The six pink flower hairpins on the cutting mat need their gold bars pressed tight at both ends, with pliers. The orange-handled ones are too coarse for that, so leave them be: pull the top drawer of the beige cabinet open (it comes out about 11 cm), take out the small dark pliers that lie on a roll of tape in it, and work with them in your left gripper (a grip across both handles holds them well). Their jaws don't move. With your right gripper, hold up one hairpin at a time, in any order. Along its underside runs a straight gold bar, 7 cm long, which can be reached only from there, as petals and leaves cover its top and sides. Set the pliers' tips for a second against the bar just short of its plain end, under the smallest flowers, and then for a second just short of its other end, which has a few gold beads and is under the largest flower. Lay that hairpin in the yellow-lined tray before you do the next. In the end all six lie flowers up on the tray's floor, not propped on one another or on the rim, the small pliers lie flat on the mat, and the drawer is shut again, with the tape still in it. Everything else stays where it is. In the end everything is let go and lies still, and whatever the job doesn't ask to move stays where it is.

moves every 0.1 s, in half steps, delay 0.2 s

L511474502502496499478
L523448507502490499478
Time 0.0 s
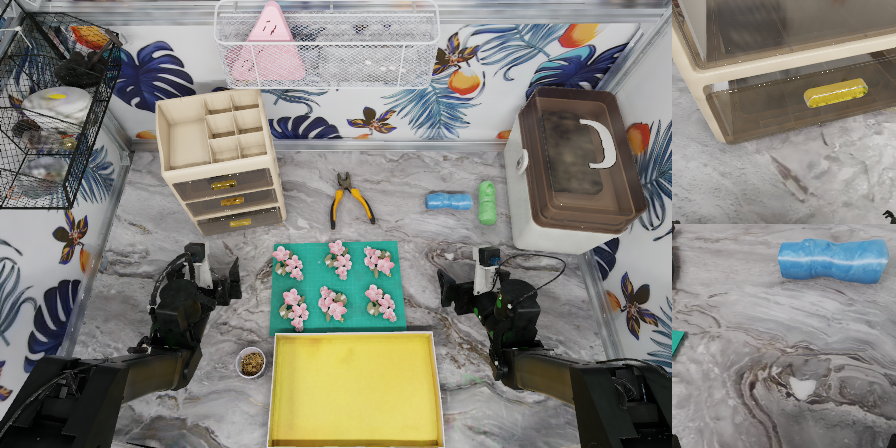C562 R563703329478547586598510519094 L432699333503541591600503496094

L542400514506480498488
L548354524512472497500
L545346521510464496500
L532364513502460499500
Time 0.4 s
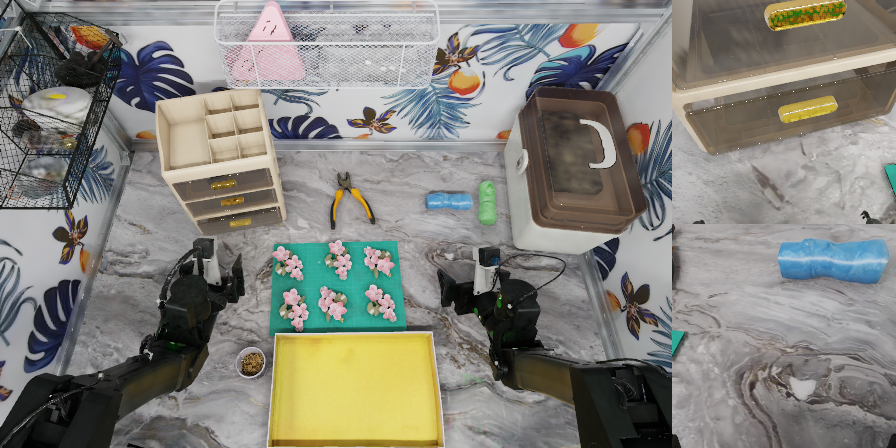C562 R563703329478547586598510519094 L439690334502540592600502497073

L514412503494462502500
L500444496490466504500
L484476489490474504500
L479488490493480504500
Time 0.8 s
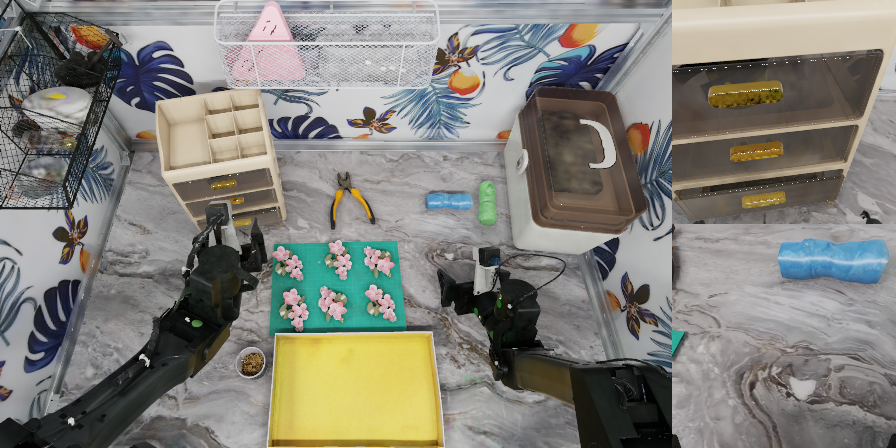C562 R563703329478547586598510519094 L450667338493533594600499508073

L480492494497486502500
L486486497501490502500
L493480500504494500500
L494478502504496500500
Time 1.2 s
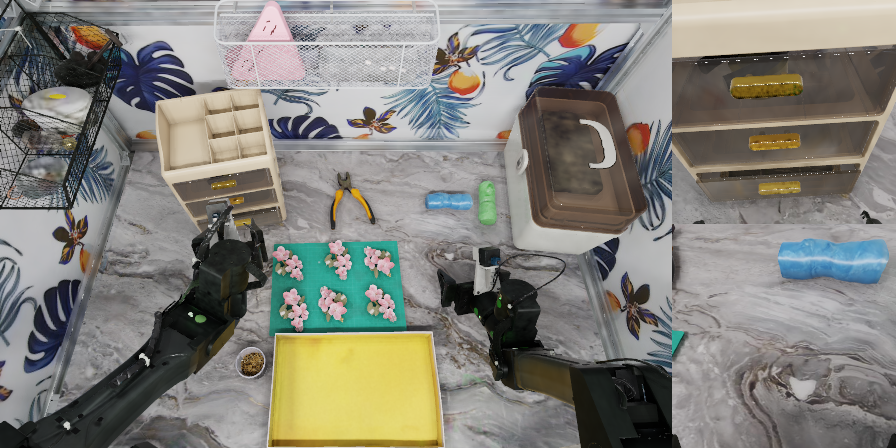C562 R563703329478547586598510519094 L448668337484538591599502516073

L497478502
L498480501
L498486501
L499492498
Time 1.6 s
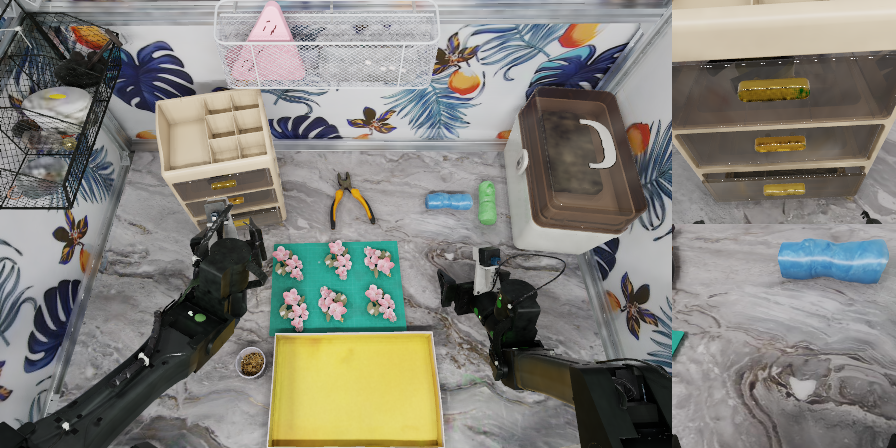C562 R563703329478547586598510519094 L448667337482537591598502518073

L500496500
hold
hold
hold
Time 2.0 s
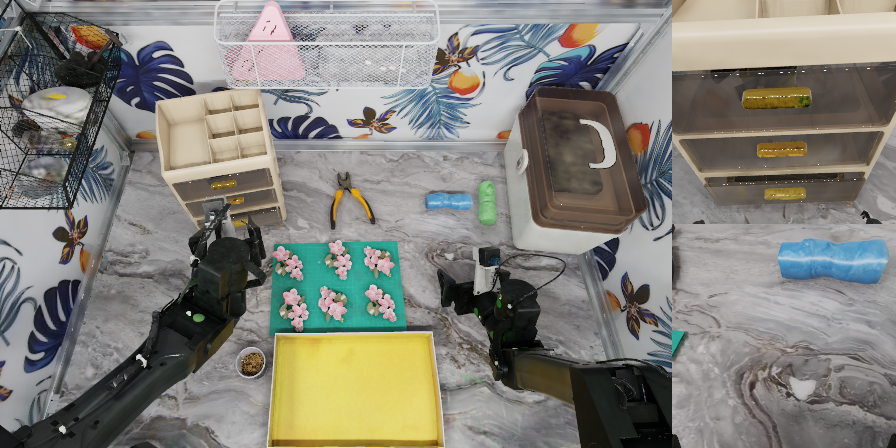C562 R563703329478547586598510519094 L447665337482536592598502518073

L494498520502498499500
L491496541503496501500
L486498571506494501500
L478508592504492502500
L480516588502494503500
L486512575
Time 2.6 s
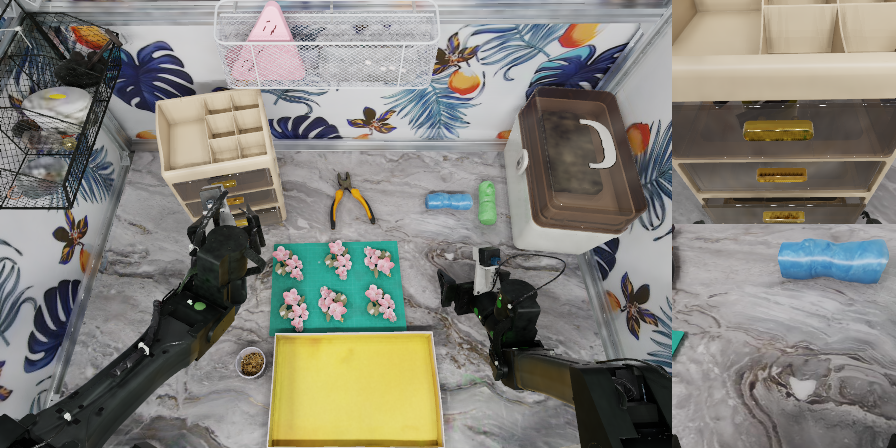C562 R563703329478547586598510519094 L446662343479534592598500522073

L494508558
L496508550
L501514535
L503518524
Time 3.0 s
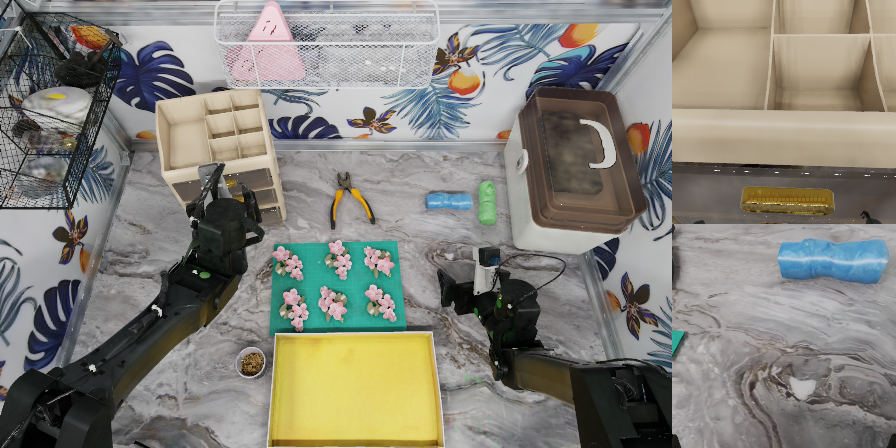C562 R563703329478547586598510519094 L443662354476532591597500526073

L504522514
L503520512
L503520512
L503520512
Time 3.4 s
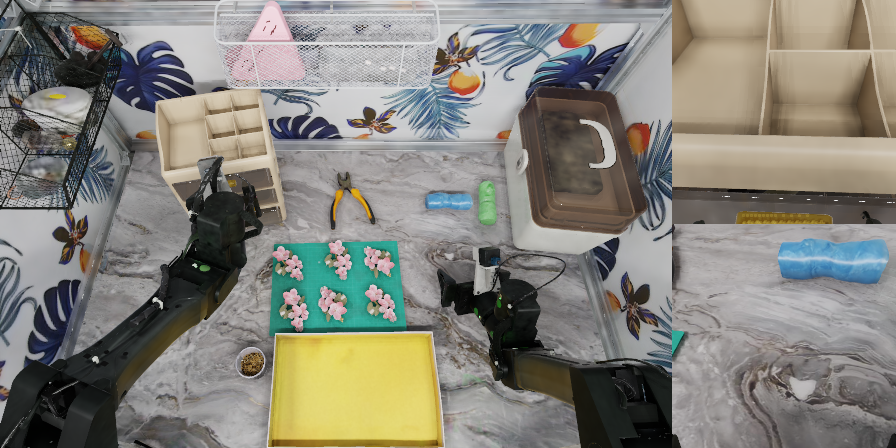C562 R563703329478547586598510519094 L443662356476532592597500525073

L502518511
L502510506
hold
hold
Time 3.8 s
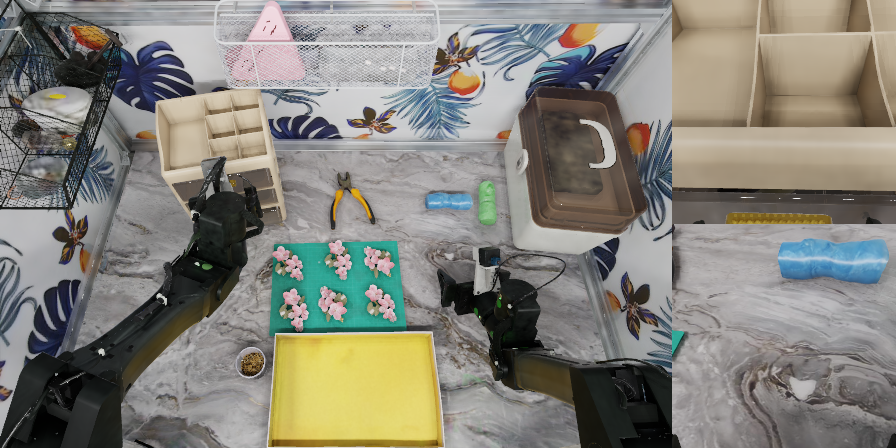C562 R563703329478547586598510519094 L443665357477533592597502524073

hold
hold
hold
L499500498500498500460
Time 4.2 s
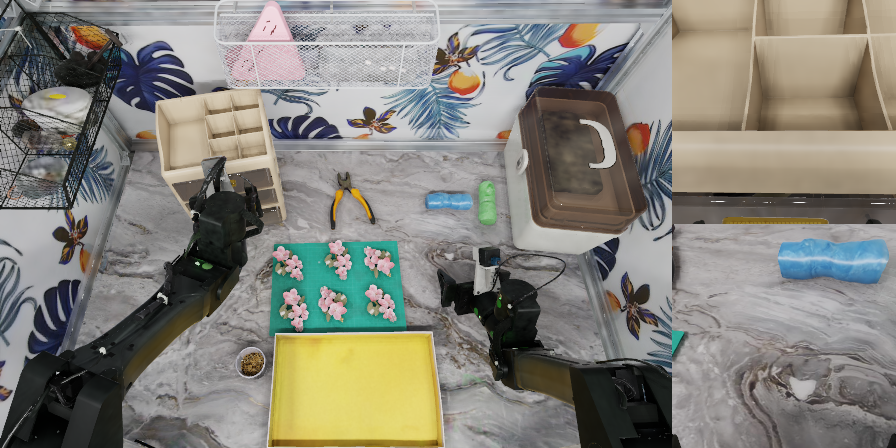C562 R563703329478547586598510519094 L443664358478533592597501523073

L499502498500498500460
L500502500500500500460
L504502500499502498460
L504502500499502498460
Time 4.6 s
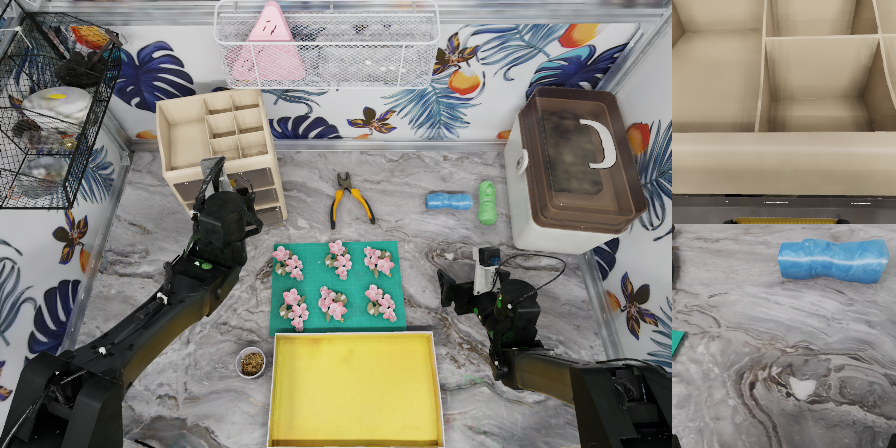C562 R563703329478547586598510519094 L443664358477533592597502524047

L504500500499500498460
L508500479
L512502459
L513502435
L517502415
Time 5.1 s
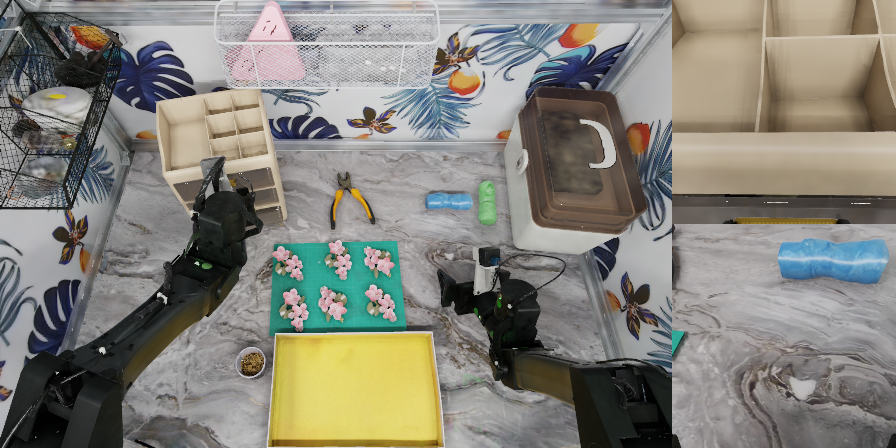C562 R563703329478547586598510519094 L443664357477533592597502524047

L518502410
L517500411
L518500413
L517500411
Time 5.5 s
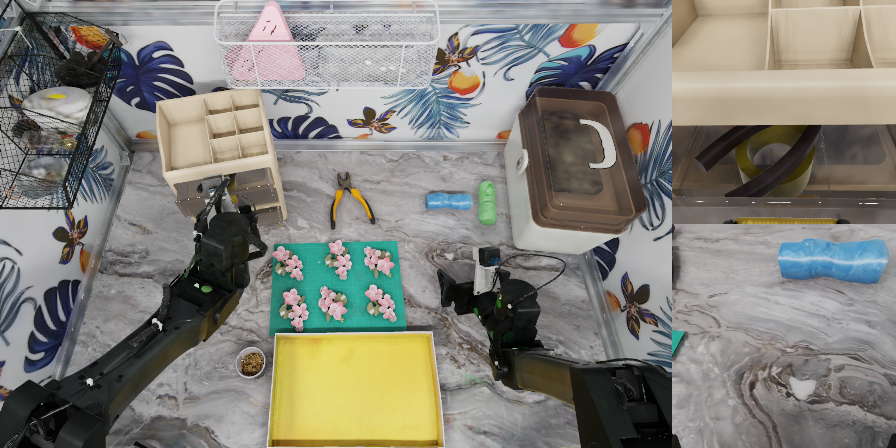C562 R563703329478547586598510519094 L445664347477533592597502524047

L513498420
L510498430
L505498452
L501498468
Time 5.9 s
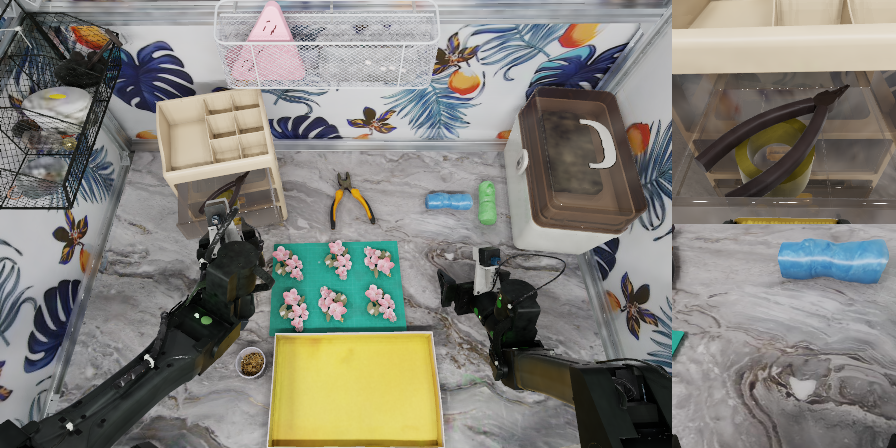C562 R563703329478547586598510519094 L448664335476533591597502525047

L500498481
L499498484
L499498484
L499498487
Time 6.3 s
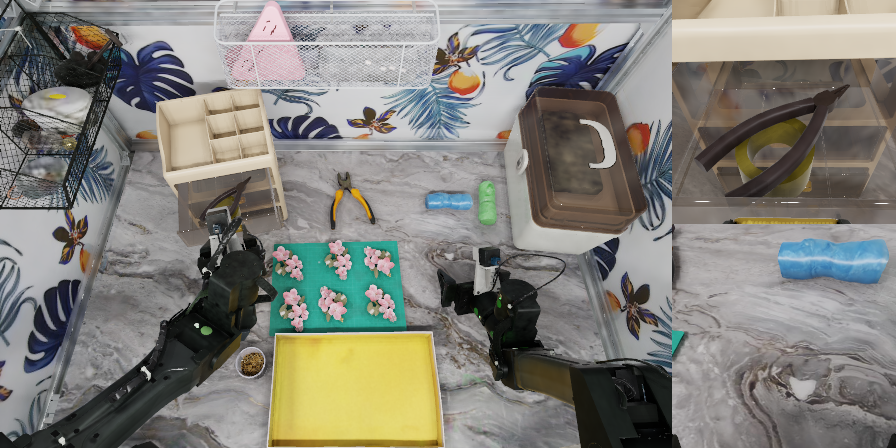C562 R563703329478547586598510519094 L449664333476533591597502525047

L499498491
L498498497
hold
hold
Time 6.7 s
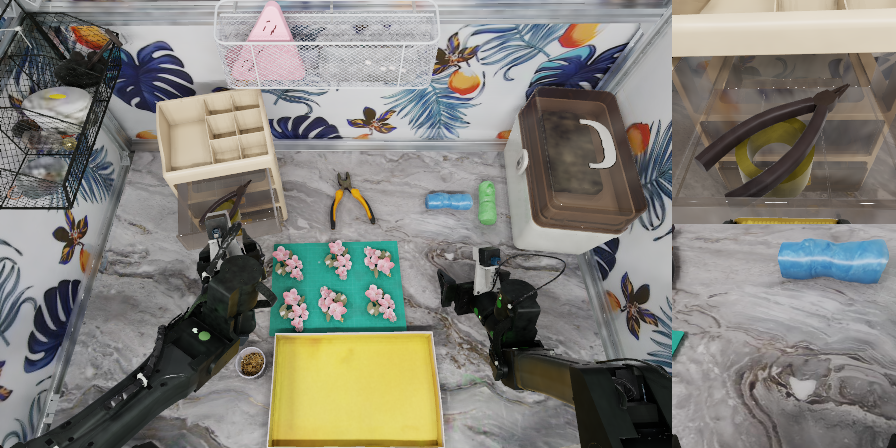C562 R563703329478547586598510519094 L449664331477533591597502524047

hold
L498498501501500502518
L498498501501500502518
L498498501503500501516
hold
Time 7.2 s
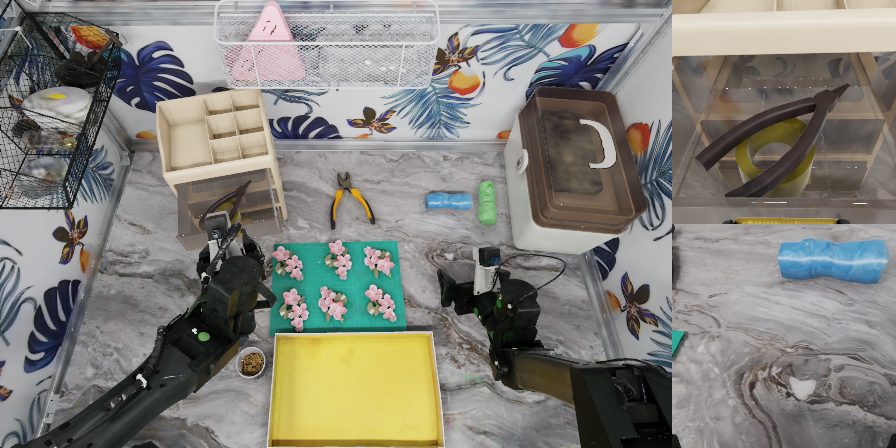C562 R563703329478547586598510519094 L449664330477533592597501524056

L499506503
L499508503
L501482494
L503458486
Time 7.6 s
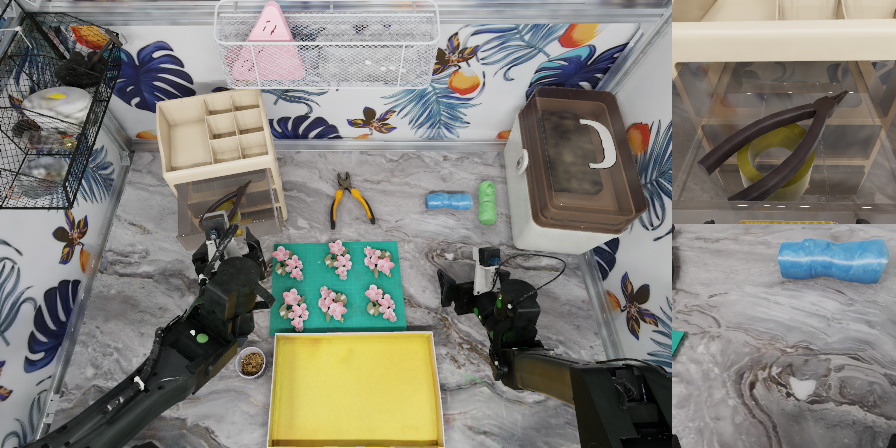C562 R563703329478547586598510519094 L449663330477532592597500524064

L499424498489508502500
L494390516483516504500
L492414531467536504500
L487468532450552511500
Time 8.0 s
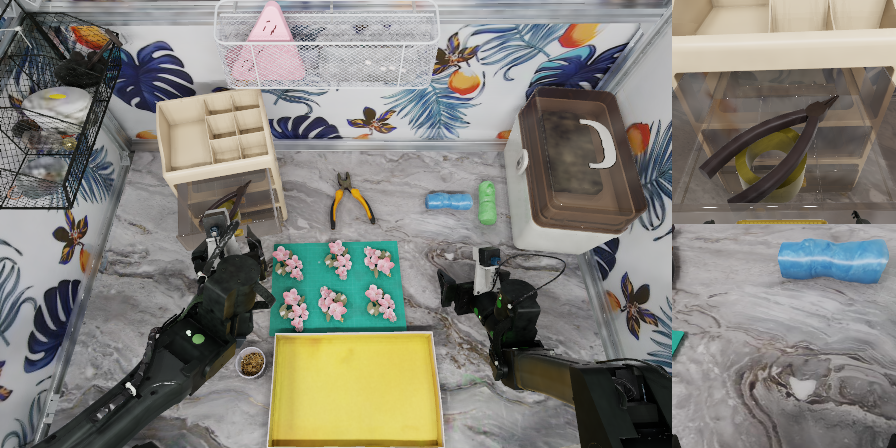C562 R563703329478547586598510519094 L450657330480533592598501521064

L493524526433566517500
L508550523426576519500
L518556521423582516500
L520554516425582512500
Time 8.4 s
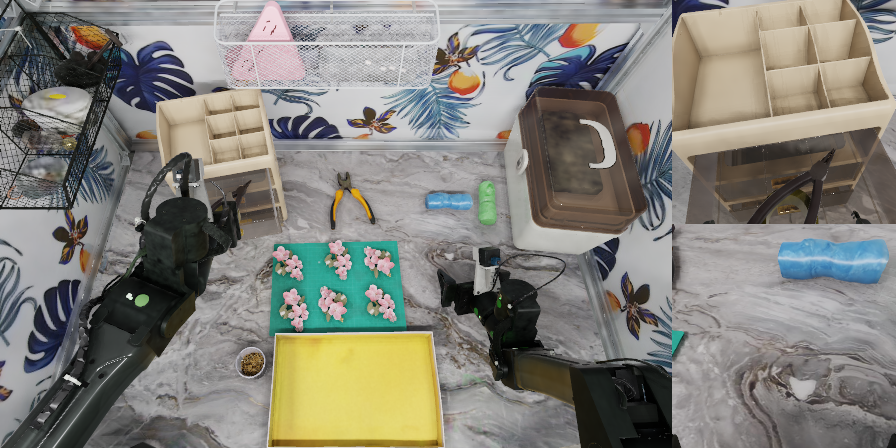C562 R563703329478547586598510519094 L444643338495546589600505503064

L519544507430578509500
L517540496433574507500
L515538483443560503500
L513538473452548502500
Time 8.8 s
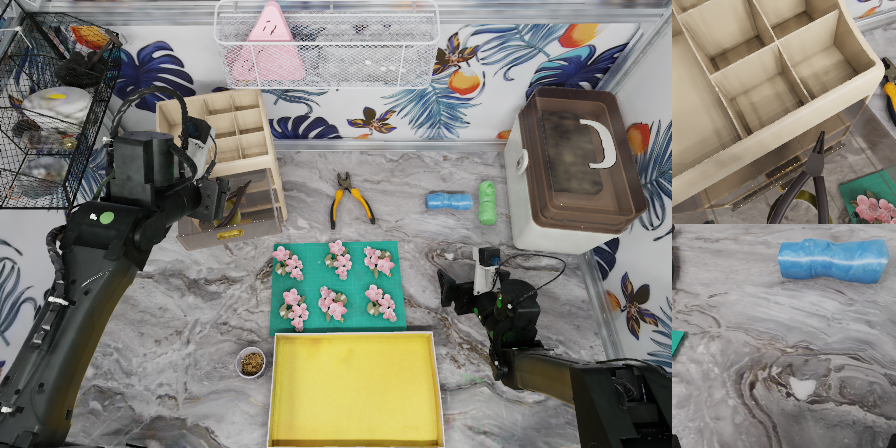C562 R563703329478547586598510519094 L444646348517571569595508468064

L511536462462532500500
L509528466473520498500
L506520472482510497500
L501514483486506497500
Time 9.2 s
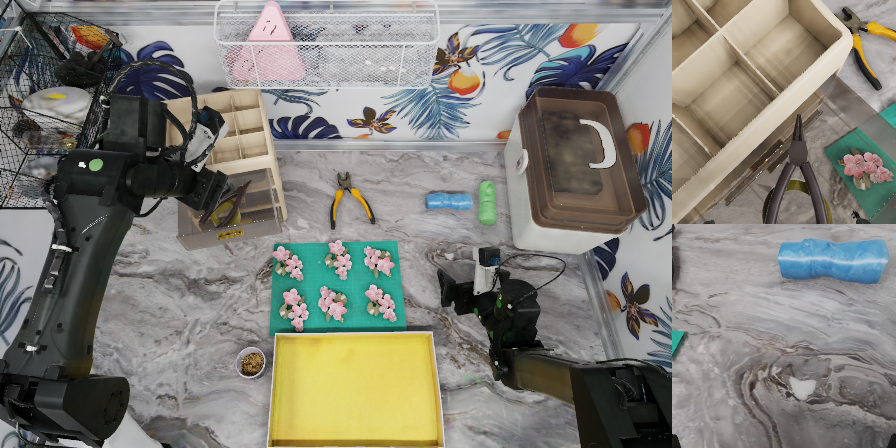C562 R563703329478547586598510519094 L445648348527582550585503448064

L501512490491504496500
L500510493491502496500
L500510496493500497500
L501508497
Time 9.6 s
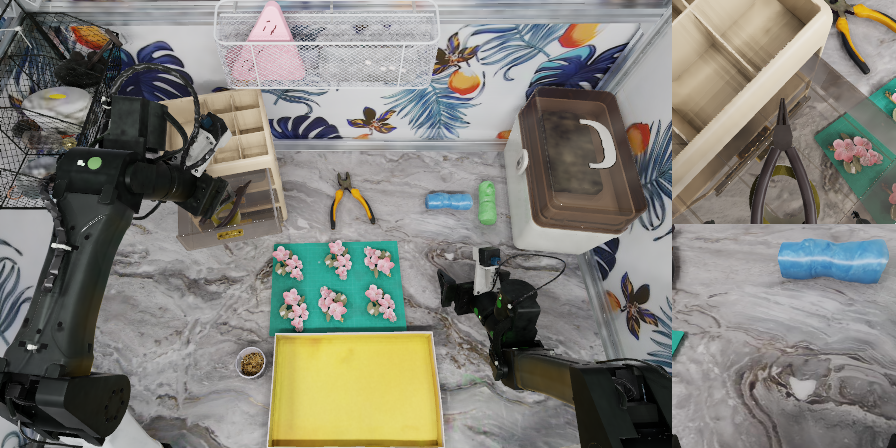C562 R563703329478547586598510519094 L445649345529584546584501445064

hold
hold
hold
hold
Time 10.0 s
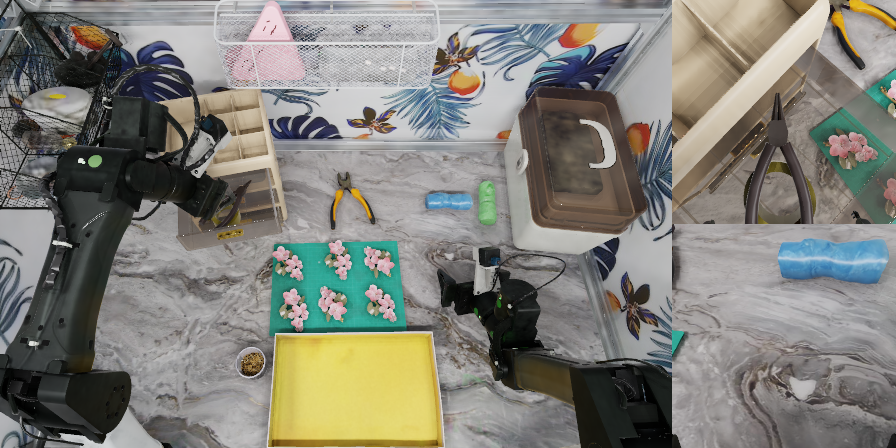C562 R563703329478547586598510519094 L445650345530585544583499445064

L497522507497500502500
L498546511492500505500
L496562512490500506500
L496570512490500506500
L496562509494502506500
L496550509500502507500
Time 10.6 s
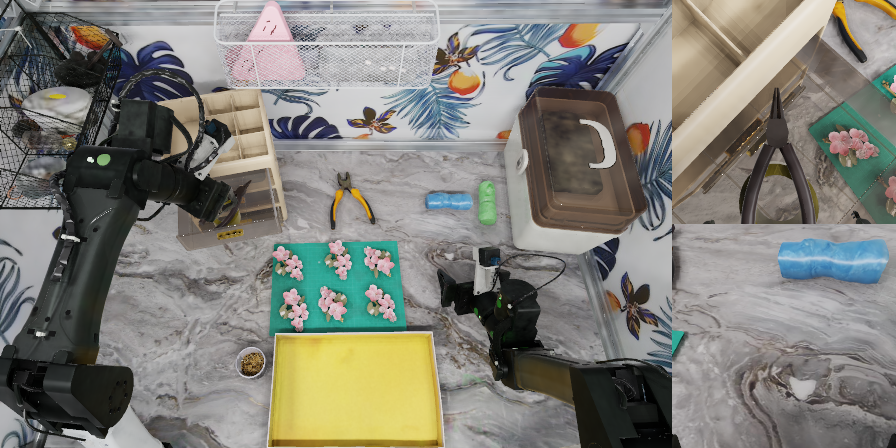C562 R563703329478547586598510519094 L445656345530587539583497445064

L496542512503500508500
L496538512503500508500
L498522511504500507500
L499510510504500507500
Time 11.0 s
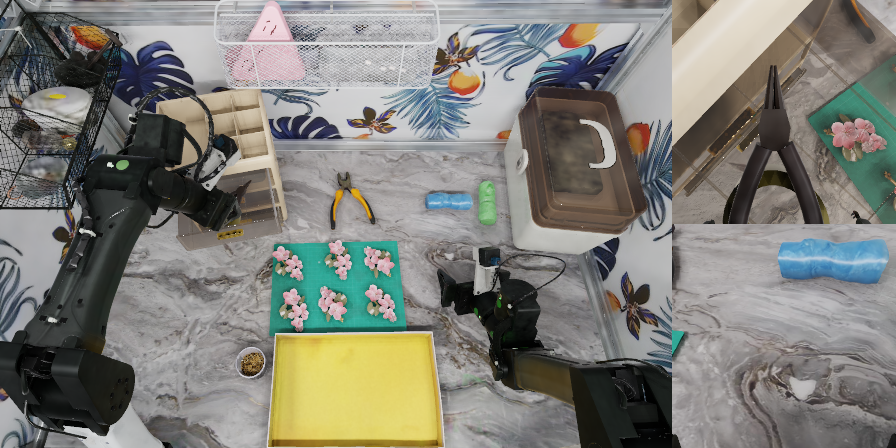C562 R563703329478547586598510519094 L445664345529589535583495445064

L499506506503500505500
L499506506503500505500
L499506506
L499506503
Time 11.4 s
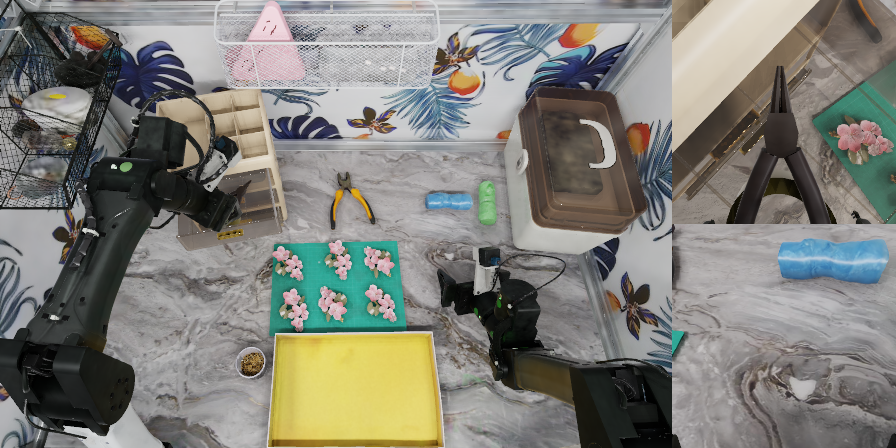C562 R563703329478547586598510519094 L445666346528589536583496445064

L499506503
hold
hold
hold
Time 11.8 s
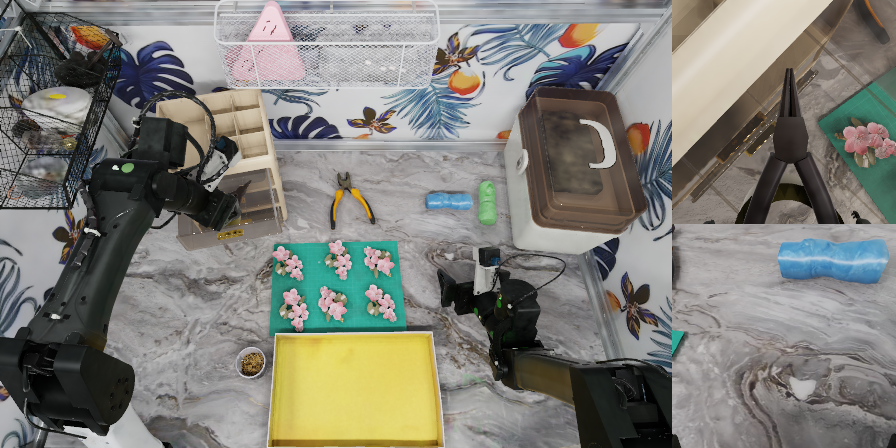C562 R563703329478547586598510519094 L444666347527589537584498446064

hold
L502498496
L502498496
L502498496
L502498496
L502500496
L501500497
L500498496
L500498496
L500498496
L500498496
L500498496
L500500496
L500500496
L500500496
hold
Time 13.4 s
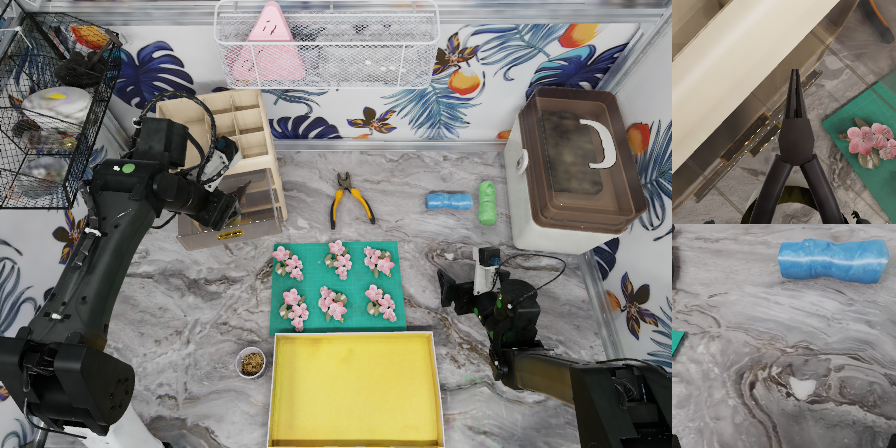C562 R563703329478547586598510519094 L444667347526589537584499446064

hold
hold
L502498499500502500460
L502498499500502500460
L501496502502500499460
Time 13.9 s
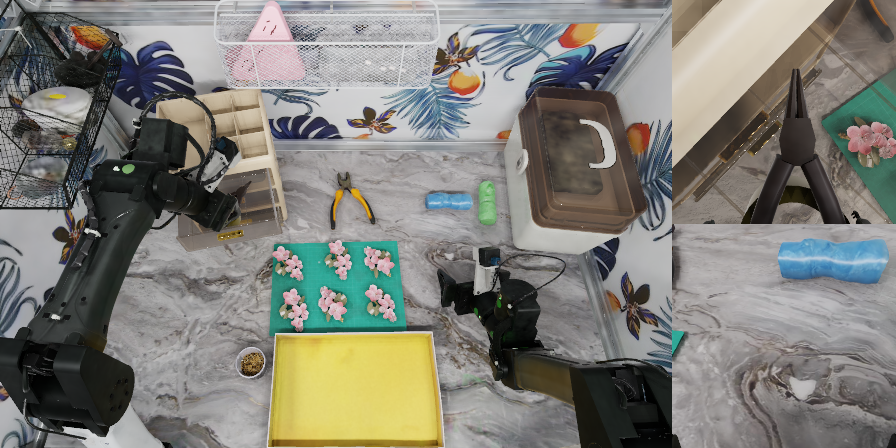C562 R563703329478547586598510519094 L444667346526589537584498445056

L500496504502500499460
L500496504502500499460
L500496504
L500496504
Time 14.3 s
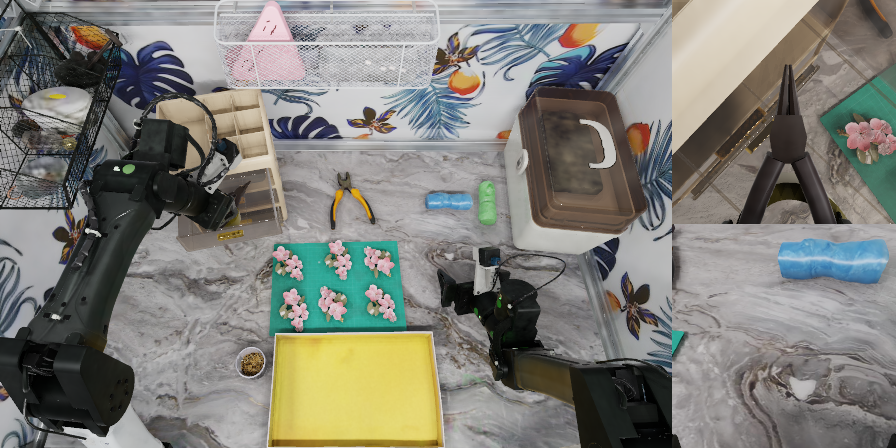C562 R563703329478547586598510519094 L444667346526589536583498445048

L500496504
L502496503
L500496504
L499496503
L501496502
L502496503
L502496503
L499496503
L499496503
L499496503
L502496503
L500496504
L499496503
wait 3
R473488496503496501460 L502490499500512500490
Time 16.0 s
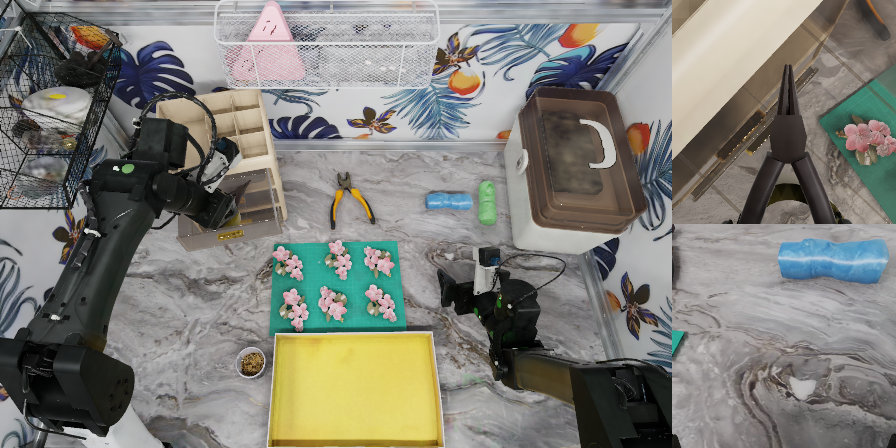C562 R563703329478547586598510519094 L444667346526589537583498445048

R449476490504490500460 L502480499500526500490
R405454482509482499460 L503464498503528498490
R382436475510480501460 L502464496501526494490
R365430470510478501460 L497466492501516490490
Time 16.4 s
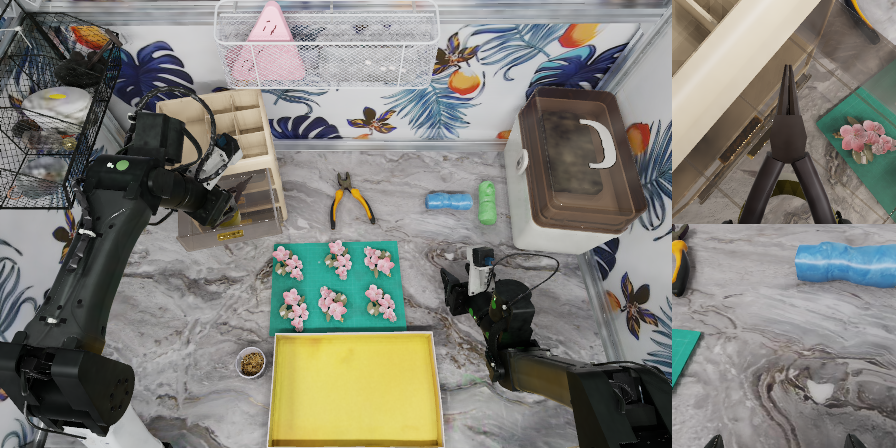C562 R558701328474546585597510524050 L445661347529588538579500439048

R362430470509480499474 L498458494503510486490
R361428475511480498490 L495442492510504479490
R361424479511482498500 L492422491519502474490
R364422480511482498500 L448428460530490469490
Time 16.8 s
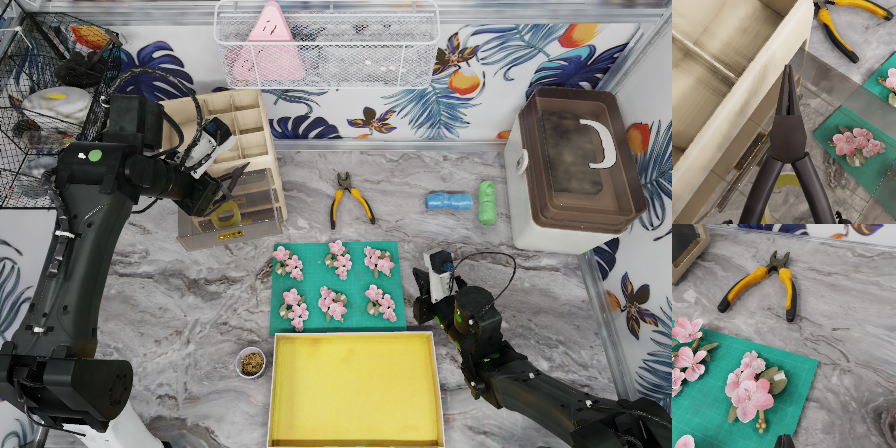C562 R533690323459539582590507542000 L445651347536583541575500433048

R362422481511482498500 L409430432542480466490
R358428486511484498500 L385470405550478463490
R354440494508486497500 L385492412561482461490
R349460509504492495500 L407530429560494464490
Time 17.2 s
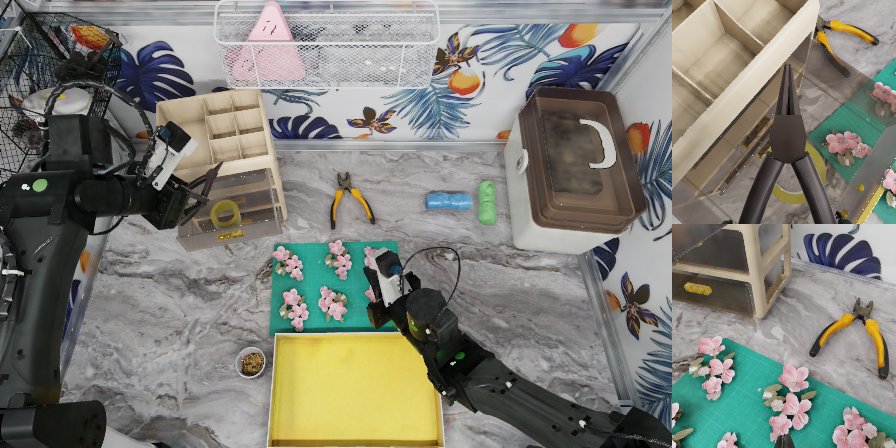C562 R508677318446533577583504556000 L434645337543573553580496440048

R348470519503494493500 L425548441558504468490
R357480532501500494500 L451536460553512478490
R367488537501504494500 L469516470548514486490
R400496533498506494500 L491488487537516495490
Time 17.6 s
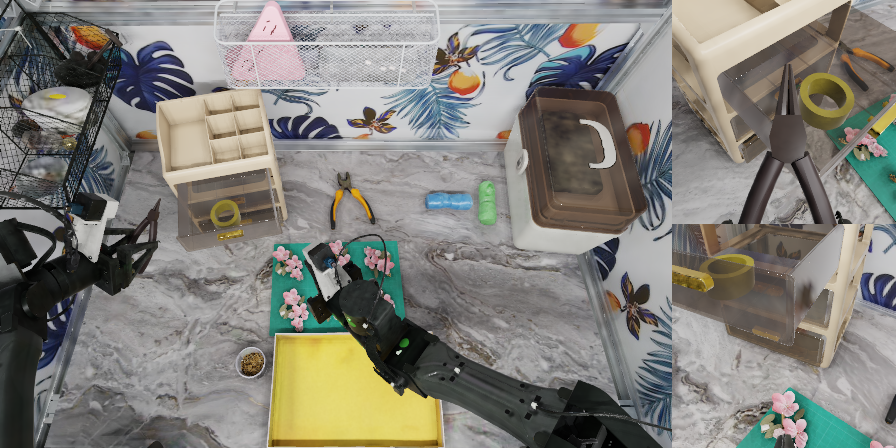C562 R480668319439530573577501564000 L416653321547551572586491450048

R429502526497506495500 L502480496529514501490
R466506514497506495500 L508482502520510502490
R487506509498506497500 L507494500512506500490
R497508502 L503502498507504500490
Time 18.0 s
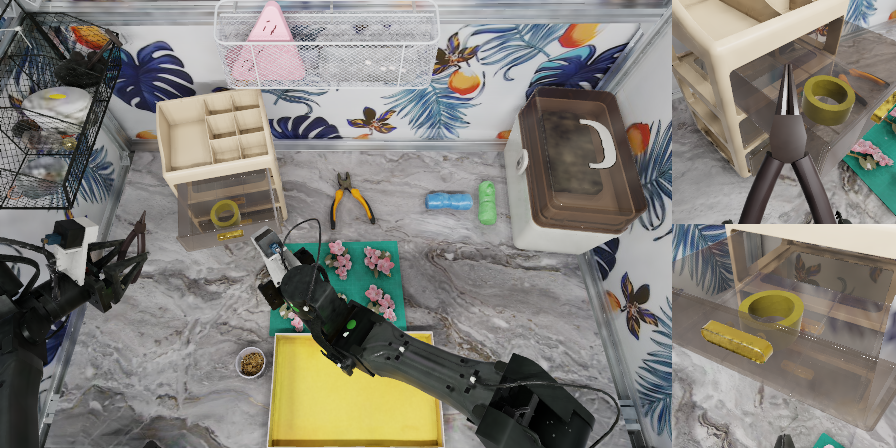C562 R464666324439530574577499564000 L412654319551538577584495446048

R496504500 L503506498
R493504500 L502506496
R493502500
R493500500
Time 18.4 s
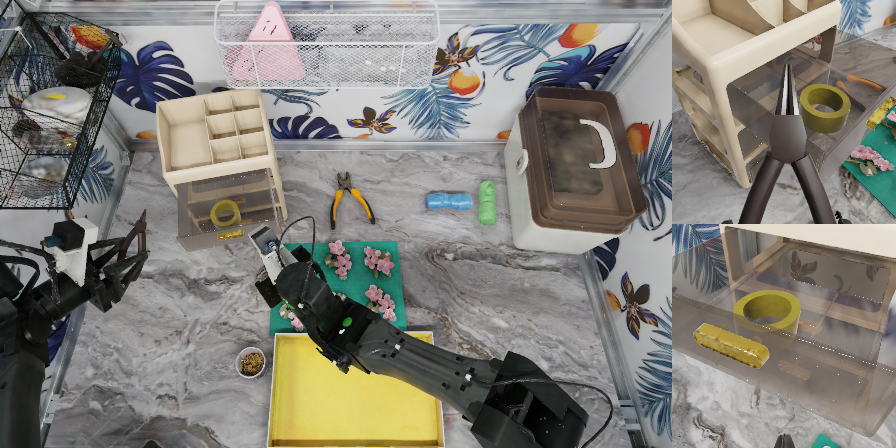C562 R463667325441531574578499563000 L413653319552535577583498445048

R496500500
hold
hold
hold
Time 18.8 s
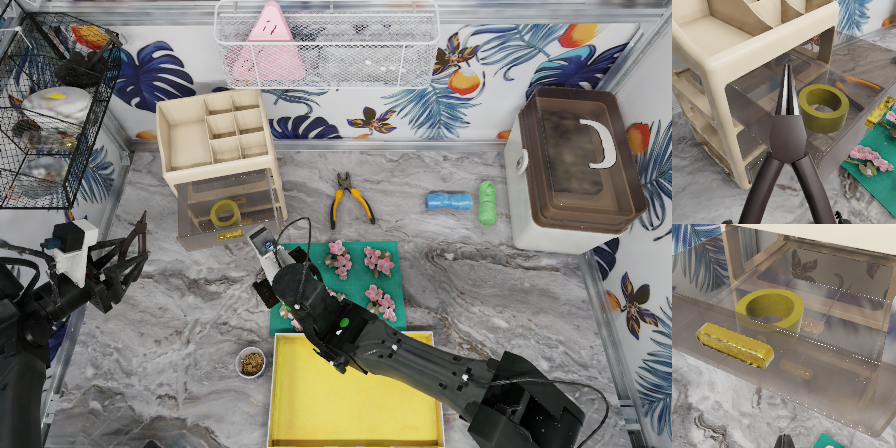C562 R463667324441531575578499562000 L413653318553535578583498444048

hold
R494500520
R490500540
R487500561
R490504570
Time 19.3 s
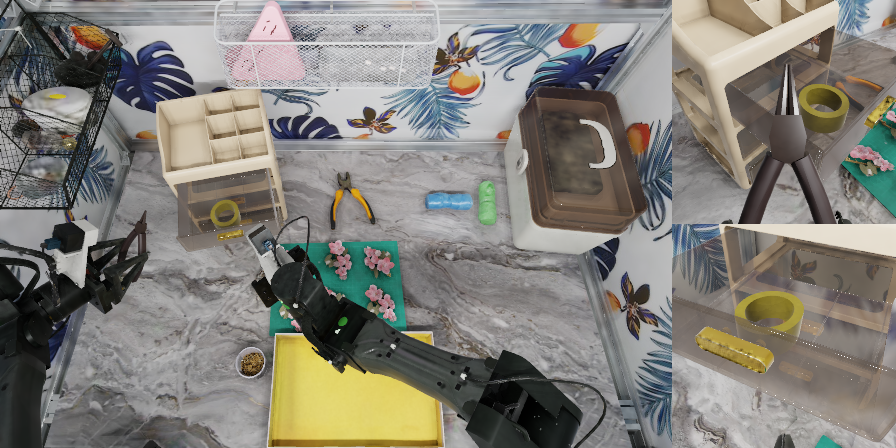C562 R461667326441531575579499562000 L413653318553535578583498444048

R491506579
R488506579
R487506580501494497500
R488508581500494496500
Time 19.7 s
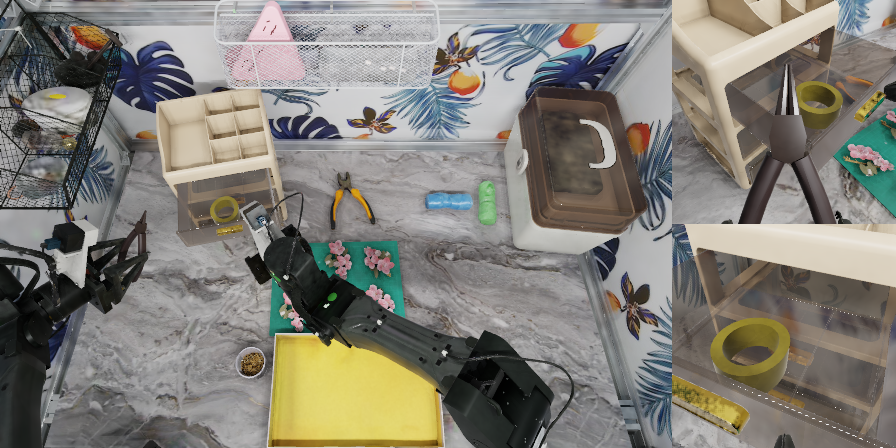C562 R458666337442530576580500561000 L413653318553535578583498444048

R490508580500496496500
R490508580500496496500
R492508569500496496500
R495510560500494496500
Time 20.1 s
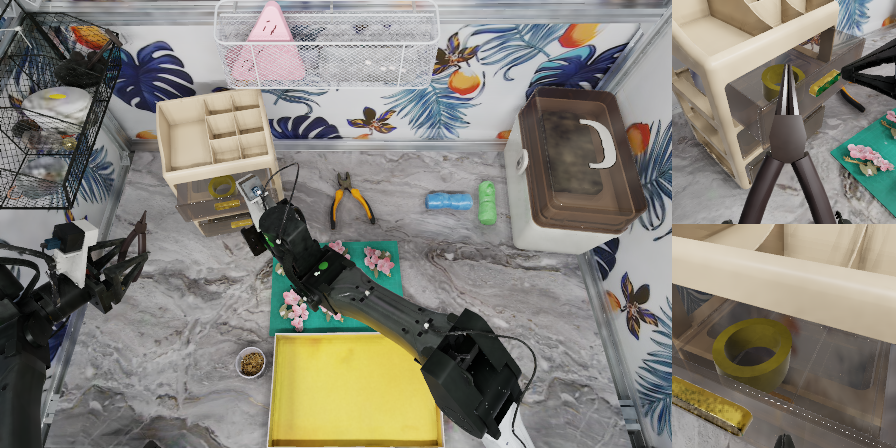C562 R455666350442530576580501560000 L413653318553535578583498444048

R497510547500494496500
R498510542500496496500
R501510528500496496500
R505510516500496496500
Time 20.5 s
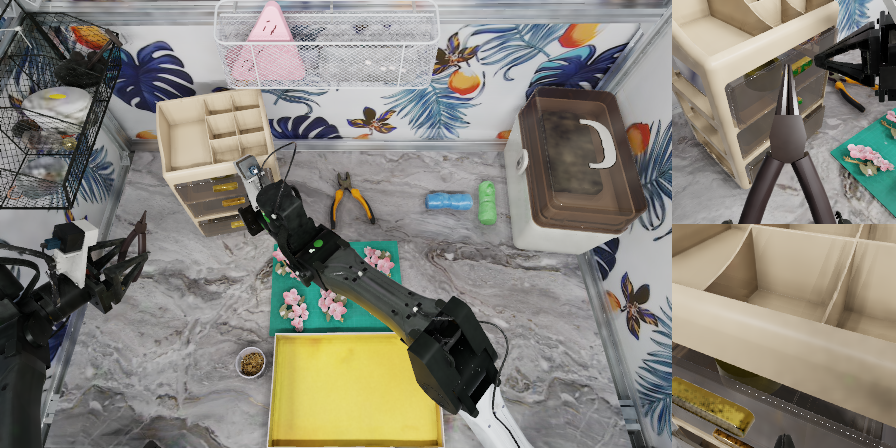C562 R453666359442530576579501561000 L413653318553535578583498444048

R508510509500496496500
R507510507
R507508507
R507508507
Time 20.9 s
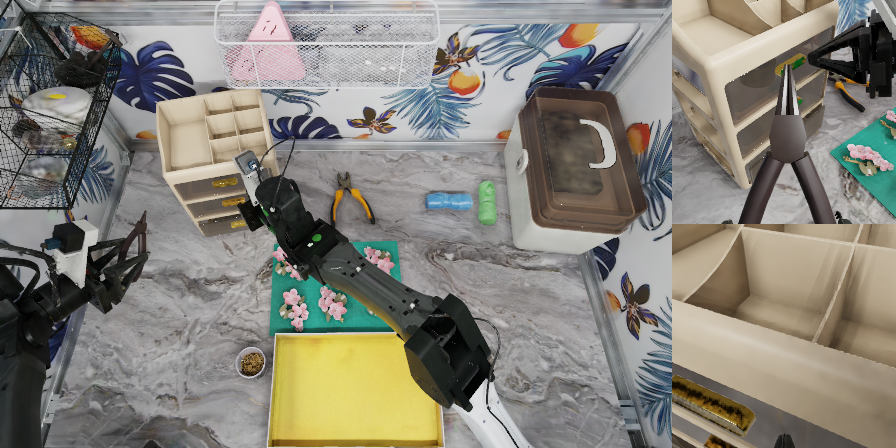C562 R452667361442530575579501561000 L413653318553535577583498444048

R507506507
R506506506
R505506504
R505506504
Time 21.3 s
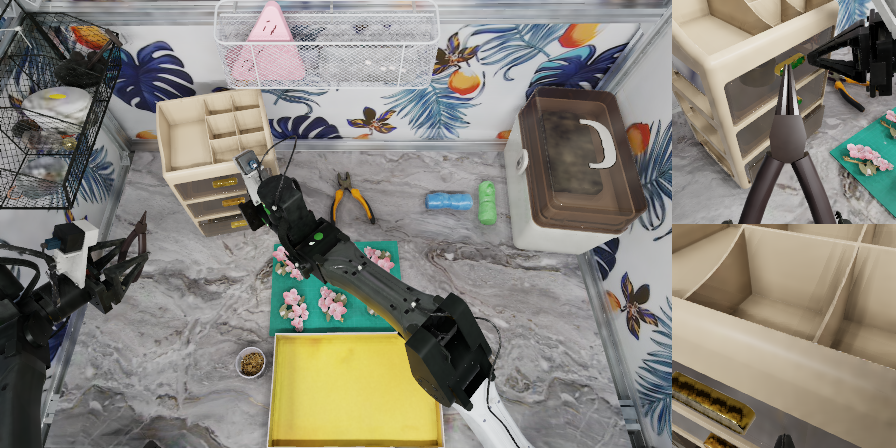C562 R452667361440531574578500563000 L413653318553535577583498444048

R505506504
R504506502
R501504502
R501504502
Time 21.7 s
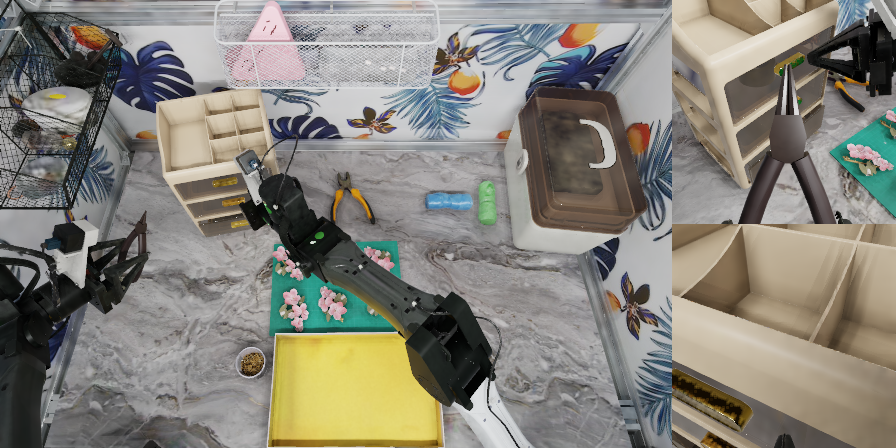C562 R453667361440531574578500563000 L413653318553535577583498444048

hold
hold
hold
hold
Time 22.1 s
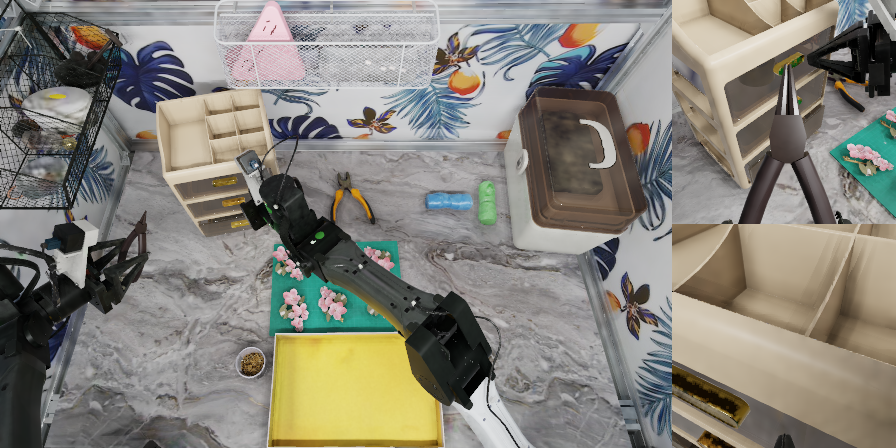C562 R453668362440531574578500563000 L413653318553535577583498444048

R507500474
R513500446
R530504402490500492540
R537464372487498491540
R538438366475498487540
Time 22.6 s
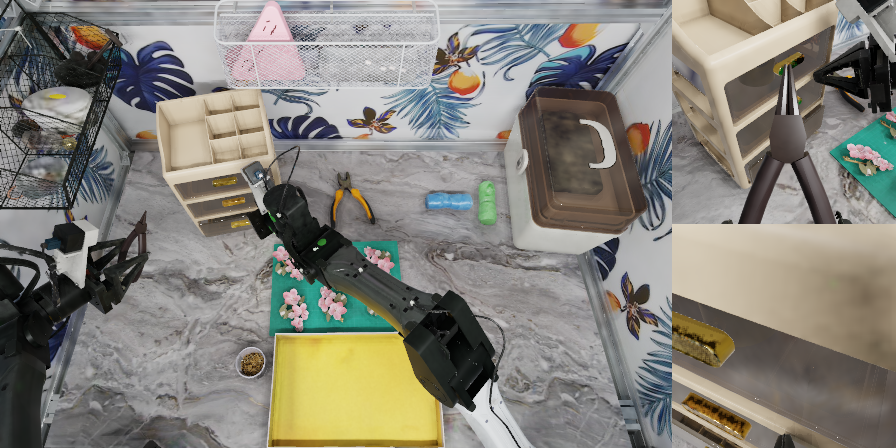C562 R457678358444539573579498562007 L413653318553535577583498444048

R544446379462498477540
R558490401446500463533
R572544409431500451513
R573564410428500446500
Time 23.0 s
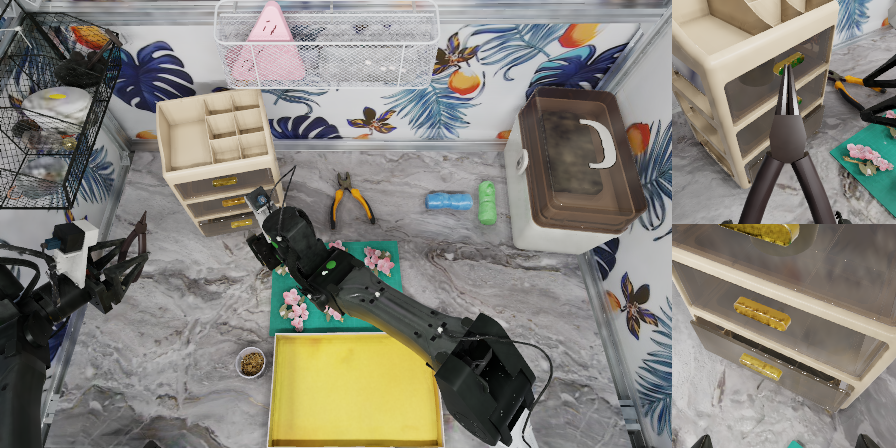C562 R463676341448554566578498563072 L413653318553535577583498444048

R572572409426498447500
R563576417435498454500
R559572422444498460500
R543546437459498474500
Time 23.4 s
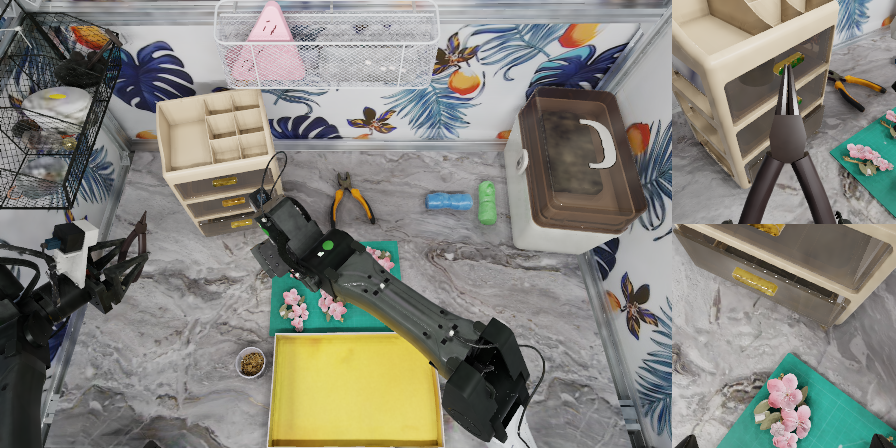C562 R470679333464579549578498562078 L413653318553535577583498444048

R525518453474498486500
R513500468485498495500
R507492477490498499500
R502492480492500503500
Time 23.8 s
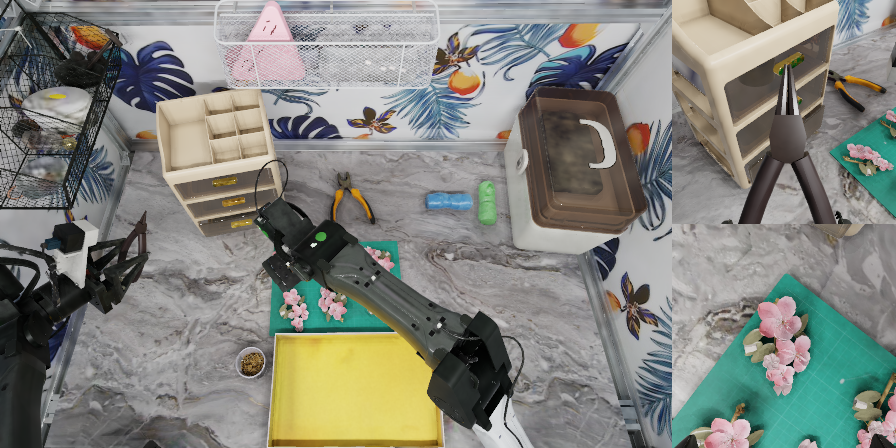C562 R476687327476591534578497563078 L413653318553535577583498444048

R501490483492500503500
R499490487
R498488489
R497488495
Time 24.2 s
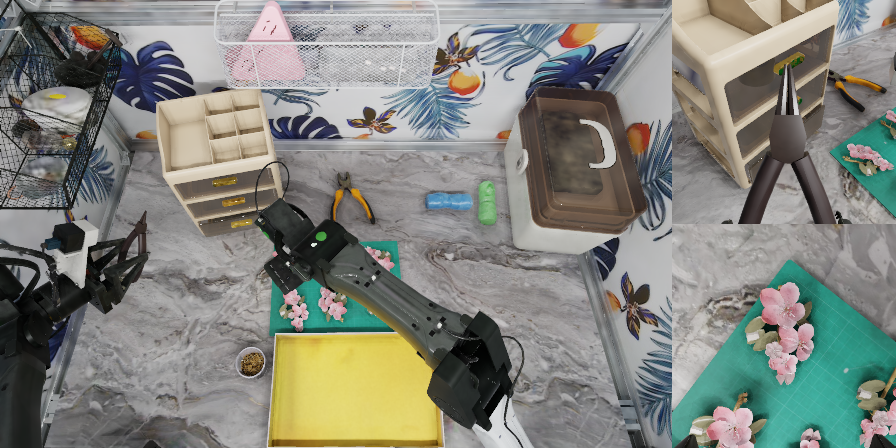C562 R477688325477592531578498563078 L413653318553535577583498444048

R497488499
R498488501
R498488501
R498490501
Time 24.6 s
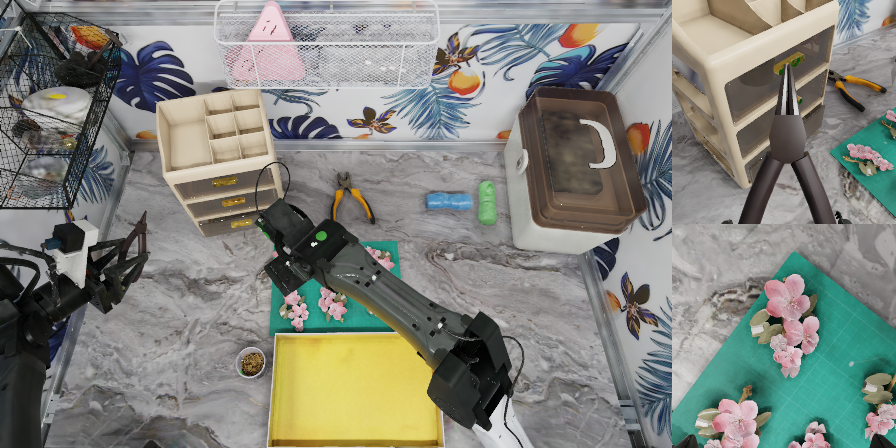C562 R477688325477593529578500563078 L413653318553535577583498444048

R499490503
R499490503
R500492500
R500494500
R500494500
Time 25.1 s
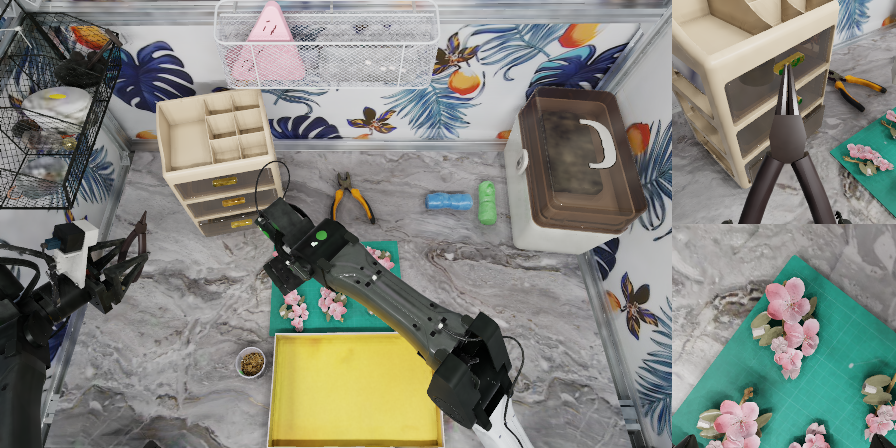C562 R477687325476593529578500563078 L413653318553535577583498444048

R501496502
hold
hold
hold
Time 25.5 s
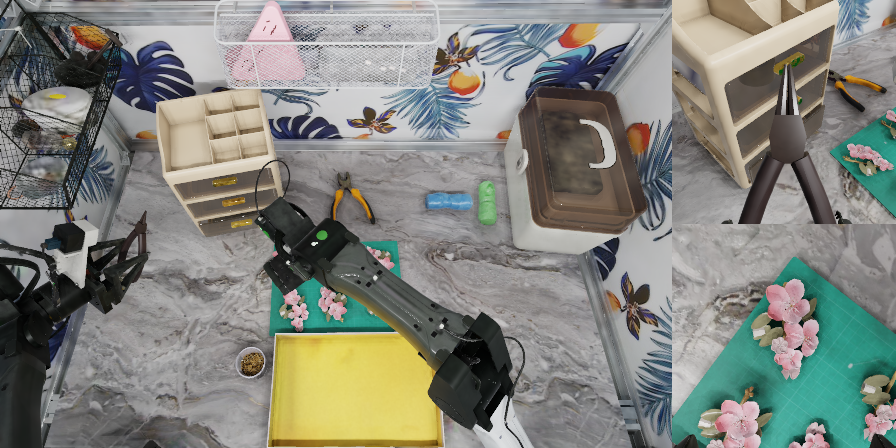C562 R477687325476592530578500563078 L413653318553535577583498444048

R493518507
R486538516503500501500
R477568527504500502500
R469598537504500502500
R469628537
R470648538498500497500
R477646534497500495500
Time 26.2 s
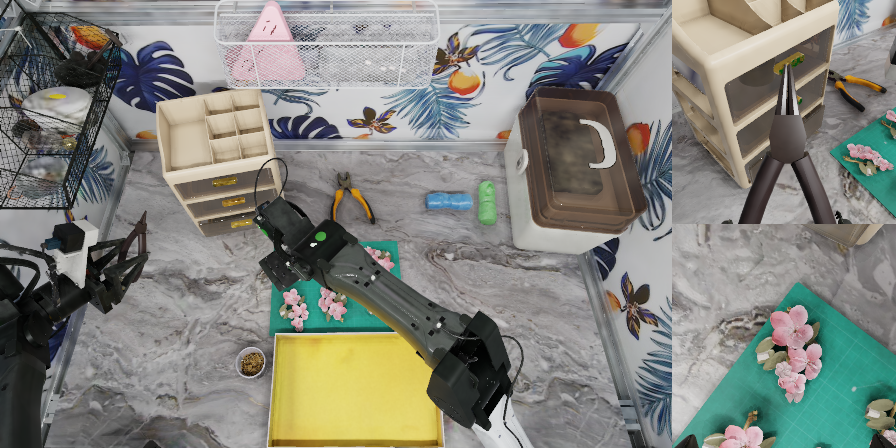C562 R473689328472590534578501563078 L413653318553535577583498444048

R479628530
R483606525
R485588521
R487562518
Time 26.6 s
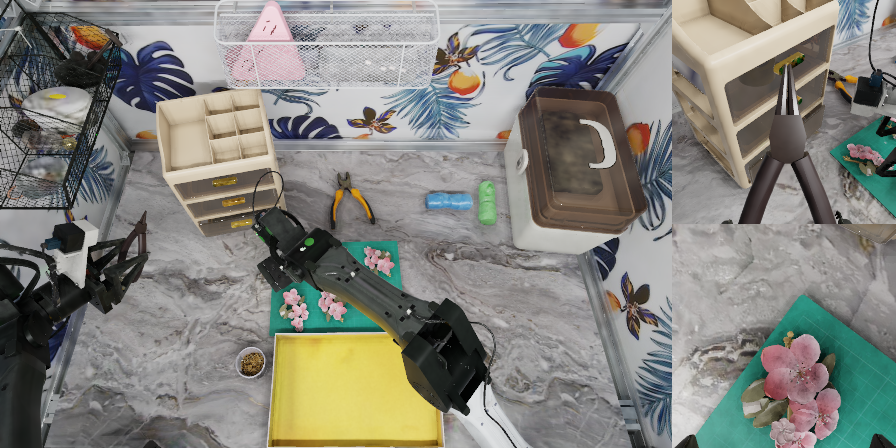C562 R470704332473590533578501562078 L413653318553535577583498444048

R491546513
R496540509
R499544506
R500546504497498495500
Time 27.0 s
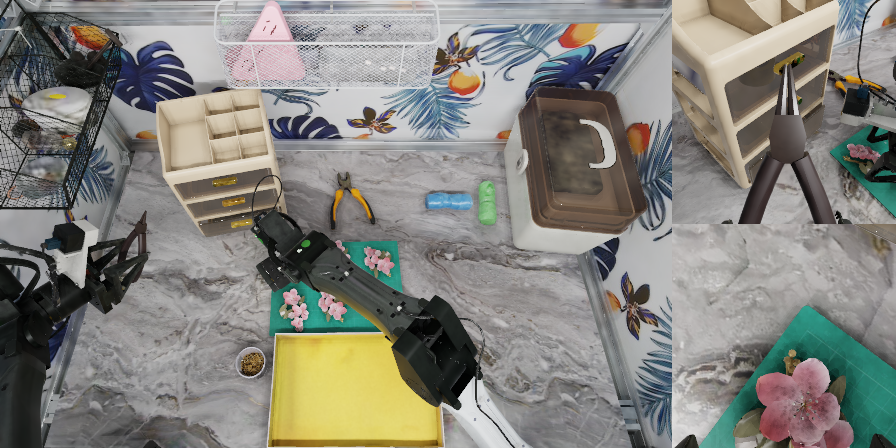C562 R468708334472590534578501562078 L413653318553535577583498444048

R502546503497498495500
R504544502497498495500
R504530500
R502514499
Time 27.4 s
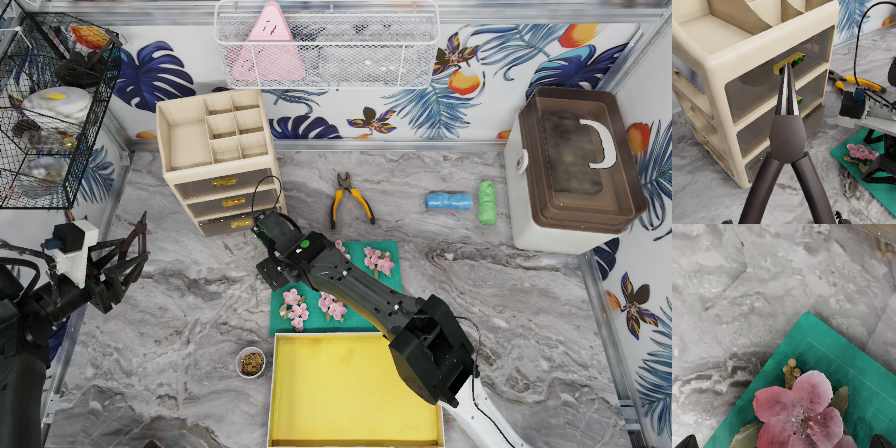C562 R468711335473590534578501562078 L413653318553535577583498444048

R499504498
hold
R501504497
R501504497
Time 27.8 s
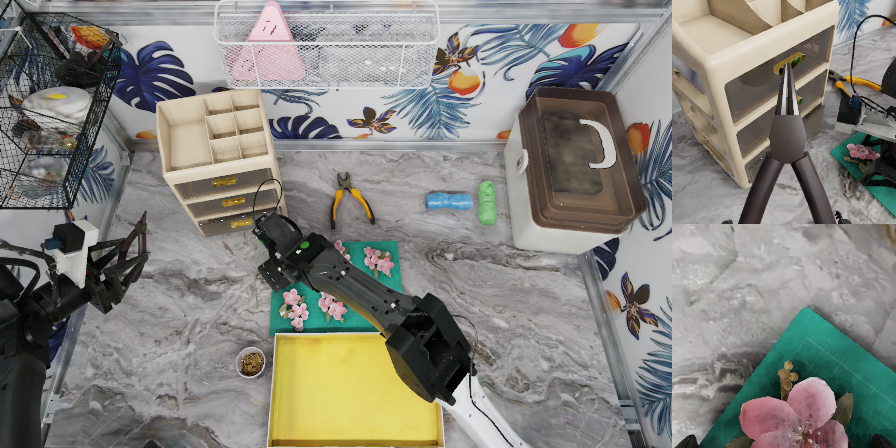C562 R468713335473591533578500563078 L413653318553535577583498444048

R501504497
R501504497
R501504497
R503504498
R502502499
R502502499
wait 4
R502500499499500498460
R501500497499500498460
R502500499500500500460
R500498500500500500460
R502498499500500500460
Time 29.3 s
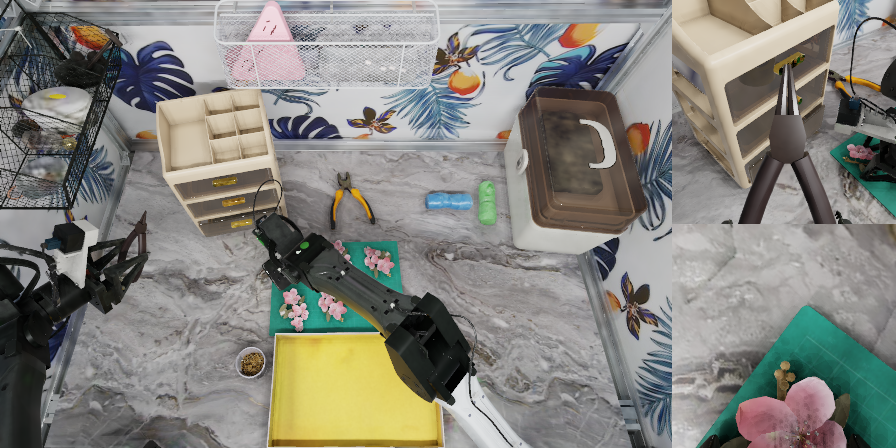C562 R468714335474591533578500563059 L413653318553535577583498444048

R500498500500500500460
R500470500 L526512493499508498490
R500440500 L554524484499516498490
R510398489491502515490 L599542470502528499490
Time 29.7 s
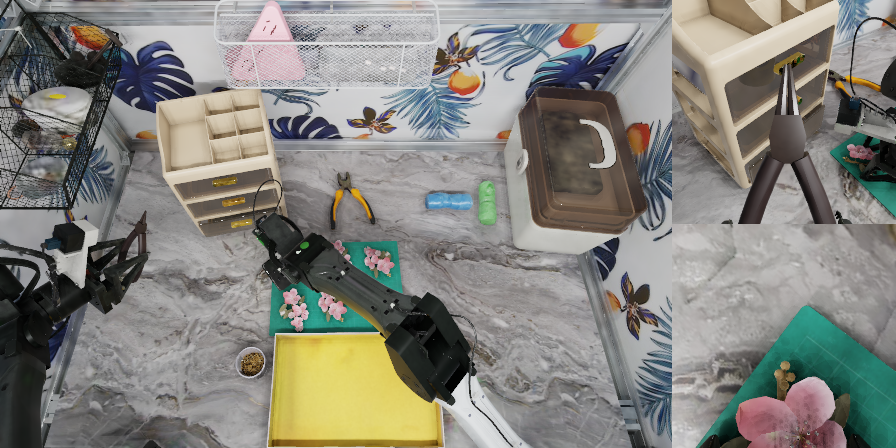C562 R468714335474591533578500563059 L413654318553535577583498444048

R518368479482506531490 L633550463504538500490
R535358459468510551490 L651554458507544500490
R545342452460514568490 L652554460507544500490
R541338445456516583490 L641552465508540502490
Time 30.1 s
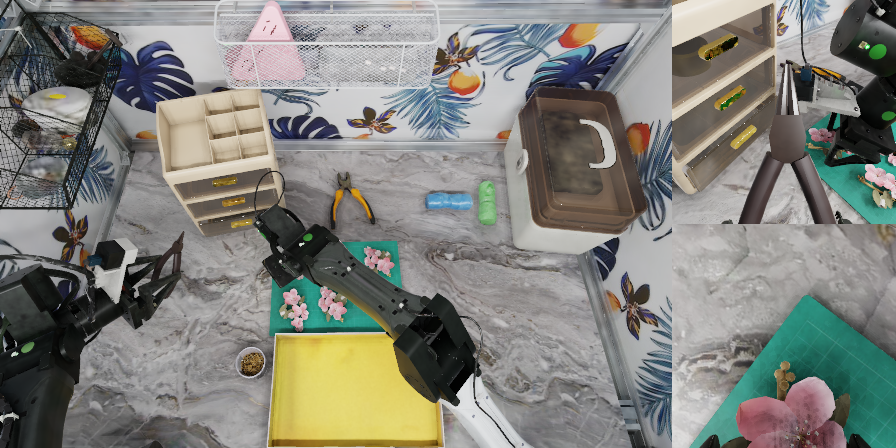C562 R470706333470592526578508562059 L430662312565536568574495432048

R526344448457516592490 L631546471510536501490
R514356444457514592490 L597530485512526500490
R509362444457512589490 L572516494512518500490
R495372451467508578490 L536502508511506498490
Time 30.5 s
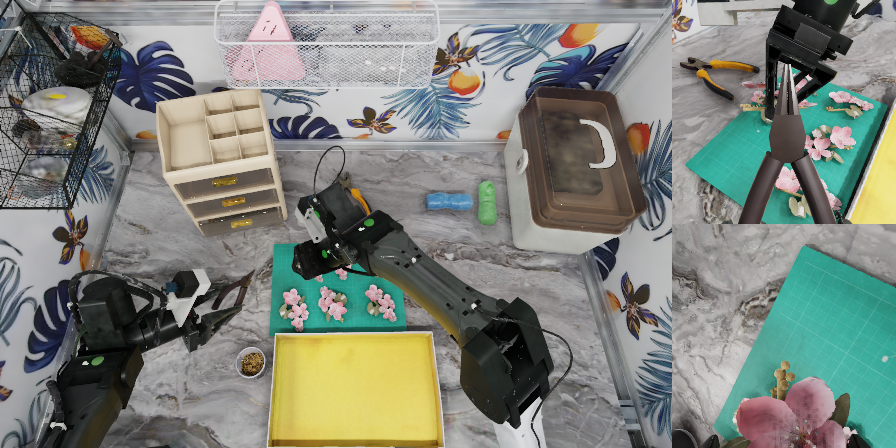C562 R483689325444582510577546545059 L454673303580536548553494415048

R486382459476504567490 L516500514507500500490
R471404469489500550490 L506498513
R465424475498498534490 L504500510
R471440485503498524490 L503502508
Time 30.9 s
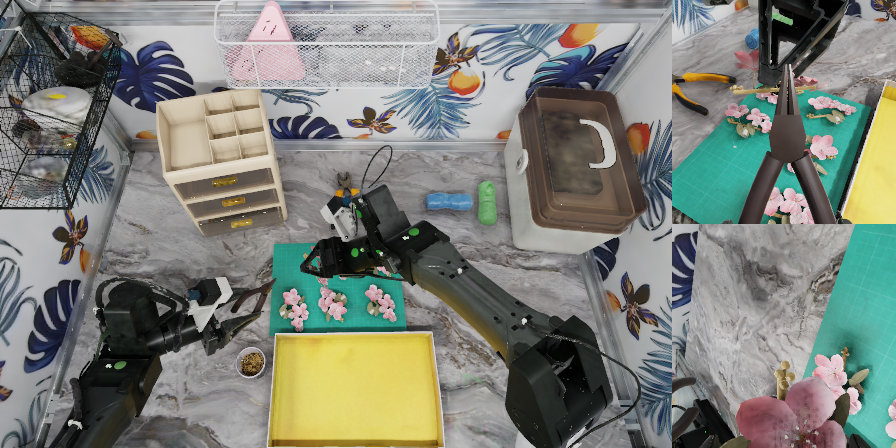C562 R486678319422563502561575526059 L460674302583534545549497413048

R479448485506496517490 L504502507
R485450488507496515490 L503502505
R489452490509496513490 L502500503
R491454489510496512490
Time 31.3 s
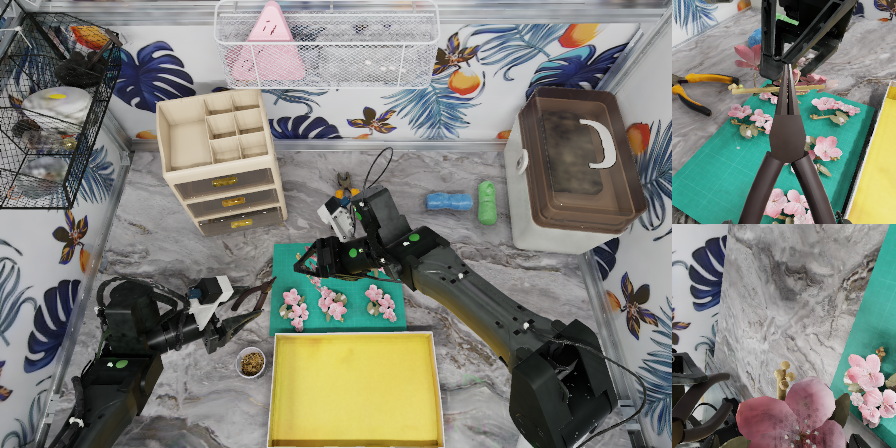C562 R483675317418557501556580523059 L461674303582534546549498413048

R491454489510496512490
R492458491509496511490
R492472495505498508490
R496490498
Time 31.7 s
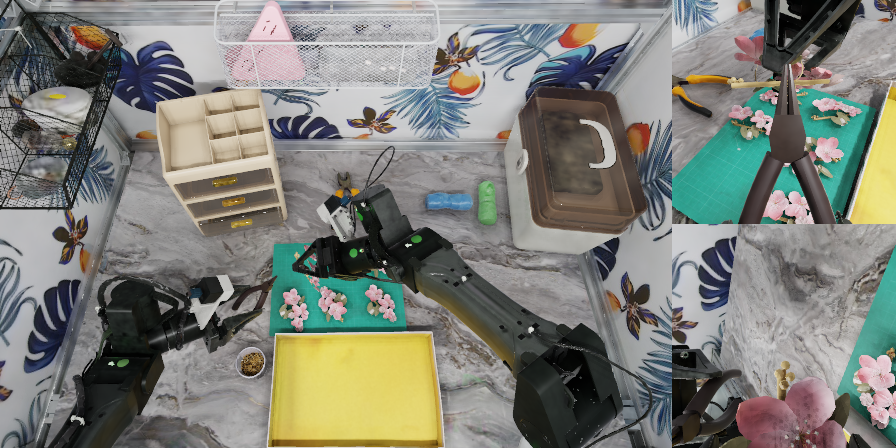C562 R482672317416554501553581525059 L461674303582534546549498413048

hold
R502508499
R502506499
R500504500
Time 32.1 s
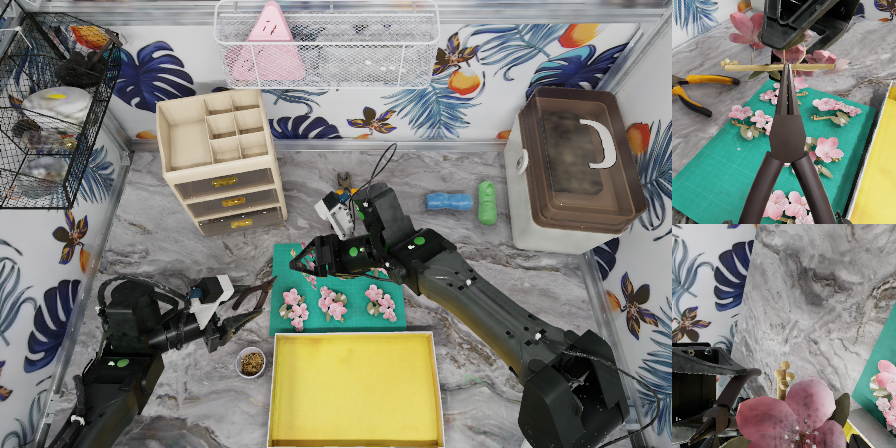C562 R481669316414552502550582527059 L461674303582534546549498413048

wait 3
L515512498
L528524496
L543542494
L546554494
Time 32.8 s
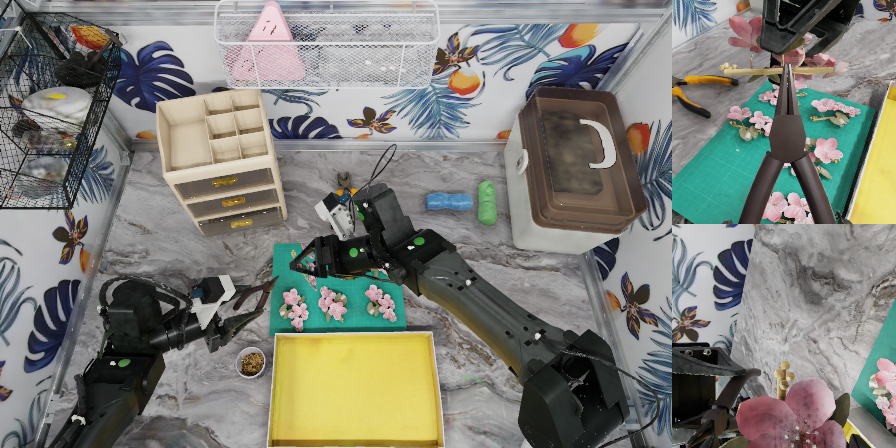C562 R481669316414552501550582527059 L462675303583534545548498412048

L537542502502494499490
L527526509506492498490
L511502517511490498490
L502494515511492498490
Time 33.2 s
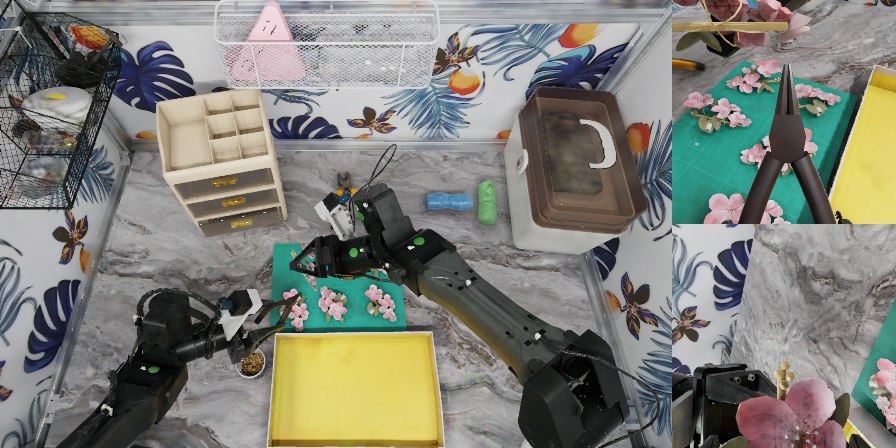C562 R481669316414552501550582527059 L471685299584536541545495411048

L498492511508494497490
L497496507504496500490
L502496506
L507494507
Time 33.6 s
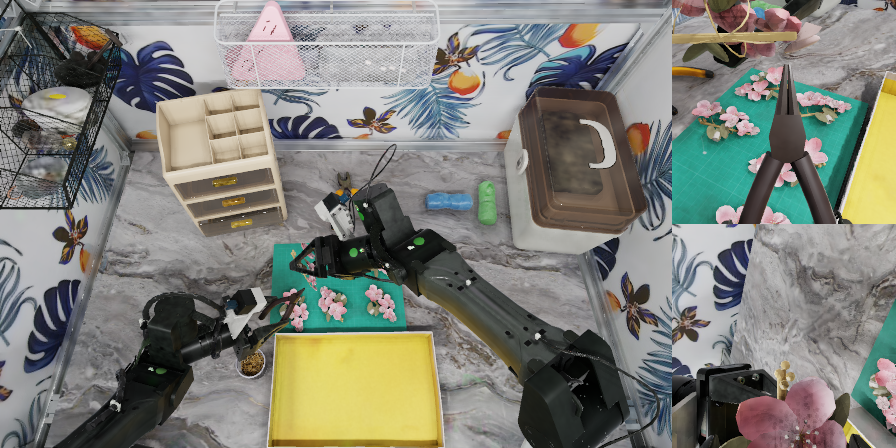C562 R481669316414552501550582527059 L472684301583534544548498412048

L513490509
L515486512
L510482515
L505482516
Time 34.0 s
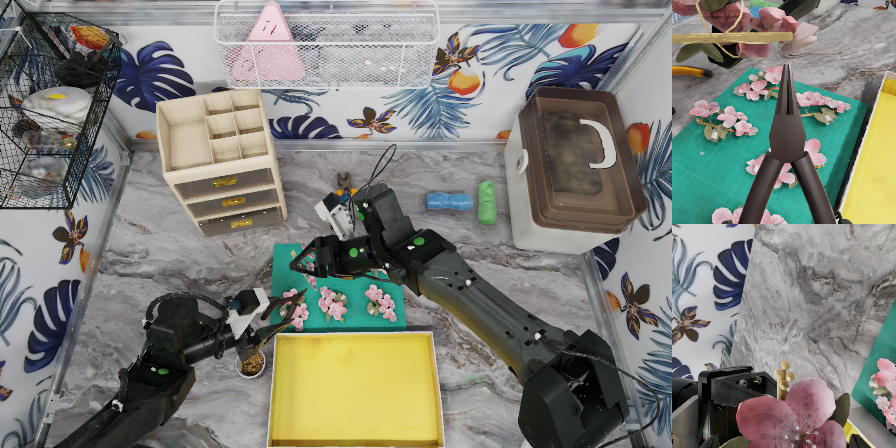C562 R481669316414552501550582527059 L473685301583535544548497412048

L501486513
L501488509
L501488509
L501488509
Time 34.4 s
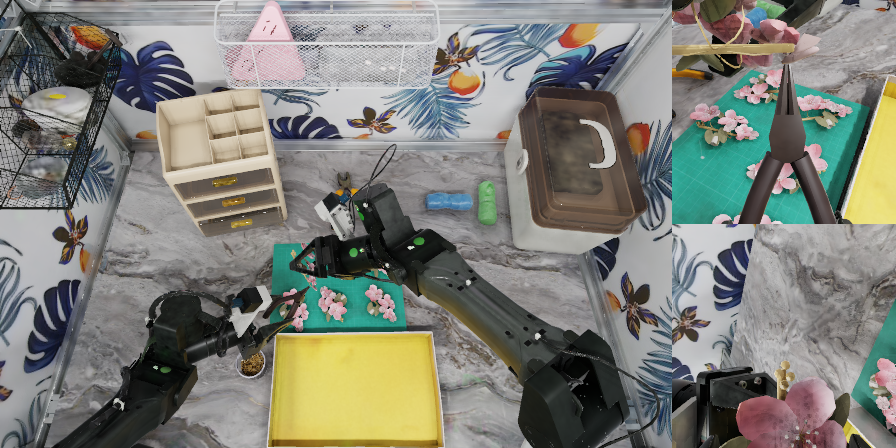C562 R481669316414552501550582527059 L474684301582535545548497413048

L503490508
L500494504
L500492504
L500492504
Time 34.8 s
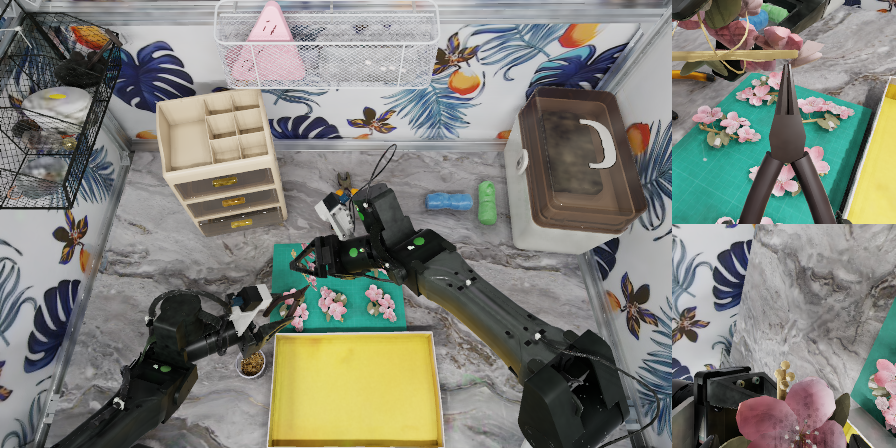C562 R482669316415552502551582527059 L474683302582535545549498413048

L500492504
L500492504
L500492504
L499494503
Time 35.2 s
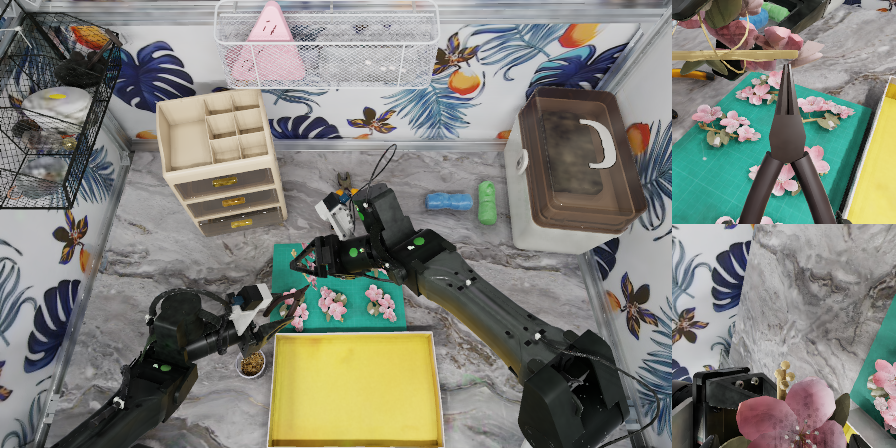C562 R482669316415552502551582527059 L474683302582535545549497413048

L501494502
L501494502
L501494502
L501494502
L501496502
L501494502
L499496503
L501494502
L501496502
L501496502
L501496502
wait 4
L479508497
L458520494
L443522527
R501504502 L439530553
R503502505 L463534550489510502490
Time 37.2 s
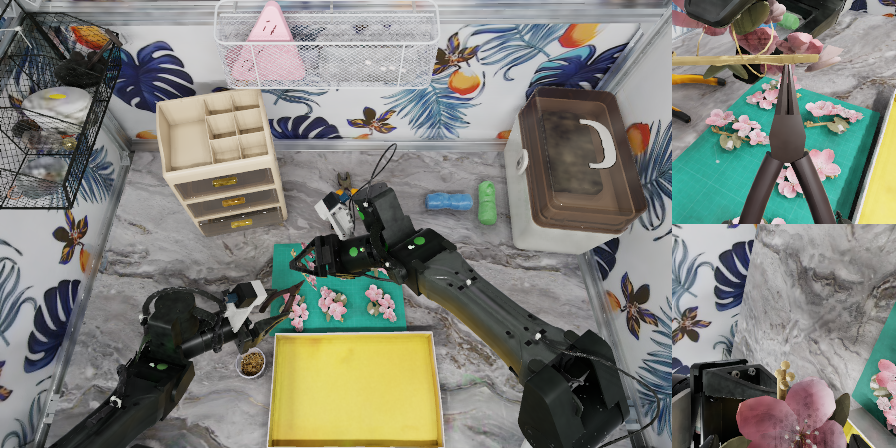C562 R481669316414552501550582526059 L470681305581532548551500414048

R503500508 L485526536488512500490
R503500508 L502524499488512500490
R503500508 L503532479484510501490
R503500508 L501540471481508500490
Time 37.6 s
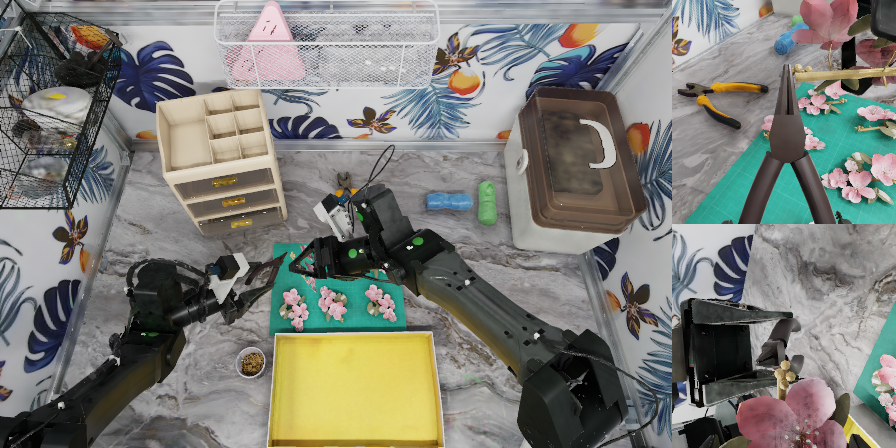C562 R481669315415552500550583526059 L464680318581530550552504415048

R503500508 L498542471481506500490
R503500508 L499542472479506501490
R502500506 L497542473479504501490
R500500504 L497542473479504501490
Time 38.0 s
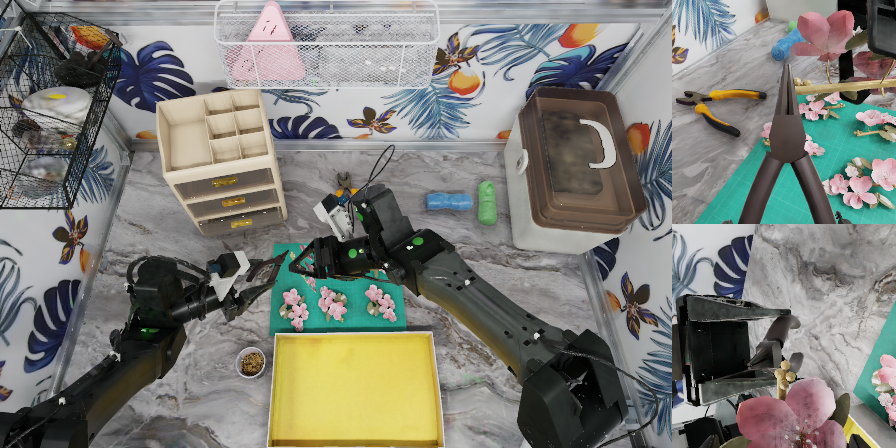C562 R481669315415552500550583526059 L465680318582529549550505414048

L498540478481502500490
L499534479484502501490
L500524486488500500490
L500510493493500500490
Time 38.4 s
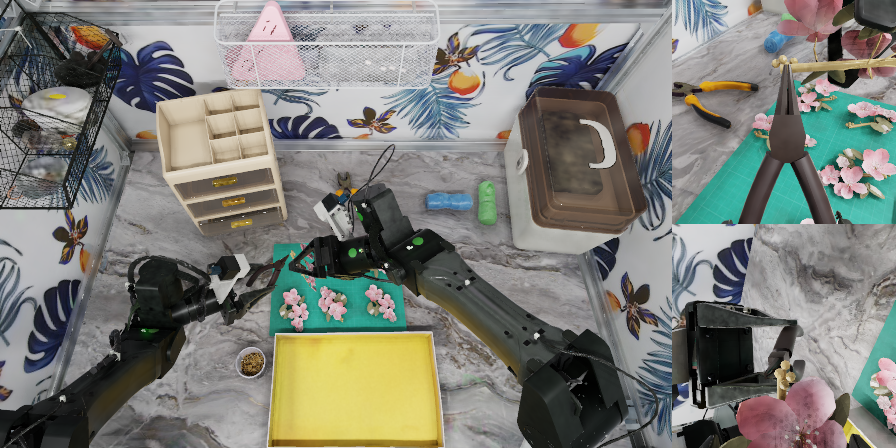C562 R481669316415552501550582527059 L464683316583532546549501413048

hold
hold
hold
L501496502
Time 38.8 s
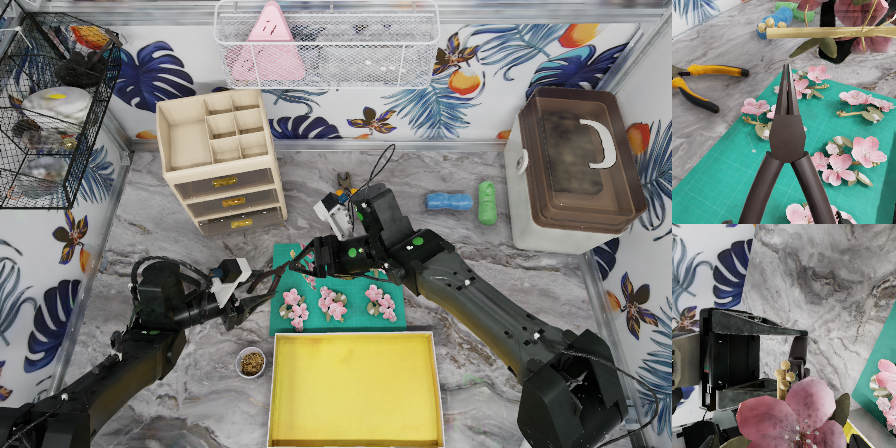C562 R481669316415552501550582527059 L464685314583534545548497413048

L499496503
L499496503
L499496503
L499496503
L499496503
L499496503
L499496503
L499496503
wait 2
L508492505
L513488509
L518484510
L519482514
L515488512
L506494510
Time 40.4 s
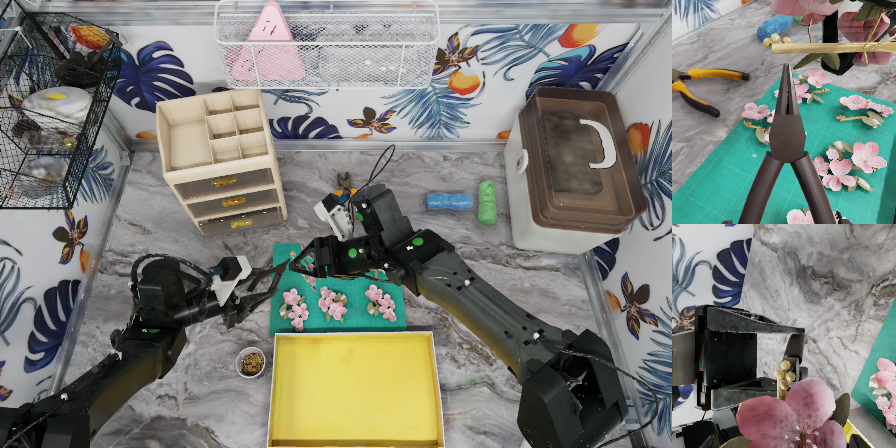C562 R481670316415552501551582527059 L465684315583533544548497412048

L505496508
L504496507
L504496507
L503496508
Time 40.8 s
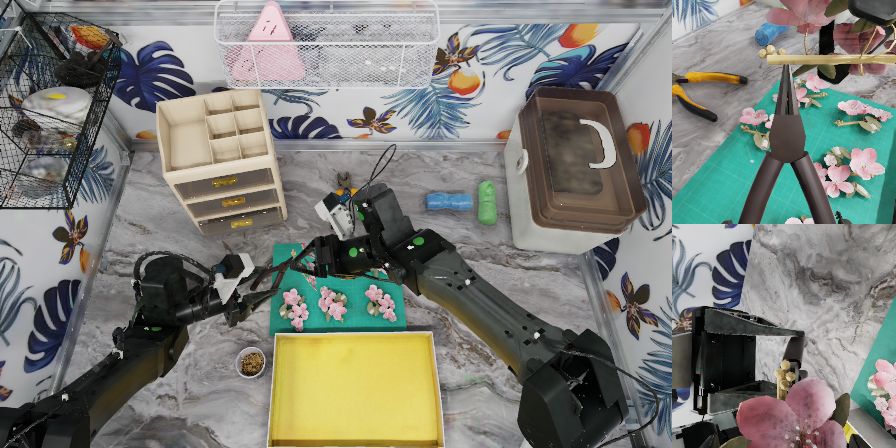C562 R481670316415552502551582526059 L466683315583533544548496412048

L503494508
L502494506
R500498496 L500494504
R500498496 L500496504
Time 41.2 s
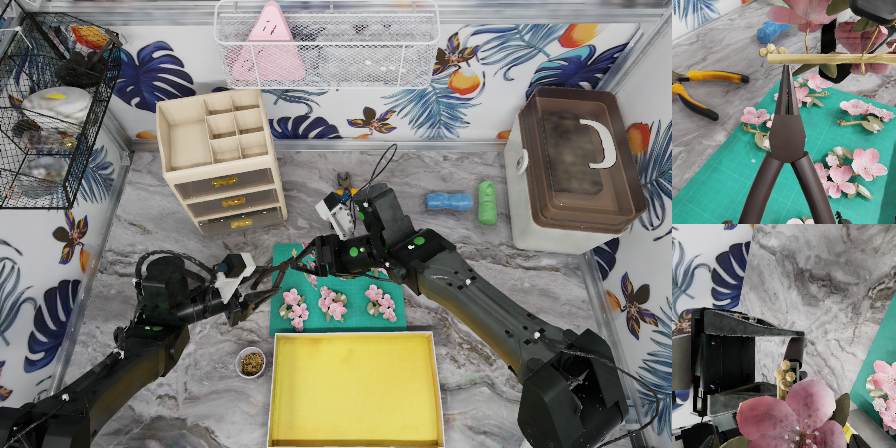C562 R482670317415552502551582526059 L466683316583534545549496413048

R498498494 L502496503
R498498494 L501496502
R498498494 L501496502
R498498494 L501496502
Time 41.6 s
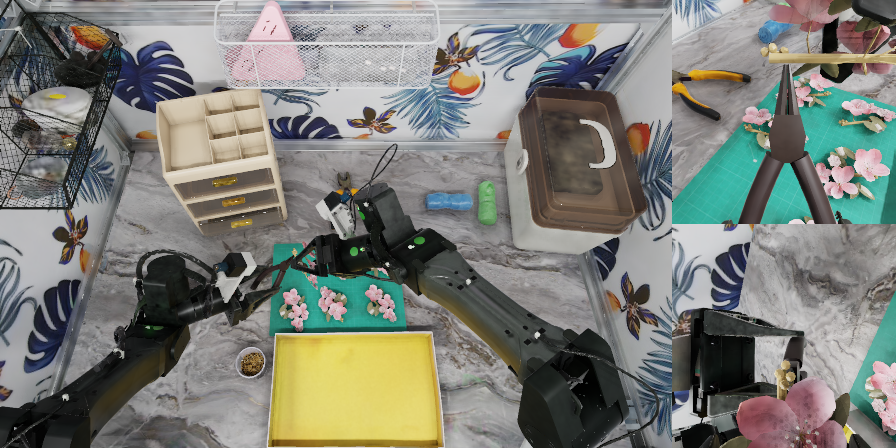C562 R482670317415552503551582526059 L466683316582534545549496413048

R498498494 L501494502
R498498494 L501496502
R500498496 L501496502
R500498496 L501496502
R500498496 L501496502
R500500496 L501496502
R500498496 L501496502
R500500496 L501496502
R500500496 L501496502
R500500496 L501496502
R498500497 L501496502
R500500496
R498500497
R498500497
R498500497
L483508492
L465518482
R521530489513498468490 L434504475502496499490
R547558484528500437490 L411492464500492500490
R567558486553500409490 L399464457494486499490
R582538495575500395490 L403450453487484499490
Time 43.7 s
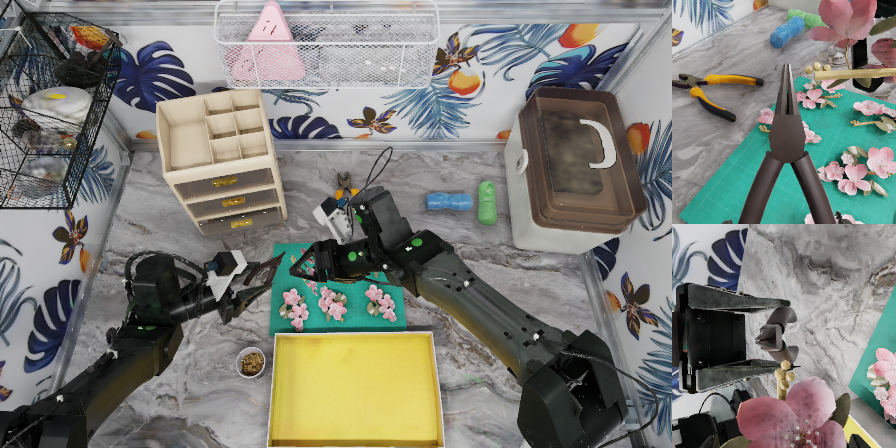C562 R482672312418557498554579528059 L460681318581531550552501415048

R570508498590500395490 L415452457481486496490
R557492499596502401490 L427456464479486492490
R532512484584506427490 L447484462473490491490
R514534470570508450490 L465504460472494489490
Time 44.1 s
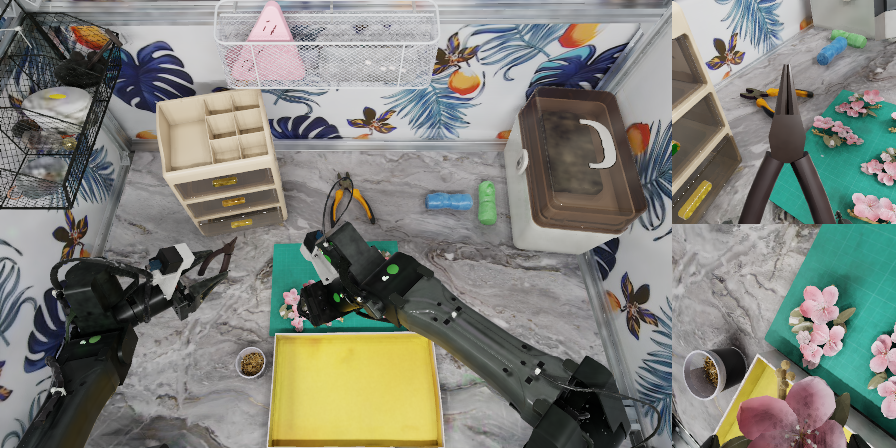C562 R486680300450586511577538552059 L443665317573527562562510422048

R514568463545512478490 L486522464472500489490
R505584463529514501490 L498530468476502492490
R502576496522516512490 L505532471479504492490
R495562525520518516490 L504530473481502493490
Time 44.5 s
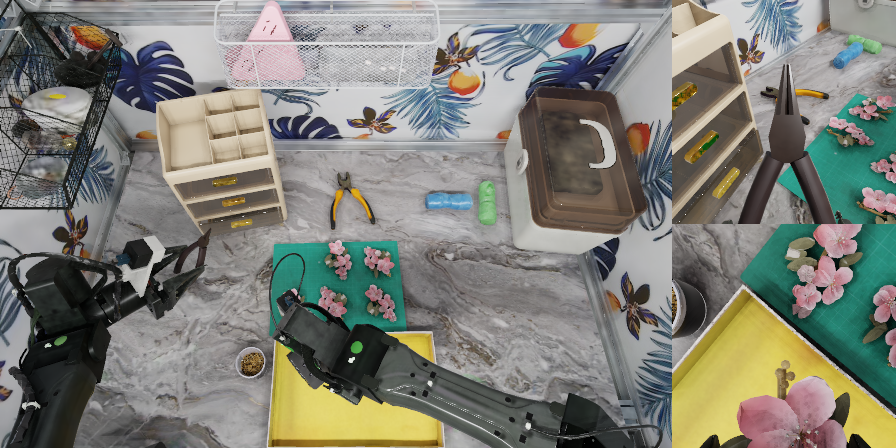C562 R487691283472592526575504567059 L436660316570528565567506426048

R485546547521518518490 L503526475483502492490
R486548552519518514490 L504526476484502494490
R494552546516516506490 L502524477486502493490
R504554543514516500490 L504520481487502494490
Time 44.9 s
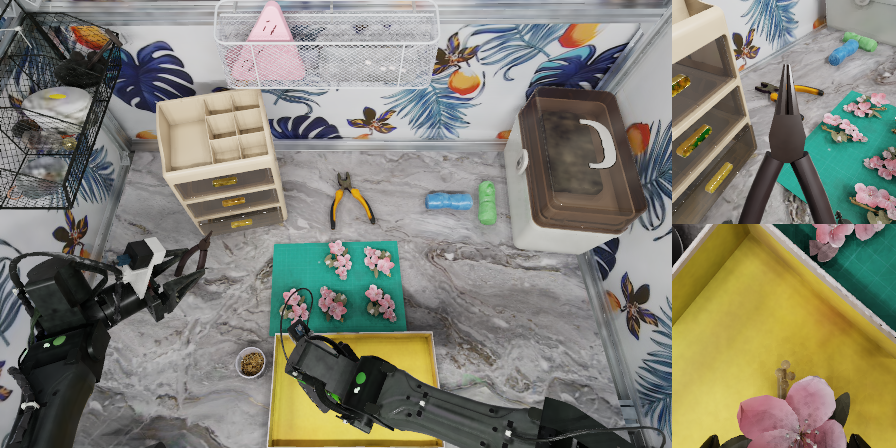C562 R490704277470592526574505567059 L436661315571530564566504425048

R506538543514516500490 L505518485490500495490
R505526544514516500490 L505516490493500497490
R505520544514516500490 L503512493
R508520542513516499490 L501508497
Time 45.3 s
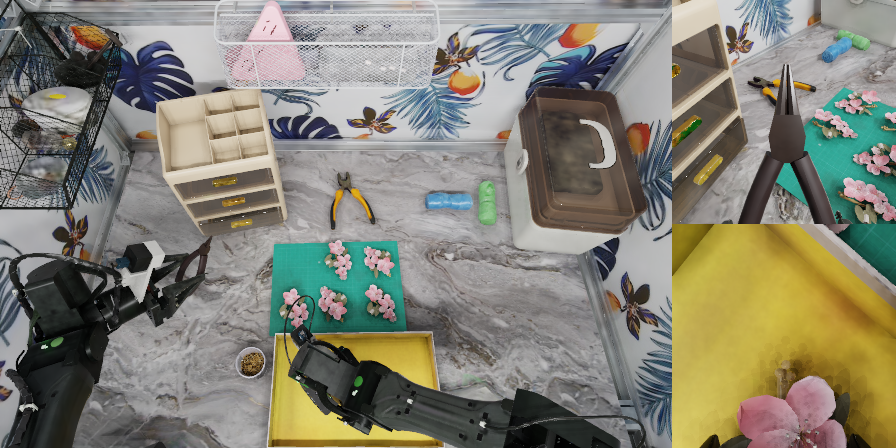C562 R490712277471592526575505566059 L437662313572531562566500425048

R510518541513516499490
R510512541513516499490
R508508542513516499490
R508508542513516499490
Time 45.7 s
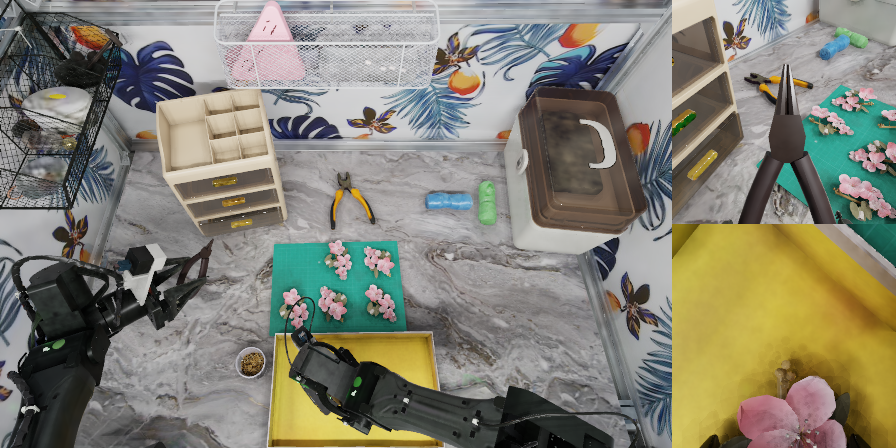C562 R490714277471592526575505566059 L437663313572531562566498425048

R508508542513516499490
R508508542513516499490
R509508537512514497490
R510506531510512496490
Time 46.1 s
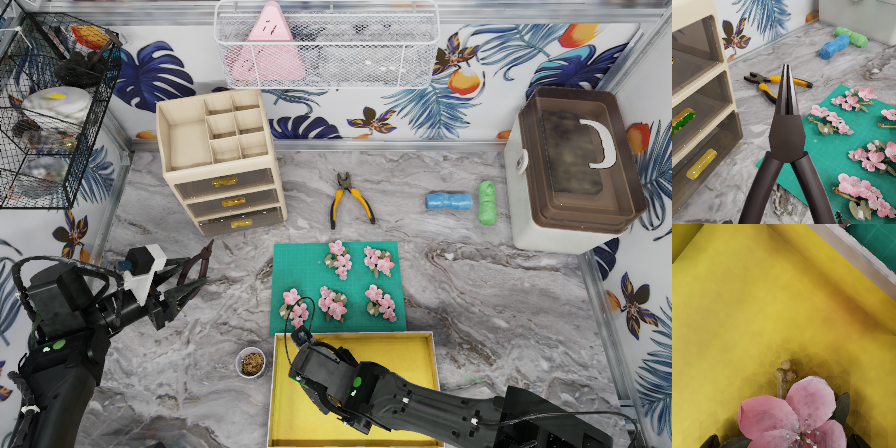C562 R490714278471592527575505566059 L437663313572531562566498425048

R500500500500500500490 L500500500
hold
hold
hold
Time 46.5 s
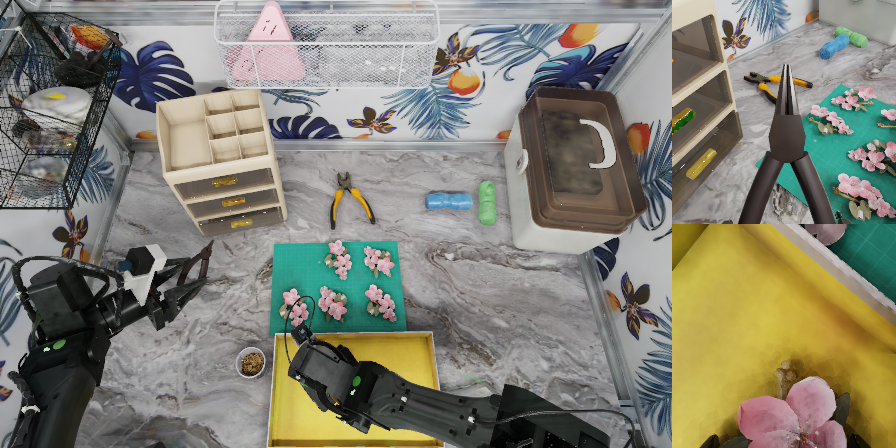C562 R489714279471591529576504565059 L437663312572531562566498425048

hold
R501500502500500500514
R500500500500500500510
R500500500500500500508
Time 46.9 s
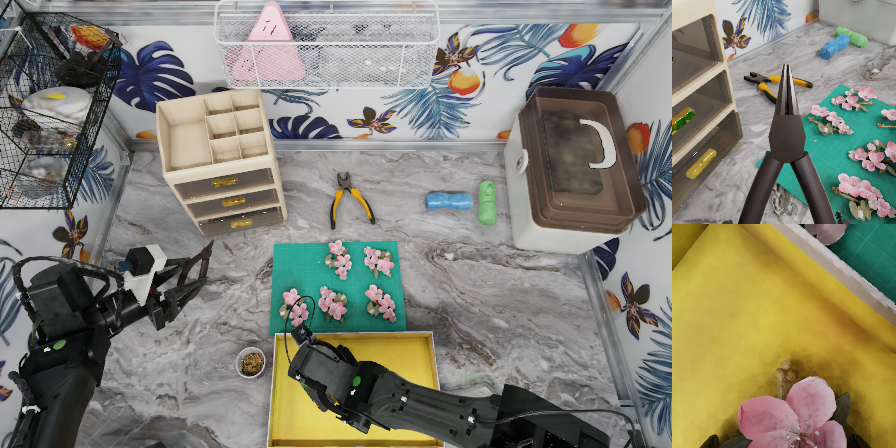C562 R489714279471591529576504565059 L437664313572531562566498425048

hold
hold
hold
hold
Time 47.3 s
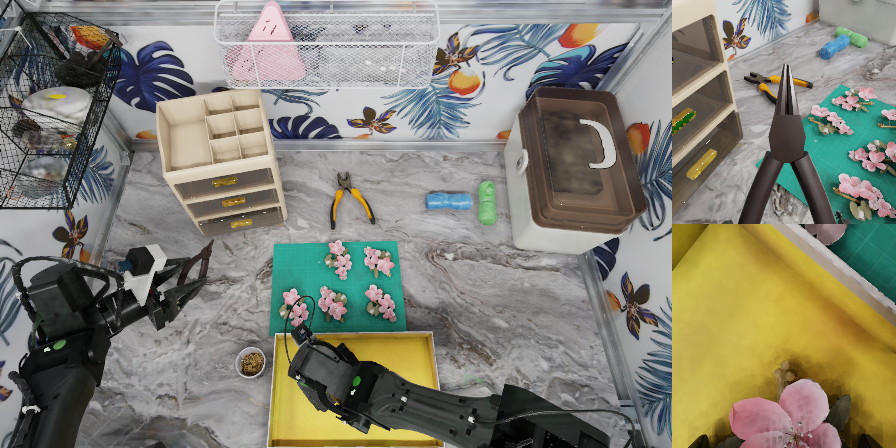C562 R489714279471591529576504565068 L437663313572531562566498425048

R518482491496500490500
R536462482491500482500
R542426485490508480500
R540390489489514483500
R507382533488542481512
R488398570484566475512
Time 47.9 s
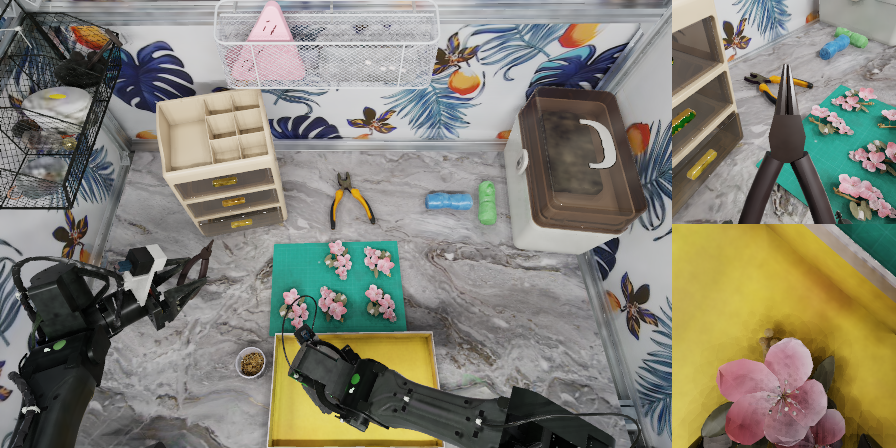C562 R493711277478594525577501564068 L437663313572531562566498425048

R468432599482576471507
R473466598480574465500
R469478581486552478500
R456472573498532494500
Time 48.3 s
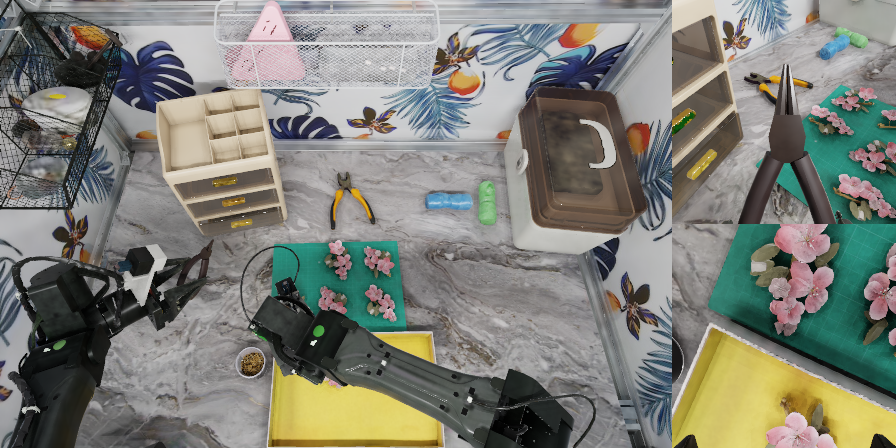C562 R481694292486596525592503540079 L437663313572531562566498425048

R486476537501518494500
R504480514501510494500
R522492498499506491500
R519494497499504491500
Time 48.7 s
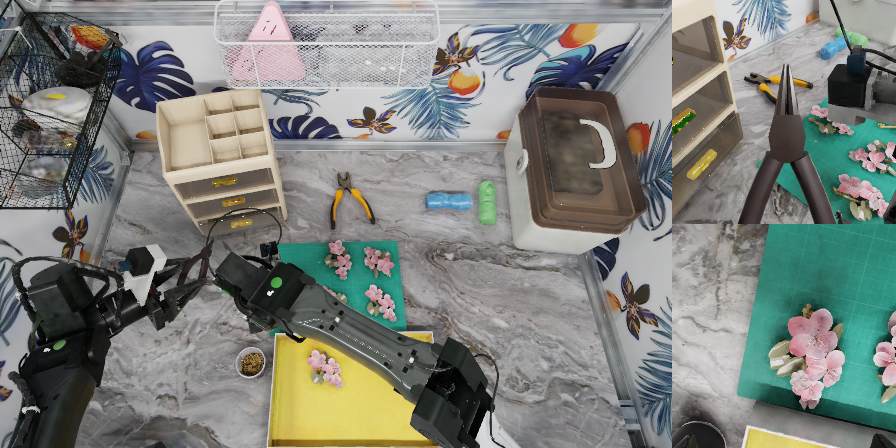C562 R471691304491597524597503524079 L437663313572531562566498425048

R516494499500504493500
R514492500501502494500
R509494504
R505494504
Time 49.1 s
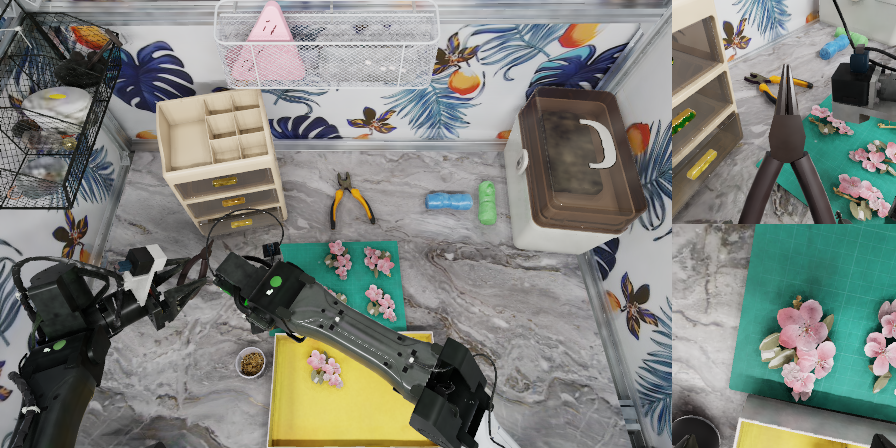C562 R473691303494597523597501523079 L437663313572531562566498425048

R502494503
R499496503
hold
hold
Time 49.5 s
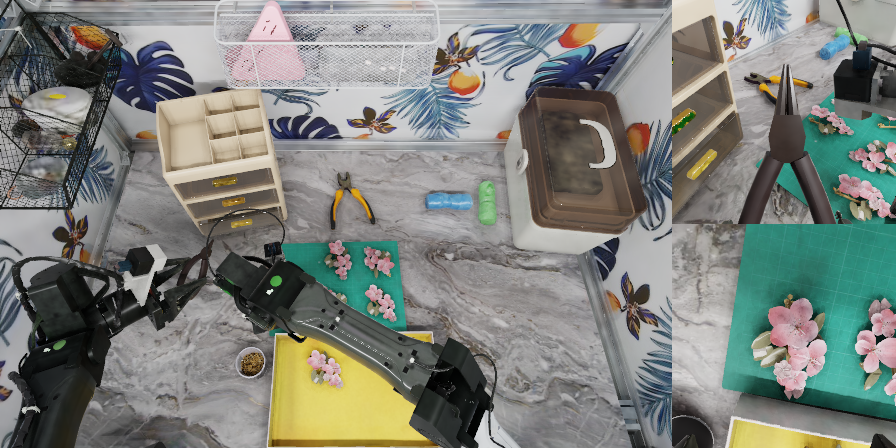C562 R474691303495597524597499523079 L437663313572531562566498425048

R498522508501502502495
R499544513501502502495
R500576519
R498598523
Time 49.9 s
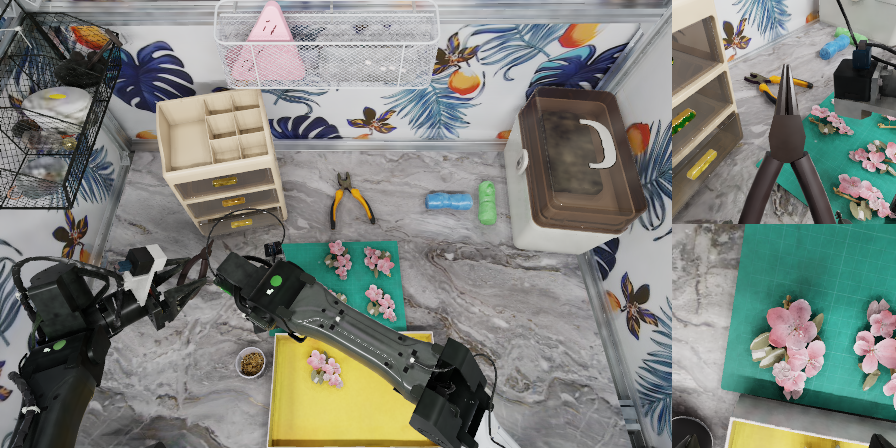C562 R474692303496597524597499522076 L437663313572531562566498425048

R491598527
R484598527
R483580522
R485564514
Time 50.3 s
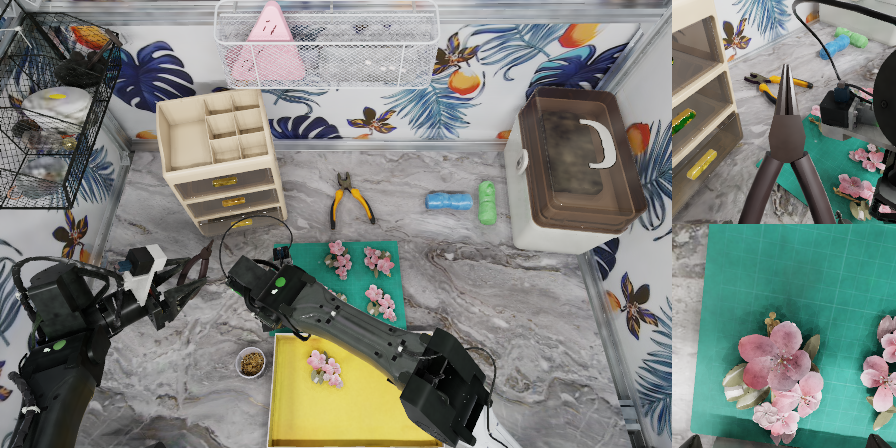C562 R476704306497597523598498520075 L437663313572531562566498425048

R490540506
R494526502
R497520499
R500520496
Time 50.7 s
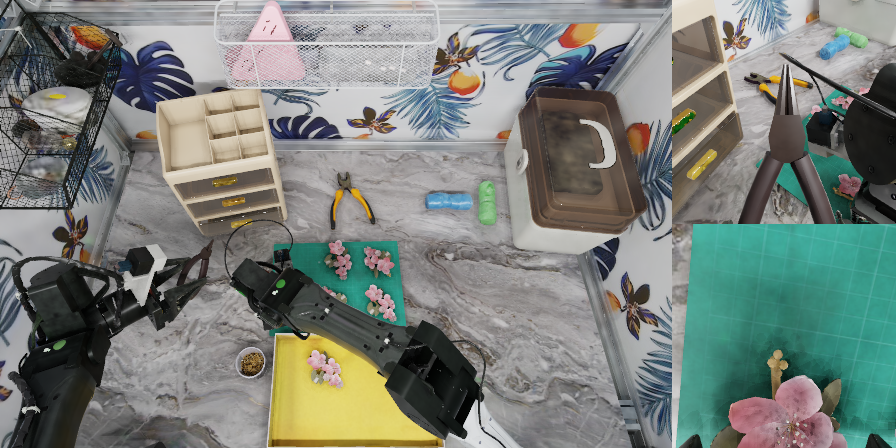C562 R474711309496597524598499520075 L437663313572531562566498425048

R502518496
R500512496
R501506497
R501502497
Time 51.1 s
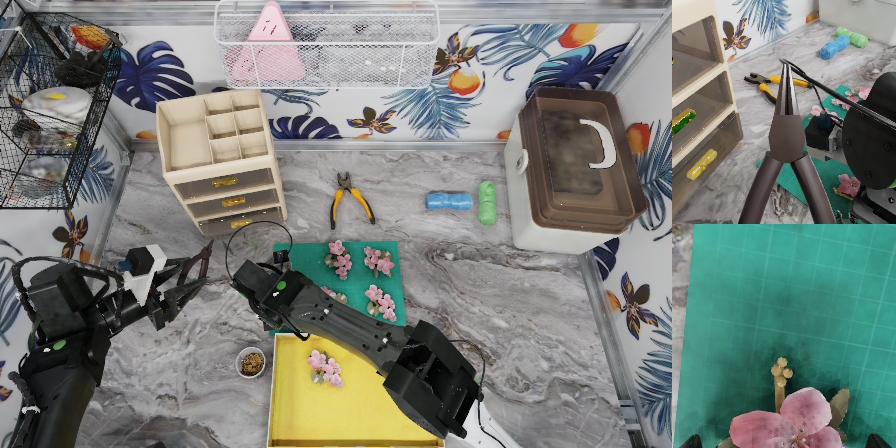C562 R474713309496597525598499521075 L437663313572531562566498425048

hold
hold
hold
R499500498500502500460
R501500497500502500460
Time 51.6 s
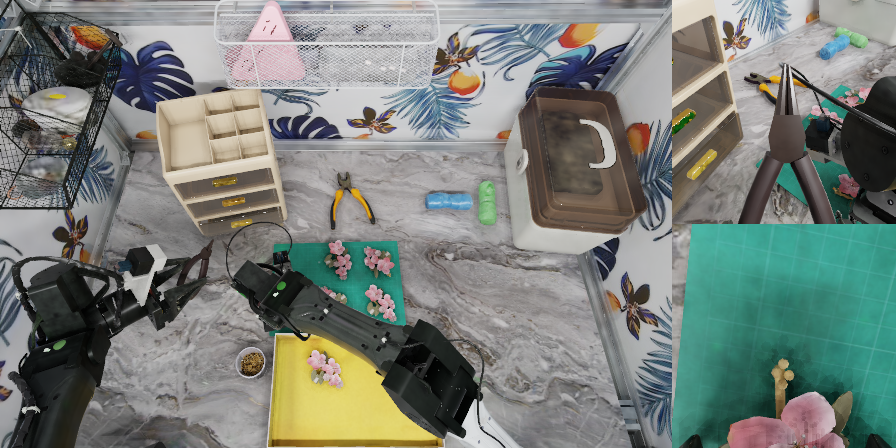C562 R474714309496597524598499522075 L437663313572531562566498425048

R499500498500502500460
R500500500500502500460
R500500500500502500460
R500470500
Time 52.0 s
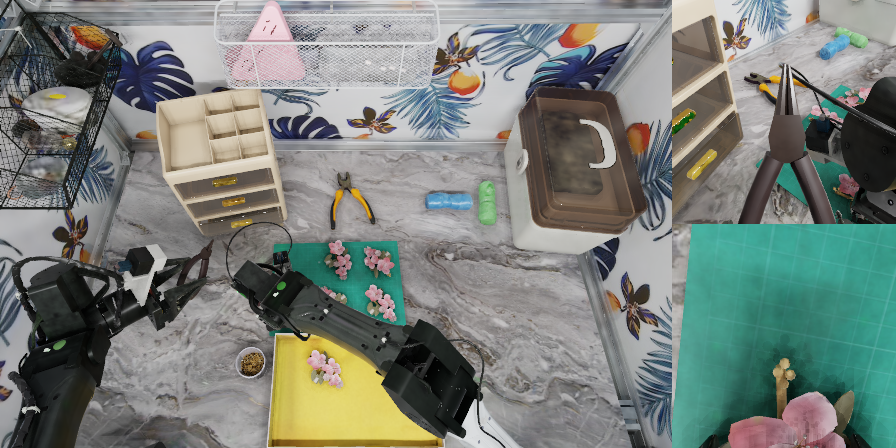C562 R474714309495597524598499522059 L437663313572531562566498425048

R500442500
R504396507495496518490 L519508493500504500490
R509360513489490538490 L540516484498510501490
R522346519481484560490 L570530472498516501490
R526336526477478579490 L592538465499522503490
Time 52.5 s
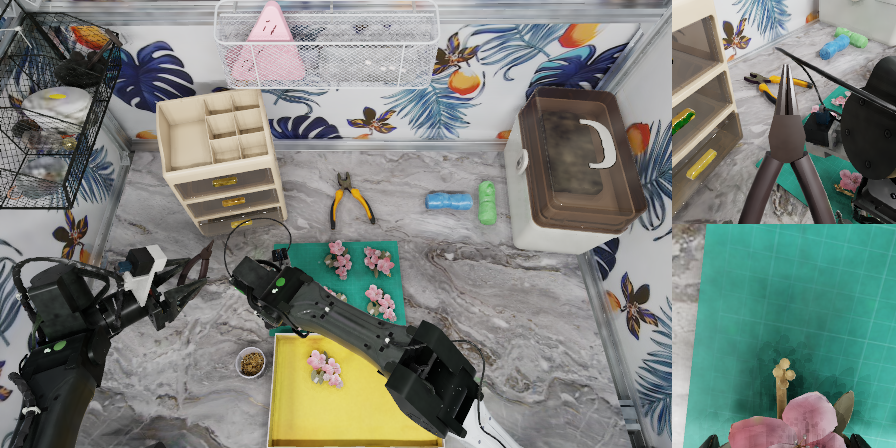C562 R474710309493597521598502522059 L438664312573531561565498424048

R518346521476470589490 L593542467500520504490
R504360517476464596490 L585538474500516504490
R493370507477460598490 L563526488503510505490
R488370500479460597490 L547518496505504504490
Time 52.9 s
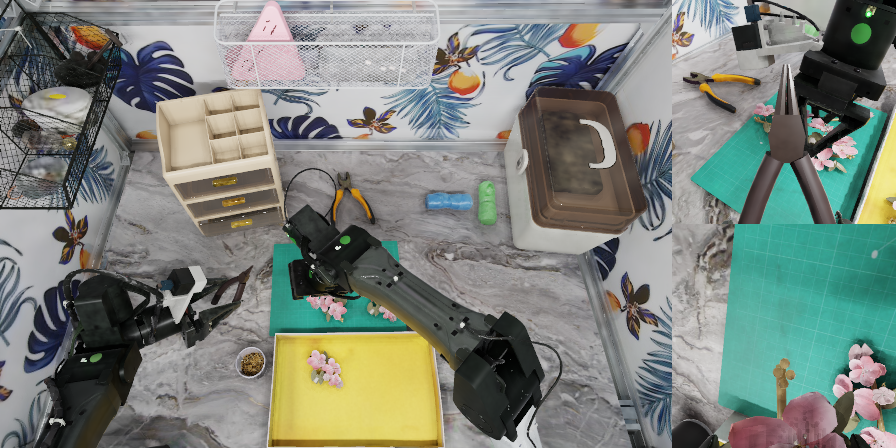C562 R484691316463592508591535521059 L454671304581533548552496415048

R480374491486462585490 L520506506507498503490
R476378485491466575490 L505502511506494501490
R465400475499474555490 L497498514504494502490
R459418474504480540490 L496498512504496502490
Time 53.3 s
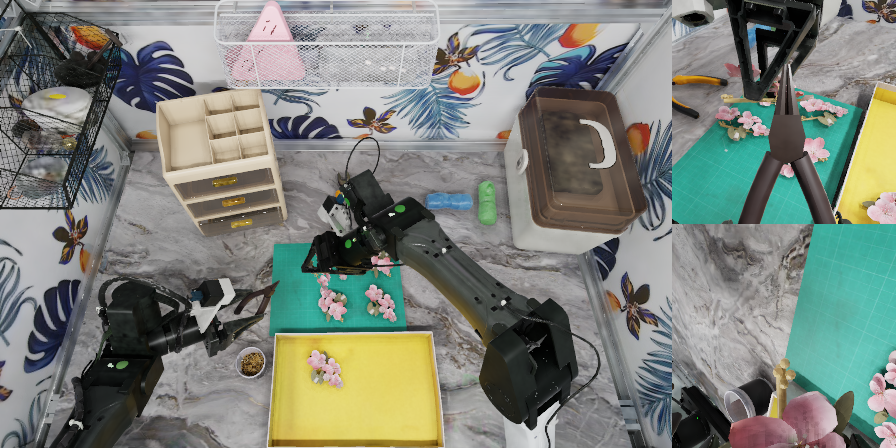C562 R487681319431572490569569520059 L462674301584533543547496412048

R465432482508486528490 L496500509
R473442484511490521490 L496500509
R481448489511492517490 L498500508
R485450491510494515490 L500500507
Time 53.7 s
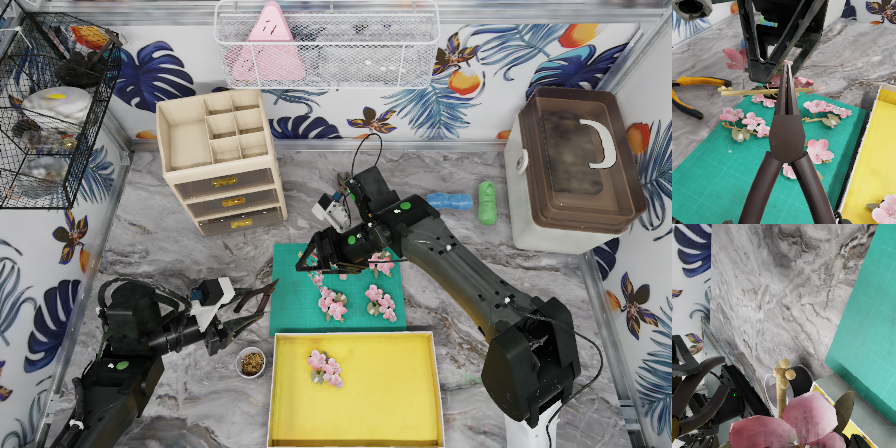C562 R484676317423561483557579521059 L462674301583533544548497412048

R486450490509494513490 L499500506
R486450490509494513490
R489454490509494513490
R491460494506496510490
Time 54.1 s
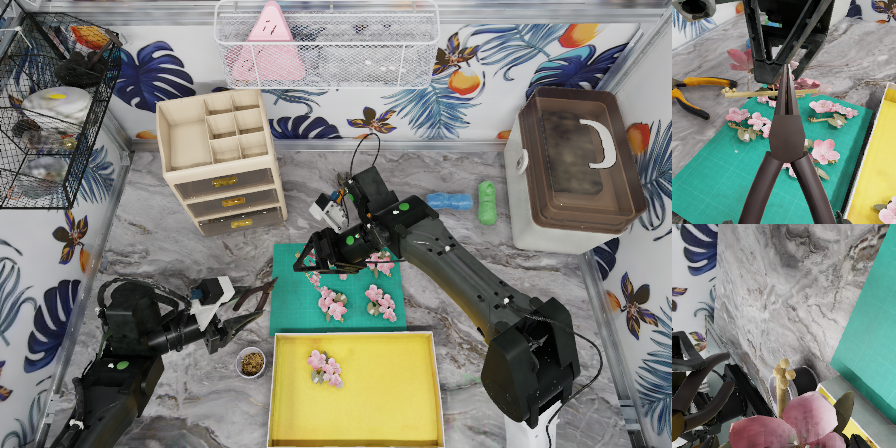C562 R483675317421559483556580523059 L461674302583533545549498413048

R496476498504498507490
R498494501
hold
R499504503
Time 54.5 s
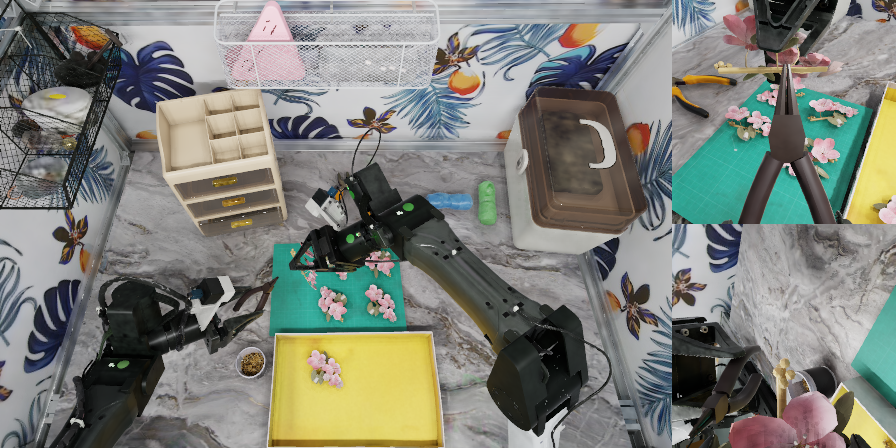C562 R482669316419556483551582526059 L461674302583534545549498413048

R499504503
R499504503
R499504503
R499504503
R499504503
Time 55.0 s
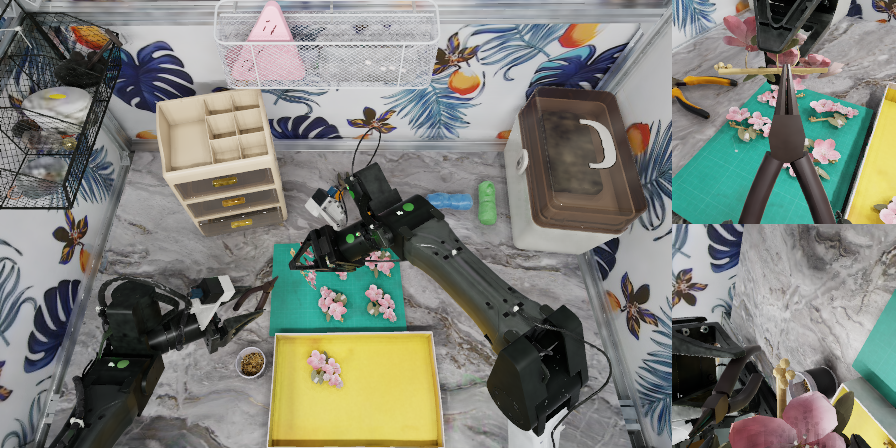C562 R481669316419555483550582526059 L461674302583533545549498413048

R499504503
R499504503
R501504502
R501506502
R501506502
R501506502
R501506502
R501506502
R501506502 L522524498
R501506502 L544546495
R501504502 L554562496
R501504502 L547566499498492501490
R501504502 L523536509504488500490
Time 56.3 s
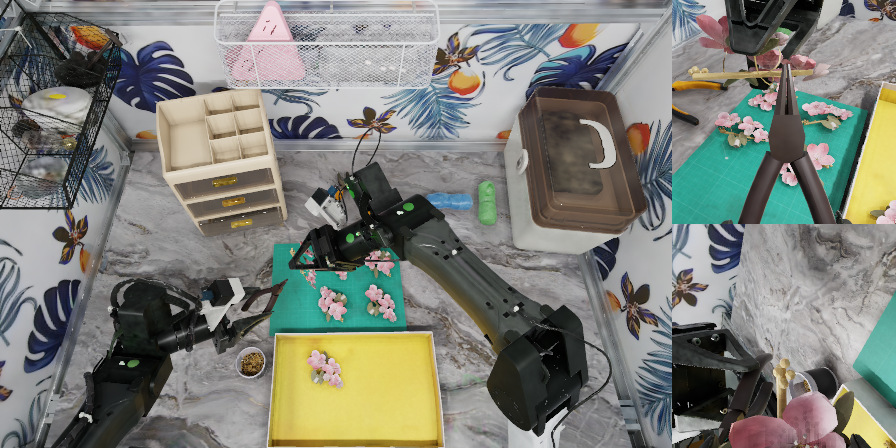C562 R481668316418555483550582526059 L467677301584534542545498411048

L506510513508488497490
L494496513508490497490
L493500507503492498490
L498502504500494500490
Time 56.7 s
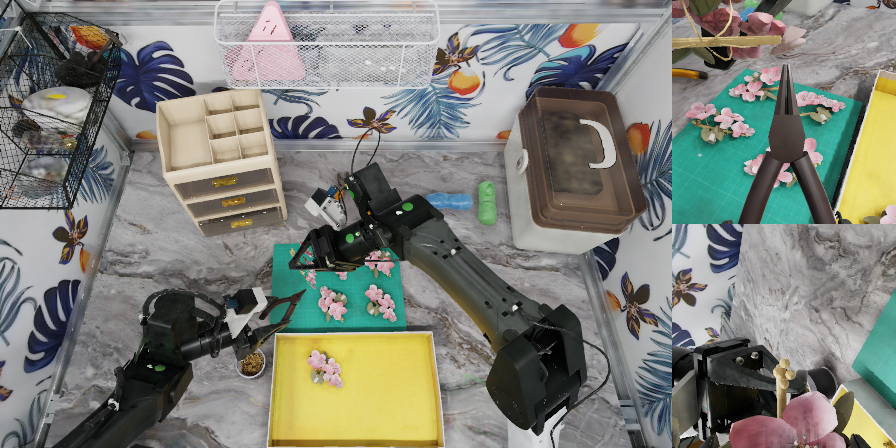C562 R481669316419555483551582526059 L472683301584534542546498411048

L503502505497494499490
L510498505
L513494509
L510492508
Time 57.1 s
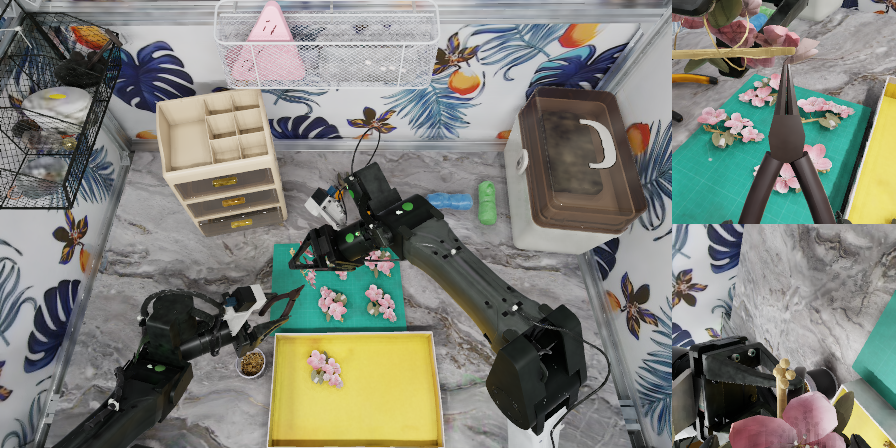C562 R481669316419555483550582526059 L472683302583534545548499412048

L505490511
L501492509
L502494506
L502492506
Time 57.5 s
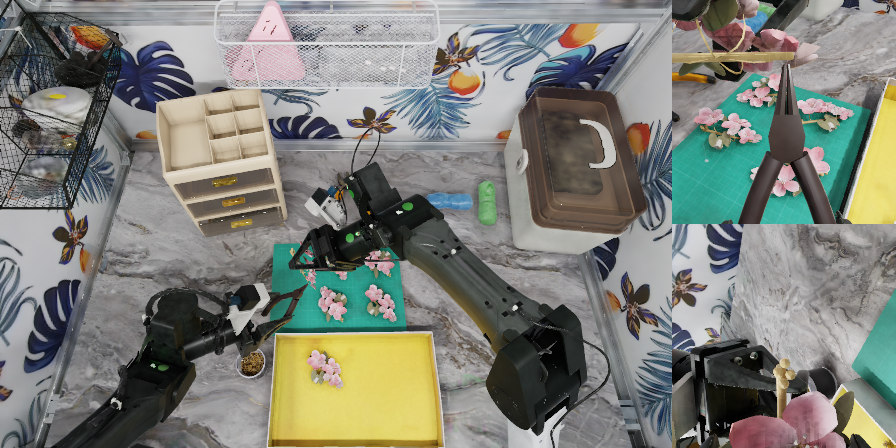C562 R481669316419556483551582526059 L473683302583534545548498412048

L503492505
L503492505
L502494506
L502494503
L501494502
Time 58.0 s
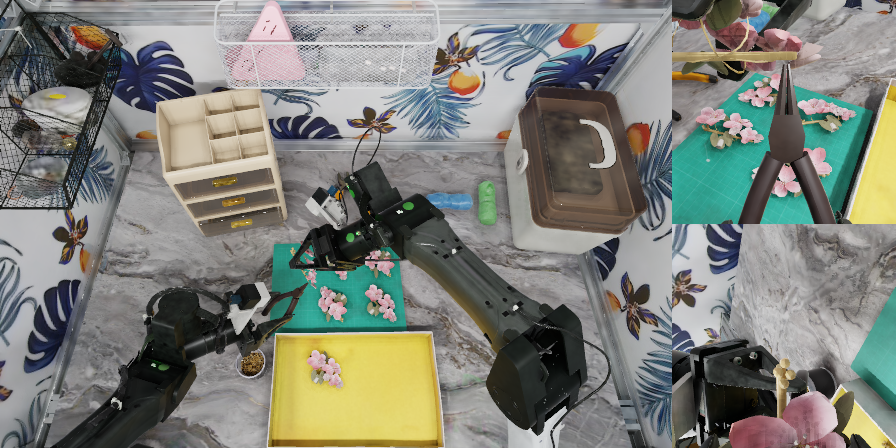C562 R482669316419556483551582526059 L473683303582535545549498413048

R498502497 L501494502
R498502497 L501494502
R498502497 L501494502
R498502497 L501494502
L501494502
L501494502
L501496502
L501496502
R498502497 L501496502
L501496502
R500502496 L501496502
R500502496 L500496500
R500502496 L500496500
R500502496 L500496500
R500502496 L500496500
R500502496 L500496500
R500502496 L500496500
R500502496 L500496500
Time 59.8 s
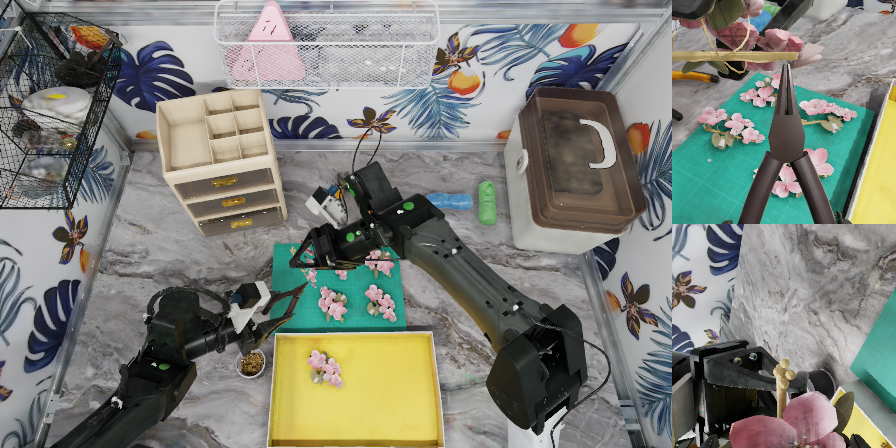C562 R482669317419556484551582527059 L473683303582535545549497413048

L500494500
L501494502
L479506497
L460518493
L445518526
R501496502 L442526554
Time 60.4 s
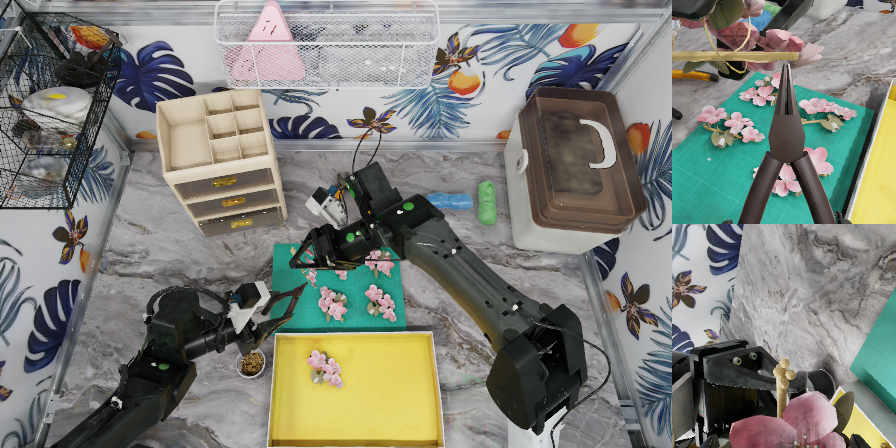C562 R481669316419556483551582527059 L472682303582534546550498413048

R505492511 L462530555492506503490
R507490515 L483528540489508502490
R507490515 L498528504489510502490
R505490511 L499536487485508502490
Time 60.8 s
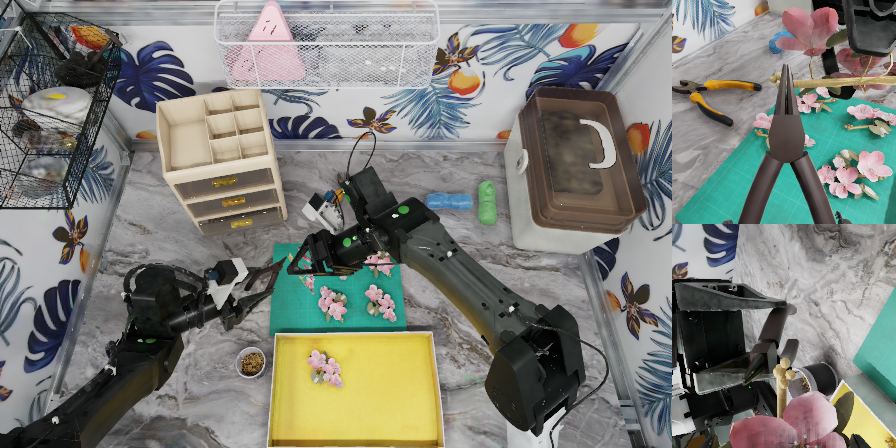C562 R481670314420556481551582526059 L464680315581530550552503414048

R503490512 L496548479481504503490
R502490511 L496550479478502502490
R500490507 L494552480478500502490
R498494504 L494552480478500502490
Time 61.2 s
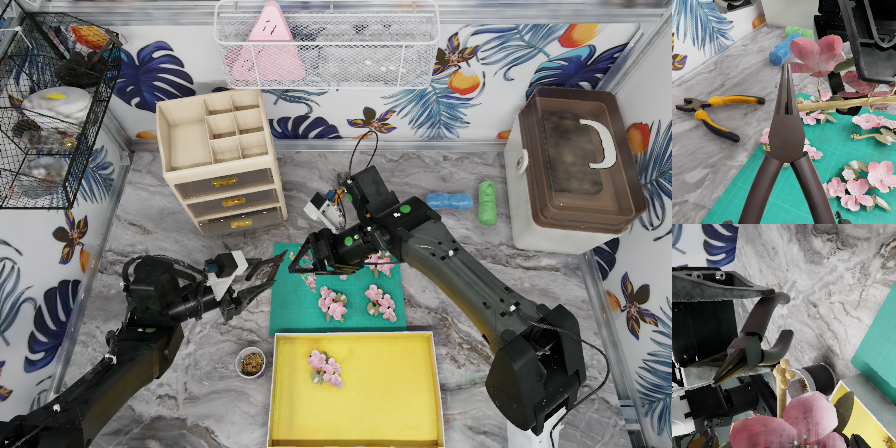C562 R481670315419556482551582526059 L464677317583528548549506413048

L494548480478500502490
L497540481482500502490
L498530482487500501490
L499520487490500499490
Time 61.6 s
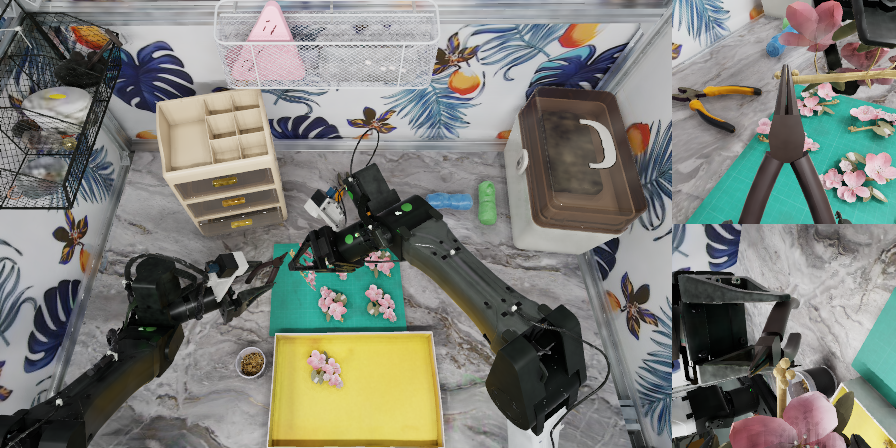C562 R481669316419556483551582526059 L464681317583531547549503413048

L500510493
hold
hold
hold
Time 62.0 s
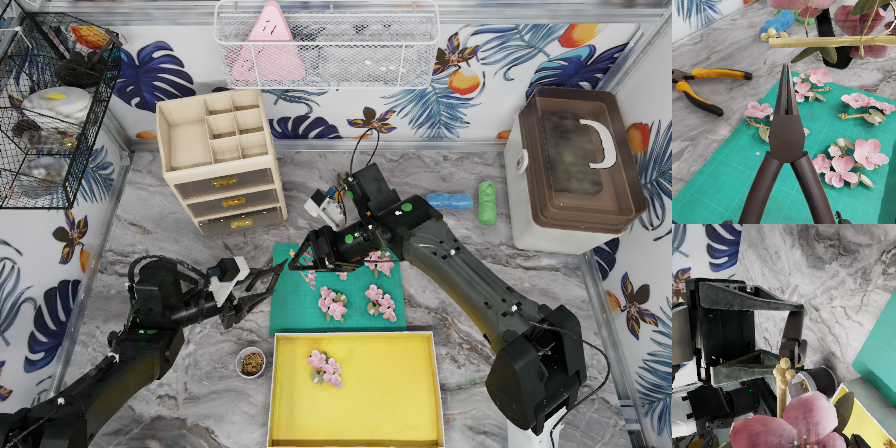C562 R481669316419556483551582526059 L464684315583534545549498413048

hold
L506494506
L513488509
L516484511
L518478517
L516478518
L508480521506496501490
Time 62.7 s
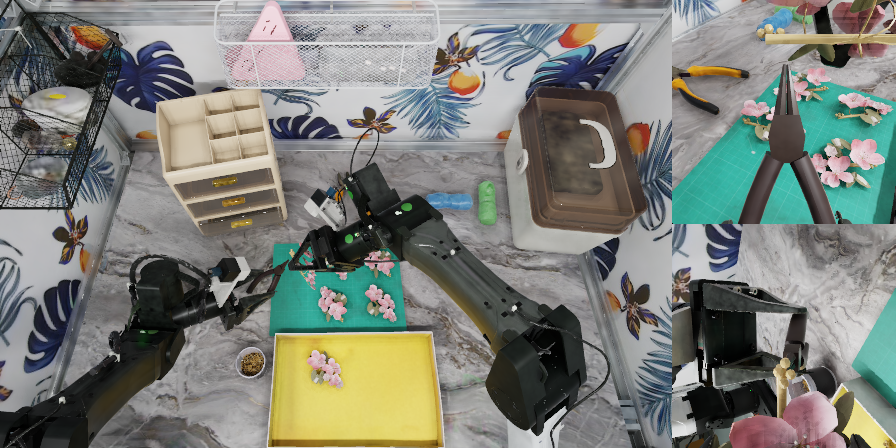C562 R481669316419556483551582526059 L464684314583534544548496412048

L503484519505496504490
L502484518507496503490
L502484518507496503490
L502484518507496503490
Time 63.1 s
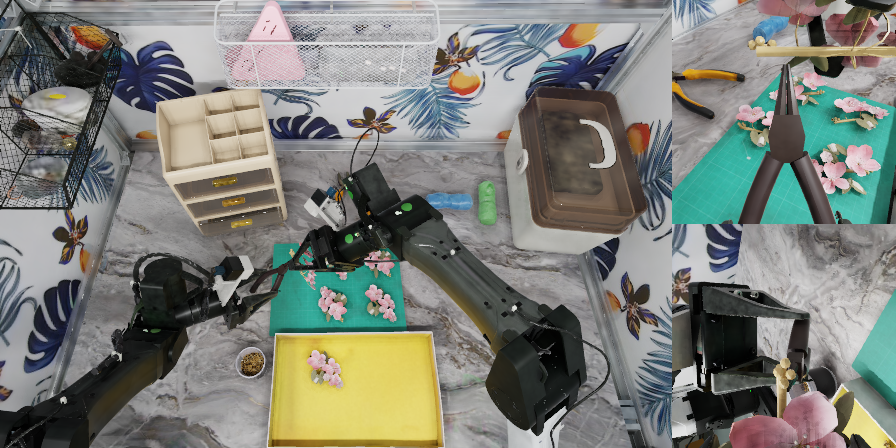C562 R481669316419556483551582526059 L466684314583534544548495412048

L502486515506498501490
L500490512
R502504496 L502492506
R501504494 L502494503
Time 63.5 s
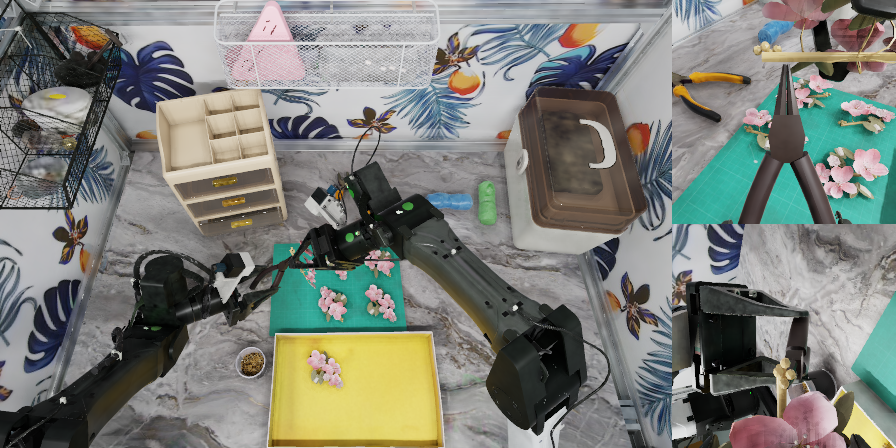C562 R481669317418555484550582527059 L466682316583534545549497413048

R501504494 L501494502
R501504494 L501494502
R501504494 L501494502
R501504494 L501496502
R501504494 L501496502
R501504494 L501496502
R501504494 L501496502
R501504494 L501496502
R501504494 L501496502
R501504494 L501496502
R501504494 L501496502
R500504496 L500496500
R500504496 L500496500
R500504496 L500496500
R500502496 L500496500
R500502496
R500502496 L500496500
L500496500
L500496500
L501494502
L501494502
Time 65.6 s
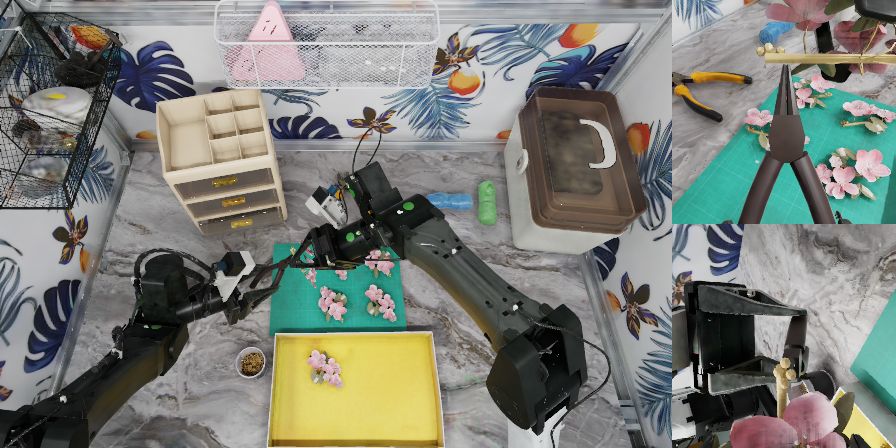C562 R481669317418555484550582527059 L466683316582534545549497413048

L484504494
L466516484
R519528485521490470490 L439504475503496501490
R537550476544482443490 L417496463500492500490
R544546469572468423490 L405472456493484500490
R547530465590456414490 L406458453485482498490
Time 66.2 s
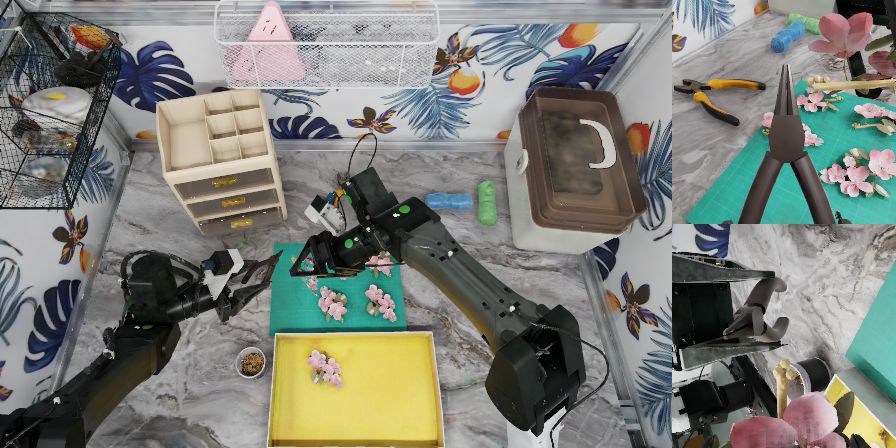C562 R482673312424562480556578527059 L460679318581530550552502414048

R529498460601452417490 L418460457477482498490
R514472463605450423490 L428462465475484495490
R487478446595460444490 L450486466472488494490
R467498433582472462490 L465508463469492492490
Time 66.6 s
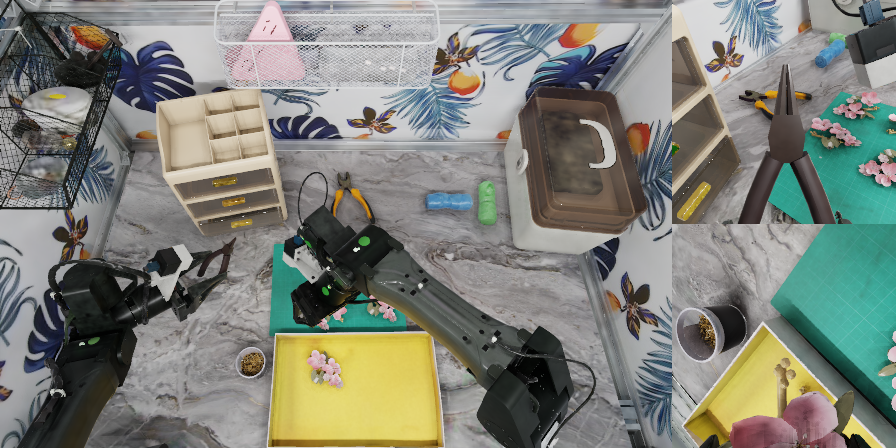C562 R484683299456589486568543559059 L445667317575526561561509421048

R462536418554488487490 L487528465471498492490
R452556414531502508490 L499534469474500493490
R459560443517508520490 L506534472477502493490
R457552470514510526490 L505532475480500494490
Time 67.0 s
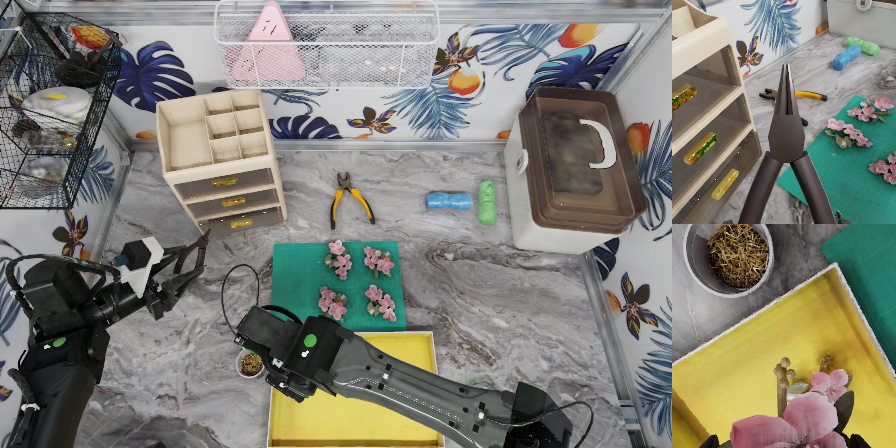C562 R480689273482598509551501586059 L436659316571528565566506425048

R459542507514510526490 L504528476482500495490
R462540526513510525490 L503526479483500496490
R466530536513508520490 L503526479485500495490
R470528535512508516490 L504526483485500495490
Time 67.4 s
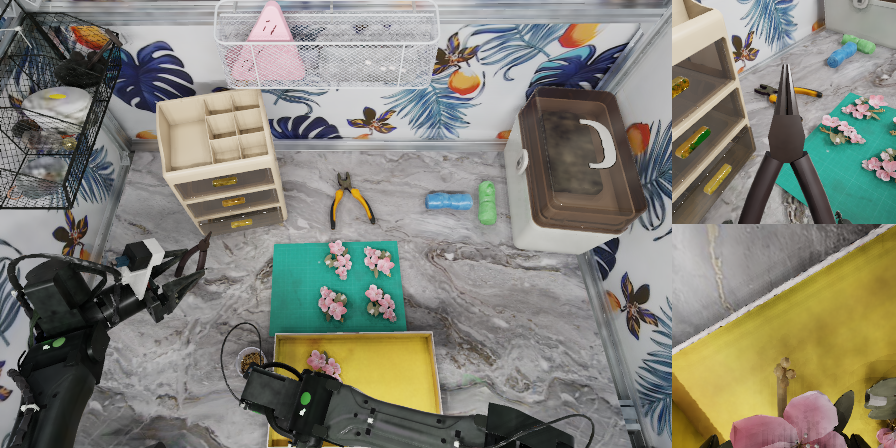C562 R481705262483598508550501587059 L437660315571529564566504425048

R475526532509508511490 L501522487488500496490
R479524530508506509490 L502518489491500496490
R479518527505506508490 L502514492493500497490
R478512526505506508490 L502510496
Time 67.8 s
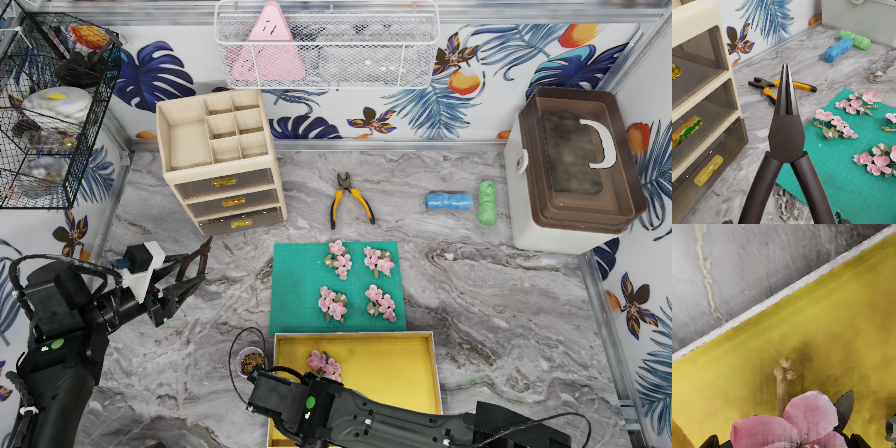C562 R481711262481598509550502586059 L437662313572531563566500425048

R477510524504506510490
R482512523504506507490
R482508523504506507490
R481504526504506507490
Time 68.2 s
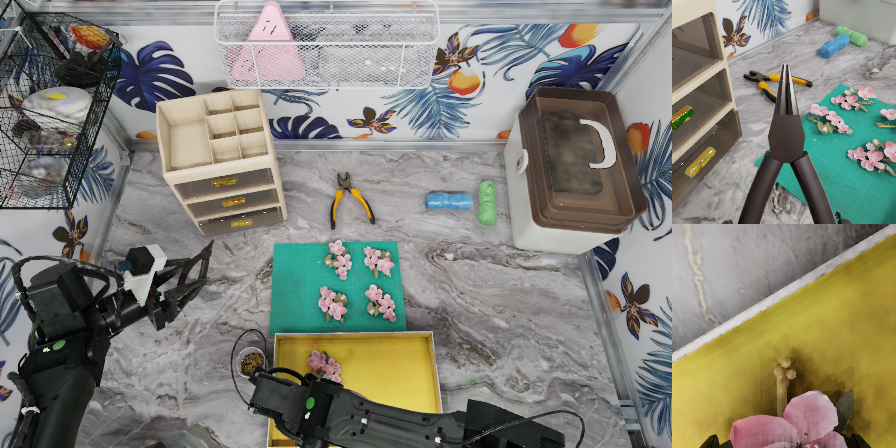C562 R481713261481598509550502586059 L437664312572532562566497425048

R479500527505506508490
R479500527505506508490
R479500527507506507490
R482500528507506507490
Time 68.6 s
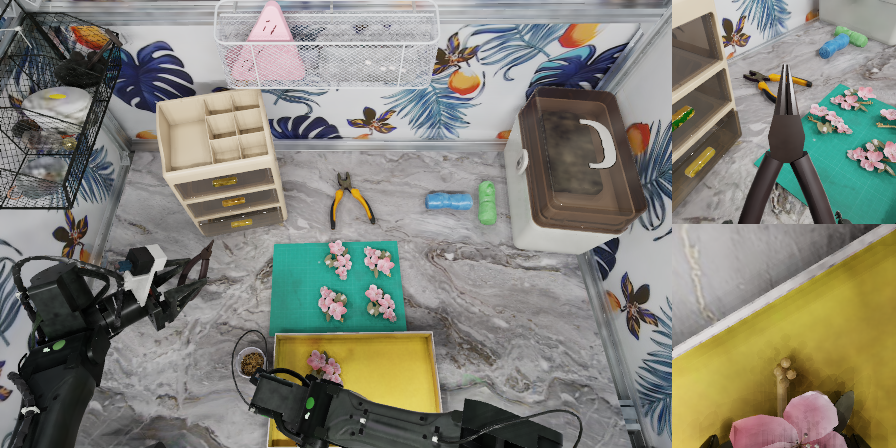C562 R481714261481598508550503586059 L437664312572532562566497425048

R483498525506506506490
R485498521506504506490
R489498519505504504490
R490498518505504504490
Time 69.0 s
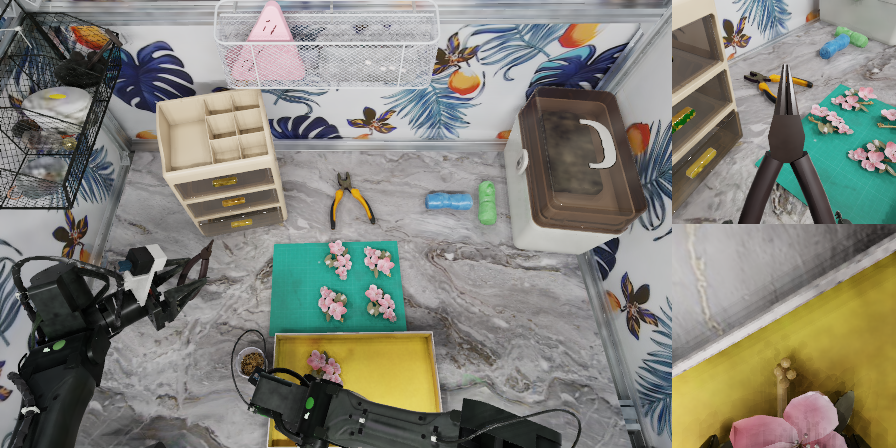C562 R480714261479598508550504586059 L437663312572532562566498425048

R492498517504504502490
R493498514
R494498513
R495498510
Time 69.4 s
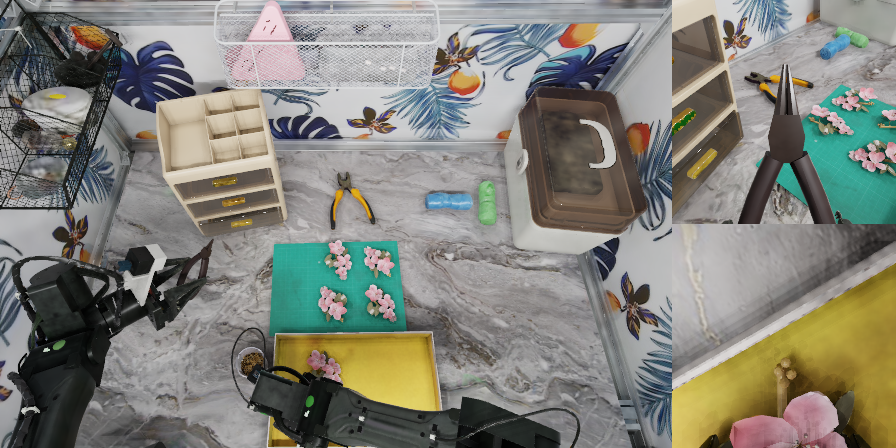C562 R479714262478597508551504586059 L437663313572531562566498425048

R496498509
R497498507
R499498503
hold
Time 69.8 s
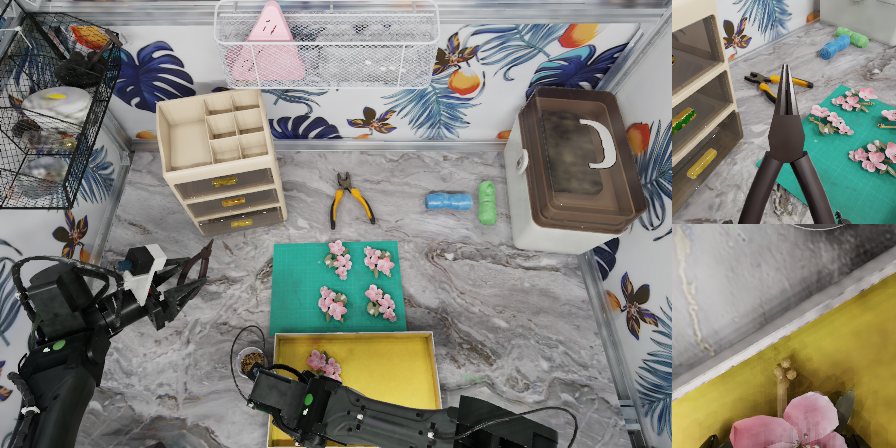C562 R479715263478597510552503585059 L437663313572531562566498425048

hold
hold
R502498499500500500514
R502498499500500500509
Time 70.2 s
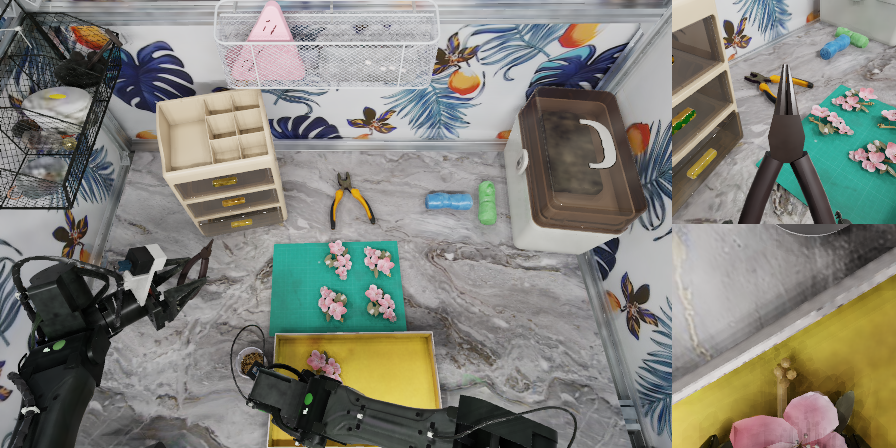C562 R478715264478597510552503585059 L437663313572531562566498425048

R502498499500500500508
R501498497
R500498496
R500498496
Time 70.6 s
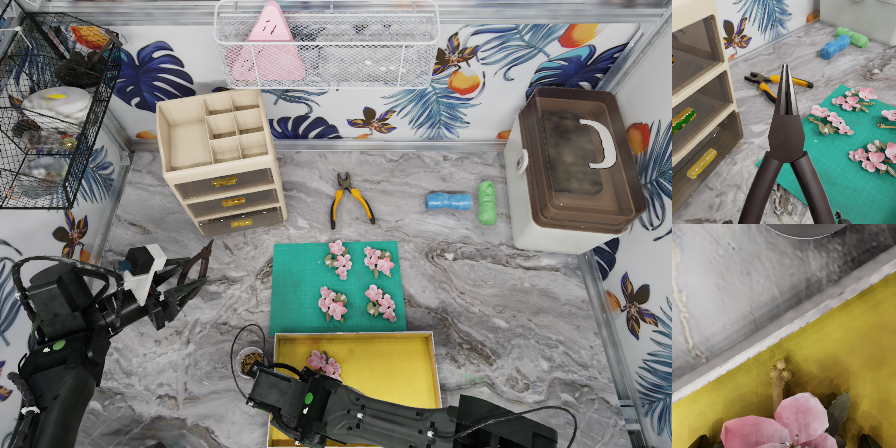C562 R479714264478597511552502585068 L437663313572531562566498425048

R500498496
R518476491496498493500
R536454486495498484500
R530414491494500487500
R518380498497504495500
R519386552501522502512
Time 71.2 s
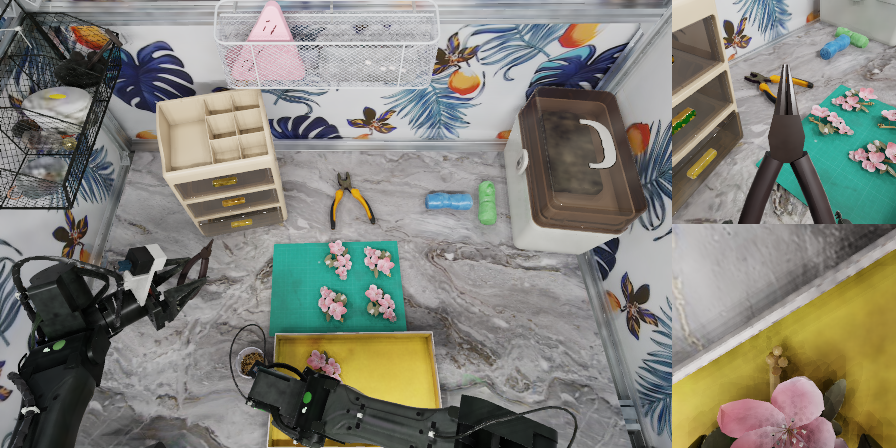C562 R480713264482598510552501585068 L437663312572531562566498425048

R529410600503540505512
R553448639502554499506
R566472652500560496500
R563482647499560491500
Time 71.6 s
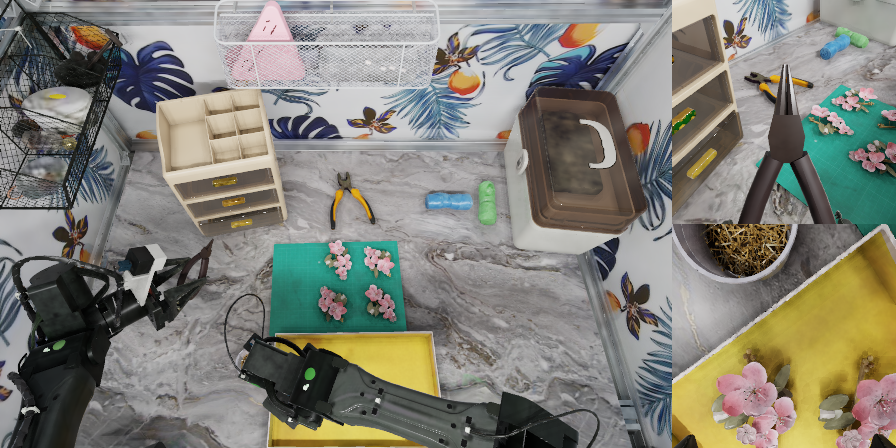C562 R480697274480597513562502578079 L437663312572531562566498425048

R562494641496560490500
R562496638495560489500
R566494636495560489500
R557492627496554490500
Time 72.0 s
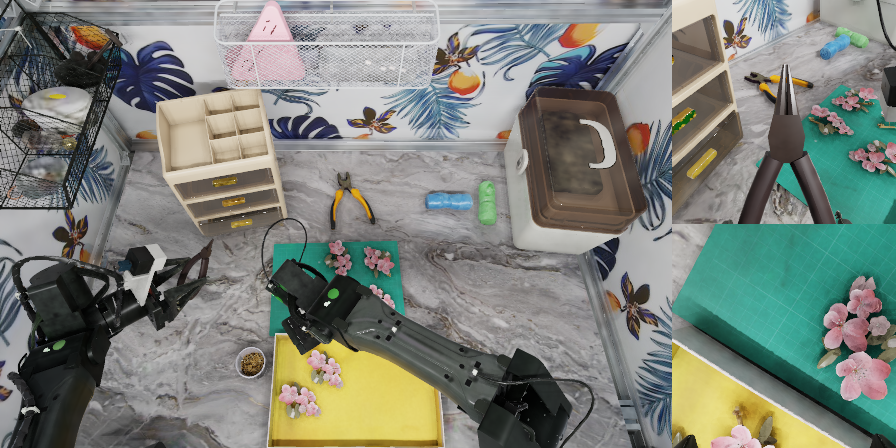C562 R489693301486597520585502553079 L437663312572531562566498425048

R552492614496548490500
R534496590498536494500
R521496574501526497500
R513502535499514498500
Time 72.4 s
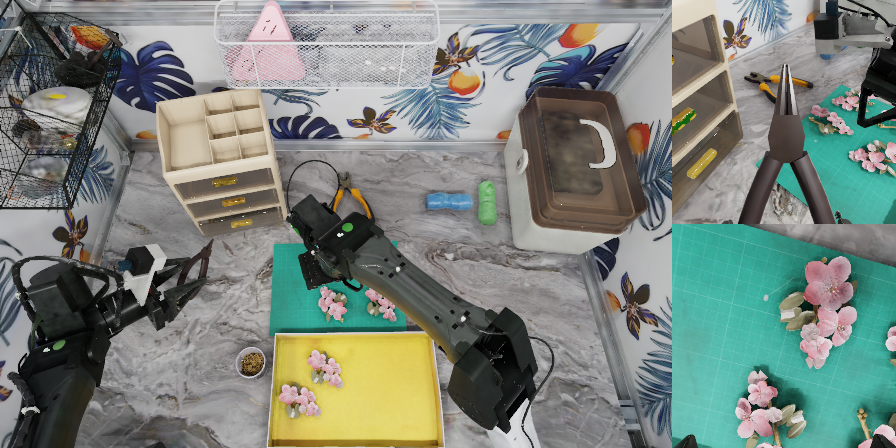C562 R496691326492597524597501526079 L437663312572531562566498425048

R508504509498506497500
R509506492495502496500
R506504494
R506504494
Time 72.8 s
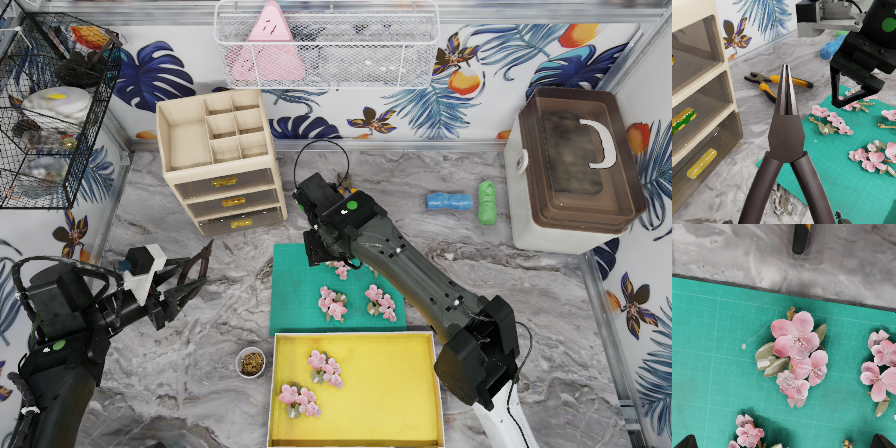C562 R497690333494597525598501518079 L437663312572531562566498425048

R504504495
R502504496
R502504499
hold
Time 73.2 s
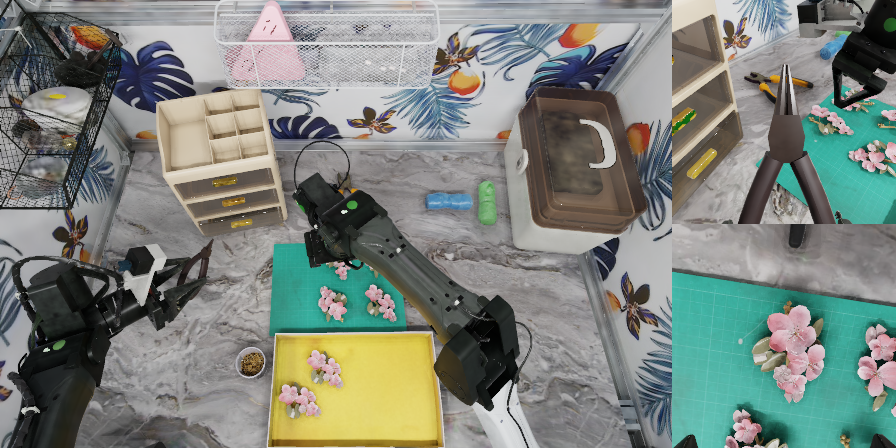C562 R498690333495597525598501518079 L437663312572531562566498425048

hold
hold
hold
hold
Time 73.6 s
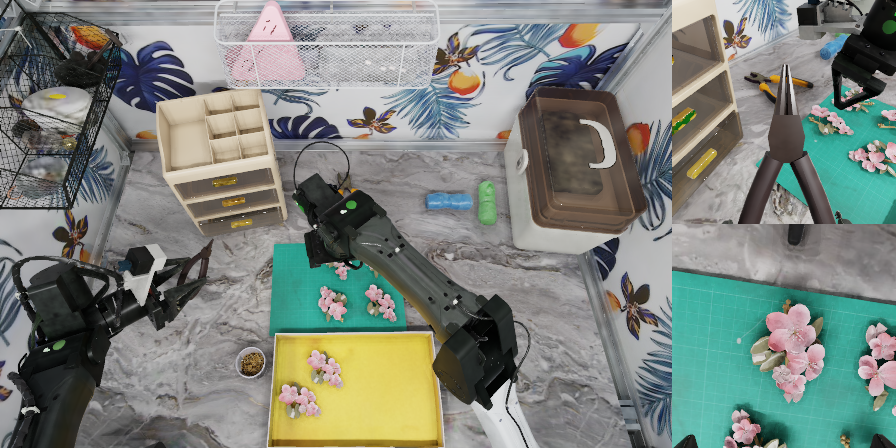C562 R498691333495597524598500518079 L437663312572531562566498425048

R499522506
R499546510
R501580513
R497602518499502498500
R495604525
R493594530
R495570525
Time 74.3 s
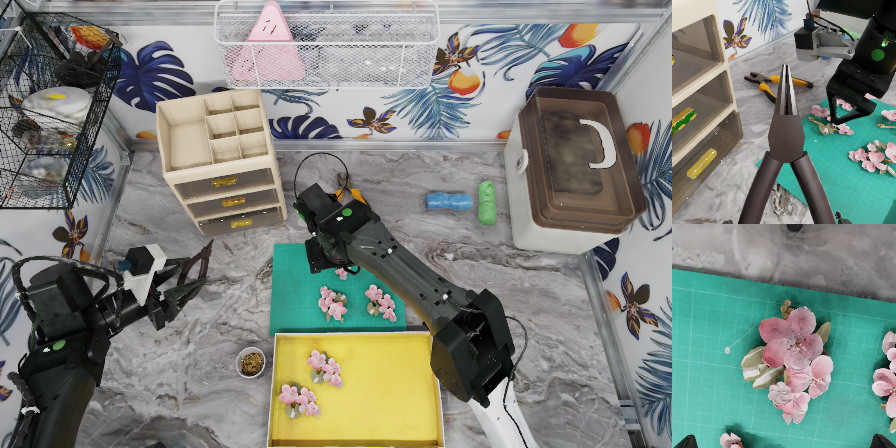C562 R498701333497597522598499518079 L437663312572531562566498425048

R493552523507498503500
R495532515505498504500
R499520510
R502514503
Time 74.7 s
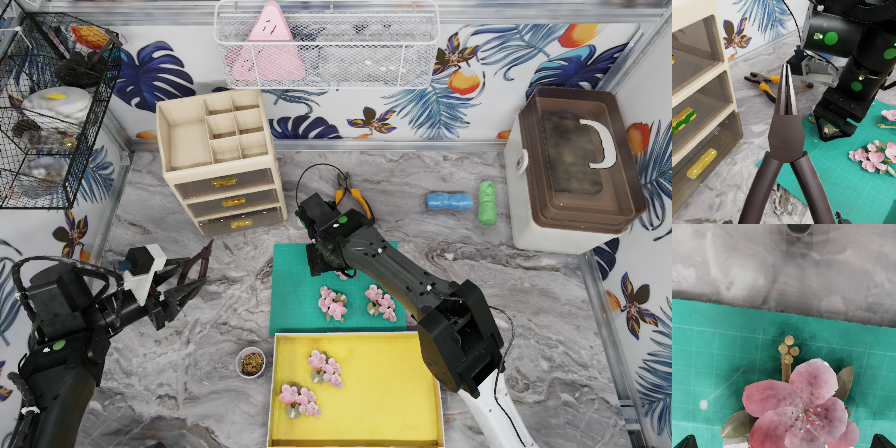C562 R497711336497597522599499517079 L437663312572531562566498425048

R504512502
R504512500
R503512498
R503510498
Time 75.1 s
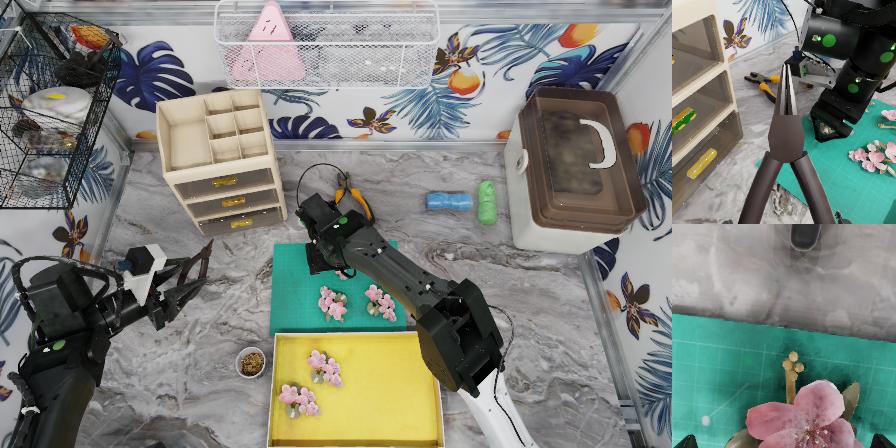C562 R497713337495597524599501516079 L437663312572531562566498425048

R502506499
hold
hold
hold
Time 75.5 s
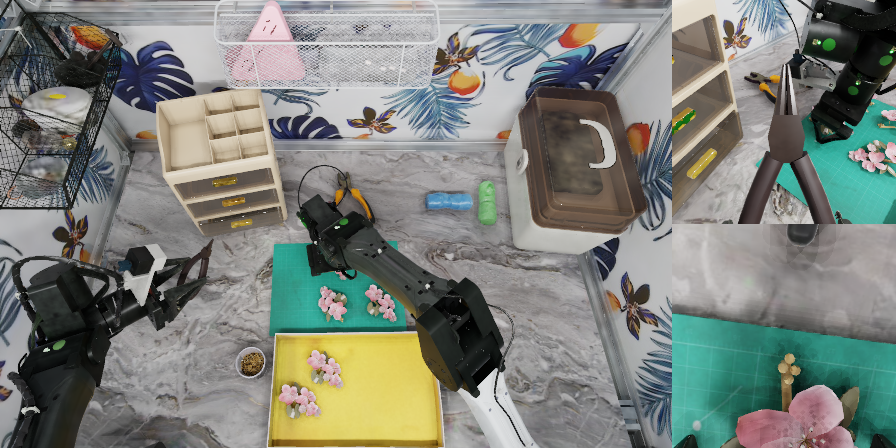C562 R497714337496597524598500517079 L437663312572531562566498425048

hold
hold
R499500498499500498460
R499500498499500498460
R499500498500500500460
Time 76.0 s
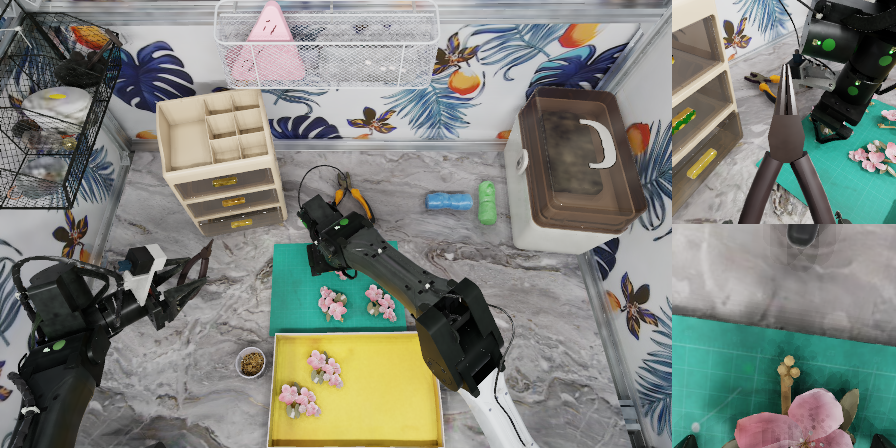C562 R497714338496597524598500518069 L437663312572531562566498425048

R499498498500500500460
R499498498500500500460
R499498498500500500460
R499474498 L519508493500504500490
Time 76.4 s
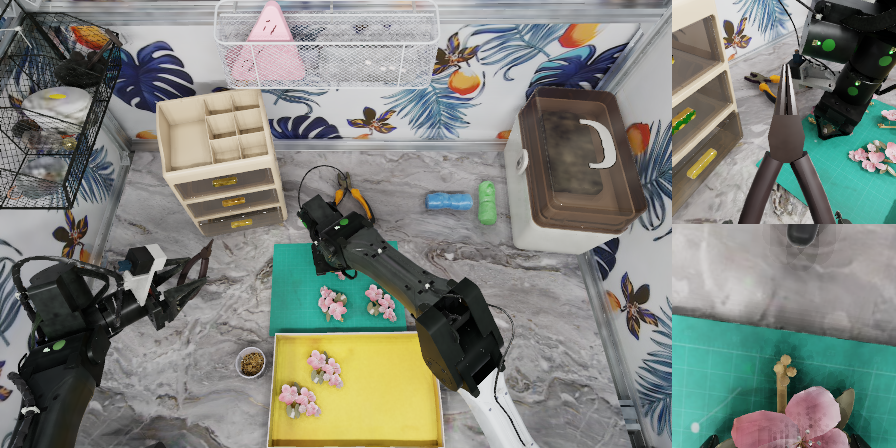C562 R497714338496597524598500518059 L437663312572531562566498425048

R502450499 L540514484500510500490
R493408493498496511490 L569526470499516503490
R487376487493494523490 L591528464502520503490
R475362468487486546490 L593526464506520506490
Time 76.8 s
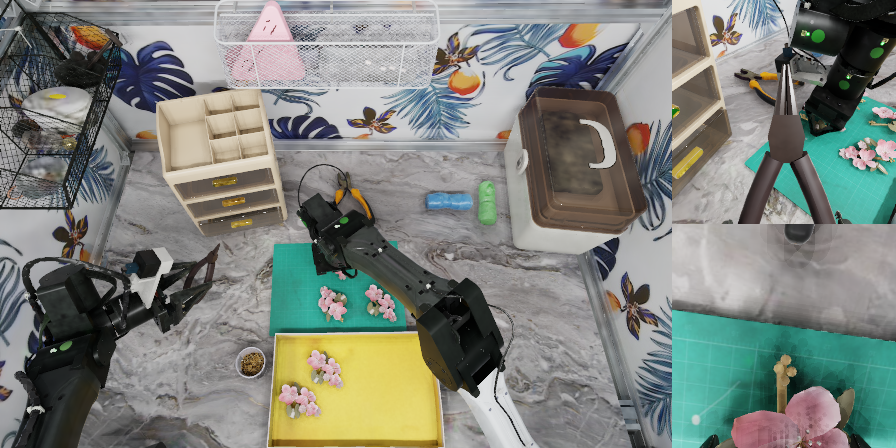C562 R497712337496597523598500518059 L441666311575532558563495422048

R469350456483480563490 L586524471508516505490
R463348445480476577490 L560516486509508506490
R456362438479472582490 L543506496510502505490
R445376433477468586490 L517492508512496504490
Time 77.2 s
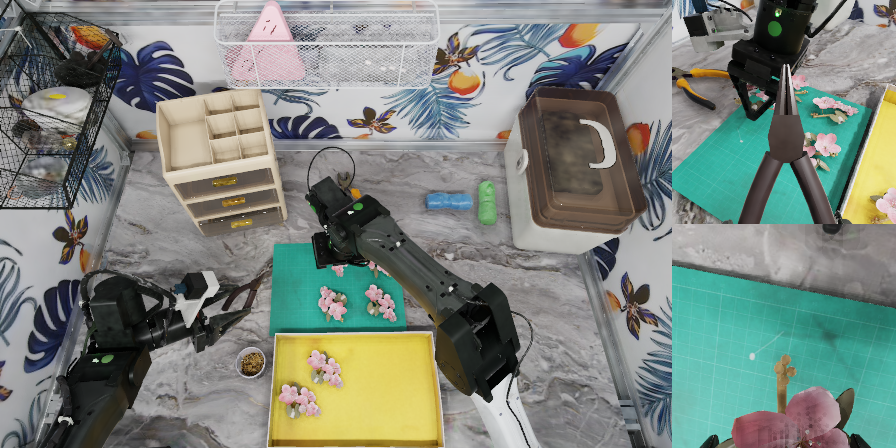C562 R495698333478596514596519521059 L458673302583534544549493413048

R440382432476468589490 L504488514511494502490
R440380439481468586490 L494486516511492502490
R445376443484470583490 L494486513509494504490
R448384452492476569490 L495490510508494502490
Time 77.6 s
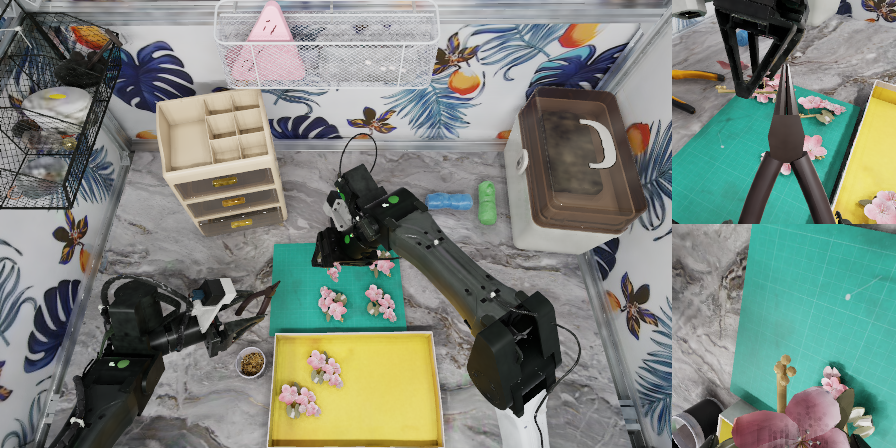C562 R491686324445583496580555523059 L462675301584534542547494412048

R453396459496480557490 L495490510508494502490
R458414468503486541490 L495490508507494503490
R463430476505492530490 L498492504506496501490
R473440479504494521490 L499496503
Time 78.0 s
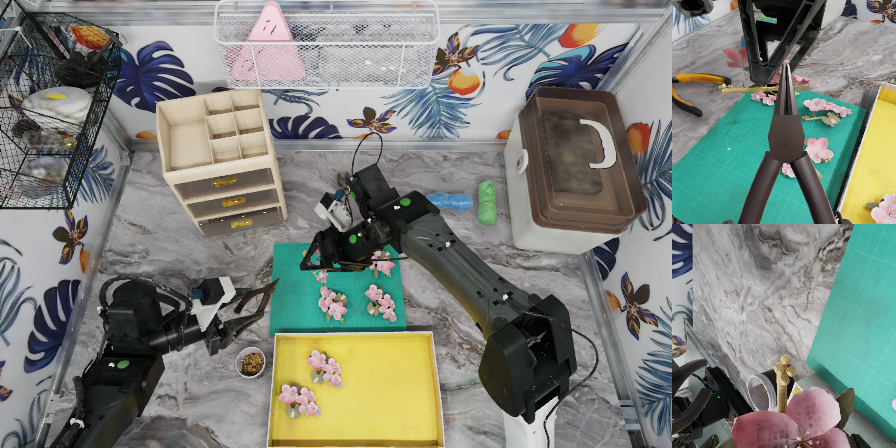C562 R485677319425564484561576523059 L462674302583534544548496412048

R478444483506494517490
R484446486507496515490
R488448489507496515490
R489448490507496515490
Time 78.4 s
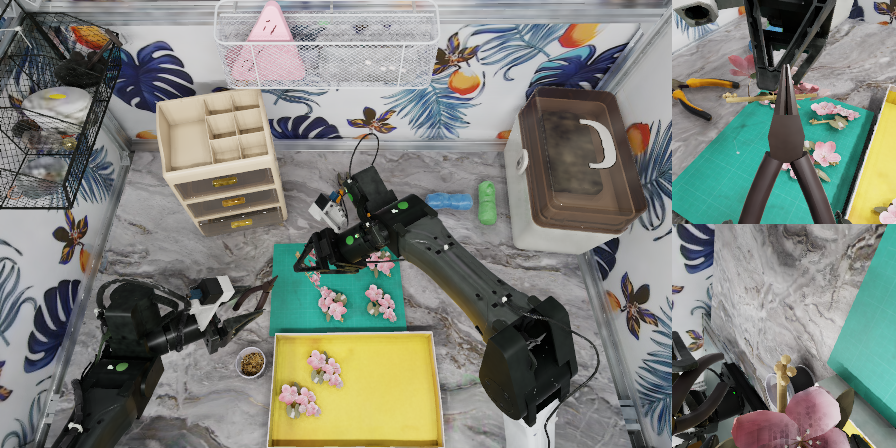C562 R483676317422561482556579523059 L461673302582533546550498413048

R488450489507496515490
R491454489508496512490
R493470493505498508490
R497490495
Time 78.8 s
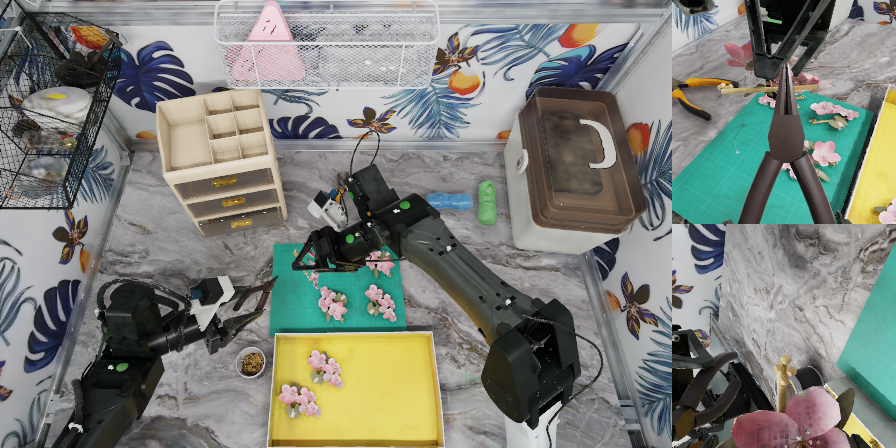C562 R482672317420558483553581525059 L461673302582533546550498413048

R500506500
R501512502
R501508502
R501508502
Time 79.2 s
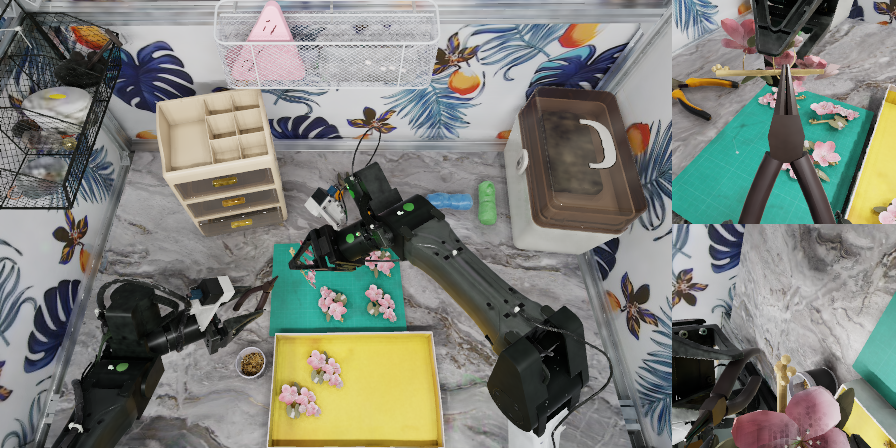C562 R481668316419555483550582527059 L461673302582533546550498413048

R501506502
R501506502
R501506502
R501506502
R501506502
R501506502
R501506502
R501506502
R501506502
R501506502
R501506502
R501506502
R501504502 L521524499
R501504502 L542546499
R501506502 L550558501
R501506502 L544548513504494502490
R501504502 L522512524512490500490
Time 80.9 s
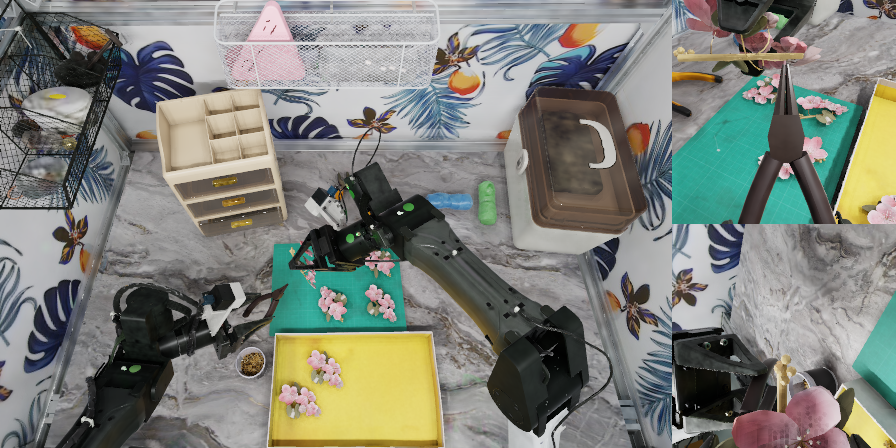C562 R481668316419556483550582527059 L467680299584535542546495411048

L507490529513490499490
L497480525513490499490
L496484519509492499490
L499486517507494500490
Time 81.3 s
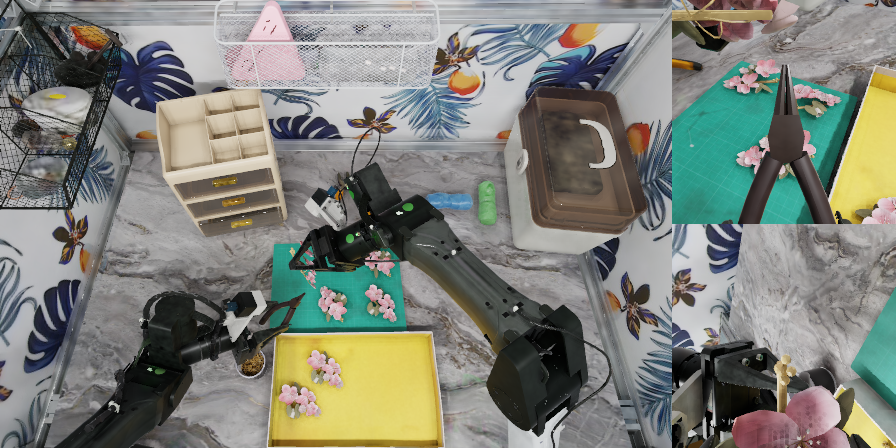C562 R481669316419556483551582527059 L472685299584535541546495411048

L505484518506494501490
L512482519
L515478519
L510478520
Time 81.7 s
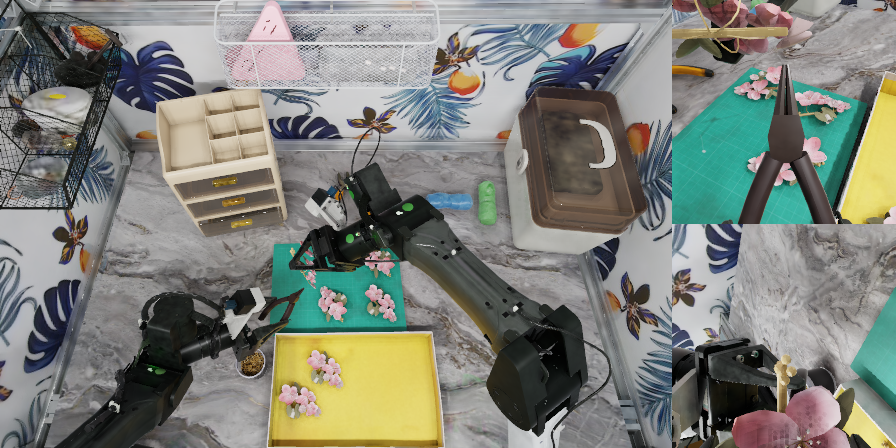C562 R481669316419556483551582527059 L472684301583535544548497412048

L504478521504496500490
L501484516
L501484516
L502484515
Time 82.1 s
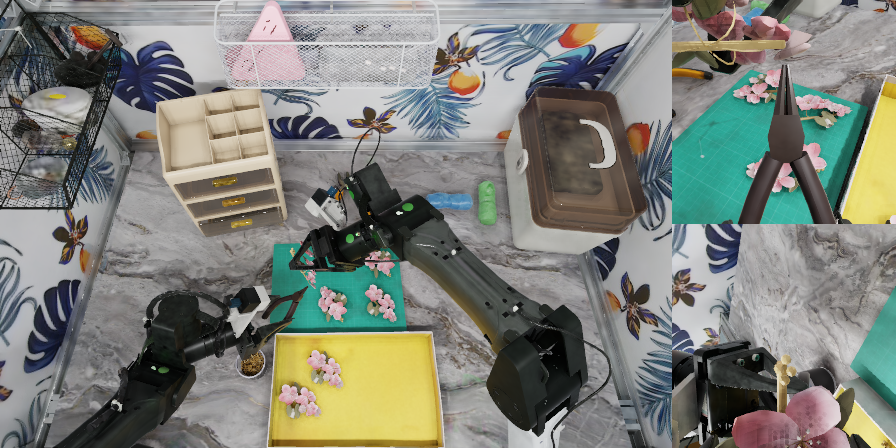C562 R481669316419556483551582527059 L473684301583535544548497412048

L502482515
L500486512
L502492506
L500494504
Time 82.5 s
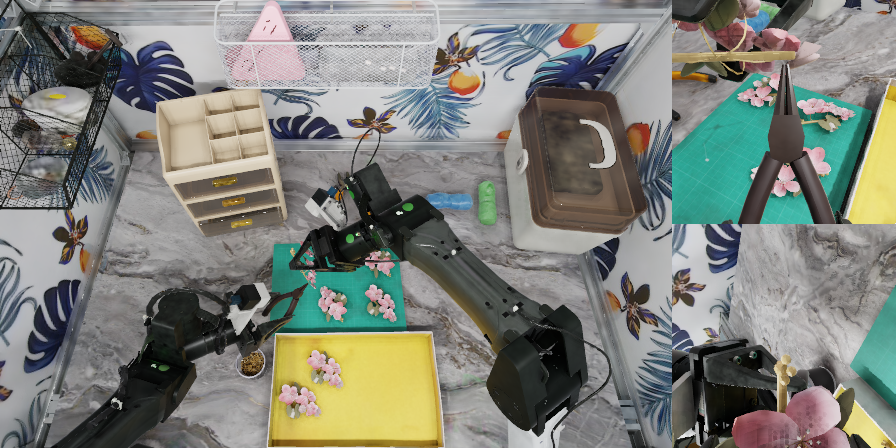C562 R482669316419556483551582526059 L473683302582535545549497413048

L500494504
L499494503
L499494503
L499494503
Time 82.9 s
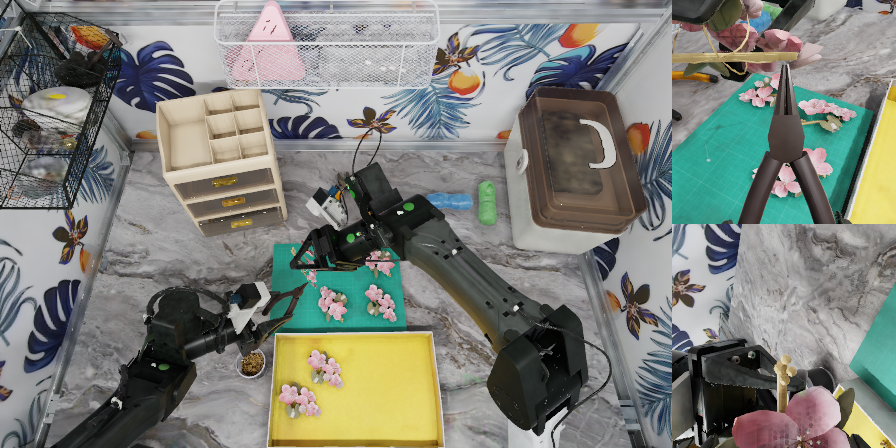C562 R482669316419556483551582526059 L473683303582535545549497413048

L499494503
L501494502
L501494502
L501494502
L501494502
L501494502
L499494503
L501494502
L501494502
L499494503
L501496502
L501496502
L501496502
L501496502
L501496502
hold
L479508497
L457520492
L444520524
L441528549496506500490
R504500507 L465532549489510502490
R504500507 L487528535488512500490
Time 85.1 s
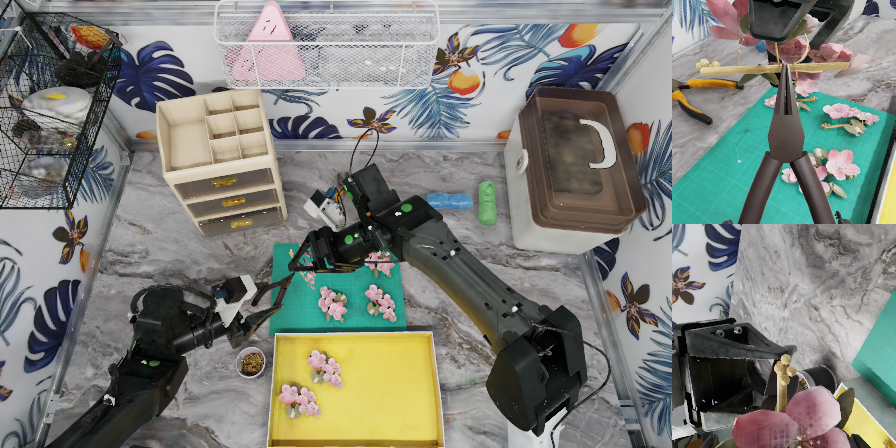C562 R481669315419556483551582527059 L467680308580531551553502415048

R504500507 L502532496486512500490
R503500505 L504542476480512498490
R500500504 L502548470478508500490
L501548471478506500490
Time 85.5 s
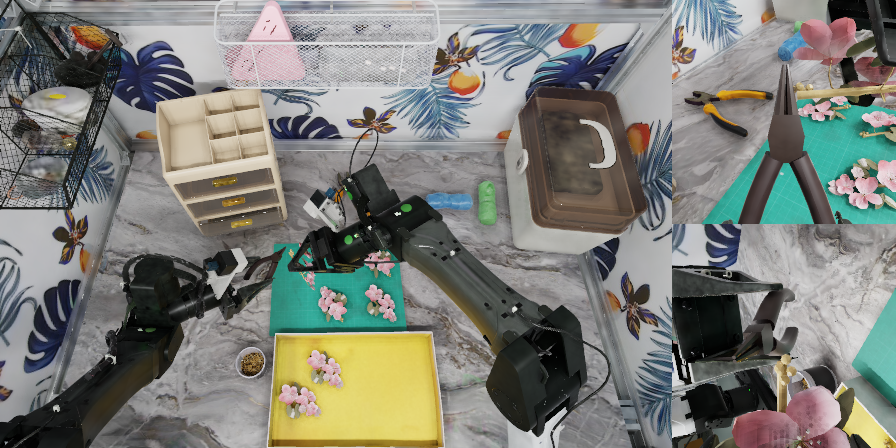C562 R481669315419556483551582527059 L463678318581529551552506415048

L499548472478506500490
L499548472478506500490
L499546472478504500490
L499538477481502500490
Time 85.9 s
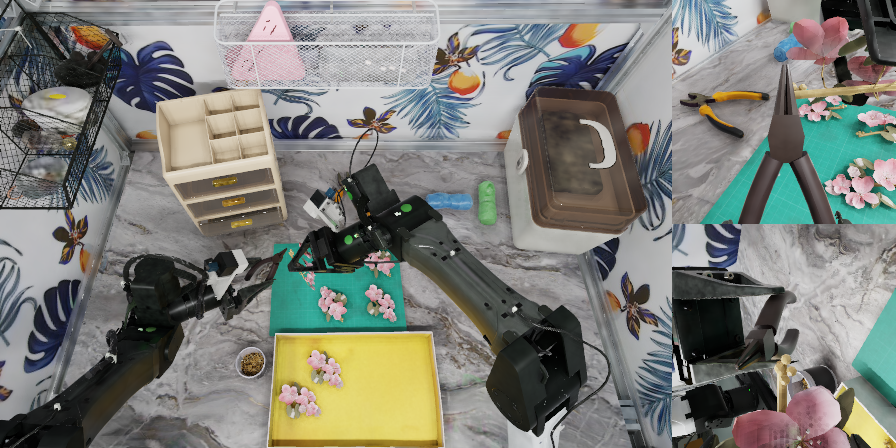C562 R481669315419556483551582527059 L464679318582530549550505414048

L500528481487502499490
L500518488493500500490
L498508494
hold
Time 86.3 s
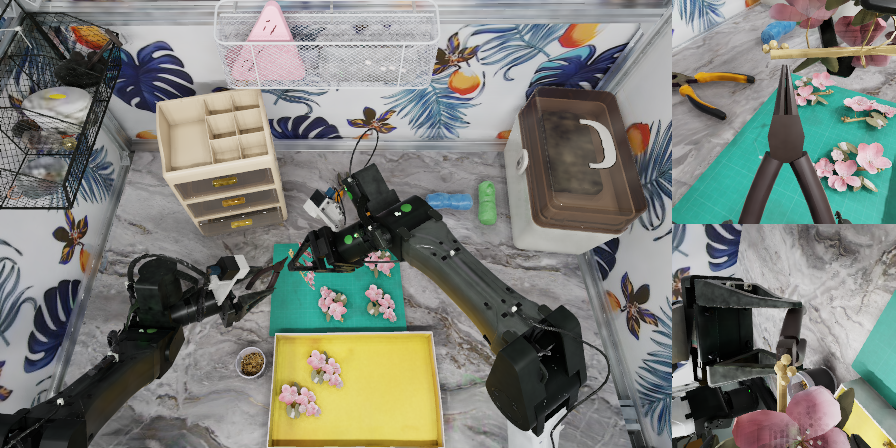C562 R481669315419556483551582527059 L464683315583533546549499413048

L499496503
L499496503
L499496503
L499496503
L499496503
L499496503
L499496503
L499496503
L499496503
L499496503
L499496503
L499496503
L499496503
L506492506
L513488509
L516484511
L520480516
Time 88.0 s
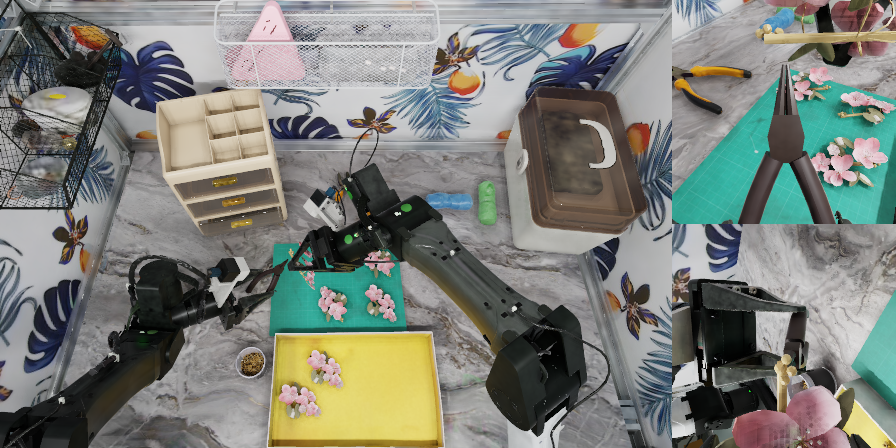C562 R481669316419556483551582527059 L464684314582534545549497413048

L517480515
L511482514
L506488510
L505490508
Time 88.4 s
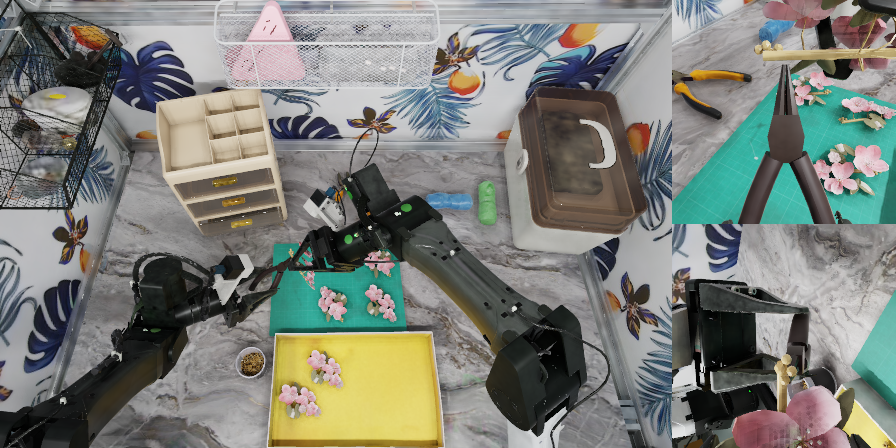C562 R481669316419556483551582527059 L465683315582534545549497413048

L505488508
L505488508
L504490507
L503490505
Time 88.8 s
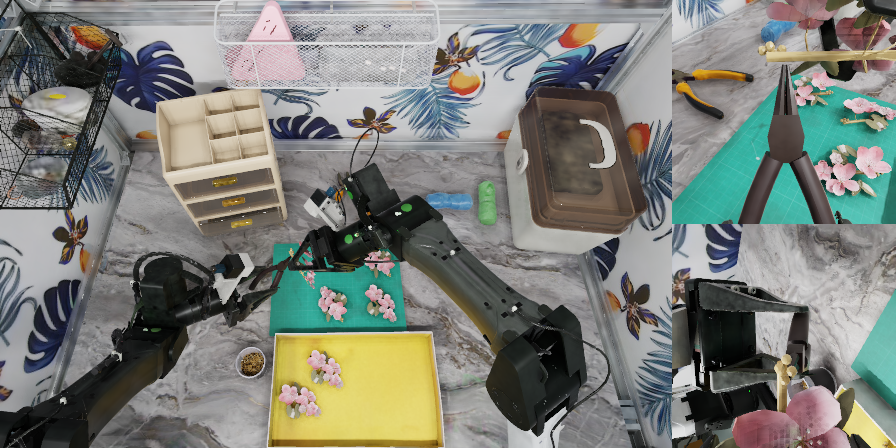C562 R481669316419556483551582527059 L465683316582534546550497413048

L504492502
R500500496 L503496501
R500500496 L503496501
R500500496 L503496501
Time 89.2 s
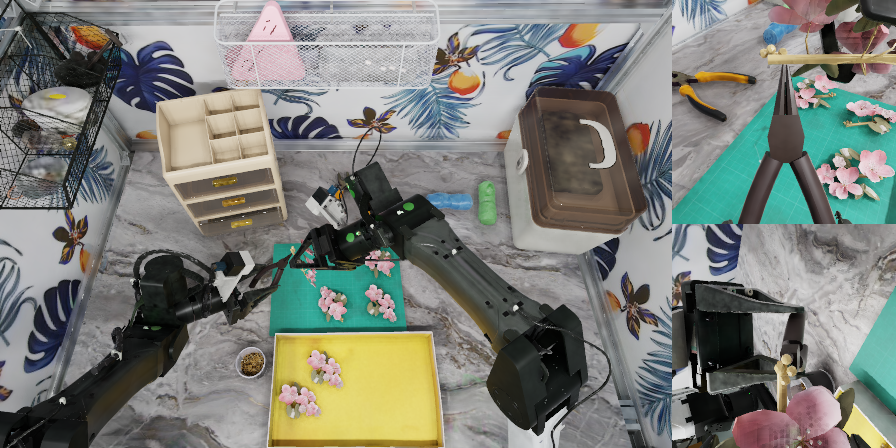C562 R482669317419556484551582527059 L466682316582534546550498413048

R500500496 L503496501
R500500496
R500500496
R500500496
R500500496
R500500496
R500500496
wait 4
L485508491
L468518483
R530530495514514463490 L436506474502496499490
R561558492528530428490 L411496464499492498490
R598556464545542395490 L396470460494484499490
R624532442557548381490 L399454457487480499490
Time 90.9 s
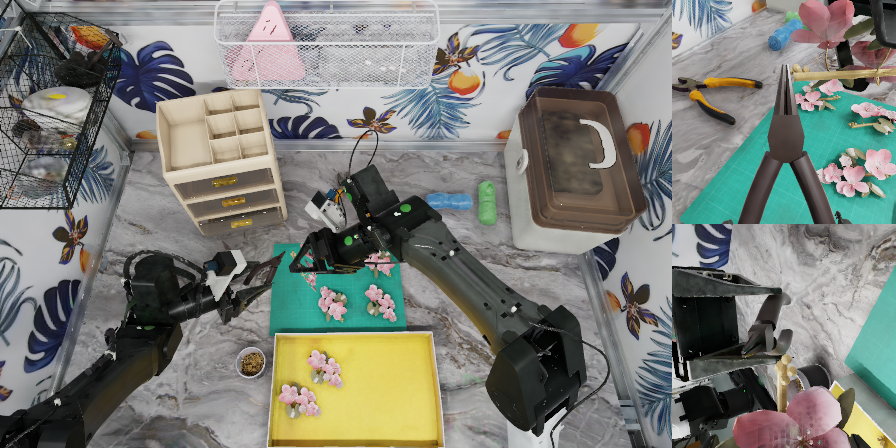C562 R482672314424563484558577526059 L461680317581531549551501414048

R613500421566546384490 L413452461482482497490
R599486413571544393490 L425456467481482496490
R570514405558538423490 L445484469475486495490
R550540399546534449490 L461508468473490491490
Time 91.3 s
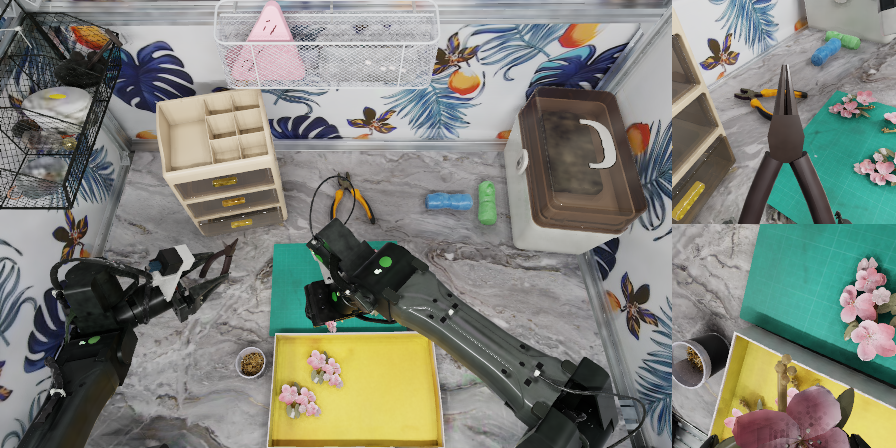C562 R491678296466594508590530532059 L444665316575527561561508421048

R542564402528526480490 L479524471474494493490
R530568405518520505490 L488532474477496493490
R521566429514514517490 L497530476481498496490
R506562454515510524490 L497528481485498495490
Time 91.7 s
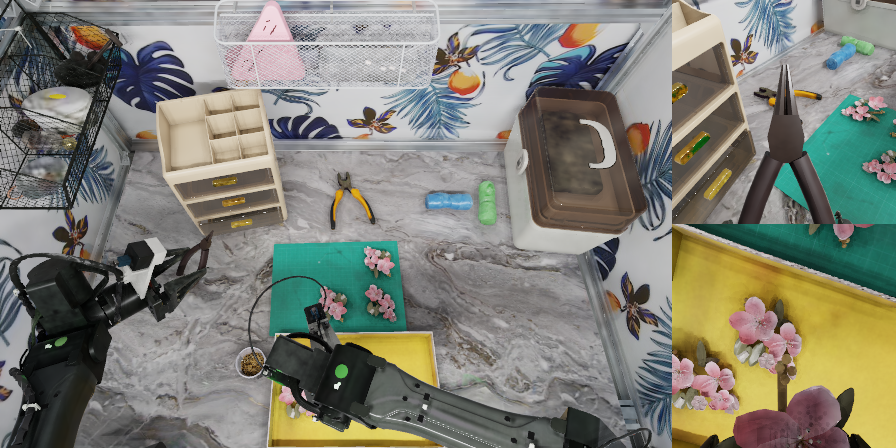C562 R497688271495597523594497533059 L437660315572528564565505424048

R493562493514508522490 L495524482485498495490
R490566514514506517490 L496524483488498496490
R489552528513508513490 L498522485488498496490
R495546529513508509490 L500520488491500496490
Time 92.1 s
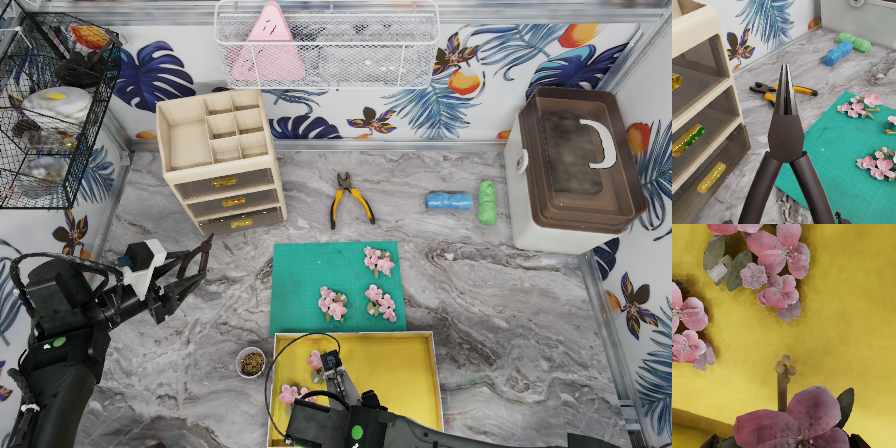C562 R503702258493597522594499534059 L437661314572530563565502424048

R497540525510508505490 L501518490492500498490
R502534522507508503490 L500516493494500499490
R501524521507508503490 L501512494
R502520518504508502490 L501508497
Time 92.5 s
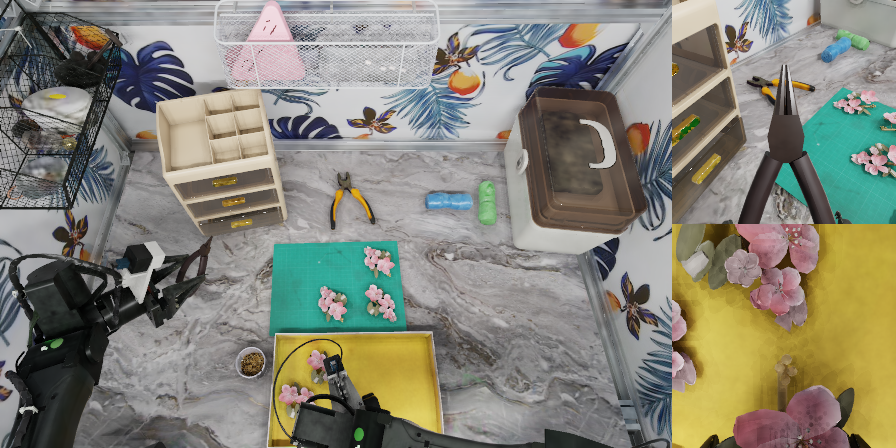C562 R503709258491597523594500534059 L437662313572531562566499425048

R504518517504508502490
R507520515503508501490
R510518515503508501490
R508512516504508500490
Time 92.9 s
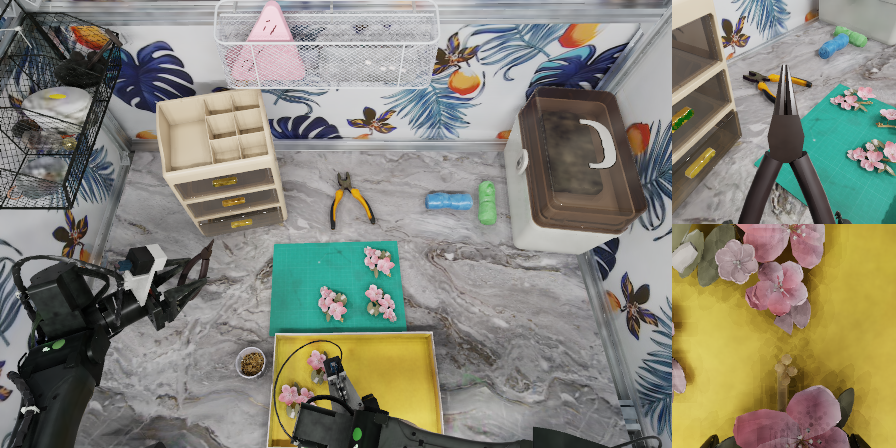C562 R502712258491597522594501534059 L437663312572532562566497425048

R509508518504508500490
R509508518504508500490
R509508518504508500490
R509508518504508500490
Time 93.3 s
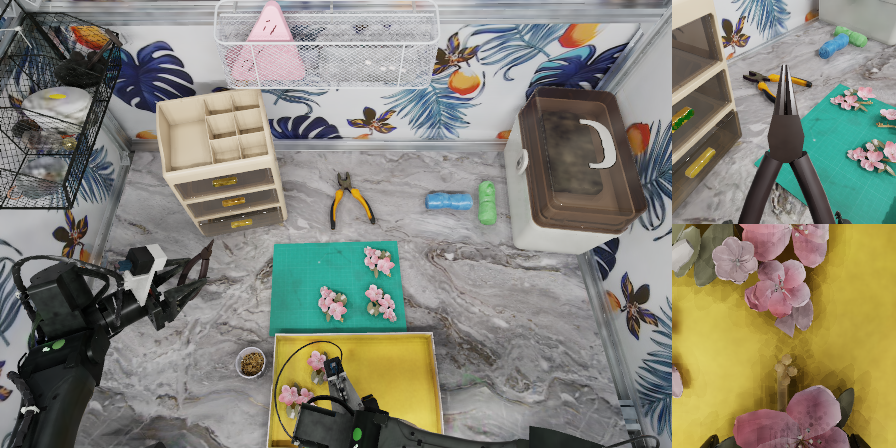C562 R502713258491597522594501534059 L437663312572532562566497425048

R507506515504506500490
R504502514506506501490
R500498512506504501490
R499498510
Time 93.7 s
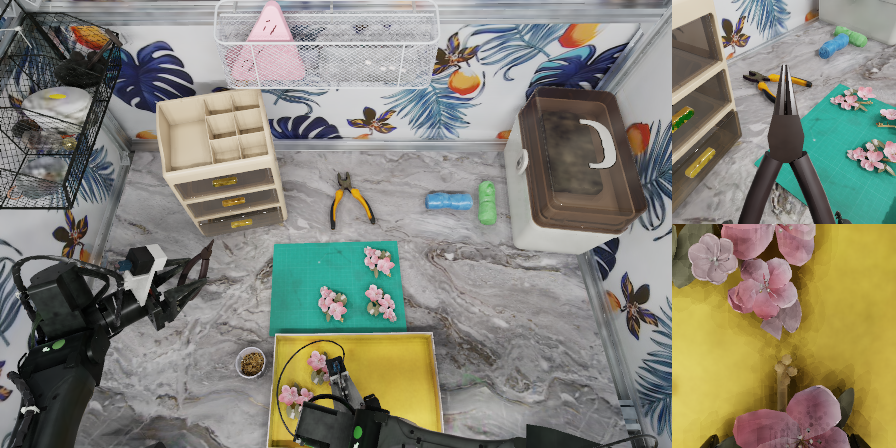C562 R504714258492597522594500533059 L437663312572532562566497425048

R500498507
R499498506
hold
hold
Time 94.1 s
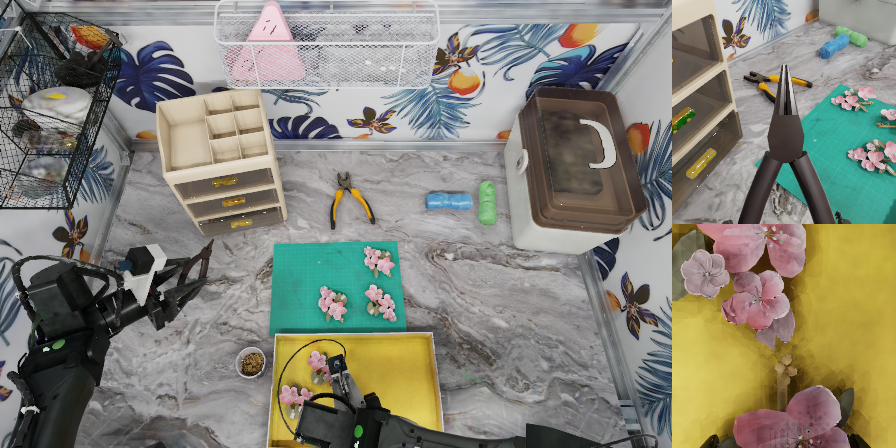C562 R504714259492597524595500532059 L437663312572532562566498425048

hold
hold
R499498498498500501514
R499498498498500501510
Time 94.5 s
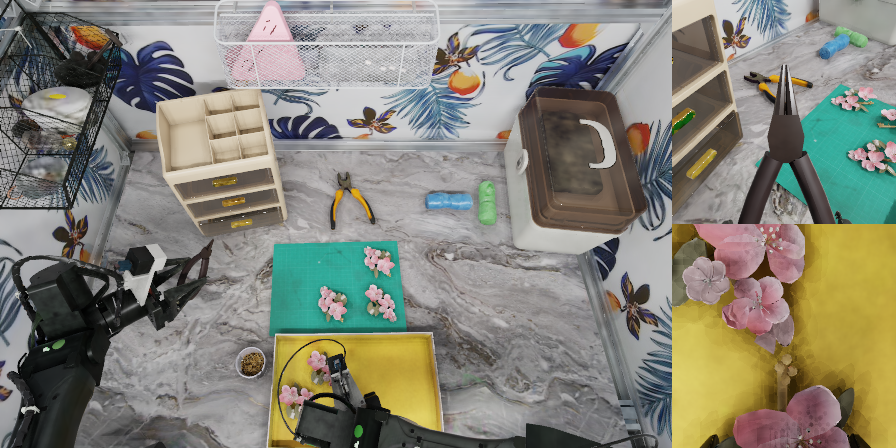C562 R503714260492597524595500532058 L437663312572532562566498425048

R499498498498500501508
hold
hold
hold
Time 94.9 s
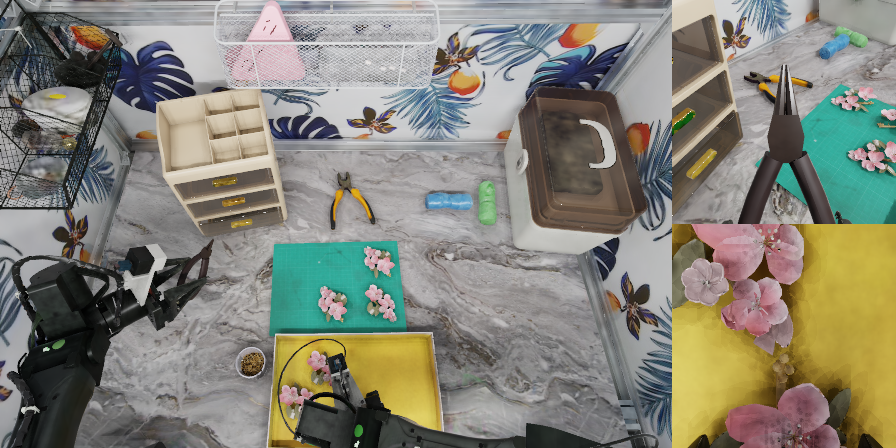C562 R504714260492597524595500531068 L437663312572532562566498425048

hold
R517478494497498492500
R536456489495498484500
R527420490496494486500
R510390494496488493500
R488398536498480501512
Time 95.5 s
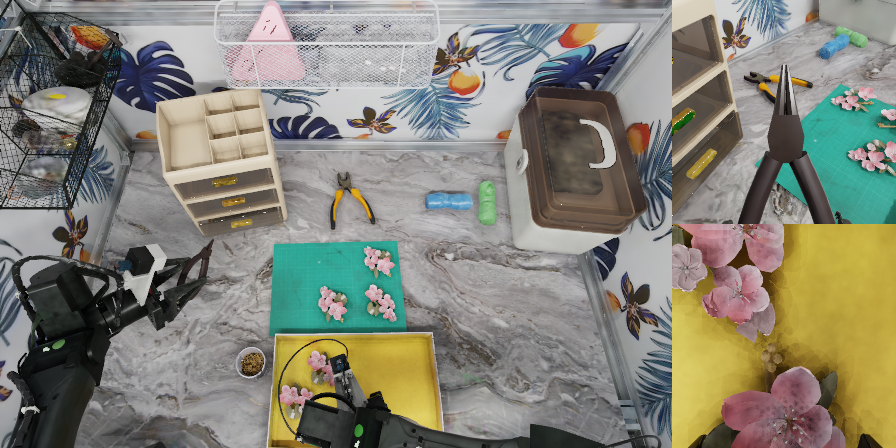C562 R506712259496597523595496531068 L437663312572532562566498425048

R479418575499472503512
R483450615497472499506
R481470631498470497500
R481486633496470493500
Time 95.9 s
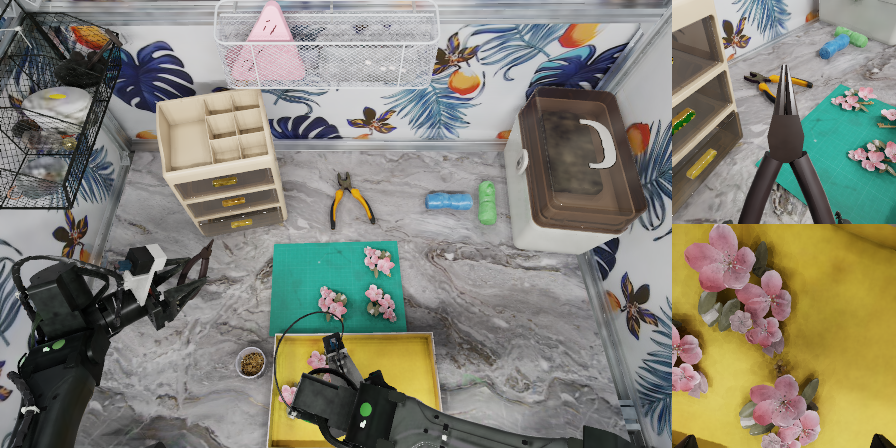C562 R503697265492597524594500535079 L437663312572532562566498425048

R482490632494472494500
R480488622495476496500
R481486612496480498500
R482488583498486501500
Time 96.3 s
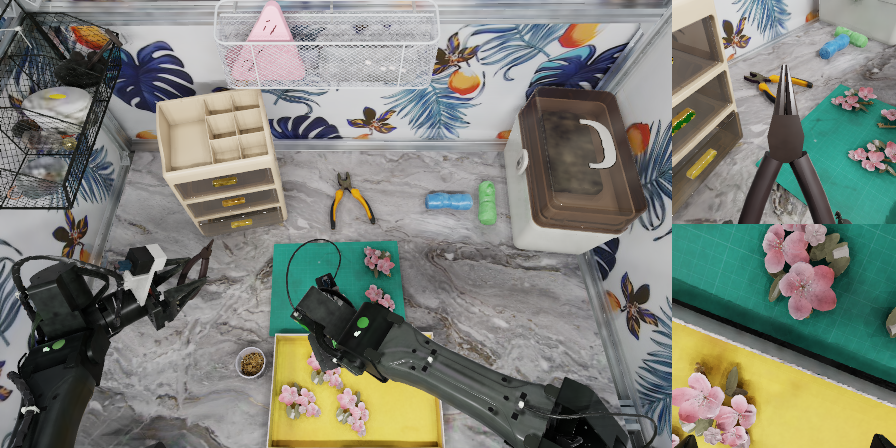C562 R501693293491597523592499540079 L437663312572532562566498425048

R482492561499492503500
R487498527497492502500
R488500510497494502500
R492502498496494500500
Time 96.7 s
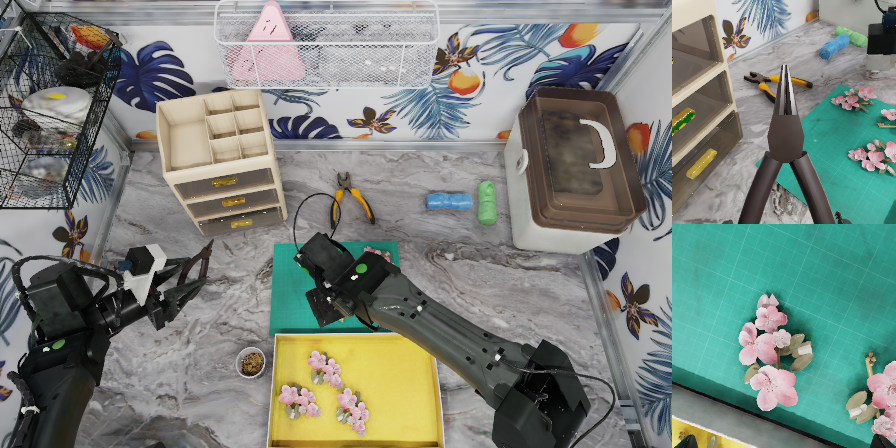C562 R499691309490597524591499542079 L437663312572532562566498425048

R491502496497494499500
R491500496497494499500
R490500499
R493502500
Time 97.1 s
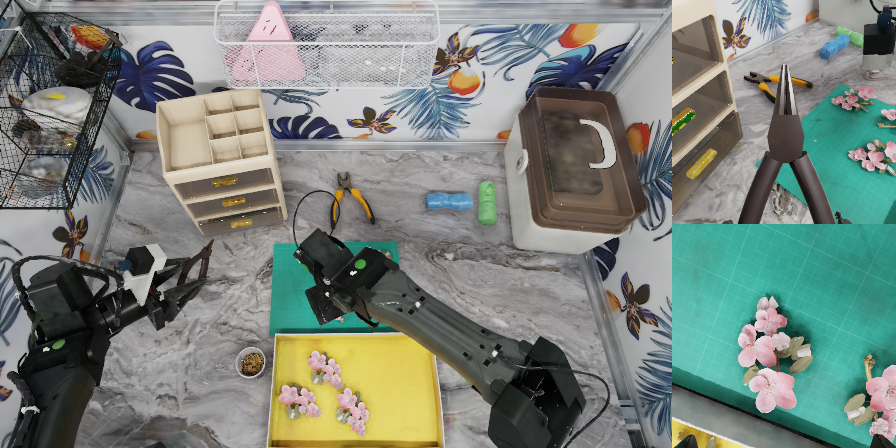C562 R499691309490597523590499543079 L437663312572532562566498425048

R496502498
hold
hold
hold
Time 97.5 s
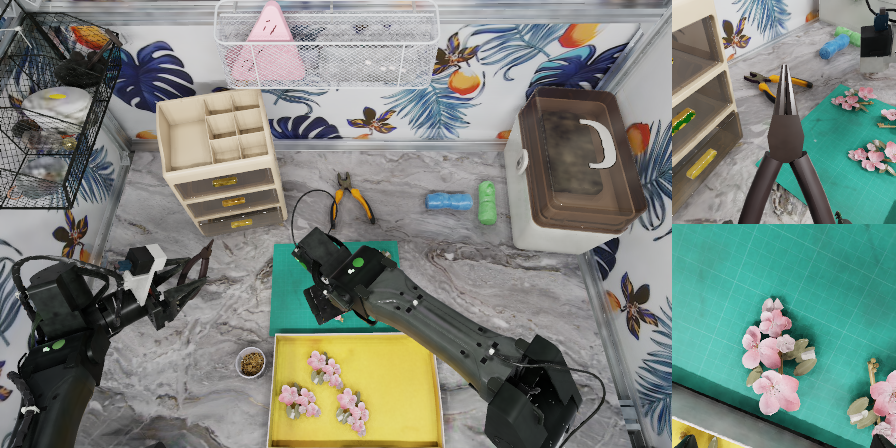C562 R498691309490597522590500544079 L437663312572532562566498425048

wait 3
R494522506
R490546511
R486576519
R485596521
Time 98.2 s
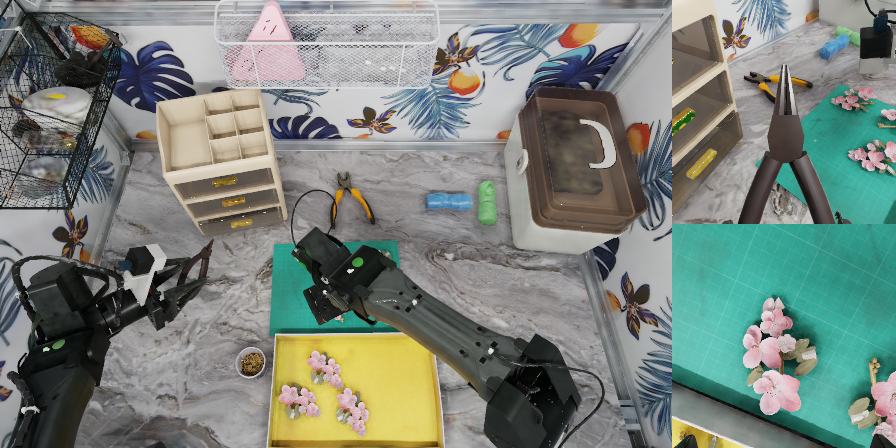C562 R498692309490597521590500545079 L437663312572532562566498425048

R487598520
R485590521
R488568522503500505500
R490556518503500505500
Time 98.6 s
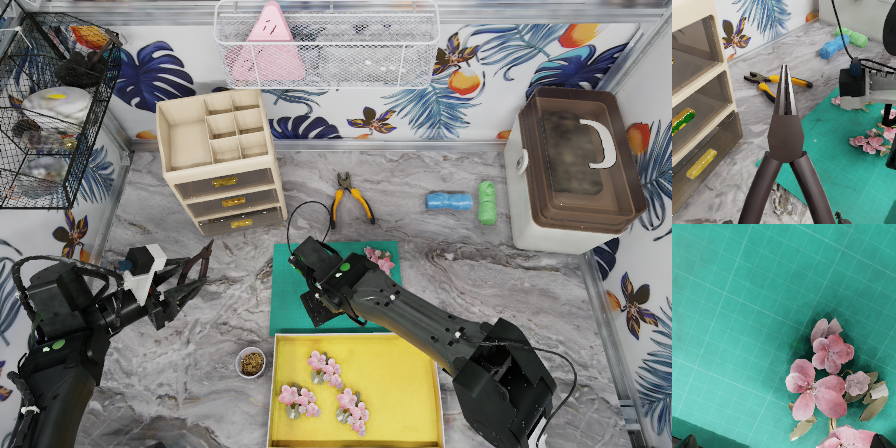C562 R496705311492598520589498545079 L437663312572532562566498425048

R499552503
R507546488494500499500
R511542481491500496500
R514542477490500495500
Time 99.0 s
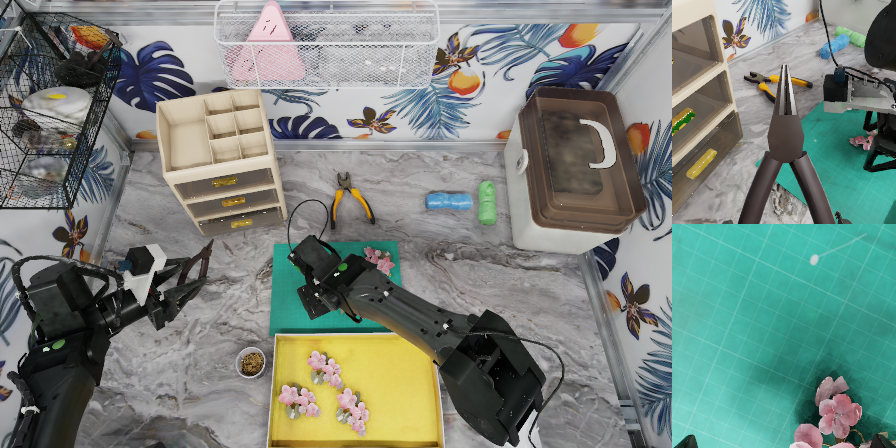C562 R493708317488596527590499545079 L437663312572532562566498425048

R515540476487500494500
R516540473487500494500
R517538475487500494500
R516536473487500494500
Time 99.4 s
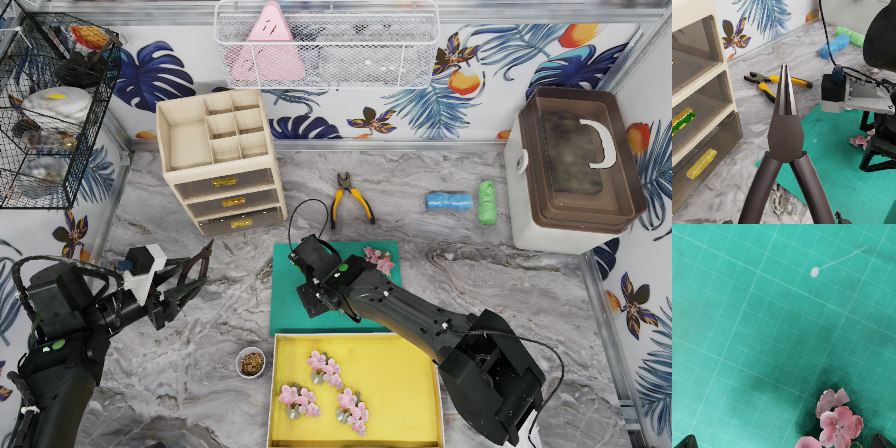C562 R492709318486595528590500545079 L437663312572532562566498425048

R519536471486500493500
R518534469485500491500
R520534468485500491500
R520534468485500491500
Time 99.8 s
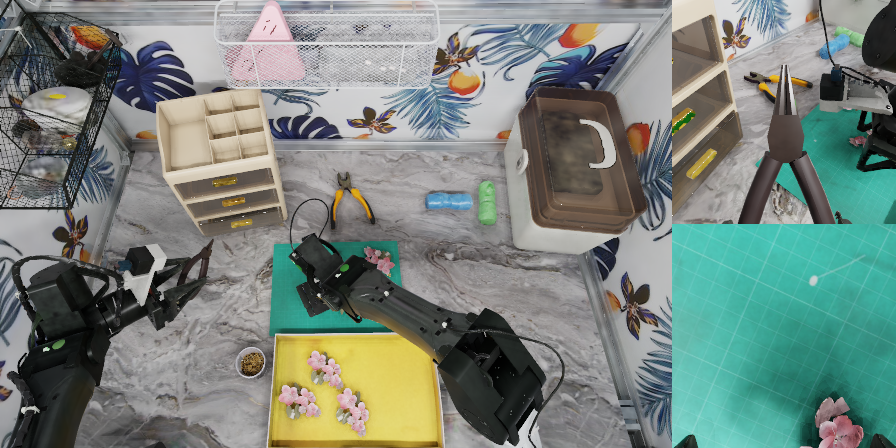C562 R492709319485594529590500544079 L437663312572532562566498425048

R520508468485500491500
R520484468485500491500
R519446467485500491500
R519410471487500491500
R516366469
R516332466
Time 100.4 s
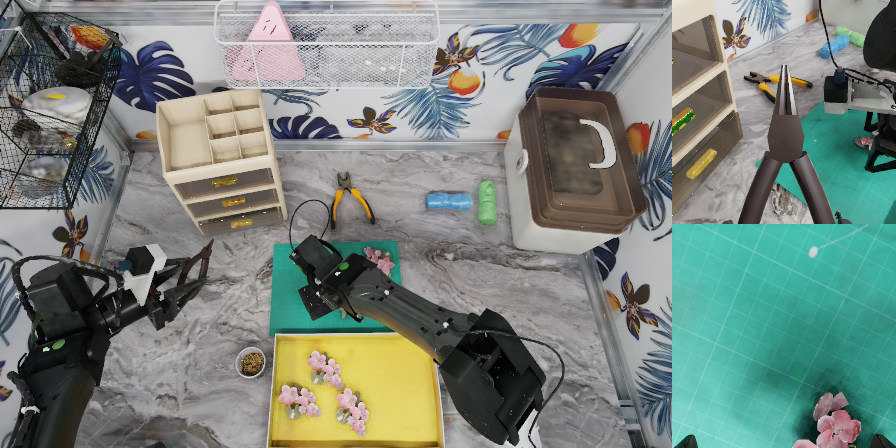C562 R494708315489597522589500545079 L437663312572532562566498425048

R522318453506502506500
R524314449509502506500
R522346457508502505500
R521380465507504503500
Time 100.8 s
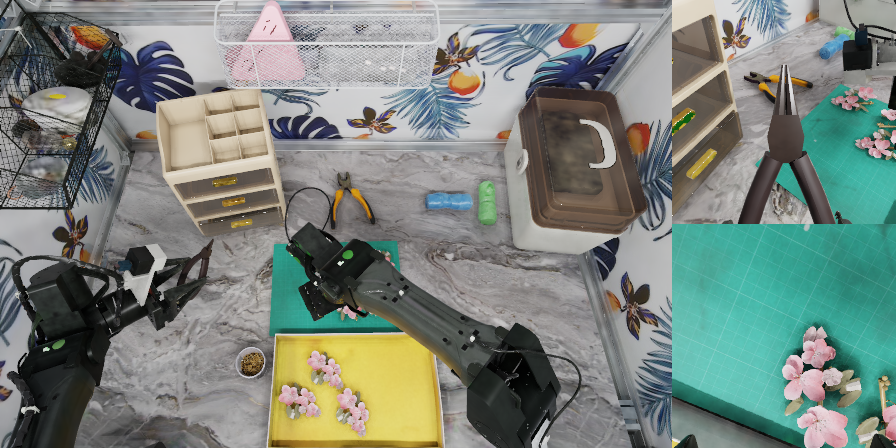C562 R496691310490598519589500546079 L437663312572532562566498425048

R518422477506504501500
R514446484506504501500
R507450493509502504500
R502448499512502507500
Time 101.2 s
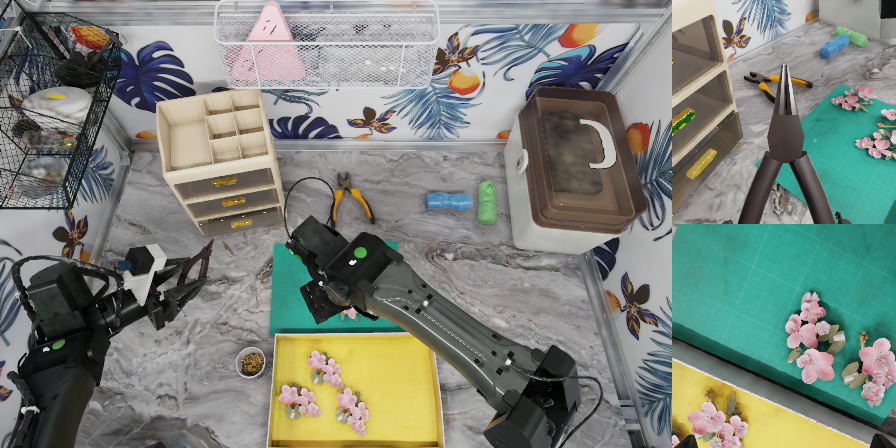C562 R498679306491598518589500545079 L437663312572532562566498425048

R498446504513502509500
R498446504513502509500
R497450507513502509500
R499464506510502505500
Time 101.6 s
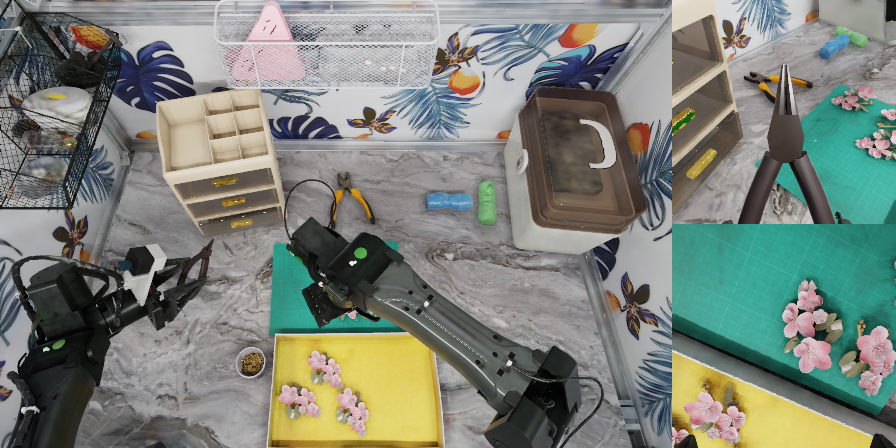C562 R499678304492598517589500545079 L437663312572532562566498425048

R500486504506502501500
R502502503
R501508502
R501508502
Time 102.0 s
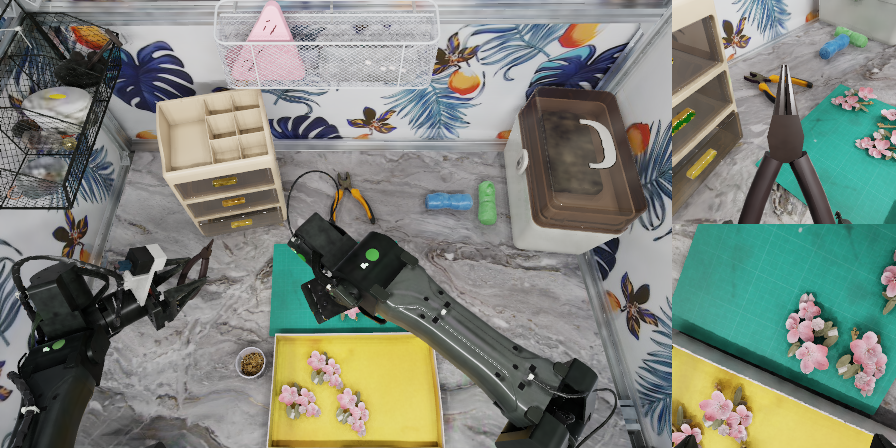C562 R499671305488597522590501544079 L437663312572532562566498425048

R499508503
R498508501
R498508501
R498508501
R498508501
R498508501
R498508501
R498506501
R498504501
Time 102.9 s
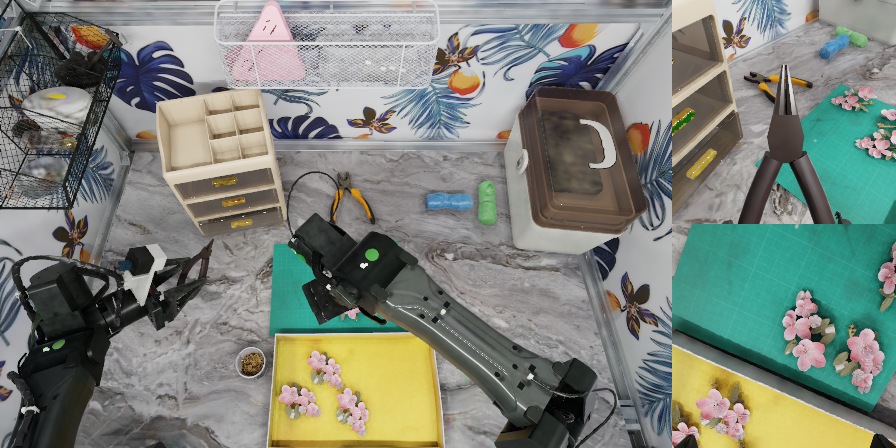C562 R499672305489597522590500544079 L437663312572532562566498425048

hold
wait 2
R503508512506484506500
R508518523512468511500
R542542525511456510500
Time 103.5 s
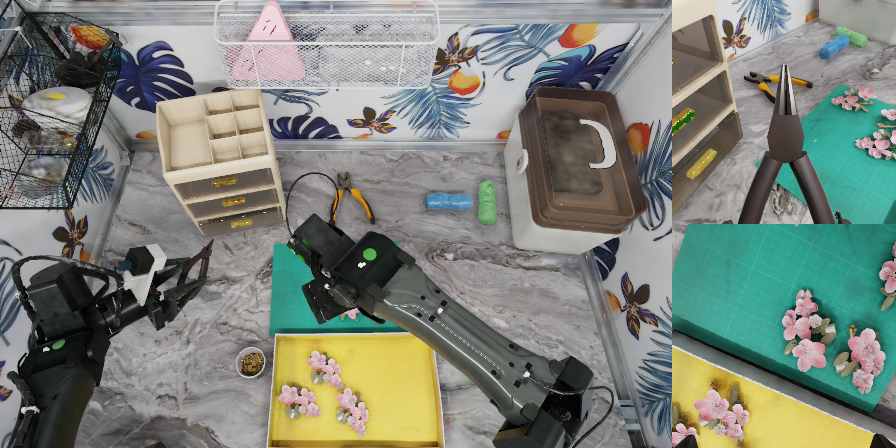C562 R499673305489597522590500545079 L437663312572532562566498425048

R573544529514450510500
R587540525512456511500
R587540518511460510500
R569534508504472507500
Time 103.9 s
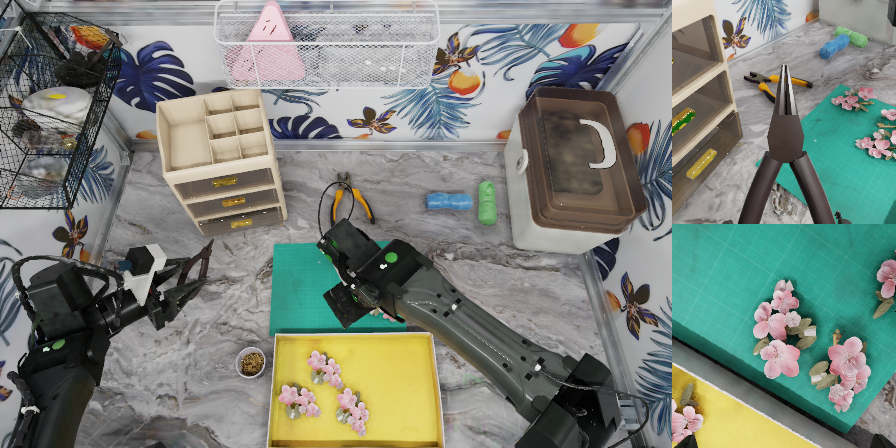C562 R509684307488597519582499558079 L437663312572532562566498425048

R556528498500484504500
R527508497502490506500
R508494495503492508500
R495484496503494508500
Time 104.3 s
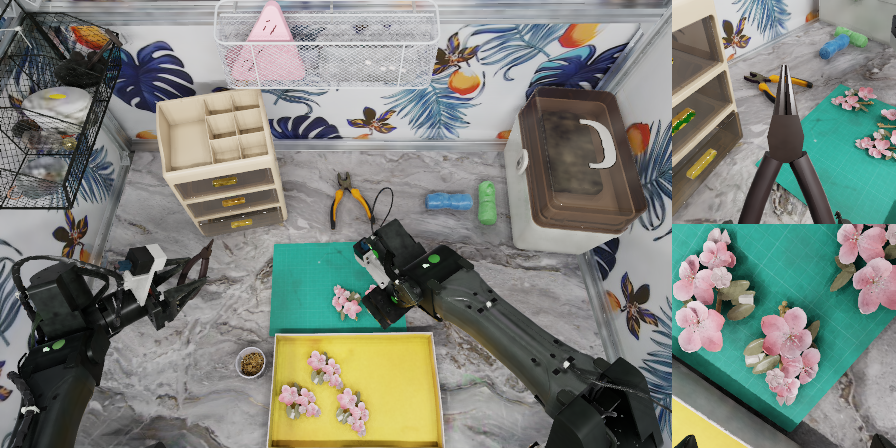C562 R523692309487598517577499564079 L437663312572532562566498425048

R495484496503494508500
R498486494503496508500
R498486494503496508500
R498488494502496506500
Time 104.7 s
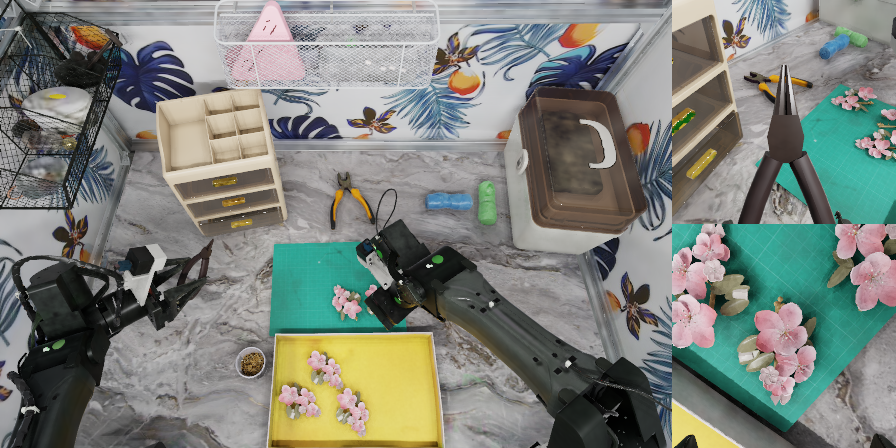C562 R524693309486598517576499565079 L437663312572532562566498425048

R498494497
hold
hold
R502504499
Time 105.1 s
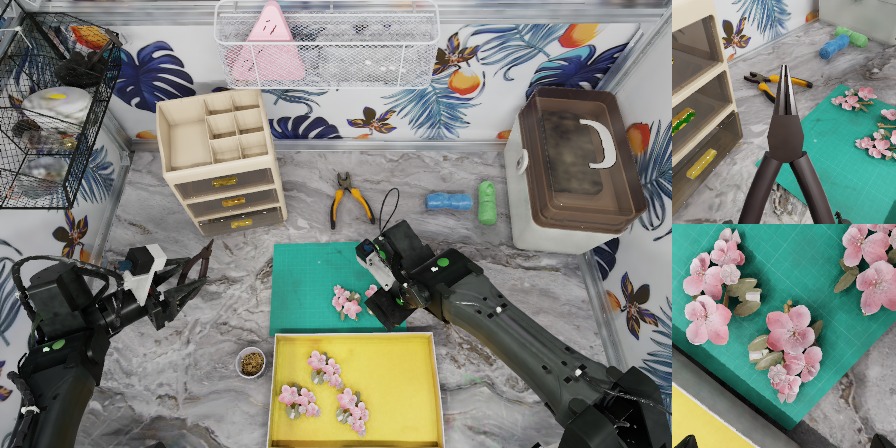C562 R523691308483597518574500567079 L437663312572532562566498425048

R503504501
R502502499
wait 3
R491520515506502501500
R482538531510502505500
R479562535508502505500
R479578535507500503500
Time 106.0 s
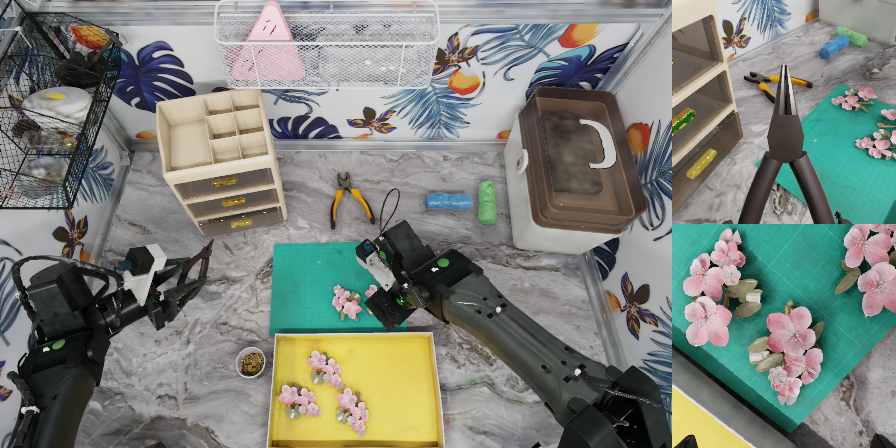C562 R523692308482597519574501567079 L437663312572532562566498425048

R484584527503500501500
R487578520500502500500
R487562518
R489552516500502500500
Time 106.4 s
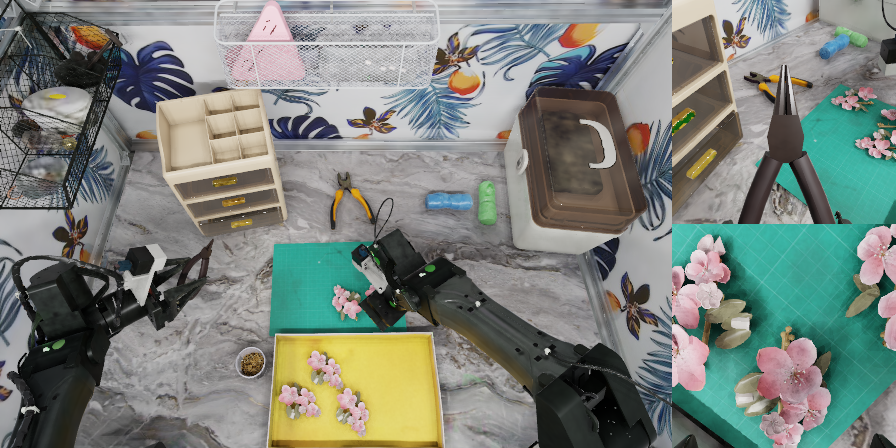C562 R521703311482596520574500567079 L437663312572532562566498425048

R493548507498500497500
R497546502495500496500
R499536498495500496500
R502526499
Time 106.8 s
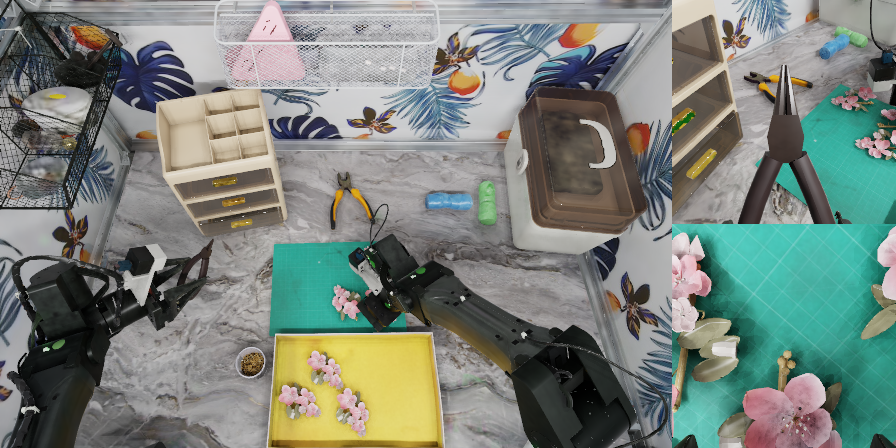C562 R520710313482596520574501567079 L437663312572532562566498425048

R500518500
R499516498
R501516497
R501516497
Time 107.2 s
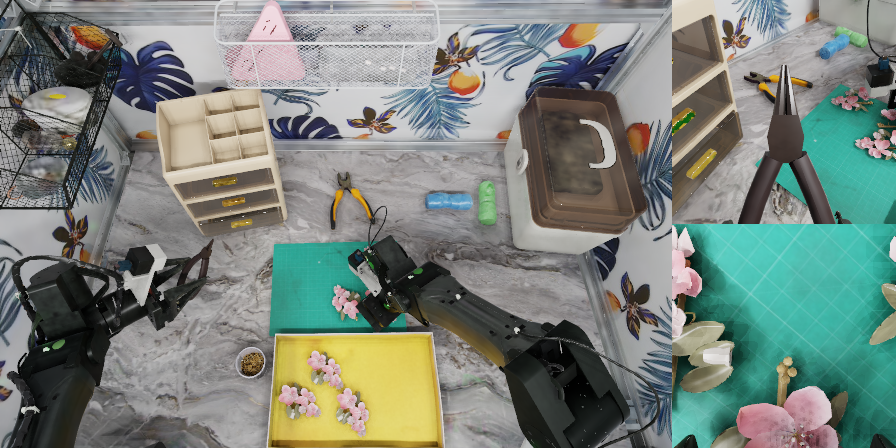C562 R520712313482597519574501567079 L437663312572532562566498425048

R501514497
R502508499
hold
hold
hold
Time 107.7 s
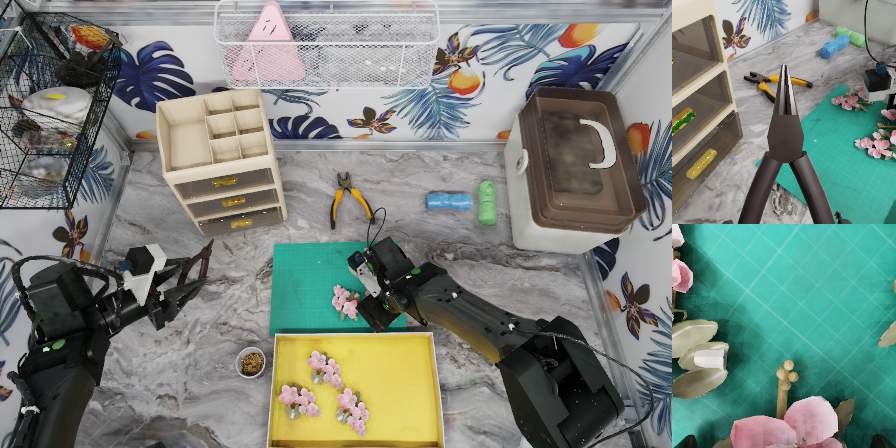C562 R520714312483597518574501567079 L437663312572532562566498425048

R500500500500502500460
R500500500500500500460
R500500500500502500460
R500500500500502500460
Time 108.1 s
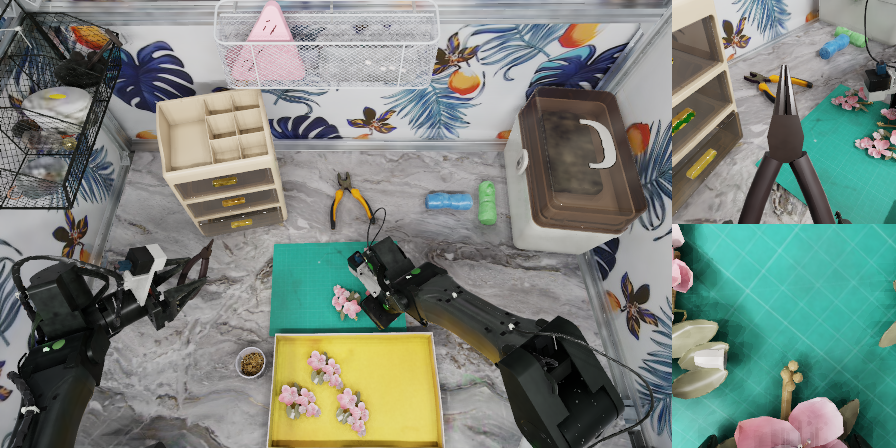C562 R520714312483597518574501567059 L437663312572532562566498425048

R500500500500500500460
R500500500500500500460
R500476500 L519508493500504500490
R500452500 L540514484500510500490
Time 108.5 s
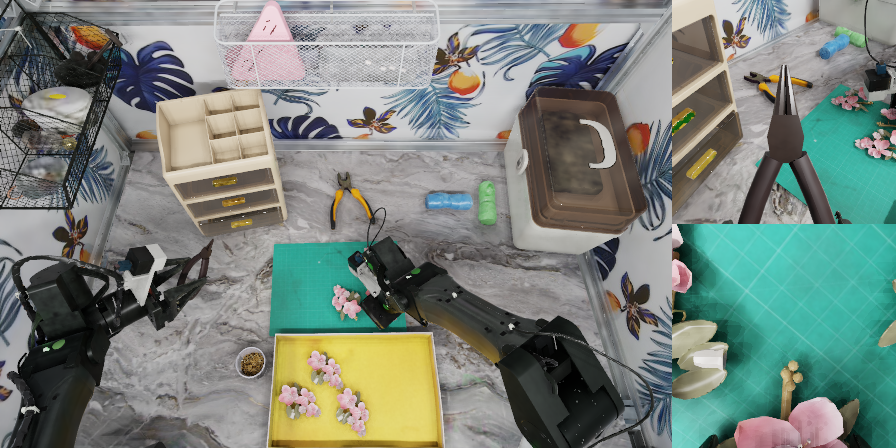C562 R520714312483597518574501567059 L437663312572532562566498425048

R488412503495502508490 L572528471498516501490
R470372509492504517490 L595532463501522502490
R439356513480510539490 L598534464502520503490
R418358505466514555490 L590530471503518505490
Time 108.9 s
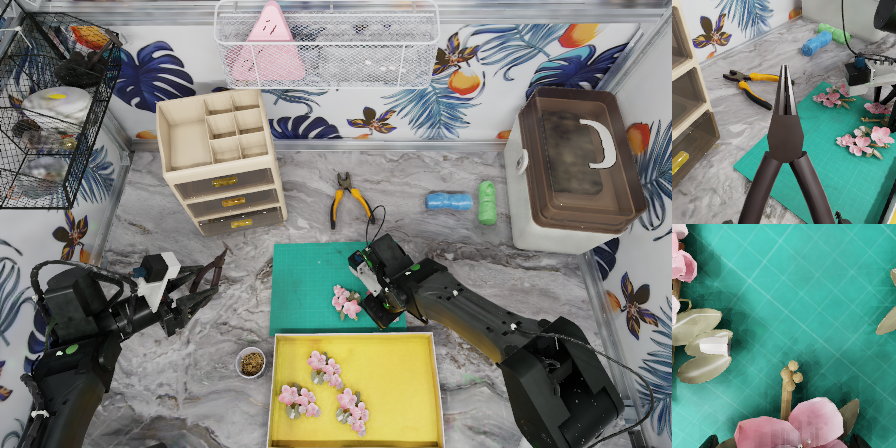C562 R520710312484598515575502566059 L444667308577532556560496420048

R407378493454516565490 L566520484505510504490
R401398482443514567490 L547512496507504503490
R396412479437512569490 L522504505507498503490
R393408481436512571490 L506496510507496503490
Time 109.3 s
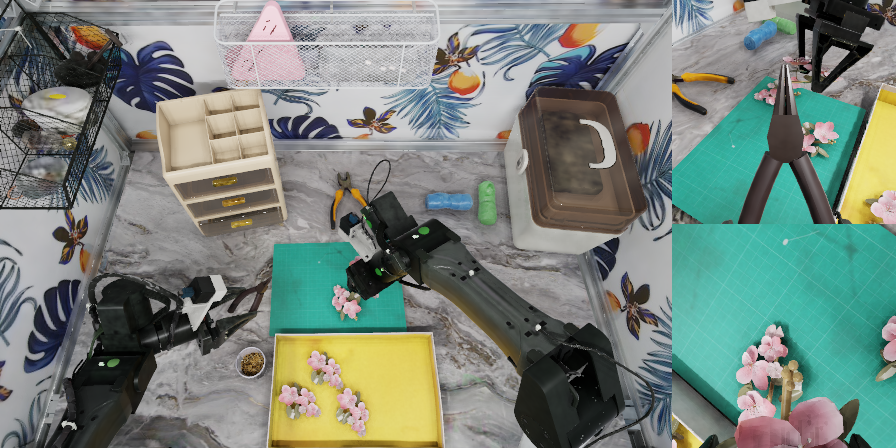C562 R508689318460591509576527560059 L460673301584534543548494412048

R399402484443512570490 L499492513507494503490
R406398486448512567490 L499494510507496503490
R420412487459508555490 L499494510507496503490
R430426490471506544490 L501494509507498503490
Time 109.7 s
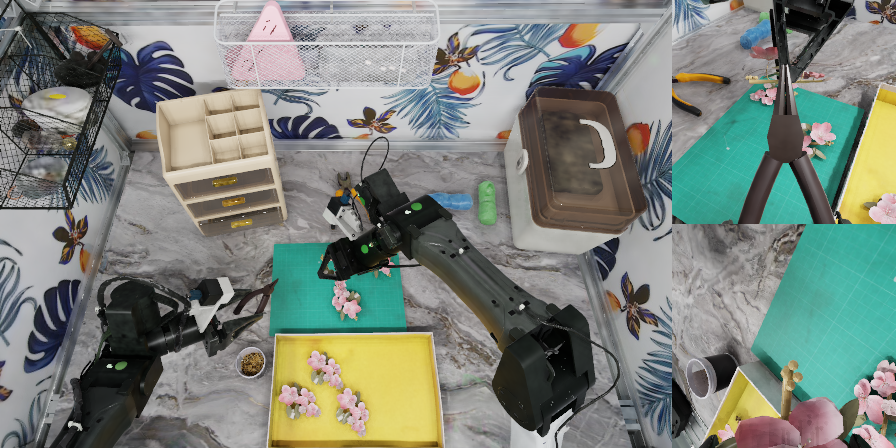C562 R495681318437577492568560543059 L462674301583534544548495412048

R443444489484502531490 L500494507
R451456486492498521490 L500496504
R463466486496496517490 L499496503
R475472490499496513490
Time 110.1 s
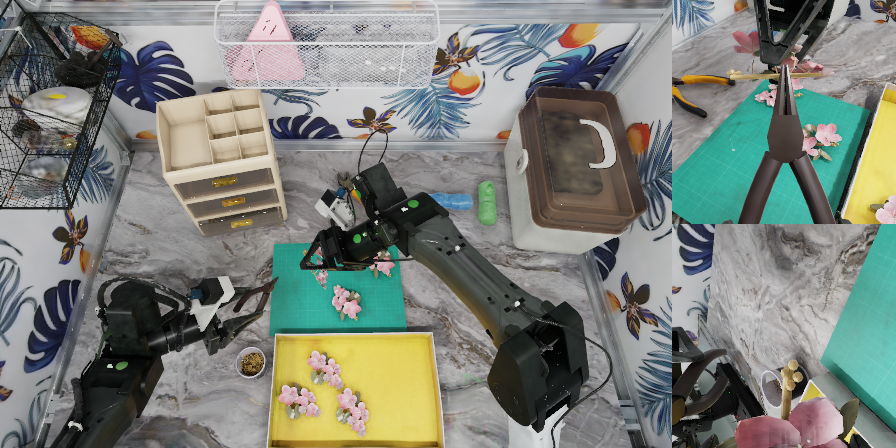C562 R485673318422561485557578526059 L461673302583534545549497413048

R483474496500496512490
R488476496502496511490
R487478494502494511490
R488478493502494511490
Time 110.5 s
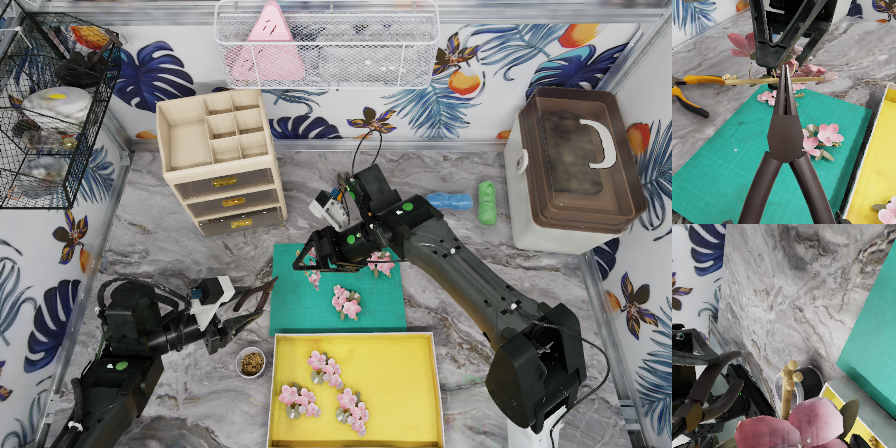C562 R483672317421559484555580525059 L461673302582534546549498413048

R490480495503496508490
R492484495503496505490
R493488497
R496488498
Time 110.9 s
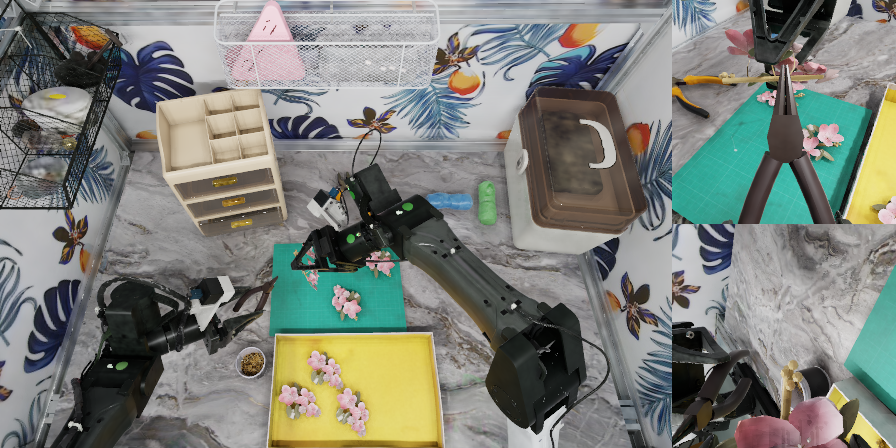C562 R482671316420557483552581525059 L461673302582534546549498413048

R498490501
R501492502
R501494502
hold
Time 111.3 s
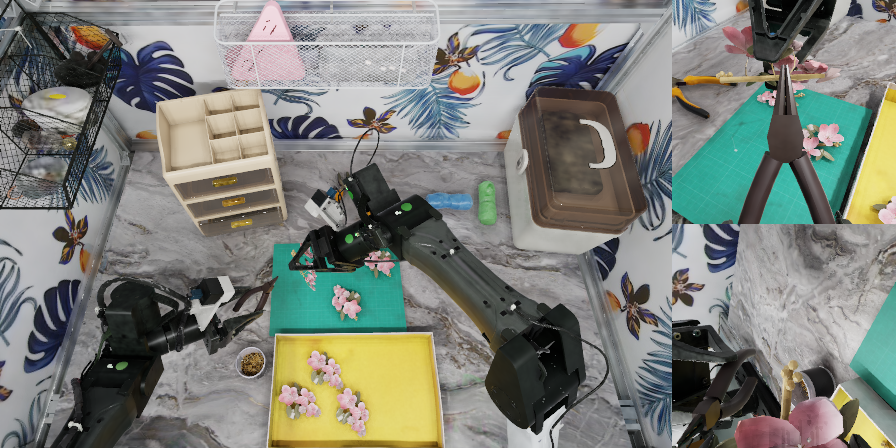C562 R481670316419556483551582526059 L461673302582534546549498413048

hold
hold
hold
hold
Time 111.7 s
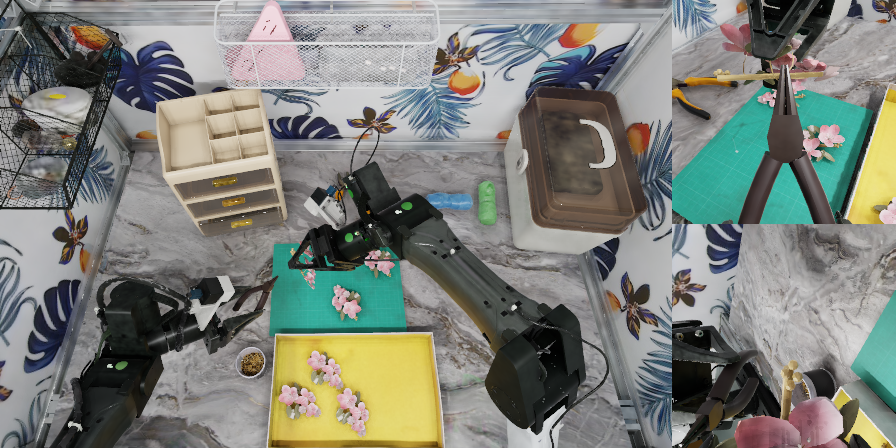C562 R481669316419556483551582527059 L461673302582534546549498413048

L513514499
L525528498
L537548498
L539572499494494499490
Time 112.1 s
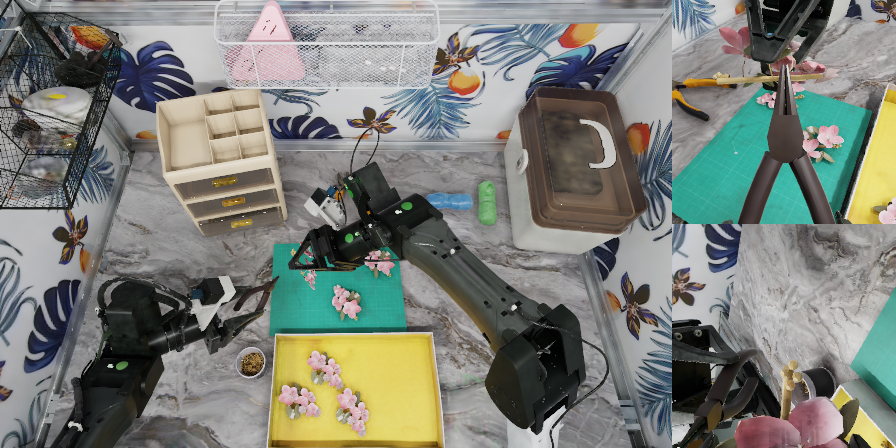C562 R481669316419556483551582527059 L463673302583533545548500412048

L531572504493492500490
L523554509497490499490
L507526515502490499490
L499514510502490499490
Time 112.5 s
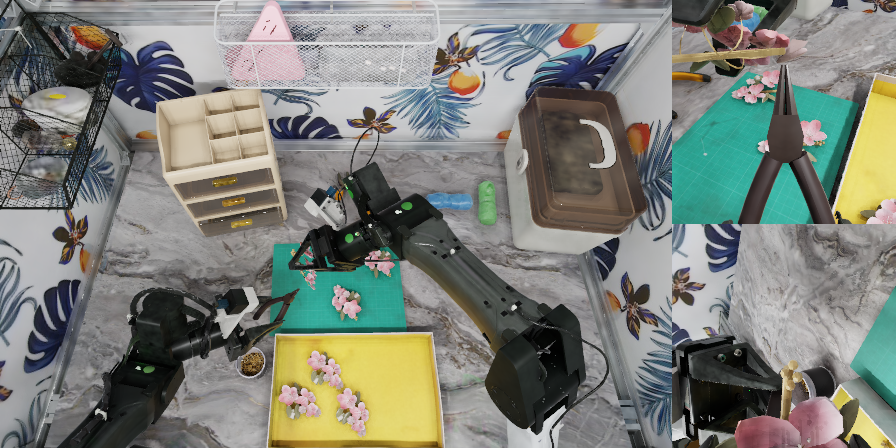C562 R481669316419556483551582527059 L470681300584535541545498411048

L496512505499492498490
L496518500497494499490
L500516500496494500490
L506516501494494502490
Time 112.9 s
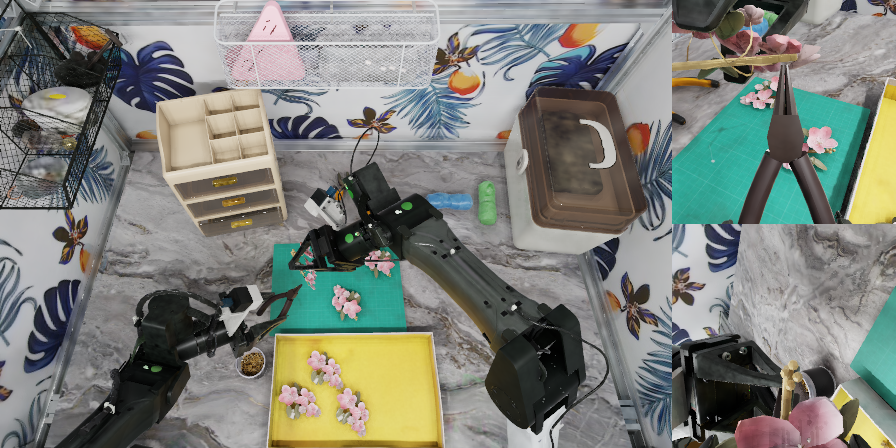C562 R481669316419556483551582527059 L471681302583532545547500412048

L510510505494496502490
L513504509494496502490
L506502510496496500490
L503498512
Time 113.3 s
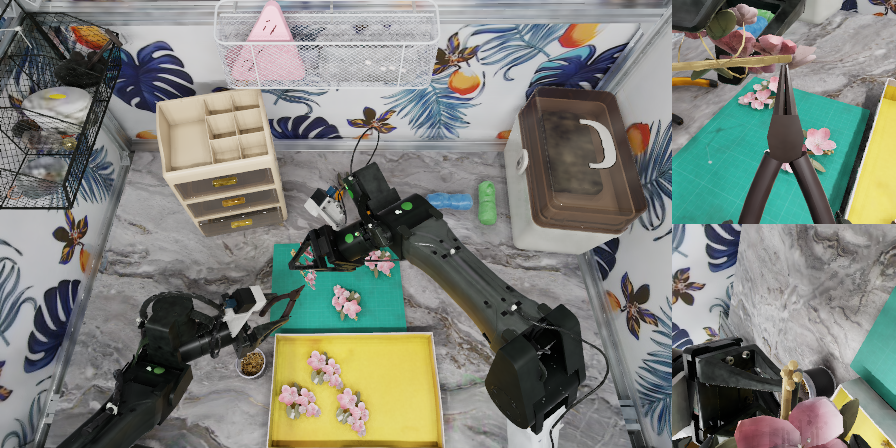C562 R481669316419556483551582527059 L472682301583533545547500412048

L499498510
L501498509
L501498509
L501498509
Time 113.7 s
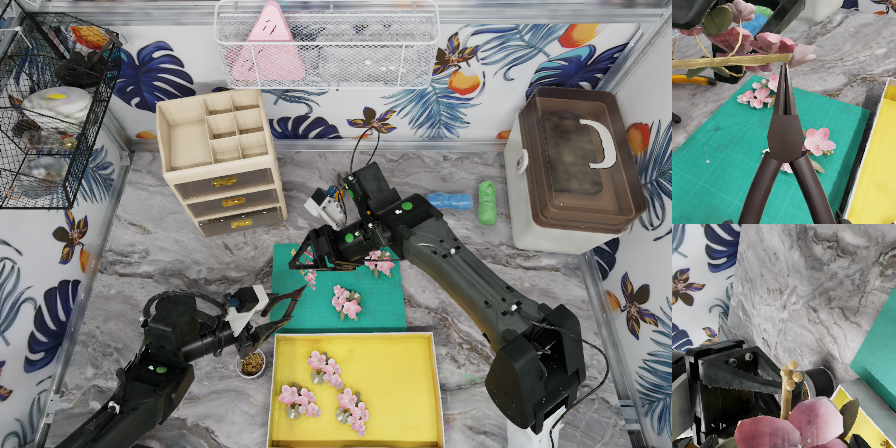C562 R481669316419556483551582527059 L473682302583534545548499412048

L500498507
L500496507
L500496504
L500496504
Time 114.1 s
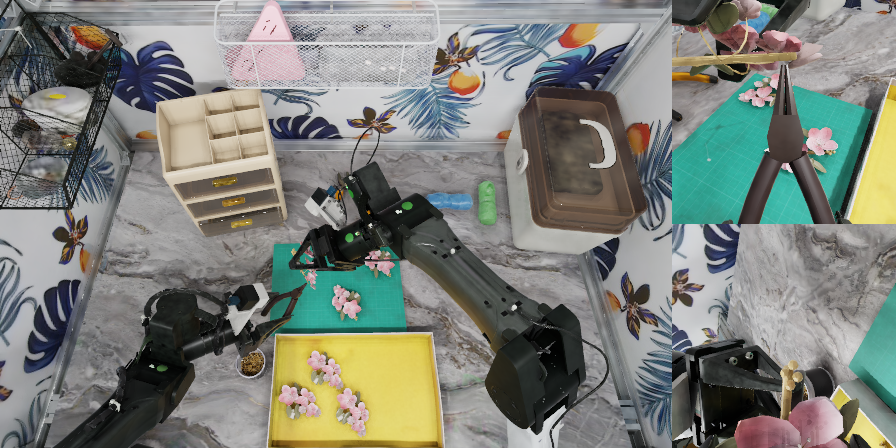C562 R481669316419556483551581527059 L473682302582534545549498413048

L501496502
L501496502
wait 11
L479510497
L460522493
L448526526
L445534554
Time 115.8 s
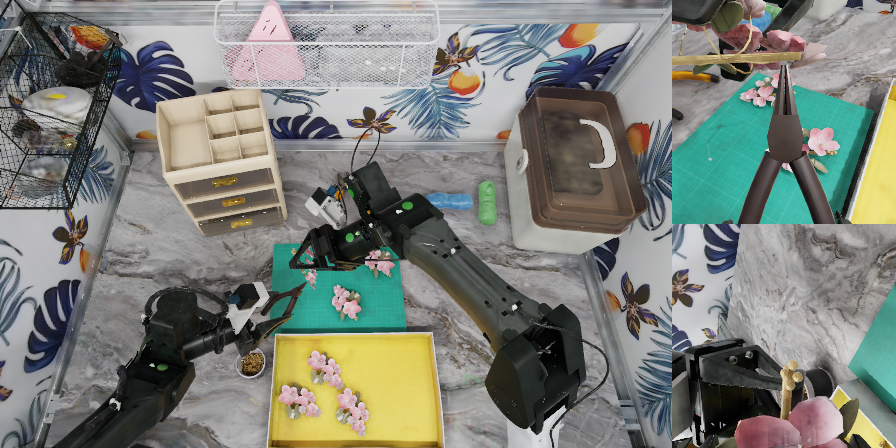C562 R481669316419556483551581527059 L472682303582534546550498413048

L466534555493508500490
L486512542497510499490
L500504507499512498490
L502510489496510500490
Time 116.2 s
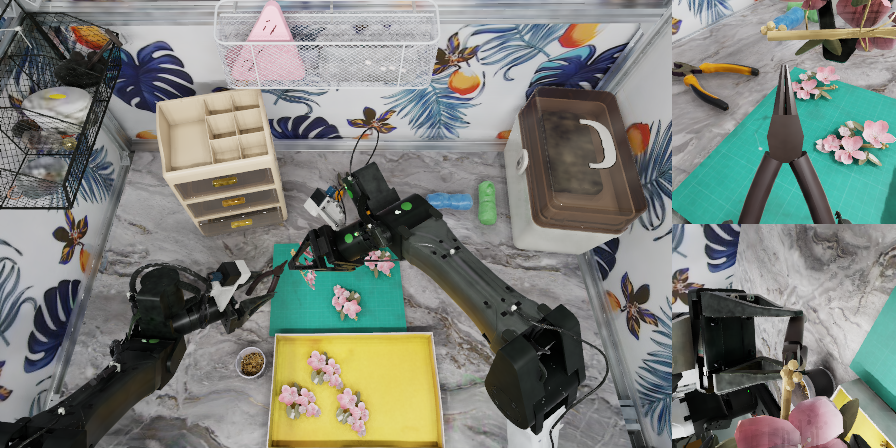C562 R481669316419556483551581527059 L464684315580534549553499415048

L499522479491506501490
L498526478488506500490
L496526479488504500490
L496526479487504499490
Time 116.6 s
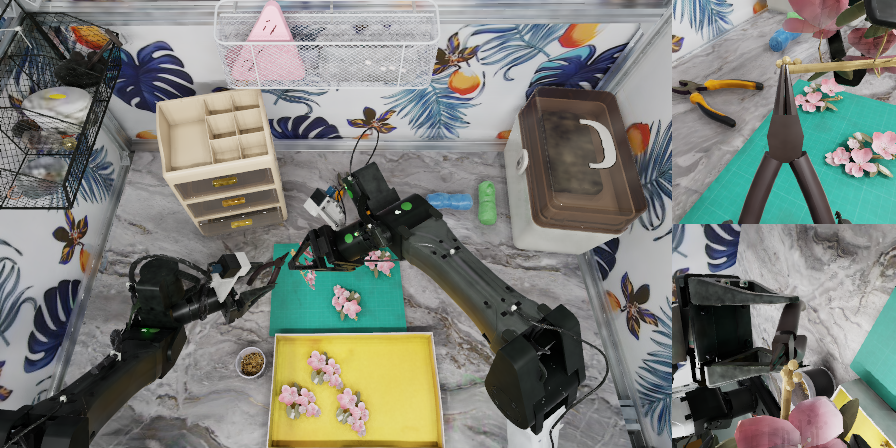C562 R481669316419556483551582527059 L464682317582531549550502414048

L497526481487504499490
L498524482488502500490
L500522486491502501490
L500518488493500500490
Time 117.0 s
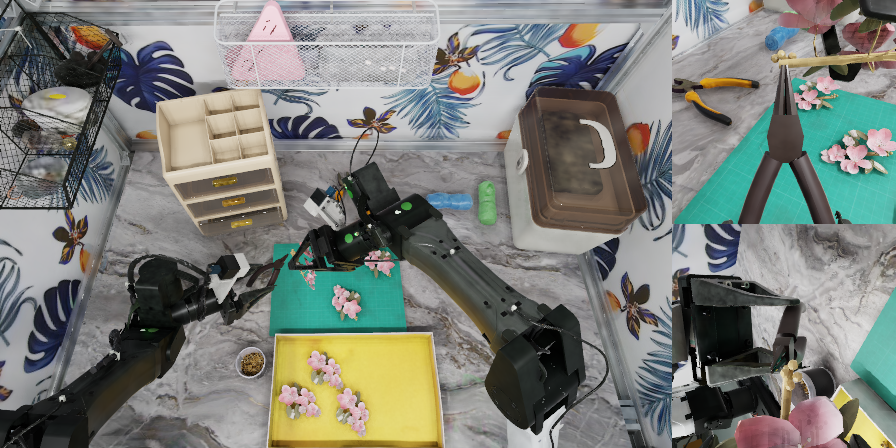C562 R481669316419556483551582527059 L464682316582532547549501413048

L498510494
L499504498
hold
hold
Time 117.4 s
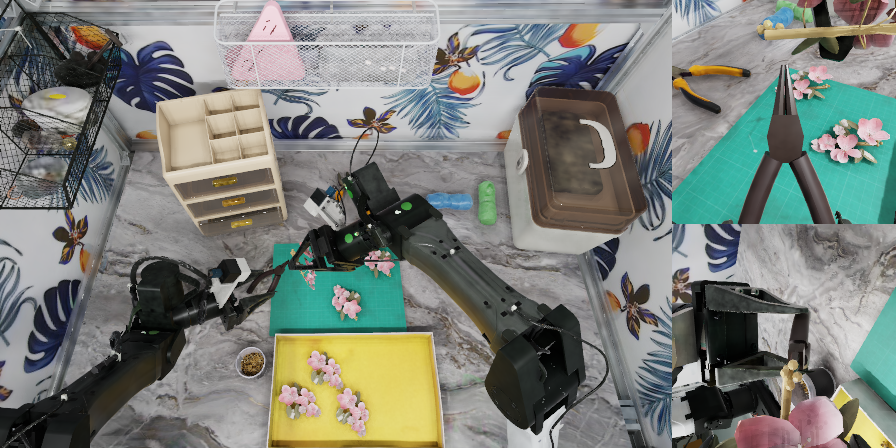C562 R481669316419556483551582527059 L464685314583534545548498413048

hold
L506494506
L513488509
L516484511
L518478517
L515480516
L509480518
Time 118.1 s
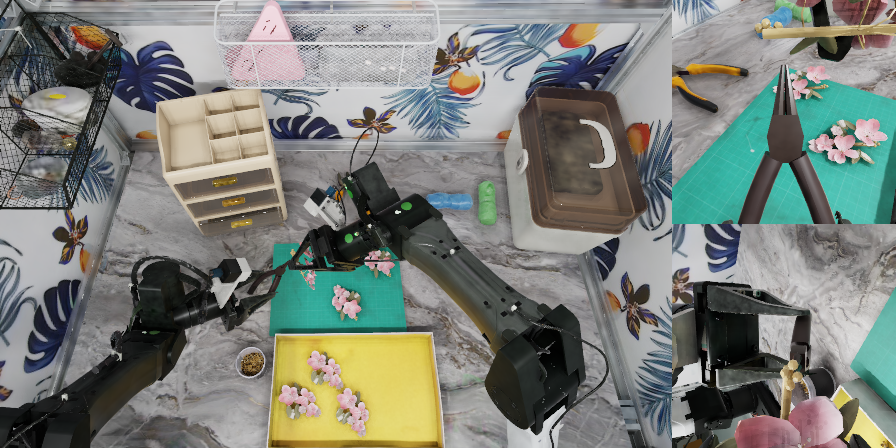C562 R481669316419556483551582527059 L465685314583534544548496412048

L504486517504496502490
L502486515504496502490
L502486515504496502490
L502486515504496502490
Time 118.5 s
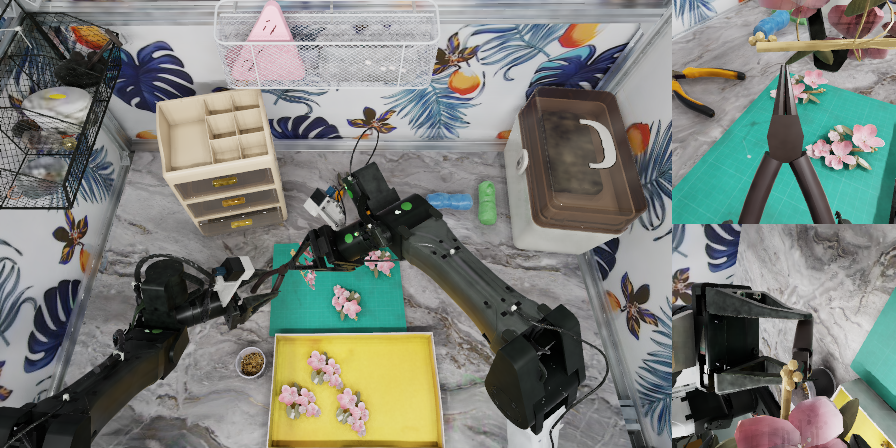C562 R481669316419556483551582527059 L466684314583534544548496412048

L501486513
L501490509
L500494504
L502494503
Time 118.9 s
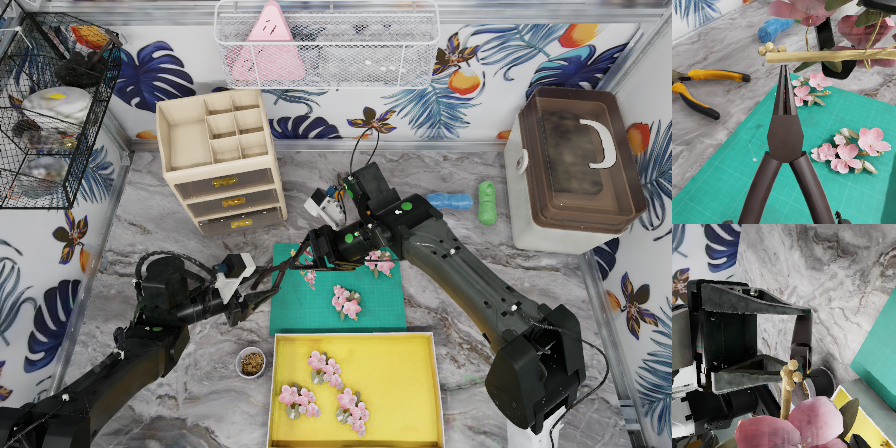C562 R481669316419556483551582527059 L466684316582534545549497413048

L501494502
L501494502
L501494502
L501494502
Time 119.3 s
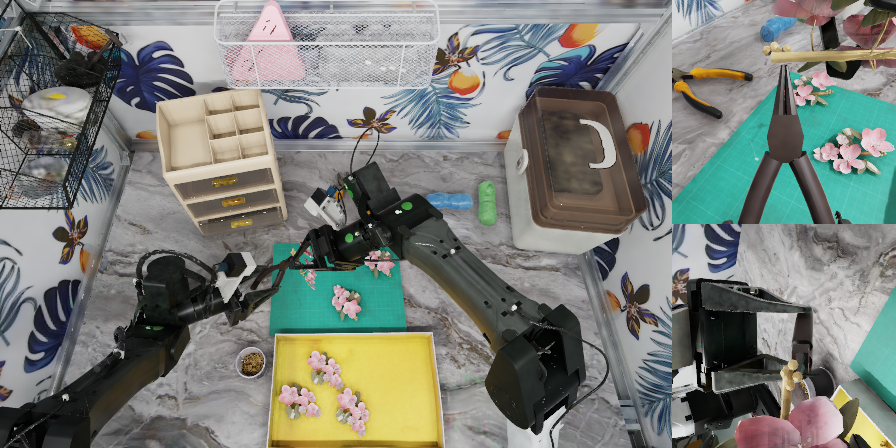C562 R481669316419556483551582527059 L466684316582535546550497413048

L501494502
L501494502
L500494500
L500494500
L500496500
L500496500
L500496500
L500496500
L500496500
L500496500
L500496500
L500496500
L500496500
L500496500
L500496500
L502496499
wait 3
R500504500
hold
hold
L485510491
L468522483
R532532491519492471490 L438508473502496499490
R562556482538482445490 L414498465497492499490
R584556472562468422490 L402472465493484500490
R593540464578456410490 L405456466485482498490
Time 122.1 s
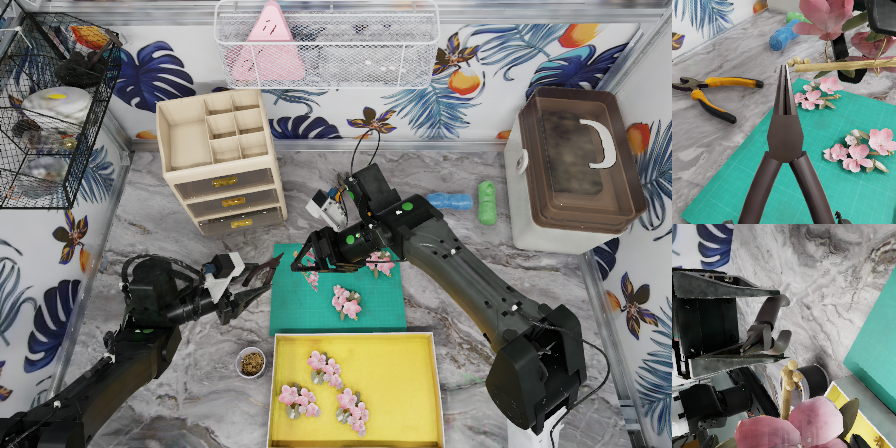C562 R483672315423561483556578529059 L460680316581530550552502414048

R587514461588450411490 L419454469479482497490
R579502464592452413490 L427456475475484495490
R569522451578460433490 L449486476472488494490
R558542442568470450490 L463508476469492492490
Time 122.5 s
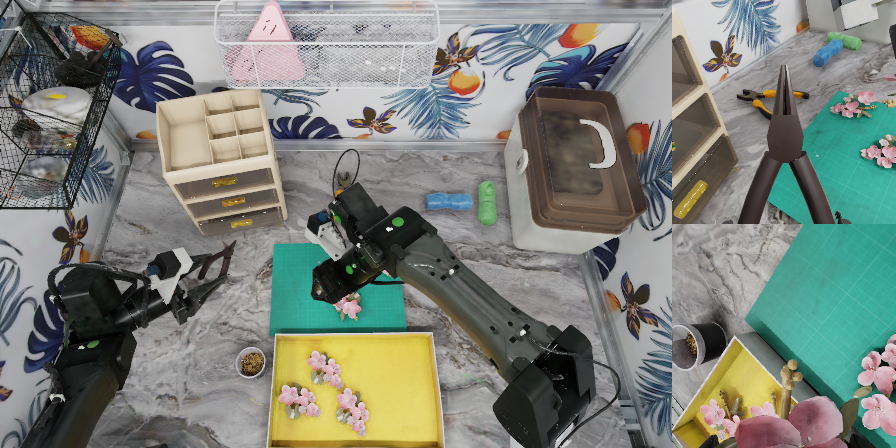C562 R493678307455589497569537562059 L443665315574526562562510422048

R553570435542482476490 L483530477470496491490
R541578438524492501490 L493536481473498491490
R525578465514498510490 L499536484477500493490
R509572487512500511490 L501532487480500494490
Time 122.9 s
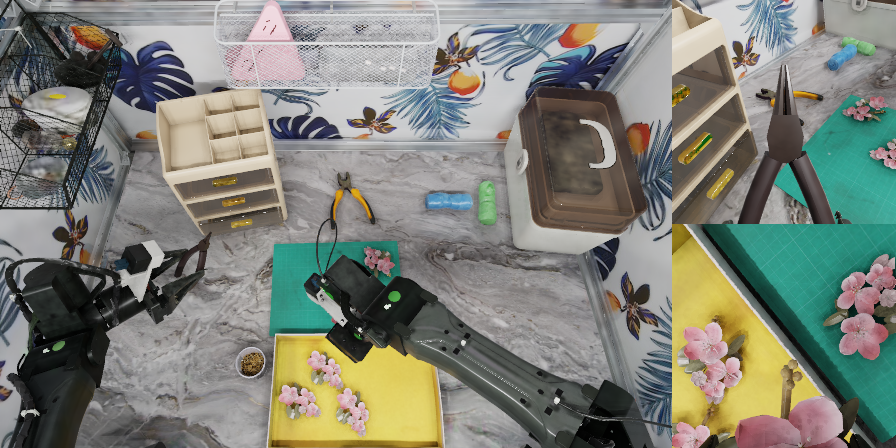C562 R505689290478597511560504580059 L437659314571528564566506425048

R489564512510502512490 L500530488482498495490
R486562516509502511490 L499528491483498496490
R486554516507502507490 L497524492485498495490
R490550514504502502490 L498522494488498496490
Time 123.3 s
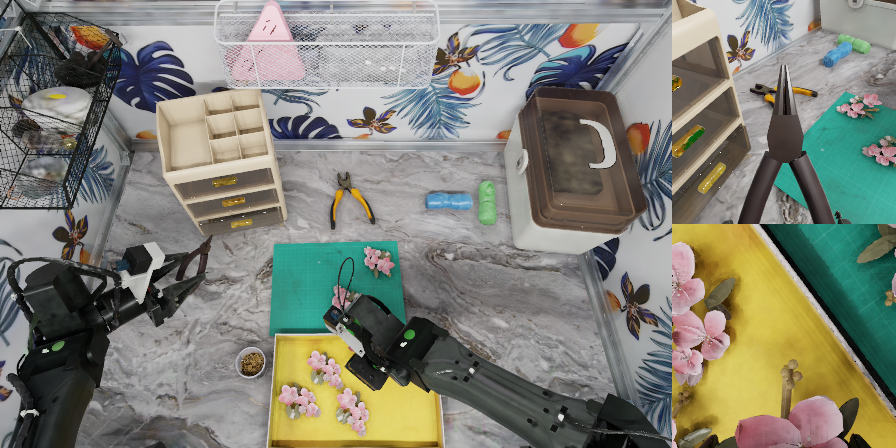C562 R511703283478597512560504580059 L437660313572529563565503424048

R490540511501502502490 L499518498492500498490
R491532508498502501490 L500514500494500499490
R492524505 L500512500
R490520504498500504490 L500506500
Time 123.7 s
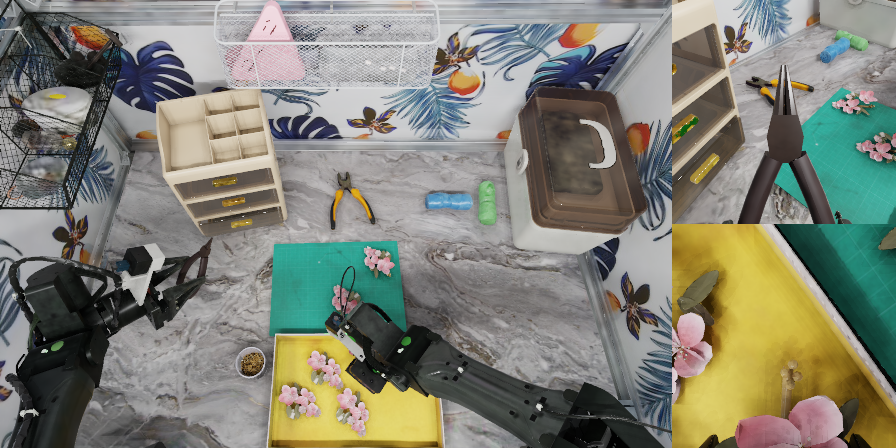C562 R511710283477597512560504580059 L437662312572531562566499425048

R493522500497500502490
R494522499
R496518500
R497514502
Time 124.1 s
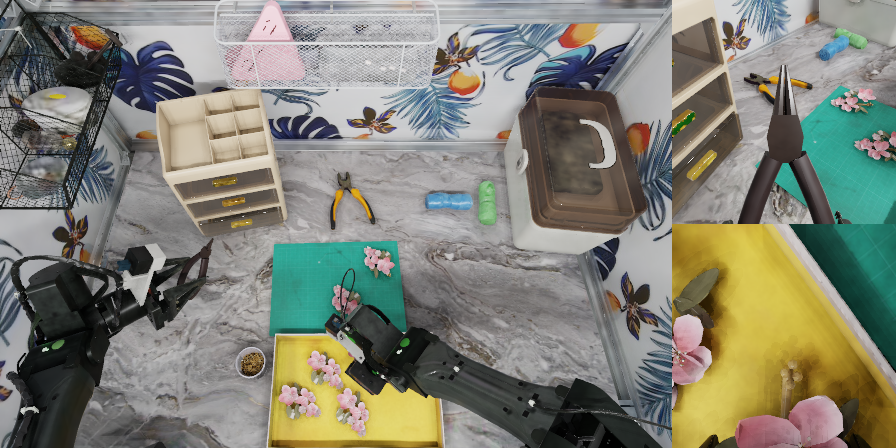C562 R511712282476597511559506580059 L437663312572531562566498425048

R494510506
R494508506
R494508506
R496508505
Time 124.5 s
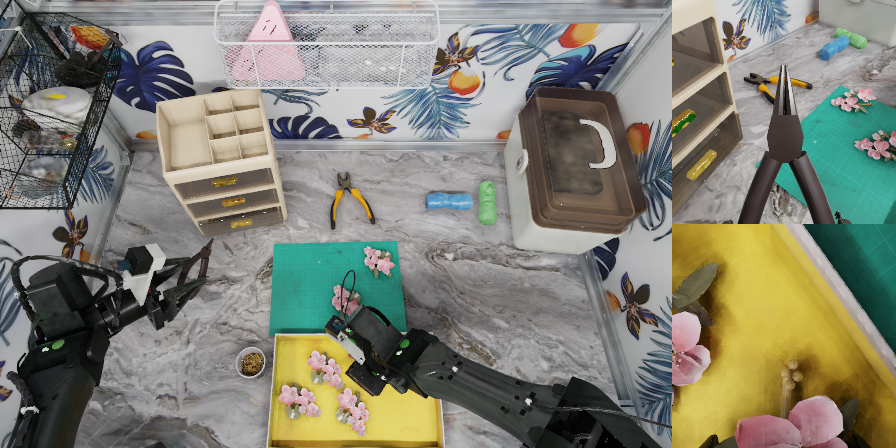C562 R511713282476596511559506580059 L437663312572531562566498425048

R496506505
R496502505
R494498506
R496498505
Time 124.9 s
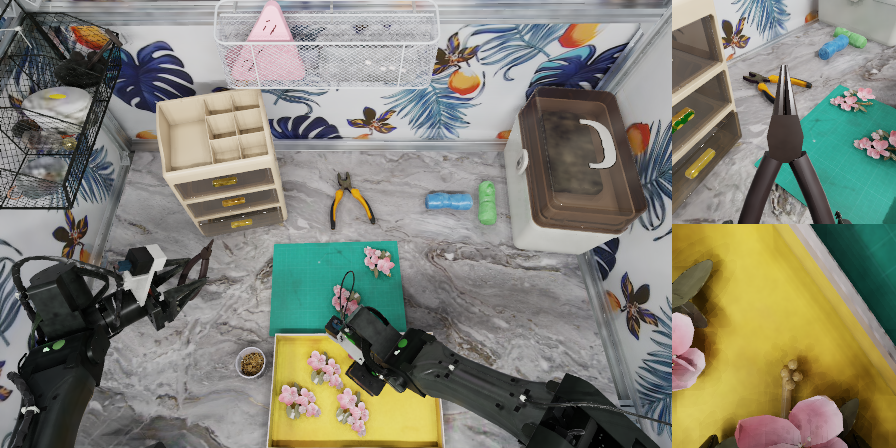C562 R511715282477597510559506580059 L437663312572531562566497425048

R496498505
R496498505
R495498503
R495498503
R495498503
R498498504
hold
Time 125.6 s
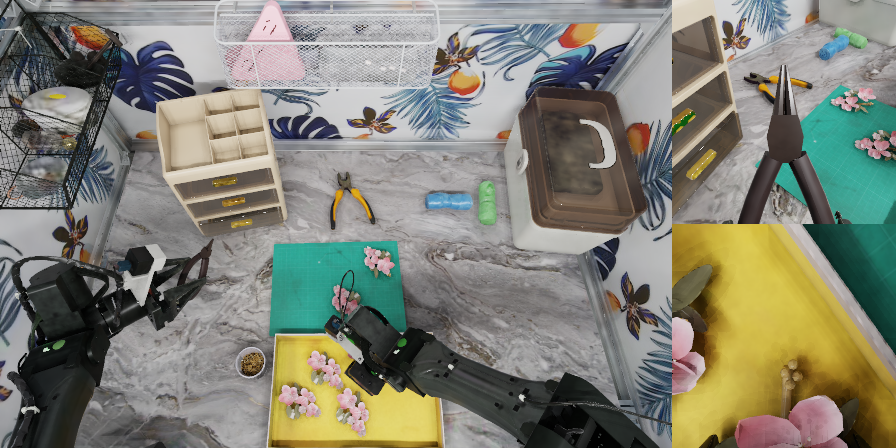C562 R510715282476597510560506580059 L437663312572531562566498425048

hold
hold
hold
hold
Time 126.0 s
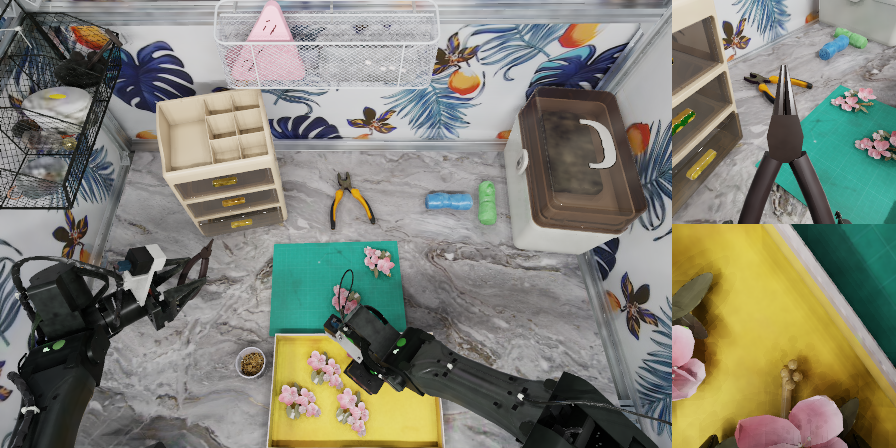C562 R510714282476597510560506580059 L437663312572531562566498425048

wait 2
R502500499497500499514
R501500497497500499509
R502500496497500499508
R504502495
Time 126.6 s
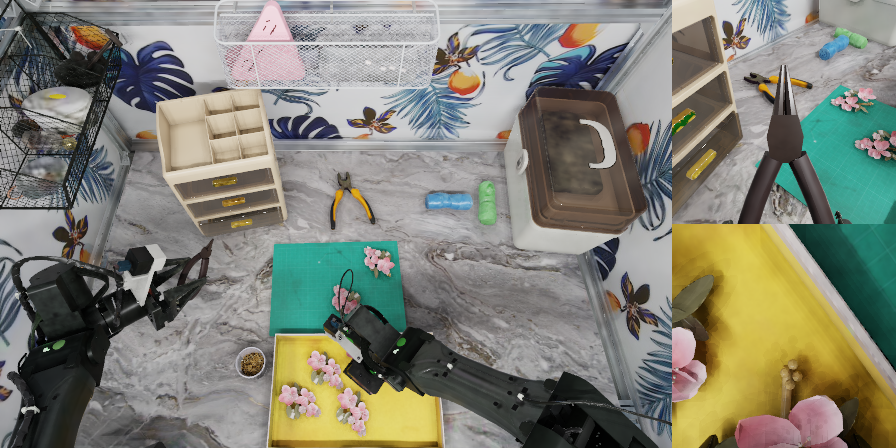C562 R510714282475596510559506580064 L437663312572531562566498425048

R507504496
R505504497
R503502498
R519480485495500492500
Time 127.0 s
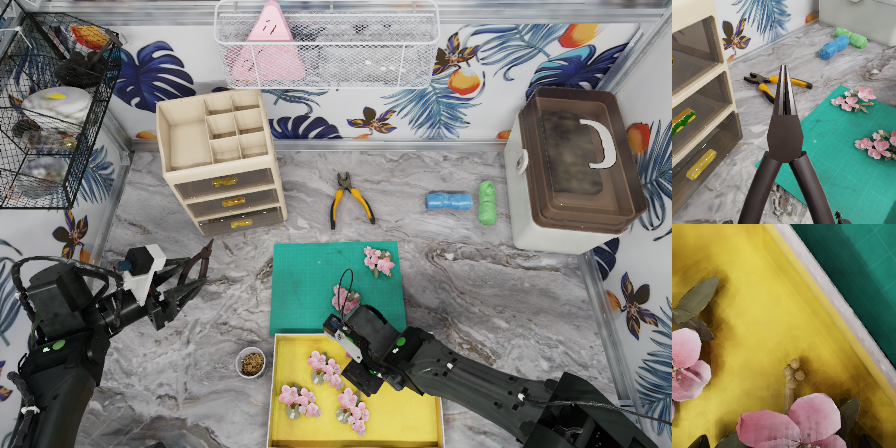C562 R510714282475596510559507580068 L437663312572531562566498425048

R535458473488500484500
R530420483491506487500
R519388497497512492500
R503392557508538495511
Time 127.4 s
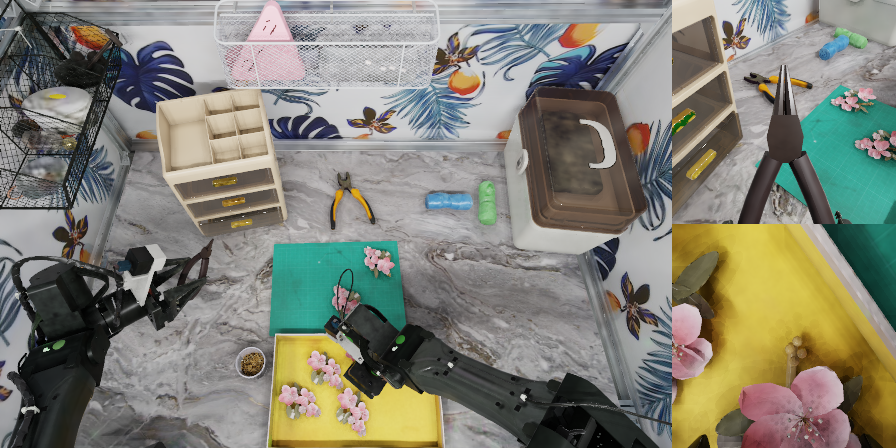C562 R512712280480598506560507580068 L437663312572531562566498425048

R496410605512564492511
R494444632511572488507
R494472632507572486500
R494486601505552490500
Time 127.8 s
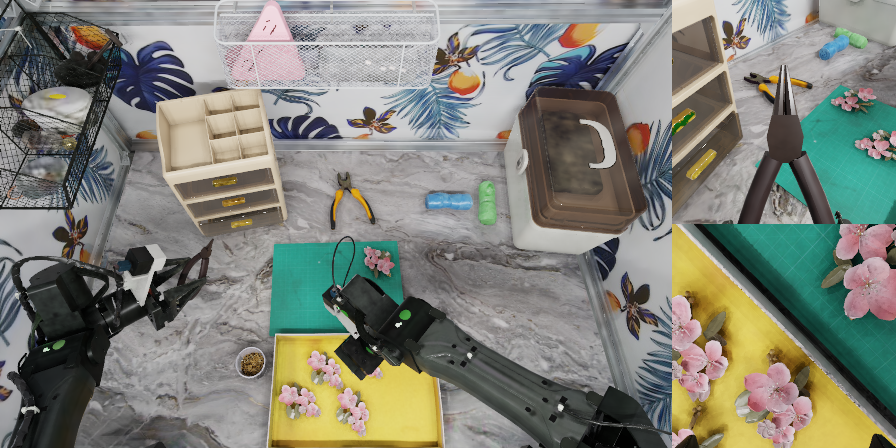C562 R508694291480597513573506568078 L437663312572531562566498425048

R489486576506534494500
R498488542507518496500
R503492519505510497500
R509498506504506495500
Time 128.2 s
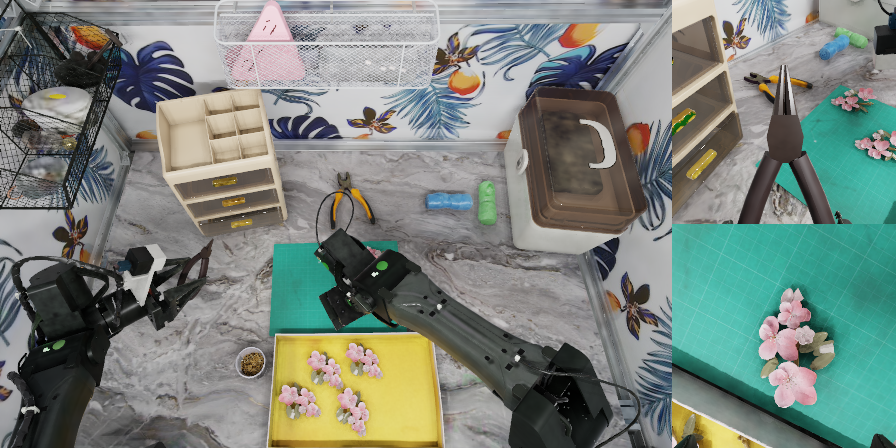C562 R504691308486597520587503549079 L437663312572531562566498425048

R509500506504504495500
R507498507504504495500
R507498507504504495500
R504498507
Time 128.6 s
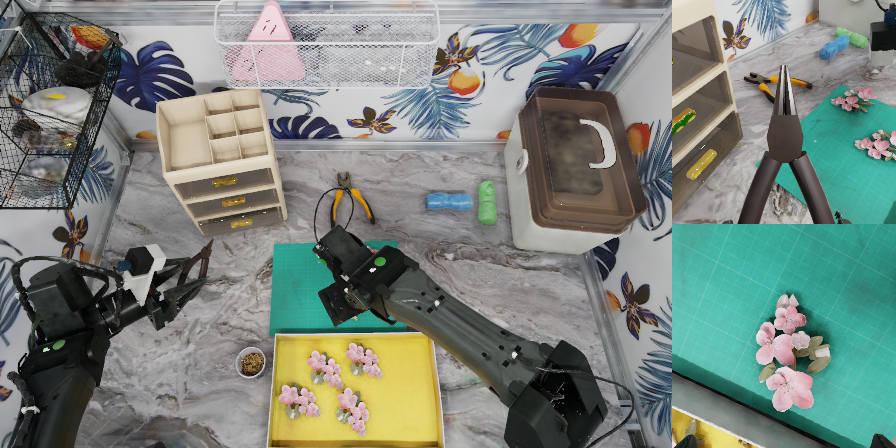C562 R504691309487597520588502547079 L437663312572531562566498425048

R502498506
hold
hold
hold
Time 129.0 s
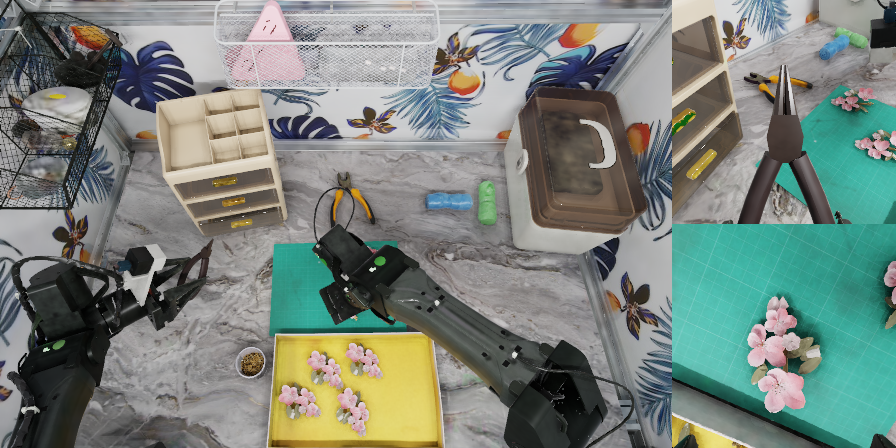C562 R505691309489597521589500546079 L437663312572531562566498425048

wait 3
R496524505
R493546512
R489576519
R488598522
R490602521
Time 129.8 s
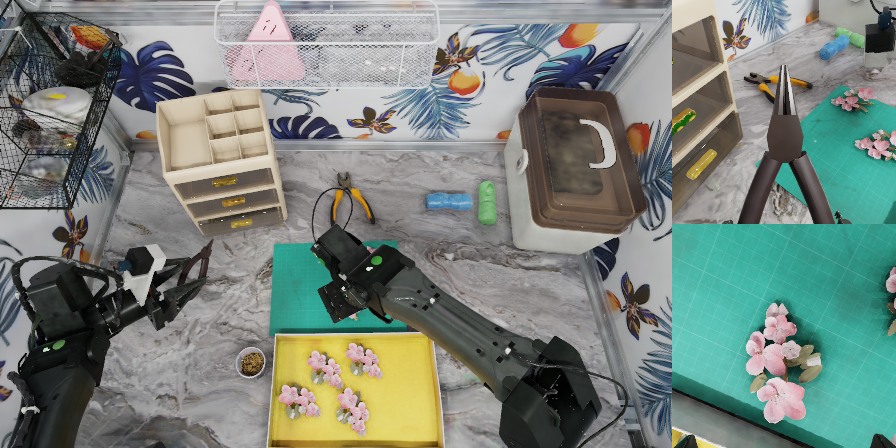C562 R504693311489597522589500546079 L437663312572531562566498425048

R488592522
R487568520503498505500
R489550519504498507500
R493530512503498505500
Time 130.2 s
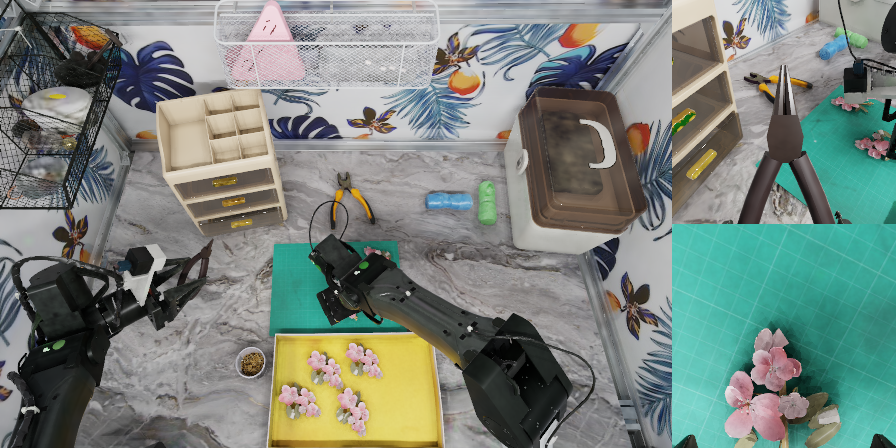C562 R503709313491598520589499545079 L437663312572531562566498425048

R498520504
R499514498
R501514494
R503514493
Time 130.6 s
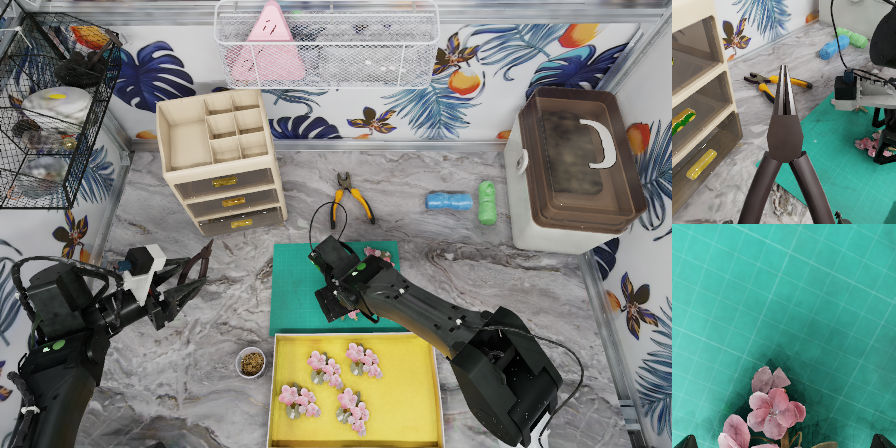C562 R502712316490597522590500544079 L437663312572531562566498425048

R505514492
R503512493
R501508494
R499504498
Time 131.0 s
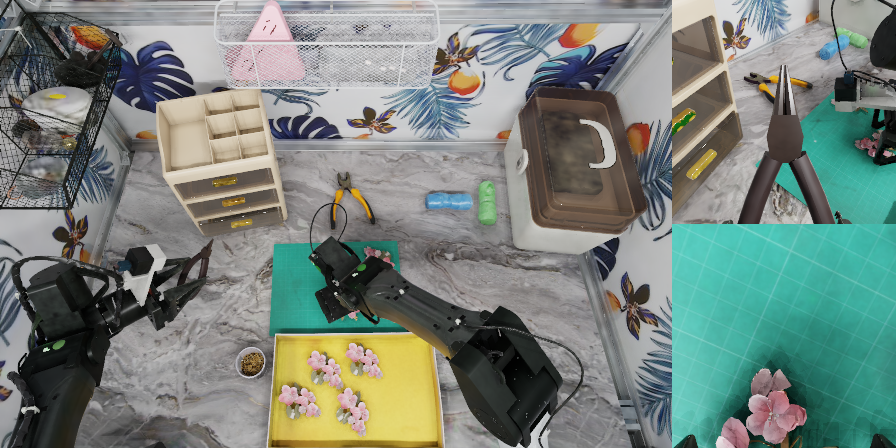C562 R502713315490597522590499545079 L437663312572531562566498425048

hold
hold
hold
hold
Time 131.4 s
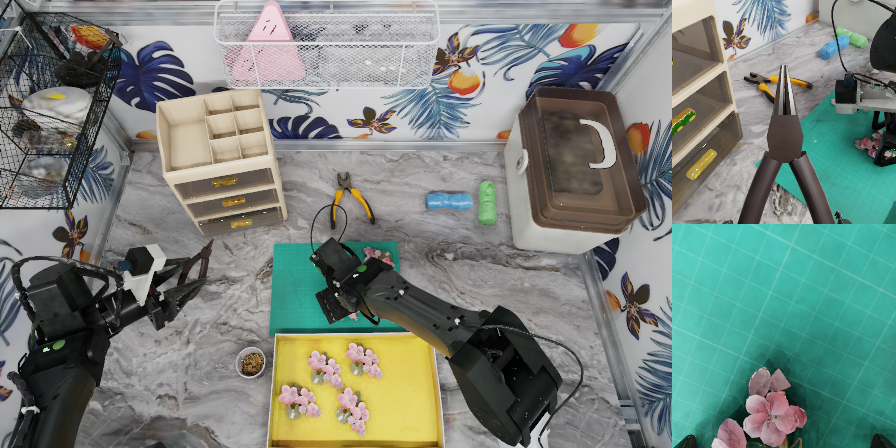C562 R502714315489597522589500545079 L437663312572531562566498425048

R502500499500500500460
R502500499500500500460
R502500499500500500460
R500500500500500500460
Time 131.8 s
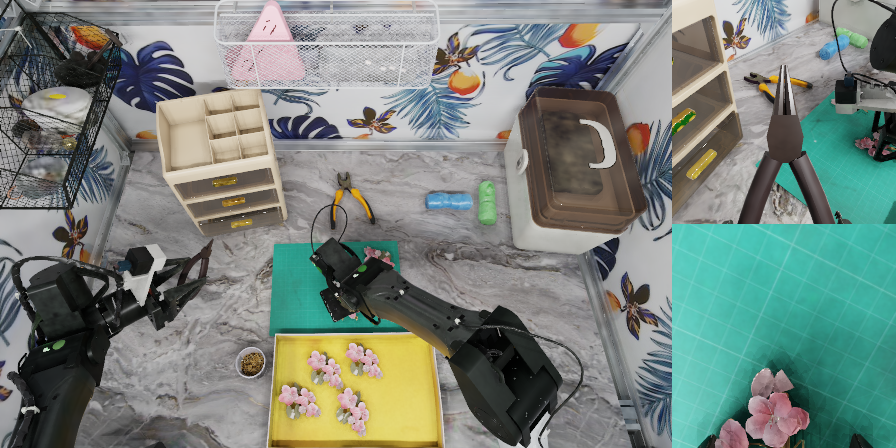C562 R502714315489597522589500545060 L437663312572531562566498425048

R500500500500500500460
R500500500500500500460
R500472500 L519506493500504500490
R500442500 L536514486498510501490
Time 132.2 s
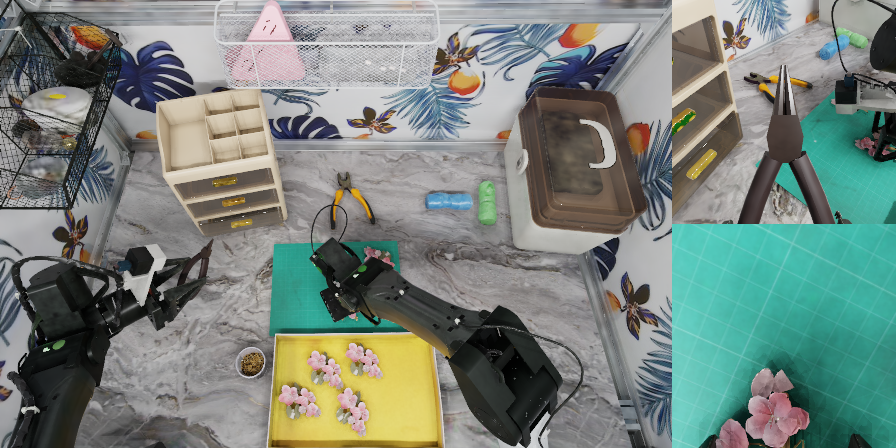C562 R502714315489597522589500545059 L437663312572531562566498425048

R489398502494500516490 L566526477498516501490
R474354507487498535490 L588528470501522502490
R454334510477498557490 L593526467504522502490
R444334505469496574490 L584520472507518503490
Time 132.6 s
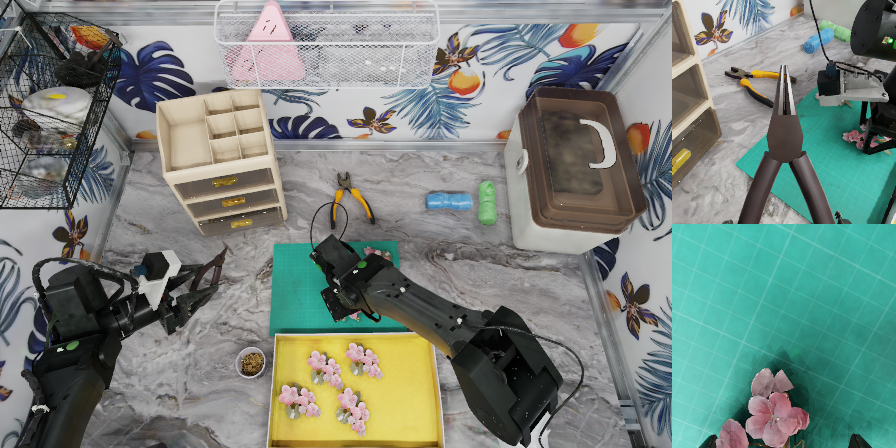C562 R502710315488598518589502545059 L444668310576533556560495420048

R435350491460494582490 L561508485508512502490
R432364479453490587490 L545500493508508502490
R427366475455488586490 L523490502507502500490
R425370479455490586490 L509488506507498500490
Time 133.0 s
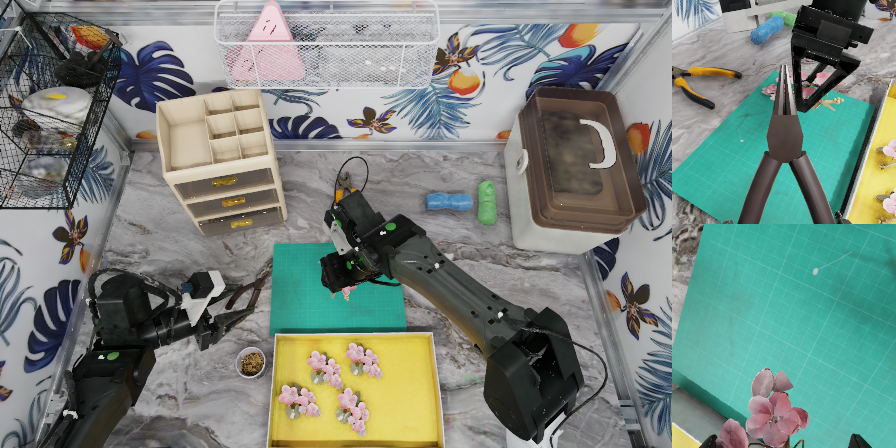C562 R496690320457590505584537540059 L458674303583535544549495413048

R430394476461490572490 L502490506506496498490
R437416476467492559490 L500492504
R446436478478494540490 L501490502
R452450483489496528490 L502488503
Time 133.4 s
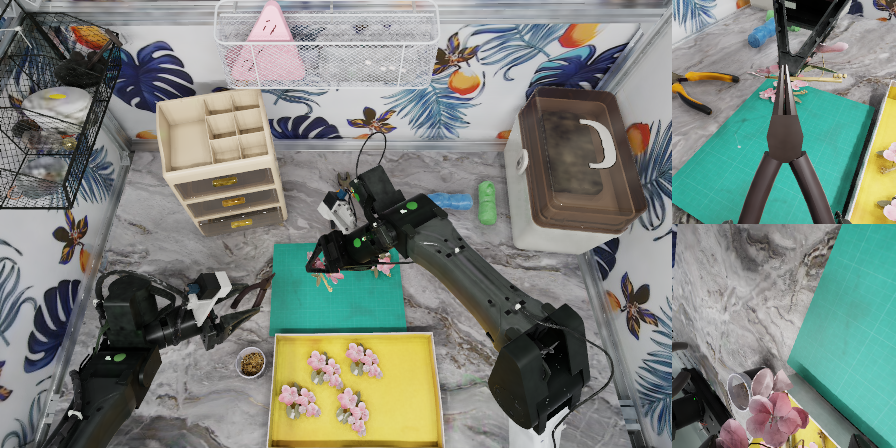C562 R488676318428569489563571531059 L460674304583534545549496413048

R464462488495496518490 L501488502
R472470489497496514490 L501492502
R479474490498496511490 L500494500
R484476494499496510490
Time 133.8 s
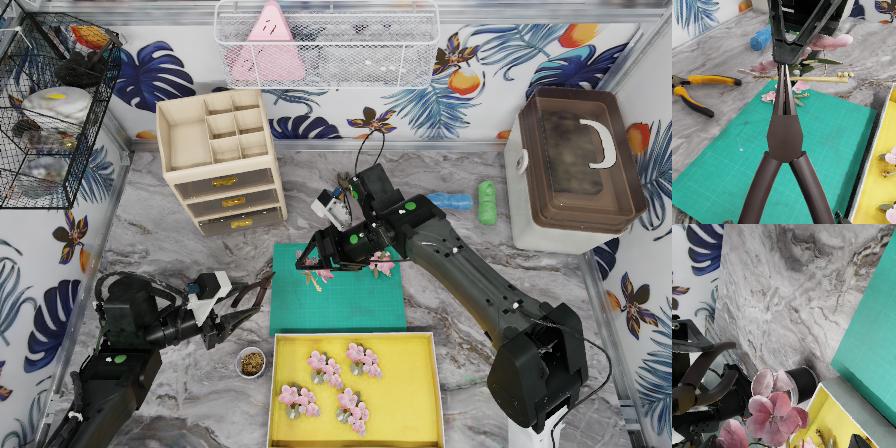C562 R484672317421560485555579526059 L460673304582533546549497413048

R484478494500496507490
R484480494500496507490
R485480495500498507490
R489482498502498506490
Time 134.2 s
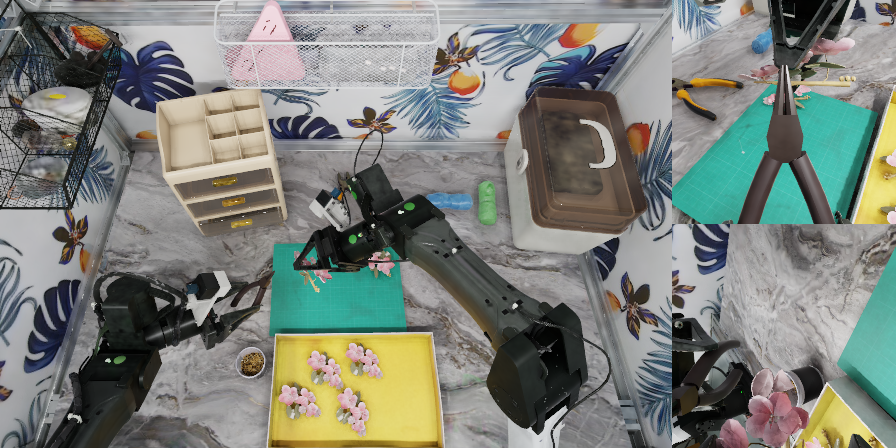C562 R483671316420558484553581526059 L460673304582533546550498413048

R494486502
R497490502
R499494503
hold
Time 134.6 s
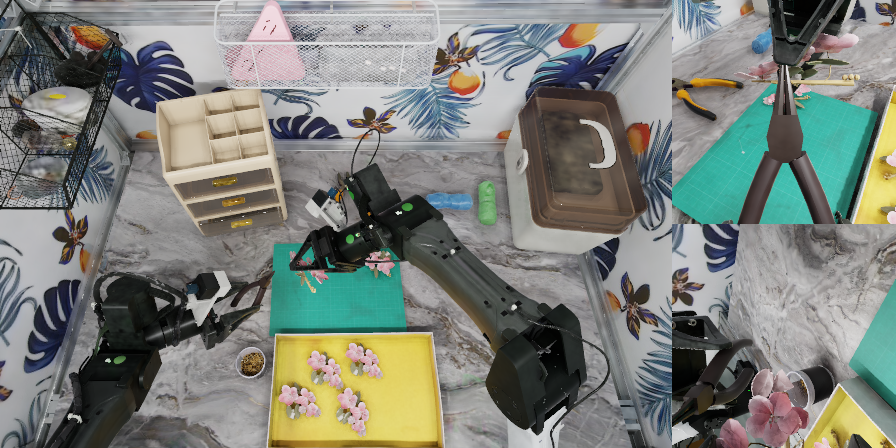C562 R482670316419556483551582526059 L460673304582533546550498413048

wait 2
L506516510
L513530520
L521552536
L523564547
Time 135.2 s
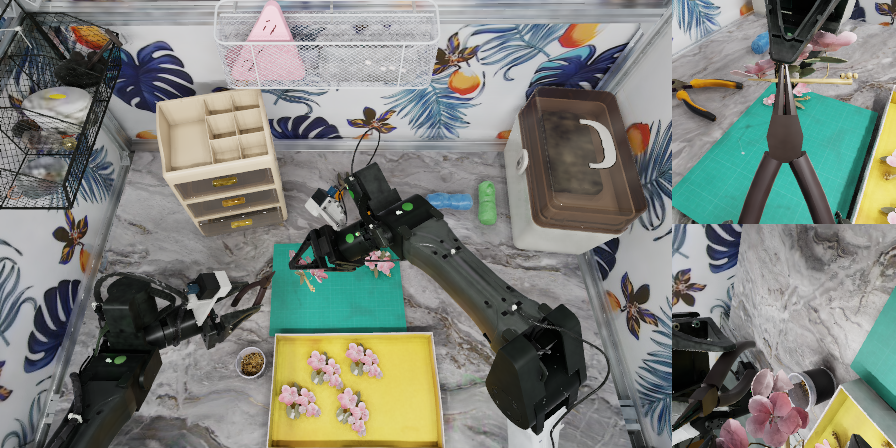C562 R481669316419556483551582526059 L461673304583533546549498413048

L517552546
L512532542507496500490
L506508532512496500490
L502500522509498499490
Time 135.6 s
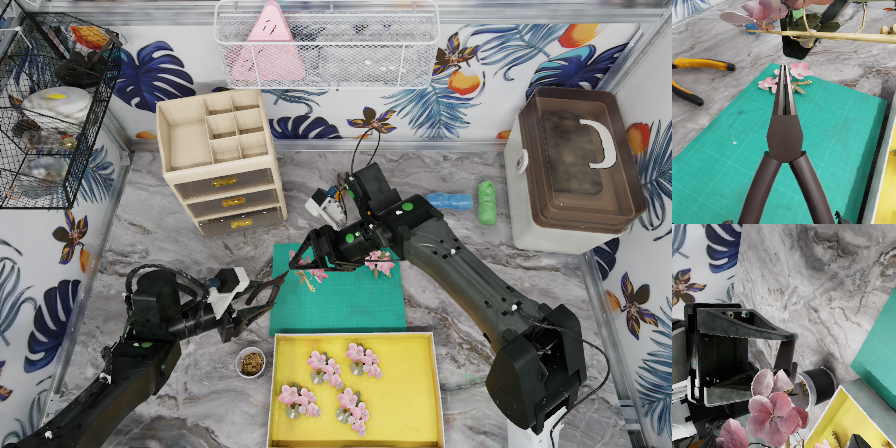C562 R481669316419556483551582526059 L464684309583536543548494413048

L500496514507498500490
L499500510
L504498510
L509494511
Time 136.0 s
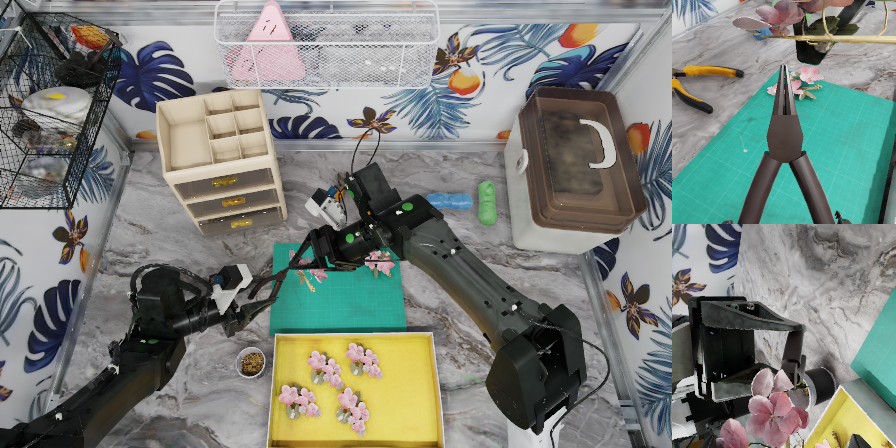C562 R481669316419556483551582526059 L465684311582534545549498413048

L513490513
L515486516
L509486518
L504488517
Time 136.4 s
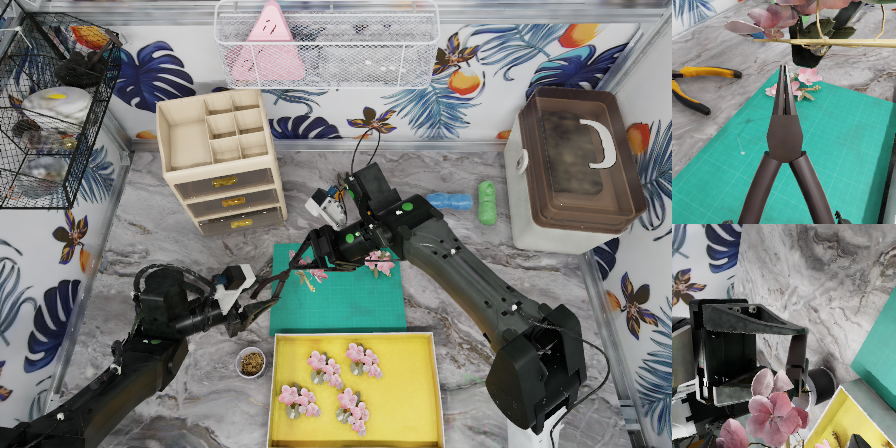C562 R481669316419556483551582526059 L467684311582534545549498413048

L500494514
L500494512
L500494512
L500494512
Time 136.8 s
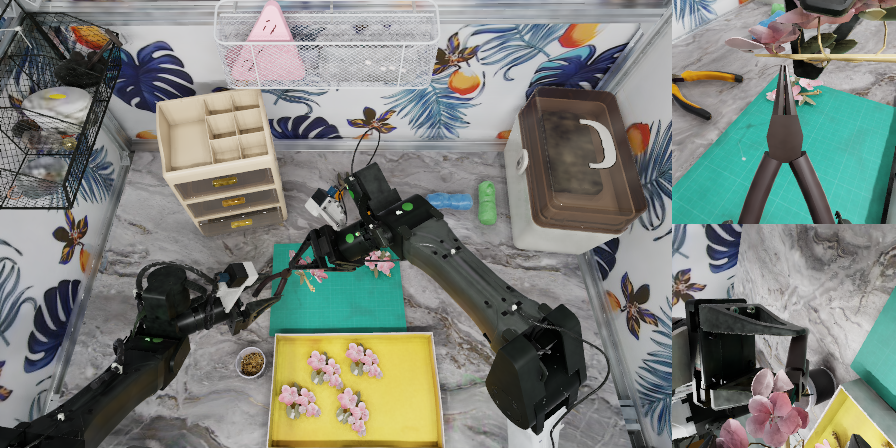C562 R481669316419556483551582526059 L467683312582534545549498413048

L501496509
L500496507
L500494504
L499494503
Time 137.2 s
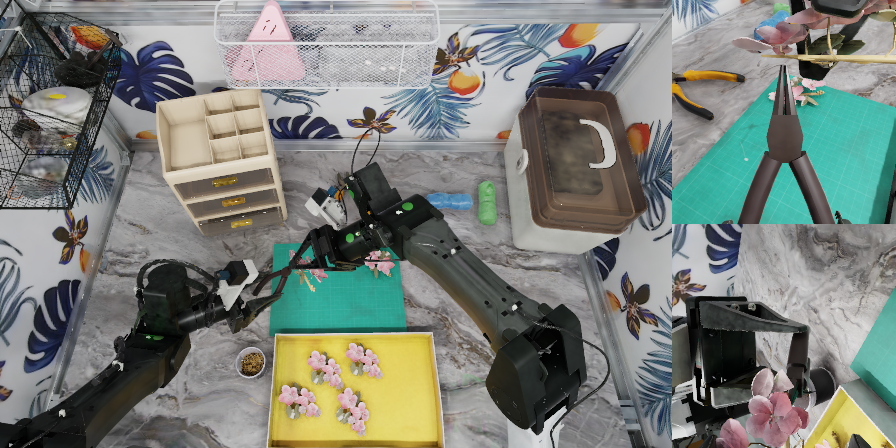C562 R481669316419556483551582526059 L467683313582534546549498413048

L499494503
L501496502
L501496502
L501496502
L499496503
L499496503
L501496502
L501496502
L501496502
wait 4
L486510485
L472524471
L496524434
L524526397
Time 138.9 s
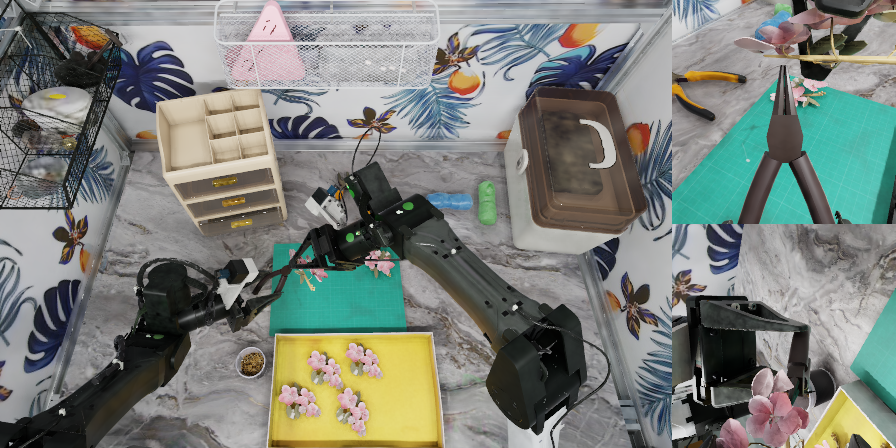C562 R481669316419556483551582527059 L467683313582534546550498413048

L541516400
L539510430
L512518471491494501490
L496532483488492503490
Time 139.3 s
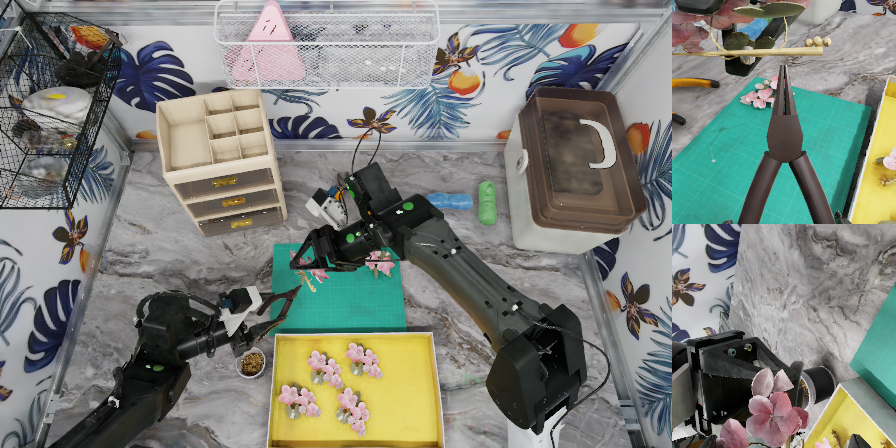C562 R482669316419556483551582526059 L472682301584531544546501411048

L490534488488492503490
L490534485489494505490
L492534484490496504490
L491534482490496504490
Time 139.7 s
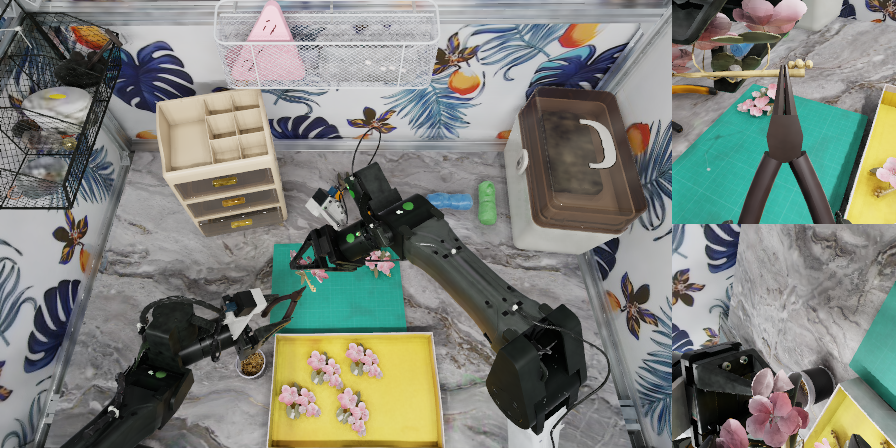C562 R482669316419556483551582526059 L473681301584530546548501412048

L494528483492498503490
L496514490
L500504496
hold
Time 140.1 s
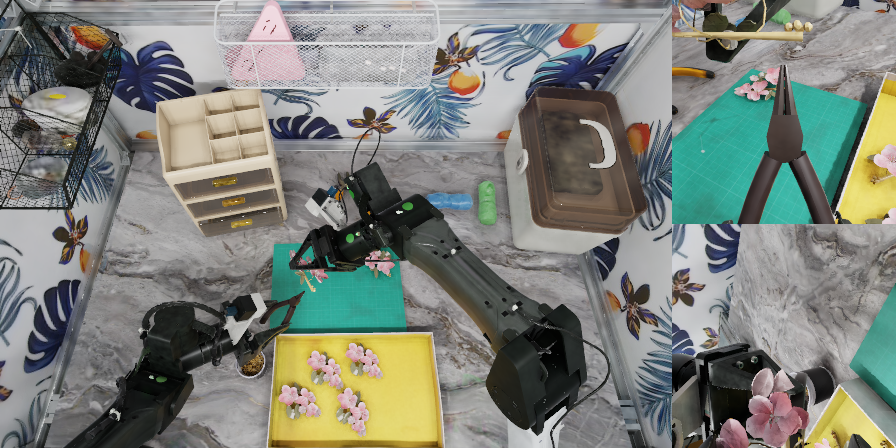C562 R482669316419556483551582526059 L472685299582533546549498413048

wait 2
L506496501
L510492505
L515486509
L519480514
L514480517
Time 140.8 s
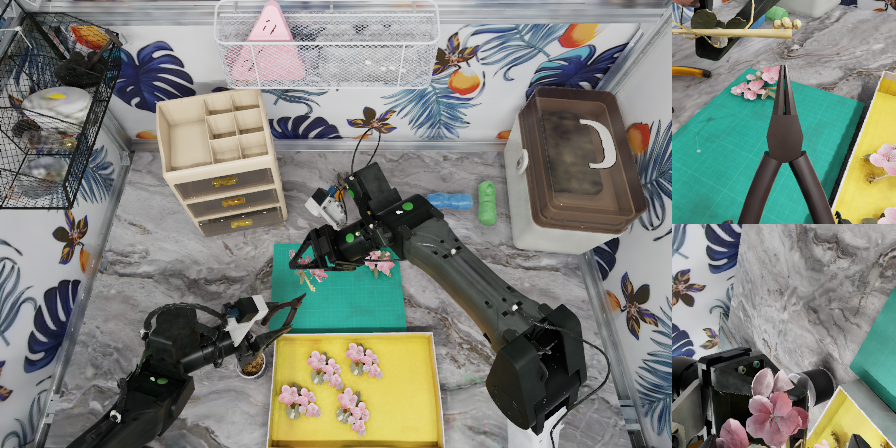C562 R481669316419556483551582527059 L473685298583534545549498413048

L508482516
L501490513
L500492512
L502492511
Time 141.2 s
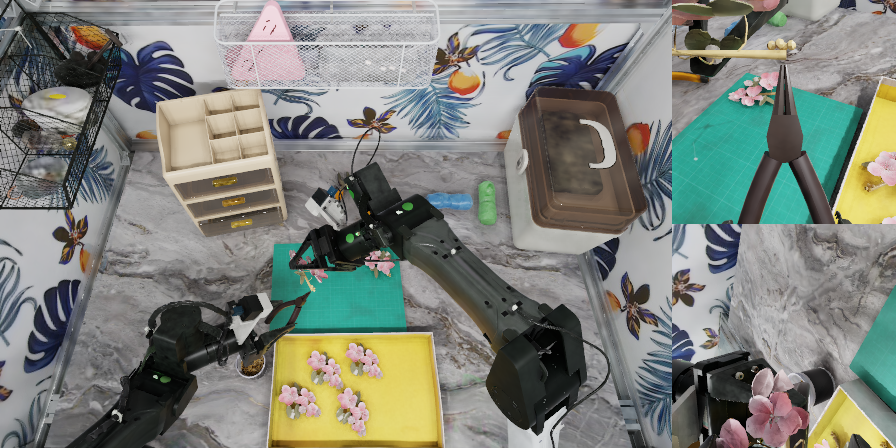C562 R481669316419556483551582527059 L474684299583534545549498413048

L502492511
L502492511
L502496506
L502496506
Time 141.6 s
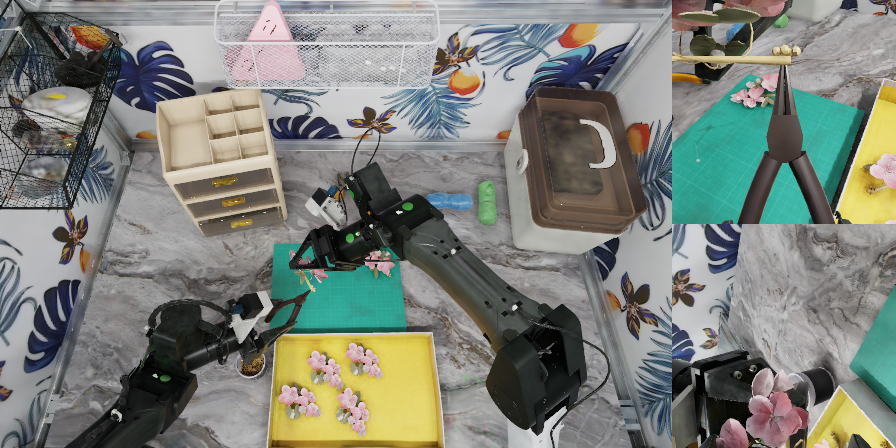C562 R481669316419556483551582527059 L475683299582534546549498413048

L500496504
L500496504
L501494502
L501494502
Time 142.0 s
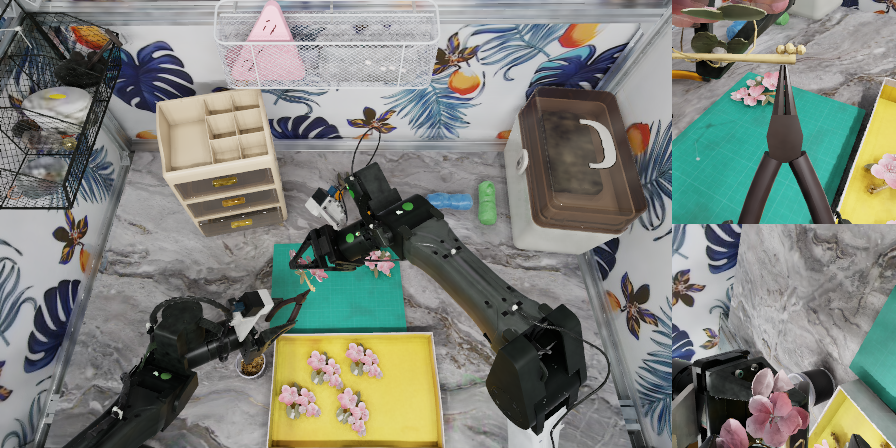C562 R481669316419556483551582527059 L475683300582535545549497413048

L501496502
L501496502
L501496502
L501496502
L501496502
L501496502
L499496503
L501496502
L501496502
L501496502
L501496502
L501496502
L500496500
L500496500
L500496500
L500496500
L479510490
L458524479
R531526485521490473490 L421506488500496500490
R565554472542478447490 L394490494497492502490
R593556452563464424490 L382464509491490501490
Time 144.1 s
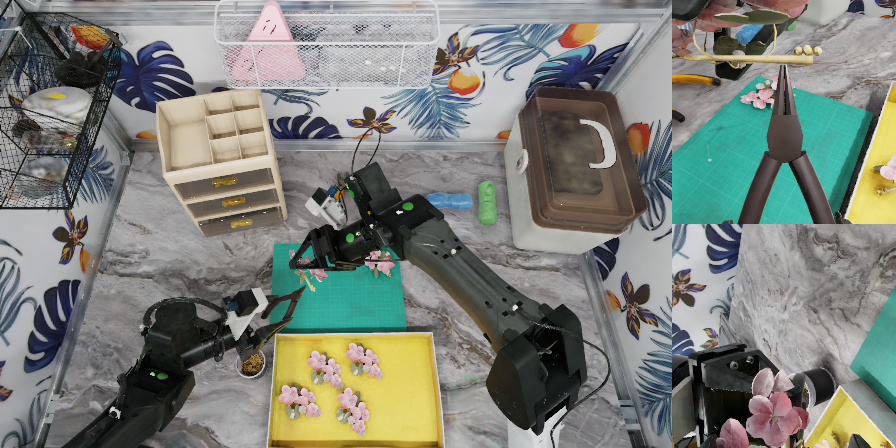C562 R482669316419556483551581527059 L471682301581532549552500414048

R611546439577454413490 L388448517486492500490
R615530431585450410490 L401448516481494496490
R615522431588452408490 L413462508475496495490
R601524428584458420490 L442492494470500491490
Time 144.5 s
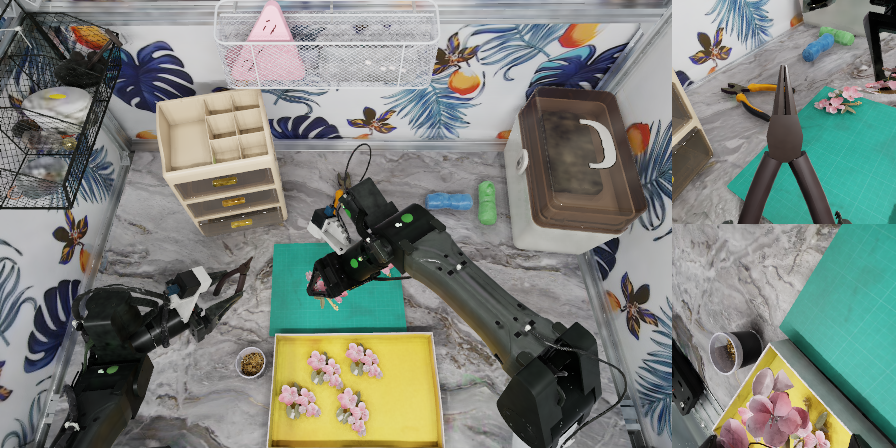C562 R492676307443582490565552555059 L449668311573527563564509423048

R587526425577464432490 L462510489469502489490
R578546417554478458490 L489528476471506488490
R566558418533492481490 L503534472474508488490
R563570424519502497490 L511534472476508489490
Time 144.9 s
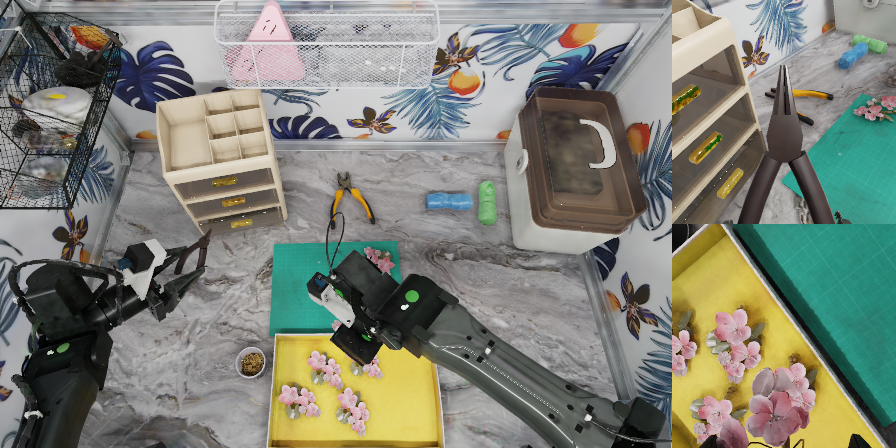C562 R505680286475596510556506583059 L436659316568528567568509427048

R555572427513506506490 L510532475477506491490
R531572452511506510490 L509528477480506491490
R512570478510506512490 L508528479480504491490
R494570506511506510490 L507526481483504492490
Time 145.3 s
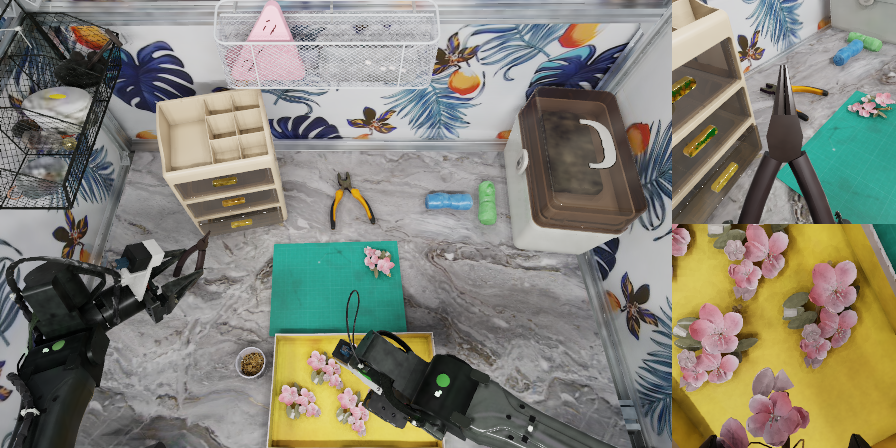C562 R518693267480597514550498586059 L436660315570529566567506426048

R489570516509506506490 L506520484486502493490
R489558519508506505490 L506516487488502493490
R492550517506506501490 L505512492491500496490
R497538514504504500490 L501510494493500497490
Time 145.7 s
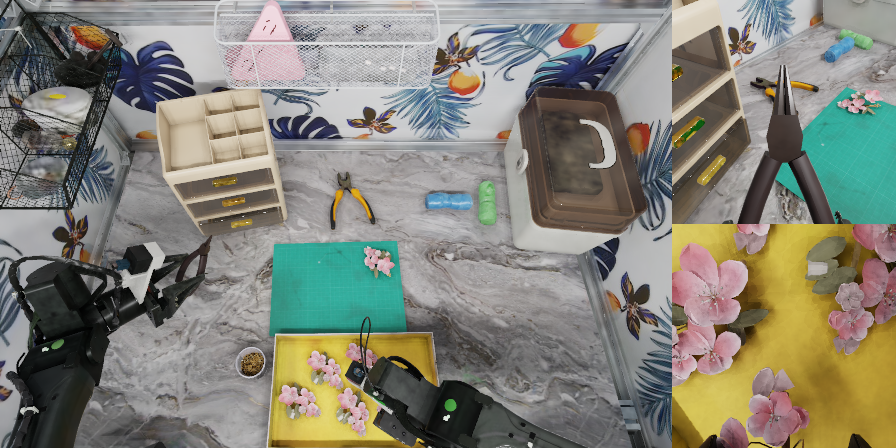C562 R522705263478597514550499586059 L436662313571531563566501425048

R498530511503504498490 L501508497
R498524508502504499490 L500506500
R497522507
R500522504499504498490
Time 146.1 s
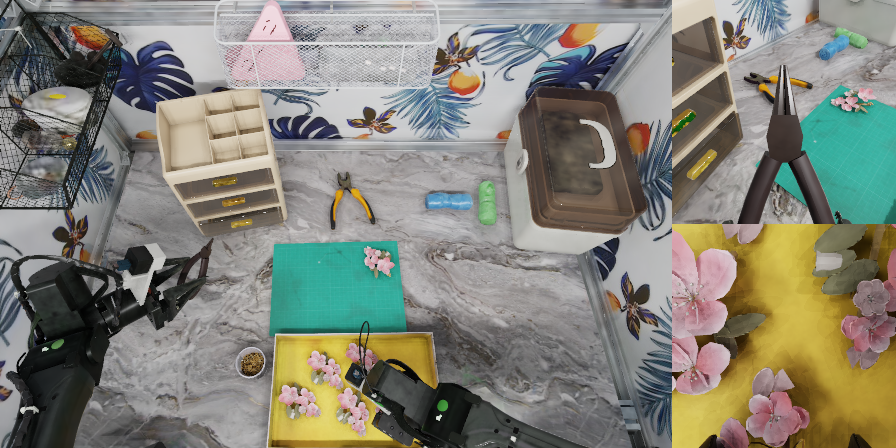C562 R522711263478596514551499586059 L437663312572531562566498425048

R504522502498504497490
R504518502
R503514505
R503510508
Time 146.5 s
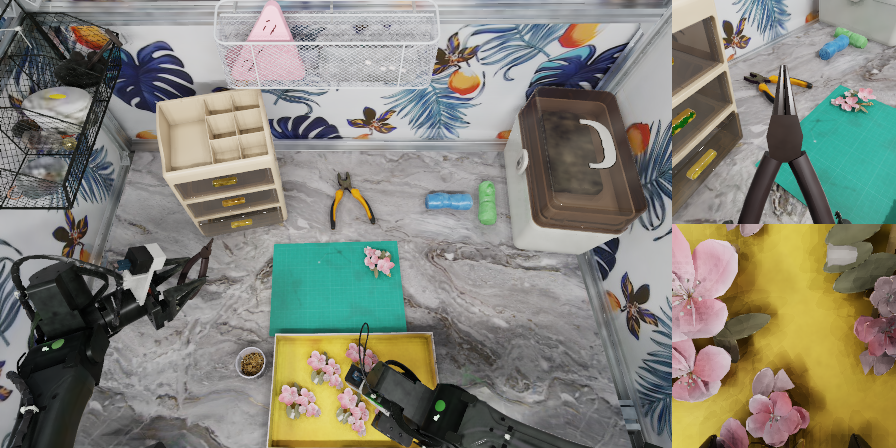C562 R522713263478597513550500586059 L437663313572532562566497425048

R503510508
R503510508
R503510508
R504508507
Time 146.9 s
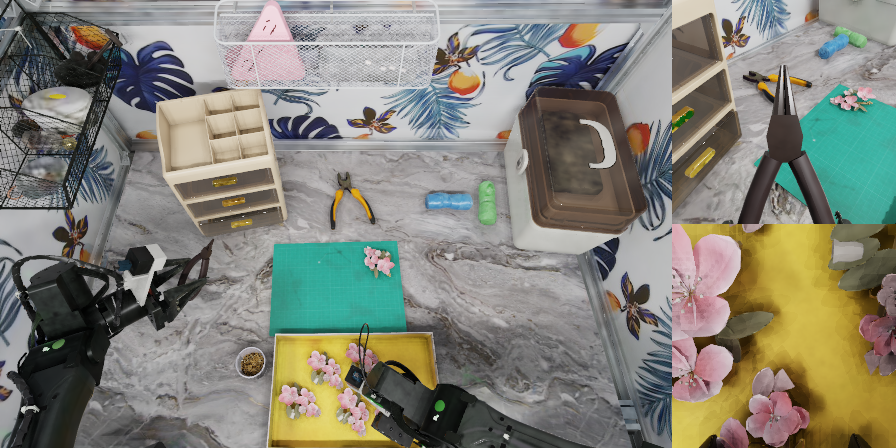C562 R521713262477597512550501586059 L437663312572532562566497425048

R503504508
R502500506
R503500505
R502500503
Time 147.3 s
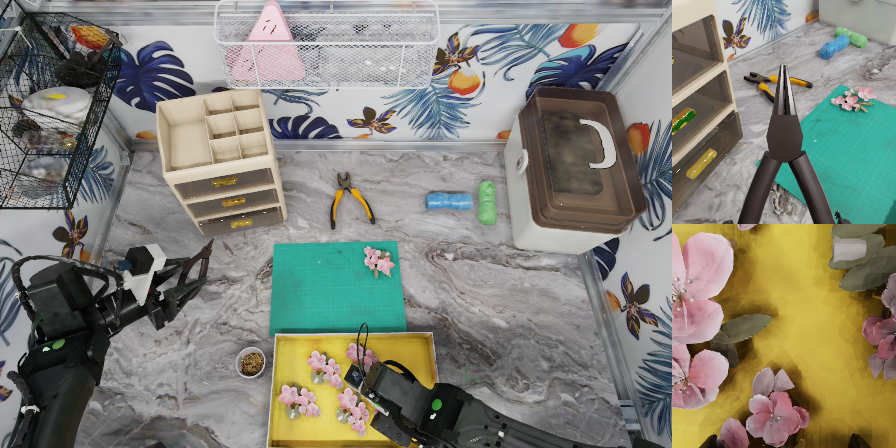C562 R521714262478597512551501586059 L437663313572531562566498425048

hold
hold
hold
hold
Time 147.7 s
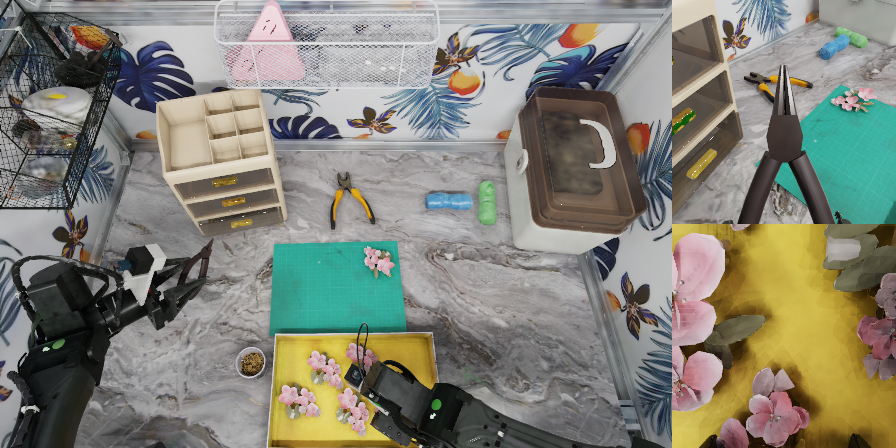C562 R522714263479597513552500586059 L437663313572531562566498425048

R500500500500500500514
R500500500500500500509
R500500500500500500508
hold
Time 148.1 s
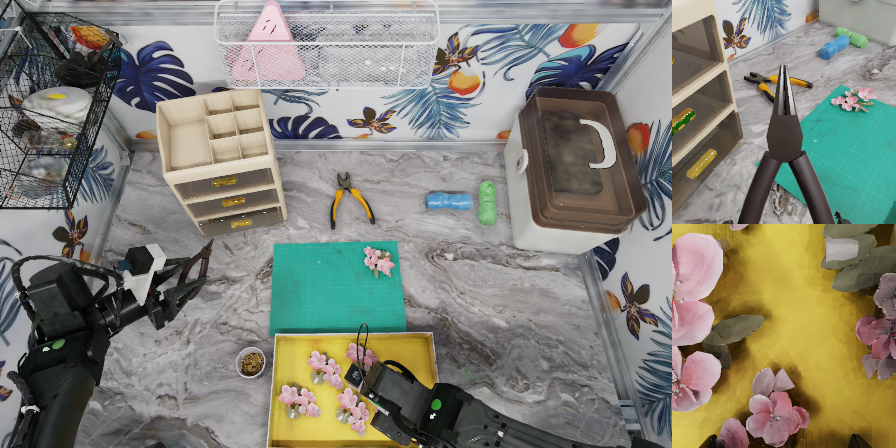C562 R522714263479597513552500586064 L437663313572531562566498425048

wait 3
R520478487495498492500
R542458476488498481500
R528416484491496487500
R506384498498494497500
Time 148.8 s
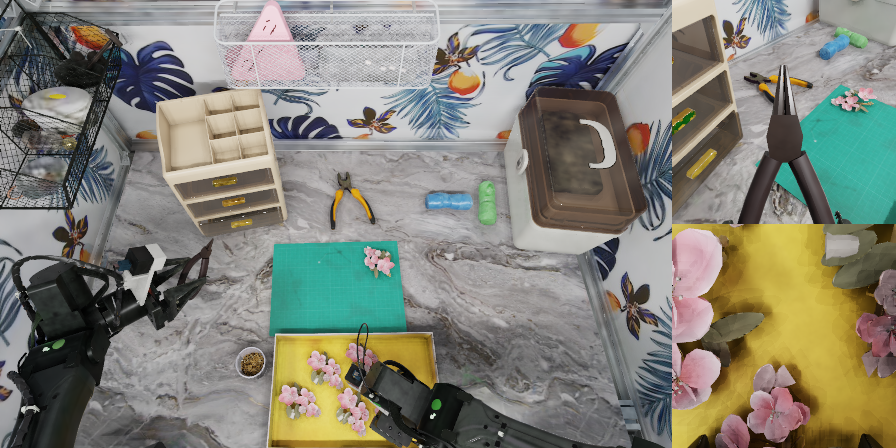C562 R522714263479597513552500586068 L437663313572531562566498425048

R489396557502502506511
R490424606503510508511
R503460643499520503506
R505478649497522499500
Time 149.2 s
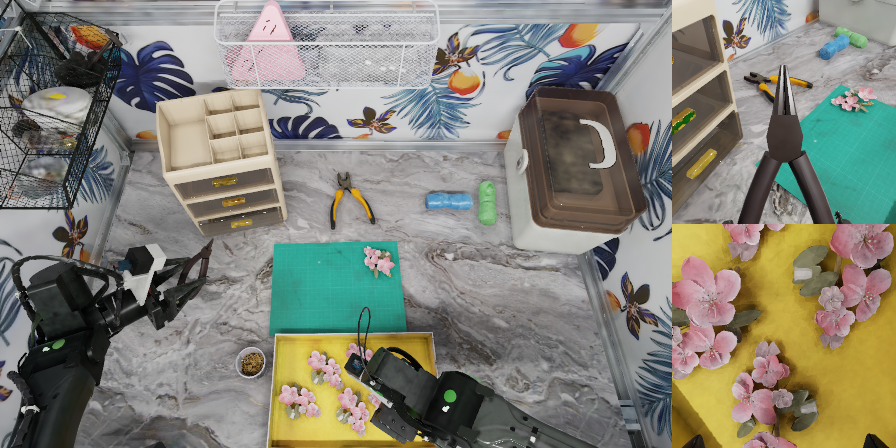C562 R522698268480597514554499584075 L437663313572531562566498425048

R504482647496522500500
R502478648496524500500
R504478647494526502500
R503480645494526502500
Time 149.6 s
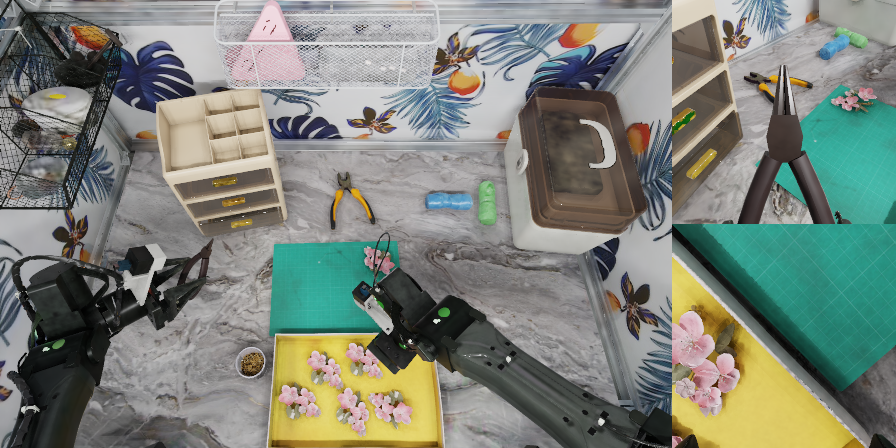C562 R524695291484597517568498574078 L437663313572531562566498425048

R504482633494524502500
R502484622494522502500
R498484596497516502500
R495486577499512506500
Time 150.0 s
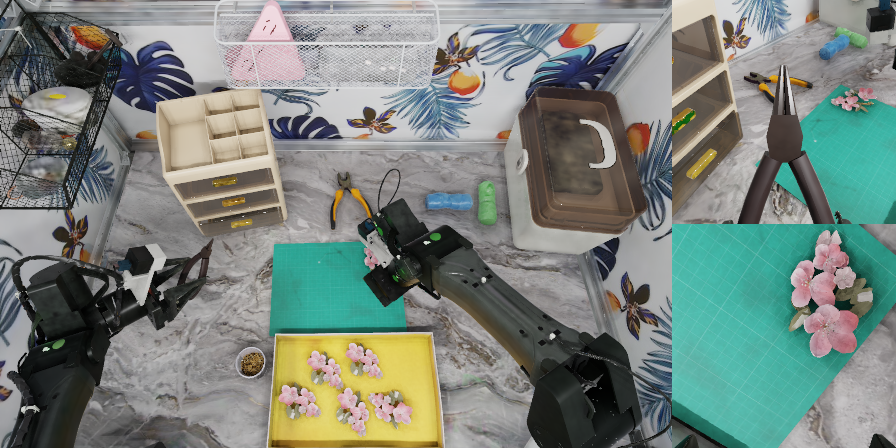C562 R524693322487597520580498560078 L437663313572531562566498425048

R497490535498506504500
R498494511
R498496497
R498496497
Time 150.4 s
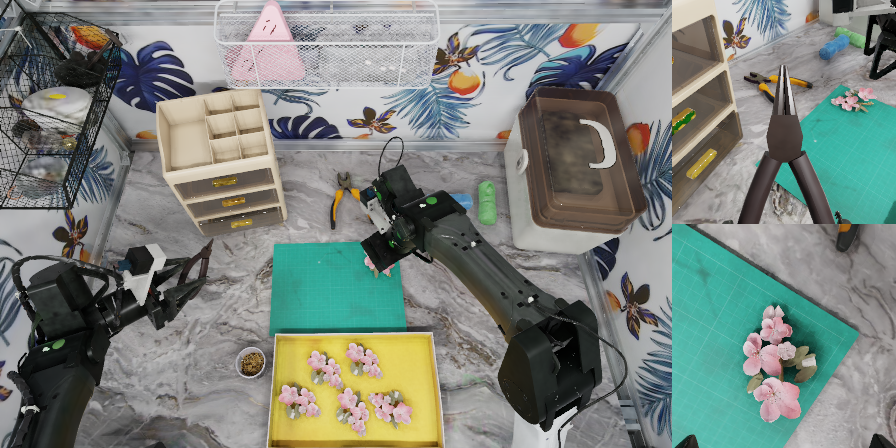C562 R524691335487597523584499554078 L437663313572531562566498425048

R494496499
R496496500
R496498500
hold
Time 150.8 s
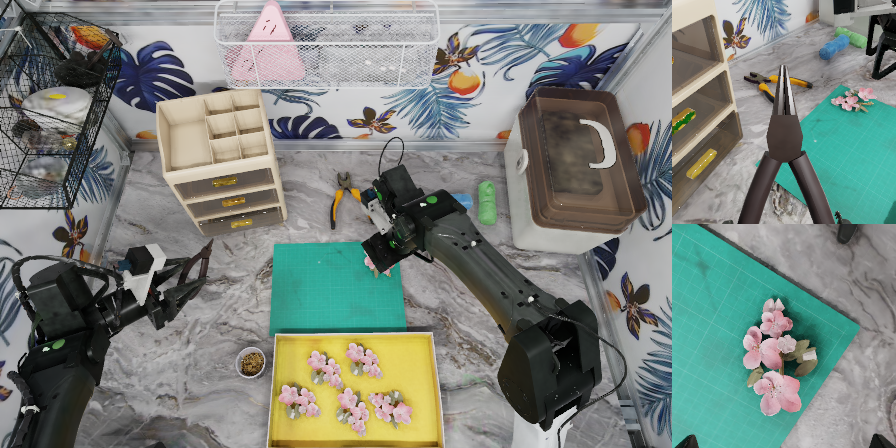C562 R524691334488597521584499554078 L437663313572531562566498425048

hold
hold
hold
hold
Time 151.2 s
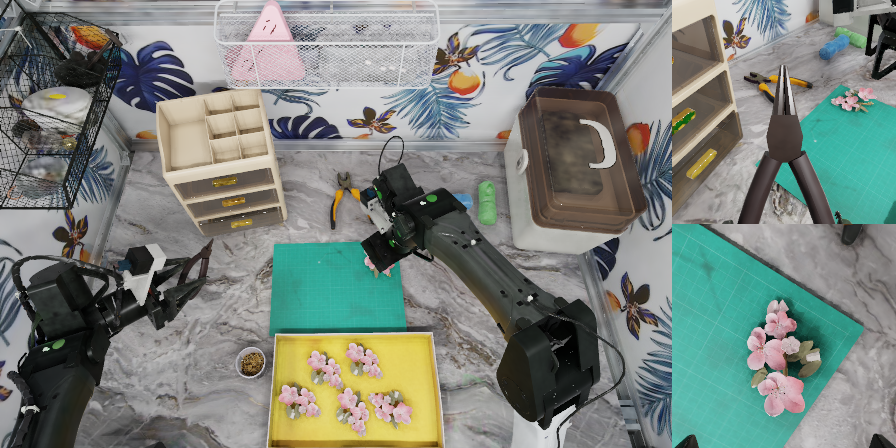C562 R523691334486597520584500554078 L437663313572531562566498425048

hold
R496522505
R492544510
R489576516
R487600518
R487604518
R485592521
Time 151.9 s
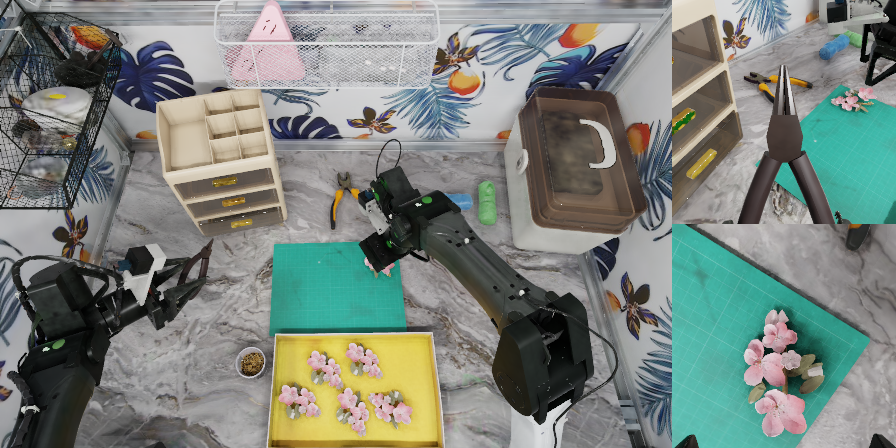C562 R523697336486597520584501554078 L437663313572531562566498425048

R485568521
R486550519507500503500
R490532511
R495520503
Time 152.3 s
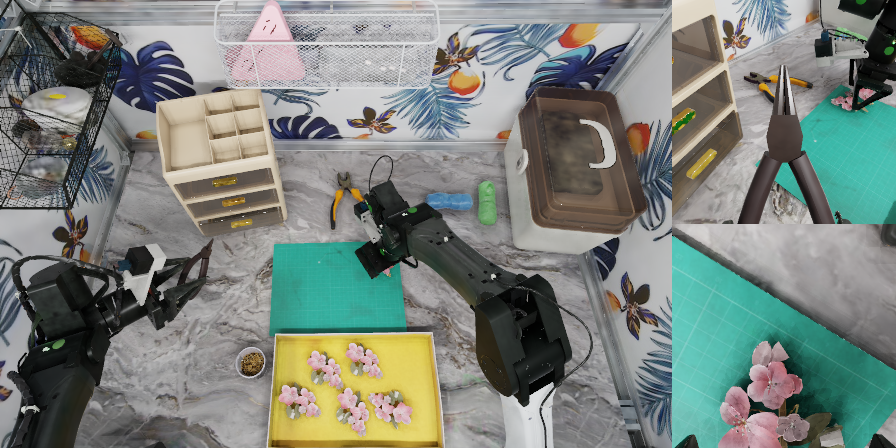C562 R521711338487597518584501554078 L437663313572531562566498425048

R498514497
R498512494
R500512493
R500512493
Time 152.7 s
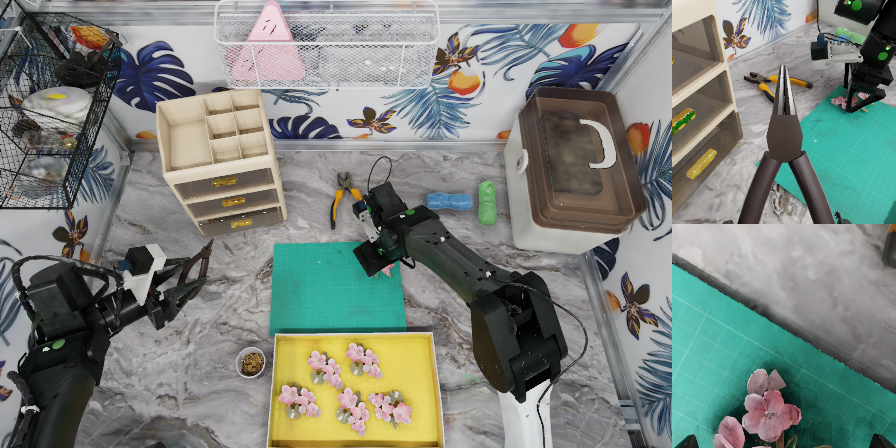C562 R520712340486597521584501554078 L437663313572531562566498425048

R501510494
R501506497
hold
hold
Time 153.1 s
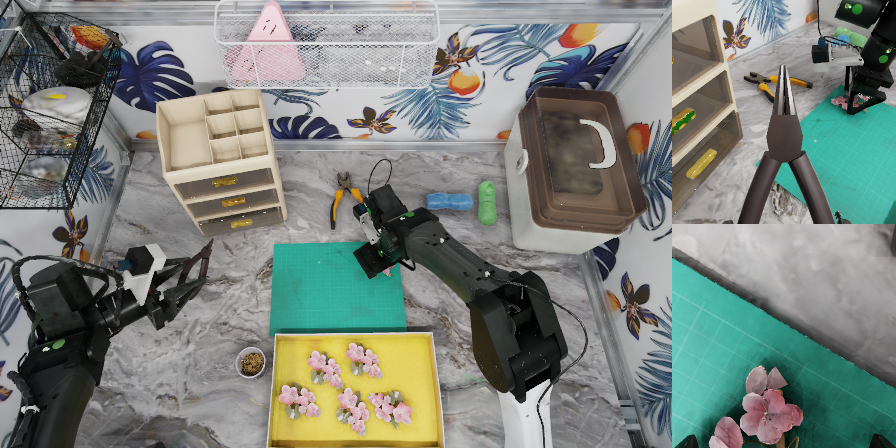C562 R521714339486597520584501554078 L437663313572531562566498425048

hold
hold
R502500499499500498460
R502500499499500498460
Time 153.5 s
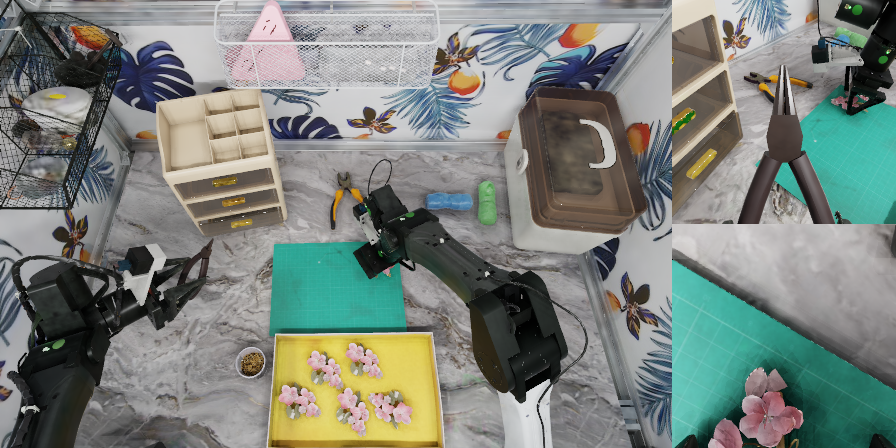C562 R521714339486597520584501554078 L437663313572531562566498425048

R502500499499500498460
R502500499499500498460
R502500499499500498460
R502500499499500498460
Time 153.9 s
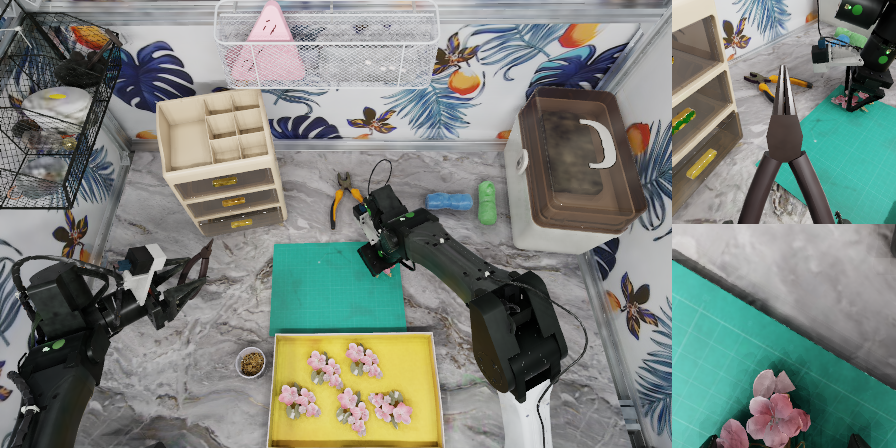C562 R521714339486597520584501554059 L437663313572531562566498425048

R502476499 L519508493500504500490
R500450500 L538516485500510500490
R485410495496500509490 L568528476501516502490
R470378491495502518490 L589528469504522502490
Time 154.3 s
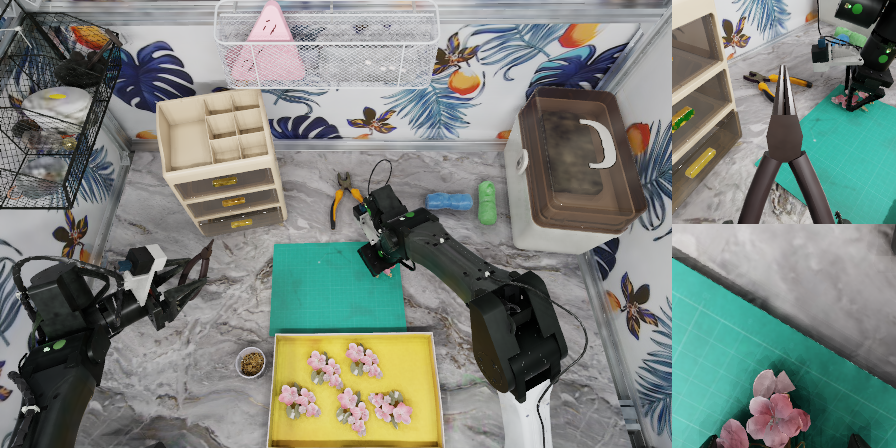C562 R521713339487597519584501554059 L438665312573532561565496424048

R441368467483502540490 L594524469508522505490
R415364445472502556490 L585518474509518504490
R395366425463502571490 L562510486509512504490
R383366418459502576490 L544502495511508502490
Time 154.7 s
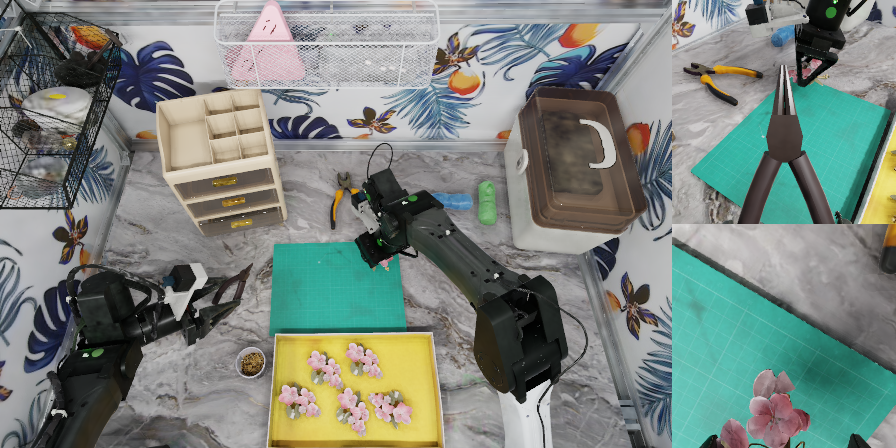C562 R517702338479597514585511552059 L453673305581534548553493416048

R379364414457502582490 L522490505511502502490
R375358416457504585490 L508488509510498501490
R382358423462504581490 L499490510508496502490
R392364431466502576490 L500490507507498500490
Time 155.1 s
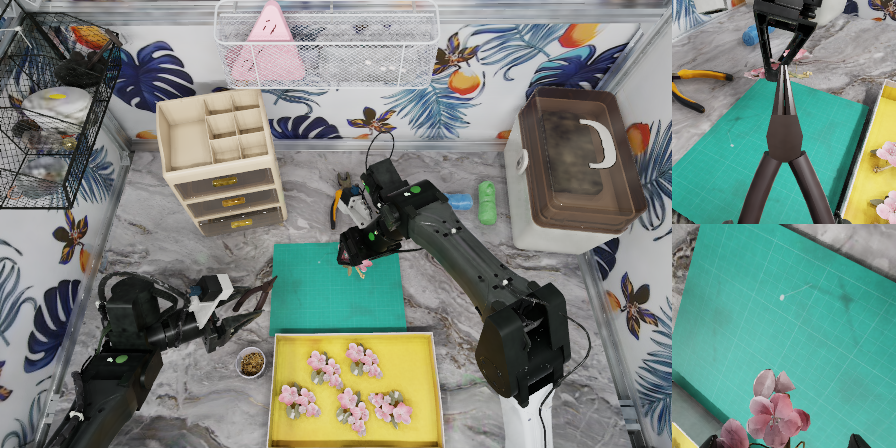C562 R502690329450586496578547542059 L461675303583535544548495412048

R411388443475500561490 L500492504506498501490
R426406455483498548490 L500492504
R444426467492498536490 L501492502
R454436477500498526490 L501492502
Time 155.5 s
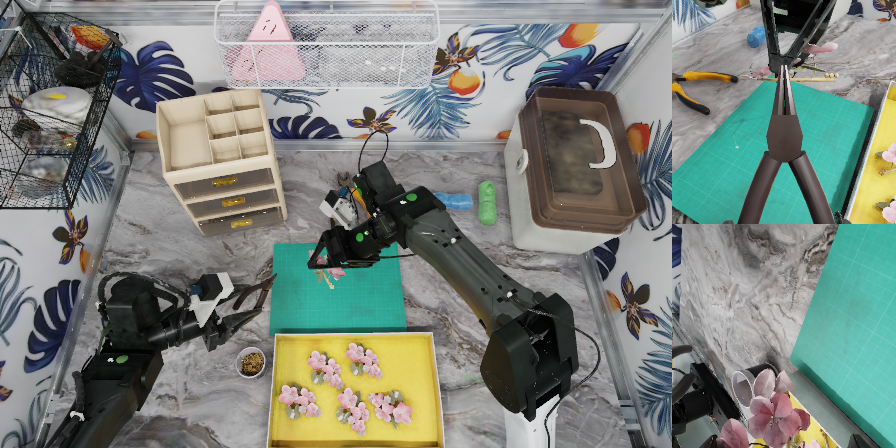C562 R488678320427567484562574527059 L461675303583534545549496413048

R469442484506498520490 L500494500
R479444490508498516490
R486446490508496516490
R492448491510496515490
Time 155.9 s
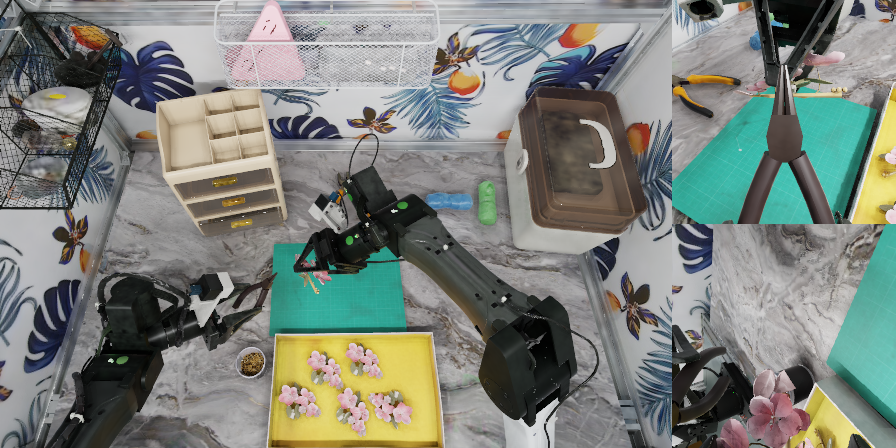C562 R483676317423561482557579523059 L461674304582534546549498413048

R491450489510496515490
R491450489509496513490
R493454493508496512490
R492468495505496508490
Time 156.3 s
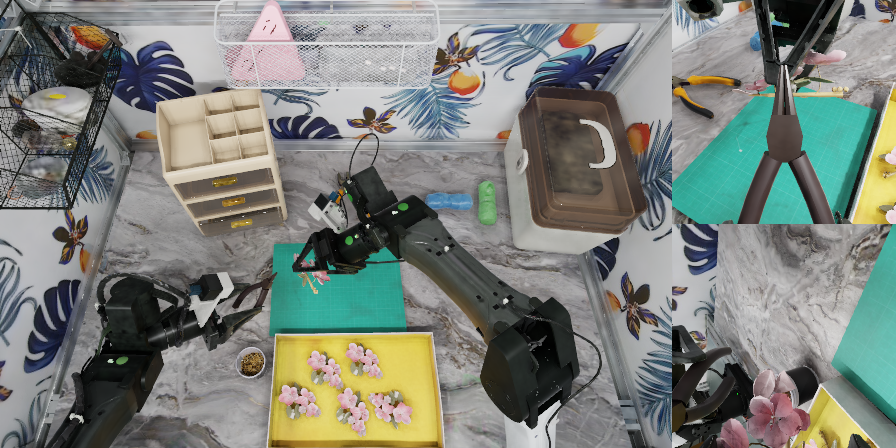C562 R482674317421559483555580523059 L461674304582534546549498413048

R494488499503498505490
R497498502
hold
hold
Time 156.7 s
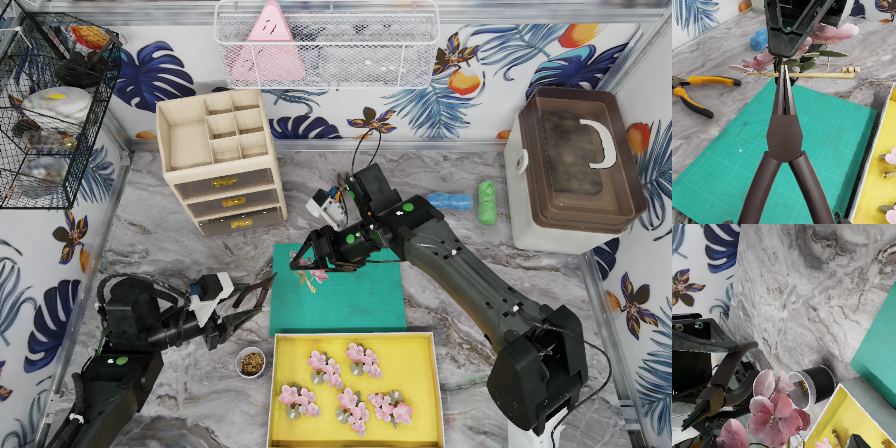C562 R482669316419556483551582526059 L461674304582534546549498413048

hold
hold
L505514511
L510526522
L516544537
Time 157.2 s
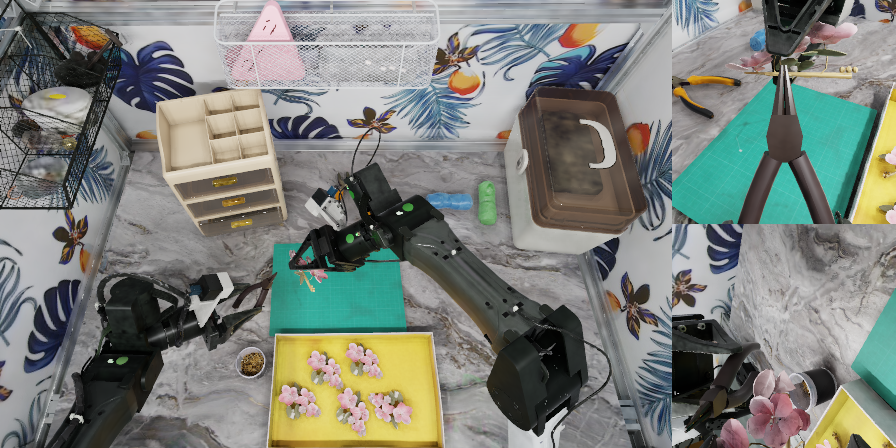C562 R481669316419556483551582526059 L461674304582534546549498413048

L520554549
L517544546
L514528544506498498490
L508506531509498499490
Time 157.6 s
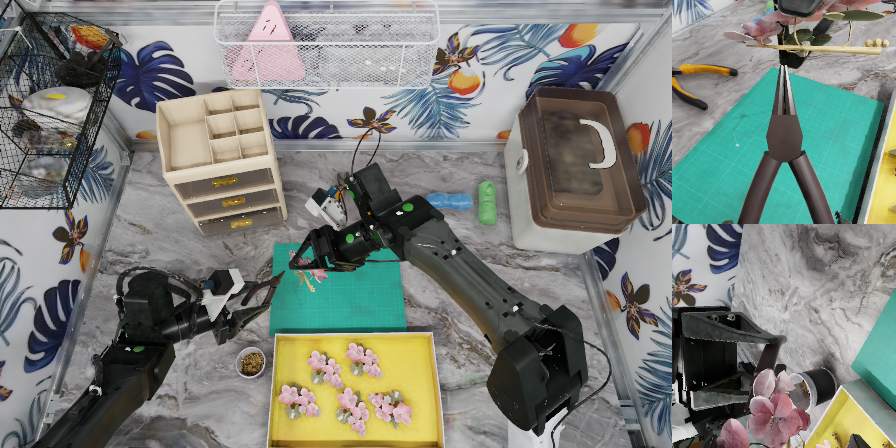C562 R481669316419556483551582526059 L463682308583536544548495413048

L504498521509498499490
L501494513506498498490
L501498509
L505498508
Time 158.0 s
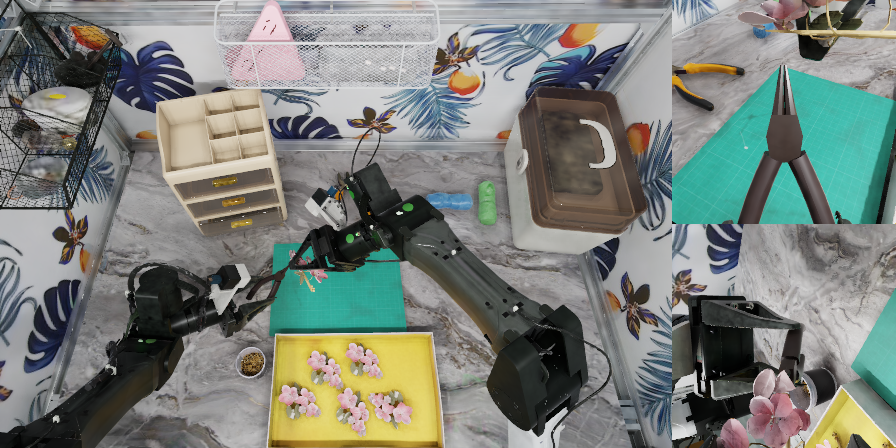C562 R481669316419556483551582526059 L464684311582534545549497413048

L511496510
L516494511
L516490514
L511488517
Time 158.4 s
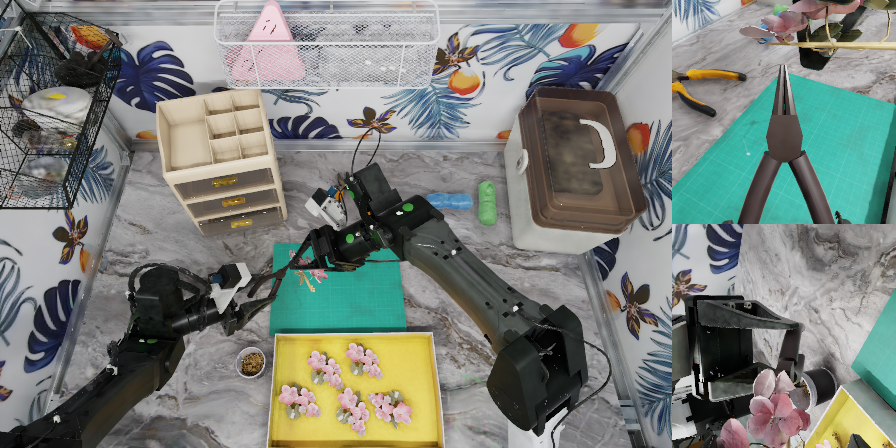C562 R481669316419556483551582526059 L465683311583533546549498413048

L505488518
L502490518
L501492513
L501492513
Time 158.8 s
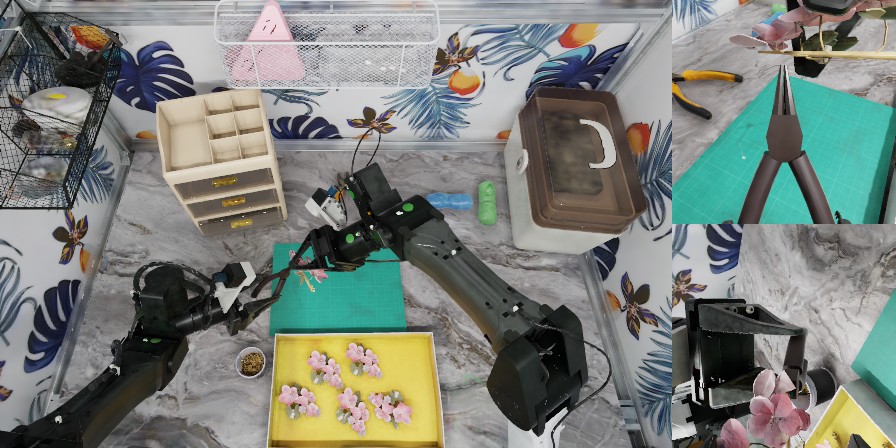C562 R481669316419556483551582526059 L467683312582534545549497413048

L501490513
L502492511
L502496506
L500498504
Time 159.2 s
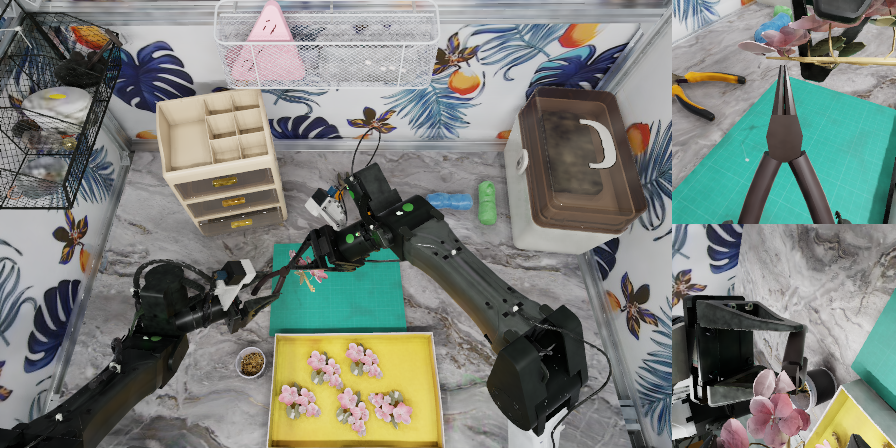C562 R481669316419556483551582527059 L467682313582534546549498413048

L501496502
L501496502
L501496502
L501496502
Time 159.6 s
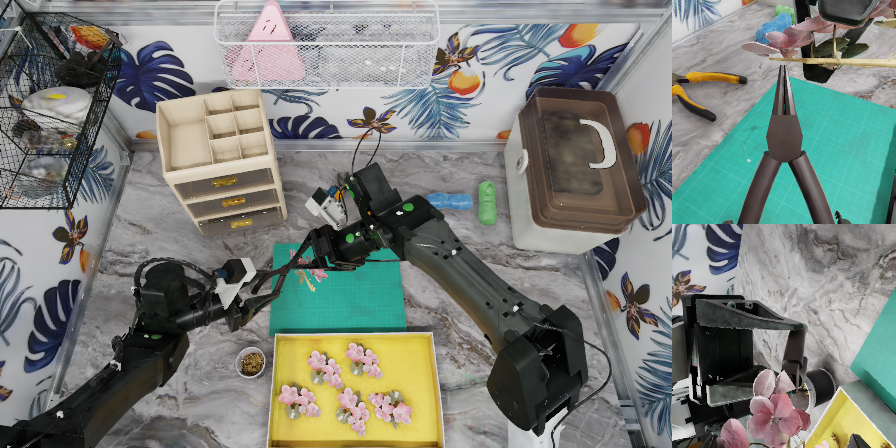C562 R481669316419556484551582527059 L467682313582534546550497413048

L501496502
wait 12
L486510485
L472524471
L494526435
L523528398
L539518401
L537508431
L511514472494494502490
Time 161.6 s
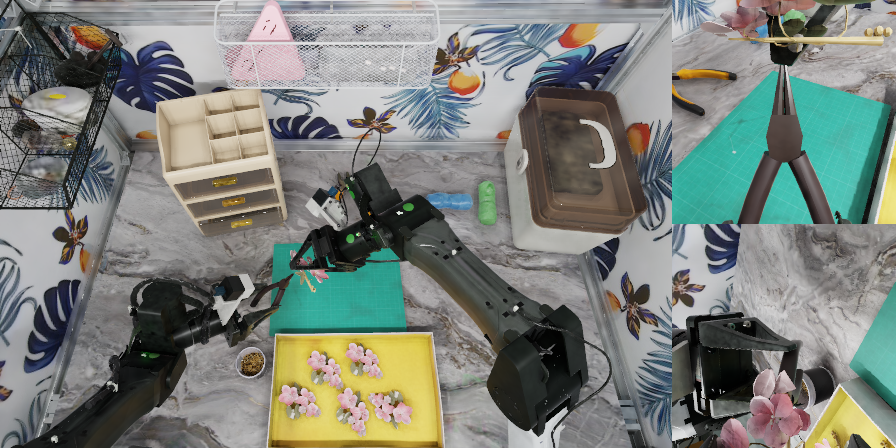C562 R482669316419556483551582526059 L467683307582533546549499413048

L494528487490490504490
L486536490489492505490
L486536490489492505490
L485534491489492505490
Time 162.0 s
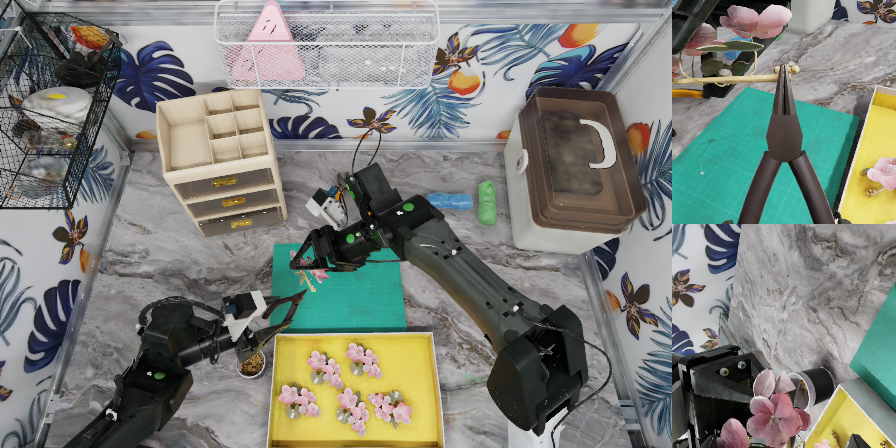C562 R482669316419556483551582526059 L473680299585530544545501411048

L486534490489492505490
L488528489492496505490
L494518490495498503490
L497510492
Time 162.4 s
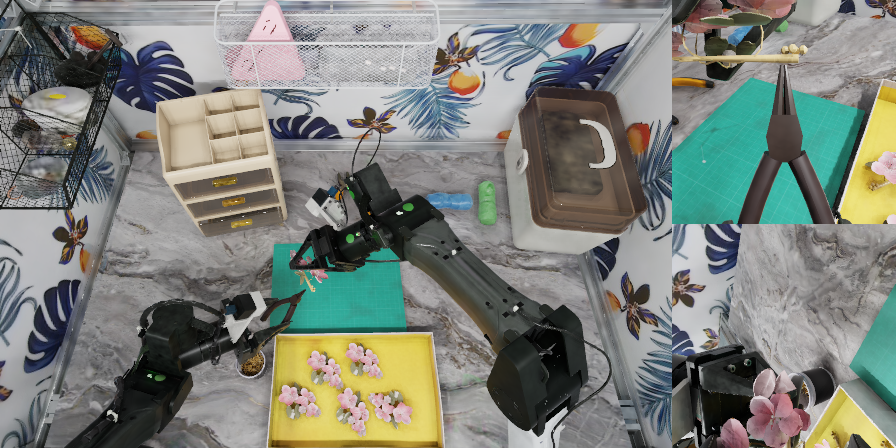C562 R482669316419556483551582526059 L472683299583532545548499412048

L498506497
L499504498
hold
hold
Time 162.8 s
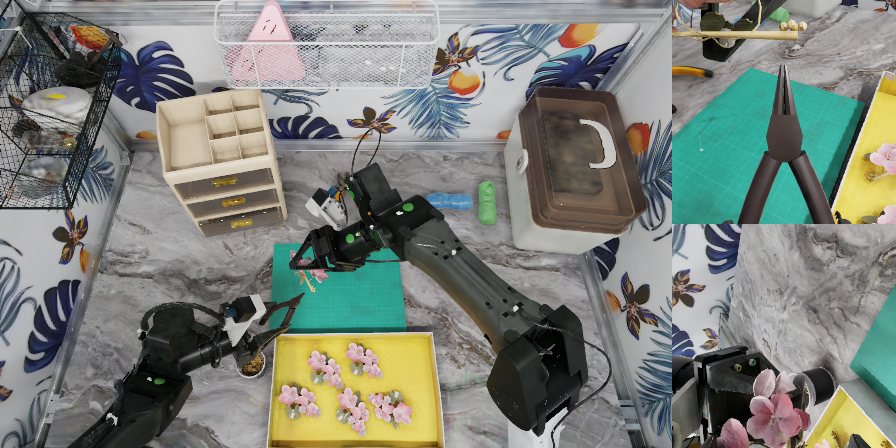C562 R482669316419556483551582526059 L472684298582534546549498413048

hold
L507494503
L513490506
L519484507
L520478513
L519476514
L511480514
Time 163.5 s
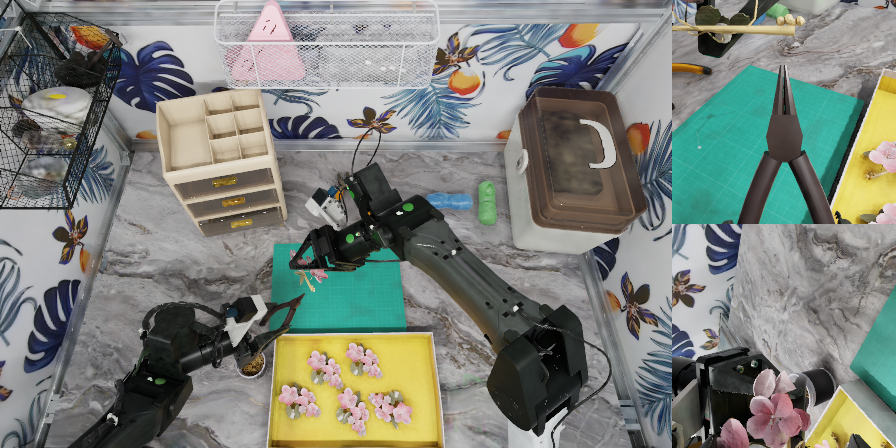C562 R481669316419556484551582527059 L472685298582535545549498413048

L508486512
L506488510
L506488510
L506488510
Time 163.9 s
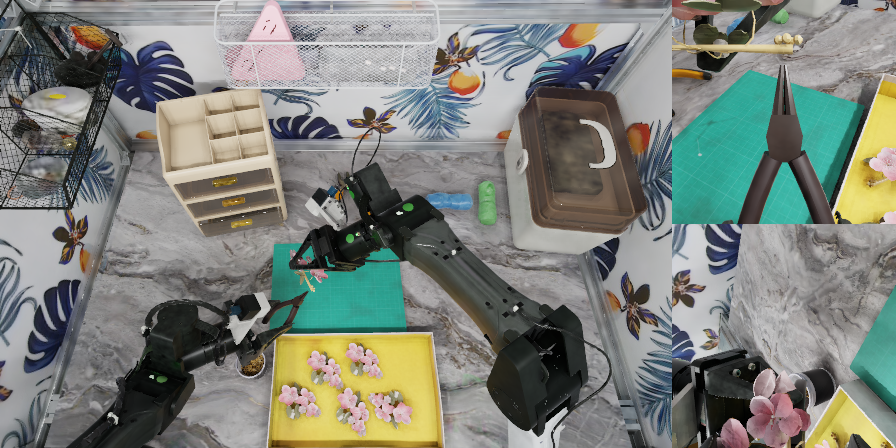C562 R481669316419556484551582527059 L473683299582535545549499413048

L505490508
L503494505
hold
L501498502
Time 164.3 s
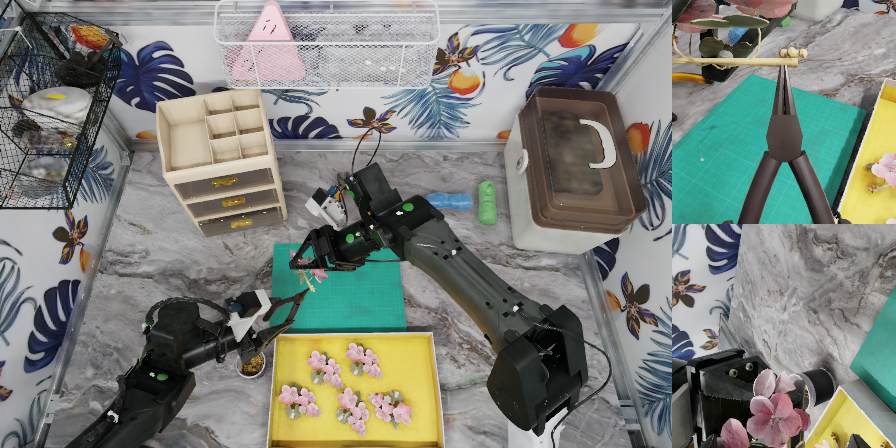C562 R481669316419556484551582527059 L474682300582534546549498413048

L501496502
L503496501
L501496502
hold
L501496502
L501496502
L501496502
L501496502
L500496500
L500496500
L500496500
hold
hold
L500496500
L502496499
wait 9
L482510490
L464524480
R535526485520484475490 L456538490494498509490
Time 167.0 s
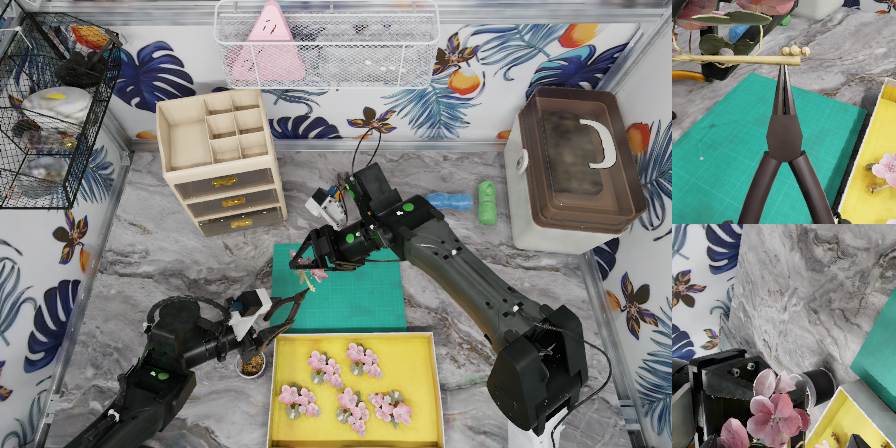C562 R481669316419556483551582527059 L474682300582535546549498413048

R570552472541468453490 L453558501484494520490
R601556464564450433490 L469568518472492530490
R617546463578436424490 L478568536463490538490
R622522465590430421490 L493580549456486547490
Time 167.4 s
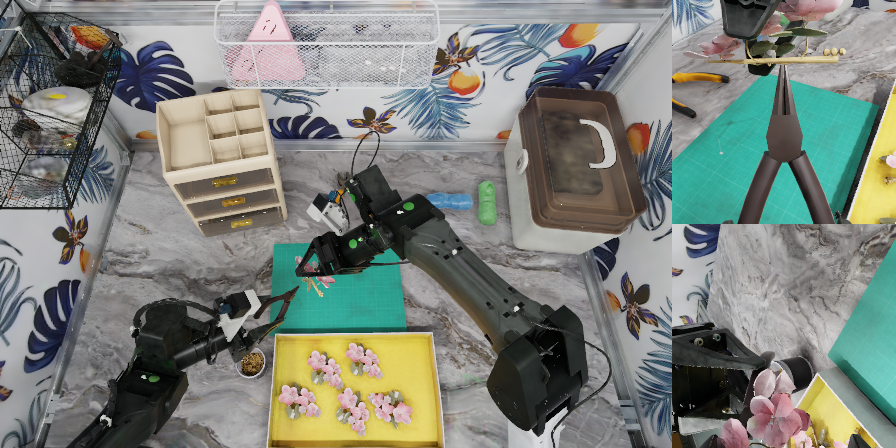C562 R486674314426565482556574538059 L469682301580534549551502414048

R624498471595428423490 L505596549451482553490
R620496461592432429490 L523618540446482556490
R615504457588438434490 L525630536445478559490
R610534446565456454490 L523628535445478559490
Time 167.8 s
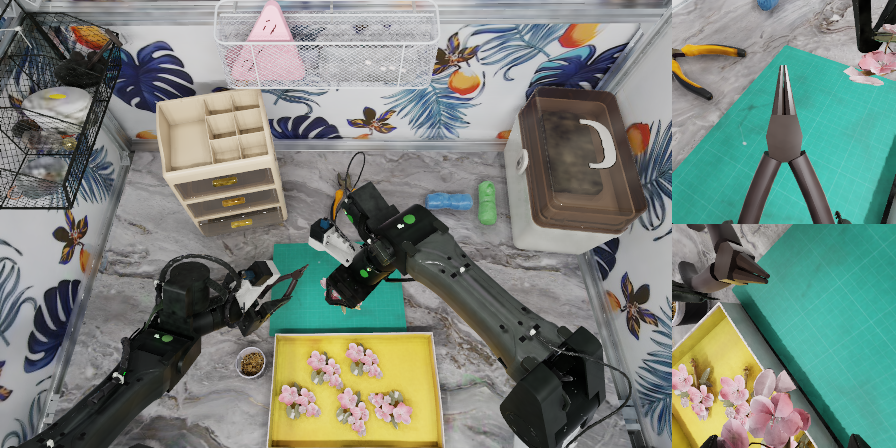C562 R500679307457590494554531578059 L473685313571552547554503416048

R602550444546472475490 L517624534448476559490
R600564448528488492490 L502608522454478551490
R593570452519498500490 L489596505460480545490
R569572478515504505490 L470580483465484534490
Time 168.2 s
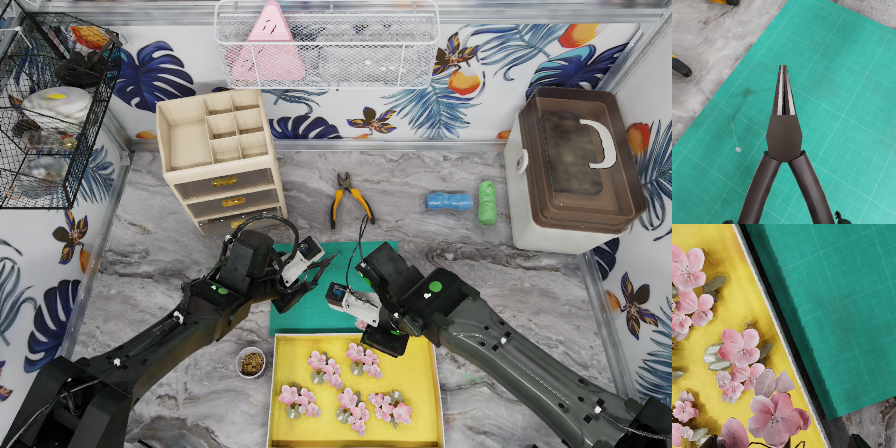C562 R517686291477597509535500594059 L484696323555574539557501418048

R544570495513506506490 L462568474471486528490
R518568513510506505490 L462558470475490521490
R507566515508506505490 L465554470477492517490
R504556514507504503490 L470550472479494516490
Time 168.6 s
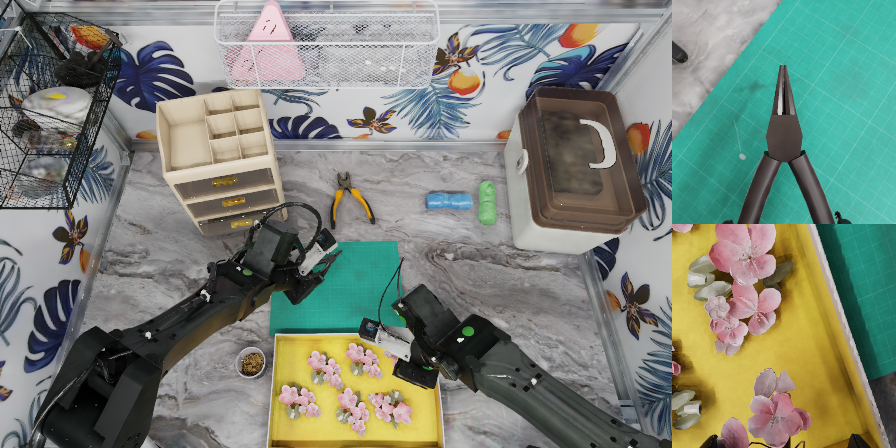C562 R529700283478597510536498593059 L486701326545581537561502421048

R507550507504504500490 L470550472479494516490
R505538504502502499490 L474544474481496515490
R504528502500502500490 L480532480485496510490
R503522501 L487516487492498505490
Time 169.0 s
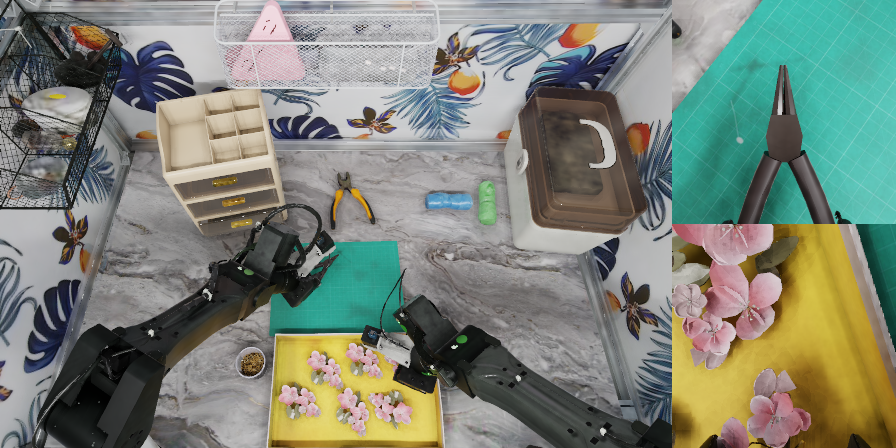C562 R530709282478597510536499593059 L484704325541585534563500422048

R503518498498502501490 L494506494
R505518497
R507518493496502500490
R508516495
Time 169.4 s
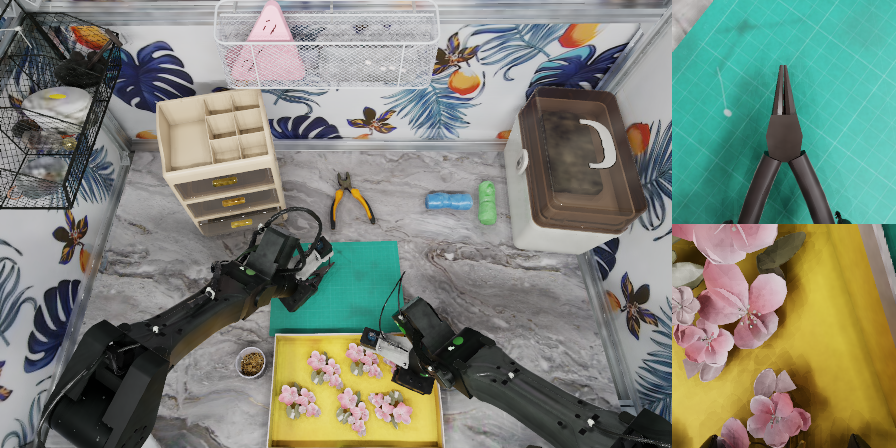C562 R530712282476597510536500593059 L482707322538588530563499423048

R510510496
R510508501
R510506501
R512506500
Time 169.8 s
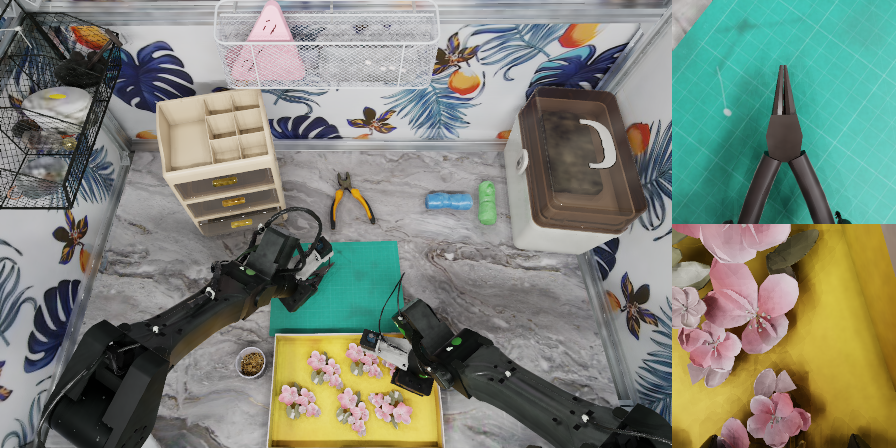C562 R529714281475597508536502593059 L482707322538588530563499423048

R512506500
R512506500
R507504500
R506502501
hold
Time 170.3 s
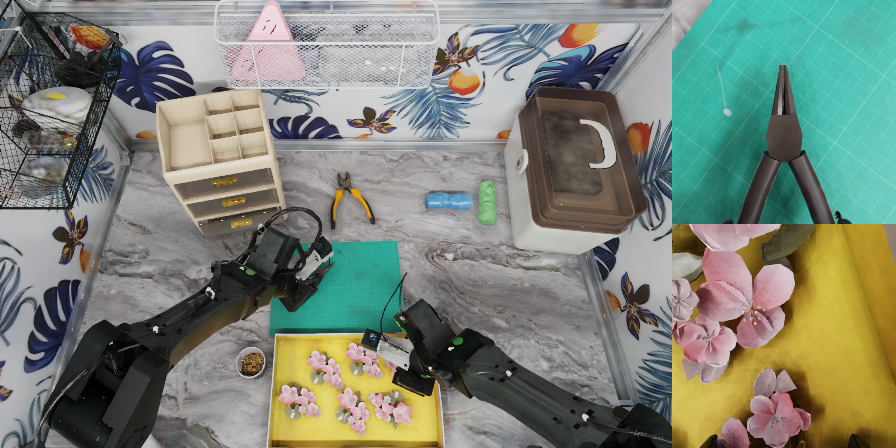C562 R530714281475597508537502593059 L482707322538588530563499423048

hold
R503500501501500497514
R503500501501500497510
R501500502501500497508
hold
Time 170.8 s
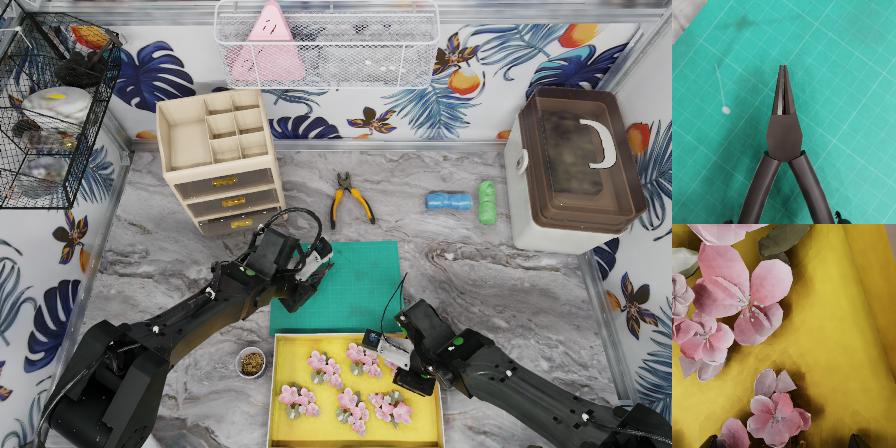C562 R530714281476597508537502593064 L482708322538588529563499423048

hold
hold
hold
R511478484492500495500 L502512499
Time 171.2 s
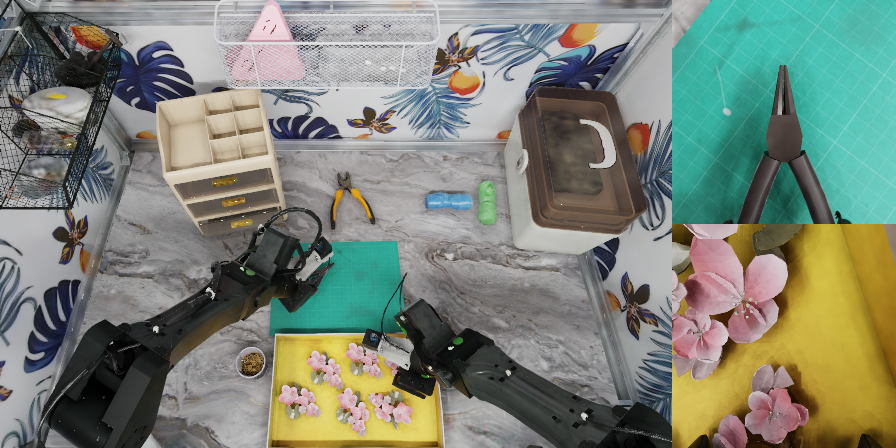C562 R531715281477597508537501593068 L482708322538588530563499423048

R523458469485500491500 L500526500
R520422468487496491500 L500530500
R513396475491490496500 L500532500
R535388487496486500500 L501526502
R562394496495484503500 L502520503
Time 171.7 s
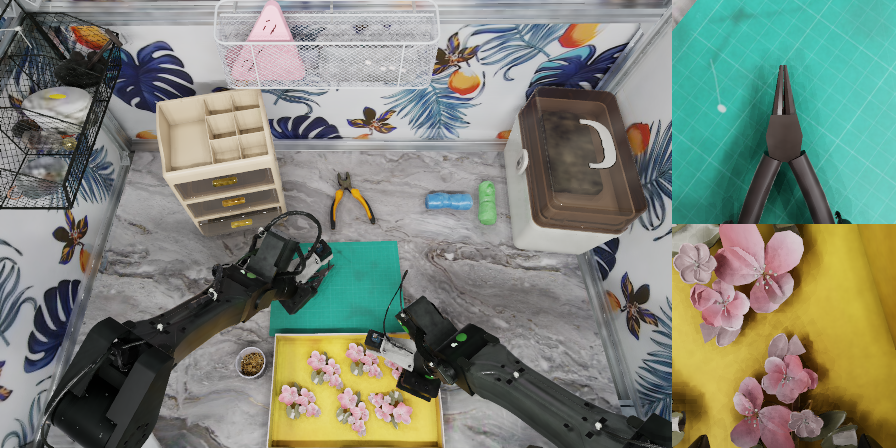C562 R533708279480598504536504593068 L482710322538588530563499423048

R586414504496488505500 L502514503
R587424511499490506500 L504510502
R566444515502496506500 L501506502
R545454519504502507500 L501506502
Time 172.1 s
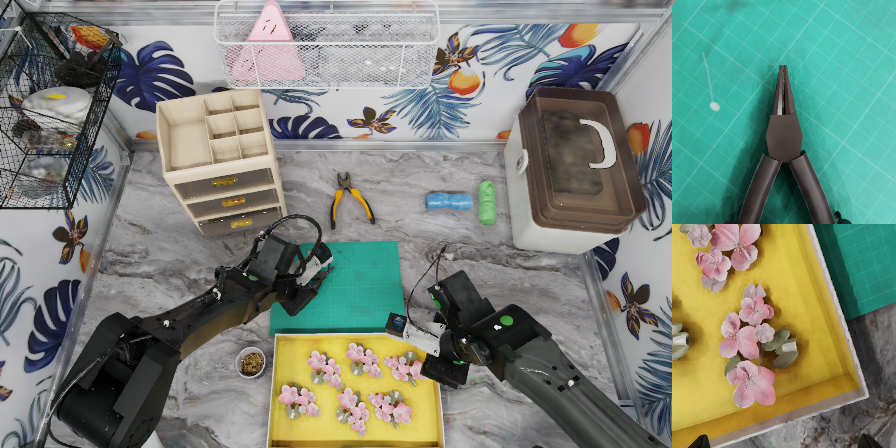C562 R542693283479598506535502594068 L482713322538587530563499423048

R520468509504500507500 L500506500
R503478501503498508500 L502506499
R494482494502496506500 L500506500
R492484495502498506500 L500504500
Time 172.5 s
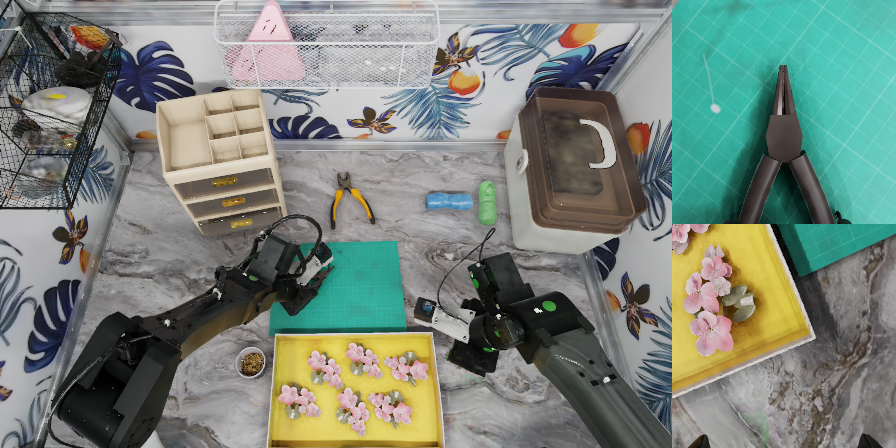C562 R551688287479597508538500593068 L482713322538587530563499423048

R491484496502498506500 L500504500
R492482498503498508500 L500504500
R492484498502498506500 L500504500
R494490499 L500504500
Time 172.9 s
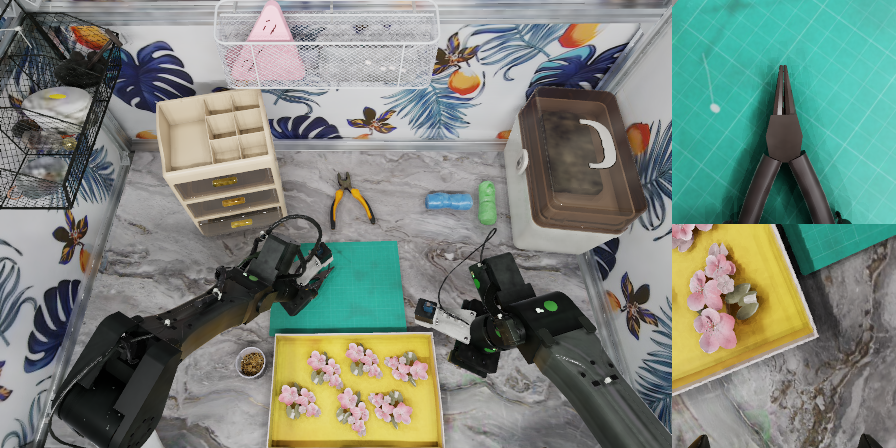C562 R551687287478597508537501593068 L482713322538587530563499423048

R497496499
hold
hold
L500504500500500500521
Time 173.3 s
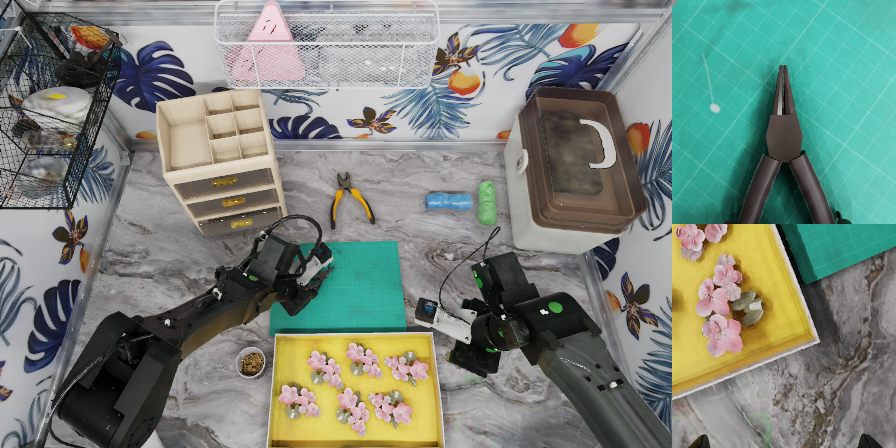C562 R550685286476597508536501593068 L482713322538587530563499423048

L500504500500500500521
L500504500500500500519
L500494500
L499496498
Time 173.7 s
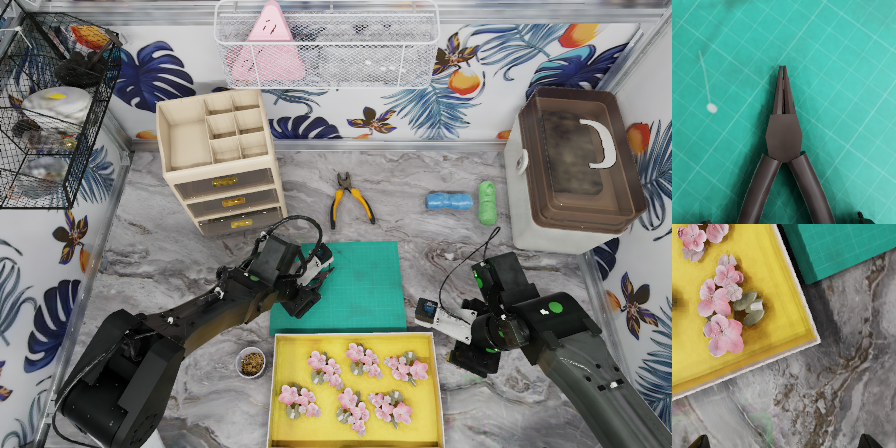C562 R550685286476597508536501593068 L482714322538588530563499423067

L499496498
L499470498
L498444497
L471408488
L444374483
L419362478
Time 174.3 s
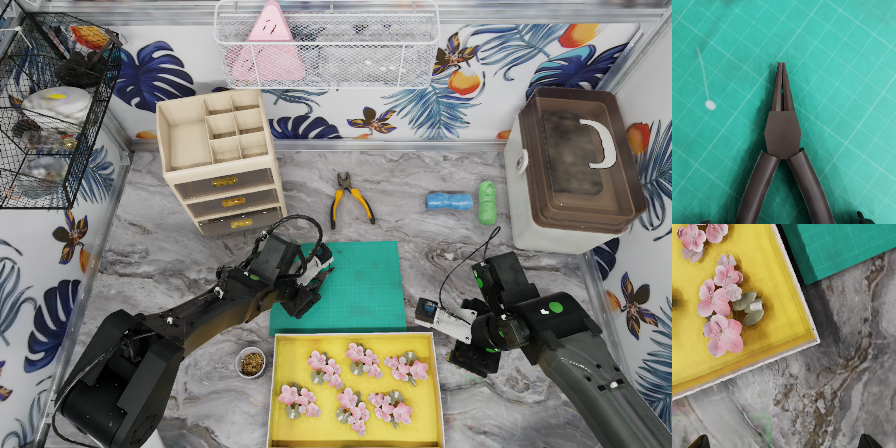C562 R550685286476597508536501593068 L481713321537588528563498423067

L403374471
L419412466
L439440463495508503500
L469466470494508502500
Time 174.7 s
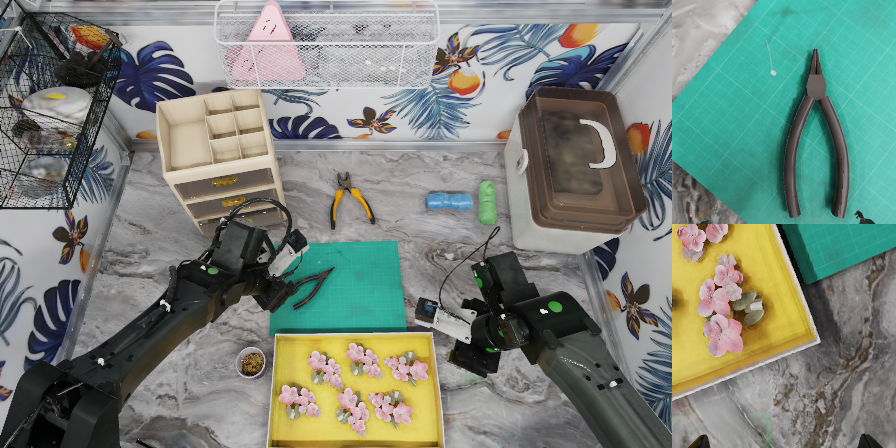C562 R550685287476597508536501593068 L469694320538586533566500425067

L487474480496508500500
L495474489
L498470497503504498500
L498470501506502498500
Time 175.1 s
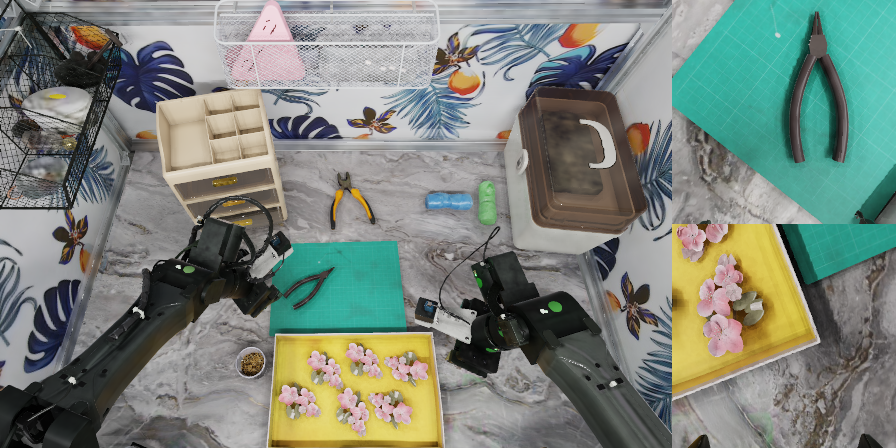C562 R550685287476597508536502593068 L464692316537589528564497423067

L499468503508502497500
L499472503508500497500
L499480503
L498494501
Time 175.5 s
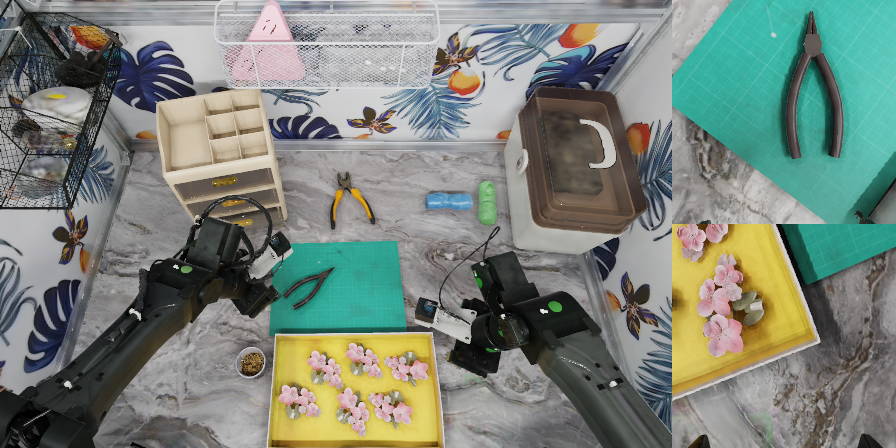C562 R550685287476597508536502593068 L464690316538588528563498423067

hold
hold
hold
hold
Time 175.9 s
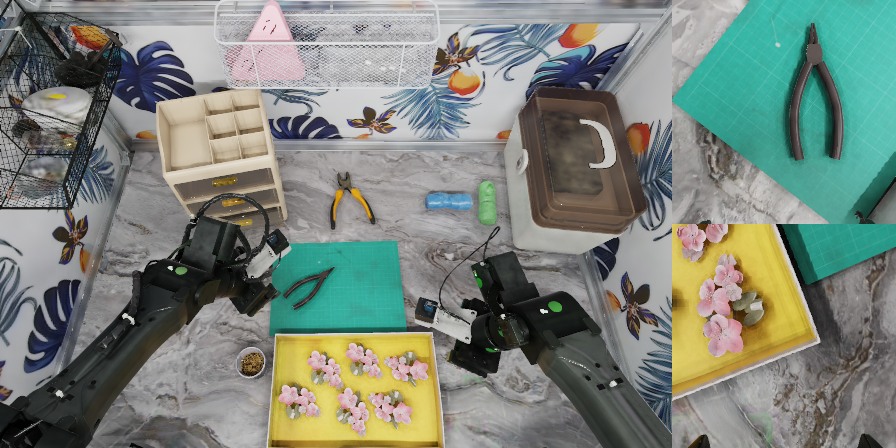C562 R550685287476597508536502593068 L464688316538587530563499423067

hold
hold
hold
hold
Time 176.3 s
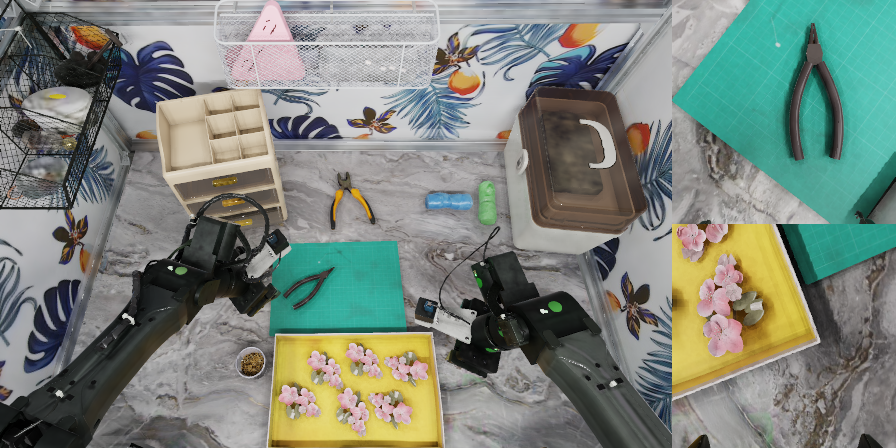C562 R550685287476597508536502593068 L464688316538587530563499423067

hold
hold
hold
hold
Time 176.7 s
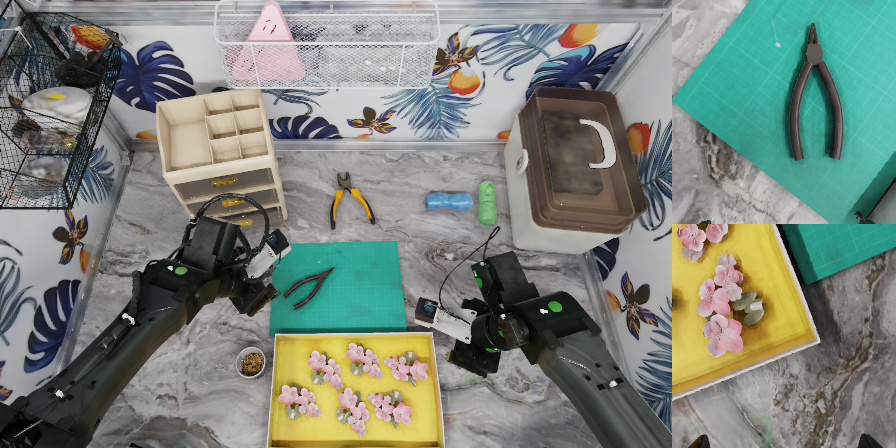C562 R550685287476597508536502593068 L464688316538587530563499423067

hold
hold
hold
hold
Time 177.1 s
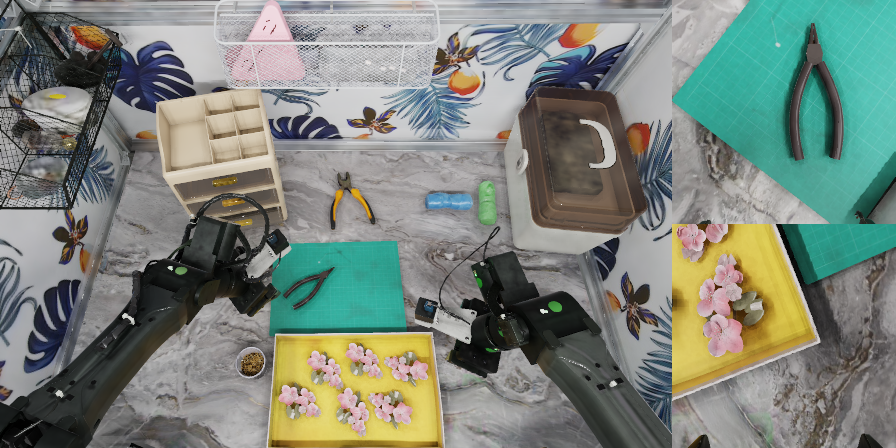C562 R550685287476597508536502593068 L464688316538587530563499423067

done
